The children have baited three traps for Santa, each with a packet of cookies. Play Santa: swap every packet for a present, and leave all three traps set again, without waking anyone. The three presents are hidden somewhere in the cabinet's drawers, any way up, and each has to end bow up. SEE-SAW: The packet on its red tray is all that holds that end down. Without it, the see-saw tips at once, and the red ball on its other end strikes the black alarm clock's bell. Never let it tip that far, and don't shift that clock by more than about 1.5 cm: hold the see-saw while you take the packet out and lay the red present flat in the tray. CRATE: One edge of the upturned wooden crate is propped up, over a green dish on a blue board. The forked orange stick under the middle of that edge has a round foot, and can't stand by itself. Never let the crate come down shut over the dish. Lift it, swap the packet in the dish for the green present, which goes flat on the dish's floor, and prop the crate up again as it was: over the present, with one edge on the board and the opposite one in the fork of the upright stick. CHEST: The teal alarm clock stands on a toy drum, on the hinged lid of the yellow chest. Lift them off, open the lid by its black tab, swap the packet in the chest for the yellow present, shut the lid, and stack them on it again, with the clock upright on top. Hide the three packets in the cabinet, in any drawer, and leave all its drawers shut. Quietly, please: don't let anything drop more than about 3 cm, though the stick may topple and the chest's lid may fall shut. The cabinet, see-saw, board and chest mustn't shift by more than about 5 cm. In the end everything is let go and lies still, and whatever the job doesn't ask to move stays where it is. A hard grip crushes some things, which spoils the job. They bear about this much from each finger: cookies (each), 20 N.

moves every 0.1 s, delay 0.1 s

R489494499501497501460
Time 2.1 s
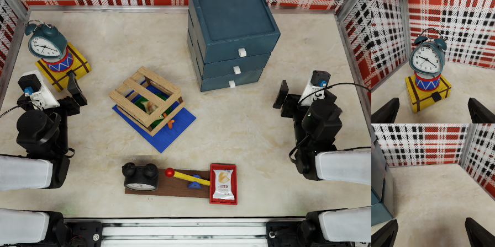C567 R582653345517525595599497484089 L418643342478506597597494523089

R477489497502493502460
R467482496501490503475
R461479495498489504500
R465483495495490503500
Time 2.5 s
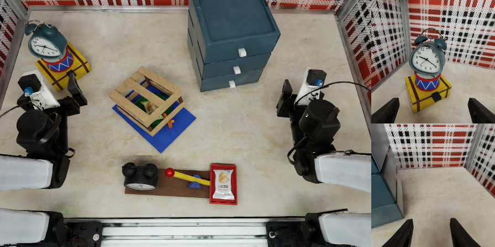C567 R575649345510523597599498490047 L418643342478506597597494523089

R469487497493492503500
R472491498491492502500
R471493497489492502500
R466490499487491501500
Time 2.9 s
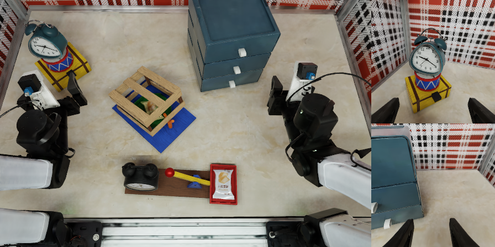C567 R565643344500527596600500500047 L418643342478506597597494523089

R461487500486490501500
R463489500486491500500
R463493502485491499500
R464496503484492497500
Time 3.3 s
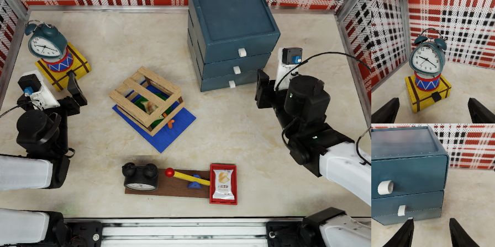C567 R553636345490536593599500510047 L418643342478506597597494523089

R469498504486493497500
R475502507488495497500
R482505509489497497500
R484504511491497498500
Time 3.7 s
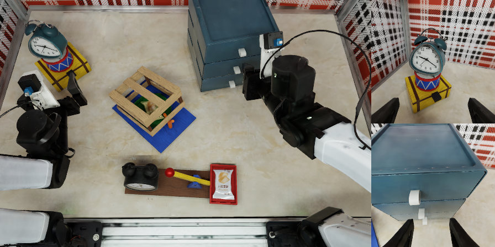C567 R544634348485546588598499518047 L418643342478506597597494523089

R488501508494498499500
R491499508497498500500
R492499508
R492498510
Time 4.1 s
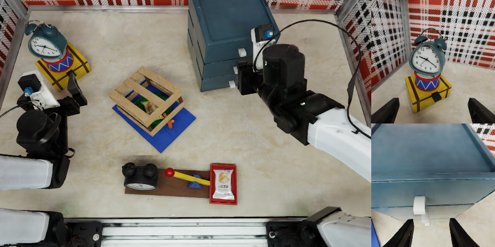C567 R541635351485551584598498519047 L418643342478506597597494523089

R493496511
R494495512
R495494512
R495494511
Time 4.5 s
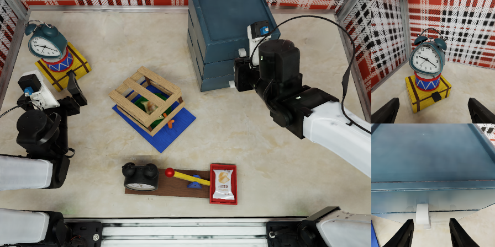C567 R540636353484552584598498520047 L418643342478506597597494523089

R495495508
R496494506
R497495504
R497495504
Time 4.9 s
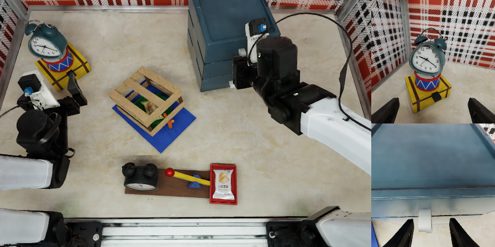C567 R539636354484552584598498520047 L418643342478506597597494523089

R497495504
R497495504
R498495503
R499498502
hold
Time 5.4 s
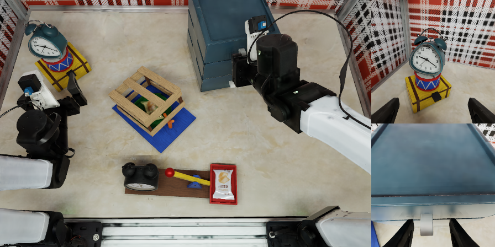C567 R538634355483551584598499521047 L418643342478506597597494523089

hold
hold
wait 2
R501499500500500500494
R501499500500500500494
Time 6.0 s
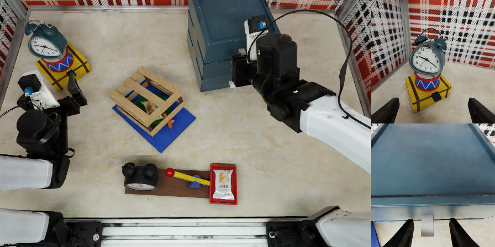C567 R538635356483552584598499521045 L418643342478506597597494523089

R501499500500500500488
R500499500500500500488
R500499500500500500488
R500499500500500500488
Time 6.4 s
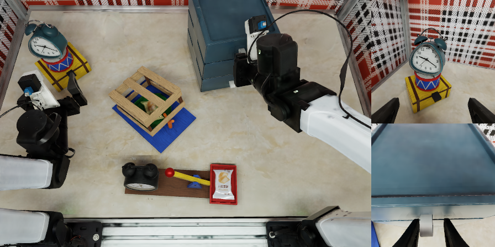C567 R538635356483552584598499521030 L418643342478506597597494523089

R500499500500500500488
R500500500500500500488
R501500500500501500490
R502500500500502499492
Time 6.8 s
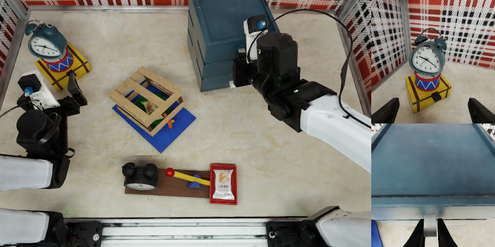C567 R537635355481552583597500523014 L418643342478506597597494523089

R503500501500502499493
R503500501500502499495
R503500501500502499495
R503500501500502499504
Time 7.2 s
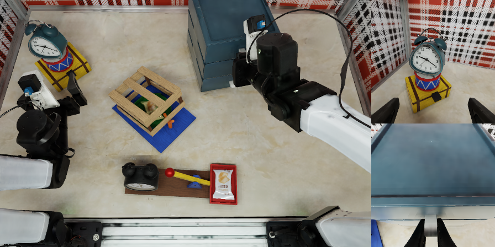C567 R537635355481552583597500523013 L418643342478506597597494523089

R502500501
R502500501
R502500501
R502500501
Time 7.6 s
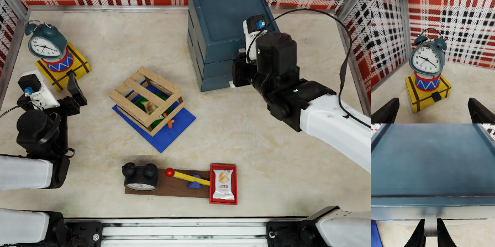C567 R537635355481552583597499522013 L418643342478506597597494523089

R502500500
R502500500
R502500500
R502500500
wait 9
R504500488
R507501476
R510501462
R511501455
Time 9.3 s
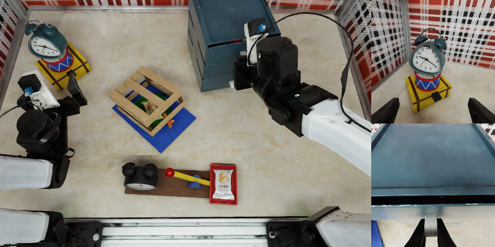C567 R538635352482552584598499522013 L418643342478506597597494523089

R508501465
R508501465
R508501463
R507501468
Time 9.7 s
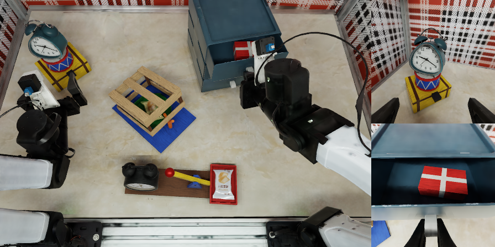C567 R541635340482552584598498522013 L418643342478506597597494523089

R507501466
R506501468
R506501469
R506501472
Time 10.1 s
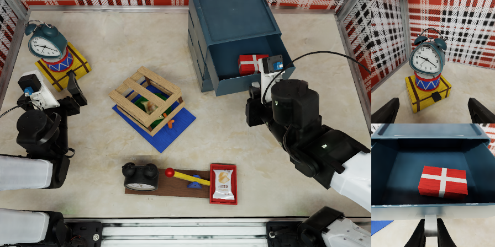C567 R544635330483552584598498522013 L418643342478506597597494523089

R504501477
R504501480
R503501483
R502501486
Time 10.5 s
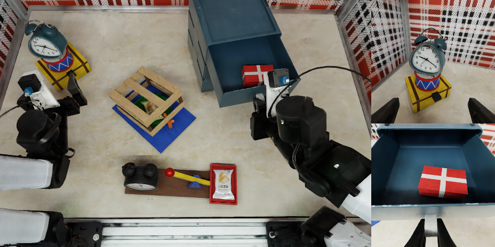C567 R545635323483552584598498522013 L418643342478506597597494523089

R502501488
R502501488
R502501488
R502501488
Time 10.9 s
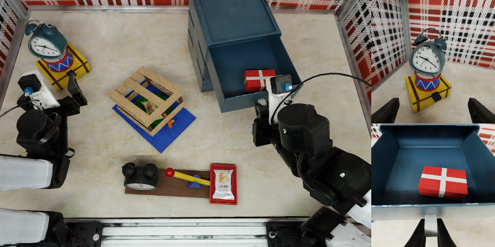C567 R546635319483552584598498521013 L418643342478506597597494523089

R501501491
R501501494
R500501497
R500501497
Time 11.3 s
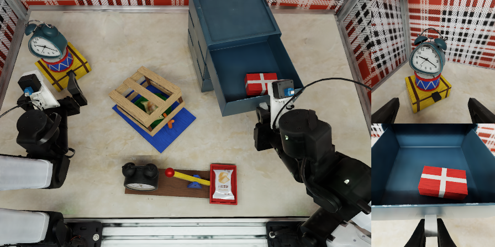C567 R546635317483552584598498521013 L418643342478506597597494523089

R500501498
R500501498
R499501498
hold
hold
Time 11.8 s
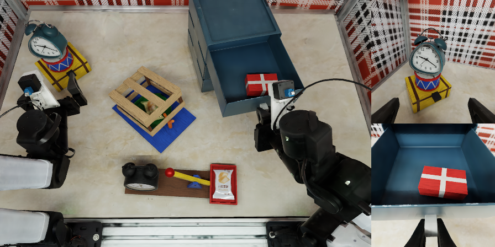C567 R546635317483552584598498521013 L418643342478506597597494523089

hold
hold
R499501500500500501528
R499501500500500501528
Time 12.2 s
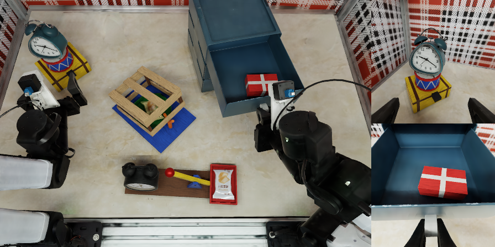C567 R547635317484552584598498520017 L418643342478506597597494523089

R497501499500498500518
R494502498499495500500
R493502498499494499500
R493502498499494499500
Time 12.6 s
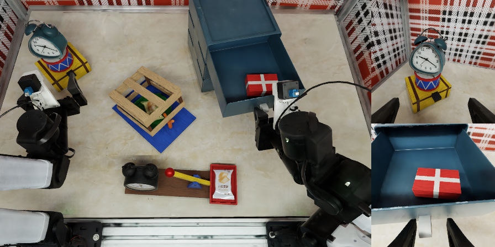C567 R548634317486551585599500516039 L418643342478506597597494523089

R494502498499495499500
R496501499499496499500
R499491494
R501481489
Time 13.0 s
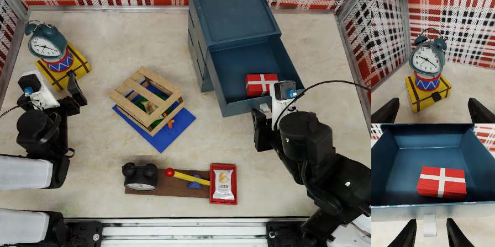C567 R547635317483551584598499520039 L418643342478506597597494523089

R506473480497500501500
R509466474495501502500
R516475469490504503500
R521488466484506503500
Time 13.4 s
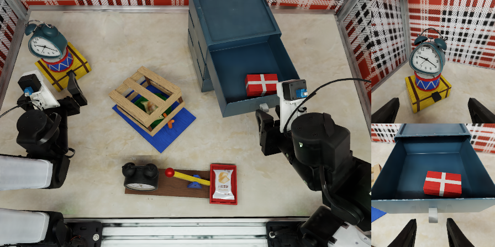C567 R547626312479551583597502523039 L418643342478506597597494523089

R523498472479510504500
R520502478476512506500
R514500487476514508500
R510499493476516510500
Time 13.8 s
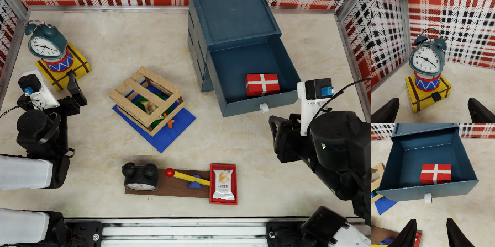C567 R552621305481562576598512515039 L418643342478506597597494523089

R505498497476517511500
R504495500477518512500
R502493502479518512500
R501492503480519513500
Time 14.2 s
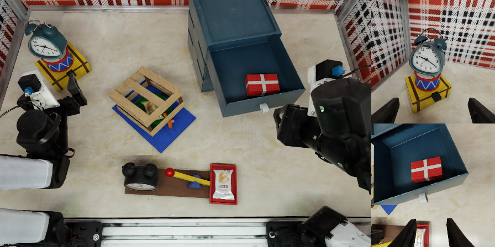C567 R553619307486575565597523495039 L418643342478506597597494523089

R500492503480519513500
R500492504480520513500
R500493505480520512500
R500493504480520512500
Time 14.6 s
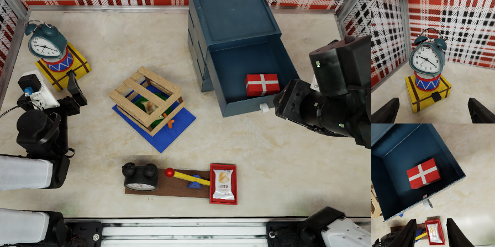C567 R553616312487584552591531472039 L418643342478506597597494523089

R500492504481520512500
R499494504480520512500
R498496504480521512500
R498498505480521512500
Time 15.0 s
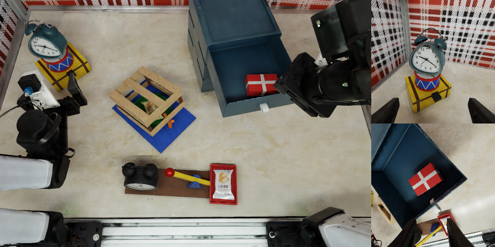C567 R552613318485590541579536451039 L418643342478506597597494523089

R498499505480521512500
R497500506480521512500
R496502507480521512500
R495505508480521512500
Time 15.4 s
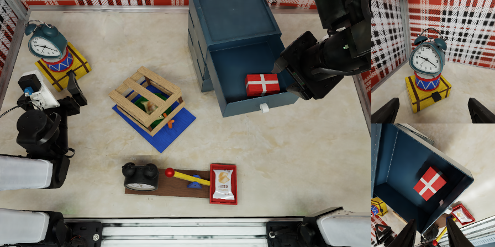C567 R551613324481593531563536431039 L418643342478506597597494523089

R495507508481521512500
R495508507483519511500
R495506504485516509500
R495504502487513507500
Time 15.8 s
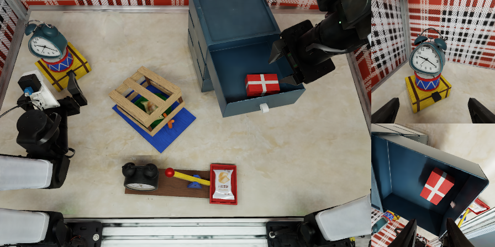C567 R550615330475594522545531416039 L418643342478506597597494523089

R496503501488511506500
R498504500489510505500
R499505499489509504500
R499505499489509503500
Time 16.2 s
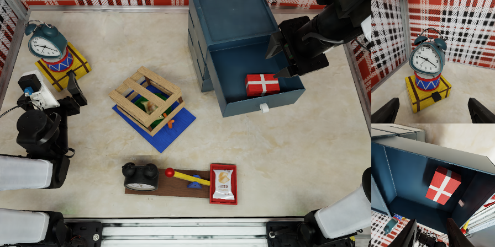C567 R548616333471594518535528410039 L418643342478506597597494523089

R498504500490508503500
R499503498491506502500
R500502495492505501500
R501501493494503500500
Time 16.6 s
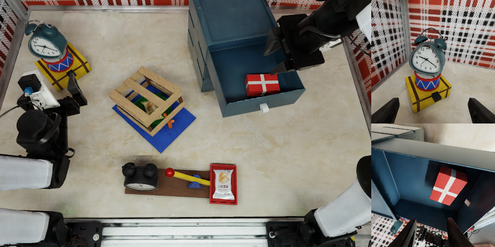C567 R548617336468593516529526408039 L418643342478506597597494523089

R501501492494503500500
R502502492494502500500
R502502492494502499500
R502502493495502499500
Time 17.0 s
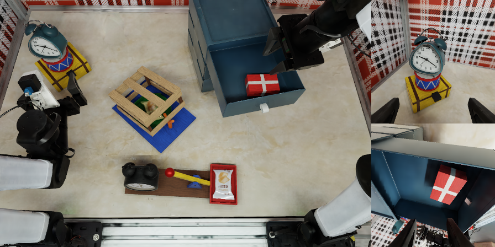C567 R547616335468593515527524407039 L418643342478506597597494523089

R501502495497501499500
R501501497
hold
hold
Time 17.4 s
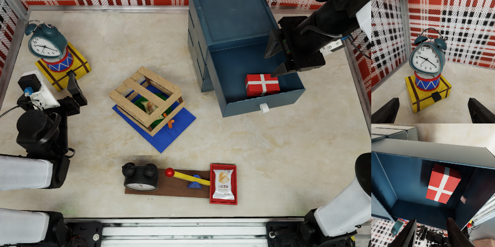C567 R548617334468594512526521406039 L418643342478506597597494523089

hold
hold
hold
R496502499499500500528
R493504497497499500528
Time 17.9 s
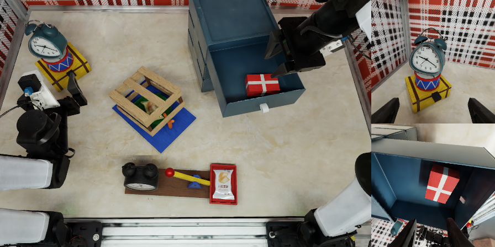C567 R548617334468594512526520406046 L418643342478506597597494523089

R494512498494499499515
R496519497492499499500
R497526497490500498500
R498530496489500498500
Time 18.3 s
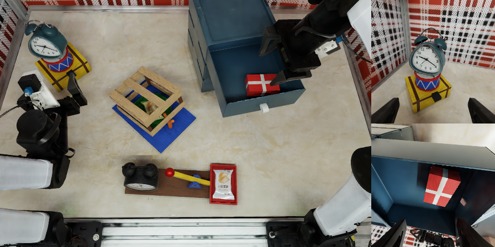C567 R547620334469595507526516405067 L418643342478506597597494523089

R499524496491500498500
R499523496491499498500
R499520497492499498500
R499521496492499498500
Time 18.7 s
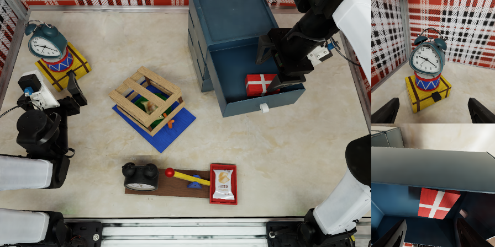C567 R547627334471596499526507404067 L418643342478506597597494523089

R499518495493499499500
R499516494494499499500
R499513495495499499500
R499514496495499499500
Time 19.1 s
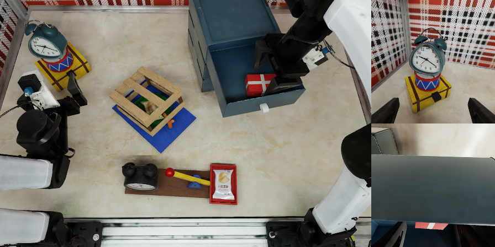C567 R547631334472596494526501403067 L418643342478506597597494523089

R499515496494499499500
R499516495494499499500
R499514495494499499500
R499511495495500499500
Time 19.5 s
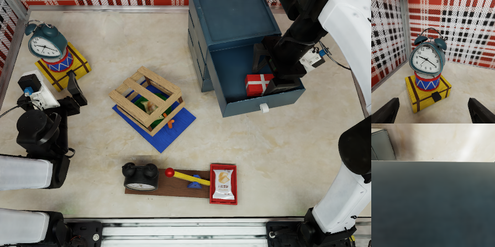C567 R547634334473596490526498403067 L418643342478506597597494523089

R499508495496500499500
R499506495
R499505495
R499505495
R499505495
R499504495
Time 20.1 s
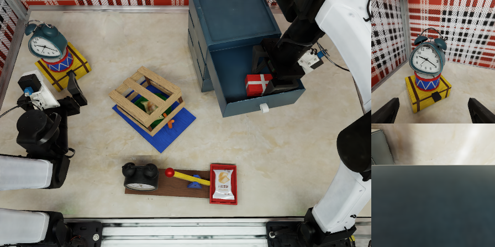C567 R547636334473596489526496404067 L418643342478506597597494523089

R500503496
R500501498
hold
hold
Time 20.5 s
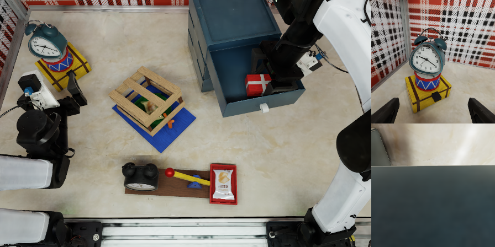C567 R547636333474596487526494404067 L418643342478506597597494523089

hold
R500500499500500500494
R500500499500499500494
R500500499500500500488
R500499499500500500488
R500499499500500500488
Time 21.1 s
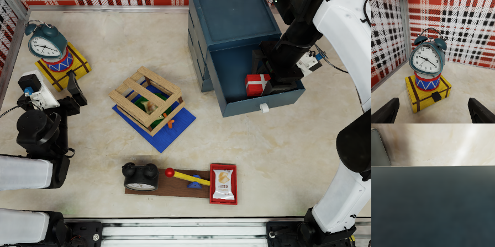C567 R547637333474596487526494404055 L418643342478506597597494523089

R500499499500500500488
R500499500500499500488
R500500499500500500488
R500499500500500500494
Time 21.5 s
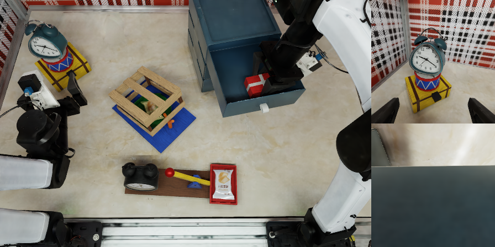C567 R547637333474596487526494404046 L418643342478506597597494523089

R500500500500500500494
R500500500500500500494
R500500500500500500504
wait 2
R500489500504500501500
R500479500508500502500
R500467501513500503500
R500455501518500504500
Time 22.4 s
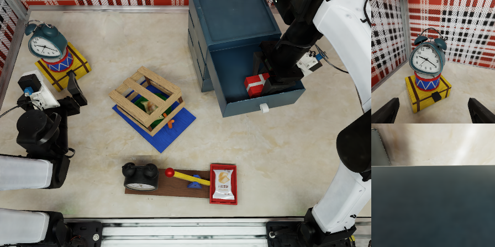C567 R547636332473596488526495404046 L418643342478506597597494523089

R500447502521500505500
R499445505522500505500
R503448507523499503500
R507452507522498502500
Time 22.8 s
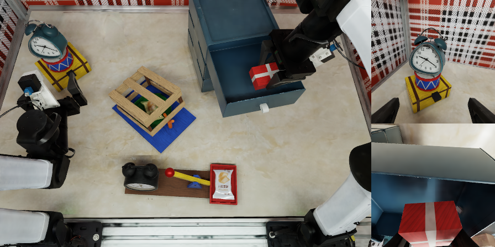C567 R547623332470595503526511404046 L418643342478506597597494523089

R520461508522497497500
R532466511523496492500
R543473513523495486500
R550477515522494482500
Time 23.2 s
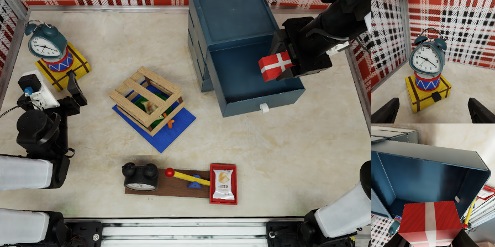C567 R551614332472595516529524407046 L418643342478506597597494523089

R541483514518494485500
R542487514518494483500
R545489514520494481500
R536488513518495484500
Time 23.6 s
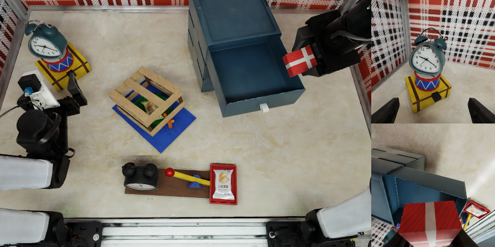C567 R563612333484595526537530412046 L418643342478506597597494523089

R539486514521496483500
R542487517523496481500
R549493516524497478500
R553491519526497476500
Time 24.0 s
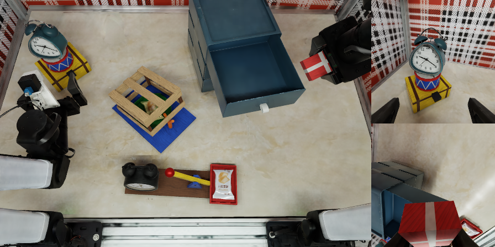C567 R574614332497594535545533417046 L418643342478506597597494523089

R552489521528498474500
R552488523529499473500
R552488524529500472500
R552486524529502472500
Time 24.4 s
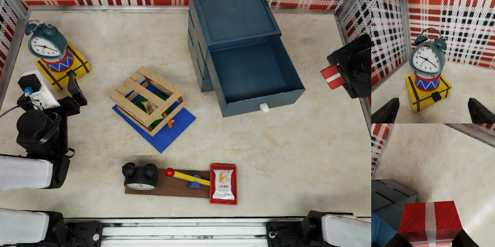C567 R588620332514587548554534423046 L418643342478506597597494523089

R552485524529503471500
R551483523528504470500
R550484522527505469500
R549484521527505469500
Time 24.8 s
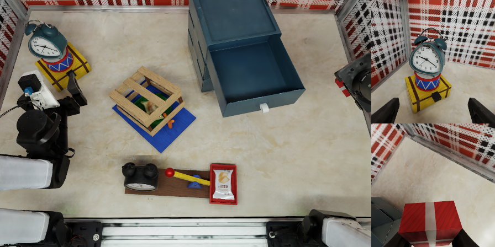C567 R600627332533574559561531427046 L418643342478506597597494523089

R545488518525506468500
R541489516524506468500
R530491514522504470500
R522493512520503472500
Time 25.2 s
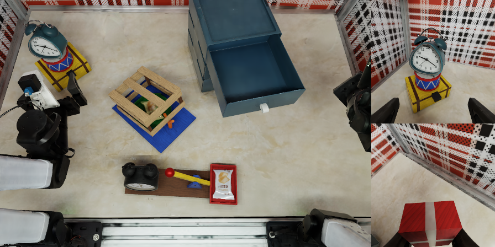C567 R610639332549559563567521428046 L418643342478506597597494523089

R516488512519503476500
R509491510516502480500
R501493510515499482500
R496499507513498483500
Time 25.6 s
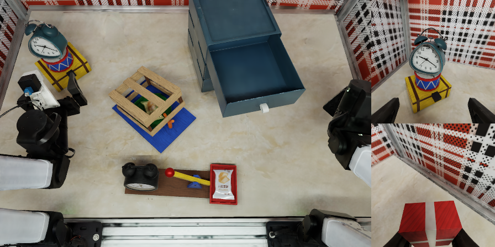C567 R612649331558548565571510430046 L418643342478506597597494523089

R499491508513500487500
R498491508513499488500
R496491509514499488500
R494496506512499489500
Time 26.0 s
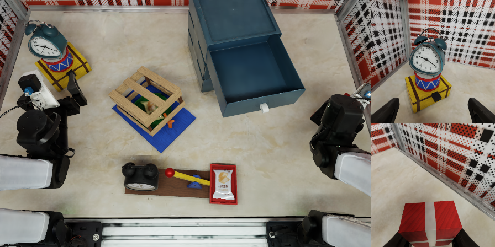C567 R609658330559543568575501434046 L418643342478506597597494523089

R496499505511499491500
R500491508514501492500
R502488510515501493500
R502481511515502495500
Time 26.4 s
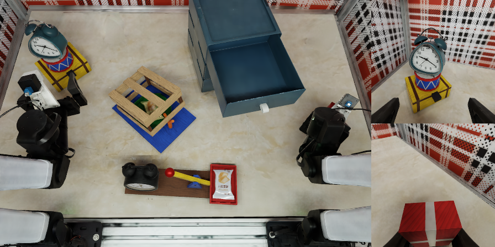C567 R606668328559543568577493437046 L418643342478506597597494523089

R504473511516502496500
R505469511516503497500
R505473509513502497500
R504483507511502498500
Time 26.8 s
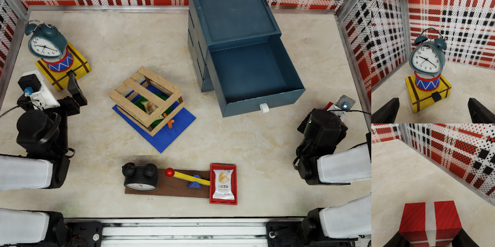C567 R606668329560539570578494437046 L418643342478506597597494523089

R504489506510502498500
R504495505509502498500
R504495505508502498500
R503491506510502499500
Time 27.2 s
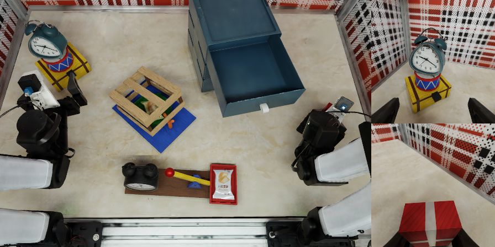C567 R606670329560538570577494437046 L418643342478506597597494523089

R503491506510502499500
R502494505508501499500
R502496504507501499500
R502496503506501499500
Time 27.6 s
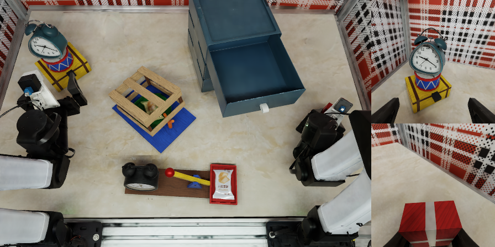C567 R607670330561534571577496436046 L418643342478506597597494523089

R501496502504500500500
R501496502503500500500
R501496501
R501496501
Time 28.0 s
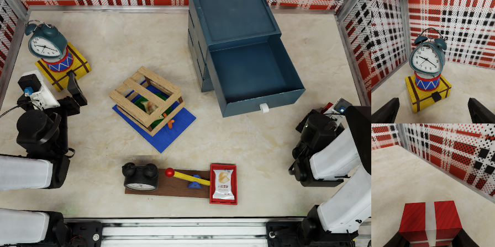C567 R607670331562533572576497435046 L418643342478506597597494523089

R500496501
R500496501
R500496501
R500496502
R500496502
R500496503
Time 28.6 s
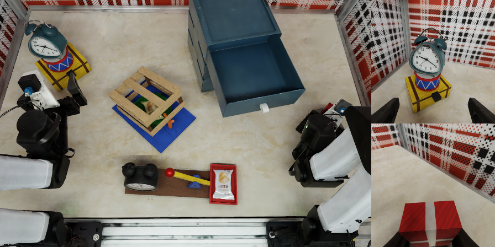C567 R607670330562532572576498435046 L418643342478506597597494523089

R500497502
R500498502
R500498502
R500499501
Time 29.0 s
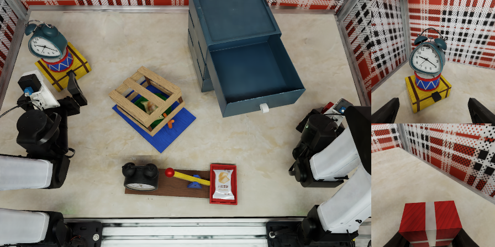C567 R607670331561531572576499436046 L418643342478506597597494523089

hold
hold
R500500501500500500521 L510495492499504501461
R500500501500500500521 L519490484497508502461
R500500501500500500514 L528486475496513504480
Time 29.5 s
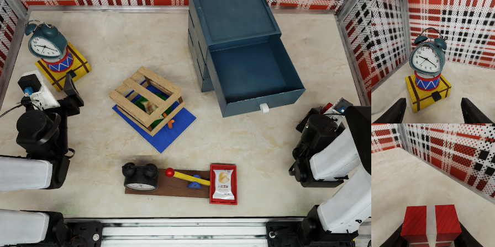C567 R607669331561531573577499436058 L419642341479506597597494522061

L533487473494516505500
L531501477490515507500
R500491500 L533513477485517509500
R500482500 L535519475482519510500
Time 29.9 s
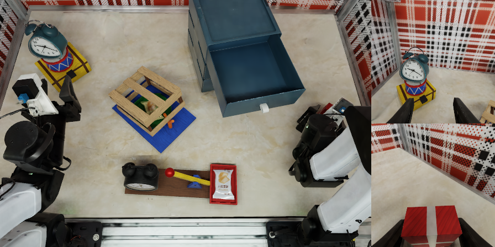C567 R607669331561531573577499436065 L428630333492501600600496508051

R500482500 L527519481484515509500
R500479499 L529516481485516510500
R500482497495500500500 L531513481484518511500
R500476496494500500500 L537508478485522512500
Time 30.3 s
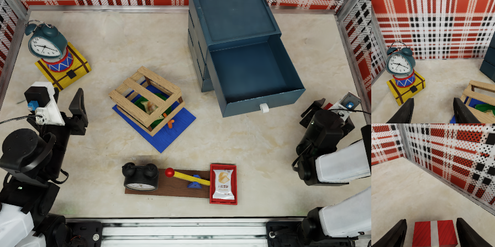C567 R607661332561528574577502436065 L436632326506512599600503493051

R500472497495500500500 L537499475488523511500
R498479494491500501500 L537502475487524512500
R495487490488499502500 L537506474487524512500
R489498481485498506500 L536507474487525512500
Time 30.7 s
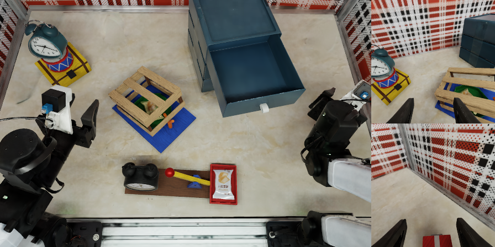C567 R606647332561525575577504436065 L447630320526522594595511472051

R483506474483497509500 L536504473488525512500
R474515468481495513500 L534501474490525511500
R468522465479494516500 L533500475491524510500
R474524469481496513500 L524502480493519507500
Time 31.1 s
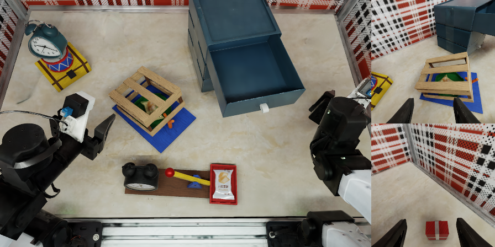C567 R601643327555536575580504440065 L458631313544535583585516449051

R473525468482496513500 L523502481494518507500
R471524466483495513500 L523499480495519506500
R471517468486495513500 L523495482496518505500
R470513469488495513500 L524493481496519504500
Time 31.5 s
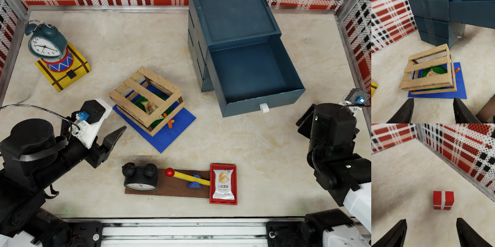C567 R591648319543553573584506446065 L464633308554544572574517434051

R469514468487495513500 L524494481496519504500
R469514469487494512500 L523494481496519504500
R469513468487494511500 L523495480496519504500
R468512468487494510500 L523495480496519504500
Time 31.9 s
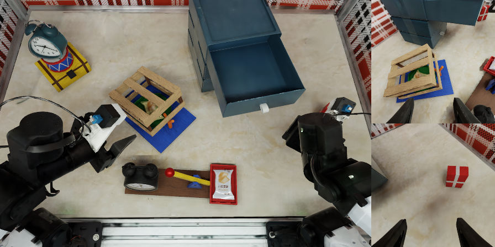C567 R579651312529564571588511454065 L471632303563550559561516422051

R469511469488494509500 L522495480496519503500
R470510469488494508500 L521495480496519502500
R471510469487494507500 L521495479496519502500
R471509470487495506500 L521495479497520502500
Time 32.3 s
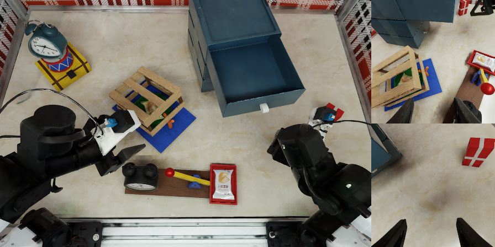C567 R567653305514572568592516464065 L477633299569556546547513413051

R471510470486495505500 L521496478497520501500
R471510470486495503500 L520496479496520501500
R471509470487495502500 L520496478496520500500
R470508471488496500500 L521496478495520500500
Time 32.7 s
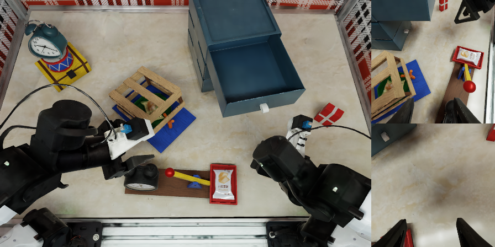C567 R554656297502581559595517473065 L483635294573561530531510405051

R469507473488497498500 L521497476495521499500
R471506475489498497500 L520497477495520499500
R474505480491499495500 L519497477495520498500
R479505483493499494500 L517496478495519498500
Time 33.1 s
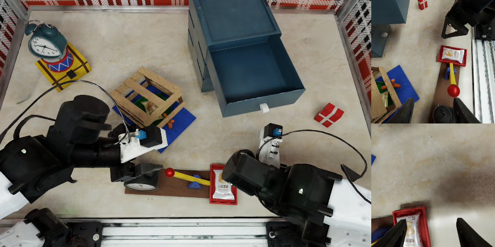C567 R541659289499587549597512481065 L489637289576564514515504401051

R483502487494500494500 L516495480496517498500
R488502489495500494500 L513494482496515497500
R493501491496500493500 L509492486498511497500
R496501492497500493500 L505492490498508497500
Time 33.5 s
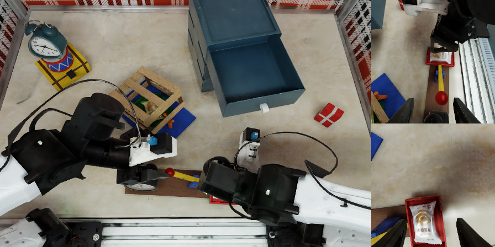C567 R532660286500590544598509484065 L493638285577564501501500400051

R499501493498500493500 L504491492499505497500
R501500494498500493500 L503491494499504498500
R502500494498500493500 L503492494499504498500
R502500495498500493500 L503492495499504498500
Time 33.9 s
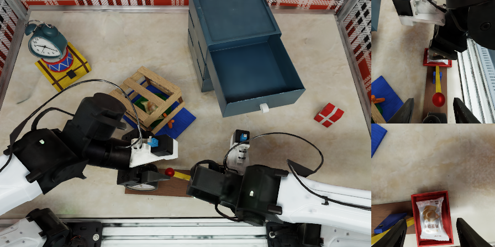C567 R528661285501590543599505486065 L493638284577564499499500400051

R502500495498500493500 L502494495499503498500
R505500495499501493500 L501497496
R507499496499501494500 L500499497
R510498496499501494500
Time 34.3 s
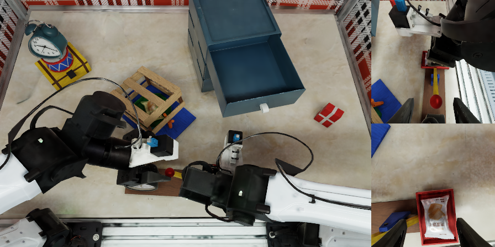C567 R526661284503591542599503487065 L494636283578563496496499400051

R511498497499501495500
R510498497499501495500
R510499498499501495500
R509499498500501496500
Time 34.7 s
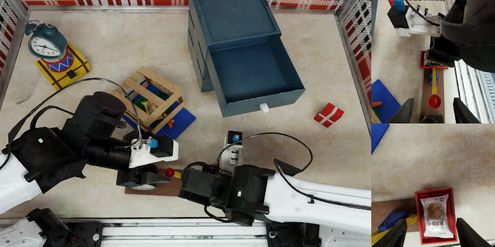C567 R526661284504591541599502487065 L494636283578563496496498400051

R507499499500501497500
R505499499
R503499500
hold
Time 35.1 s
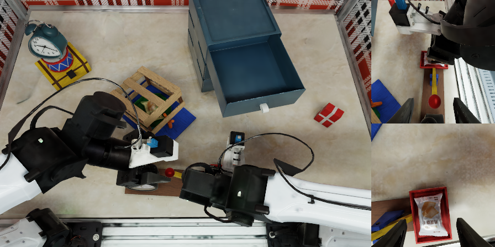C567 R528661283507591540599499486065 L494636283578563496496498400051

hold
R499499501
R499499501
R499499502
R499499502
R499499502
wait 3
R498501500500500500488 L500502499
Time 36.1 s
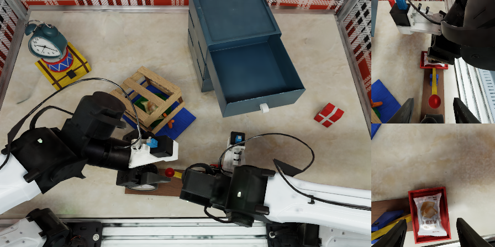C567 R529661283507591541599498486065 L494636283578562496496498400051

R496503499500500500488 L500504498
R496504499500500500493 L499504498
R497504498 L499505499
R498508499 L500514499
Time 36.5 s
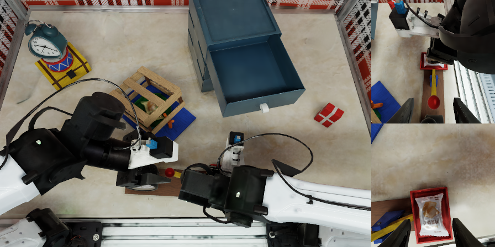C567 R528661283507591541599499486055 L494635282579562496495500400051

R499512499 L501522499
R500519499 L501530499
R503523498 L500531500
R505525497 L501528502
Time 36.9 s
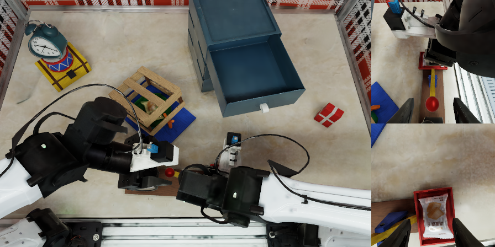C567 R526663284506591542599500486055 L494639281579561495494500400051

R504522498 L501524503
R503519498 L501521503
R503518498 L500520502499498502500
R504517498 L500520501499498503500
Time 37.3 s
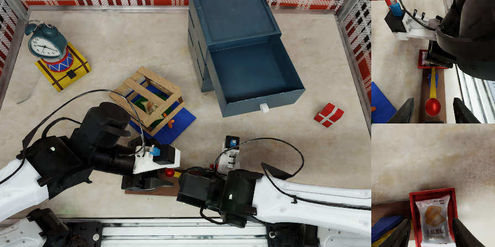C567 R526668283506591541599500486055 L495643282579561496494501400051

R505517498 L499521500498498503500
R506517497 L498521500498498503500
R506514497 L497519501498498503500
R506512497 L497517501498498503500
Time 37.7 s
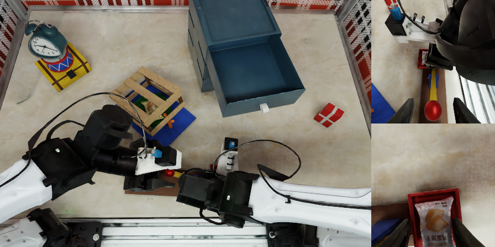C567 R526671284506591542599501486055 L496645282579561496494501400051

R506509497 L497514501498498503500
R506509497 L497514500498498503500
R506509496 L496515500497498503500
R506509496 L496515500497498503500
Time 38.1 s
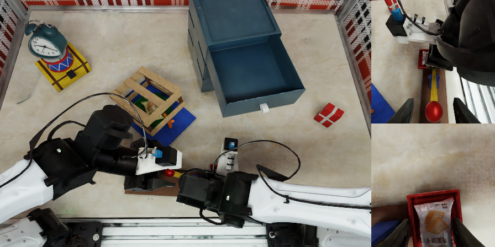C567 R526671284505590542599501485055 L496646282580560496494502400051

R506508496498500497500 L497513500497498503500
R506508496498500497500 L498507500
R506508496497500498500
R506508496497500498500
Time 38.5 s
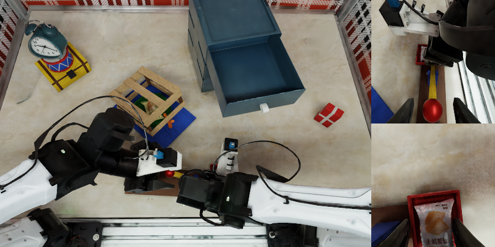C567 R526671284505590543599501485054 L495649282578562495495499400051

R506508496497500498500
R506508496497500498500
R506508496497500497500 L500500499500500500495
R506508496497500497500 L500500499500500500495
R506508496497500498500 L500500500500500500495
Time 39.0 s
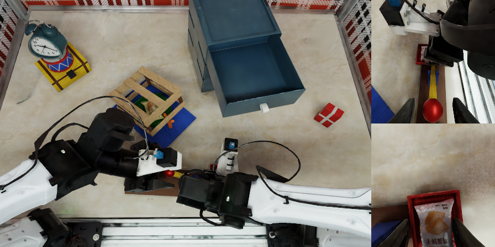C567 R526671284505590543599501485054 L495649282578562495495499400047

R506508496497500498500 L500499500501500500495
R506508496497500497500 L500499500501500500495
R506508496497500497500 L500499500501500500495
R506508496497500498500 L500499500500500500495
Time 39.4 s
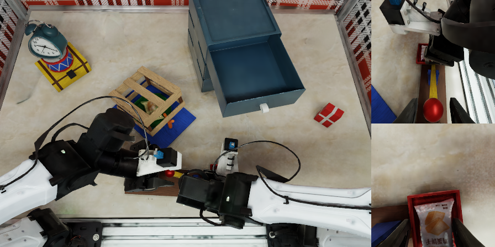C567 R526671284505590543599501485054 L495650282578563496496499400040

R506508496497500498500 L500499500500500500495
R506508496497500497500 L500499500500500500495
R506508496497500497500 L500499500500500500495
R506508496497500498500 L500499500500500500495
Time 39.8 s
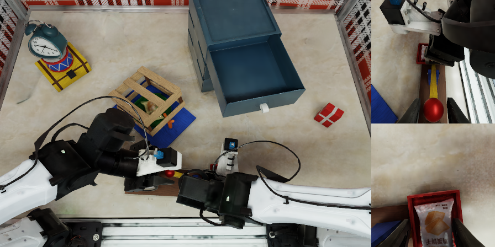C567 R526671284505590543599501485054 L495650282578563496496499400033

R506508496497500498500 L500499500500500500495
R506508496497500497500 L500499500500500500495
R506508496497500497500 L500499500500500500495
R506508496497500498500 L500499500500500500495
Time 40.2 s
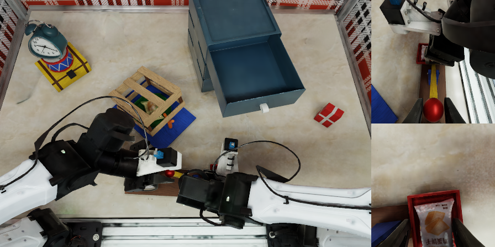C567 R526671284505590543599501485054 L495650282578563496496499400026

R506508496497500498500 L500499500500500500495
R506508496497500497500 L500499500500500500495
R506508496497500498500 L500499500500500500495
R506508496497500498500 L500499499500500500495
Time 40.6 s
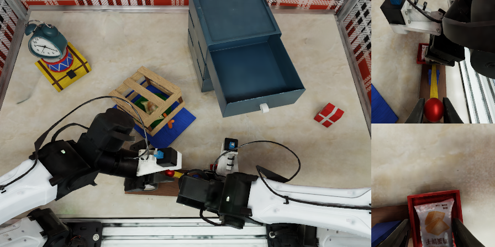C567 R526671284505590543599501485054 L495650282578563496496499400023

R506508496497500497500 L500499500500500500508
R506508496497500497500
R506508496497500498500
R506508496497500498500
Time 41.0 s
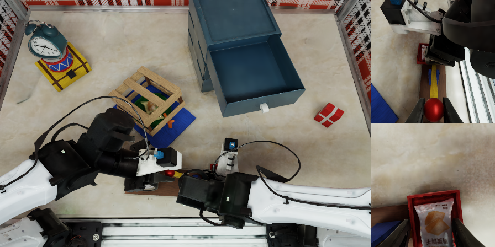C567 R526671284505590543599501485054 L495650282578563496496499400023

R506508496497500498500
R506508496497500497500
R506508496497500497500
R506508496497500498500
R506508496497500498492
R506508496497500497492
R508508495497500497495
R509508495497500496500
R509508495497500496500
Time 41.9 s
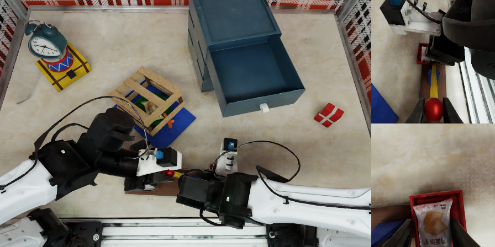C567 R525671284504590544599503486048 L495650282578563496496499400023

R509508495497500496500
R509508495497500496500
R509508495497500496500
R509508495497500496500
R509508495497500496500
R509508495497500496500
R509508495497500496500
R509508495497500496500
R509508495497500496500
R509508495497500496500
R509508495497500496500
R509504492497496496500
R509499488497492496500
R509500488497492496500
R509500489496493496500
R507500493497496497500
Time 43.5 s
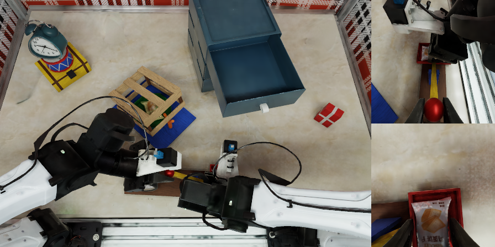C567 R526671283503590544599502489047 L495650282577563496496499400023

R506500494497497497500
R506502494497498497500
R506504494497498497500
R506507494497498498500
R506509494497498498500
R506509494497498497500
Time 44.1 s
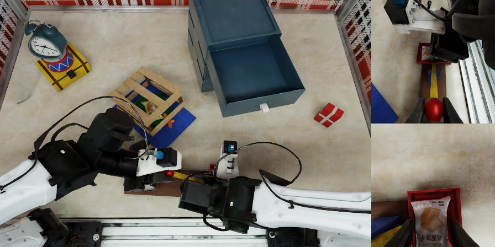C567 R526671283503590544600502490047 L495650282577563496496499400023

R506509494496498497500
R506509494496498497500
R506509494496498497500
R506509494496498497500
R506509494496498497500
R506509494496498496500
R506509494496498496500
R506509494496498496500
R506509494496498497500
R506503494496498496500
R507498494496498496500
R507498494496498497500
R507499494496498497500
R503498496497499498500
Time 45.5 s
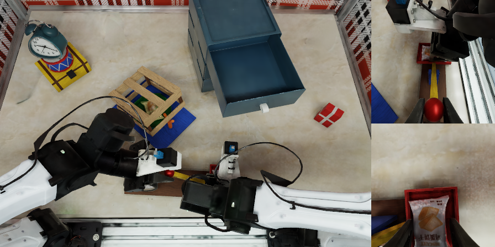C567 R527672282504590543600500492047 L495650282577563496496499400023

R500497498
R499497499
R498497499
R497497500
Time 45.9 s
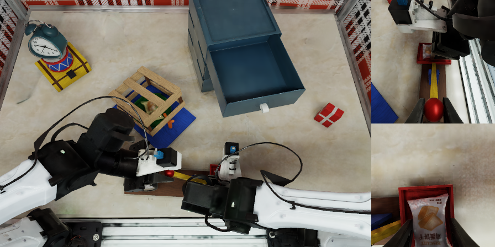C567 R528672281506591542600497492047 L495650282577563496496499400023

R497497500
R497496500
R497497501
R497497501
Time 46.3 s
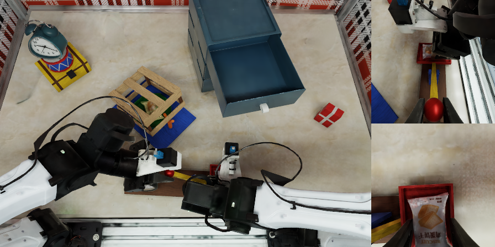C567 R528672281506591541600497492047 L495650282577563496496499400023

R498499501
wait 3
R499502501
R498505501
R498507500
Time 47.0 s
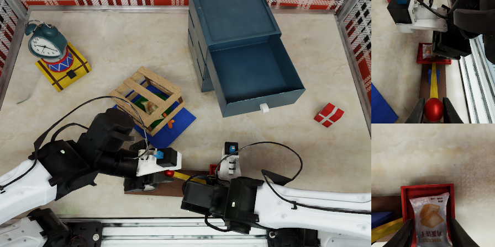C567 R528671281505591541600498492047 L495650282577563496496499400023

R499510500
R501510500
R503510500
R505510499
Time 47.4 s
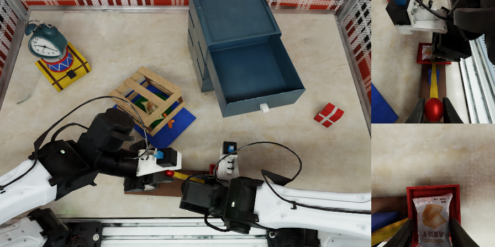C567 R526671281502591542600501492047 L495650282577563496496499400023

R506509499
R506509498
R506509498
R506509498
R507509499
R507504499500500497500
R508498499500500497500
R507499499
R507499499
R507499499
R507499499
R507499499
R507499499
R506499499
R504499500
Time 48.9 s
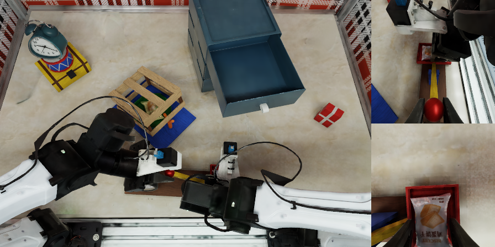C567 R527671281504591542600499492047 L495650282577563496496499400023

hold
hold
hold
hold
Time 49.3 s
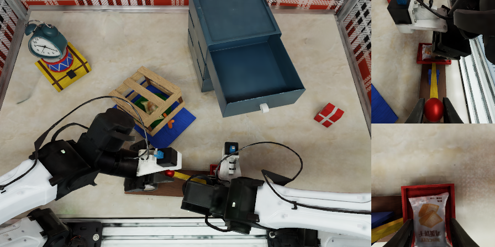C567 R528671281505591541600498492047 L495650282577563496496499400023

hold
R501502501
R503504501
R504504501
R502505501
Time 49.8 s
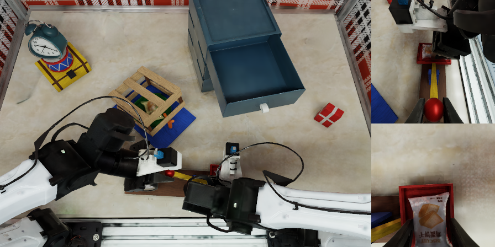C567 R529672281504591541600499492046 L495650282577563496496499400023

R502507500
R501506500
R500505501
R500504501
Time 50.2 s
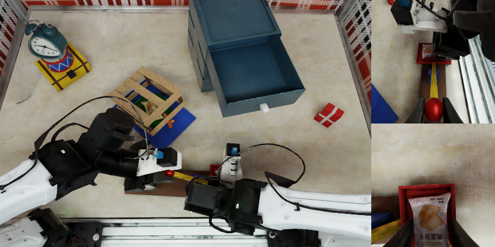C567 R528673281503591542600501492046 L495650282577563496496499400023

R500504501
R500503501
R501503501
R501503501
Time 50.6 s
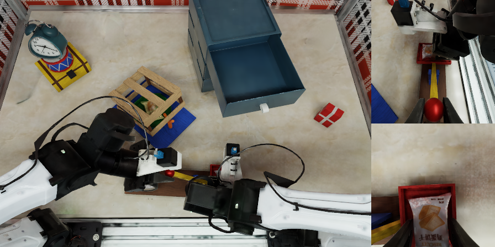C567 R528673281503591542600500492046 L495650282577563496496499400023

R501502501
hold
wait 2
R501501500500500499495
R501501500499500499495
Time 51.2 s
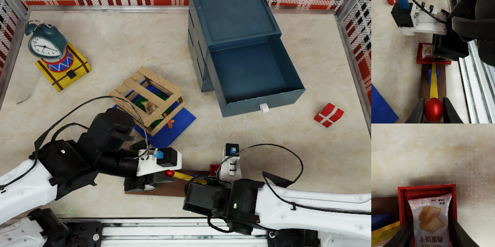C567 R528673281504591542600500492046 L495650282577563496496499400023

R501501499499500499495
R501501498499500499495
R501501498
R502501499
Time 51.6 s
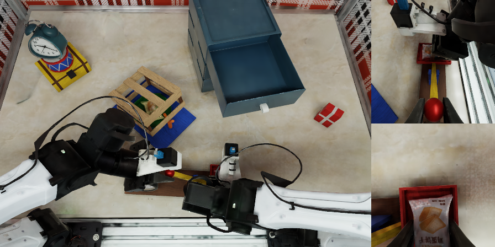C567 R528673281504590542600499493040 L495650282577563496496499400023

R502501499
R502501498
R502501498
R502501499
R502501499
R502501498
R501500498
R502500498
R502501499
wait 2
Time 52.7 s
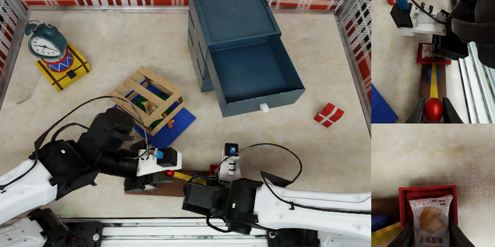C567 R528673281504591542600499493040 L495650282577563496496499400023

R501490499
R501480499
R500467500500500503500
R501457502501500505500
R506454506504500512500
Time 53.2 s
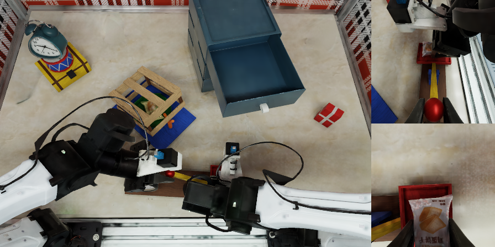C567 R530669280506591540600496493040 L495650282577563496495499400023

R506456509505499519500
R509461512507499524500
R512467512508498525500
R509462516508497519500
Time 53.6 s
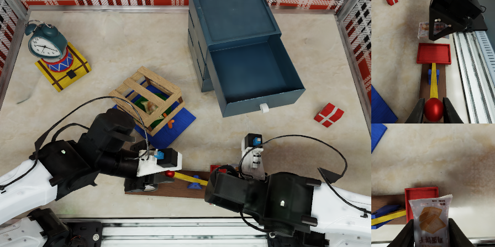C567 R535657282493590543599512491040 L495650282577563496495499400023

R505452521508496514500
R499439527506494506500
R494428529504492501500
R492423531500490496500
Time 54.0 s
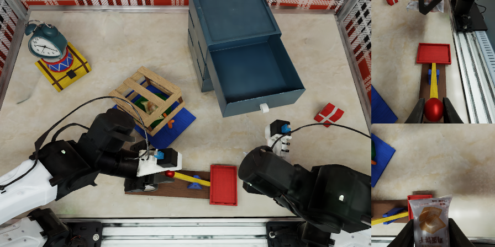C567 R542645287486588546598520491040 L495650282577563496495499400023

R493427530497489492500
R496435532495490490500
R497441534494490491500
R498453536495492494500
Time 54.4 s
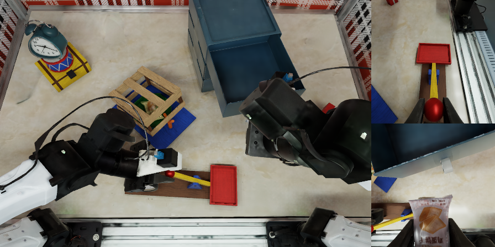C567 R540624299494592539599508494040 L495650282577563496495499400023

R498462537496493496500
R497473531498494498500
R495481535500496500500
R493485540502498502500
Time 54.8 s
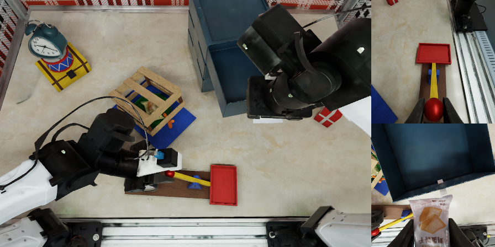C567 R541615310502595530600499497040 L495650282577563496495499400023

R492487542504499504500
R490489546505499504500
R489490548506500505500
R489489540508499505500
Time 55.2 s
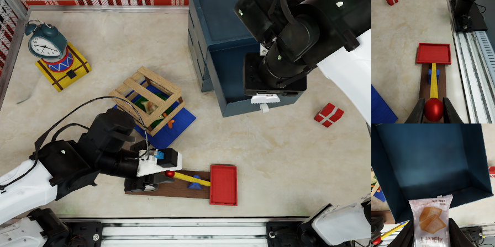C567 R540615321504597525600497495040 L495650282577563496495499400023

R490491538508499505500
R490491536507499505500
R490493535506499504500
R492500530503499502500
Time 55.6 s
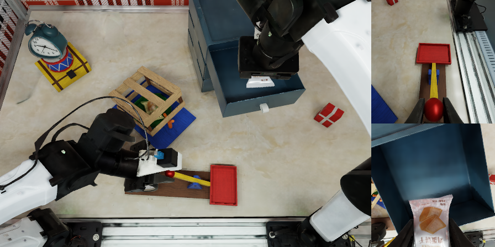C567 R539616330505597524600496494040 L495650282577563496495499400023

R493499518503499502500
R494494511504499503500
R497489507505499504500
R497487507506499504500
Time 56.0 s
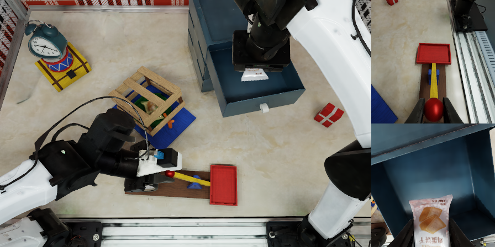C567 R538619334506597522600495495040 L495650282577563496495499400023

R497496507506499504500
R497506507507499504500
R497517507507500504500
R495519510508500505500
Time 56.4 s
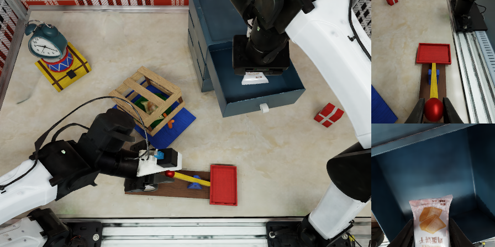C567 R539623333507598518600493495040 L495650282577563496495499400023

R492506516511500506500
R491503518512500507500
R491503517512500507500
R493505514511500506500
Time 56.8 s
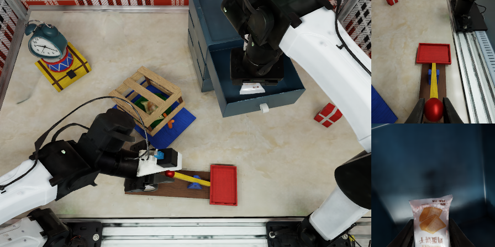C567 R539631332508598518600493495040 L495650282577563496495499400023

R493500515511500506500
R492497516511500506500
R492495515511500506500
R494496513510500506500
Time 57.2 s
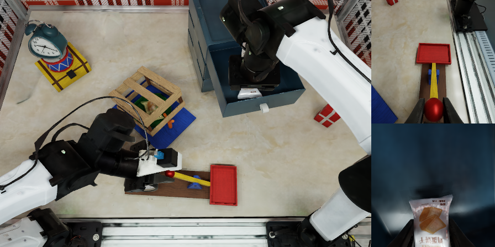C567 R539636332507598518600493495040 L495650282577563496495499400023

R494496512510500505500
R494497512509500505500
R494499512509500505500
R494500512508500504500
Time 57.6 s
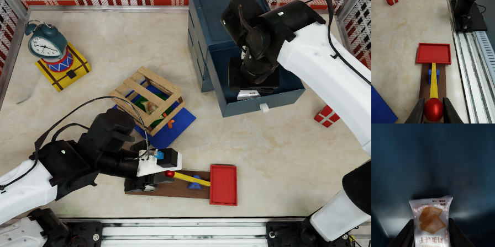C567 R539637333506598520600495495040 L495650282577563496495499400023

R495499512507500504500
R495498511506500503500
R495498510506500503500
R495498510506500503500
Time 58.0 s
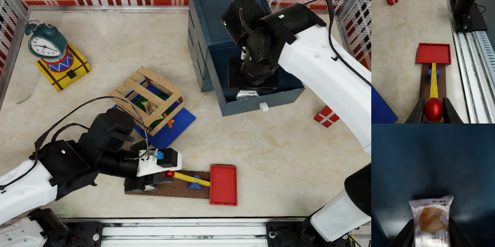C567 R539637333505597522600496495040 L495650282577563496495499400023

R495498510506500503500
R496497509505500503500
R497497506504500502500
R499497504503500501500
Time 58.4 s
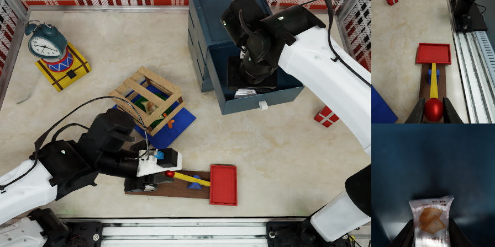C567 R538638335504597525600498495040 L495650282577563496495499400023

R500497502
R500497501
R500496501
R501497500
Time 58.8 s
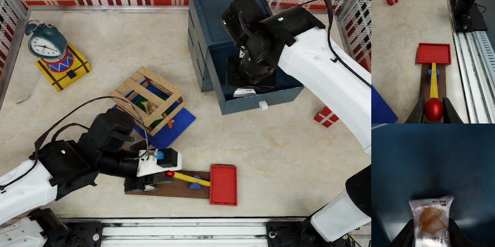C567 R537638335503596526600498495040 L495650282577563496495499400023

R501497500
R501497500
R501497500
R501498500
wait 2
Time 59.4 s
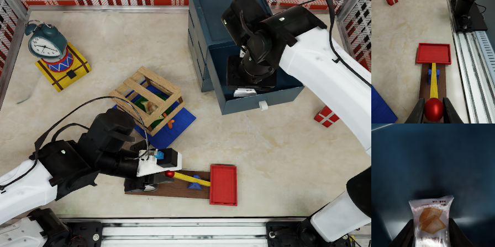C567 R537637335503596527600499495040 L495650282577563496495499400023

hold
R500499500500500500510
R500499500500500500510
R500499500500500500507
hold
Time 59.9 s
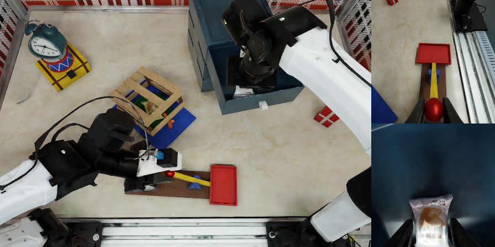C567 R538637335503596527600499495049 L495650282577563496495499400023

hold
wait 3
R500489501
R500479501
R500469501501500501500
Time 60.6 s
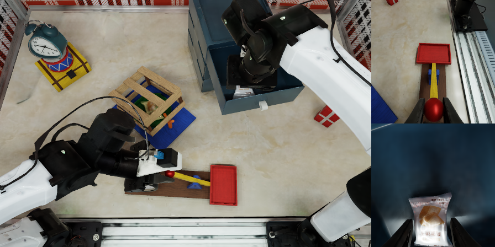C567 R538635335503596527600499495049 L495650282577563496495499400023

R501468500
R502471497
R503474496496500498500
R508482497494501498500
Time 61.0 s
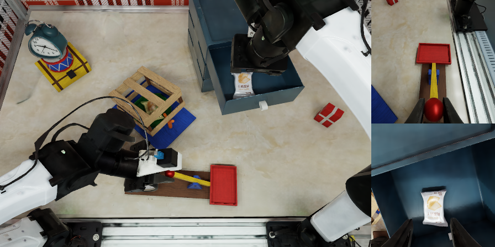C567 R537620337499594534600503495049 L495650282577563496495499400023

R514488497492502497500
R527496500492505499500
R535502502492506501500
R526509500492504502500
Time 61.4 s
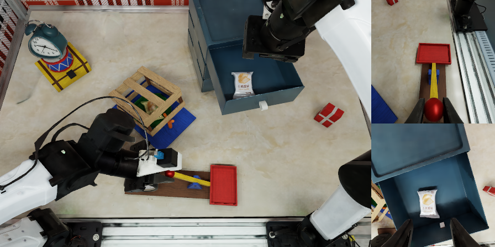C567 R543611338501594533600502491049 L495650282577563496495499400023

R525509498494504504500
R527508497495505505500
R527508496495505506500
R532506498496507506500
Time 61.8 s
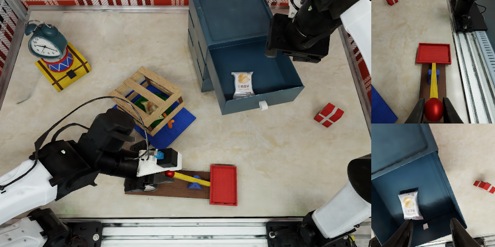C567 R555612338502596528598503482049 L495650282577563496495499400023

R531508498495507506500
R529511497495506506500
R528512496495506506500
R529514494495506506500
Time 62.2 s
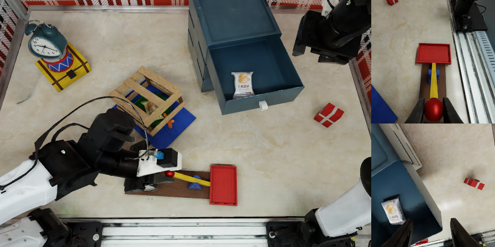C567 R568613338502597526596505471049 L495650282577563496495499400023

R531514495495508506500
R519512498496505506500
R518517499494505506500
R520523497492505507500
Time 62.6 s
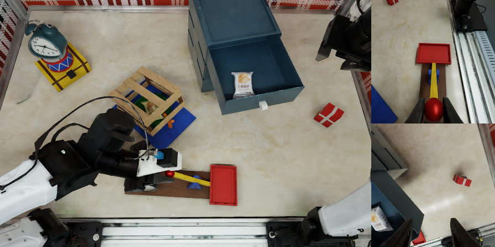C567 R581615336503597522592506460049 L495650282577563496495499400023

R525529496489507508500
R528537496487508509500
R524543497485507509500
R517546496484505510500
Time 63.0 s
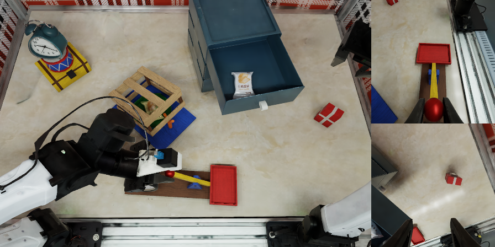C567 R591620334501599515587507451049 L495650282577563496495499400023

R514548497483505511500
R513548496483505512500
R510544497485504511500
R507544496486504511500
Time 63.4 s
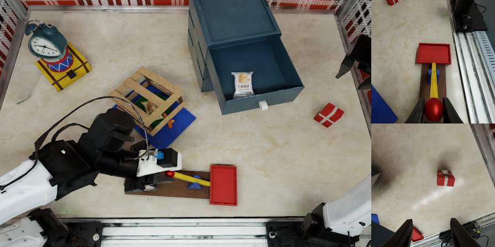C567 R599631333495600502583505444049 L495650282577563496495499400023

R504540495488503510500
R503537496489503510500
R502533497490503509500
R501530498492502509500
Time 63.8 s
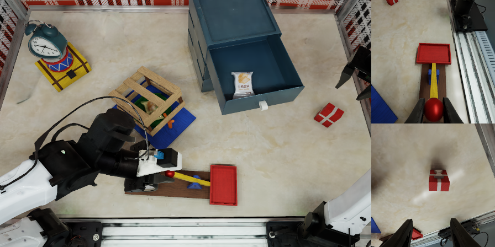C567 R603640331490599492580503440049 L495650282577563496495499400023

R499527497492502508500
R498524497493502508500
R497523497493502508500
R496522497493502508500
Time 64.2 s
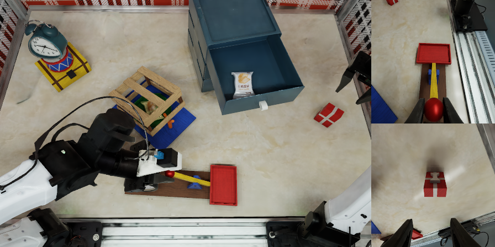C567 R605644331487599489579503438049 L495650282577563496495499400023

R496522496493502508500
R496522496493502508500
R495520496494501507500
R494518496495501507500
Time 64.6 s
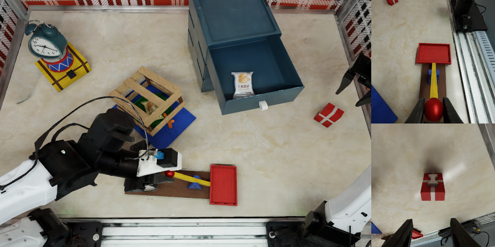C567 R607647331485598487578503437049 L495650282577563496495499400023

R493516497495501506500
R492514497495501506500
R492514497495501506500
R492514497495501506500
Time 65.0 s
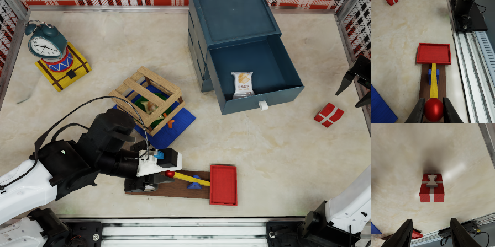C567 R607648331485598486578503437049 L495650282577563496495499400023

R493512497495501505500
R495507497497500504500
R497502498
R498499498
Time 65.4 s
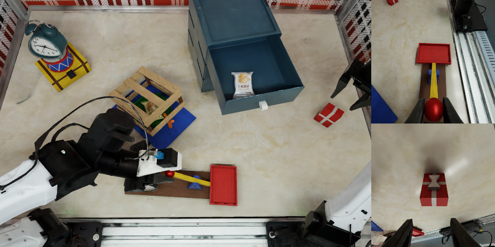C567 R605651330480596483577504436049 L495650282577563496495499400023

R499499498
R500499498
R500499498
R500499498
hold
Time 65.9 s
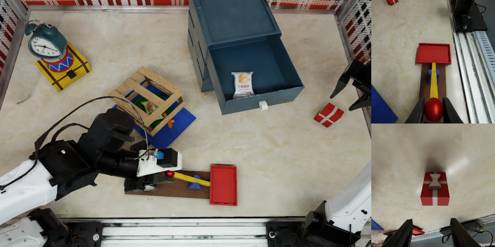C567 R605651330479596482577505437049 L495650282577563496495499400023

hold
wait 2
R498501494499499500515
R495503489497498500515
R496511490496498501508
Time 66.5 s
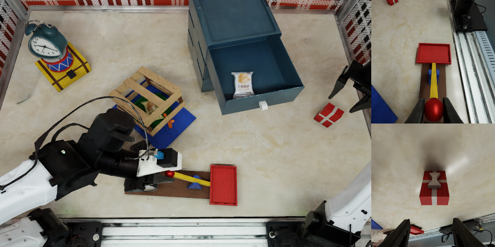C567 R604652329478596480577504437059 L495650282577563496495499400023

R498515496497499500500
R501521501497499500500
R501528504497499500500
R502525505
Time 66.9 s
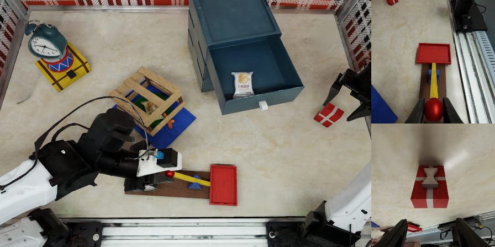C567 R603657326476594475578503437063 L495650282577563496495499400023

R502526504497499500500
R502523505497499500500
R502523504497499500500
R502519503
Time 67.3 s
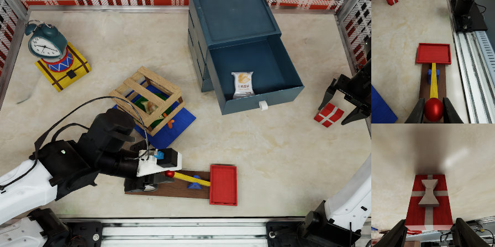C567 R603663326475592471578501437063 L495650282577563496495499400023

R502516503498499500500
R502514503
R501515503498499500500
R501515503
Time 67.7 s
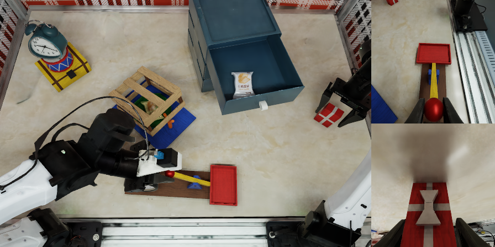C567 R603667326474591469578501437063 L495650282577563496495499400023

R501515503498499500500
R501514503
R501512502
R501509502
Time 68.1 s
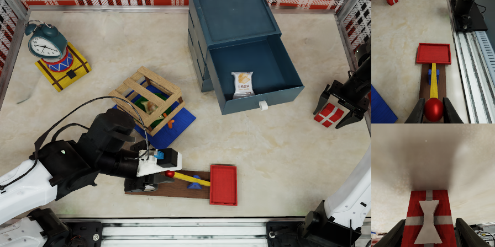C567 R603670326473590467578500437063 L495650282577563496495499400023

R501507502
R500506502
R500506502
R500505502
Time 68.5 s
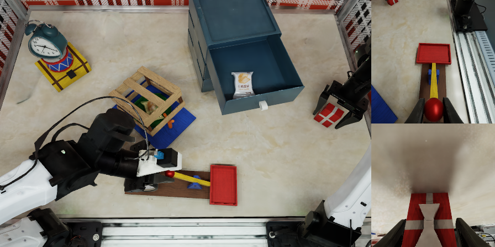C567 R603671326473591467578500437063 L495650282577563496495499400023

R501505501
R501503501
hold
hold
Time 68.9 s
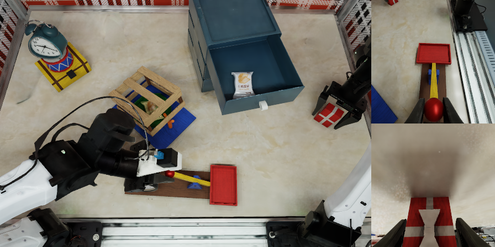C567 R603672326473590467578500437063 L495650282577563496495499400023

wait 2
R501498503
R502497505
R502496506
R502495503
R500495500
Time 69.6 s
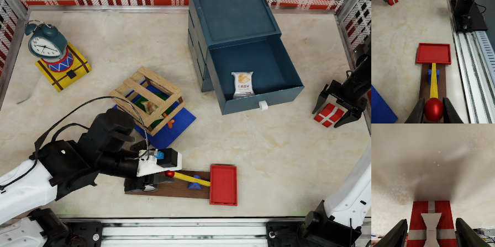C567 R604673328473591468578500437063 L495650282577563496495499400023

R500495499
R499495499
R500496499
R500497499
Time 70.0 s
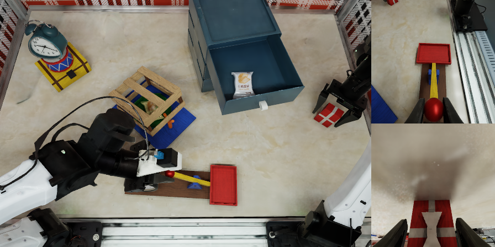C567 R604672328473591467578500437063 L495650282577563496495499400023

R500498499
hold
hold
hold
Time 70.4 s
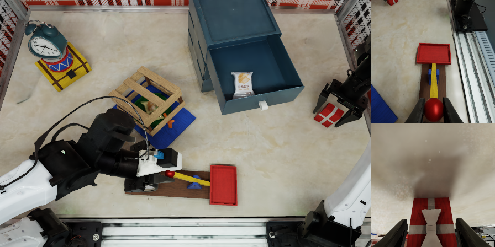C567 R604672328473590467578500437063 L495650282577563496495499400023

hold
R500499501499500500494
R500500501499500500494
R500500500499500500488
R500501498499501500488
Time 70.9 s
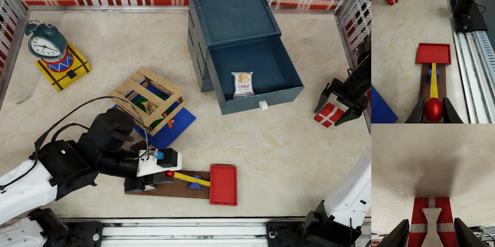C567 R604671328473590467578500437057 L495650282577563496495499400023

R500501498499500500488
R500501498499500500488
R499501499500500500488
R499501499500500500494
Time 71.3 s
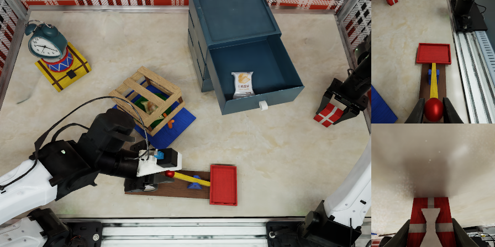C567 R604671328473590467578500437045 L495650282577563496495499400023

R500501499500501500494
R500501499500501500494
R499501499500500500504
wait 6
R500490499501500500500
R500479499502500499500
R497465496504500498500
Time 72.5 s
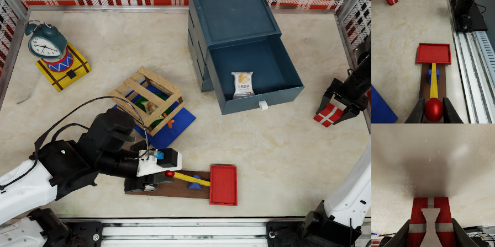C567 R604671328473590467578500437045 L495650282577563496495499400023

R495451495507500497500
R488439486509498494500
R480435477509497493500
R472437467510495492500
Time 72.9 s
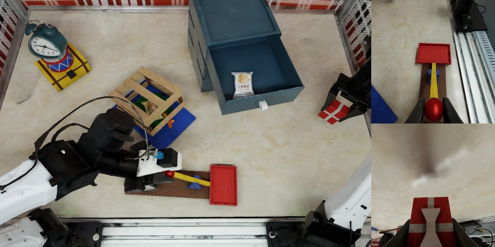C567 R602660326476593471578501438045 L495650282577563496495499400023

R469439464512495490500
R468445464514495488500
R468448466515494486500
R470459471515494485500
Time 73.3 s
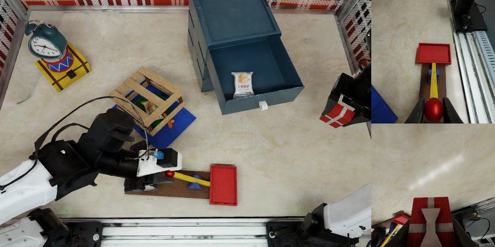C567 R591643314487597481583500444045 L495650282577563496495499400023

R472467475515495484500
R481478483512497487500
R482480485513497486500
R480481486515496485500
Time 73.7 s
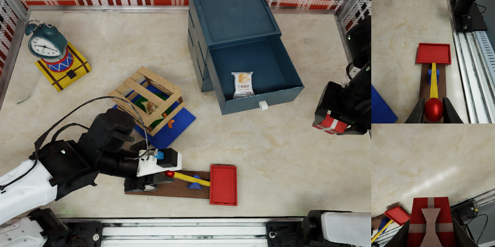C567 R580633305501600492588496453045 L495650282577563496495499400023

R485485490513497487500
R481484490516496488500
R480485490517496487500
R474486488520491487500
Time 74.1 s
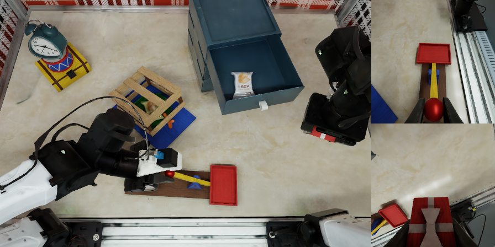C567 R572630299513599502591489461045 L495650282577563496495499400023

R471484488523490488500
R474486490524491490500
R474487492525491492500
R474491494526492493500
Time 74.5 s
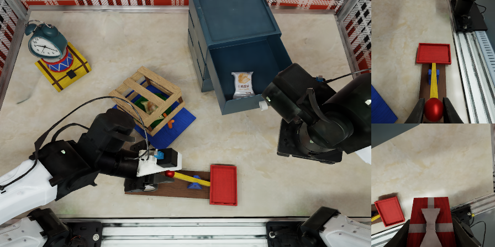C567 R560628292522595521596482479045 L495650282577563496495499400023

R473492495526492495500
R473496496527492495500
R472498498527492495500
R471505499527493496500
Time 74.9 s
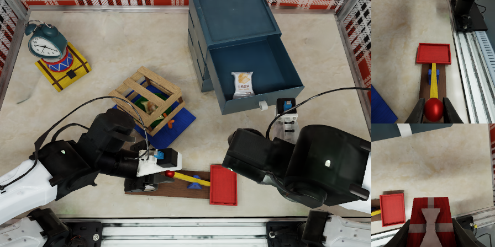C567 R550630286525587542597476493045 L495650282577563496495499400023

R469509501528494498500
R469516503528496506500
R468520505528497513500
R474513507523498515500
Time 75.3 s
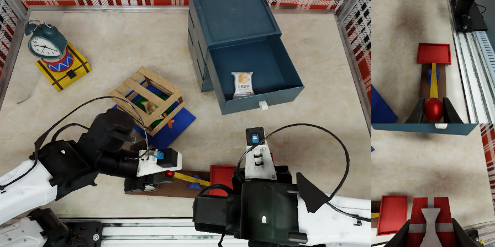C567 R543638282527574562594467499045 L495650282577563496495499400023

R472515507521499518500
R470519507520499520500
R471523505519498519500
R469526504518498520500
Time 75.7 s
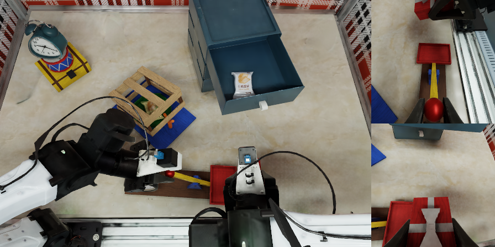C567 R539647282519565573597475497045 L495650282577563496495499400023

R466526504518499522500
R468521504516499521500
R471520503513499519500
R474516503511499518500
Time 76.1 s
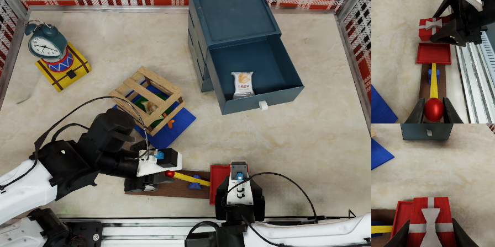C567 R534659282513557581599484496045 L495650282577563496495499400023

R478512503510499515500
R481504503508499513500
R484496503507499511500
R486491503506498509500
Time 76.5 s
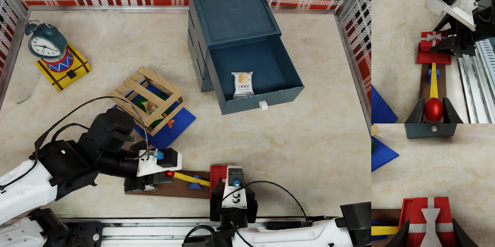C567 R531665282509554584600492495045 L495650282577563496495499400023

R489491503505498507500
R490497503505498505500
R491502503505498505500
R492505503504498504500
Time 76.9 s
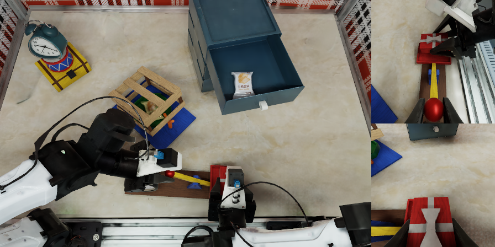C567 R530665282506553584600496495045 L495650282577563496495499400023

R494507502504499503500
R493505502503499503500
R492504502503499503500
R493504502503499503500
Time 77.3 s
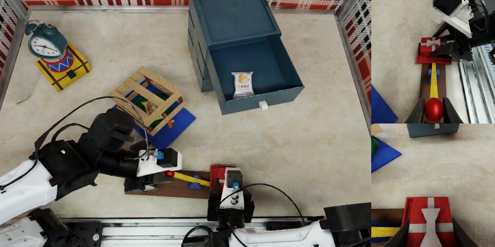C567 R530669282506553585600496495045 L495650282577563496495499400023

R494505502503499503500
R494503502503499502500
R494500502503499502500
R494499501502499503500
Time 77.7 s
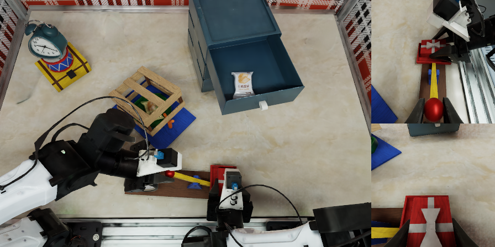C567 R529671282506552586600497495045 L495650282577563496495499400023

R494499500501499503500
R495499500
R495499500
R495499500
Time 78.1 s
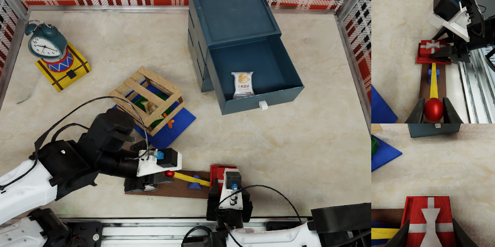C567 R529671283505551586600497496045 L495650282577563496495499400023

R496499499
R498499500
hold
hold
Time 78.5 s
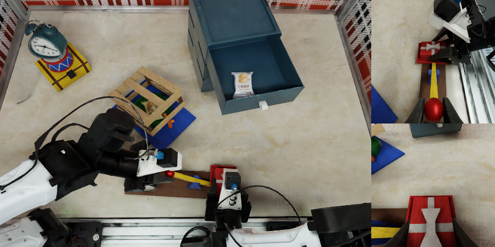C567 R528671283503551586600500496045 L495650282577563496495499400023

hold
hold
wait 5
R501499500501500500514 L500500500500500500528
R500499500501500500510 L500500500500500500528
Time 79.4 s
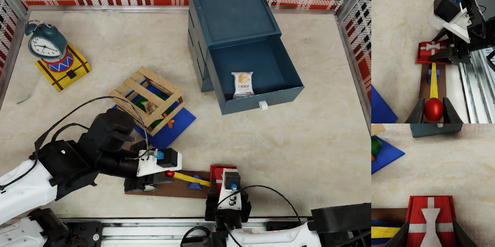C567 R528671283504551586600499496047 L495649282578563496495499400028

R500499500500500500506 L498503498499500501516
L495511496496500504500
L494513495495500505500
L494513495495500505500
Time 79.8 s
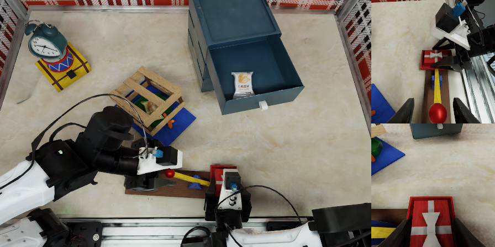C567 R528670283503550586600499497056 L497646283580559498495503400050

L495512495496500505500
L496510496497500504500
R500490499 L497507497498500502500
R500480499 L498505498
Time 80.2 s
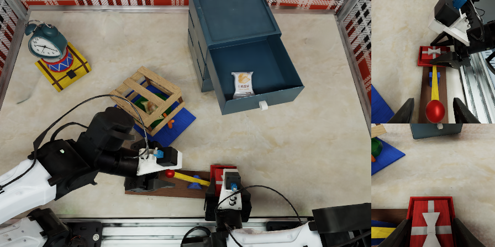C567 R528670283504550586600499497056 L496648282579562496495500400050

R500468500 L499504499
R500462501497500500500 L499504499
R506464505491497499500 L497493499
R511469509486494499500 L495481500
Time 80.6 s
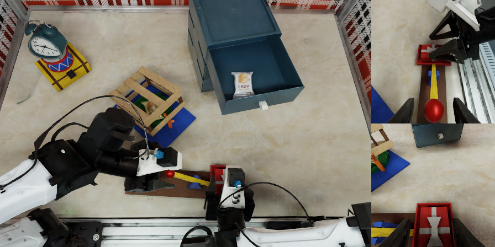C567 R527660283501551586600503497056 L495649282578562495495498400050

R514478511484490499500 L493467501
R513488510484485498500 L493452504503500498500
R513496511488482497500 L488448505502497498500
R510495514491480499500 L482452505500494500500
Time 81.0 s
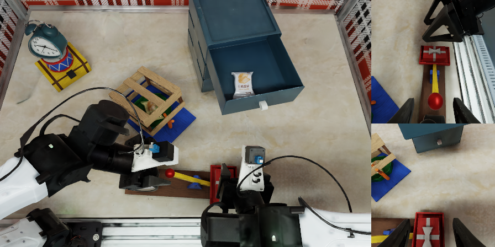C567 R533650288494561579600509501056 L493641283578563497497498400050

R503496511494481500500 L482465503499494501500
R500494512497484499500 L478471507498491501500
R498493514500486498500 L473475512498487501500
R502493517501489497500 L468479521500482499500
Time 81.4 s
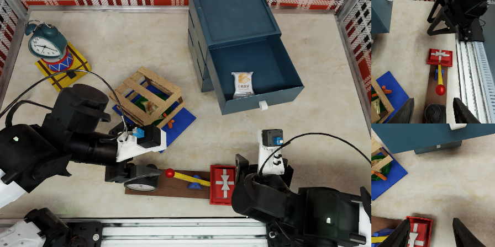C567 R540647293486565575599509511056 L487631286577563504507498400050

R504490519502492498500 L467483525502479497500
R496491512501492500500 L478488517502485498500
R496487516503493500500 L479496519502484498500
R499483522504494499500 L476504523502482498500
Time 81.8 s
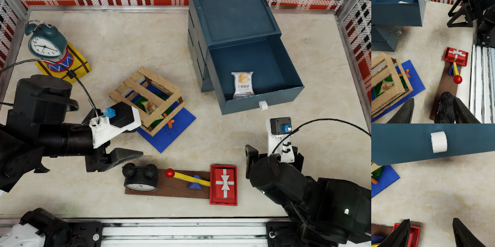C567 R546645298488565575599503513056 L478626294576562519526499403050

R498482521505495502500 L479504522503484498500
R494477520507494503500 L478503527506483498500
R488474520509492505500 L477501531508482497500
R486475518509493506500 L479501529507483498500
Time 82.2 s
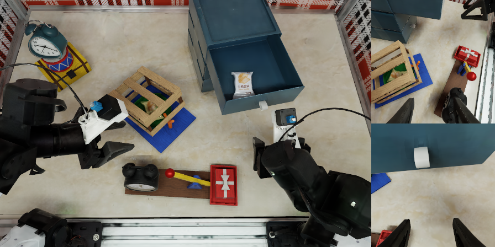C567 R550643303491564576599497513056 L471630299573561531541497409050

R487472521510494507500 L477502532508482498500
R485470522512493507500 L476501534510482497500
R485470521511493507500 L476502533509483498500
R484471523511494507500 L474501535510482498500
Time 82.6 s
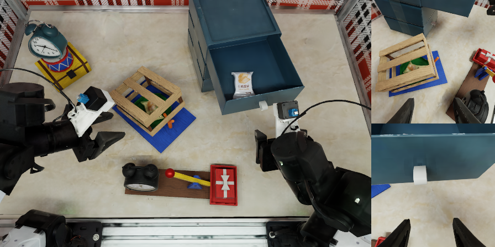C567 R551640307490560579599496515056 L463634307567559545556499417050

R483472524510493507500 L474498538511482498500
R482473525510494507500 L473501537511482498500
R480475530509494507500 L471502539511482498500
R477476534508494508500 L470501540512483498500
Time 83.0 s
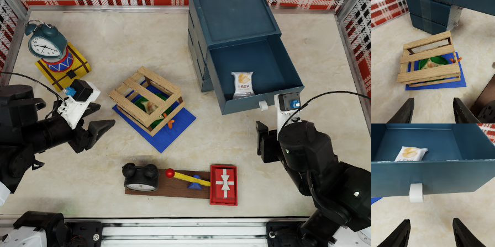C567 R551638311490558581598494517056 L455638315560555558569501428050

R477476538508495508500 L468500543512482498500
R476475541508495509500 L466499543513482498500
R475473544509494509500 L466497542514482498500
R475473547510495509500 L464496542514482498500
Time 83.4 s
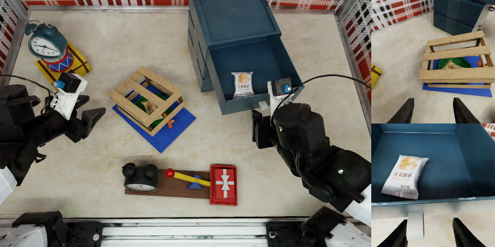C567 R550639320490559580598493517056 L446644325550552569580502440050

R476473539510495509500 L473492534513486499500
R476471539511495509500 L471491533513486499500
R477470542511495509500 L469492533514486499500
R477471548510495509500 L462497536514483498500
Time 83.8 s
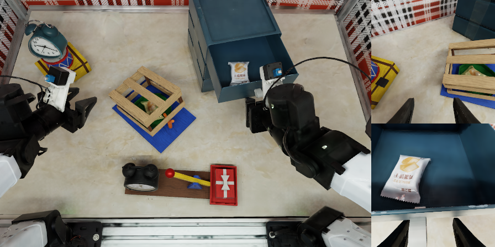C567 R547640329490560579598494518056 L438647333542546578587503452050

R479472541511496509500 L470495529512486499500
R480471538511496508500 L468492528513486499500
R480472537511496508500 L465489529515485499500
R480472542510496508500 L457495531515482498500
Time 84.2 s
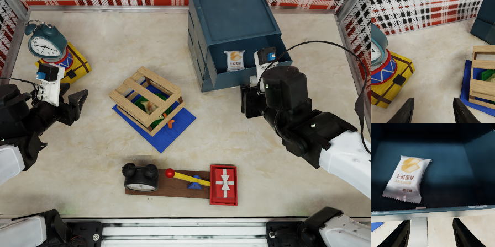C567 R545640337489560579598494518056 L429651340533541585593502463050

R482473534510496508500 L469493523512486499500
R483474532511496508500 L468489523513486499500
R483474530511496507500 L467485523515487499500
R483475531510496507500 L463491522513486498500
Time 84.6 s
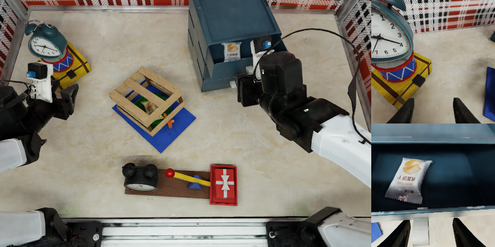C567 R543639344488560579598495518056 L420655346523536590597501475050

R485476527510496507500 L471490518511488499500
R485476525510496507500 L476483518513490500500
R486476523509496507500 L478480518513491501500
R486476524509497506500 L476484517511491501500
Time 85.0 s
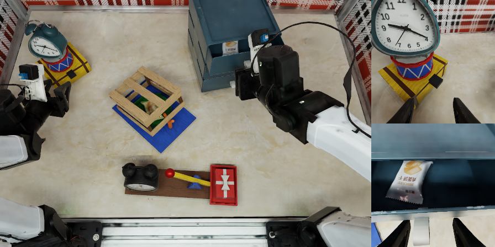C567 R542639348488559580598495519056 L414658349516532593599498484050

R486477523509497506500 L477484516511491501500
R487478521509497506500 L480482515510492501500
R488480519509497506500 L483483513509493501500
R488479521509497506500 L486482512509494502500
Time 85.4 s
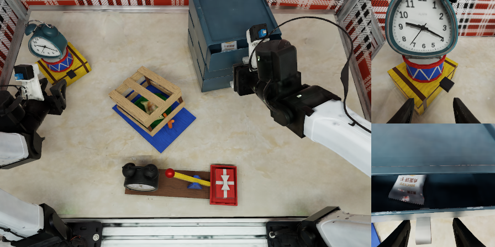C567 R541638350488559580598496519056 L410659351512529595599497489050

R488479523509497506500 L488483510508495502500
R487479525509497506500 L489485509507496502500
R488479522509497506500 L490485508506496502500
R488479519509497506500 L491486508506496502500
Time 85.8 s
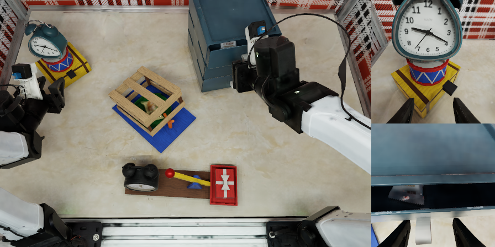C567 R541638352488559580598496519056 L409658352510527596599498490050

R489479517508497506500 L491486508506497502500
R489479516508497506500 L493488507505497501500
R489480516508497506500 L495492504503498501500
R489481515508497506500 L498497501
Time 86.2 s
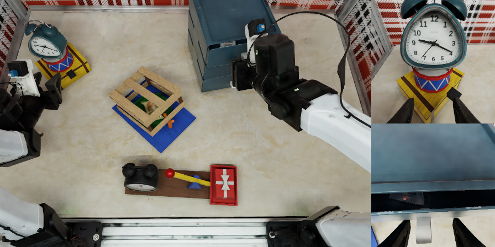C567 R540637353487558580598496519056 L407655354508523597600499492050

R491483513508497505500
R492484510507498505500
R495487508506499503500
R497491505504499502500
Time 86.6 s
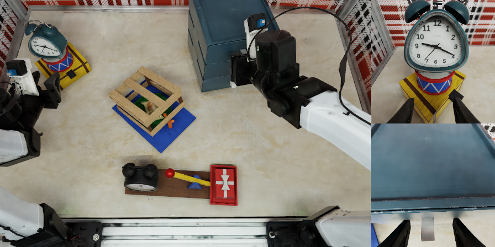C567 R539635356484554582598498520056 L406655354506522597600500493050

R499496503
R499496503
R499496502
R500497502
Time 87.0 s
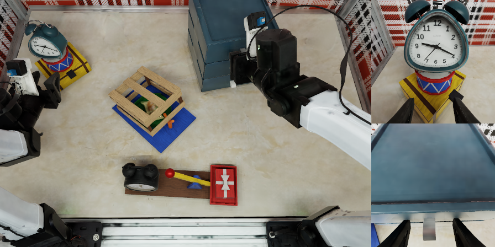C567 R538634356483553583598499521055 L406655354506522597600500493050

R500497501
R500498501
hold
hold
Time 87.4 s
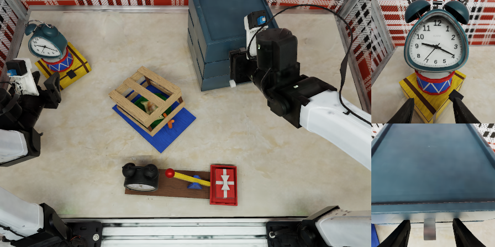C567 R538633357483552584598499521055 L406655354506522597600500493050

hold
hold
hold
R502499490 L500501500500500500539
R504497481 L500501500500500500539
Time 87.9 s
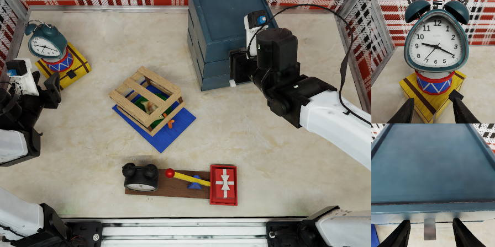C567 R538633357482552584598499521055 L406655354506522597600500493059

R506499471501500501500 L500501500500500500521
R509506463501500501500
R509519463501500500500
R507527468501500500500
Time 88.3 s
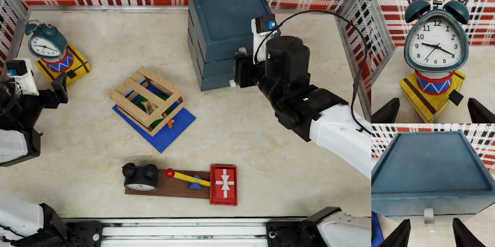C567 R539629351480545587598501522055 L406655354506522597600500493088

R506532475502500501500 L501501505
R506531480503501501500 L501502511
R504528490502502500500 L501502517
R502524498500502499500 L500500520
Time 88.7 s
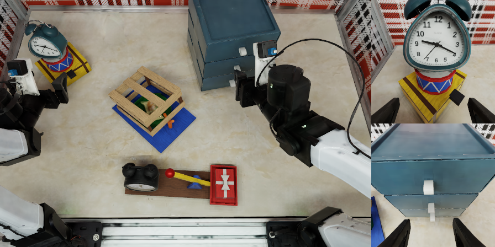C567 R541637345479542588597501523055 L406656355507523597600499493088

R501524506498503497500 L501499521
R501533508495503495500 L501500521
R503536505495503495500 L500502521
R503533501498502497500 L500503521
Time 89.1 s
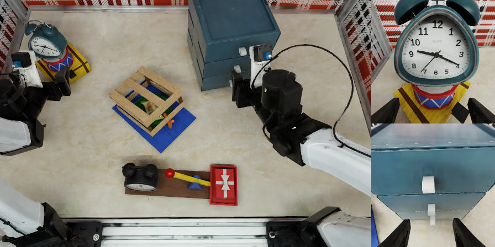C567 R540642348480540589598501522055 L407656361507521597600500493088

R502527503501502498500 L500504520
R502526504 L501504519
R502522503499501498500 L500504514
R503516503498501497500 L500504510
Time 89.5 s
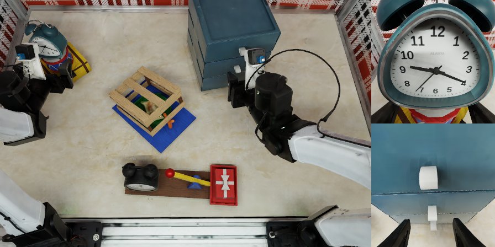C567 R538647351480537590598501522055 L407656367507521598600501492088

R502512503498501497500 L499504508
R502514504496501497500 L500503508
R502513505495500497500 L500503508
R502512505495500497500 L501503508
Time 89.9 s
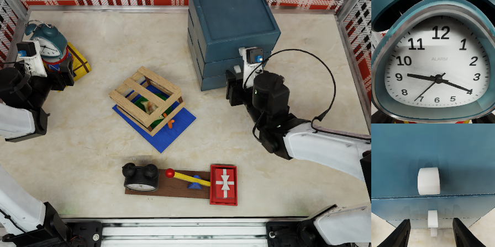C567 R538648353480535591598501521055 L407657369507521597600500493088

R501512504495500497500 L501503508
R500515502495500497500 L501503507
R500516499494499496500 L500503505
R501515497494500496500 L500503504
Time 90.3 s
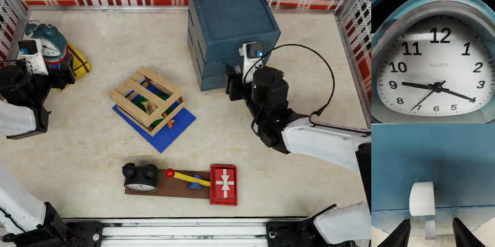C567 R538647356481534592598501520055 L407657371507521597600500493088

R501514496494499497500 L500502503
R502515495494500497500 L500502503
R502516494494500497500 L500502503
R502516494494500497500 L500502502
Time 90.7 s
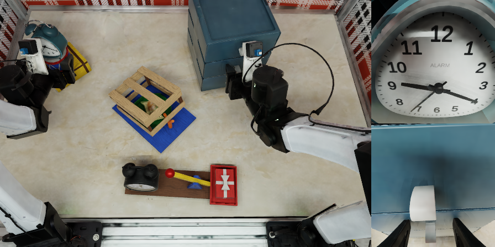C567 R538647357481534592598501520055 L407657371507522597600500493088

R502516494494500497500 L500502501
R501515494494499497500
R501512495496499497500
R501508496497500498500
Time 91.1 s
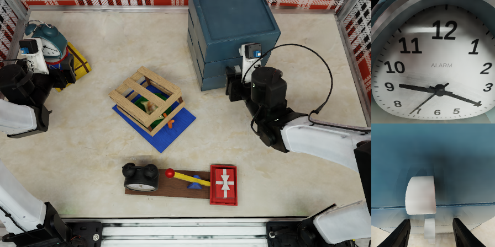C567 R538649356481538591598500520055 L407658372506522597600500493088

R500505498
R501503498
hold
hold
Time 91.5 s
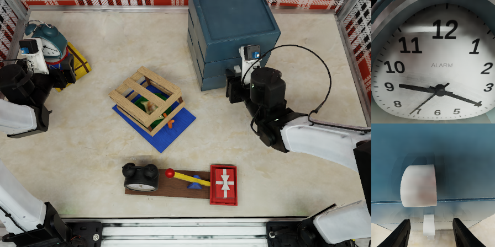C567 R538651356482540590598499520055 L407658372506522597600500493088

hold
R500500499500500500494 L500499500500500500494
R500500500500500500494 L500499500500500500494
R500499500501500501488 L500499500500500500488
R500499500501500501488 L500499500500500500488
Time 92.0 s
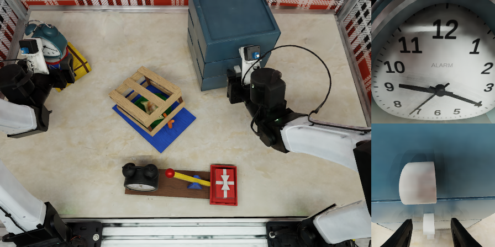C567 R539651355482540590598499520048 L407658372507522597600500493081

R500499500501500501488 L500499500500500500488
R499497501501500501488 L499499500500500500488
R499496502501500501488 L499499500500500500494
R499497502501500501488 L499499500500500500494
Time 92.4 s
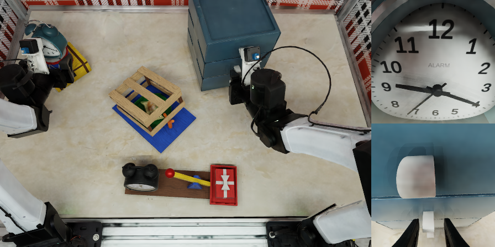C567 R539652355482541590598499520030 L408658372507522597600500493077

R499497502501500501488 L499499500500500500494
R499497502501500501488 L499499500500500500504
R499498501501500500490
R501497501501501500492
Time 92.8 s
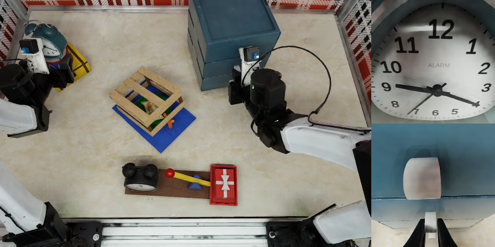C567 R538652355480540589598500522014 L408658372507522597600500493077

R501498502501501500493
R502498502501501500495
R501498502501501500495
R501498501501501500504
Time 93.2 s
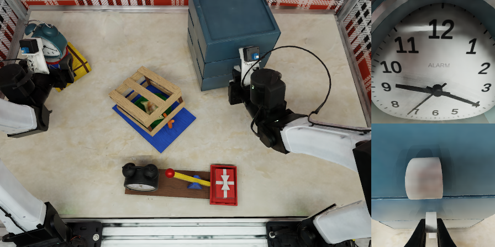C567 R538652355480540589598500522013 L407658372507523597600500493077

R501498501
R501498502
R501498501
R501498501
R501498501
R501498502
R501498501
R501498501
R501498501
R501498501
R501498501
R501498501
R501498501
R501498501
hold
R501498501
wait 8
R503499488498500499500 L501485500502500500500
R505499476496500499500 L501471500503500500500
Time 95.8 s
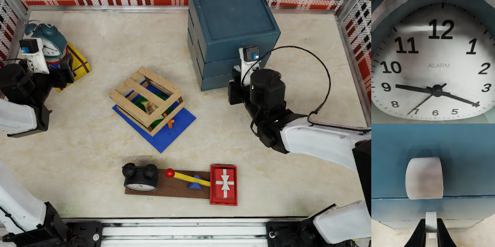C567 R538652355480540590598499522013 L407658372507523597600499493077

R509500462494500498500 L499458499505500500500
R513501452492500498500 L497446499508500500500
R511502462493501498500 L497452501509500500500
R511505462493501498500 L490462494508499500500
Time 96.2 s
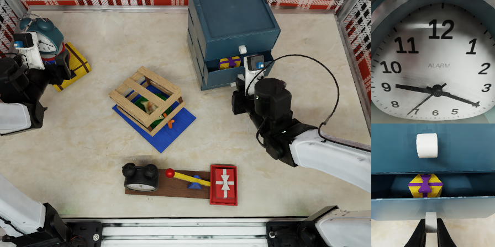C567 R540650346481543588598499521013 L408650370507524597600499494077

R510508459492500498500 L484473488506498500500
R511509463493500498500 L484478488505499500500
R512511459493500498500 L482481480505499501500
R511513457493500498500 L481484475505499501500
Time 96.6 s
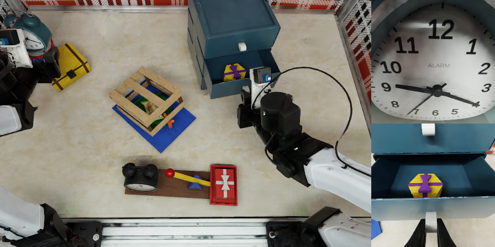C567 R542649336481545587598499521013 L403645367503523597600498498077

R510513463493500498500 L486487479505500501500
R511514465493501498500 L483486479506500502500
R510515466493500498500 L482485479507501503500
R511516463493501498500 L481485477508501503500
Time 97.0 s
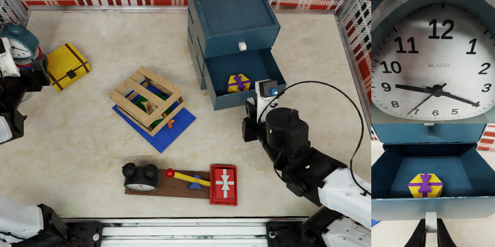C567 R544648327481546587598499521013 L396646359499525597600496502077

R511517464492501498500 L480483479509501504500
R509517475492501498500 L483483482510502506500
R507518484493500498500 L483482483511503507500
R505519489493500498500 L481489480511503508500
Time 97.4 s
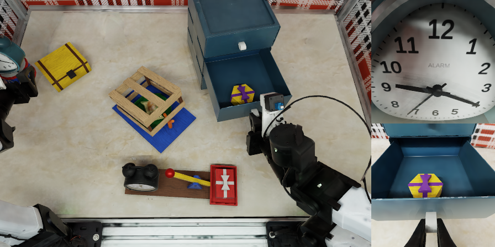C567 R545647319482546587598499521013 L388648351495526596600494507077

R504518490493500498500 L480495479511504508500
R504518490493500498500 L488494486510505507500
R504517491493500498500 L493504489508506506500
R504515492494500498500 L496510490507506506500
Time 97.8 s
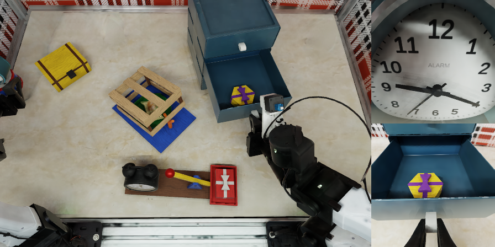C567 R546648318482548586598500521013 L380651344492523597599494509077

R503511494496499498500 L498515491507506506500
R502507496497499499500 L497517491506505505500
R501504498 L501504497508505506500
R500502499 L503491500509505508500
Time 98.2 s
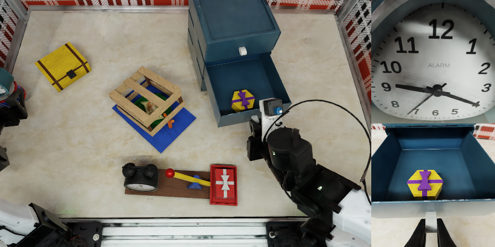C567 R546651316482551584598500521013 L378660341494525597599492508077

L503487502508505508500
L503490502507504508500
L503503501504504506500
L503512501503504506500
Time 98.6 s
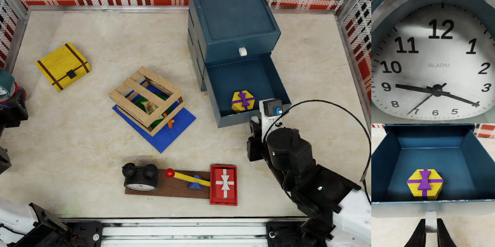C567 R546652316482552584598500521013 L378660341494523597600494507077

L503517500502504505500
L503507501504503506500
L502500502506503507500
L501497503507503507500
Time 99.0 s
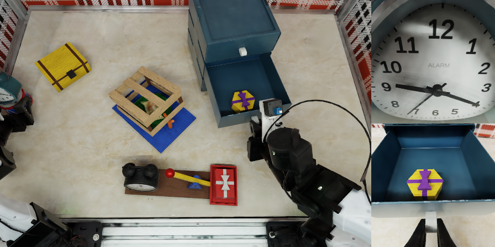C567 R546652316482552584598500521013 L378668340495527596600493507077

L501500502506503507500
L502501502505503506500
L501498503505503506500
L501498503505503506500
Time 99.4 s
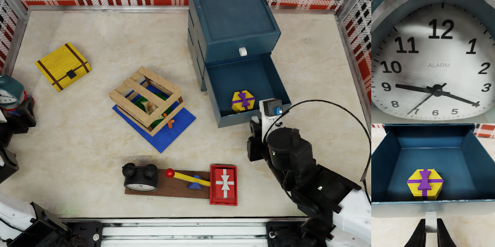C567 R546652316482552584598500521013 L378670340495526596600494507077

L501501503504503505500
L501502502504503505500
L502501502503503504500
L502501501503503503500
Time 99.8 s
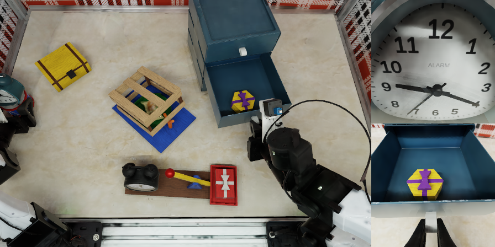C567 R546652316482552584598500521013 L378671341495524597600496506077

L502501501502502502500
L502501501502502502500
L502501501502502502500
L502500501502502502500
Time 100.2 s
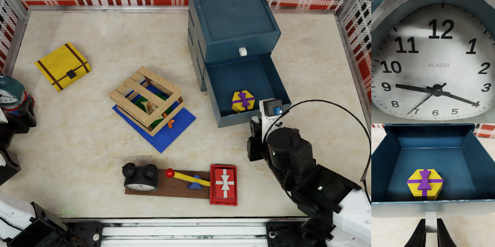C567 R546652316482552584598500521013 L378671341495524597600498506077

L502500500
L502500500
L502500500
hold
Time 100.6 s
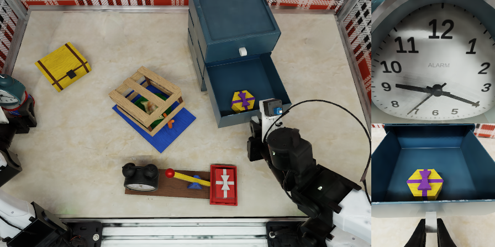C567 R546652316482552584598500521013 L378671341495522597600499505077

hold
hold
hold
hold
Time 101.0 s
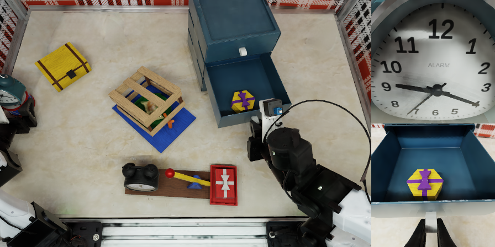C567 R546652316482552584598500521013 L379671341496522597600499504077

hold
R500500500501500500528 L500500500500500500514
R500500500501500500528 L500500499500500500512
R500500500500500500518 L500500499500500500509
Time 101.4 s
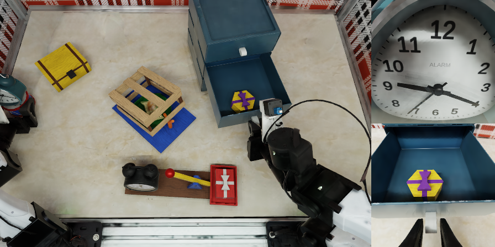C567 R546651317482551584598500521030 L379671341497521598600499503084

R500502499 L499502499
R500503498 L498503499
R500503498 L499503499
R500503498 L498503499
R500503498 L499503499
R501494494 L499503499
R503485489 L499503499
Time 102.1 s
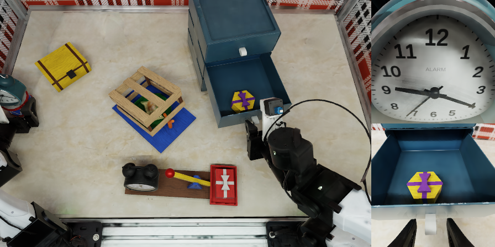C567 R547651317482551584598499521039 L379670341497521598600500503088

R505473485499501499500 L499500489
R504463485 L500498480498500499500
R506466487497503498500 L502495469
R510474489495505496500 L505488466
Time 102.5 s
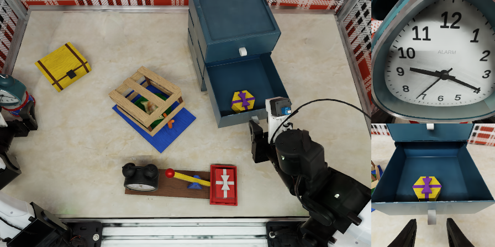C567 R547642313481549585598500522039 L378672337495523597600498505088

R514483491493506494500 L508481465501502502500
R518487493492507493500 L511480464501502502500
R530492494491510493500 L518476466499498500500
R540495495490512493500 L523472469498494499500
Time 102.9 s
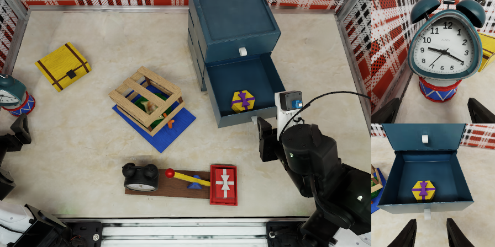C567 R550634311487553584598497518039 L377667325492524597600497509088

R535499496492510495500 L521478480498495499500
R535502494491510497500 L519485486496491497500
R534504494491509499500 L520494490492488493500
R535504495491509500500 L523495490491487491500
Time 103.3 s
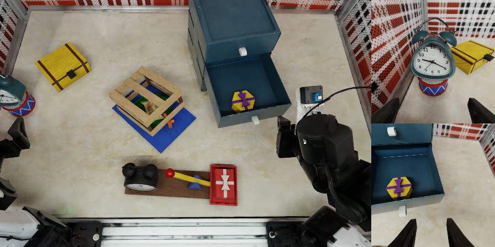C567 R563634311502560580600492503039 L383657319486523596599501515088

R537504496492510501500 L523496494492486492500
R535505496492509502500 L523506495490484490500
R530503497493508502500 L523516495488485488500
R529503498494508503500 L516516495489485490500
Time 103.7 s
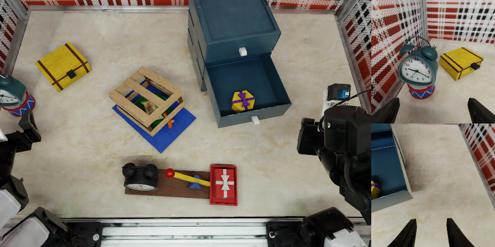C567 R578637310517566573598491485039 L394649320480524595598500521088

R529503499494508504500 L510516495490484492500
R526504500494507505500 L506514496492485494500
R529504501495508505500 L510507501496487497500
R529503502495508506500 L511500506500487499500
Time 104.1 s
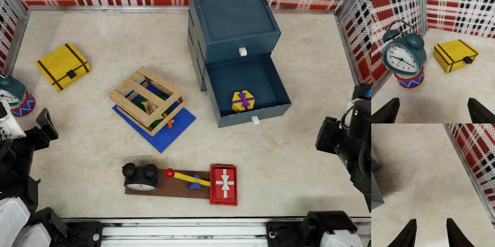C567 R591640309527572565595492470039 L402653321475534591596496528088

R526502503496506506500 L511497508501488500500
R526500505497506507500 L512496515503488500500
R525499507498505507500 L512493523506487501500
R523497508499504506500 L511487527509488502500
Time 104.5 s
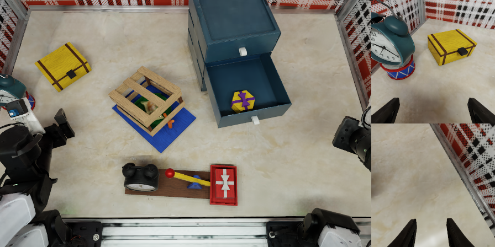C567 R602643307531578554590493458039 L410658323472541587595498531088

R521495508500503506500 L509488532510490501500
R517495508500501506500 L506489535511492501500
R517494508500501506500 L507492539510494500500
R509493508501500505500 L509496538508498500500
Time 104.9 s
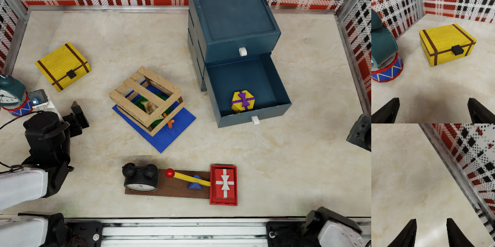C567 R611645307531583547586496450039 L415664332468543584594501535088

R502494507502498503500 L509495535507500499500
R496494506503497502500 L506495530506501499500
R496494505503497502500 L506496524505501499500
R496494505503497502500 L507497520504502499500
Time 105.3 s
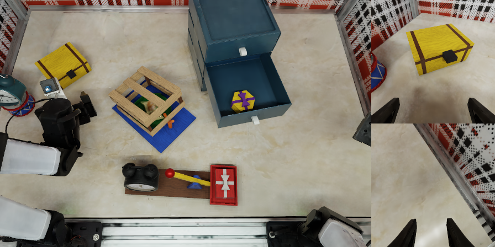C567 R614645308530584546586497448039 L417667341468543585594501535088

R496494505503497502500 L508498517503502499500
R497494504502498501500 L507497515503502499500
R499495503 L507497513503502499500
R499497501 L507497511503503499500
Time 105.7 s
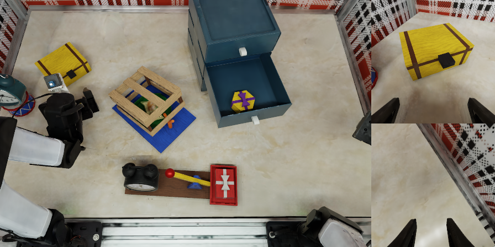C567 R613644309528583548587499450039 L418669345468543584594501534088

L507497511502503500500
L507497512502503500500
L507496511502502500500
L505496508
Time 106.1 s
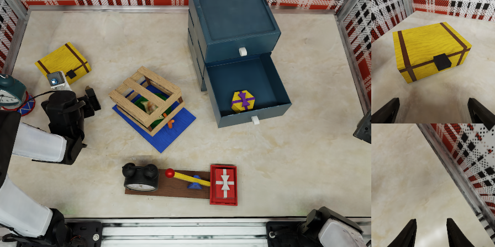C567 R613643309528583548587499451039 L419670348470544585594501533088

L504496504
L504496503
L504496503
L504496503
L504496503
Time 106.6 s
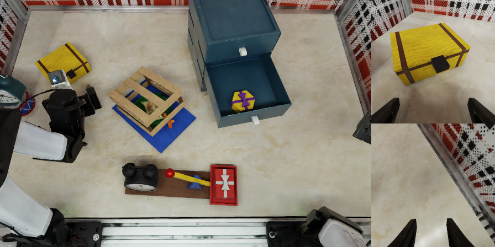C567 R613643309528583548587499451039 L419670348471543585595501532088

L503497503
L501498502
hold
hold
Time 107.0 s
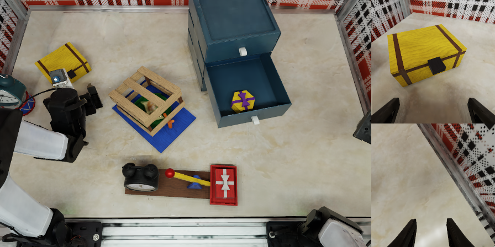C567 R613643309528583548587499451039 L420669349471543586595501532088

hold
L500499500501500500460
L500500500501500500460
L500500500500500500460
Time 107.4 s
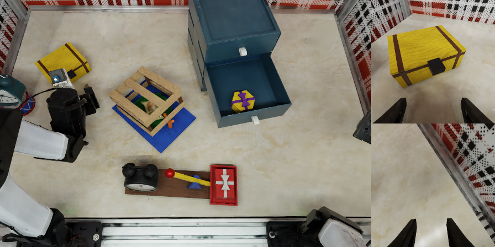C567 R613643309528583548587499451039 L420669349471542586595500532060

L500500499500500500460
L500500499500500500466
L500500499500500500486
hold
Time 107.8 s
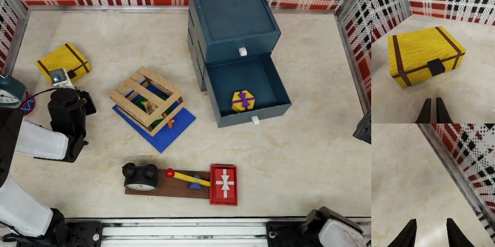C567 R613643309528583548587499451039 L420669349471542586595500531005

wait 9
L498502505
L497503512
L495503520
L494503526
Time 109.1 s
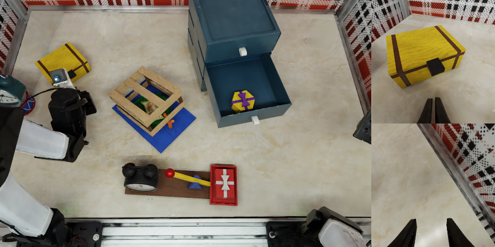C567 R613643309528583548587499451039 L420670350472542586595500531003

L491502528
L490504526
L493505518
L495505510
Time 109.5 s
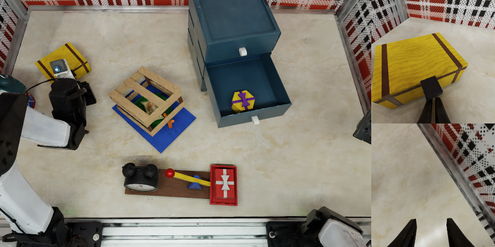C567 R613643309528583548587499451039 L419670358472541587595500531003

L496493504496500500500
L495481504494499499500
L493468507492499498500
L490458510493499497500
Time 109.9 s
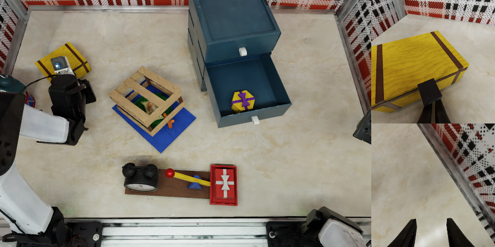C567 R613643309528583548587499451039 L419669359473544586596501530003

L485461512491498497500
L483471510488498497500
L481480510485499496500
L480483511484500496500
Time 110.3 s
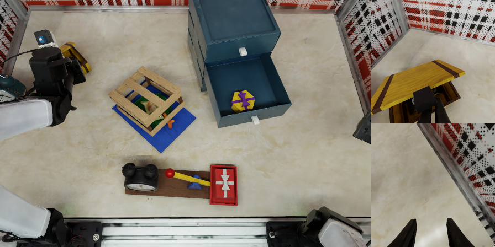C567 R613643309528583548587499451039 L415654366473547584595500531003

L478482513484500495500
L478482515484500496500
L478489516483500496500
L478499516481501495500
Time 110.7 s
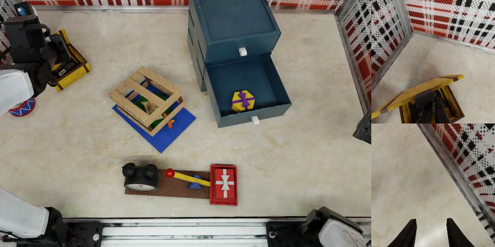C567 R613643309528583548587499451039 L409643373474555580595499532003

L484511506483501496500
L485514504484501496500
L487514504485501497500
L485509510487500497500
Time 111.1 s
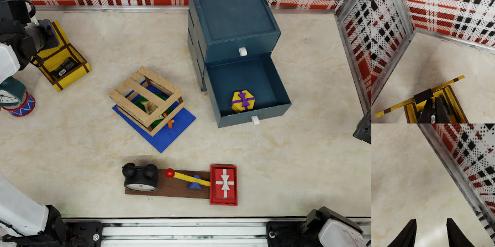C567 R613643309528583548587499451039 L403642379476564573595500531003

L486506507490500497500
L488507503491500497500
L490508501492500498500
L490508503493500498500
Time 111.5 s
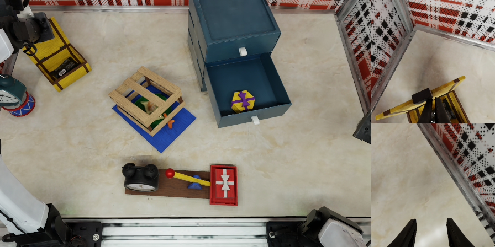C567 R613643309528583548587499451039 L400642382478569568595500531003

L490508503493500498500
L489507504494499498500
L489506504494499498500
L490506503494499498500
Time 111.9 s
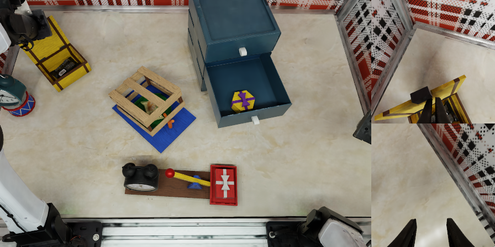C567 R613643309528583548587499451039 L398643384479572566595500531003

L492505501495499499500
L494505498496499499500
L495505497496499499500
L495504498497499499500
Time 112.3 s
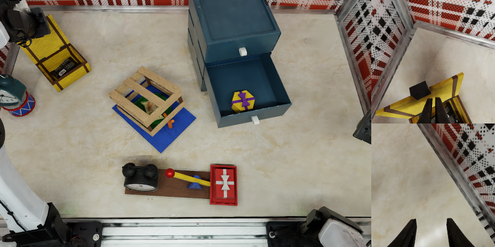C567 R613643309528583548587499451039 L397644385479574564595500531003

L495503498
L495503499
L495503499
L497502499
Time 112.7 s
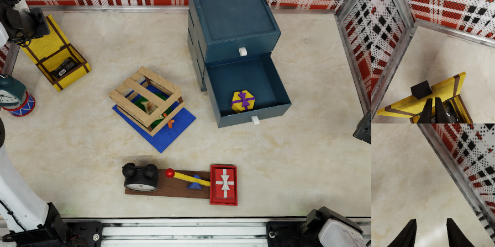C567 R613643309528583548587499451039 L396644385479575563595500531003

L499502499
hold
hold
hold
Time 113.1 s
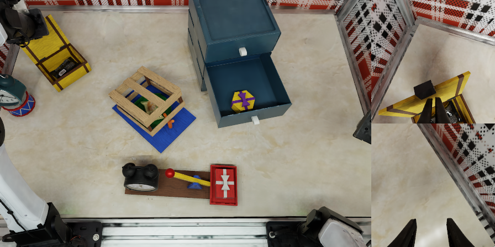C567 R613643309528583548587499451039 L396645385479576562595500532003

L507497493500501500540
L514495486500501500540
L521491476498504502534
L524483468496507503514
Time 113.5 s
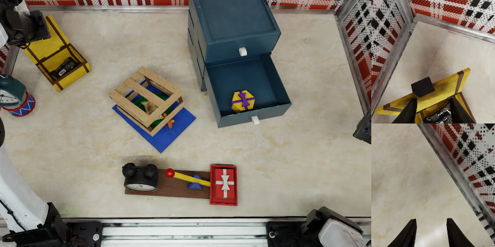C567 R613643309528583548587499451039 L397647383481577560595500531045

L523473470496510505507
L519472473495512506500
L516481473492515507500
L515488473488517507500
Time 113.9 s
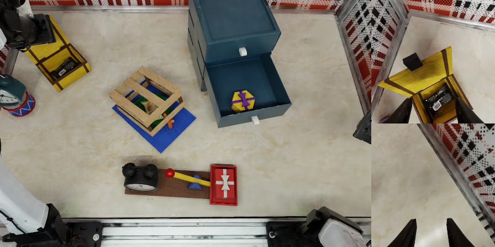C567 R613643309528583548587499451039 L403642376483579559597504522056

L515489476487521507500
L515486481487523507500
L513491485487525506500
L511500487485525506500
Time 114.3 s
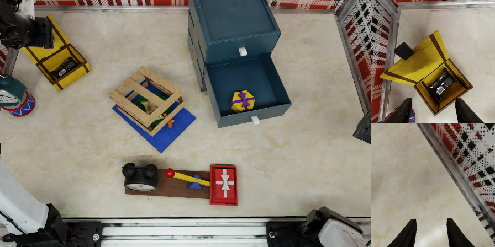C567 R613643309528583548587499451039 L405638371488585552599512503056

L510515489482526505500
L509525490480526504500
L508530491481526503500
L506529491482526501500
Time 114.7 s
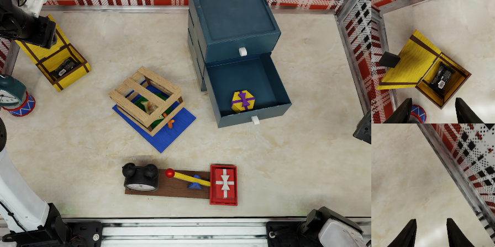C567 R613643309528583548587499451039 L407640372494591542596517478056

L504529491484526500500
L502528493485526499500
L503529493486525498500
L504527493487522498500
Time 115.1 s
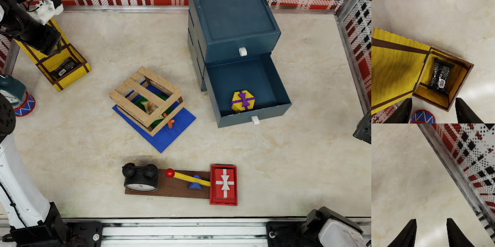C567 R613643309528583548587499451039 L407649372501596529588513453056

L505524492488519497500
L505515490491514497500
L504511491493512497500
L504510491493510497500
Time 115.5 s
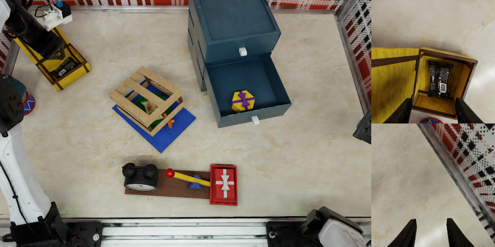C567 R613643309528583548587499451039 L407656373506598520578508438056

L504510494494509496500
L504513493494509496500
L504514491493508496500
L504513492493508496500
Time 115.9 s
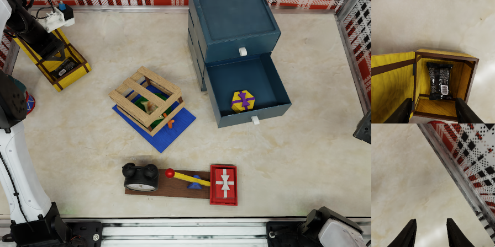C567 R613643309528583548587499451039 L407658374508598517573506432056

L504510493494507496500
L504507492495505497500
L505505490495503497500
L504503491496501497500
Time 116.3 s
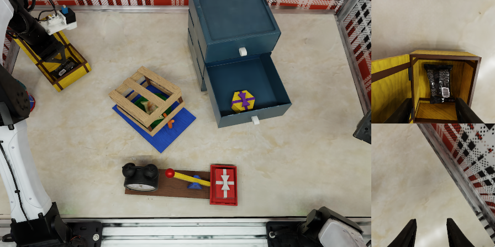C567 R613643309528583548587499451039 L407661374510599514569503427056

L504502492496501497500
L504502493497501497500
L503502494497500498500
L502503495
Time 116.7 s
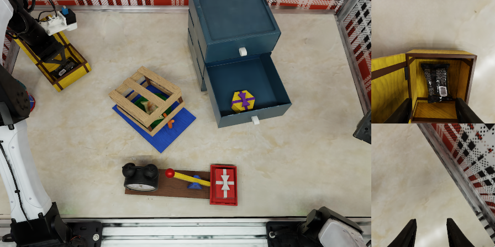C567 R613643309528583548587499451039 L407661373512599512568501427056

L502503496
L501503498
L501502498
L501502498
L500502499
L500502499
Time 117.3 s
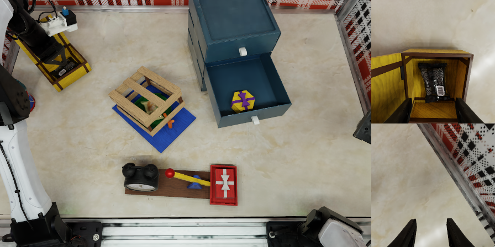C567 R613643309528583548587499451039 L408661372512599511568499427056

hold
hold
hold
L500499502
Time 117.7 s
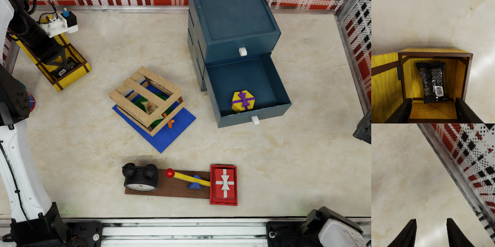C567 R613643309528583548587499451039 L408662371513599510568499427056

L500499502
L495501496501493500495
L490503490500486500495
L490508491501487500500
L490500501506491501500
L493496509509495502500
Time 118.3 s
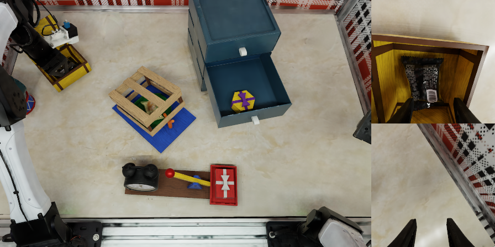C567 R613643309528583548587499451039 L407670366514599504574492434051

L497497510508498502500
L498498510507499502500
L498493508506499502500
L499493506505499502500
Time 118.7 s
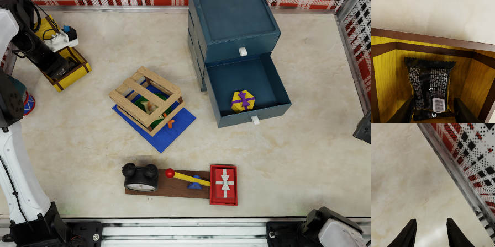C567 R613643309528583548587499451039 L406674367513599507576495435051

L499493505505500502500
L499495504504500502500
L499496503504500501500
L499498503503500501500
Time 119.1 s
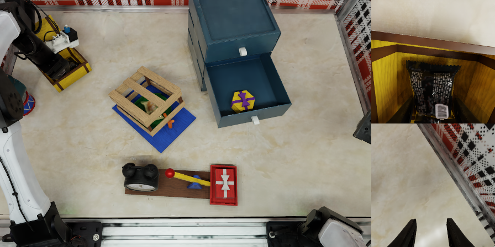C567 R613643309528583548587499451039 L405675368513599509576496435051

L500501502
hold
hold
hold
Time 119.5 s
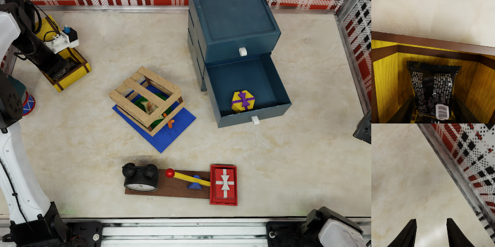C567 R613643309528583548587499451039 L405676368513599510576497435051

hold
L500500501501500501495
L500500501501500501495
L500500500501500501495
L501500499500500501495
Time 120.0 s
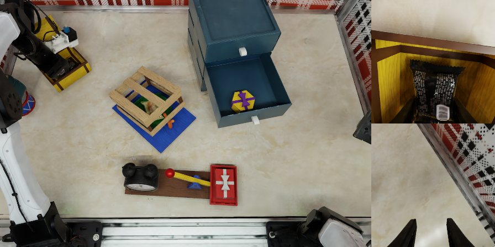C567 R613643309528583548587499451039 L405676368512599511576498436046

L501500499500500501495
L501500499500500500495
hold
L501500498
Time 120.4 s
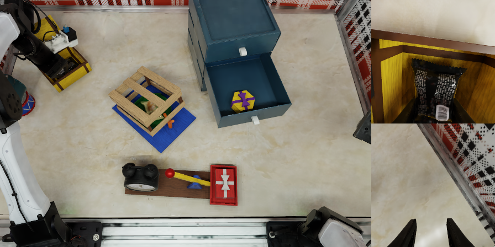C567 R613643309528583548587499451039 L405676369512599512577498436042

L502500498499500500508
L502500498
L502500499
hold
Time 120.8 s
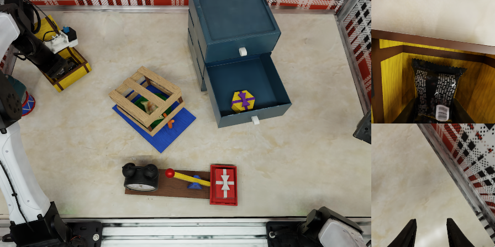C567 R613643309528583548587499451039 L405676369512599512577499436042

hold
L500489499
L500480499
L500467499
L500457502
L502451501503501501500
L504451496
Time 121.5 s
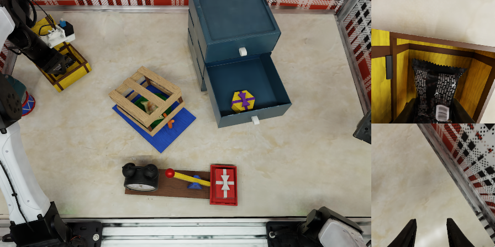C567 R613643309528583548587499451039 L404669369512599511577498436042

L513453486505501501500
L521447481510501502500
L528447477514502503500
L529447483519502504500
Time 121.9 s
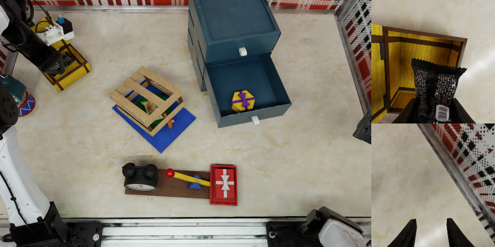C567 R613643309528583548587499451039 L409660362512599510577497436042

L526454489521501504500
L524462490520501503500
L524465491520500503500
L525464490519501503500
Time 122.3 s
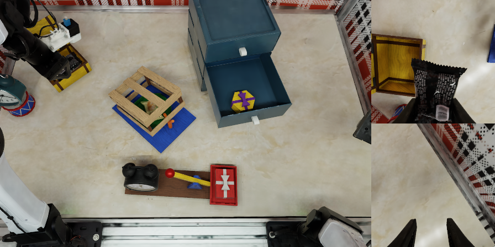C567 R613643309528583548587499451039 L420650352512597521575505434042

L517469498516500502500
L518469498516500501500
L521472495515500501500
L527473487514500500500
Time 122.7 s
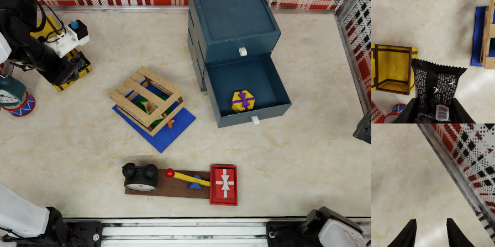C567 R613643309528583548587499451039 L428645347512594531573512433042

L521472494513500500500
L522472496513500499500
L523475495512499499500
L530477488511500498500
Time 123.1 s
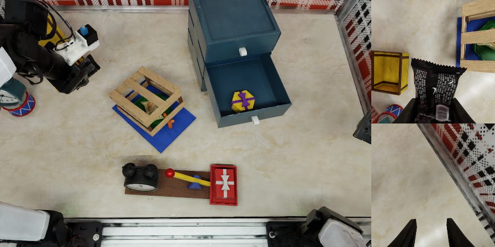C567 R613643309528583548587499451039 L436640341515592537572516432042

L524477493510500498500
L523476494510500497500
L525478494508499497500
L533480489508500496500
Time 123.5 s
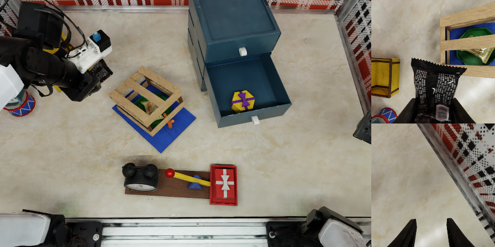C567 R613643309528583548587499451039 L446638336518590539571516431042

L526481493507500497500
L524481492507499497500
L526481492507499496500
L533481487506500495500
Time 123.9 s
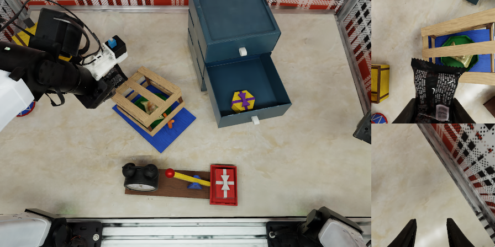C567 R613643309528583548587499451039 L456636331522589539569514429042

L526481491506500496500
L524481493506499495500
L526481492506499495500
L533480488506500494500
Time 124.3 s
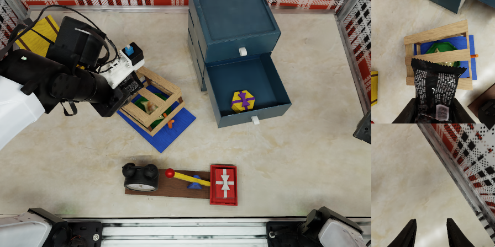C567 R613643309528583548587499451039 L466635325527588538567511427042

L527481492506500495500
L525480493506499494500
L528479493506499493500
L535477490506500492500
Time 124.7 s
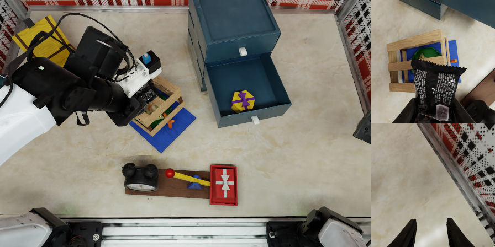C567 R613643309528583548587499451039 L476634319531588536565508424042

L529477494506500493500
L529475497507499492500
L533473498507498491500
L541471495506499490500
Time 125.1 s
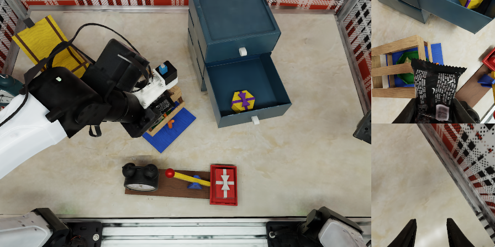C567 R613643309528583548587499451039 L485633313535588533563504422042

L534473498506499491500
L533476500505498491500
L535477497504498491500
L543475494504498490500
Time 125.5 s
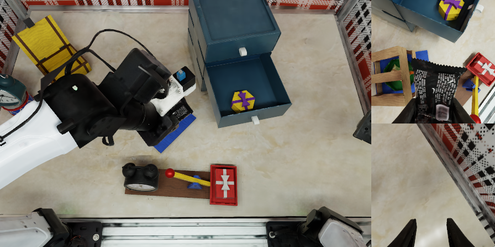C567 R613643309528583548587499451039 L494631308539586531561501421042

L536476497505499491500
L536476498504498490500
L537477498504497490500
L545476495503497490500
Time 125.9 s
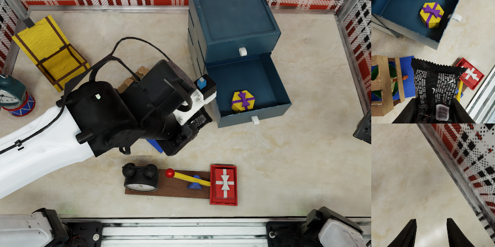C567 R613643309528583548587499451039 L504629302543586528560496420042

L537478497504498491500
L537482499503496491500
L538486499502495492500
L545488497501495492500
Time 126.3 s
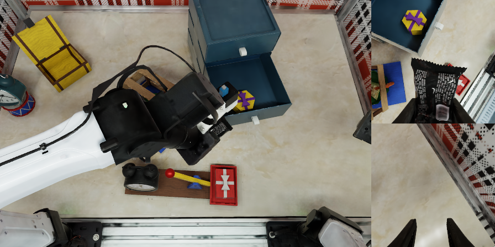C567 R613643309528583548587499451039 L514629297546585525559492420042

L548495496500496494500
L546501498500495496500
L543504501500494497500
L539510503500494499500
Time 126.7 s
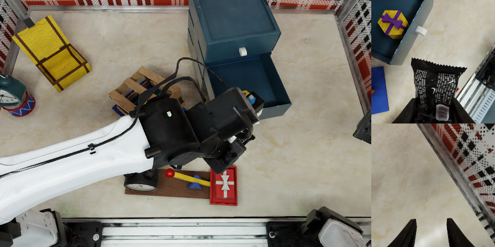C567 R613643309528583548587499451039 L527634293545587521560488421042

L536514505500495500500
L534518506500495501500
L524509507502496500500
L522511507502496501500
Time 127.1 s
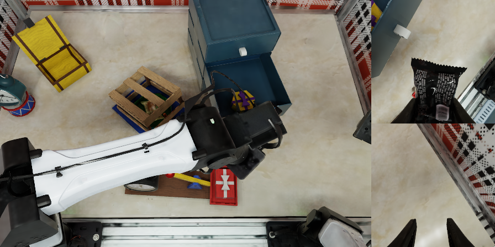C567 R613643309528583548587499451039 L536644292539590517564487424042

L523513508502496502500
L529519509501496504500
L521515507502497503500
L518519505501497505500
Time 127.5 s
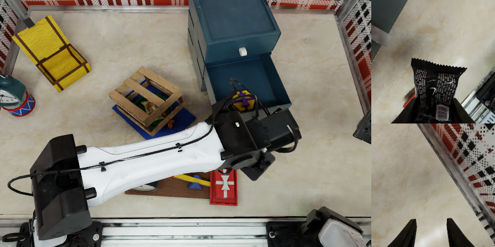C567 R613643309528583548587499451039 L543652292534593516566488426042

L518519505501497505500
L525521507502497505500
L522526506502497506500
L516524505502497506500
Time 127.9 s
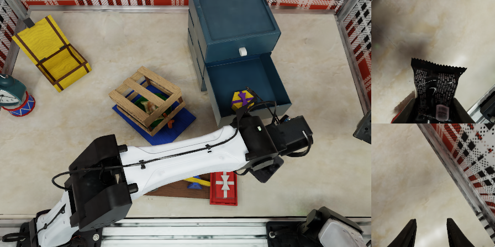C567 R613643309528583548587499451039 L548662292527595513568490428042

L513517505502497505500
L511510506503498503500
L509506507503498501500
L505506506504499501500
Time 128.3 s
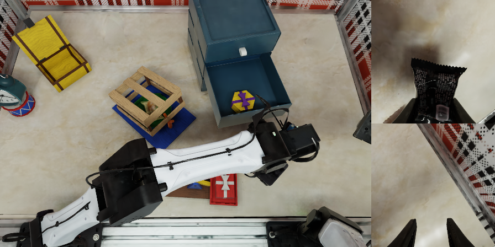C567 R613643309528583548587499451039 L552670292521597511570493429042

L505505506504499500500
L506504506504499499500
L506505506504499499500
L507507506504500499500
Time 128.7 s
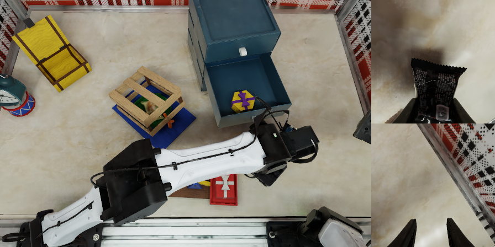C567 R613643309528583548587499451039 L552673292520597511571494430042

L506509506504500499500
L505508506504500499500
L505505506504500499500
L505502506504500499500
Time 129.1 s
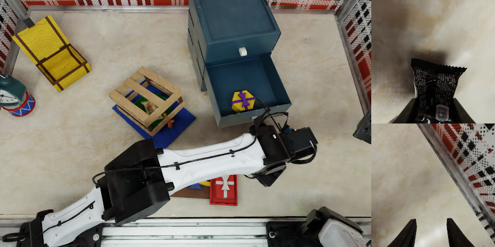C567 R613643309528583548587499451039 L552675292520597511571494430042

L506500506504500499500
L505500506504500499500
L505500506504500499500
L505499505504500499500
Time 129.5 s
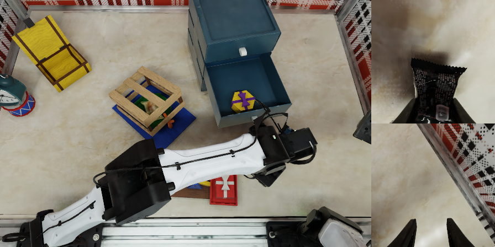C567 R613643309528583548587499451039 L552675292519597511571494430042

L505497504503500499500
L505496503
L504496502
L501497501
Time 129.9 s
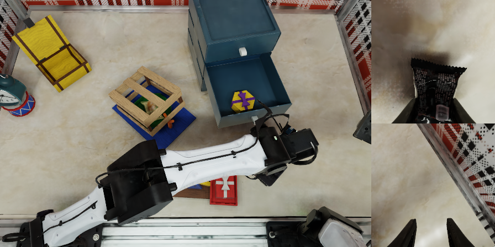C567 R613643309528583548587499451039 L553675293520597514571496430042

hold
hold
hold
L499500500500500500528
L499500500500500500528
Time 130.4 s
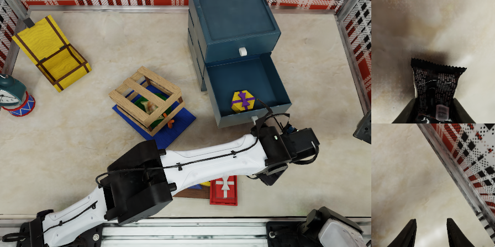C567 R613643309528583548587499451039 L553675293520597515571496430048

L499500499500500500516
hold
hold
hold
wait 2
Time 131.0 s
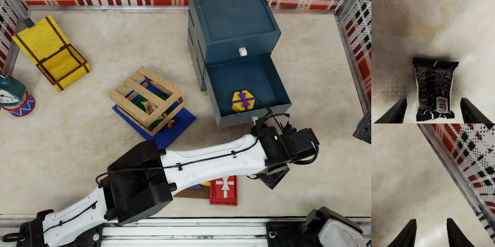C567 R613643309528583548587499451039 L553675293520597515571496430069

L500488500
L501476500
L501462501
L501452501500501499500
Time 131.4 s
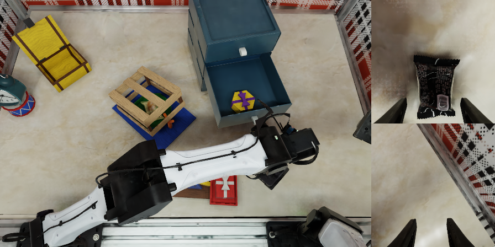C567 R613643309528583548587499451039 L553673293520597514571496430069

L498444503500505499500
L492441505499509500500
L489438508500514497500
L487441510500517495500
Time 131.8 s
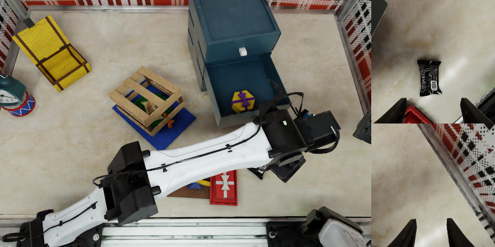C567 R613643309528583548587499451039 L557653295528595517567493426069

L481452517501519495500
L482446522503520492500
L483445527504521489500
L485448530505521488500
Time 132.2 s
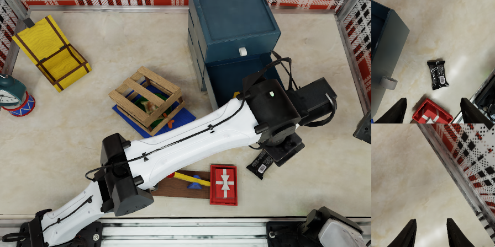C567 R613643309528583548587499451039 L552642301533593514556493417069

L486461528505520491500
L488472526504518493500
L488481525504518494500
L487490527504518494500
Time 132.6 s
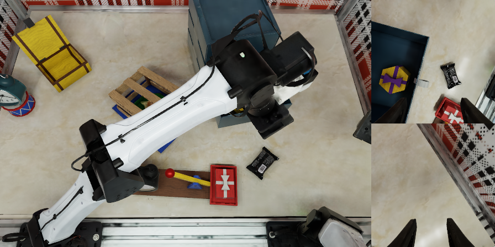C567 R613643309528583548587499451039 L548632313542590514543494410069

L487499530504518495500
L490496530504517494500
L495485526505516491500
L500486520505515492500
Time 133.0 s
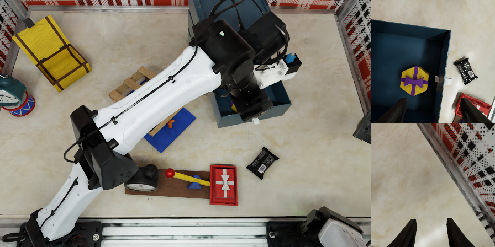C567 R613643309528583548587499451039 L541634323543590511531497405069

L503496513503514494500
L504505510501513496500
L502511507499511498500
L502509507499510497500
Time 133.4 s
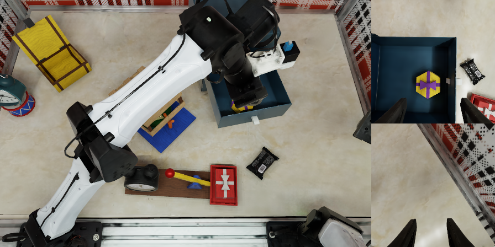C567 R613643309528583548587499451039 L541632328548587511521501402069

L501507507499509497500
L501504507499508496500
L502506507500508497500
L502505505499507497500
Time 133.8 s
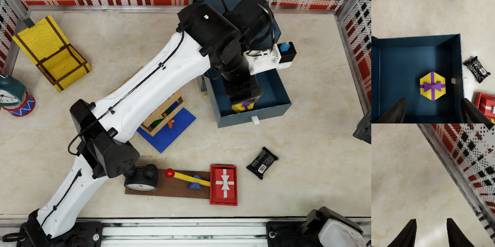C567 R613643309528583548587499451039 L540634331549587509515502401069

L503503503499505497500
L504501502498504496500
L503500501498503497500
L503501501498503497500
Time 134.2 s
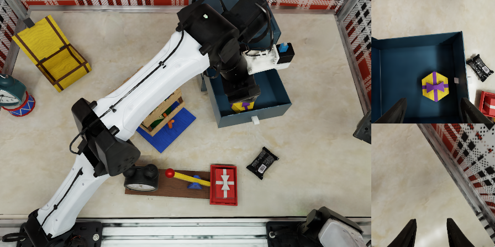C567 R613643309528583548587499451039 L540635332549587509512503401069

L503501501498502497500
L501502500497502498500
L501502500
L502502500
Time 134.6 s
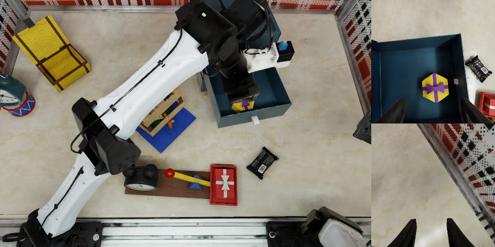C567 R613643309528583548587499451039 L541634332551586507511502401069

L500501498
L499499498
L499498498
L499498499
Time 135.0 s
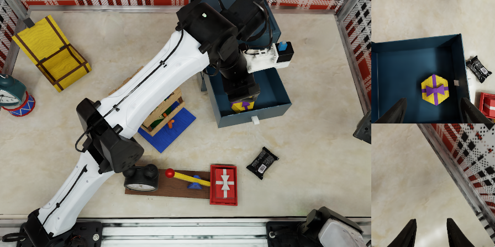C567 R613643309528583548587499451039 L541636332552585505510500400069

L499498499
L500497499
L500495500
L501492500
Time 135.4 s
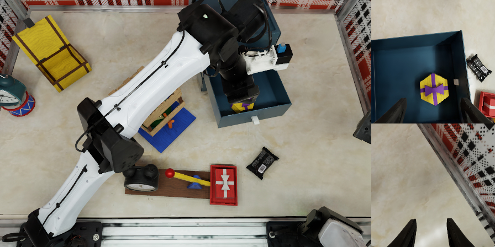C567 R613643309528583548587499451039 L541637332550586504510499401069

L501492500
L501493500
L501493500
L500493501
L500493501
L500494501
L501496501
hold
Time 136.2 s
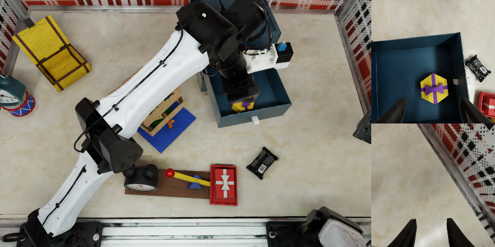C567 R613643309528583548587499451039 L541635332551586505510500400069

hold
L500502501
L500504500
L499505500
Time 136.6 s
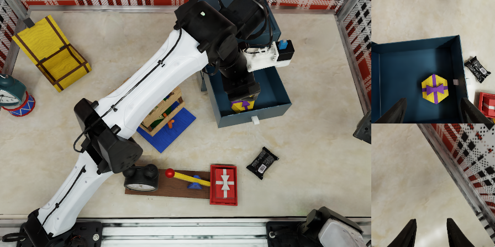C567 R613643309528583548587499451039 L541634332552585506510501400069

L499505500
L499512500499500502500
L499518500498500503500
L499521500497500504500
L501519502498499503500
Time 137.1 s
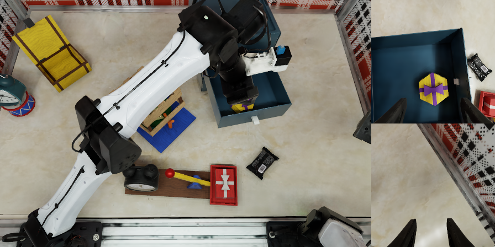C567 R613643309528583548587499451039 L541639331550587503510498401069

L501524502498500504500
L501533501496500505500
L500539501495500507500
L499542501494500507500
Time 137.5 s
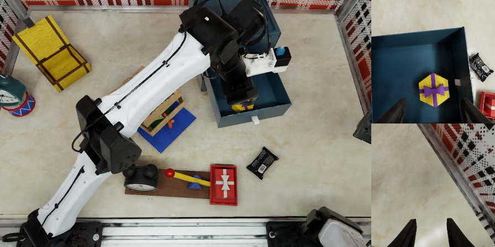C567 R613643309528583548587499451039 L541640332549587503510498401069

L499540501495500507500
L499531500496499505500
L499527499496500505500
L499527500496500505500
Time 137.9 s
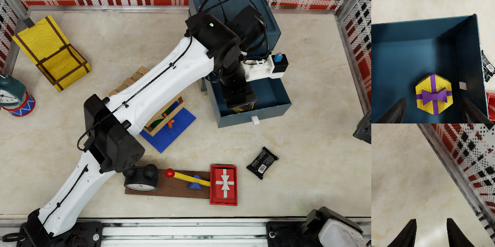C567 R613643309528583548587499451039 L541647332546589500510495401069

L499524500497500504500
L498527498496500505500
L497529498495500506500
L498524499496500505500
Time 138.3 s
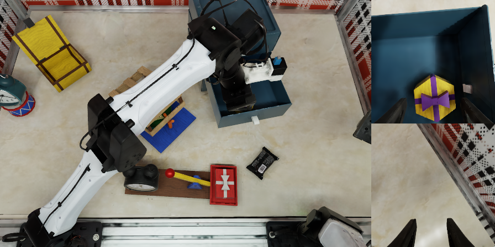C567 R613643309528583548587499451039 L541649332545589499510494401069

L498523499496500505500
L496522497496500505500
L496519497496500504500
L496518497497500504500
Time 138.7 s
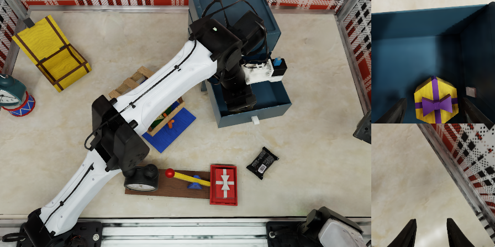C567 R613643309528583548587499451039 L541651332544590499510494401069

L496516497497500504500
L498512498498500503500
L499508500
L499507500
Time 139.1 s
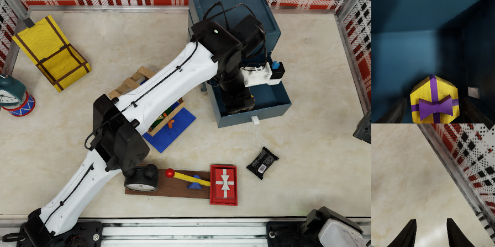C567 R613643309528583548587499451039 L541653332542590497510492401069

L499505500
L499502500
hold
hold
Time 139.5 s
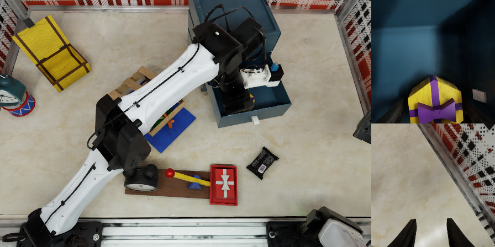C567 R613643309528583548587499451039 L540656332541591496511491401069

L500498500
L500498500
L500498500
L500498500
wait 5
L500499500500500499494
L500498500500500499494
L501496500501500499488
L501496499500500499488
L501496500500500499488
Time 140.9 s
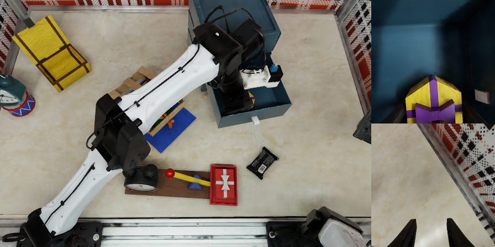C567 R613643309528583548587499451039 L540656332541591496511491401059

L500496500500500499488
L501496500500500499494
L501496499500500499494
L501496499500500499494
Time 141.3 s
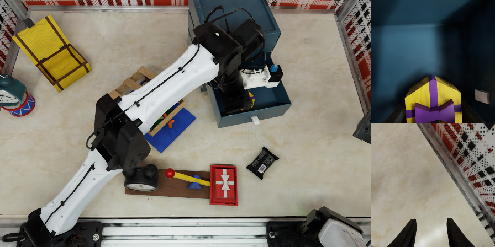C567 R613643309528583548587499451039 L540656332541591496511491401058

L500496500500500499504
L500496500
L500496500
L501496499
L501497499
L501497499
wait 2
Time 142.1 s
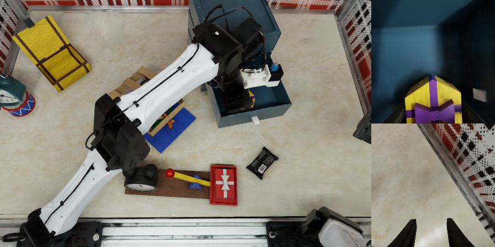C567 R613643309528583548587499451039 L540655332541591497511492401058

hold
hold
R487501495499500503526 L500491500502500499500
R474503489499500506526 L500481500503500497500
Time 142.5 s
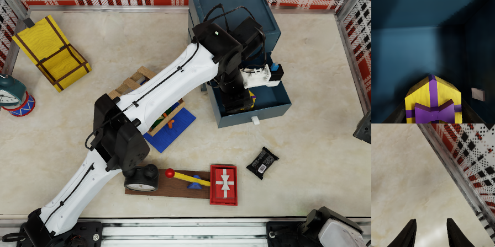C567 R613643309528583548587500451045 L540655331541591497511491401058

R462506484497501509514 L500473501505500495500
R457512479494503512500 L501468503506500494500
R457518475491505514500 L503469503506500494500
R459524473489508515500 L504470504506500493500
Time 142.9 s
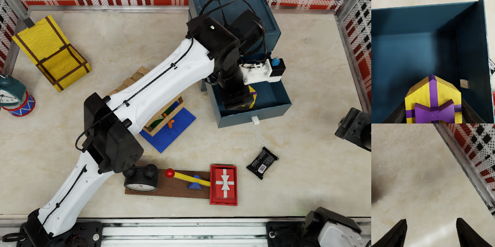C567 R601642308520584550588506454065 L540647331545589499510494401058

R460525473488510514500 L504470504506500493500
R468523476488511512500 L503472504506500494500
R472522478488512510500 L502465503507498493500
R475521479488513509500 L500460504507497493500
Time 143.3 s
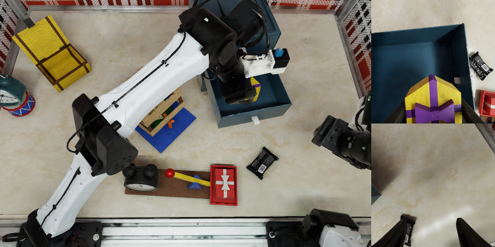C567 R588647303510589543586515450065 L540639331550587504510498401058

R483518482490510506500 L499468505506497494500
R486517483491510504500 L493466506505492495500
R486518483490509503500 L487465506504488496500
R483519483489508502500 L483463508504485497500
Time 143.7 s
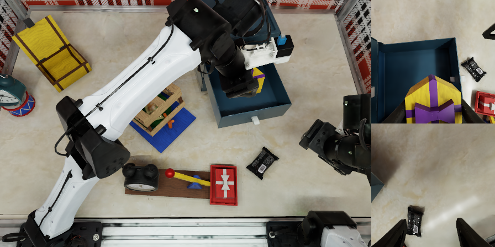C567 R581650300505592538581518444065 L539628330555583508513502401058

R476522482488509502500 L477463512504482497500
R472525482487510501500 L471467515503480498500
R476523483488510500500 L472478516502481499500
R479522486488512497500 L467485519501480500500
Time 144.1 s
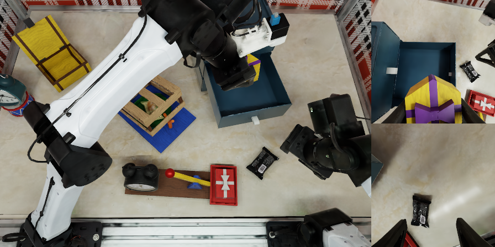C567 R570655297501596529580517442065 L532615330557581518526503404058

R479521490489512495500 L463493520501479501500
R480519493491511494500 L464496521501480501500
R483513501493511494500 L462497523502480500500
R486507508496511494500 L461498525502480499500
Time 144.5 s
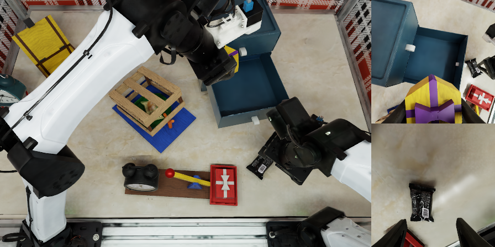C567 R561662293505599515577506436065 L521612332552582524542500409058

R485505512497510494500 L458503525502479500500
R492504508498507494500 L457505526502479501500
R500502502499505495500 L458507526502480501500
R506499499500504496500 L459508526502481501500
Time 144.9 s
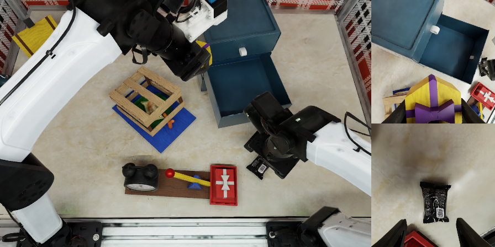C567 R555665297508599512572502431065 L507613335546583531558499418058

R506499498500502496500 L470506522502485501500
R506499498500501496500 L469506522502484501500
R506498498500501495500 L467507522502484501500
R506499498499501496500 L458511522501481502500
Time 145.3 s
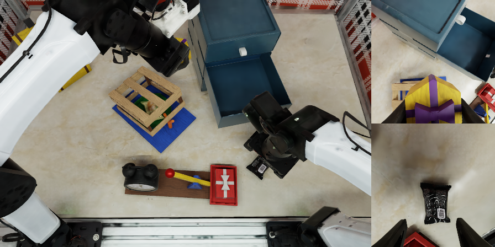C567 R555665297509599512571502429065 L496615339541584536569497427058

R505499498499500497500 L467507521502485502500
R504500498 L467506520502484502500
R503500498 L466507520502484502500
L457511521501482503500
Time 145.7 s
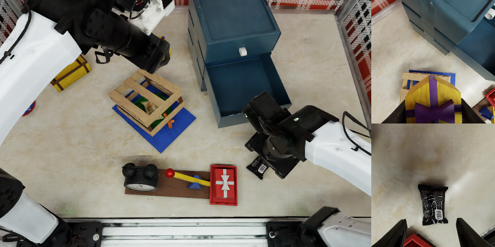C567 R556664297512599512570500429065 L485617342535585540578496438058

L452511523501480503500
L452511523501479503500
L454510521501480503500
L454511521501480503500
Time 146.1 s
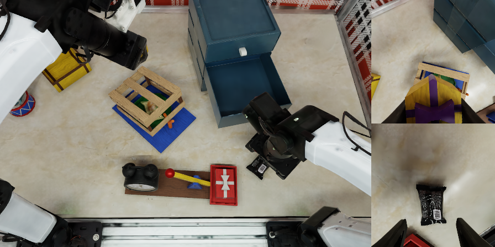C567 R556664297512599512570499429065 L471621346527586543588496453058

L453510521501479503500
L454510520500480503500
L453511520500479503500
L453512520500479503500
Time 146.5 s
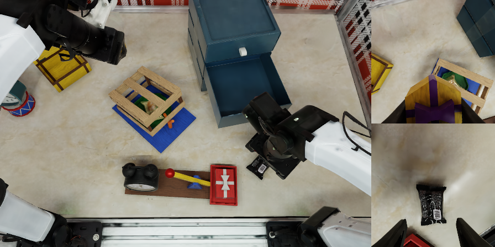C567 R556664297512599512570499429065 L458623349519587545595495470058

L456514518500481503500
L456517519499480504500
L456519520499479504500
L461519519499481504500
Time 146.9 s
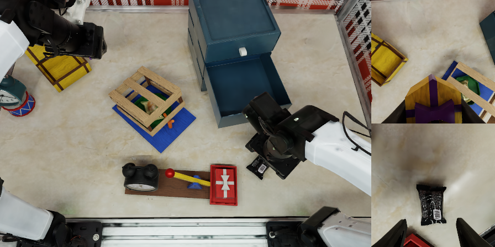C567 R556664297512599512571499429065 L445625353510588547599495488058

L460526520498479504500
L458533522496477504500
L464531520496480504500
L462534521497478504500
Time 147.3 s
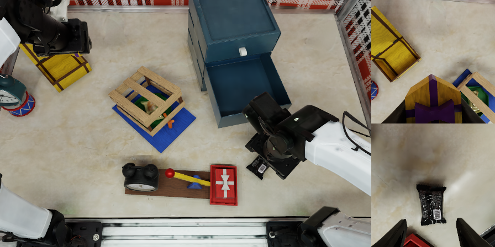C567 R556664297512599512571499429065 L435629356502588547600495506058

L461533521498477504500
L467529518498480504500
L465534519498478505500
L464537520498476505500
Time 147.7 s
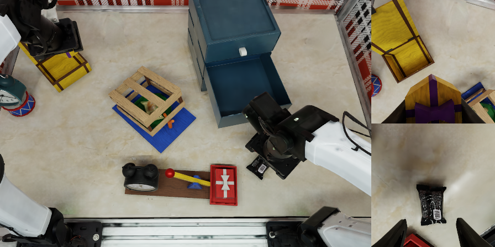C567 R556664297512599512571499429065 L427635360494589545597495524058

L469533518498480505500
L465537518498477505500
L463537519499475506500
L468531516499479506500
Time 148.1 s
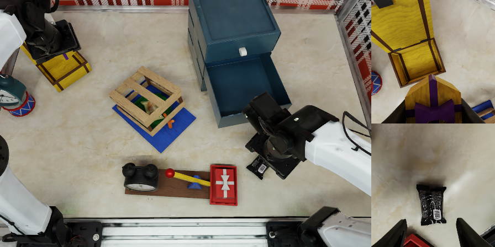C567 R556664297512599512571499429065 L420642363486590542591495541058

L466532517500479506500
L465531518501478506500
L467532518501479507500
L471534516501482507500
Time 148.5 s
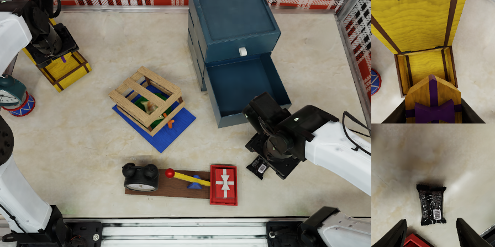C567 R556664297512599512571499429065 L414650366478590537582496557058

L478525512501488506500
L483515509501492506500
L485512506500494506500
L486513503498495506500
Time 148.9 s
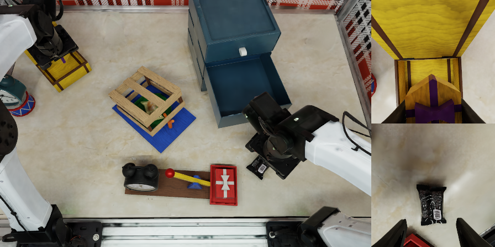C567 R556664297512599512571499429065 L411655369474589537577496564058

L486523502498495506500
L487532502498496506500
L488539501497496505500
L490539500497497504500
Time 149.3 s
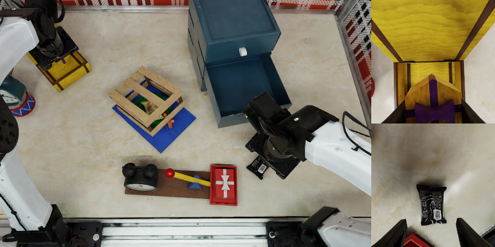C567 R556664297512599512571500429065 L410658370472589537576497565058

L490533501498497504500
L491524501499497504500
L491521502499497504500
L491520501499498504500
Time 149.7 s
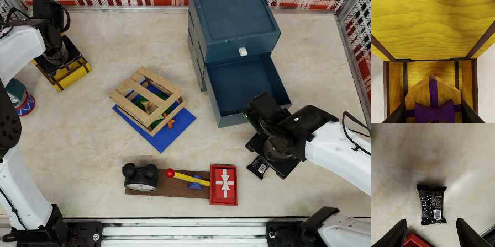C567 R556664297512599512571500429065 L410665370472589536576497565058

L491522499498498504500
L491524497497498504500
L491523498497498504500
L491523498497498504500
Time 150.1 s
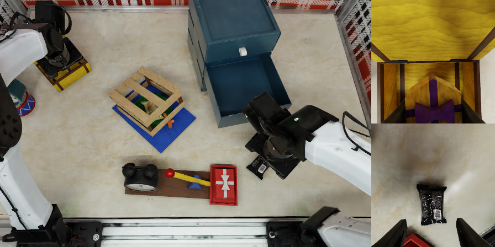C567 R556664297512599512571500429065 L410667370472588537576496565058

L492521498497498504500
L491518498497498504500
L491515497497498504500
L491514497497498504500
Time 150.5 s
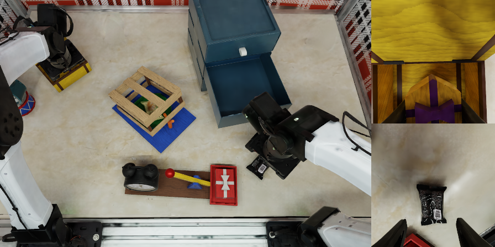C567 R556664297512599512571500429065 L410670371472588537576496565058

L491514496497498504500
L492514496497498504500
L493513496497498503500
L495508497498499502500
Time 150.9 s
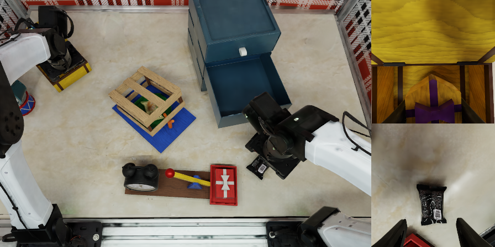C567 R556664297512599512571500429065 L408672370470588536575498566058

L498503498
L500501498
L501501498
L501501499
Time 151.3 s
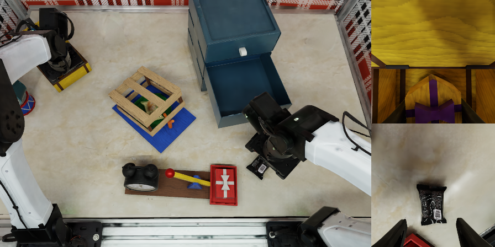C567 R556664297512599512571500429065 L407673370468588536574500567058

L501501499
L501501498
L501501499
L501501498
L501501499
L501501499
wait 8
R499501499 L501501499499500500514
R498502497500499500500 L501501499499500500510
R498502496 L501501499499500500506
R498503495500498500500
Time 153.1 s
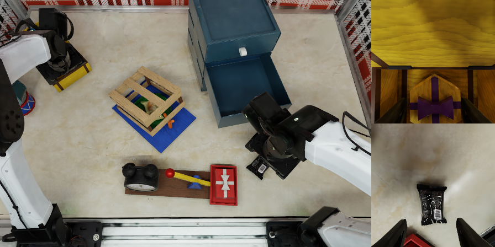C567 R556664297512599512571500430065 L407673370468588535574500567068

R498504493 L501491500
R498504492499498499500 L501481501
R500507492 L500470501
R502509493 L500460503
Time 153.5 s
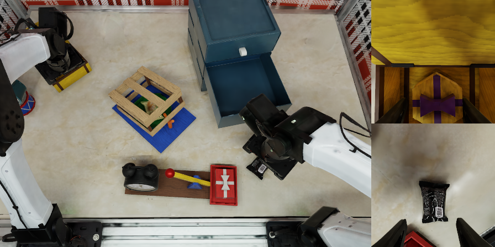C567 R555664296511599513573500432065 L407672369468589532574502567068

R503511494 L500451506504500500500
R503512495 L500444507506500500500
R502512496 L500440506506499500500
R502513495 L501437505507499500500
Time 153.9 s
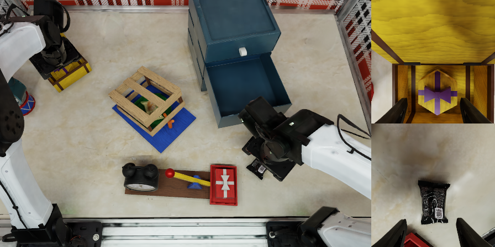C567 R555666296512599512573500432065 L407665368468590529574505567068

R503513495 L500435505508499500500
R503513495 L500436503507499500500
R502513496 L497438507508499500500
R502513496 L494440511508499501500
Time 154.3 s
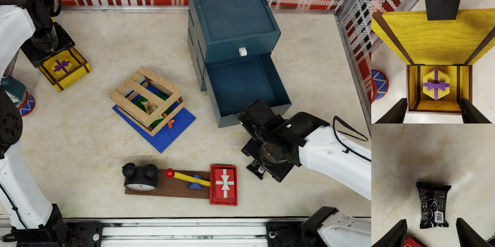C567 R555668296512599512573500432065 L406652370468590530574504567068

R503513496 L486449518509499502500
R503513495 L479459525509499502500
R503511495 L479478520506498502500
R503511495 L475486522505498503500
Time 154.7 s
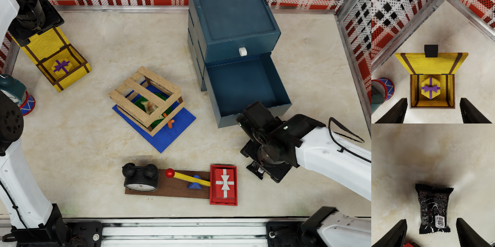C567 R555671296512599512573500432065 L404637376467586538574500567068

R503511496 L475484525506499503500
R503510495 L481479524508499503500
R503511495 L480477523509499504500
R503511495 L480479520508499504500
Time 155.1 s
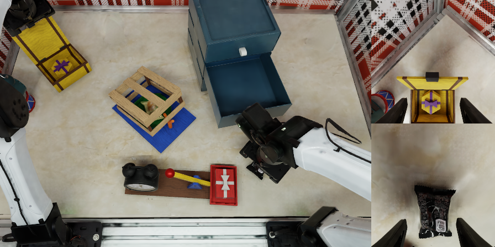C567 R554673296511599513573500432065 L397635382465585539574500567068

R503513494 L481486521506499503500
R503513494 L483495517504499503500
R503511495 L488498508502498502500
R503508495 L492496503
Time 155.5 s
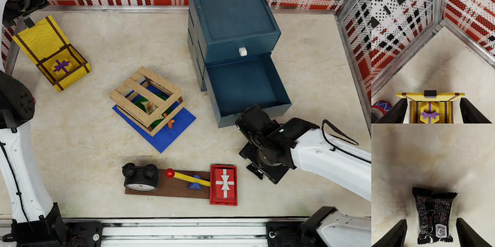C567 R555675296512599512573500432065 L393635388463583541574500567068

R503506495 L494497504504499502500
R503505494 L494499505505499502500
R504505494 L494502506505498502500
R504505494 L494489508509498502500
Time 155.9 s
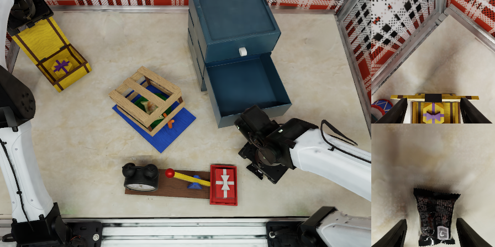C567 R554675296511599513573500432065 L393643386464587535575504566068

R503504494 L493480511511498502500
R502503497 L493480510511498502500
R501501498 L493479511511498502500
L493481510511498502500
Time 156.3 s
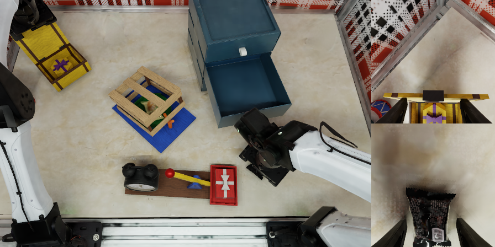C567 R555677294512599511573499432065 L393647386464587533575505566068

L494481510511498502500
L493479510511498502500
L493476510511498502500
L493473510511498502500
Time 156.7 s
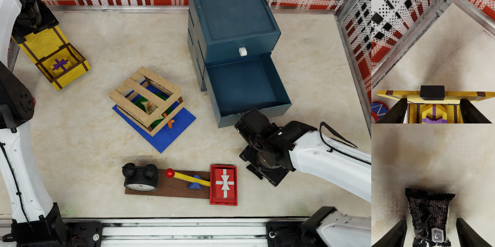C567 R555677294512599511573499431065 L393649386464587533575506566068

L493473510511498502500
L493473510511498502500
L493473510511498502500
L494473510511498502500
L494477509510498502500
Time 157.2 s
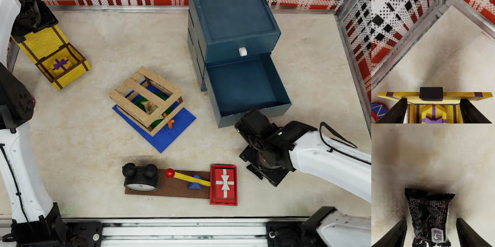C567 R555677294512599511573499431065 L393648386464586535575504566068

L495485506507498502500
L496496503503498501500
L499505499
L502508497497499499500
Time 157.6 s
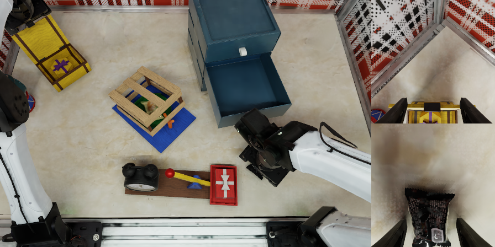C567 R555677294512599511573499431065 L391641389461582543574499568068

L503509497496500499500
L503509497496500499500
L503508497497500499500
L503507499
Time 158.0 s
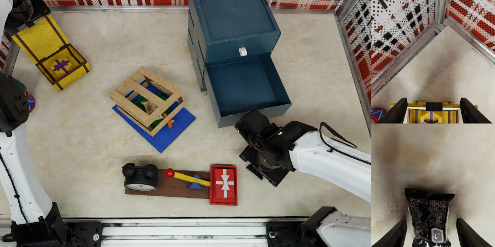C567 R555677294512599511573499431065 L391641388461582542573500568068

L502506500
L502506500
L501506501
L501505501
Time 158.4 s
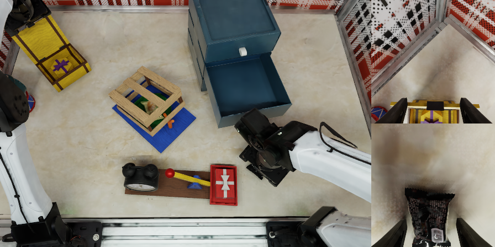C567 R555677294512599511573499431065 L391642388461583541573500568068

L500502501
hold
L501497501
L501498501
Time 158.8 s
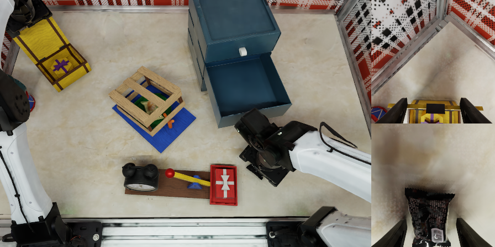C567 R555677294512599511573499431065 L391643388462583540573501568068

hold
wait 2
L500499500500501500460
L500499500500500500460
L500499500500501500468
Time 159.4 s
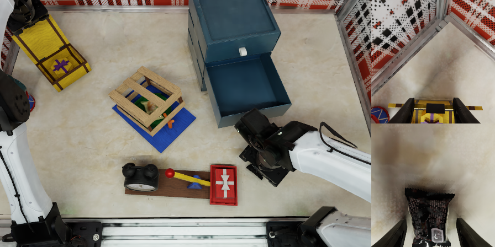C567 R555677294512599511573499431065 L391643388462583540573501568039

L501499501500501500488
L500500500500501500494
hold
hold
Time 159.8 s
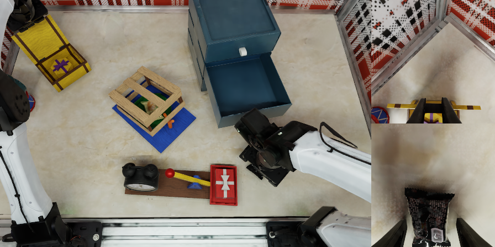C567 R555677294512599511573499431065 L391643388462583541573500568020

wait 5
R500500501501500500495
R500500501501500500495
R500500501500500500495
R500500501500500501495
R500500501500500501495
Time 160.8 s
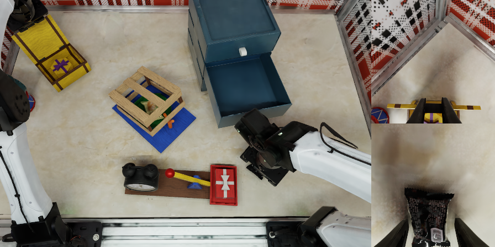C567 R555677294513599512573499432059 L391643388462583541573500568020

R500500501500500501495
R499501500500500500495
R499501500500500500495
R499501500500500500495
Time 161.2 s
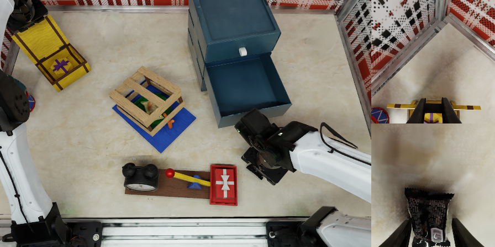C567 R555677294512599512573499432052 L391643388462583541573500568020

R500501501500500501495
R500501500500500500495
R499500500500500500495
R499500500500500500495
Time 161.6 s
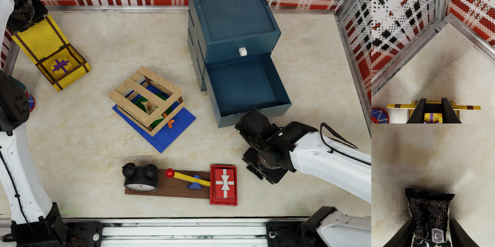C567 R555677294512599512573499432045 L391643388462583541573500568020

R500500500500500500495
hold
hold
hold
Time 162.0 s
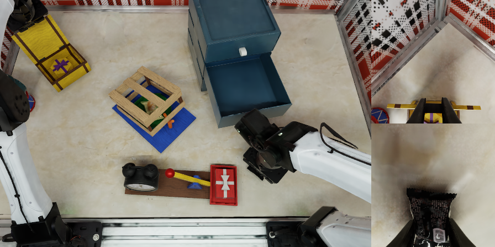C567 R555677294512599512573499432041 L391643388462583541573500568020

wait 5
R500489500 L501492503506498505500
R500478500 L501484507513497510500
R500467498503500502500 L504479503519497515500
R500459497506500505500 L507474501523497519500
R503465490510499508500 L510473496525497521500
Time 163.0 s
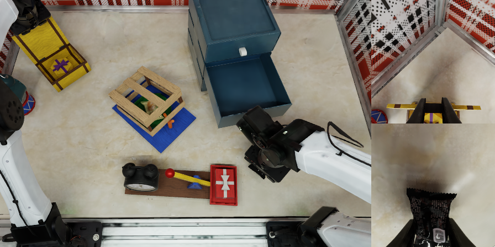C567 R555671294511598514573502432041 L393641387456576548573500568020

R505472485512498509500 L512472494526496522500
R506479483513498510500 L512473493525497521500
R507483482512499510500 L512474493524496519500
R504475491508502507500 L512475492523497518500
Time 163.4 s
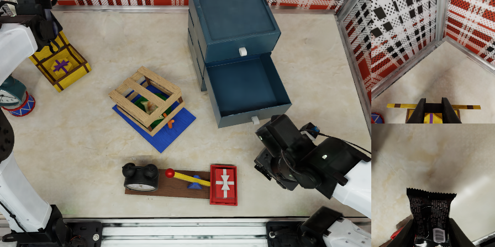C567 R556661291498596530573521435041 L398640381443556560573500569020

R501466498504504504500 L512475491523497517500
R498462506498506500500 L512476490523497517500
R497459510496507498500 L512476489523496516500
R497462513493508496500 L512486488520497515500
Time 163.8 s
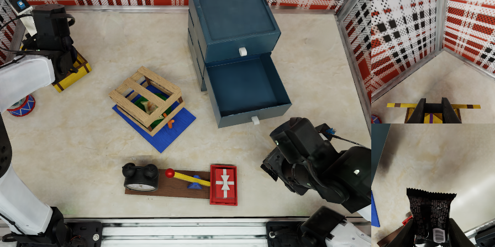C567 R556651290495594534570528435041 L403640376436537567573500569020

R499464512491508495500 L513495486517499514500
R499465517490510494500 L512500487515500513500
R498465521490511494500 L511504488513500513500
R499472517491509495500 L507504493511499511500
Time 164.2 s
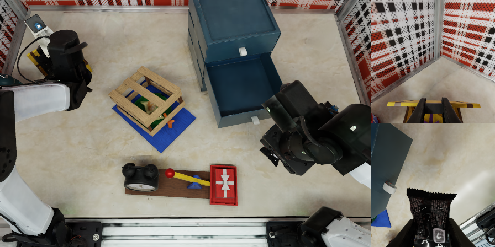C567 R554640297502597526566518427041 L408642370434519573574500567020

R499477521492509496500 L503501497507498508500
R500481524492510496500 L500499500504498505500
R497482530493510496500 L499498502502498503500
R495488535494510497500 L499498502502498502500
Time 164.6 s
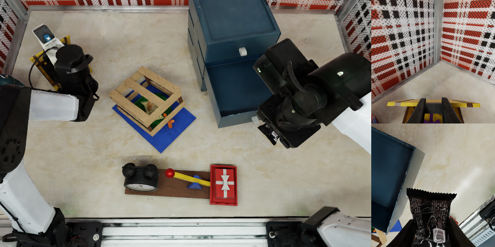C567 R552633307509598518560509420041 L409643369433511574574500567020

R496493536495509498500 L499498502502498502500
R497496537496509498500 L499498502502498502500
R496498538497508499500 L499498502
R494499539498507499500 L499498502
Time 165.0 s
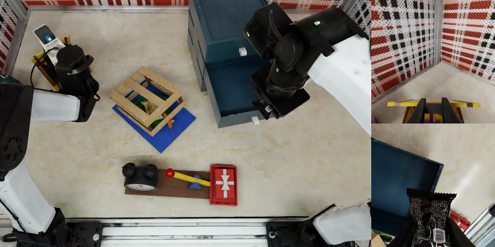C567 R550631320513598513553504415041 L409643369433509574574501567020

R496499529498505500500 L498497501
R497500526498505499500 L499497501
R498500525497505499500 L499497502
R498505522497504499500 L500497502
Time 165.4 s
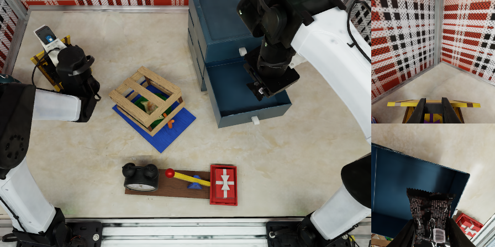C567 R548632331514598511549503413041 L409644369433508573574501568020

R499512515495503498500 L500498501
R501511504495502498500 L500498501
R501504502497502499500 L500498500
L500498500
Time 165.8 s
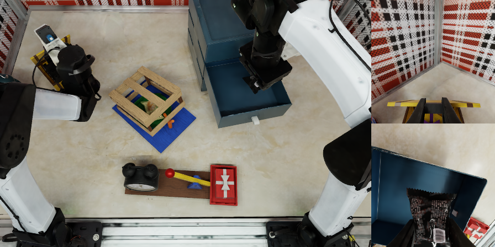C567 R547635336516598508547499412041 L409643369432508573574501568020

R501497500
R501508500
R501518500
R501529500
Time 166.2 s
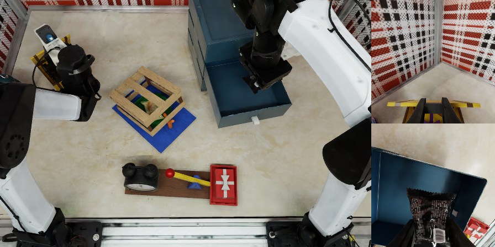C567 R547636336516598507547499412041 L409643369432508573574502568020

R500532501
R499519505503501502500
R498514507505501503500
R498512507505501503500
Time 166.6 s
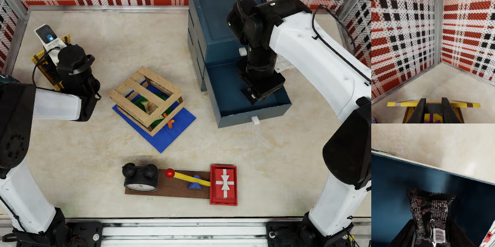C567 R548646335518598503547494412041 L409643369432508573574502568020

R499514504504501502500
R498508503504501502500
R498506504504501502500
R498504503504501502500
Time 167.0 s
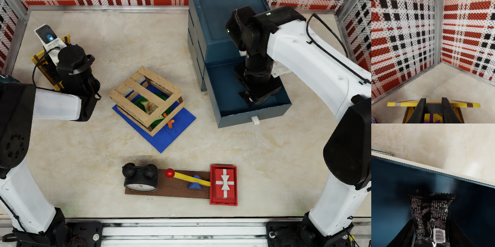C567 R548652335517598504546495412041 L409643369432508573573501568020

R499504502503501502500
R499504501503501502500
R499504502503501502500
R499504501503501502500
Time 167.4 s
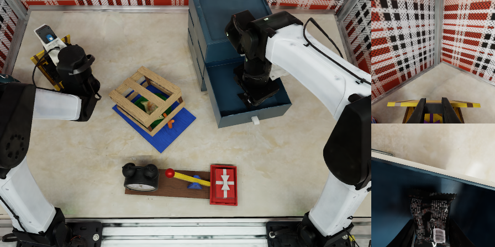C567 R548655336517598504546496411041 L409643369432508573573501568020

R499502501503501502500
R499499501503501502500
R499497501
R499497501
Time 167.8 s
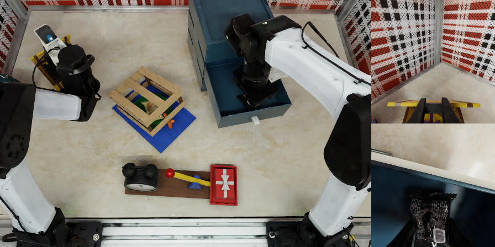C567 R548657336517598505546497411041 L409643369432508573573501568020

R500497500
R500497500
R500497500
R500498500
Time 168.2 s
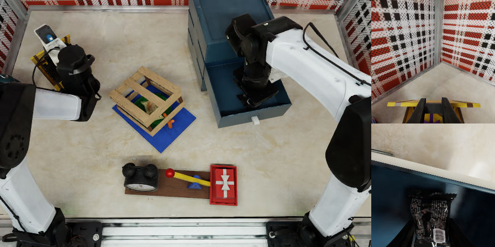C567 R548656336516598507546499411041 L409643369432508573573501568020

hold
hold
hold
hold
R500500500499499500510 L500499500500500500540
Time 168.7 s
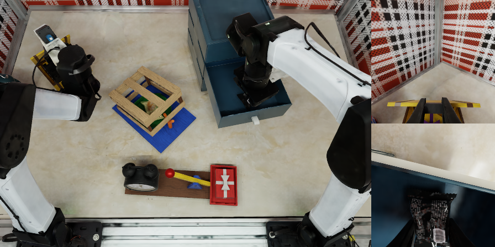C567 R548656336515599507545500411041 L409643369432508573573501568020

R500500500499499500510 L500499500500500500540
R500500500499499499506 L500500500500500500540
L500501500499501500530
L500501500499501500521
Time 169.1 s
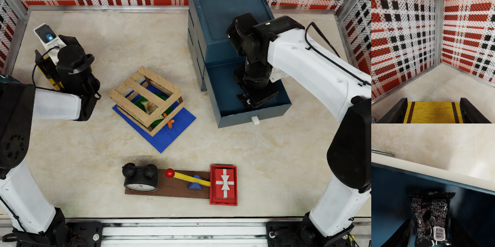C567 R548656336515599507545499411050 L409643369432508573573501568075

L500501500499501500507
L501502500
L501503500
L501504500
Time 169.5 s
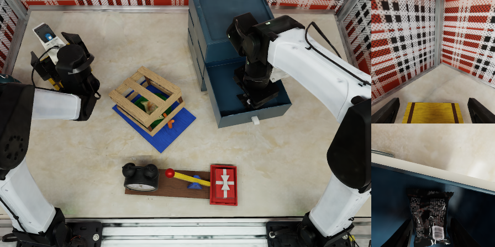C567 R548655336515599507545499411050 L409642369432508573573500568088

L503495497
R500502500 L506485493
R501492500 L507475484499502500500
R501482500 L508471477499504500500
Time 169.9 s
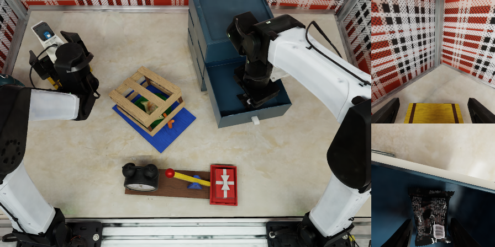C567 R548655336515599507545499411050 L410639368432508573573500568088

R501475500 L506479467496507501500
R501474498 L504488463494510502500
R503476495 L504495462492512502500
R504478494 L505496463491514502500
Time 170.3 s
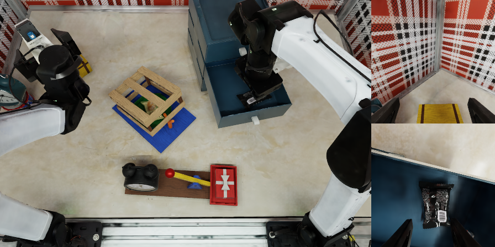C567 R547647338514599509546502411050 L411627357437506577577499564088

R504479494 L505496464492515502500
R503480494498499498500 L503497463491515502500
R503488494 L502505475491512502500
R503490493500495498500 L501510475490513503500
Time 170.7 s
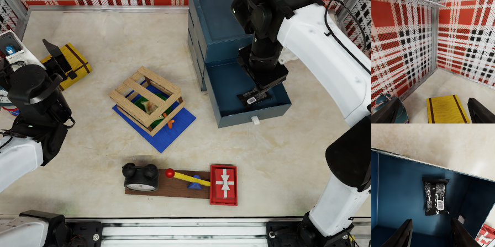C567 R547639338514599509546502411050 L411619344447506584585500553088

R502489493502491498500 L499516472489515503500
R501485493505489498500 L497517465489517503500
R501482492508485498500 L494515464491518503500
R500482491510482498500 L494521467491520504500
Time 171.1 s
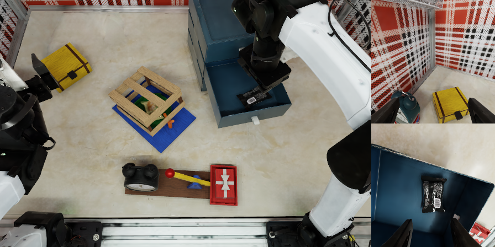C567 R547637336515598510552501415050 L408617333456507589590503544088

R500485495510484499500 L497529476490518504500
R499488497512482498500 L499535482490518504500
R498489498514480497500 L499534485492519504500
R497490496515478496500 L493536484494517505500
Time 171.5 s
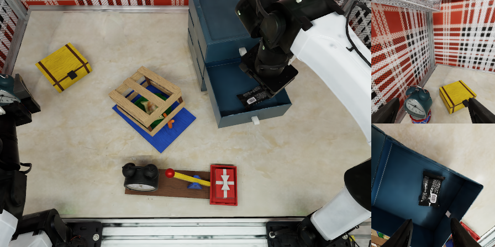C567 R548633332513597519565506425050 L401619322464507593593508535088

R496487498517476497500 L492534484496517505500
R496488499517478497500 L495533488498520506500
R496489499517479496500 L494530490501521507500
R496491502515483497500 L498522494503520507500
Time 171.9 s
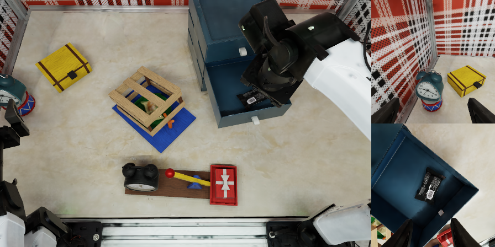C567 R547631328511594532581511442050 L392631315470512595595512529088

R496492500514484497500 L500520499504520507500
R497493499514485497500 L499517502506519508500
R497493496514485497500 L494519503506518508500
R497493493514485498500 L492524506505514505500
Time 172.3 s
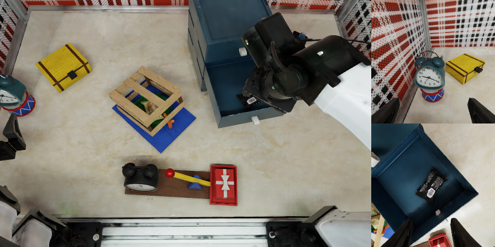C567 R547630325508590542590512457050 L387644313482516597598509517088

R497493492514486498500 L494519510505513505500
R497495490514487498500 L494514514506511506500
R498496486514487499500 L489515517504507505500
R499498483513487499500 L486520518501504502500
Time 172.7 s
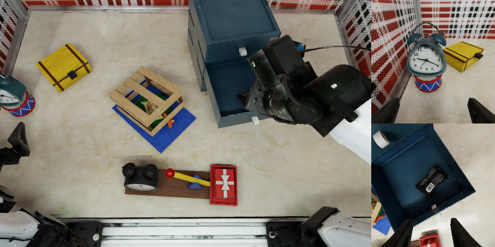C567 R547630320504586550595512472050 L384657316493519598600502507088

R499497486512489500500 L490517516501503501500
R499498485511490501500 L492520515499502499500
R499501482510490501500 L492525514497501497500
R500505476509489501500 L494520510497500497500
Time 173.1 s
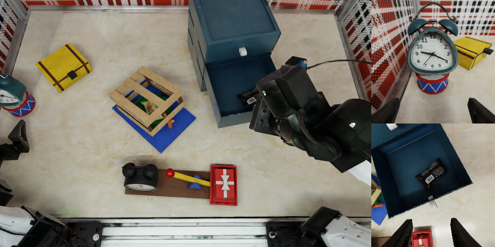C567 R548631312498582557598512485050 L380664321496520598600501504088

R501505474509489502500 L496513505
R501509475510487502500 L500507500
R502514476512486502500 L501506499
R500520485515486501500 L501506499
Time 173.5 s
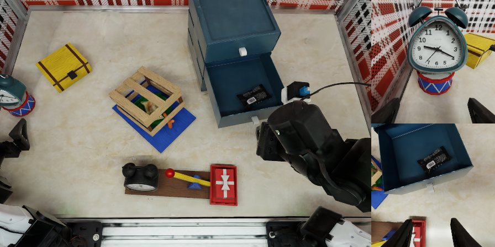C567 R549634301490579560599513500050 L379667322496521598600500504088

R498521495517486500500 L501506499
R495521515521490499500 L501506499
R491521530524493498500 L501504500
R489518540526495498500
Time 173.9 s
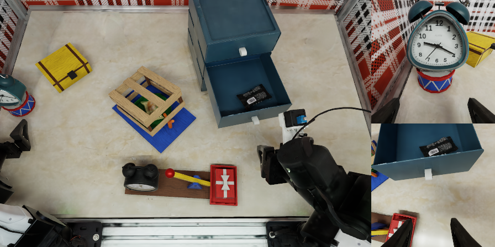C567 R551645297483572567598508516050 L379668322496522597600499504088

R488511545528497500500
R486499545525498502500
R484491543522498503500
R482481546518498506500
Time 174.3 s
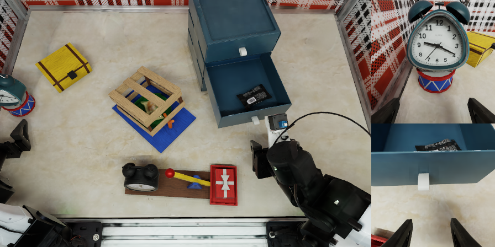C567 R551656306486563576598497520050 L379668322496522597600499505088

R482479547515498507500
R481480550512498508500
R477476552512496509500
R476471546513496510500
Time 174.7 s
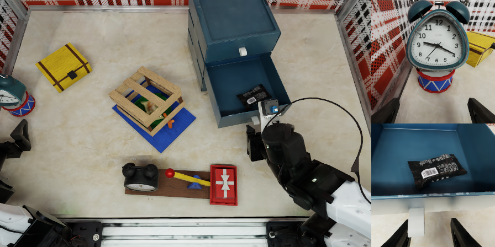C567 R550658318490561579598493518050 L379668322496522597600499504088

R476470546514495510500
R476469549514496510500
R479472545513497509500
R479471547514497510500
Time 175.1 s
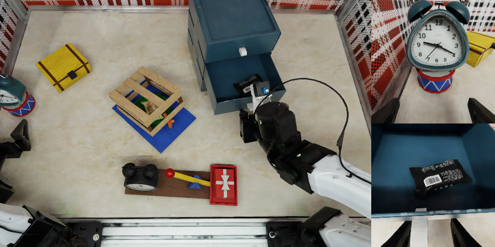C567 R546658330489560579598494519050 L379668322496522597600499504088

R480472547516496510500
R483473540515497509500
R483473537516497509500
R484472534515497508500
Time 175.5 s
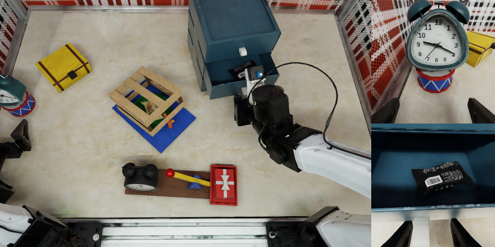C567 R543658341487556582598495519050 L379668322496522597600499504088

R486473530514497508500
R487473529514497508500
R487473526513498508500
R488475525512498507500
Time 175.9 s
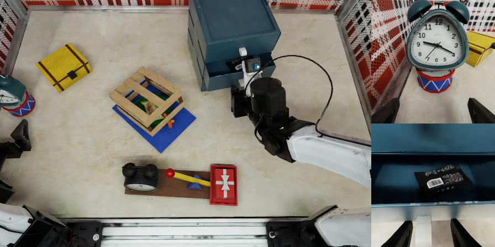C567 R542657347486552584598496520050 L379668322496522597600499504088

R489475523512498507500
R490476520512498506500
R491477519511498506500
R491478517510498506500
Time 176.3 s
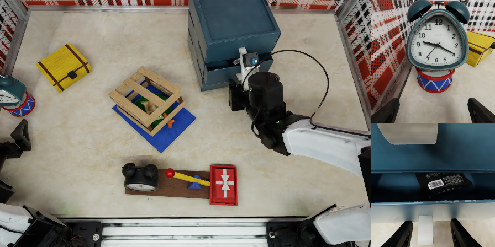C567 R540656351485549586598496520050 L379668322496522597600499504088

R491478516510498506500
R491478517510498506500
R492478517510498506500
R492479515510498506500
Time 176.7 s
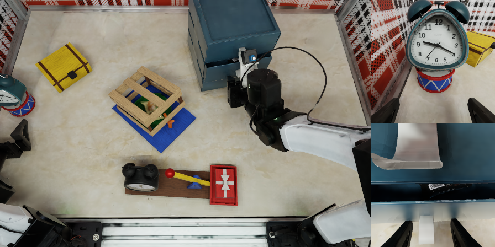C567 R539656354485548586598496520050 L379668322496522597600499504088

R493479512509498506500
R494480510509498506500
R494481509508498505500
R494481508508499505500
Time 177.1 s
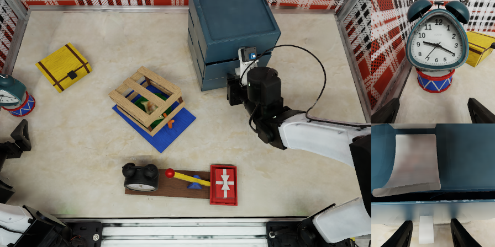C567 R539656355484547587598496520050 L379668322496522597600499504088

R494481508508499505500
R494482508508499505500
R495485507507499504500
R497489505505499503500
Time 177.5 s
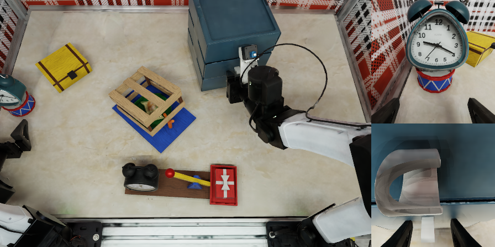C567 R538653357483543589598498520050 L379668322496522597600499504088

R499493502503500502500
R499495502
R500495501
R500496501
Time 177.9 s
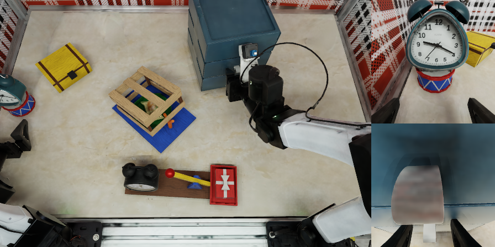C567 R538652357482541589598498521050 L379668322496522597600499504088

R500497501
R500498500
hold
hold
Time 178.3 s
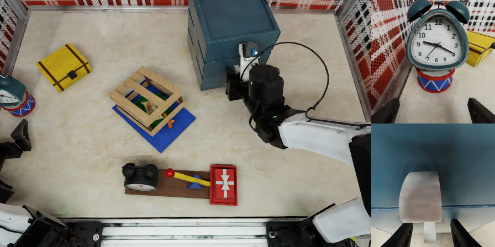C567 R538651358481539590598499521050 L379668322496522597600499504088

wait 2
R502499490 L500500503
R504498481 L500501507
R507498469500499501500 L500501510
R510501461500500501500 L497500512
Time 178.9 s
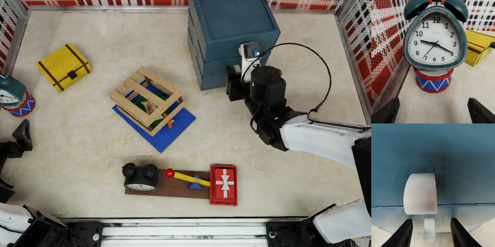C567 R538649356481537591598500521050 L380669323497523597600498504088

R509508462500499501500 L494497513
R508512467501499500500 L493496513502499502500
R508516474501500500500 L493496514502499502500
R506517478502500501500 L493495514502498502500
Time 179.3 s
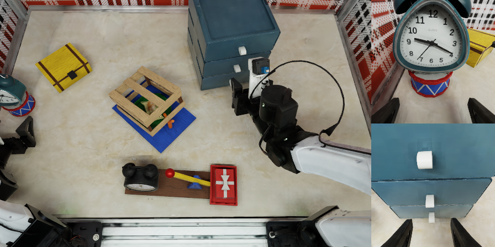C567 R541649346478533592597501523050 L381671326498524597600497503088

R503519488 L493495515502498503500
R501522496499501499500 L493495515503498503500
R498527504496502498500 L492495515503498503500
R498528507494502497500 L492495515503498503500
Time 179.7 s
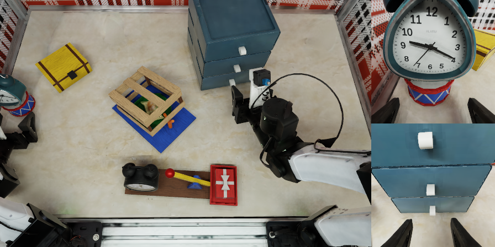C567 R541653343477530593597502524050 L381672330498525597600497503088

R497529511494502497500 L493493516503498503500
R497529514494502497500 L493493516503499503500
R500531510494503497500 L493494516503498502500
R503531505494503497500 L492495515503498502500
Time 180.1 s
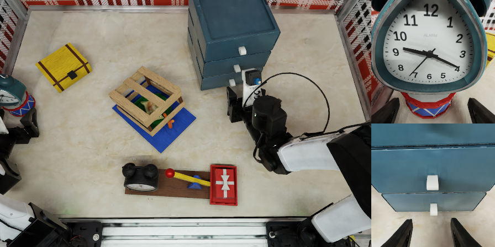C567 R539660347478534591597501523050 L380672334498524597600497503088

R504526506495502497500 L493496515502498502500
R504521510496503497500 L493494514503498502500
R503515509497502498500 L493493511503499502500
R502512508497502498500 L494495509502499502500
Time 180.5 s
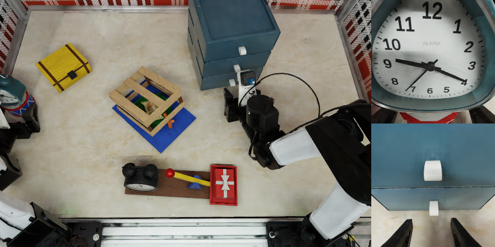C567 R538666350479536591597501522050 L380672338498524597600498503088

R503512506496501497500 L494495507502499502500
R502512507495501497500 L495495507
R503513506495501497500 L496496507
R503517504493500496500 L496497507
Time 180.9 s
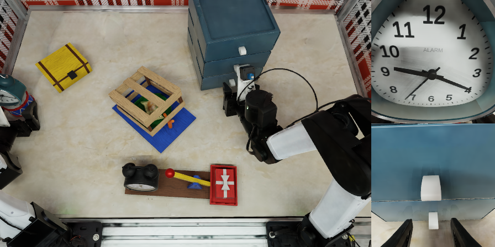C567 R537665354479533592598501521050 L380672339497523597600498503088

R503520503492500496500 L495497507
R502521502492500496500 L495497506
R502521499492500496500 L495496505
R502521495492500496500 L496496505
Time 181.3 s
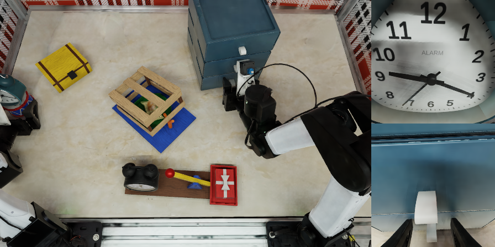C567 R537664357480532593598502520050 L380672340497523597600499503088

R503521494492500496500 L496496504
R503520494492500496500 L496496504
R503520494492499496500 L496497503
R503520494492499495500 L498498502
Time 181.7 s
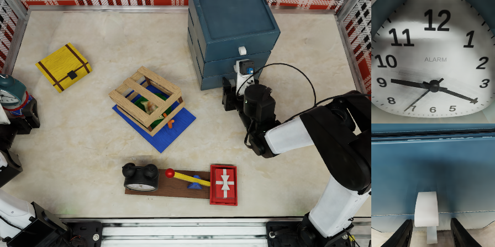C567 R537664357481533592598501520050 L379672341497523597600499503088

R503518494493500496500 L499498501
R503514495495500497500
R502508497497500498500
R501504498
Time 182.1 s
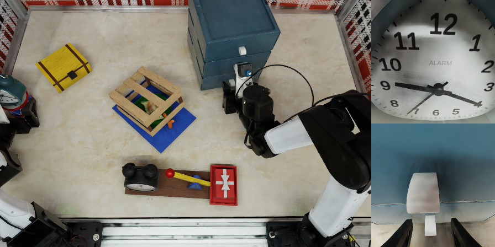C567 R538669356481539590598500520050 L379672341496523597600499504088

hold
hold
hold
R500499500500500500494 L500499500500500500494
R500499500500500500494 L500499500500500500494
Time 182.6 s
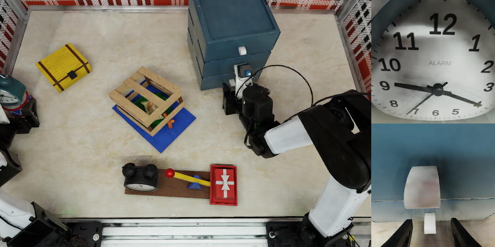C567 R538669356481540590598499520049 L379672341496523597600499504087

R500499500500500500488 L500499500500500500488
R500499500501500500488 L500499500500500500488
R500499500501500500488 L500499500500500500488
R500499500501500500488 L500499500500500500488
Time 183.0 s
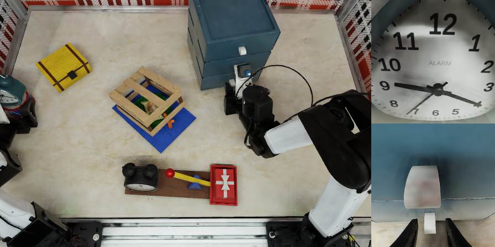C567 R538669356482540590598499521034 L379672341497523597600499504078

R500499500500500500488 L500499500500500500494
R500499500500500500488 L500499500500500500494
R500499500500500500488 L500499500500500500494
R500499500500500500490 L500499500500500500504
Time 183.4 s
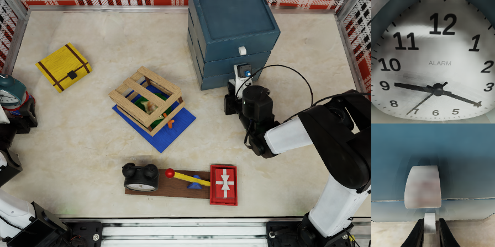C567 R538669356481540590598499521016 L379672341497523597600499504077

R500499500500500500492
R501499500500500500493
R501499500500500500495
R501499500500500500495
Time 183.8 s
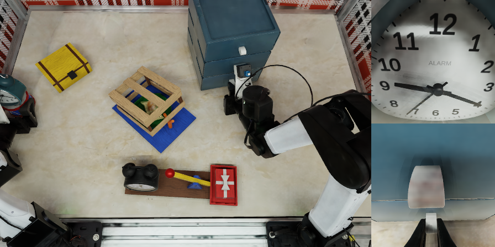C567 R538669356481540590598499521013 L379672341496523597600499504077

R501499500500500500504
hold
hold
hold
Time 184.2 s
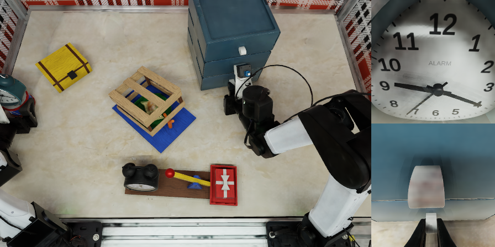C567 R538669356481540590598499521013 L379672341496523597600499504077

R503500488498500500500 L500485500502500500500
R506500475496500499500 L500470500504500500500
R509501462494501499500 L500456501505500501500
R509502457493501499500 L500447502507500503500
R508501469495502499500 L500459502506500502500
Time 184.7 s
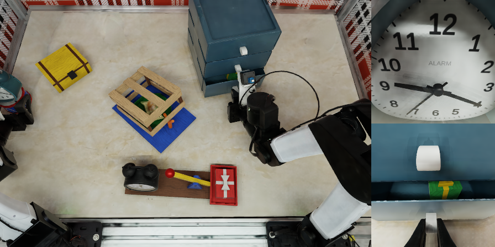C567 R540669348480544588597499523013 L379664342496522598600498504077

R507501469495502499500 L503468504504499501500
R507502466494503499500 L506474507502498500500
R507502469495503499500 L505477507
R507502467494503499500 L506470511504497503500
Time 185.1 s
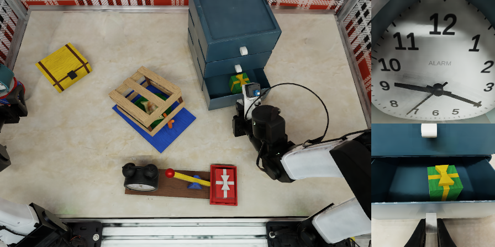C567 R543669337481549585597499523013 L380654343496519598600498505077

R508502465494502499500 L507468515504495504500
R507502471495502499500 L504473514504496504500
R507503472495502499500 L510471521505496504500
R505503473495502499500 L512472526506494504500
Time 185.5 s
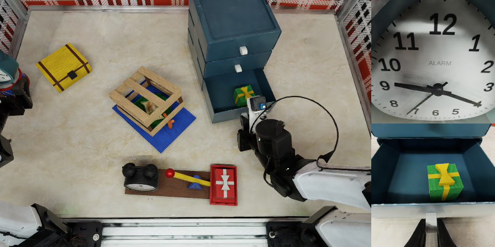C567 R545669327482553583597499522013 L385650346495520598600498505077

R506503471495502499500 L515474528507493504500
R506503472495502499500 L517473528508494504500
R504503482496502500500 L512473526509493504500
R502504490497502500500 L509473526510492504500
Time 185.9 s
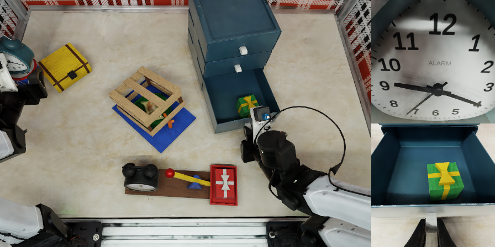C567 R547669319482556581597499522013 L395648353494522597600499506077

R501504496 L512474529510492503500
R500502498 L516477532510492502500
R500502498 L517479532509493501500
R500502498 L515479530508493501500
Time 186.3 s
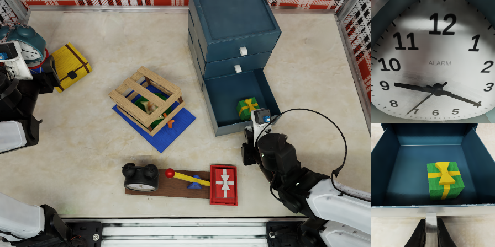C567 R547670317482557580598499522013 L403646361490520597600500510077

R500502499 L509478526506494501500
R501502499 L506480524504495501500
L502489519503497500500
L501499516502498500500
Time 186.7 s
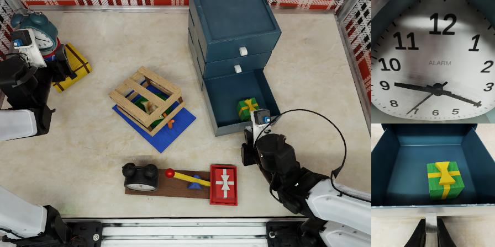C567 R547670317483557581598499522013 L409644368489520597599500512077

L499500511503498500500
L498497509504498500500
L498490509506499501500
L497488509506499501500
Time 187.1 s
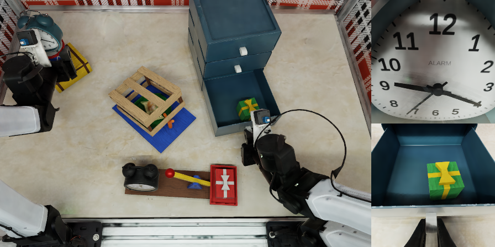C567 R547670317483557581598499522013 L410648369488524596599500512077

L497498509506499501500
L497505509505499501500
L497509509505499501500
L497498508507499501500
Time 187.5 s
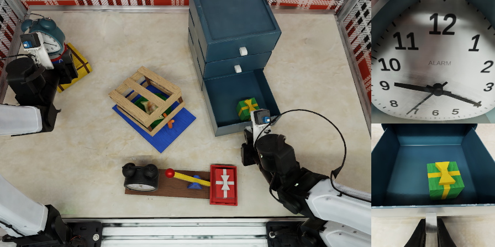C567 R547670317483557581598499521013 L410653369488528595599500512077

L497491508509499502500
L497488508511499502500
L497491508510499502500
L497494507509499501500
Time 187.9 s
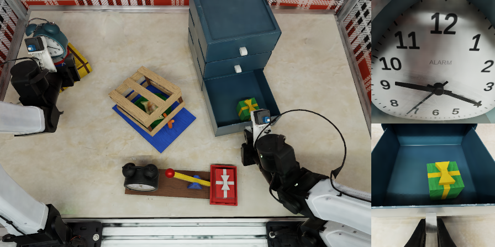C567 R547670317483557581598499521013 L409657369488529595599500513077

L497494506508499501500
L498495506508499501500
L498498505507499501500
L498499504506499501500
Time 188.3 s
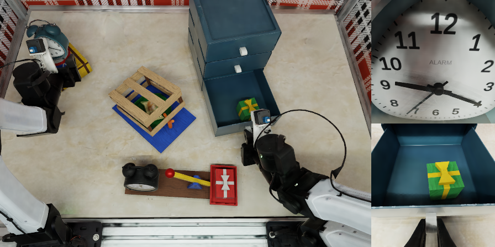C567 R547670317483557581598500521013 L409658370488527595599500513077

L498498503505499501500
L498498503504499501500
L498498502504499501500
L498498502504499501500
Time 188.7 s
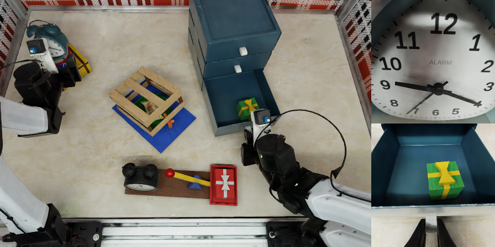C567 R547670317483557581598500521013 L409658370488526596599500513077

L498498502504499501500
L498498502503499501500
L499498501
L499498501
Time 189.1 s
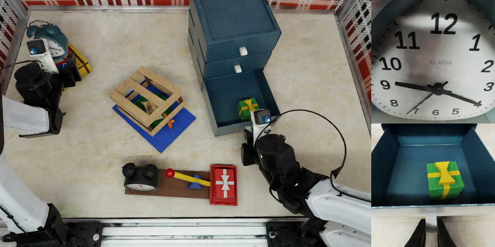C567 R547670317483557581598500521013 L409658371487524596599500513077

L499498501
L499498500
L499498500
L499498500
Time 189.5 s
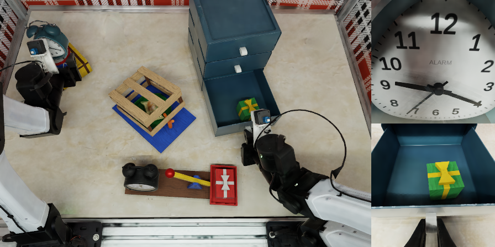C567 R547670317483557581598500521013 L409658371487524596599500514077

L500498500
L500498500
L500498500
L500498500
L501498500
L501498500
hold
L500498500
L500498500
hold
L500498501
L500498501
hold
R500500500500500500528 L500498501501500500514
R500500500500500500528 L500498501501500500512
R499497502502499499518 L500499500500500500509
R495488506506498501500 L500505499
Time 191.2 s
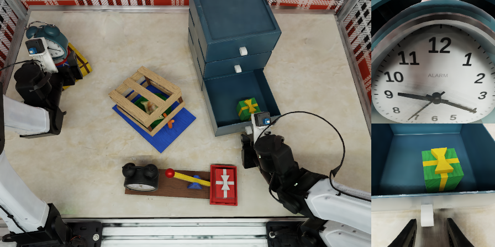C567 R548673315485562577598499519039 L409656371487520597599500514088

R494487508507498501500 L501507499496500499500
R494487508506498501500 L501508499496500499500
R495488507506498501500 L500507499497500499500
R496491505504499501500 L500505499
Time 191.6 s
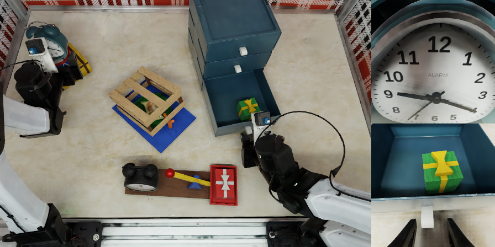C567 R548672316485560579598499519039 L409657371487521597599500514088

R497493504503499501500 L500503499
R498495502 L500502500
R499497501 L501499491
L503495482
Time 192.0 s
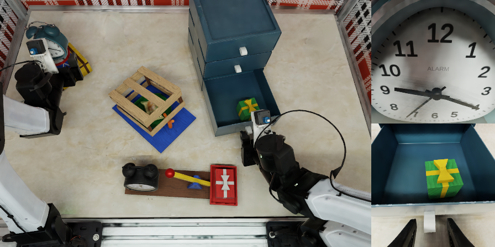C567 R547670317484557580598499520039 L409658371487523596599500514088

R501492496 L504493470
R501486491 L505491465
R502477486 L505491462499500500500
R503476481498499499500 L505490462499500499500
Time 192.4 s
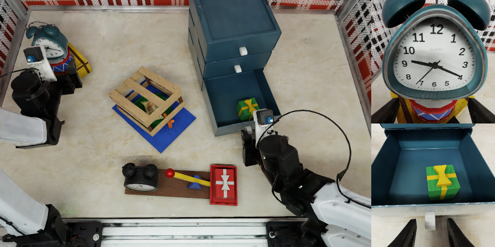C567 R547665316482554582598500521039 L410655362487524596599500514088

R504481478496497497500 L505491462493500496500
R506487475494496496500 L505496462487499493500
R503492476494494495500 L504502464481498489500
R500493477494493495500 L503513464475498487500
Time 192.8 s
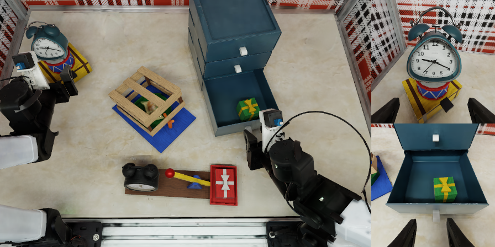C567 R546654311477550583597502526039 L412646351487524596599498514088

R489488482498489498500 L504525464470498485500
R479483486502486500500 L505527466468497484500
R481486491502488501500 L506524474475498487500
R475483495504488503500 L509520474476498486500
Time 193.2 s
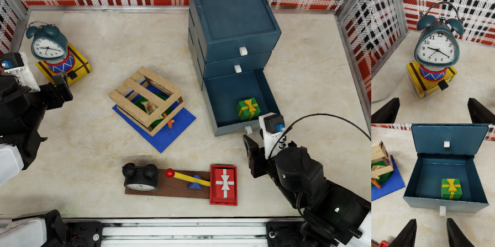C567 R543649307469549582594501535039 L413644343488543589598489518088

R470479499506488505500 L513517473475498484500
R463475501508486508500 L518508473476498482500
R460472504509487509500 L522502474477498481500
R456470507510487511500 L525504473477498481500
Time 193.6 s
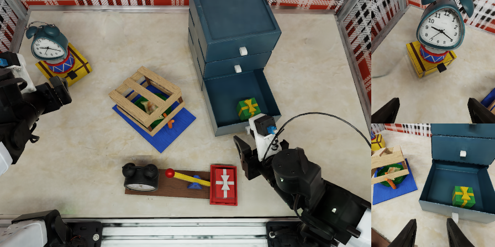C567 R536646306460544580590501544039 L415645337492561579595481524088

R450469508511486512500 L528507473476498481500
R458471507510488511500 L522508477480498485500
R456475508509489509500 L521506479482497486500
R453480509508489508500 L521506481483497487500
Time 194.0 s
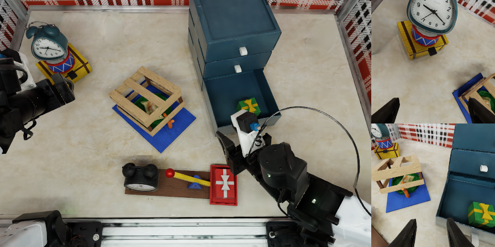C567 R525644308450538578585501553039 L421643332501574568591471530088

R455481509507489508500 L520505485485498488500
R457492509504490504500 L521503487484498488500
R458499509502491502500 L522503486483497488500
R462497508501492502500 L520503488485498490500
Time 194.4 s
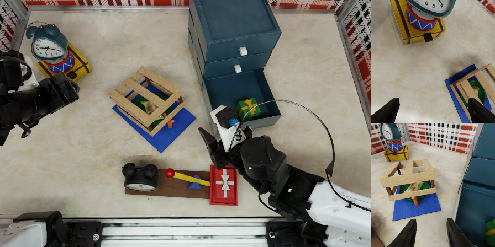C567 R514645312445536575581500559039 L427641328508581559587466536088

R464504507500493500500 L523502486484497489500
R466509506498493499500 L525502485481496488500
R470514504498494499500 L532500487477496487500
R476517502498495500500 L536500488475496487500
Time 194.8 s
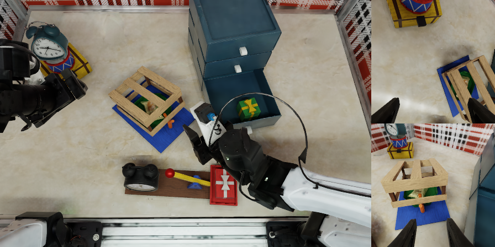C567 R505649315443539572578498563039 L434639326515586549583462542088

R485510499499496501500 L539503489472495488500
R488501499500496503500 L540506489471494490500
R489502500501497503500 L541509495470493492500
R488510501501497503500 L541512499469493494500
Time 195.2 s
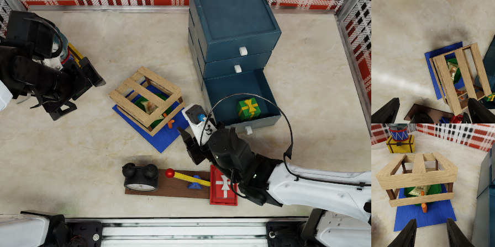C567 R502653316443541571577498564039 L446637327523592531578464551088

R488518502500497502500 L538515505470492496500
R489520502500497502500 L536517507471492498500
R491514501500497503500 L527516503476493499500
R492512501500497503500 L524515502478494500500
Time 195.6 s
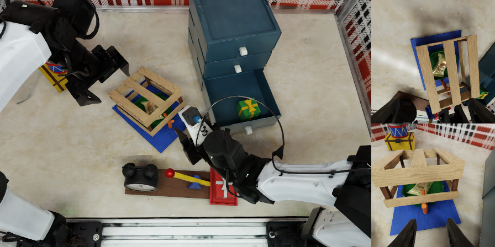C567 R500659317442541571577497564039 L460639334526596511574473562088

R493512500500497503500 L520514500479495501500
R494514499499497502500 L520514502480495502500
R495514499499497501500 L517515499482496502500
R495512499 L512515495483496502500
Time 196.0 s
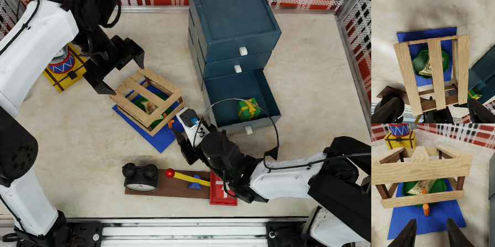C567 R498662318441540571576498565039 L467641340526596501571480567088

R495512499 L509513493484497502500
R496511499 L507512493486497502500
R496510499 L507512492486498502500
R496509499 L506513491486498503500
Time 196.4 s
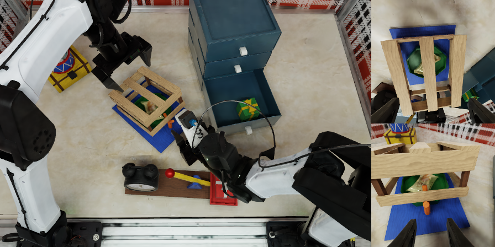C567 R498665318441540570576498565039 L470642342526596495569485570088

R496510499 L507513492487498502500
R497510499 L506514492487498502500
R497508499 L504513490488498502500
R497505499 L502512490489499502500
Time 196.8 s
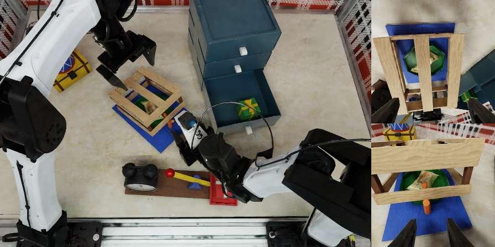C567 R497667318441539570576498565039 L473642344526596492569488572088

R497505499 L500511488490499502500
R498505499 L500511489490499502500
R498505498 L500511489490499502500
R498505498 L500511489491500502500
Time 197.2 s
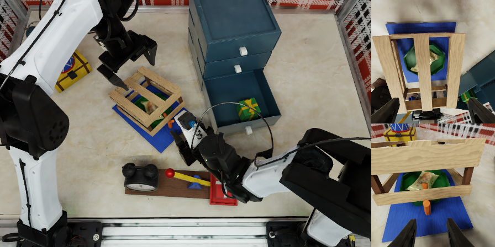C567 R497667318440539570576498565039 L473643343525596490568489572088

R498505498 L500511490492500502500
R499504499 L500506493495500501500
L500503495497500500500
L500502498
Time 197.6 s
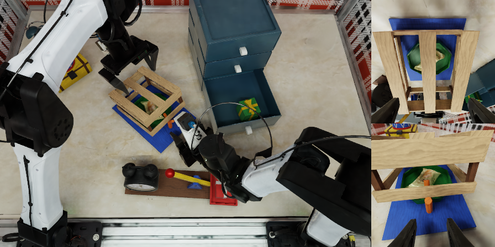C567 R497668318439540569575499566039 L473645341524596484568495573088

hold
hold
hold
hold
hold
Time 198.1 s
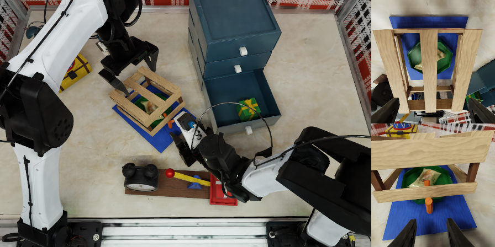C567 R497668318439540569574499567039 L473645341524596483568496573088

hold
hold
hold
R497501500 L500500501500500500460
R494502499 L500500501500500500460
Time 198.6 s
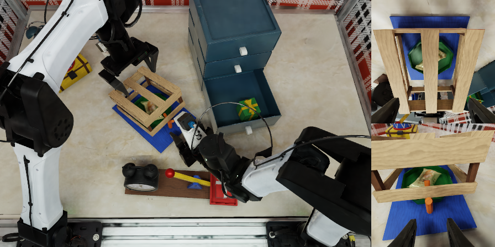C567 R497668318439540569574499567039 L473645341524596483568496573079

R493501499 L500499501501500500477
R495500500
R494500503
R492502505
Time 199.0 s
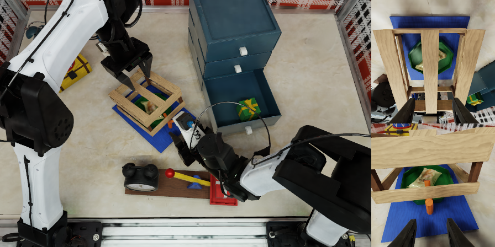C567 R496669318439540568574499567039 L473646341524595483568496573048

R490503508
R490503509
R490502509 L501502498499500501500
R491501507 L501505496
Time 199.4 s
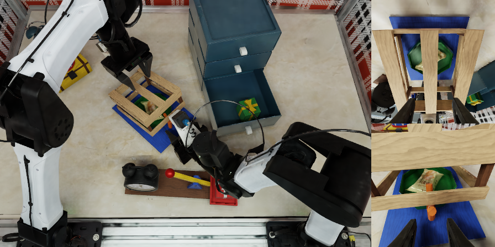C567 R493671320439540568574499567039 L473646341524596483568496573048

R492501506 L502507495497500501500
R494502506 L503508494497500501500
R494502506 L504506495498500501500
R494502506 L504508494497500501500
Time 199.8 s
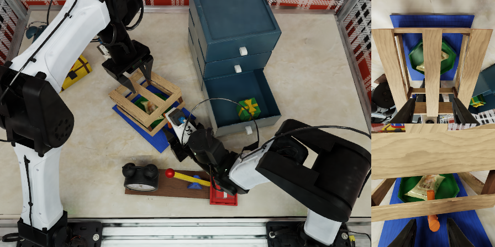C567 R491671322439540569575499566039 L473647340523595481568498573048

R495501505 L503507495
R496501503 L503504497
R498501502 L502503498
R498500501 L502501499
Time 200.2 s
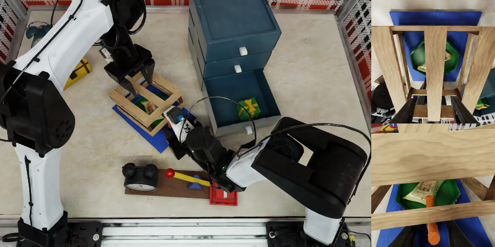C567 R490672324439540569575499566039 L474649338523595479569500573048

L502500499
hold
L502500499
hold
hold
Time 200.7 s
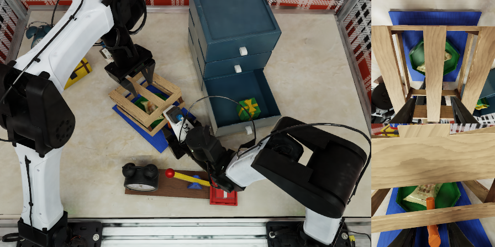C567 R490671324439539569575499566039 L474649338523595479568500573048

hold
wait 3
R501501500500500500494
R501501500500500500494
R501501500500500500488
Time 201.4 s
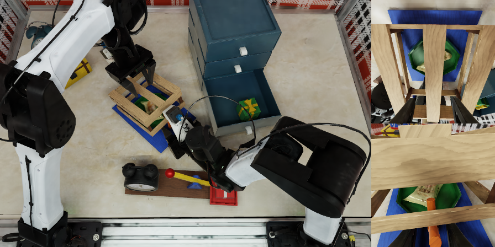C567 R489672324439539569575499566036 L474650338523595479568500573048

R500500500500500500488
R500500499500500500488
R500500500500500500488
R500500500500500500488
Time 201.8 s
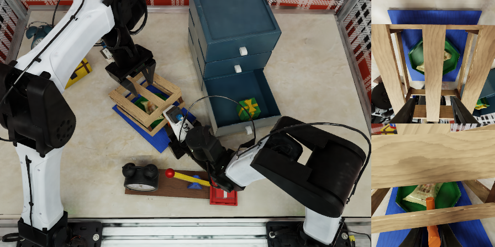C567 R490672324439540569575499566019 L475650338523595479568500573048

R500500500500500500491
R500500499500500500493
R500500499500500500494
R500500499500500500495
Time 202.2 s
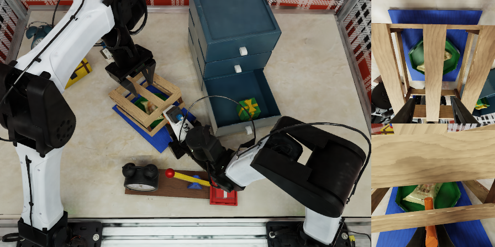C567 R490672324439540569575499566010 L474649338523595479568500573048

R500500499500500500495
R500500500500500500504
hold
L500504499
L501509499
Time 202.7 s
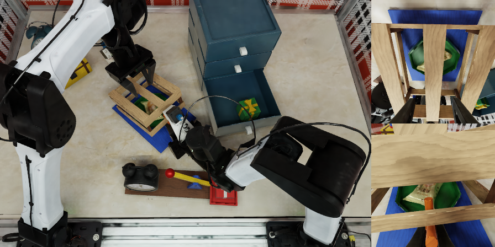C567 R490672324439540569575499566010 L474649338523595479568500573048

L501512498
L501513499
L502510500
L503508501
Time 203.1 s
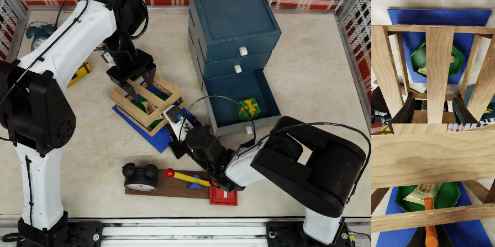C567 R490672324439540569575499566010 L474653337522595476568502573048

L503507501
L503507501
L502503501
L501501501
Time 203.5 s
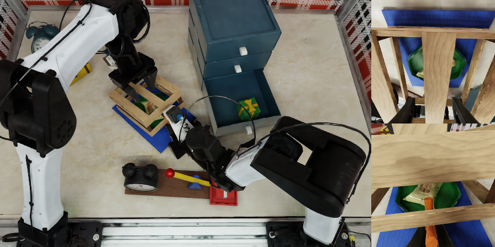C567 R490672324439540569575499566010 L475656337522595476568502573048

L501498501
L501498500
L501497500
L501497500
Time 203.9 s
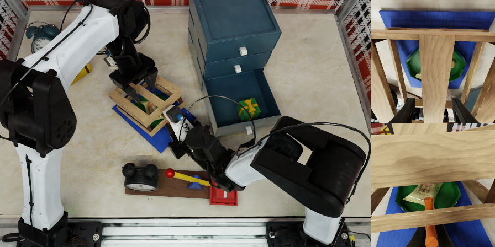C567 R490672324439540569575499566010 L475657337522595477568502573048

L501496500
L501495500
L500494500
L500495501
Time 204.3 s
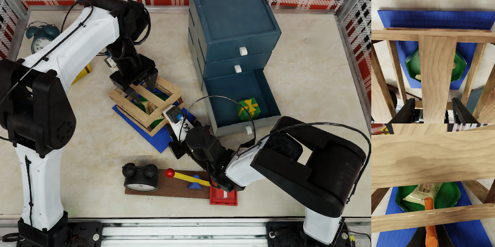C567 R490672324439540569575499566010 L475657337522595477568501573048

L500497501
hold
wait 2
L500500500500500501494
L500500500500500501494
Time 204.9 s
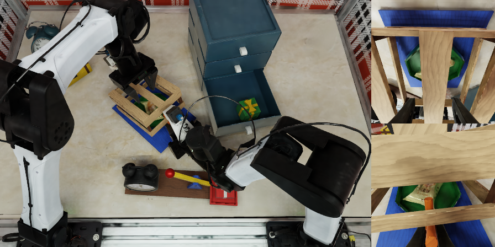C567 R490672324439540569575499566010 L475656337523595479568500573046

L500500500500500501488
L500500500500500501488
L499500500500500500488
L499500501500500500488
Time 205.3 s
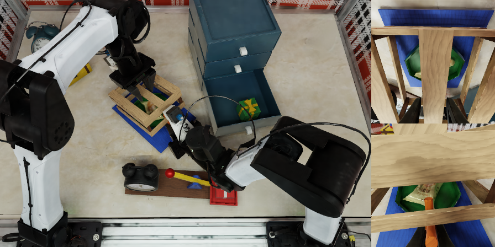C567 R490672324439540569575499566010 L475656337523595479568500573030

L499500501500500500488
L499500501500500500488
L499500501500500500488
L499500501500500500494
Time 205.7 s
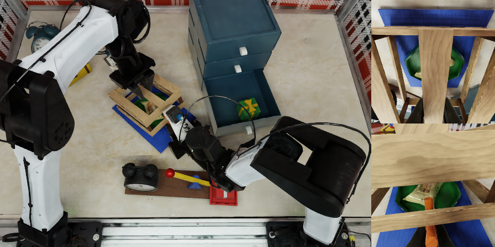C567 R490672324439540569575499566010 L475656337523595479568500573022

L500500500500500500494
L500501500500500500494
L500501500499500501504
hold
hold
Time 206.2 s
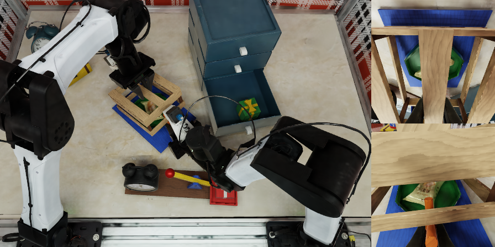C567 R490672324439540569575499566010 L475655338523595479568500573022

L498504498
L498505498
L499505498
L499505498
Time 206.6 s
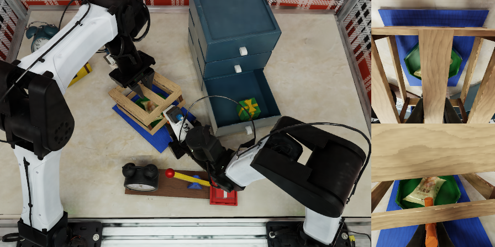C567 R490672324439540569575499566010 L475655338523595479568500573022

L499504499
L499502499
hold
hold
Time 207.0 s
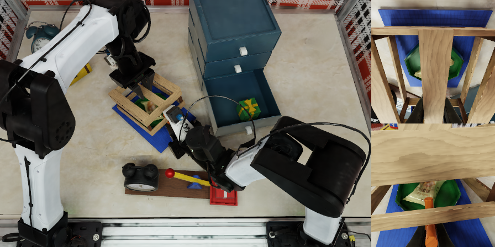C567 R490672324439540569575499566010 L475656337522595478568501573022

hold
L499493500501500499500
L499485501502500499500
L498475502503500499500
L498467504505500498500
L492462507508500498500
L486462508509499498500
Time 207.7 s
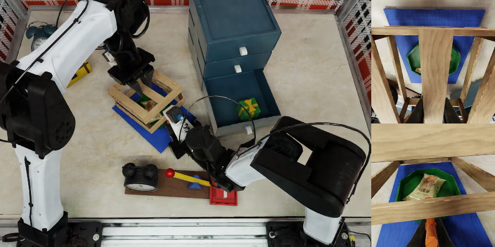C567 R490672324439540569575499566010 L475651338522595480568500573022

L476463508510499499500
L470461508512499500500
L463465499512501502500
L460471490510503504500
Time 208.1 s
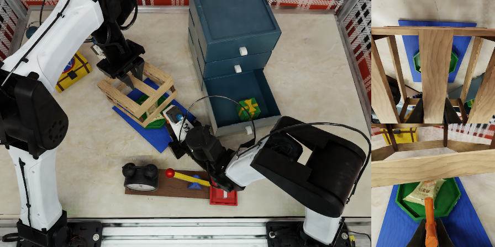C567 R490672324439540569575499566010 L469646340522596484566497575022

L470479489507504504500
L471487488506505505500
L469492485506506505500
L465494481506506505500
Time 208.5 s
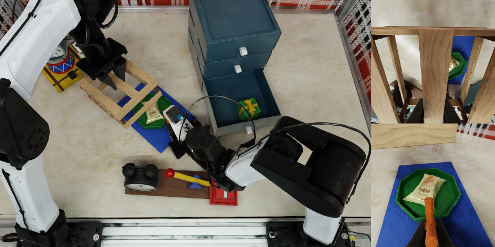C567 R490672324439540569575499566010 L459642335517597485567499575022

L462490483510505505500
L461489485513505505500
L465491487513505505500
L464496488513505506500
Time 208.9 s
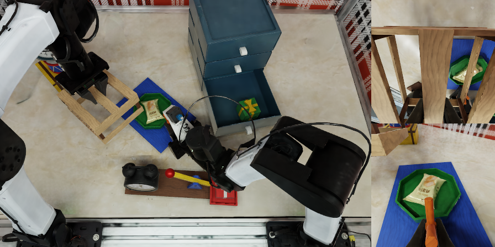C567 R490672324439540569575499566010 L447643326511598485568503573022

L463500489513505506500
L469501492512504506500
L472505494512503505500
L475510497512503505500
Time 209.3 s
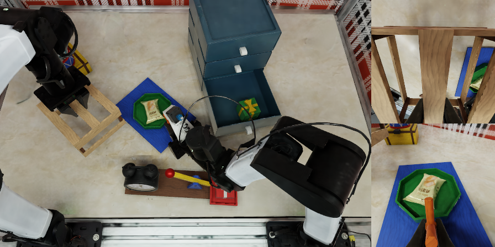C567 R490672324439540569575499566010 L437645319506599490569504572022

L479520498510503504500
L483523502510503504500
L490518508510503503500
L493514512510503502500
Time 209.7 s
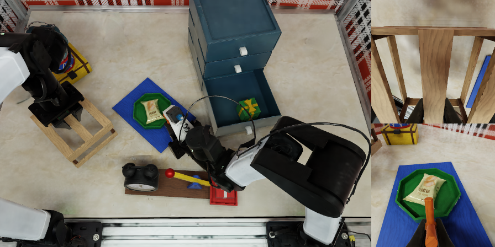C567 R490672324439540569575499566010 L432653314502599490569506572022

L494510514511502501500
L495509513510502501500
L495506511509502501500
L496503511509502501500
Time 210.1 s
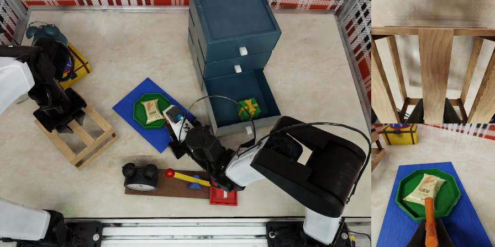C567 R490672324439540569575499566010 L431659314502600492570505572022

L496503511508502501500
L496503510507501501500
L496503510507501501500
L496505509507501501500
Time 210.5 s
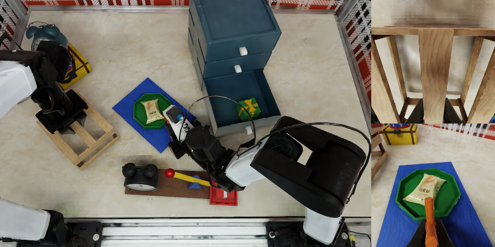C567 R490672324439540569575499566010 L431661315502600494570503572022

L496504508506501501500
L496503508506501501500
L496503508505501501500
L496502508505501501500
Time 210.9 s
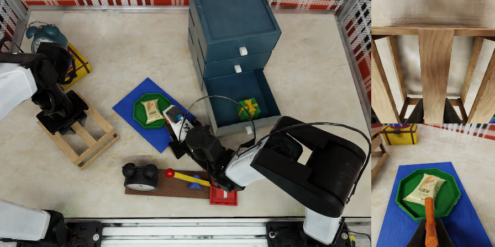C567 R490672324439540569575499566010 L431662315502600495570502572022

L496502508505501501500
L496502507505501501500
L497500506504501501500
L497499505503501501500
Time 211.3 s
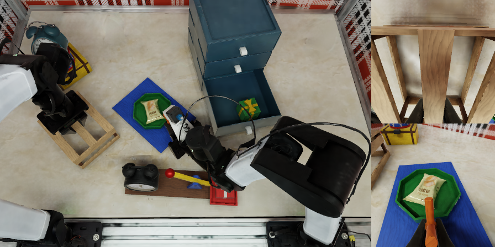C567 R490672324439540569575499566010 L431663316502600497570501571022

L498498504
L498498503
L499498502
L499498502
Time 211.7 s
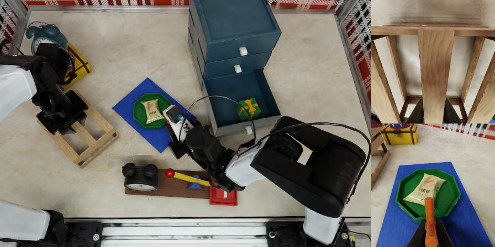C567 R490672324439540569575499566010 L430663316501600498570501571022

L500498501
L500498501
L500498501
hold
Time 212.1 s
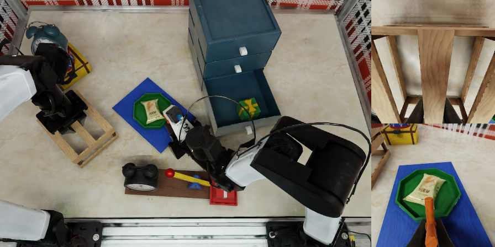C567 R490672324439540569575499566010 L430663316501600498571501571022

hold
hold
hold
L501499500500500500535
L501499500500500500535
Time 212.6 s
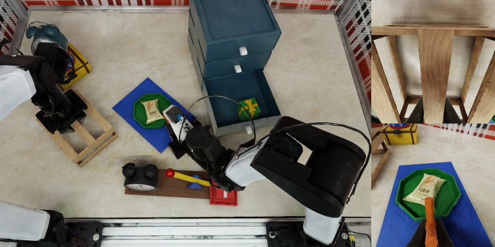C567 R490672324439540569575499566010 L430663317500600499571500571028

L501500499500500500521
L501500498
L501500498
L501501498
L501501498
L501501498
L500491498
L500481498
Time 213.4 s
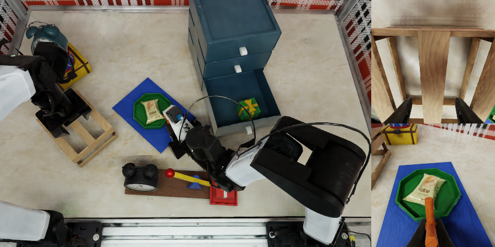C567 R490672324439540569575499566010 L430662317500600500571500571056

L502469500
L503461502500501499500
L511464503499504499500
L519471502497506499500
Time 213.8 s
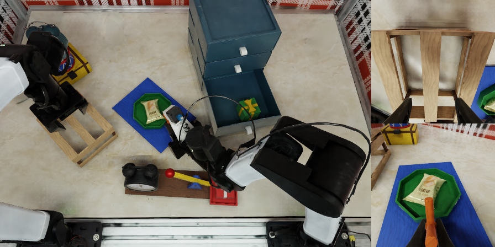C567 R490672324439540569575499566010 L430654319500600502571499570056

L531482504495510499500
L538491507494512499500
L531500505493509499500
L530505505492508499500
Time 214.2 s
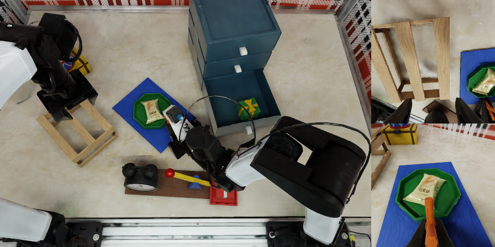C567 R490672324439540569575499566010 L439647322500600502579499561056

L530506507492508498500
L531508509492507498500
L531510507492507498500
L530513506491507499500
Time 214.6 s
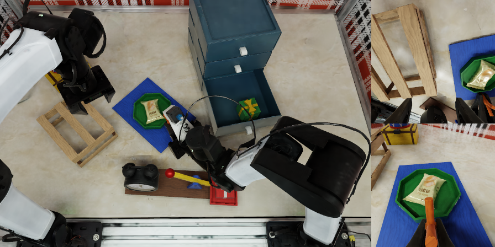C567 R490672324439540569575499566010 L448648325500600497585502553056

L532514507491507499500
L537517510493507498500
L540520510494508498500
L537519509495507498500
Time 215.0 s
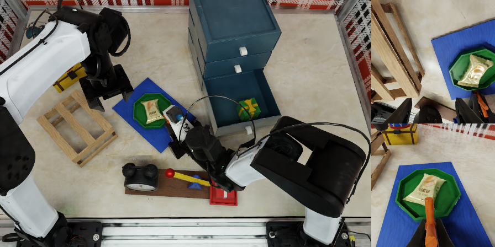C567 R490672324439540569575499566010 L458652328499600491589505545056

L535518511497506497500
L530517510498504497500
L527516511499503497500
L524515510500503497500
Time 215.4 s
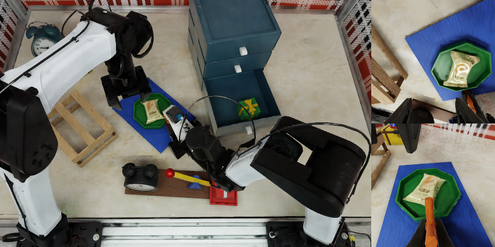C567 R490672324439540569575499566010 L467657331499599490592505538056

L522514509500502497500
L519512508500501497500
L517511508500501497500
L515511507500501497500
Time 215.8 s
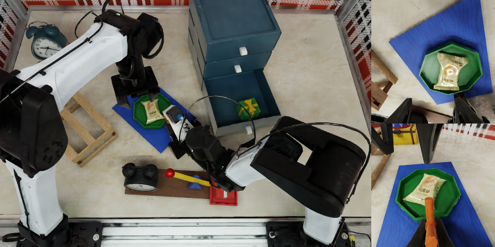C567 R490672324439540569575499566010 L472659333500600491594503535056

L515511506
L515511506
L516511506499501497500
L513510505
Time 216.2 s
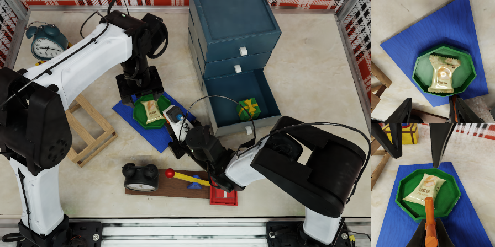C567 R490672324439540569575499566010 L475660334500600493594502534056

L510508503
L508507503
L507507502
L507507502
L507507502
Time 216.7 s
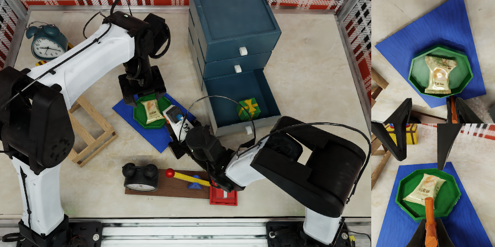C567 R490672324439540569575499566010 L476661335501600493594501534056

L506506502
L504504501
L502501500
hold
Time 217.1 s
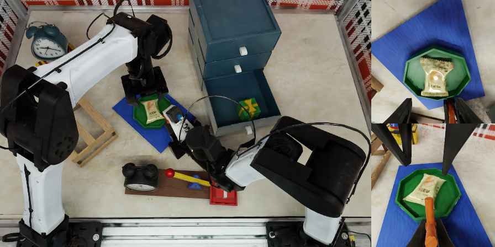C567 R490672324439540569575499566010 L477663335503600491594501533056

hold
hold
L501507499
L502515498
L502522497
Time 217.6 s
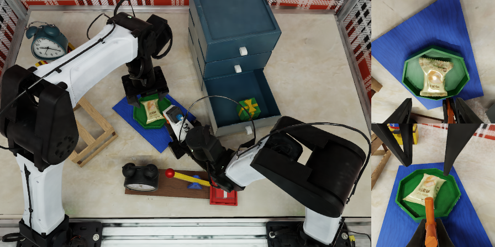C567 R490672324439540569575499566010 L478663336503600492594500534056

L500526494
L500524495
L499518497
L499515497
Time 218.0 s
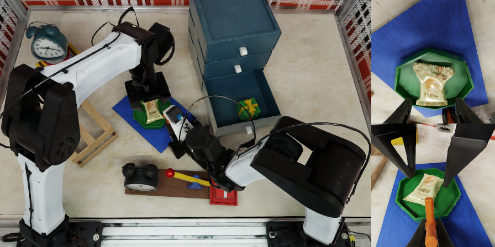C567 R490672324439540569575499566010 L479668335503600492594499533056

L499514497
L498515495
L498516494
L498517494
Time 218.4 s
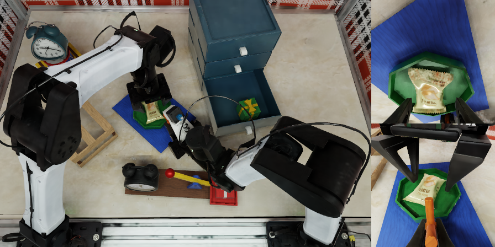C567 R490672324439540569575499566010 L479671335504600493594499534056

L498515494
L497512495
L497509494
L496508495
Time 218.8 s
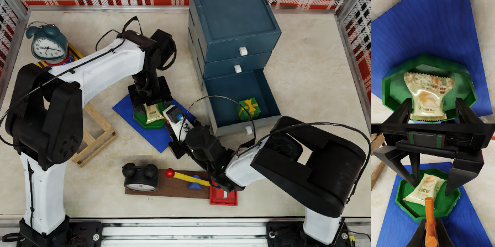C567 R490672324439540569575499566010 L480673335504600493594498534056

L496507494498500502500
L496507494497500502500
L496507494497500502500
L496506494
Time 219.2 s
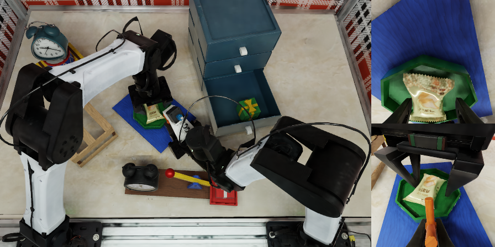C567 R490672324439540569575499566010 L480674335504600493594499534056

L496504495
L498502497
hold
hold
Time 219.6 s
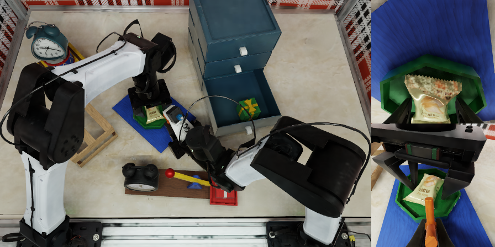C567 R490672324439540569575499566010 L479675334503600491594500534056

hold
L499500499500500500495
L499500499500500500495
L499499499500500500495
L500498501501500500495
L500498501501500500495
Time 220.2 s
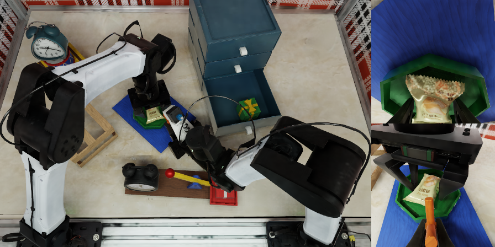C567 R490672324439540569575499566010 L479676333503600491594501534049

L500498501501500500495
L501498501500500500495
L501498501500500500495
L501498501500500499495
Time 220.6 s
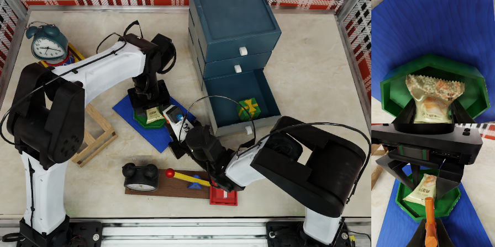C567 R490672324439540569575499566010 L479676333502600491594501534042

L501498501
L501498501
L501498502
L500498502
L500498502
L500498502
L501498501
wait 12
L500500501501500500495
L500500501501500500495
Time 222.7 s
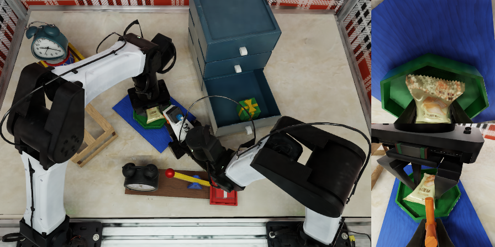C567 R490672324439540569575499566010 L479675333503600491594501534038

hold
L500500501501500500508
hold
hold
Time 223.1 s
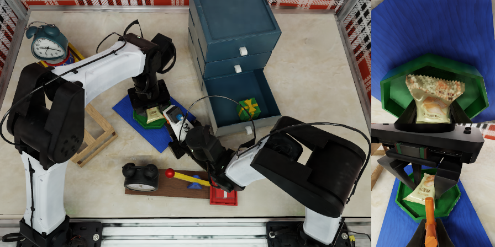C567 R490672324439540569575499566010 L479675333503600491594501534038

hold
hold
hold
hold
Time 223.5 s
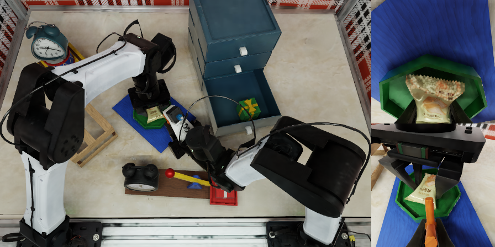C567 R490672324439540569575499566010 L479675334503600491594500534038

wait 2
L497490500
L496480502
L492472506
L489466511
L485463517501502501500
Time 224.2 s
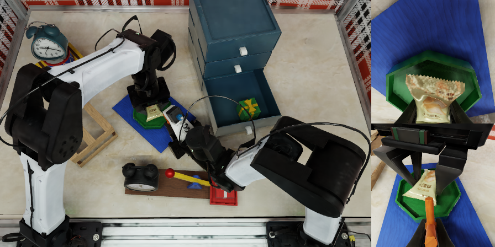C567 R490672324439540569575499566010 L479671334503600492594500534038

L483463518502504502500
L489463521505511505500
L492466524508517508500
L496467526510521511500
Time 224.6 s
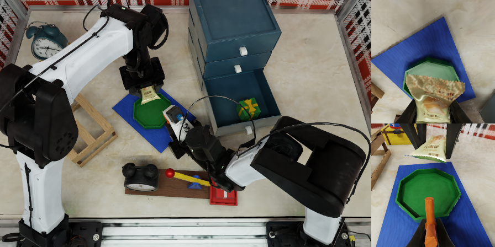C567 R490672324439540569575499566010 L477658342505600499595495530038

L497474527510522514500
L501477521509523515500
L506477516508524516500
L513473507508524514500
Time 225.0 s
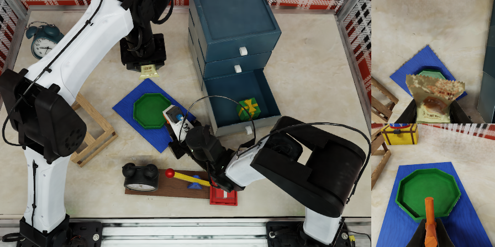C567 R490672324439540569575499566010 L479643352500599515599498510038

L518471501509524512500
L523472491508523509500
L527473485509523507500
L533475482510523504500
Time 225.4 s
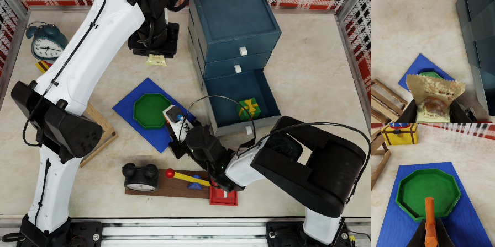C567 R490672324439540569575499566010 L487629351500596528599504487038

L537474480510522502500
L538470482512521500500
L537468485514520499500
L530475489512516500500
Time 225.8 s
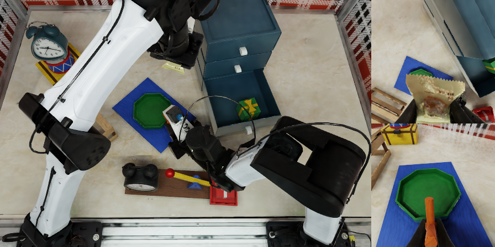C567 R490672324439540569575499566010 L500624343506594533593506465038

L532484491512516501500
L535493492512517503500
L528499496509513503500
L527504497509512504500
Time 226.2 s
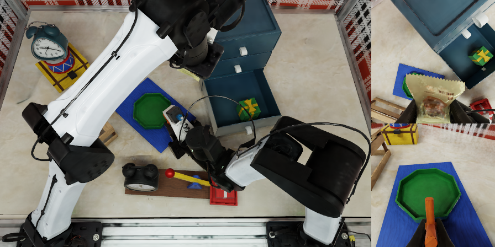C567 R490672324439540569575499566010 L509620336511592538585511449038

L526508500509511505500
L528517501508512508500
L530521501508513509500
L535531502507515511500
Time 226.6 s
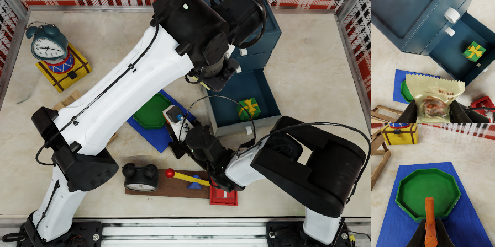C567 R490672324439540569575499566010 L516622333512590541578517439038

L537541505507517513500
L528535509507513510500
L526534515507515510500
L526534520508517509500
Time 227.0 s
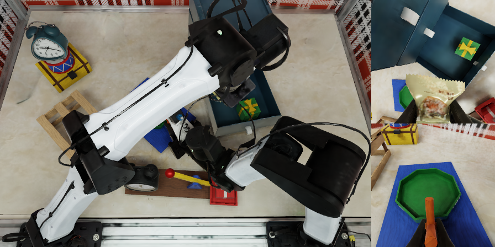C567 R490672324439540569575499566010 L525631330509590542565527429038

L524529519507514508500
L522532522507515507500
L519529523507515506500
L518526523507515505500
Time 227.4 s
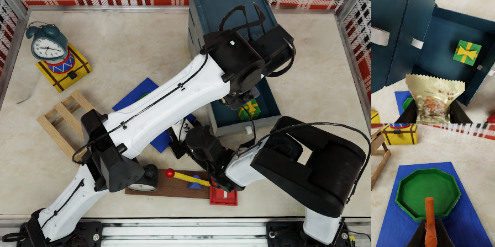C567 R490672324439540569575499566010 L530639333509590544551533421038

L517521521507513503500
L515521521506510503500
L511524520505508504500
L510522520504507503500
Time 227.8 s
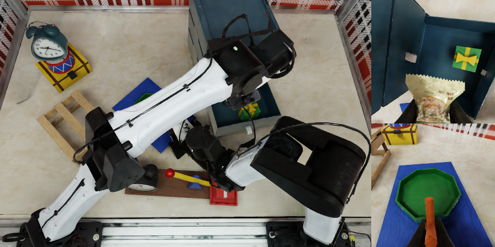C567 R490672324439540569575499566010 L534642336512588546540538416038

L509521518504506503500
L509522517503506503500
L508523516503505503500
L508524515503505503500
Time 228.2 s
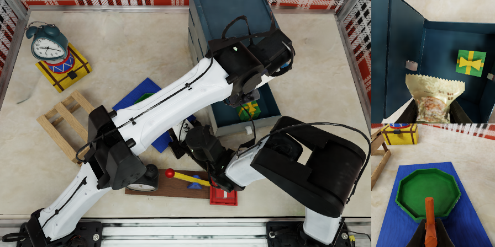C567 R490672324439540569575499566010 L535644339514587547534541415038

L508522514502504502500
L506520513502503502500
L505518511
L505516510
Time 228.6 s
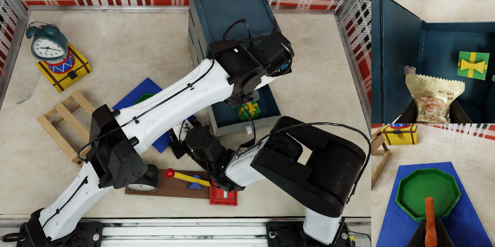C567 R490672324439540569575499566010 L536646340514587548530542414038

L505516509
L504516509
L503514508
L502507506
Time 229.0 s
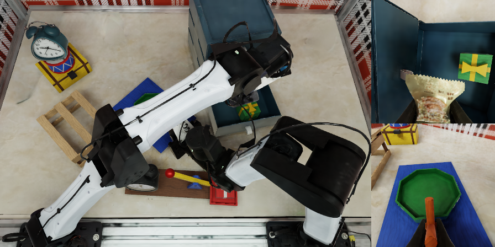C567 R490672324439540569575499566010 L537649341514587548528543414038

L502500504
L501497502
L501498501
L500498500
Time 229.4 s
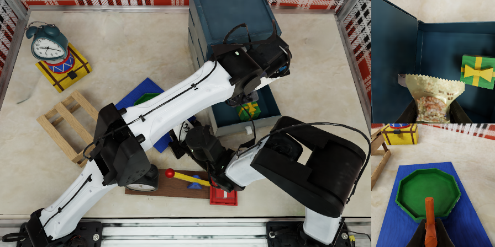C567 R490672324439540569575499566010 L537651343514587548529543414038

L500498500
hold
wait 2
L499506501
L498512502499500501500
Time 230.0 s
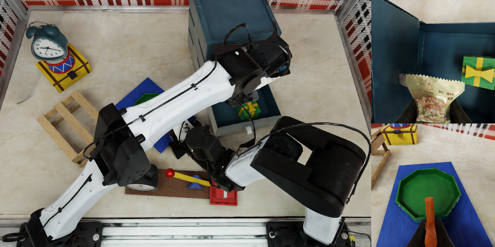C567 R490672324439540569575499566010 L537650343514586549529544415038

L496519504498500502500
L495519505498500503500
L494523507498500503500
L493528506497500504500
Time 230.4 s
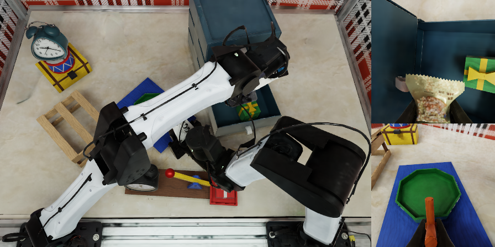C567 R490672324439540569575499566010 L537653344513586549529544415038

L493530505496500505500
L493528506495501506500
L493526505495501505500
L492522504496501504500
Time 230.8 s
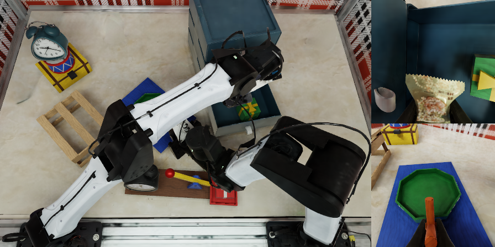C567 R490672324439540569575499566010 L535661347509588547527543414038

L492514500496501503500
L494514498496501502500
L496516497497501502500
L496518497497501502500
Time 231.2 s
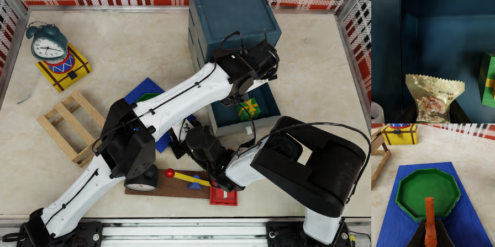C567 R490672324439540569575499566010 L534664348507589546526543413038

L497515497497501501500
L498511498
L498511498
L497511498
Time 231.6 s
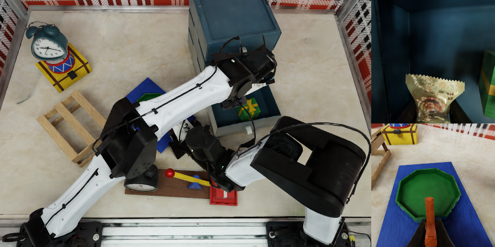C567 R490672324439540569575499566010 L533669348506589545525542413038

L497508498
L499502499
L499498499
L500493499
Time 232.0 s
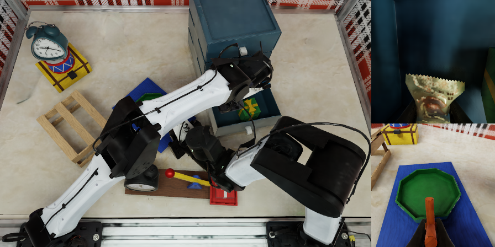C567 R490672324439540569575499566010 L532673348505590544524542412038

L500493498
L499493498
L499493497
L498493497
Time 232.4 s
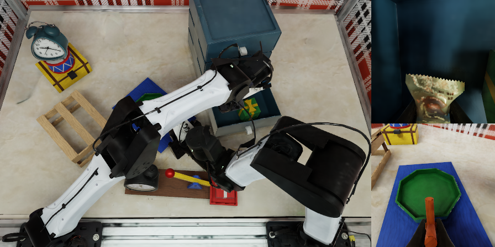C567 R490672324439540569575499566010 L533673348505589544525542413038

L498493498
L499493499
L501493500
L501494499
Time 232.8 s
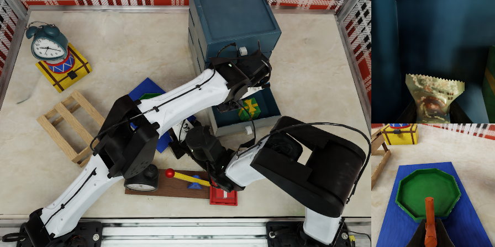C567 R490672324439540569575499566010 L532673348506590544525541412038

L501496499
L501497499
hold
hold
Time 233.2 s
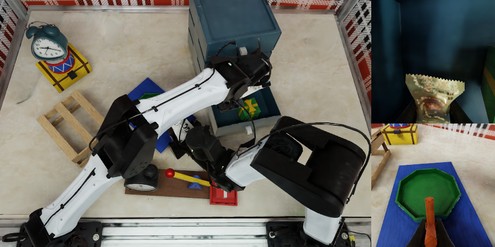C567 R490672324439540569575499566010 L532672348506590544525541412038

hold
hold
hold
L501499501500499500514
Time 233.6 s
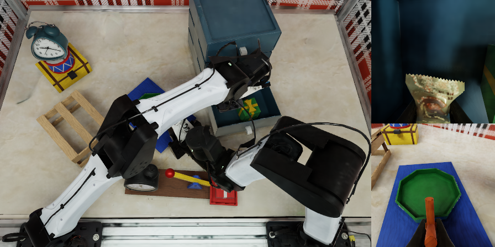C567 R490672324439540569575499566010 L532672348506590543525541412038

L501499501500499500511
L501500501500500500506
L499506499
L498508498
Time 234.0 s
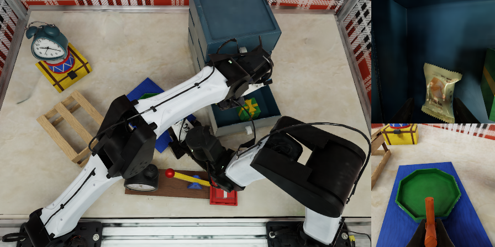C567 R490672324439540569575499566010 L532669348507589544526541413049

L498508498
L498508498
L498508499
L497501494
L496494490
L496485486
L498472484500500499500
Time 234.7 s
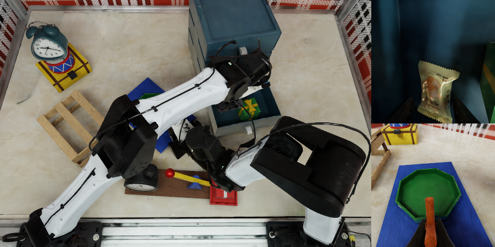C567 R490672324439540569575499566010 L531672347504591542524540412049

L504459482500502495500
L507454482499503493500
L514460482494503489500
L518469483489504486500
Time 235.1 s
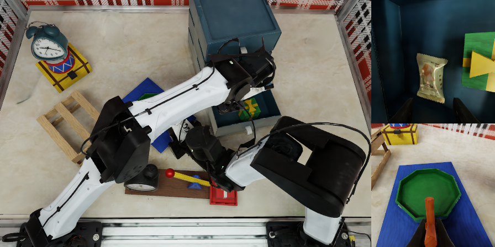C567 R490672324439540569575499566010 L531664342507591541522538410049

L525478484485504482500
L528484485483503480500
L520492488486502485500
L518500492486501487500
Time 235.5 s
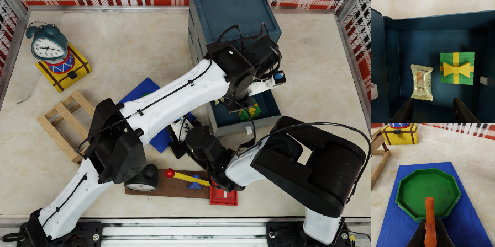C567 R490672324439540569575499566010 L539656337524592530523524406049

L516507493485501488500
L518507494486502488500
L514506496489501491500
L513505496490501492500
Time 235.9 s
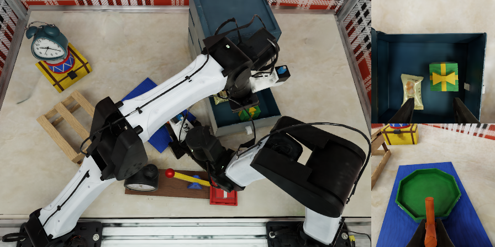C567 R490672324439540569575499566010 L543656335535592518523511403049

L512504497491501492500
L512505497491501492500
L512505498491501492500
L513505499491501491500
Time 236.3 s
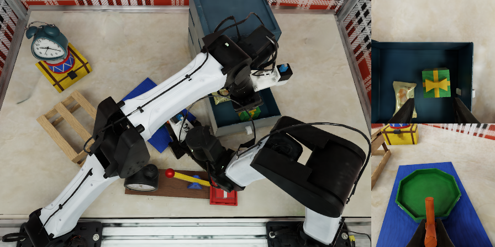C567 R490672324439540569575499566010 L546655334541590511521503402049

L511505498492501492500
L508505499493500495500
L507505501496500496500
L505505502497499497500
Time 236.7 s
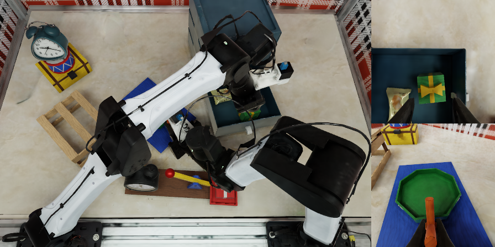C567 R490672324439540569575499566010 L548655333546588506520496402049

L503506501497499498500
L502506502497499499500
L503504502
L502504503
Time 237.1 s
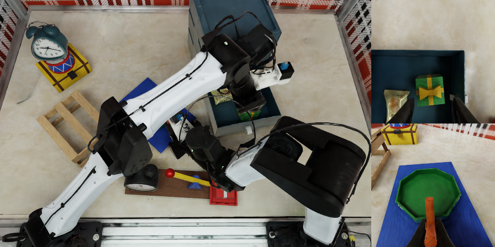C567 R490672324439540569575499566010 L549656333547588505520494402049

L500504501
L500502500
hold
hold
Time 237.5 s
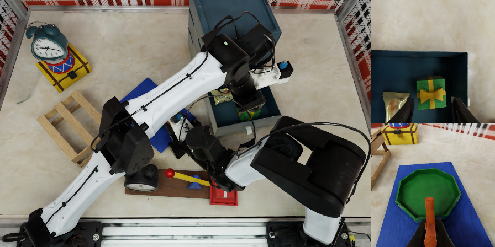C567 R490672324439540569575499566010 L549657333548588504521493402049

hold
hold
hold
hold
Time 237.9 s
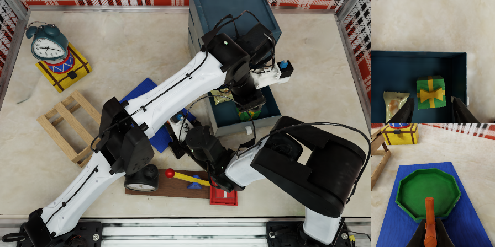C567 R490672324439540569575499566010 L549656333548588504521493402049

hold
L500501500501500500512
L500501500501500500512
L500501500501500500507
L501496501
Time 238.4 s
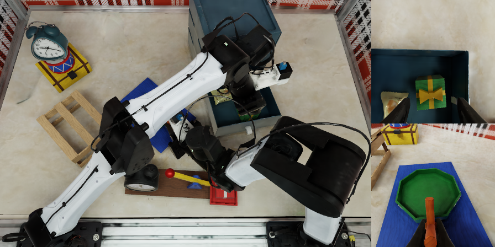C567 R490672324439540569575499566010 L549658333547588503521492403061

L502493502
L501493501
L501500501501500499500
L500506501500500500500
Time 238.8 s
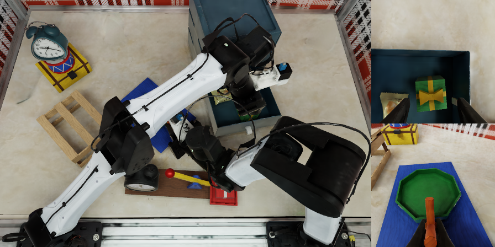C567 R490672324439540569575499566010 L549659333547588503521492403061

L501508501500501500500
L502508501500501500500
L502512501
L501517500499501502500
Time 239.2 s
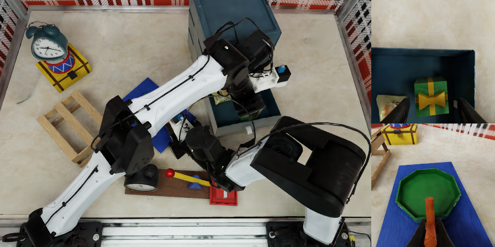C567 R490672324439540569575499566010 L549661333547588503521492403061

L500519499498501502500
L500516499
L500519499
L499522499498501503500
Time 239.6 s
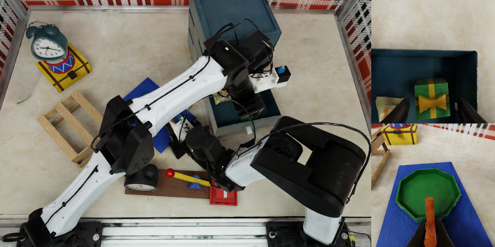C567 R490672324439540569575499567010 L550662334547588503521492403061

L499523498498501503500
L500522499498501503500
L500522499498501503500
L499521499498501503500
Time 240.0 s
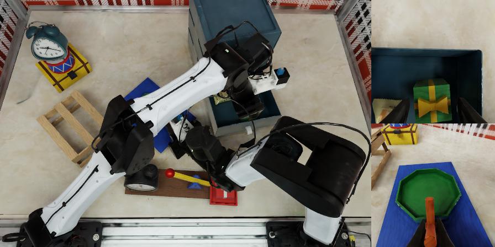C567 R490672324439540569575499567010 L550665334547588502521492403061

L499517499498501502500
L500513499
L500512499
L499513498498501502500
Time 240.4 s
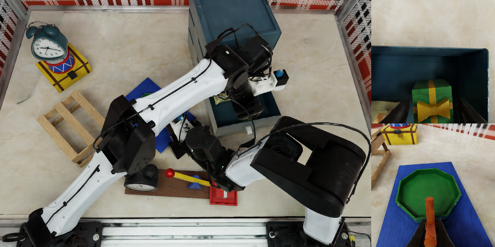C567 R490672324439540569575499567010 L550666334546589502521491403061

L499511498
L499507499
hold
L501497500
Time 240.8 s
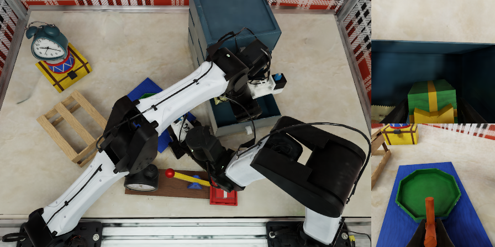C567 R490672324439540569575499567010 L549670333544590501521490403061

L500497499
L499499499
L498502498
L498502498
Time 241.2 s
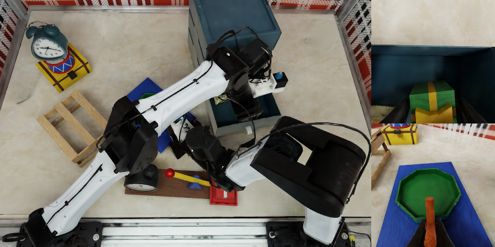C567 R490672324439540569575499567010 L550669333545589501520491403061

L498502499
L498502499
L499502499
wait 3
L500499500500500500494
L500499500500500500494
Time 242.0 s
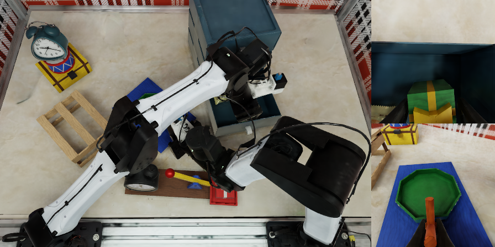C567 R490672324439540569575499567010 L549670333545590500520490403060

L500499501501500500488
L500499501501500500488
L501499501501500500488
L500499501501500500488
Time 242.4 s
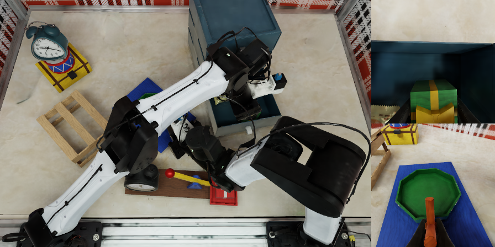C567 R490672324439540569575499567010 L549670333544590500520490403050

L501499501501500500494
L500499501501500500494
L500499501501500500494
L500499501501500500504
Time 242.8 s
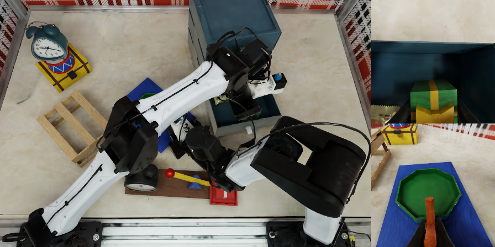C567 R490672324439540569575499567010 L549670333544590500520490403050

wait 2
L500488501502500499500
L500477502503500497500
L500464502504500496500
L499452502505500495500
L497440502506500493500
L497429502507500492500
L488424502509499495500
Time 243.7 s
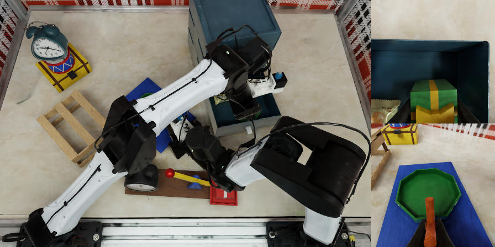C567 R490672324439540569575499567010 L548665332544590500519491402050

L479427502510498499500
L465433501511497506500
L455436501512497510500
L452440501513498511500
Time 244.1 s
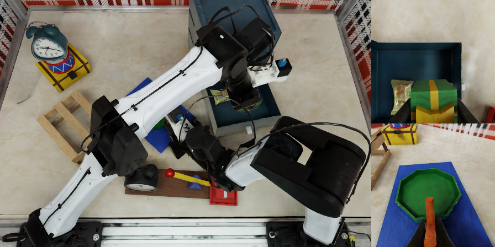C567 R490672324439540569575499567010 L543649332543590507520498402050

L451445501512499511500
L457450502511501508500
L462457502510502506500
L461462503507503504500
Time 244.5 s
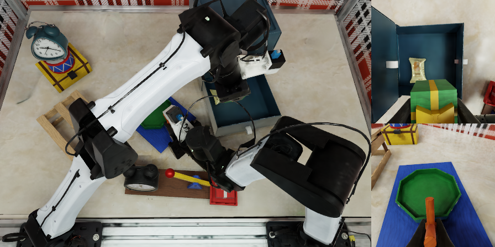C567 R490672324439540569575499567010 L532637332533593516518510402050

L458463504505503504500
L453469506501502504500
L449476507498501504500
L452480504496501503500
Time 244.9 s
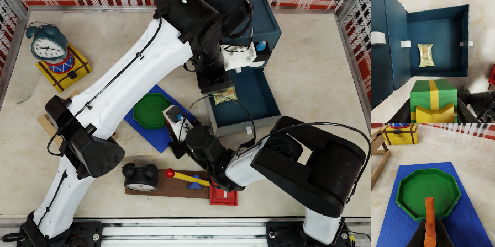C567 R490672324439540569575499567010 L520631334528594517515513402050

L453483502494501499500
L455486499493501496500
L457490498493500494500
L461490503495499490500
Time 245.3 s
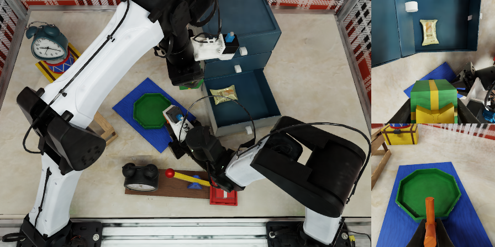C567 R490672324439540569575499567010 L503631337523597509517506402050

L465492506497498488500
L468493507498498487500
L471498507500497486500
L473501507501497485500
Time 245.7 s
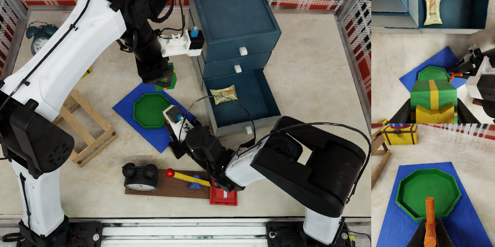C567 R490672324439540569575499567010 L488635339527596503522497402050

L477501505502498486500
L483506505504499486500
L488513503505500486500
L495509501505501488500
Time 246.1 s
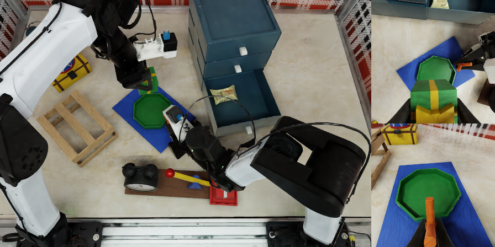C567 R490672324439540569575500567010 L478642339534594502526492404050

L502509502506502490500
L508506504508502491500
L508507500507502492500
L507504501506502492500
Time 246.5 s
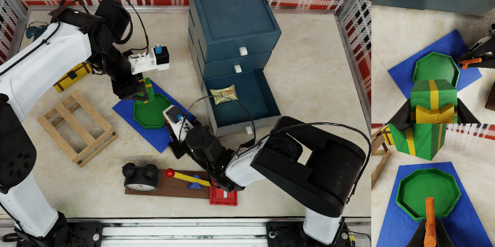C567 R490672324439540569575500567010 L475651337538592502526492404050

L508500502506502493500
L508497503506501493500
L508495502505501493500
L507493501505501494500
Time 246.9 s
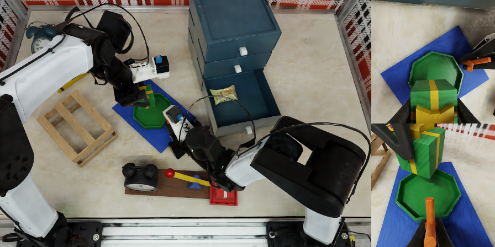C567 R490672324439540569575500567010 L475657336540592504524494403050

L507493501504501494500
L507493500504501494500
L507493500504501494500
L507492500503501495500
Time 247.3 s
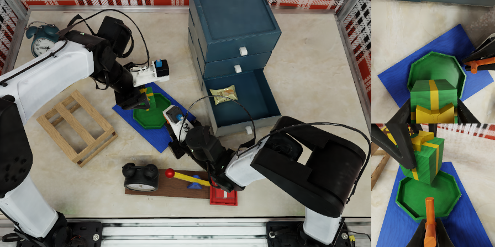C567 R490672324439540569575500567010 L475660336540591505524495403050

L507489501503501495500
L507486501503501495500
L506487500502501495500
L506487499502501495500
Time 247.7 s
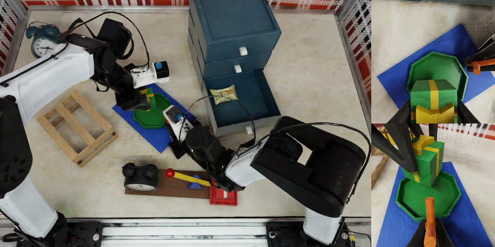C567 R490672324439540569575500567010 L475661337541591506524496403050

L506487499502501495500
L506488499501501496500
L504492500501500497500
L502496500
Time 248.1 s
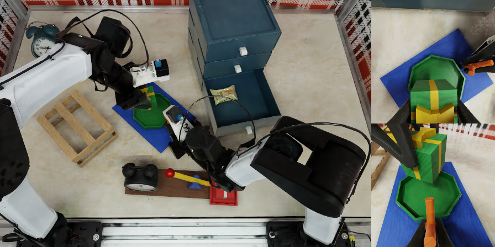C567 R490672324439540569575500567010 L477658336544590507523497403050

L501498501
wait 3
L502505500498501500500
L504511498496502500500
L506516497494503500500
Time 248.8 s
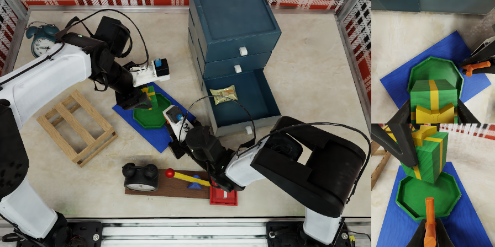C567 R490672324439540569575500567010 L477658336545589507523496403050

L506521497493504500500
L506521497493504501500
L504522496494504501500
L503519496495503501500
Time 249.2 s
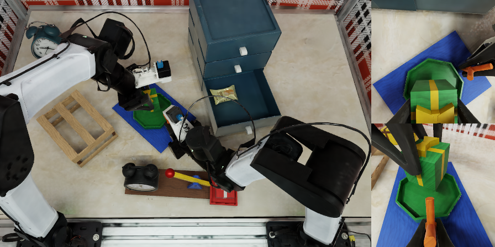C567 R490672324439540569575500567010 L478661336546589503521493402050

L503519497496503501500
L503518498496502501500
L502519498497502501500
L501520498497502501500
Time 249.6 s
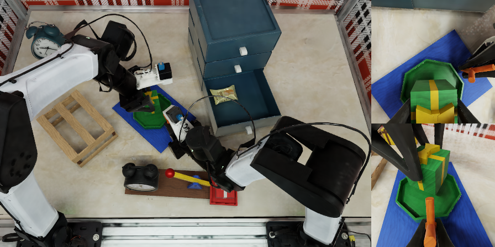C567 R490672324439540569575500567010 L479662336546589502520491402050

L501522497497502501500
L500524495496502502500
L500523494495501502500
L500520494496501502500
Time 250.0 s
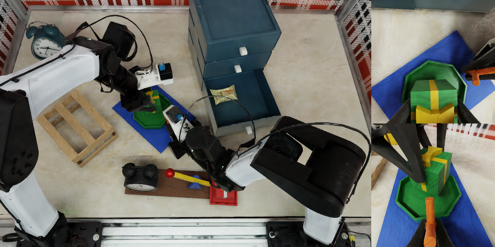C567 R490672324439540569575500567010 L479664336547588502520492402050

L500518494496501502500
L499517494496501502500
L499516494496501502500
L499515495496501502500
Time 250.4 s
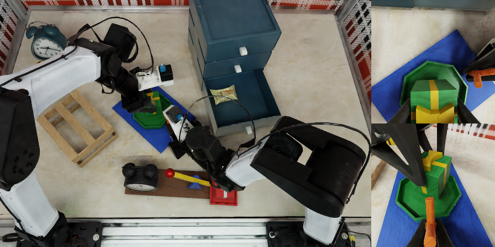C567 R490672324439540569575500567010 L479665336546589502519492402050

L499510496497501501500
L499504498
hold
hold
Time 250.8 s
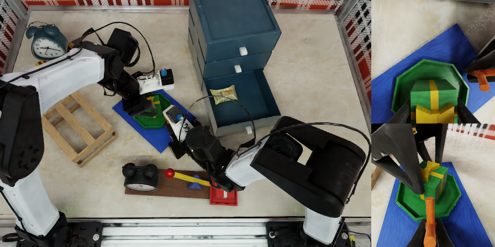C567 R490672324439540569575500567010 L479669335545589499519489402050

hold
L499499500500500500519
L500499500500500500519
L500499500500500500513
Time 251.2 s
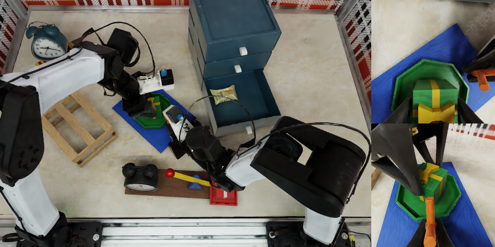C567 R490672324439540569575500567010 L479669335545589499518489402061

L500500499
L499499500
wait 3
L497490499
L494480498
L491470498499497501500
L488460501499493501500
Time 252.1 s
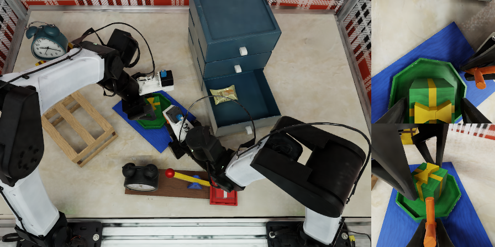C567 R490672324439540569575500567010 L479668333545589496518487402068

L485458504498486502500
L482464502495480504500
L481474499492475506500
L479480499490473508500
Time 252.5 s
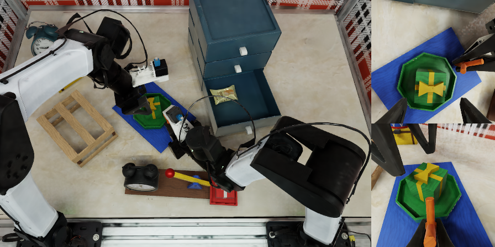C567 R490672324439540569575500567010 L476659333544590498528484405068

L478483500491471509500
L476483502492470509500
L475483501493470509500
L475484501493470509500
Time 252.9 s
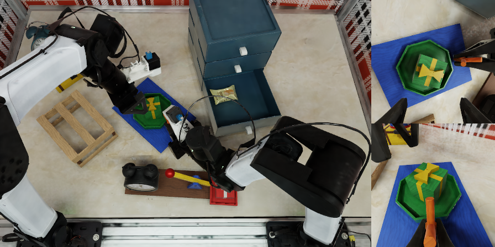C567 R490672324439540569575500567010 L471656331539592497550476417068

L474486500494470509500
L473488499494470509500
L472489498495469509500
L471492496494469509500
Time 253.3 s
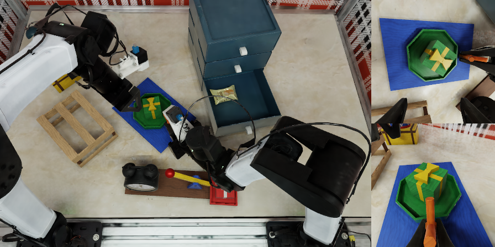C567 R490672324439540569575500567010 L466653330534594499571474435068

L470495493493469510500
L470497492493469510500
L469498492494469510500
L469497492494469510500
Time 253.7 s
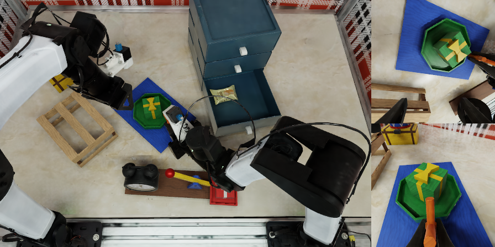C567 R490672324439540569575500567010 L459652328529596500587474458068

L469496493495469510500
L470496493495469510500
L470497492495469510500
L469497492495469510500
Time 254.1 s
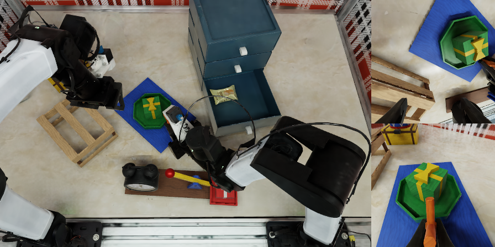C567 R490672324439540569575500567010 L453652326523597501596478485068

L469497491496469510500
L469497491496469510500
L469497491496469510500
L469497491497468510500
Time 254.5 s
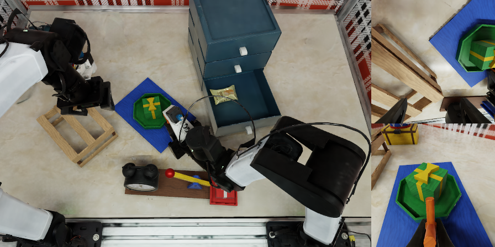C567 R490672324439540569575500567010 L446652323518598501598482512068

L469498490497468510500
L469498490497469511500
L470499491497470511500
L472501491497472510500
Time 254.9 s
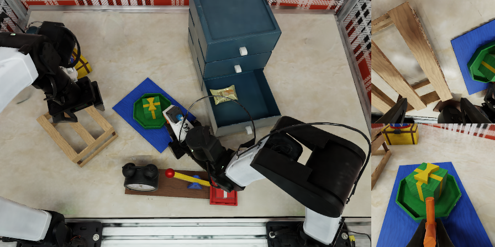C567 R490672324439540569575500567010 L440652321513599501591488539068

L474501491498476509500
L477501492499480509500
L480500494500483509500
L481501495500485508500
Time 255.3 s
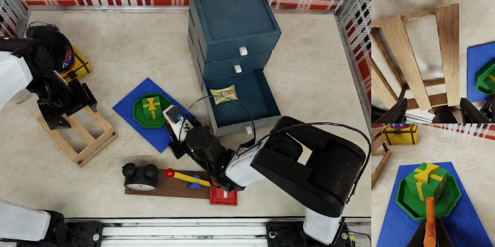C567 R490672324439540569575500567010 L436653319509600499582493557068

L481501496500486508500
L481502497500486508500
L483500499501488508500
L485499500502491507500
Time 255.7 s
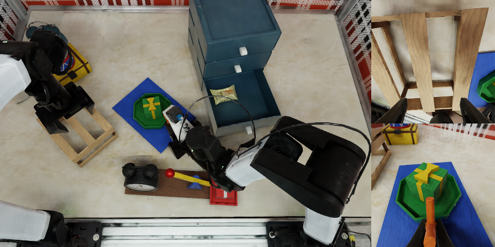C567 R490672324439540569575500567010 L433655317506600498575497566068

L487498501502494506500
L488497501502495506500
L488497501502496506500
L488497501502496506500
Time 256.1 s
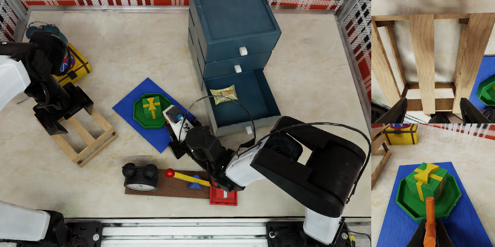C567 R490672324439540569575500567010 L433655317505600498573498569068

L490497500502497505500
L493498500501498504500
L496500500
hold
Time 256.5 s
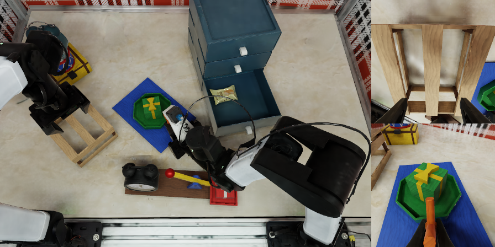C567 R490672324439540569575500567010 L430654317501600500571499571068

hold
hold
hold
L501506500500501499474
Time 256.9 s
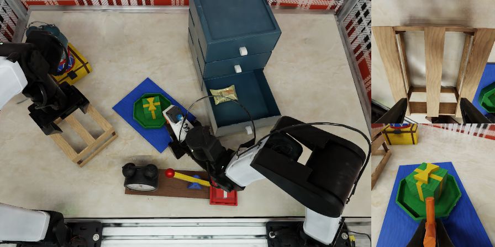C567 R490672324439540569575500567010 L430654317500600500570500571068

L501512500500501499474
L501515500499500499486
L501514502
L501513503
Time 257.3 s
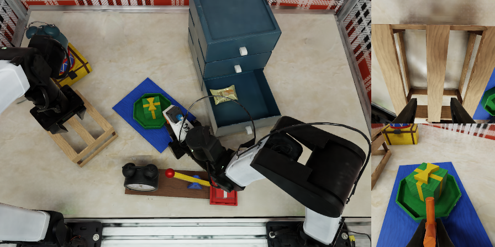C567 R490672324439540569575500567010 L430657316500600499570500571043

L501511502
L501512501
L501512502
L501513501
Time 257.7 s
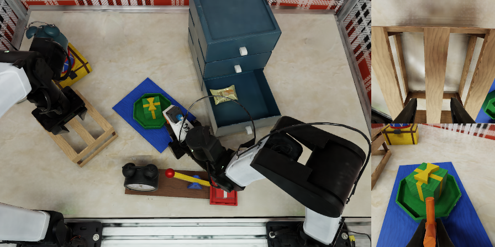C567 R490672324439540569575500567010 L429659317500600501570500571043

L501513501
L501510501
L502507501
L502506501
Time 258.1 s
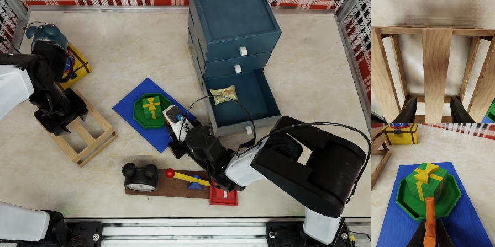C567 R490672324439540569575500567010 L429661317500600501570500571043

L501506500
L502505499
L502505499
L501505499
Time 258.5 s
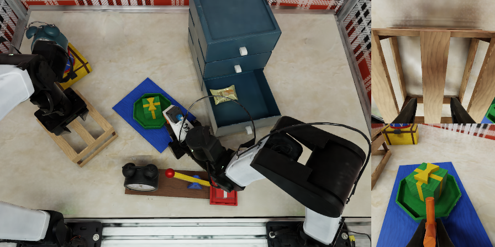C567 R490672324439540569575500567010 L429662317500600501570500571043

L501503499
hold
hold
hold
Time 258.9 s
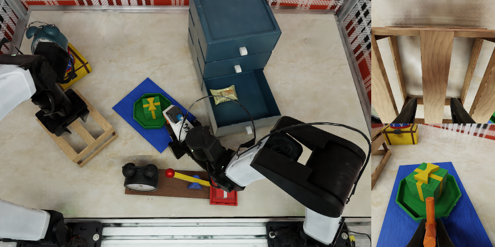C567 R490672324439540569575500567010 L429663317500600499570501571043

hold
L501499500500501500494
L501499500501501500494
L500499500501501500488
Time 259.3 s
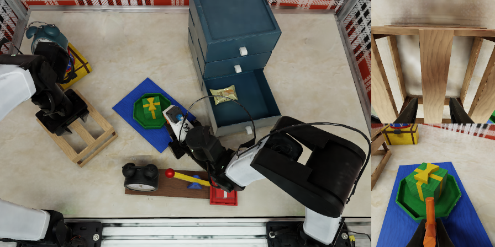C567 R490672324439540569575500567010 L430663317501600499570500571039

L500499500500501500488
L500499501500501500488
L500499501501500500488
L500499501501500500488
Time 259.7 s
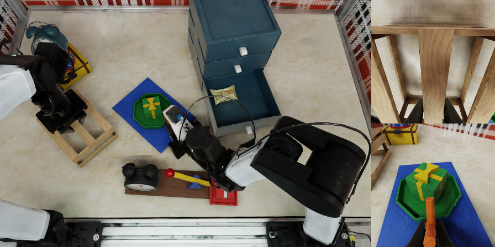C567 R490672324439540569575500567010 L430663317501600499571500571023

L500499501501500500488
L500499501501500500494
L500499501501500500494
L501499501501500500494
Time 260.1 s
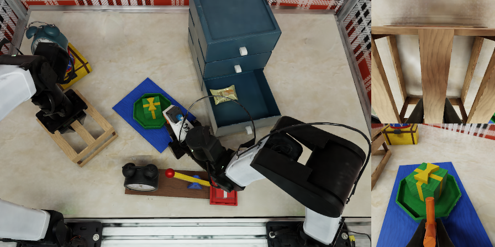C567 R490672324439540569575500567010 L430663317501600499571500571022

L500499501501500500504
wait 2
L502488500
L503478499
L507466501
L510457502500500499500
L520455506498500497500
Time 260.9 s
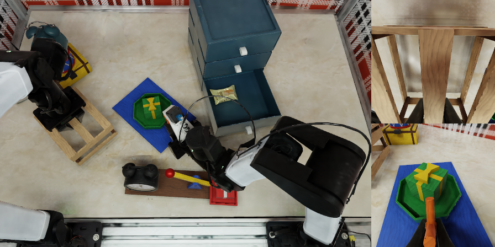C567 R490672324439540569575500567010 L430658318501600501571499570022

L527458506495500495500
L533466507492499494500
L536477508490499493500
L528488503489498495500
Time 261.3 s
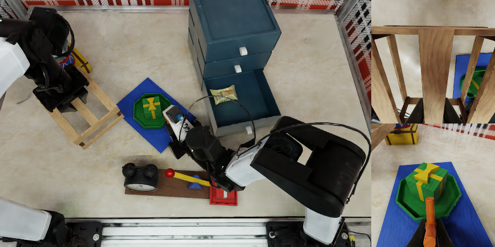C567 R490672324439540569575500567010 L438644324505600504573494568022

L528490504489497495500
L531490508489496495500
L528491509491496495500
L531493510491496495500
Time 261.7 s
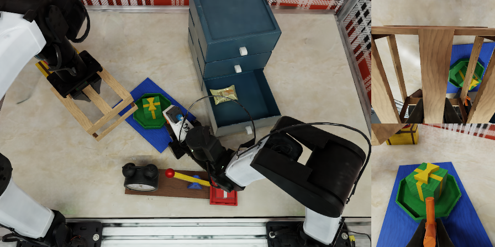C567 R490672324439540569575500567010 L447640329510599498573494569022

L532494510490495494500
L528495509491495495500
L532496511493495494500
L534496510494495493500
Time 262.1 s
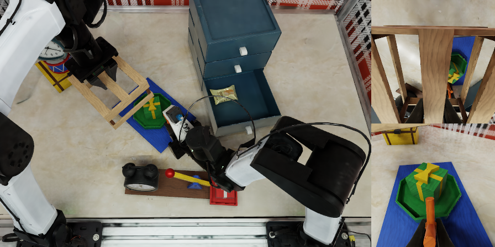C567 R490672324439540569575500567010 L456638335516599495571492570022

L528496508495495495500
L529500507495496494500
L529504505494496495500
L522504504494496496500
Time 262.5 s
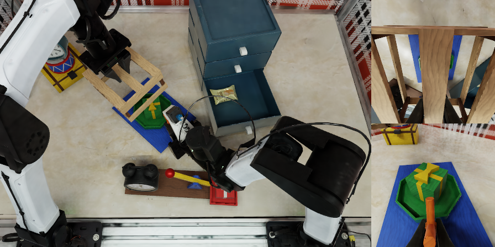C567 R490672324439540569575500567010 L465636340522597495569488572022

L521511499493498497500
L518515495493499498500
L514514494493499499500
L513517494492500500500
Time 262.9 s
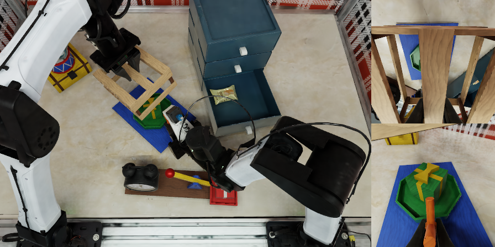C567 R490672324439540569575500567010 L470638341525597493568488572022

L511520494491500501500
L510521494491499501500
L509517494492499501500
L507514493493499501500
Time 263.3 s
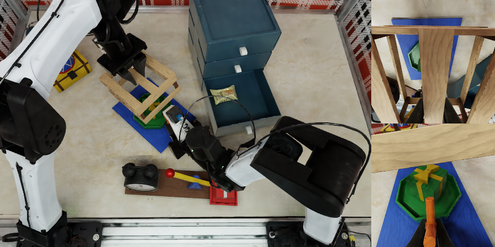C567 R490672324439540569575500567010 L473642340524596489569491572022

L506514493493499501500
L506516493492499501500
L506518493492499501500
L506517493492499501500
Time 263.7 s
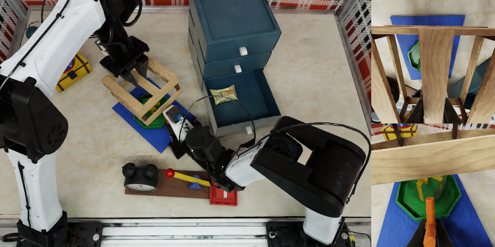C567 R490672324439540569575500567010 L474644340524596487569493572022

L505513493493498501500
L505510495494498501500
L504509495495498501500
L504509495495499501500
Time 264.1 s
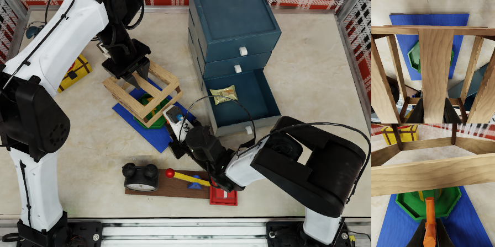C567 R490672324439540569575500567010 L474645339523596485569495572022

L504508495495499501500
L503507495495499501500
L502504496496499500500
L500500497
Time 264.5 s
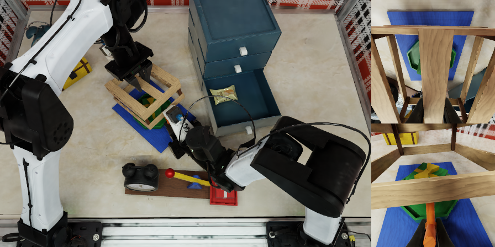C567 R490672324439540569575500567010 L475648339523596482569497573022

L499497498
L499497499
L499497500
L499497501
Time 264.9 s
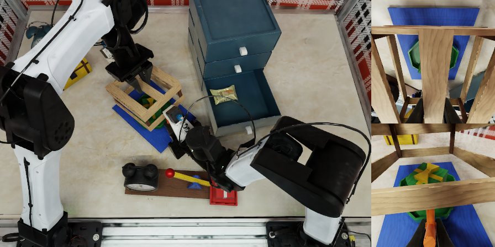C567 R490672324439540569575500567010 L475648338523595480568499573022

L500497501
L500498501
hold
hold
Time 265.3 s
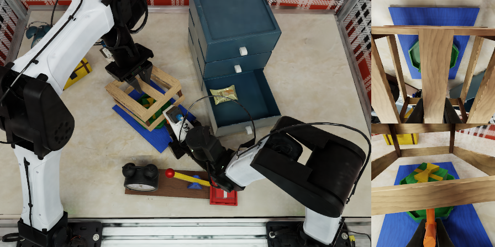C567 R490672324439540569575500567010 L475648338523595480568499573022

L500503500
L501508500
L501512500500500500500
L501515500
L501514501500500500500
L501513502
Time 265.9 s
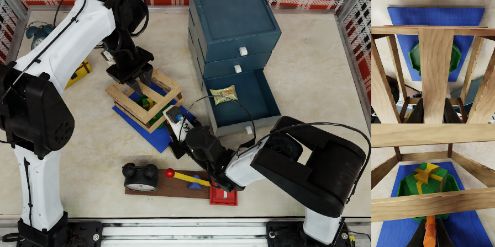C567 R490672324439540569575500567010 L475651337522595479568500573022

L501511502
L501513501
L501514500499500501500
L501513500
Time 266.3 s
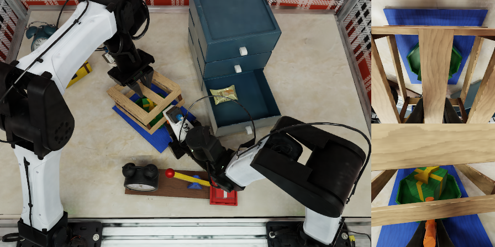C567 R490672324439540569575500567010 L475653337522595479568500573022

L501511501
L501511500
L500510499
L500510499
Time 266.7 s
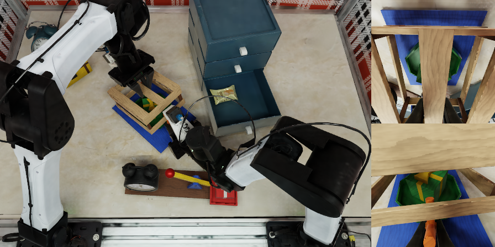C567 R490672324439540569575500567010 L475654338523595479568500573022

L500509499
L500509499
L500508499
L500506499
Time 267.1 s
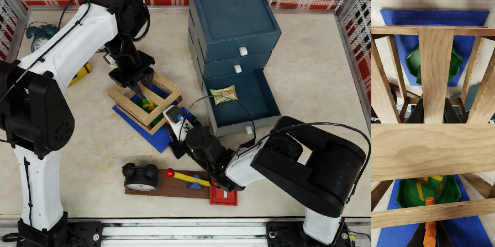C567 R490672324439540569575500567010 L475655338522595479568500573022

L500504500
L499502501
L499502501
L499502501
L499502501
hold
R500500500500500500539
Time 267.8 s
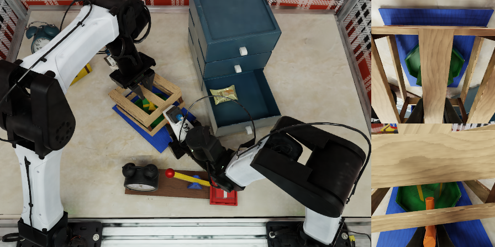C567 R490672324439540569575500567010 L475656337522595478568501573022

R500500500500500500539
R500500500500500500523
hold
hold
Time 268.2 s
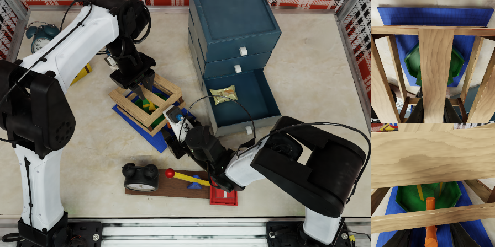C567 R490672324439540569575499567047 L476656337523595478568501573022

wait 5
R503497496
R506495493
R509494490
R509488491
R508484491502500502500
R507484490502500502500
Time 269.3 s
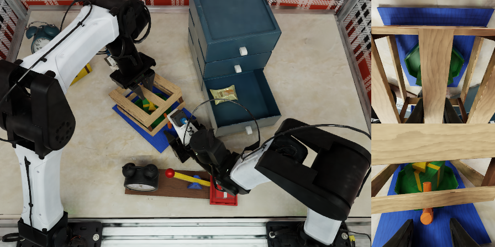C567 R493673321440542568575499567047 L476656337523595478568501573022

R508485489
R508487489
R508482491
R508478492
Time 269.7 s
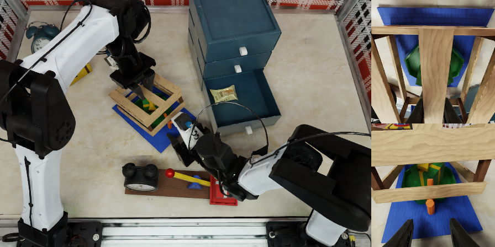C567 R495670318439541567574499568047 L476656337523595478568501573022

R507473493
R507473494
R509476494
R510479493499503498500
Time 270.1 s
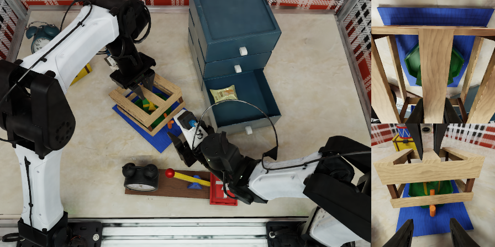C567 R496661316437538568573500568047 L476656337523595478568501573022

R518480492497505499500
R524481491496508500500
R536487490495512502500
R544493490495515503500
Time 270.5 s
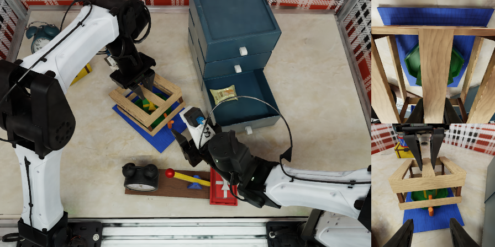C567 R500652314439536570576502565047 L476656337523595478568501573022

R541500491495514502500
R542502493496515501500
R544503494496515501500
R538504495497512500500
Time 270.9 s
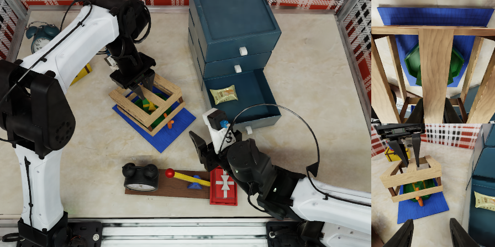C567 R512649311446537576583506556047 L476656337523595478568501573022

R537505496498511499500
R535507497498510497500
R541510496498511496500
R544510496499512496500
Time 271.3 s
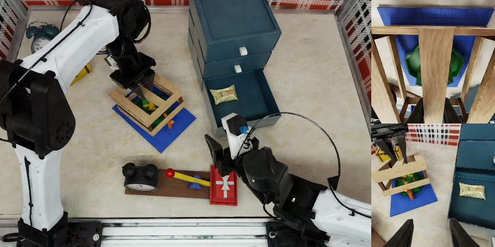C567 R522649308452537579587508549047 L476656337523595478568501573022

R547515497497513494500
R549519498496515492500
R539518500495512493500
R536525502492512491500
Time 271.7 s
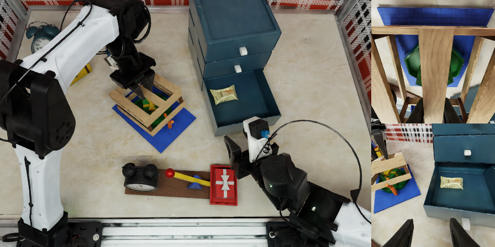C567 R534651308462539584592506539047 L476656337523595478568501573022

R534529505489512491500
R526526503490510492500
R519526504490507493500
R512523505490505495500
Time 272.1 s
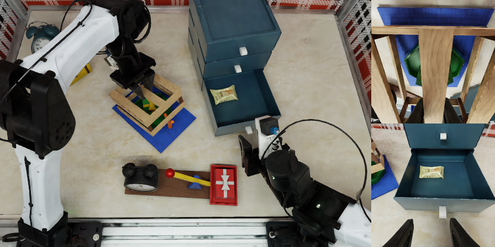C567 R544658309475548584596501528047 L476656337523595478568501573022

R510522507490505496500
R505513507493504499500
R499504509497503502500
R495498511501502504500
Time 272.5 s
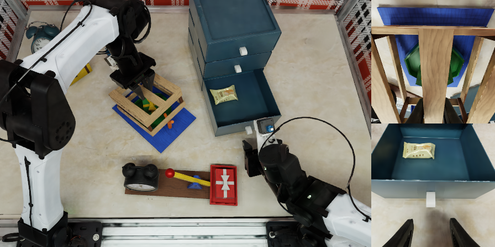C567 R549668309484561577597496523047 L476656337523595478568501573022

R493495512503501505500
R493494512503501505500
R494495511503501505500
R495497510503501504500
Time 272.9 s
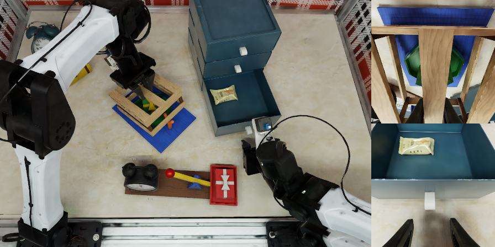C567 R549671311485563576597497522047 L476656337523595478568501573022

R495497510503501503500
R496495508503500503500
R497493506503500503500
R497492505503500503500
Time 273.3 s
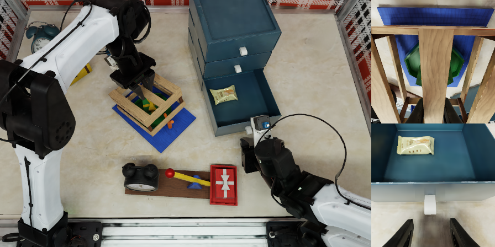C567 R548672312485563576598498521047 L476656337523595478568501573022

R497493504503500502500
R498494504503500502500
R498494503
R499496502
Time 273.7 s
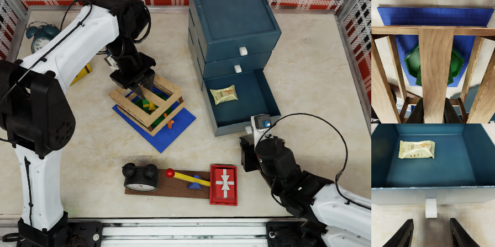C567 R547671313484561578598499521047 L476656337523595478568501573022

R500498501
hold
hold
hold
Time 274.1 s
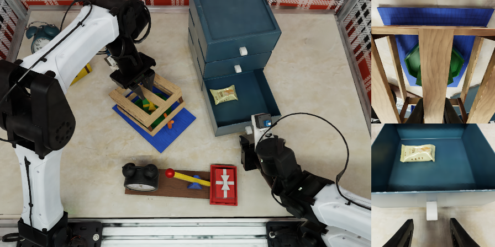C567 R547670314483560578598500521047 L476656337523595478568501573022

L499499501500500500527
L499498501500500500527
L500497500500500500517
L500494498
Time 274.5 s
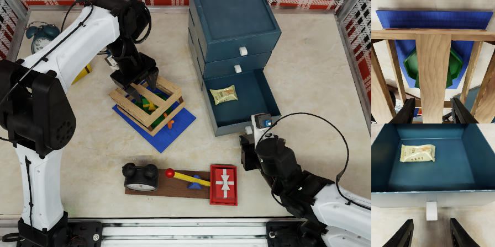C567 R547670314483560578598499521047 L476657338522595479568501573047

R498500509501500500500 L500493498
R496500519502500500500 L500493497
R492499531504500501500 L500489497
R487493540507499503500 L500484498
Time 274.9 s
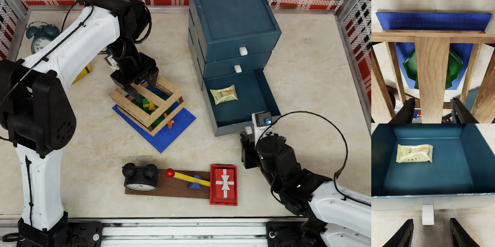C567 R548672316485561578598498520047 L475657338522595479568501573048

R483488546510498504500 L499480498
R481483549512498505500 L499477499
R481482550513498505500 L498478497
R481482550513498506500 L497480496
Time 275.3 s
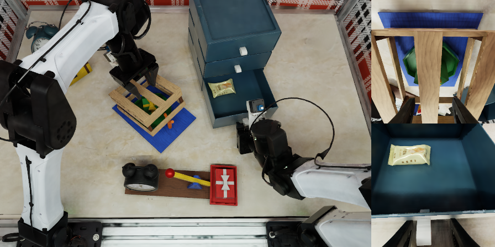C567 R546674327486559580598497519047 L476653339522596480568499573048

R482483548513498505500 L496475495502502499500
R483484547513498505500 L494469495506504498500
R485484541512498504500 L488463492509506499500
R487486537510498504500 L484455489512507499500
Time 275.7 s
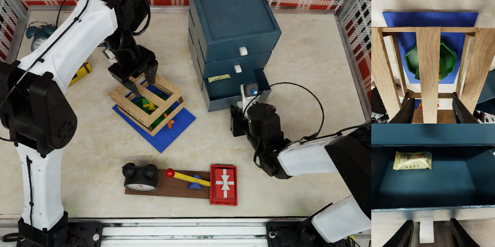C567 R543673340484552584598498520047 L475651339522596481569499572048

R488487531509498504500 L474454483516508499500
R489490527508499503500 L467459478520508499500
R491492519506499502500 L472469484517506499500
R493493517505499502500 L472473489520506499500
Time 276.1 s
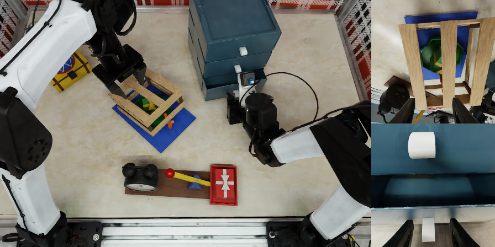C567 R540671349483546587598498520047 L468642332520597490573492568048

R494494516504499502500 L472477491521506500500
R495495515504499502500 L473483488518505501500
R494496514503499502500 L474478491519505501500
R495496512503500502500 L478477495519505500500
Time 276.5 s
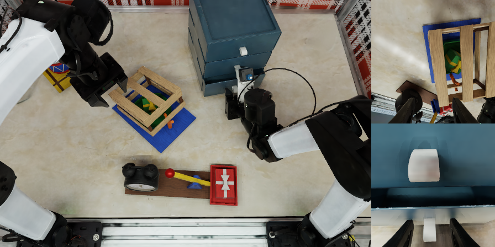C567 R539670352482543588598499521047 L459639326518598502575485564048

R495497512503500501500 L479481494517504500500
R496498510503500501500 L482482495515503501500
R496498510 L486483497514503501500
R496498509 L489484499512503501500
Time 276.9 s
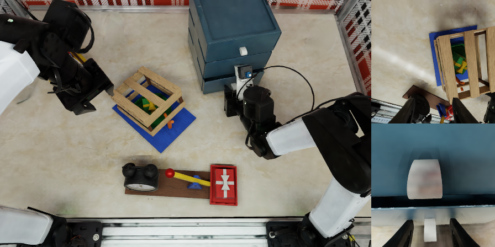C567 R539670354482542589598499521047 L453636322517598513577479560048

R496498509 L489485499511503500500
R497498508 L490485499510502500500
R497499507 L490485498510502500500
R497500507 L491485498509502500500
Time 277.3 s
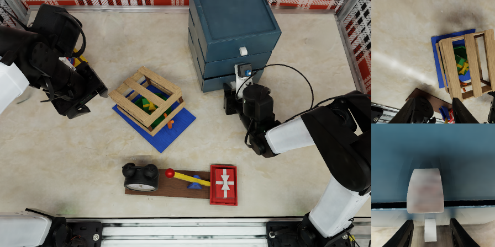C567 R539669356482541589598499520047 L450635321516597519578476558048

R497501507501500501500 L491486498509502500500
R497501506 L493487500508502500500
R498501505 L496487501507502500500
R498501504 L498487502506502500500
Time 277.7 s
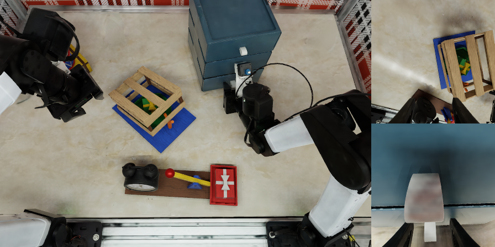C567 R538669357482541590598499520047 L448635319515596522578475557048

R498500504 L498488502506502499500
R498500504 L498488502506502499500
R498500502 L499488502506502499500
L499489502505501499500
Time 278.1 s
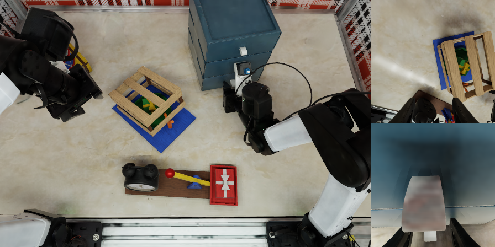C567 R538669357482540590598499520047 L448634319515596523579474556048

L499493502503501499500
R499498501 L500496502
R499498501 L500498502
R499498501 L502498502
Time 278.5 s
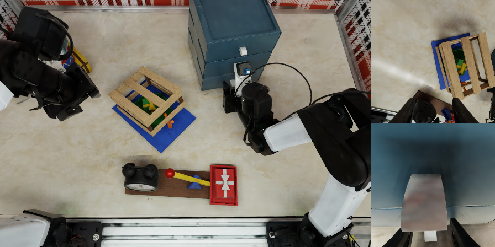C567 R538670357482540590598499520047 L447632319515595526579472555048

R499498501 L502498501
R499498501 L502498501
R499498501 L501498501
R499498501 L501498501
L501498501
hold
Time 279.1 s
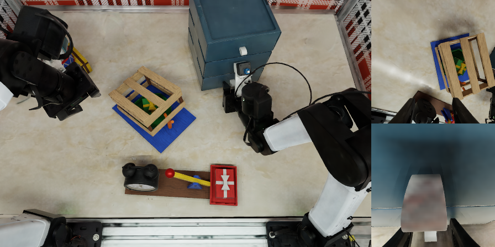C567 R538670358482540590598499520047 L448632320516595527579472554048

hold
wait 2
R503498489
R505498477
R511494464500498500500
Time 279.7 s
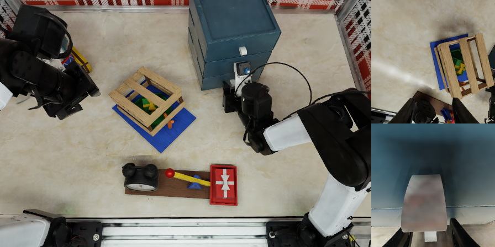C567 R538669357482540590598499520047 L448631320516595527579472554048

R516492455498496499500
R512492466499497499500
R518486467496492497500
R526485463492486493500
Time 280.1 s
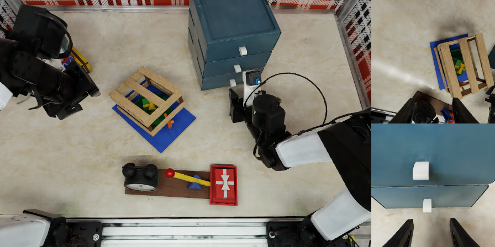C567 R541664348479538590597500522047 L448631320516595527579472554048

R536480454489482492500
R536480451487480492500
R528495447484478492500
R523510443480478493500
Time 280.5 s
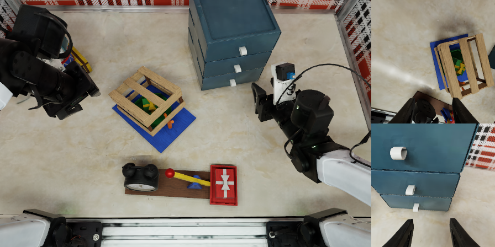C567 R555645341472533590595497531047 L448631320516595527579472554048

R516516447480480496500
R511511453483482499500
R500514464486485500500
R492518473489488501500
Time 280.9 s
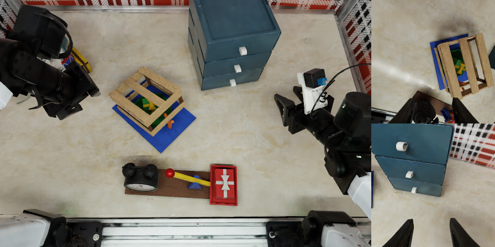C567 R565640331464542584591496541047 L448631320516595527579472554048

R488520480490491501500
R490517485492494501500
R493514488494496500500
R494512489495496500500
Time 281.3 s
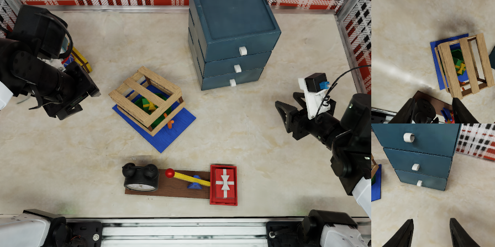C567 R564642327459546579589499546047 L448631320516595527579472554048

R495510491496497500500
R497509493497498500500
R498507496
R500506497
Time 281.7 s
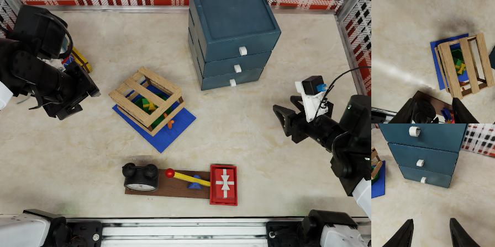C567 R563644325457548577587500549047 L448631320516595527579472554048

R500504498
R500502500
hold
hold
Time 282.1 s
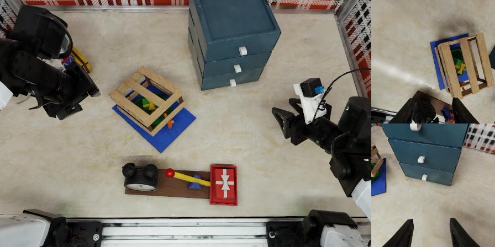C567 R563645325457549576587500549047 L448631320516595527579472554048

hold
hold
hold
hold
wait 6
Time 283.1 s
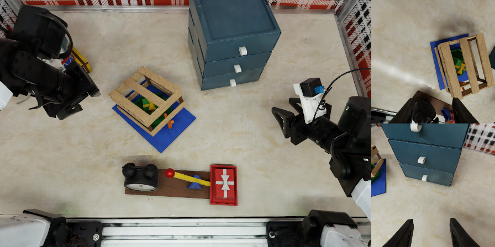C567 R562645325457549576587500549047 L448631320516595527579472554048

hold
hold
hold
hold
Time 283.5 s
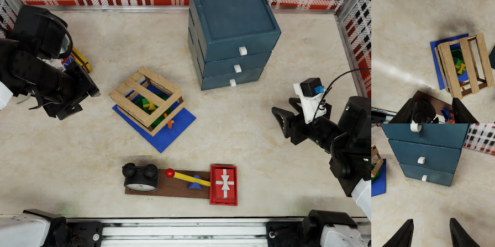C567 R562645325457549576587500549047 L448631320516595527579472554048

done
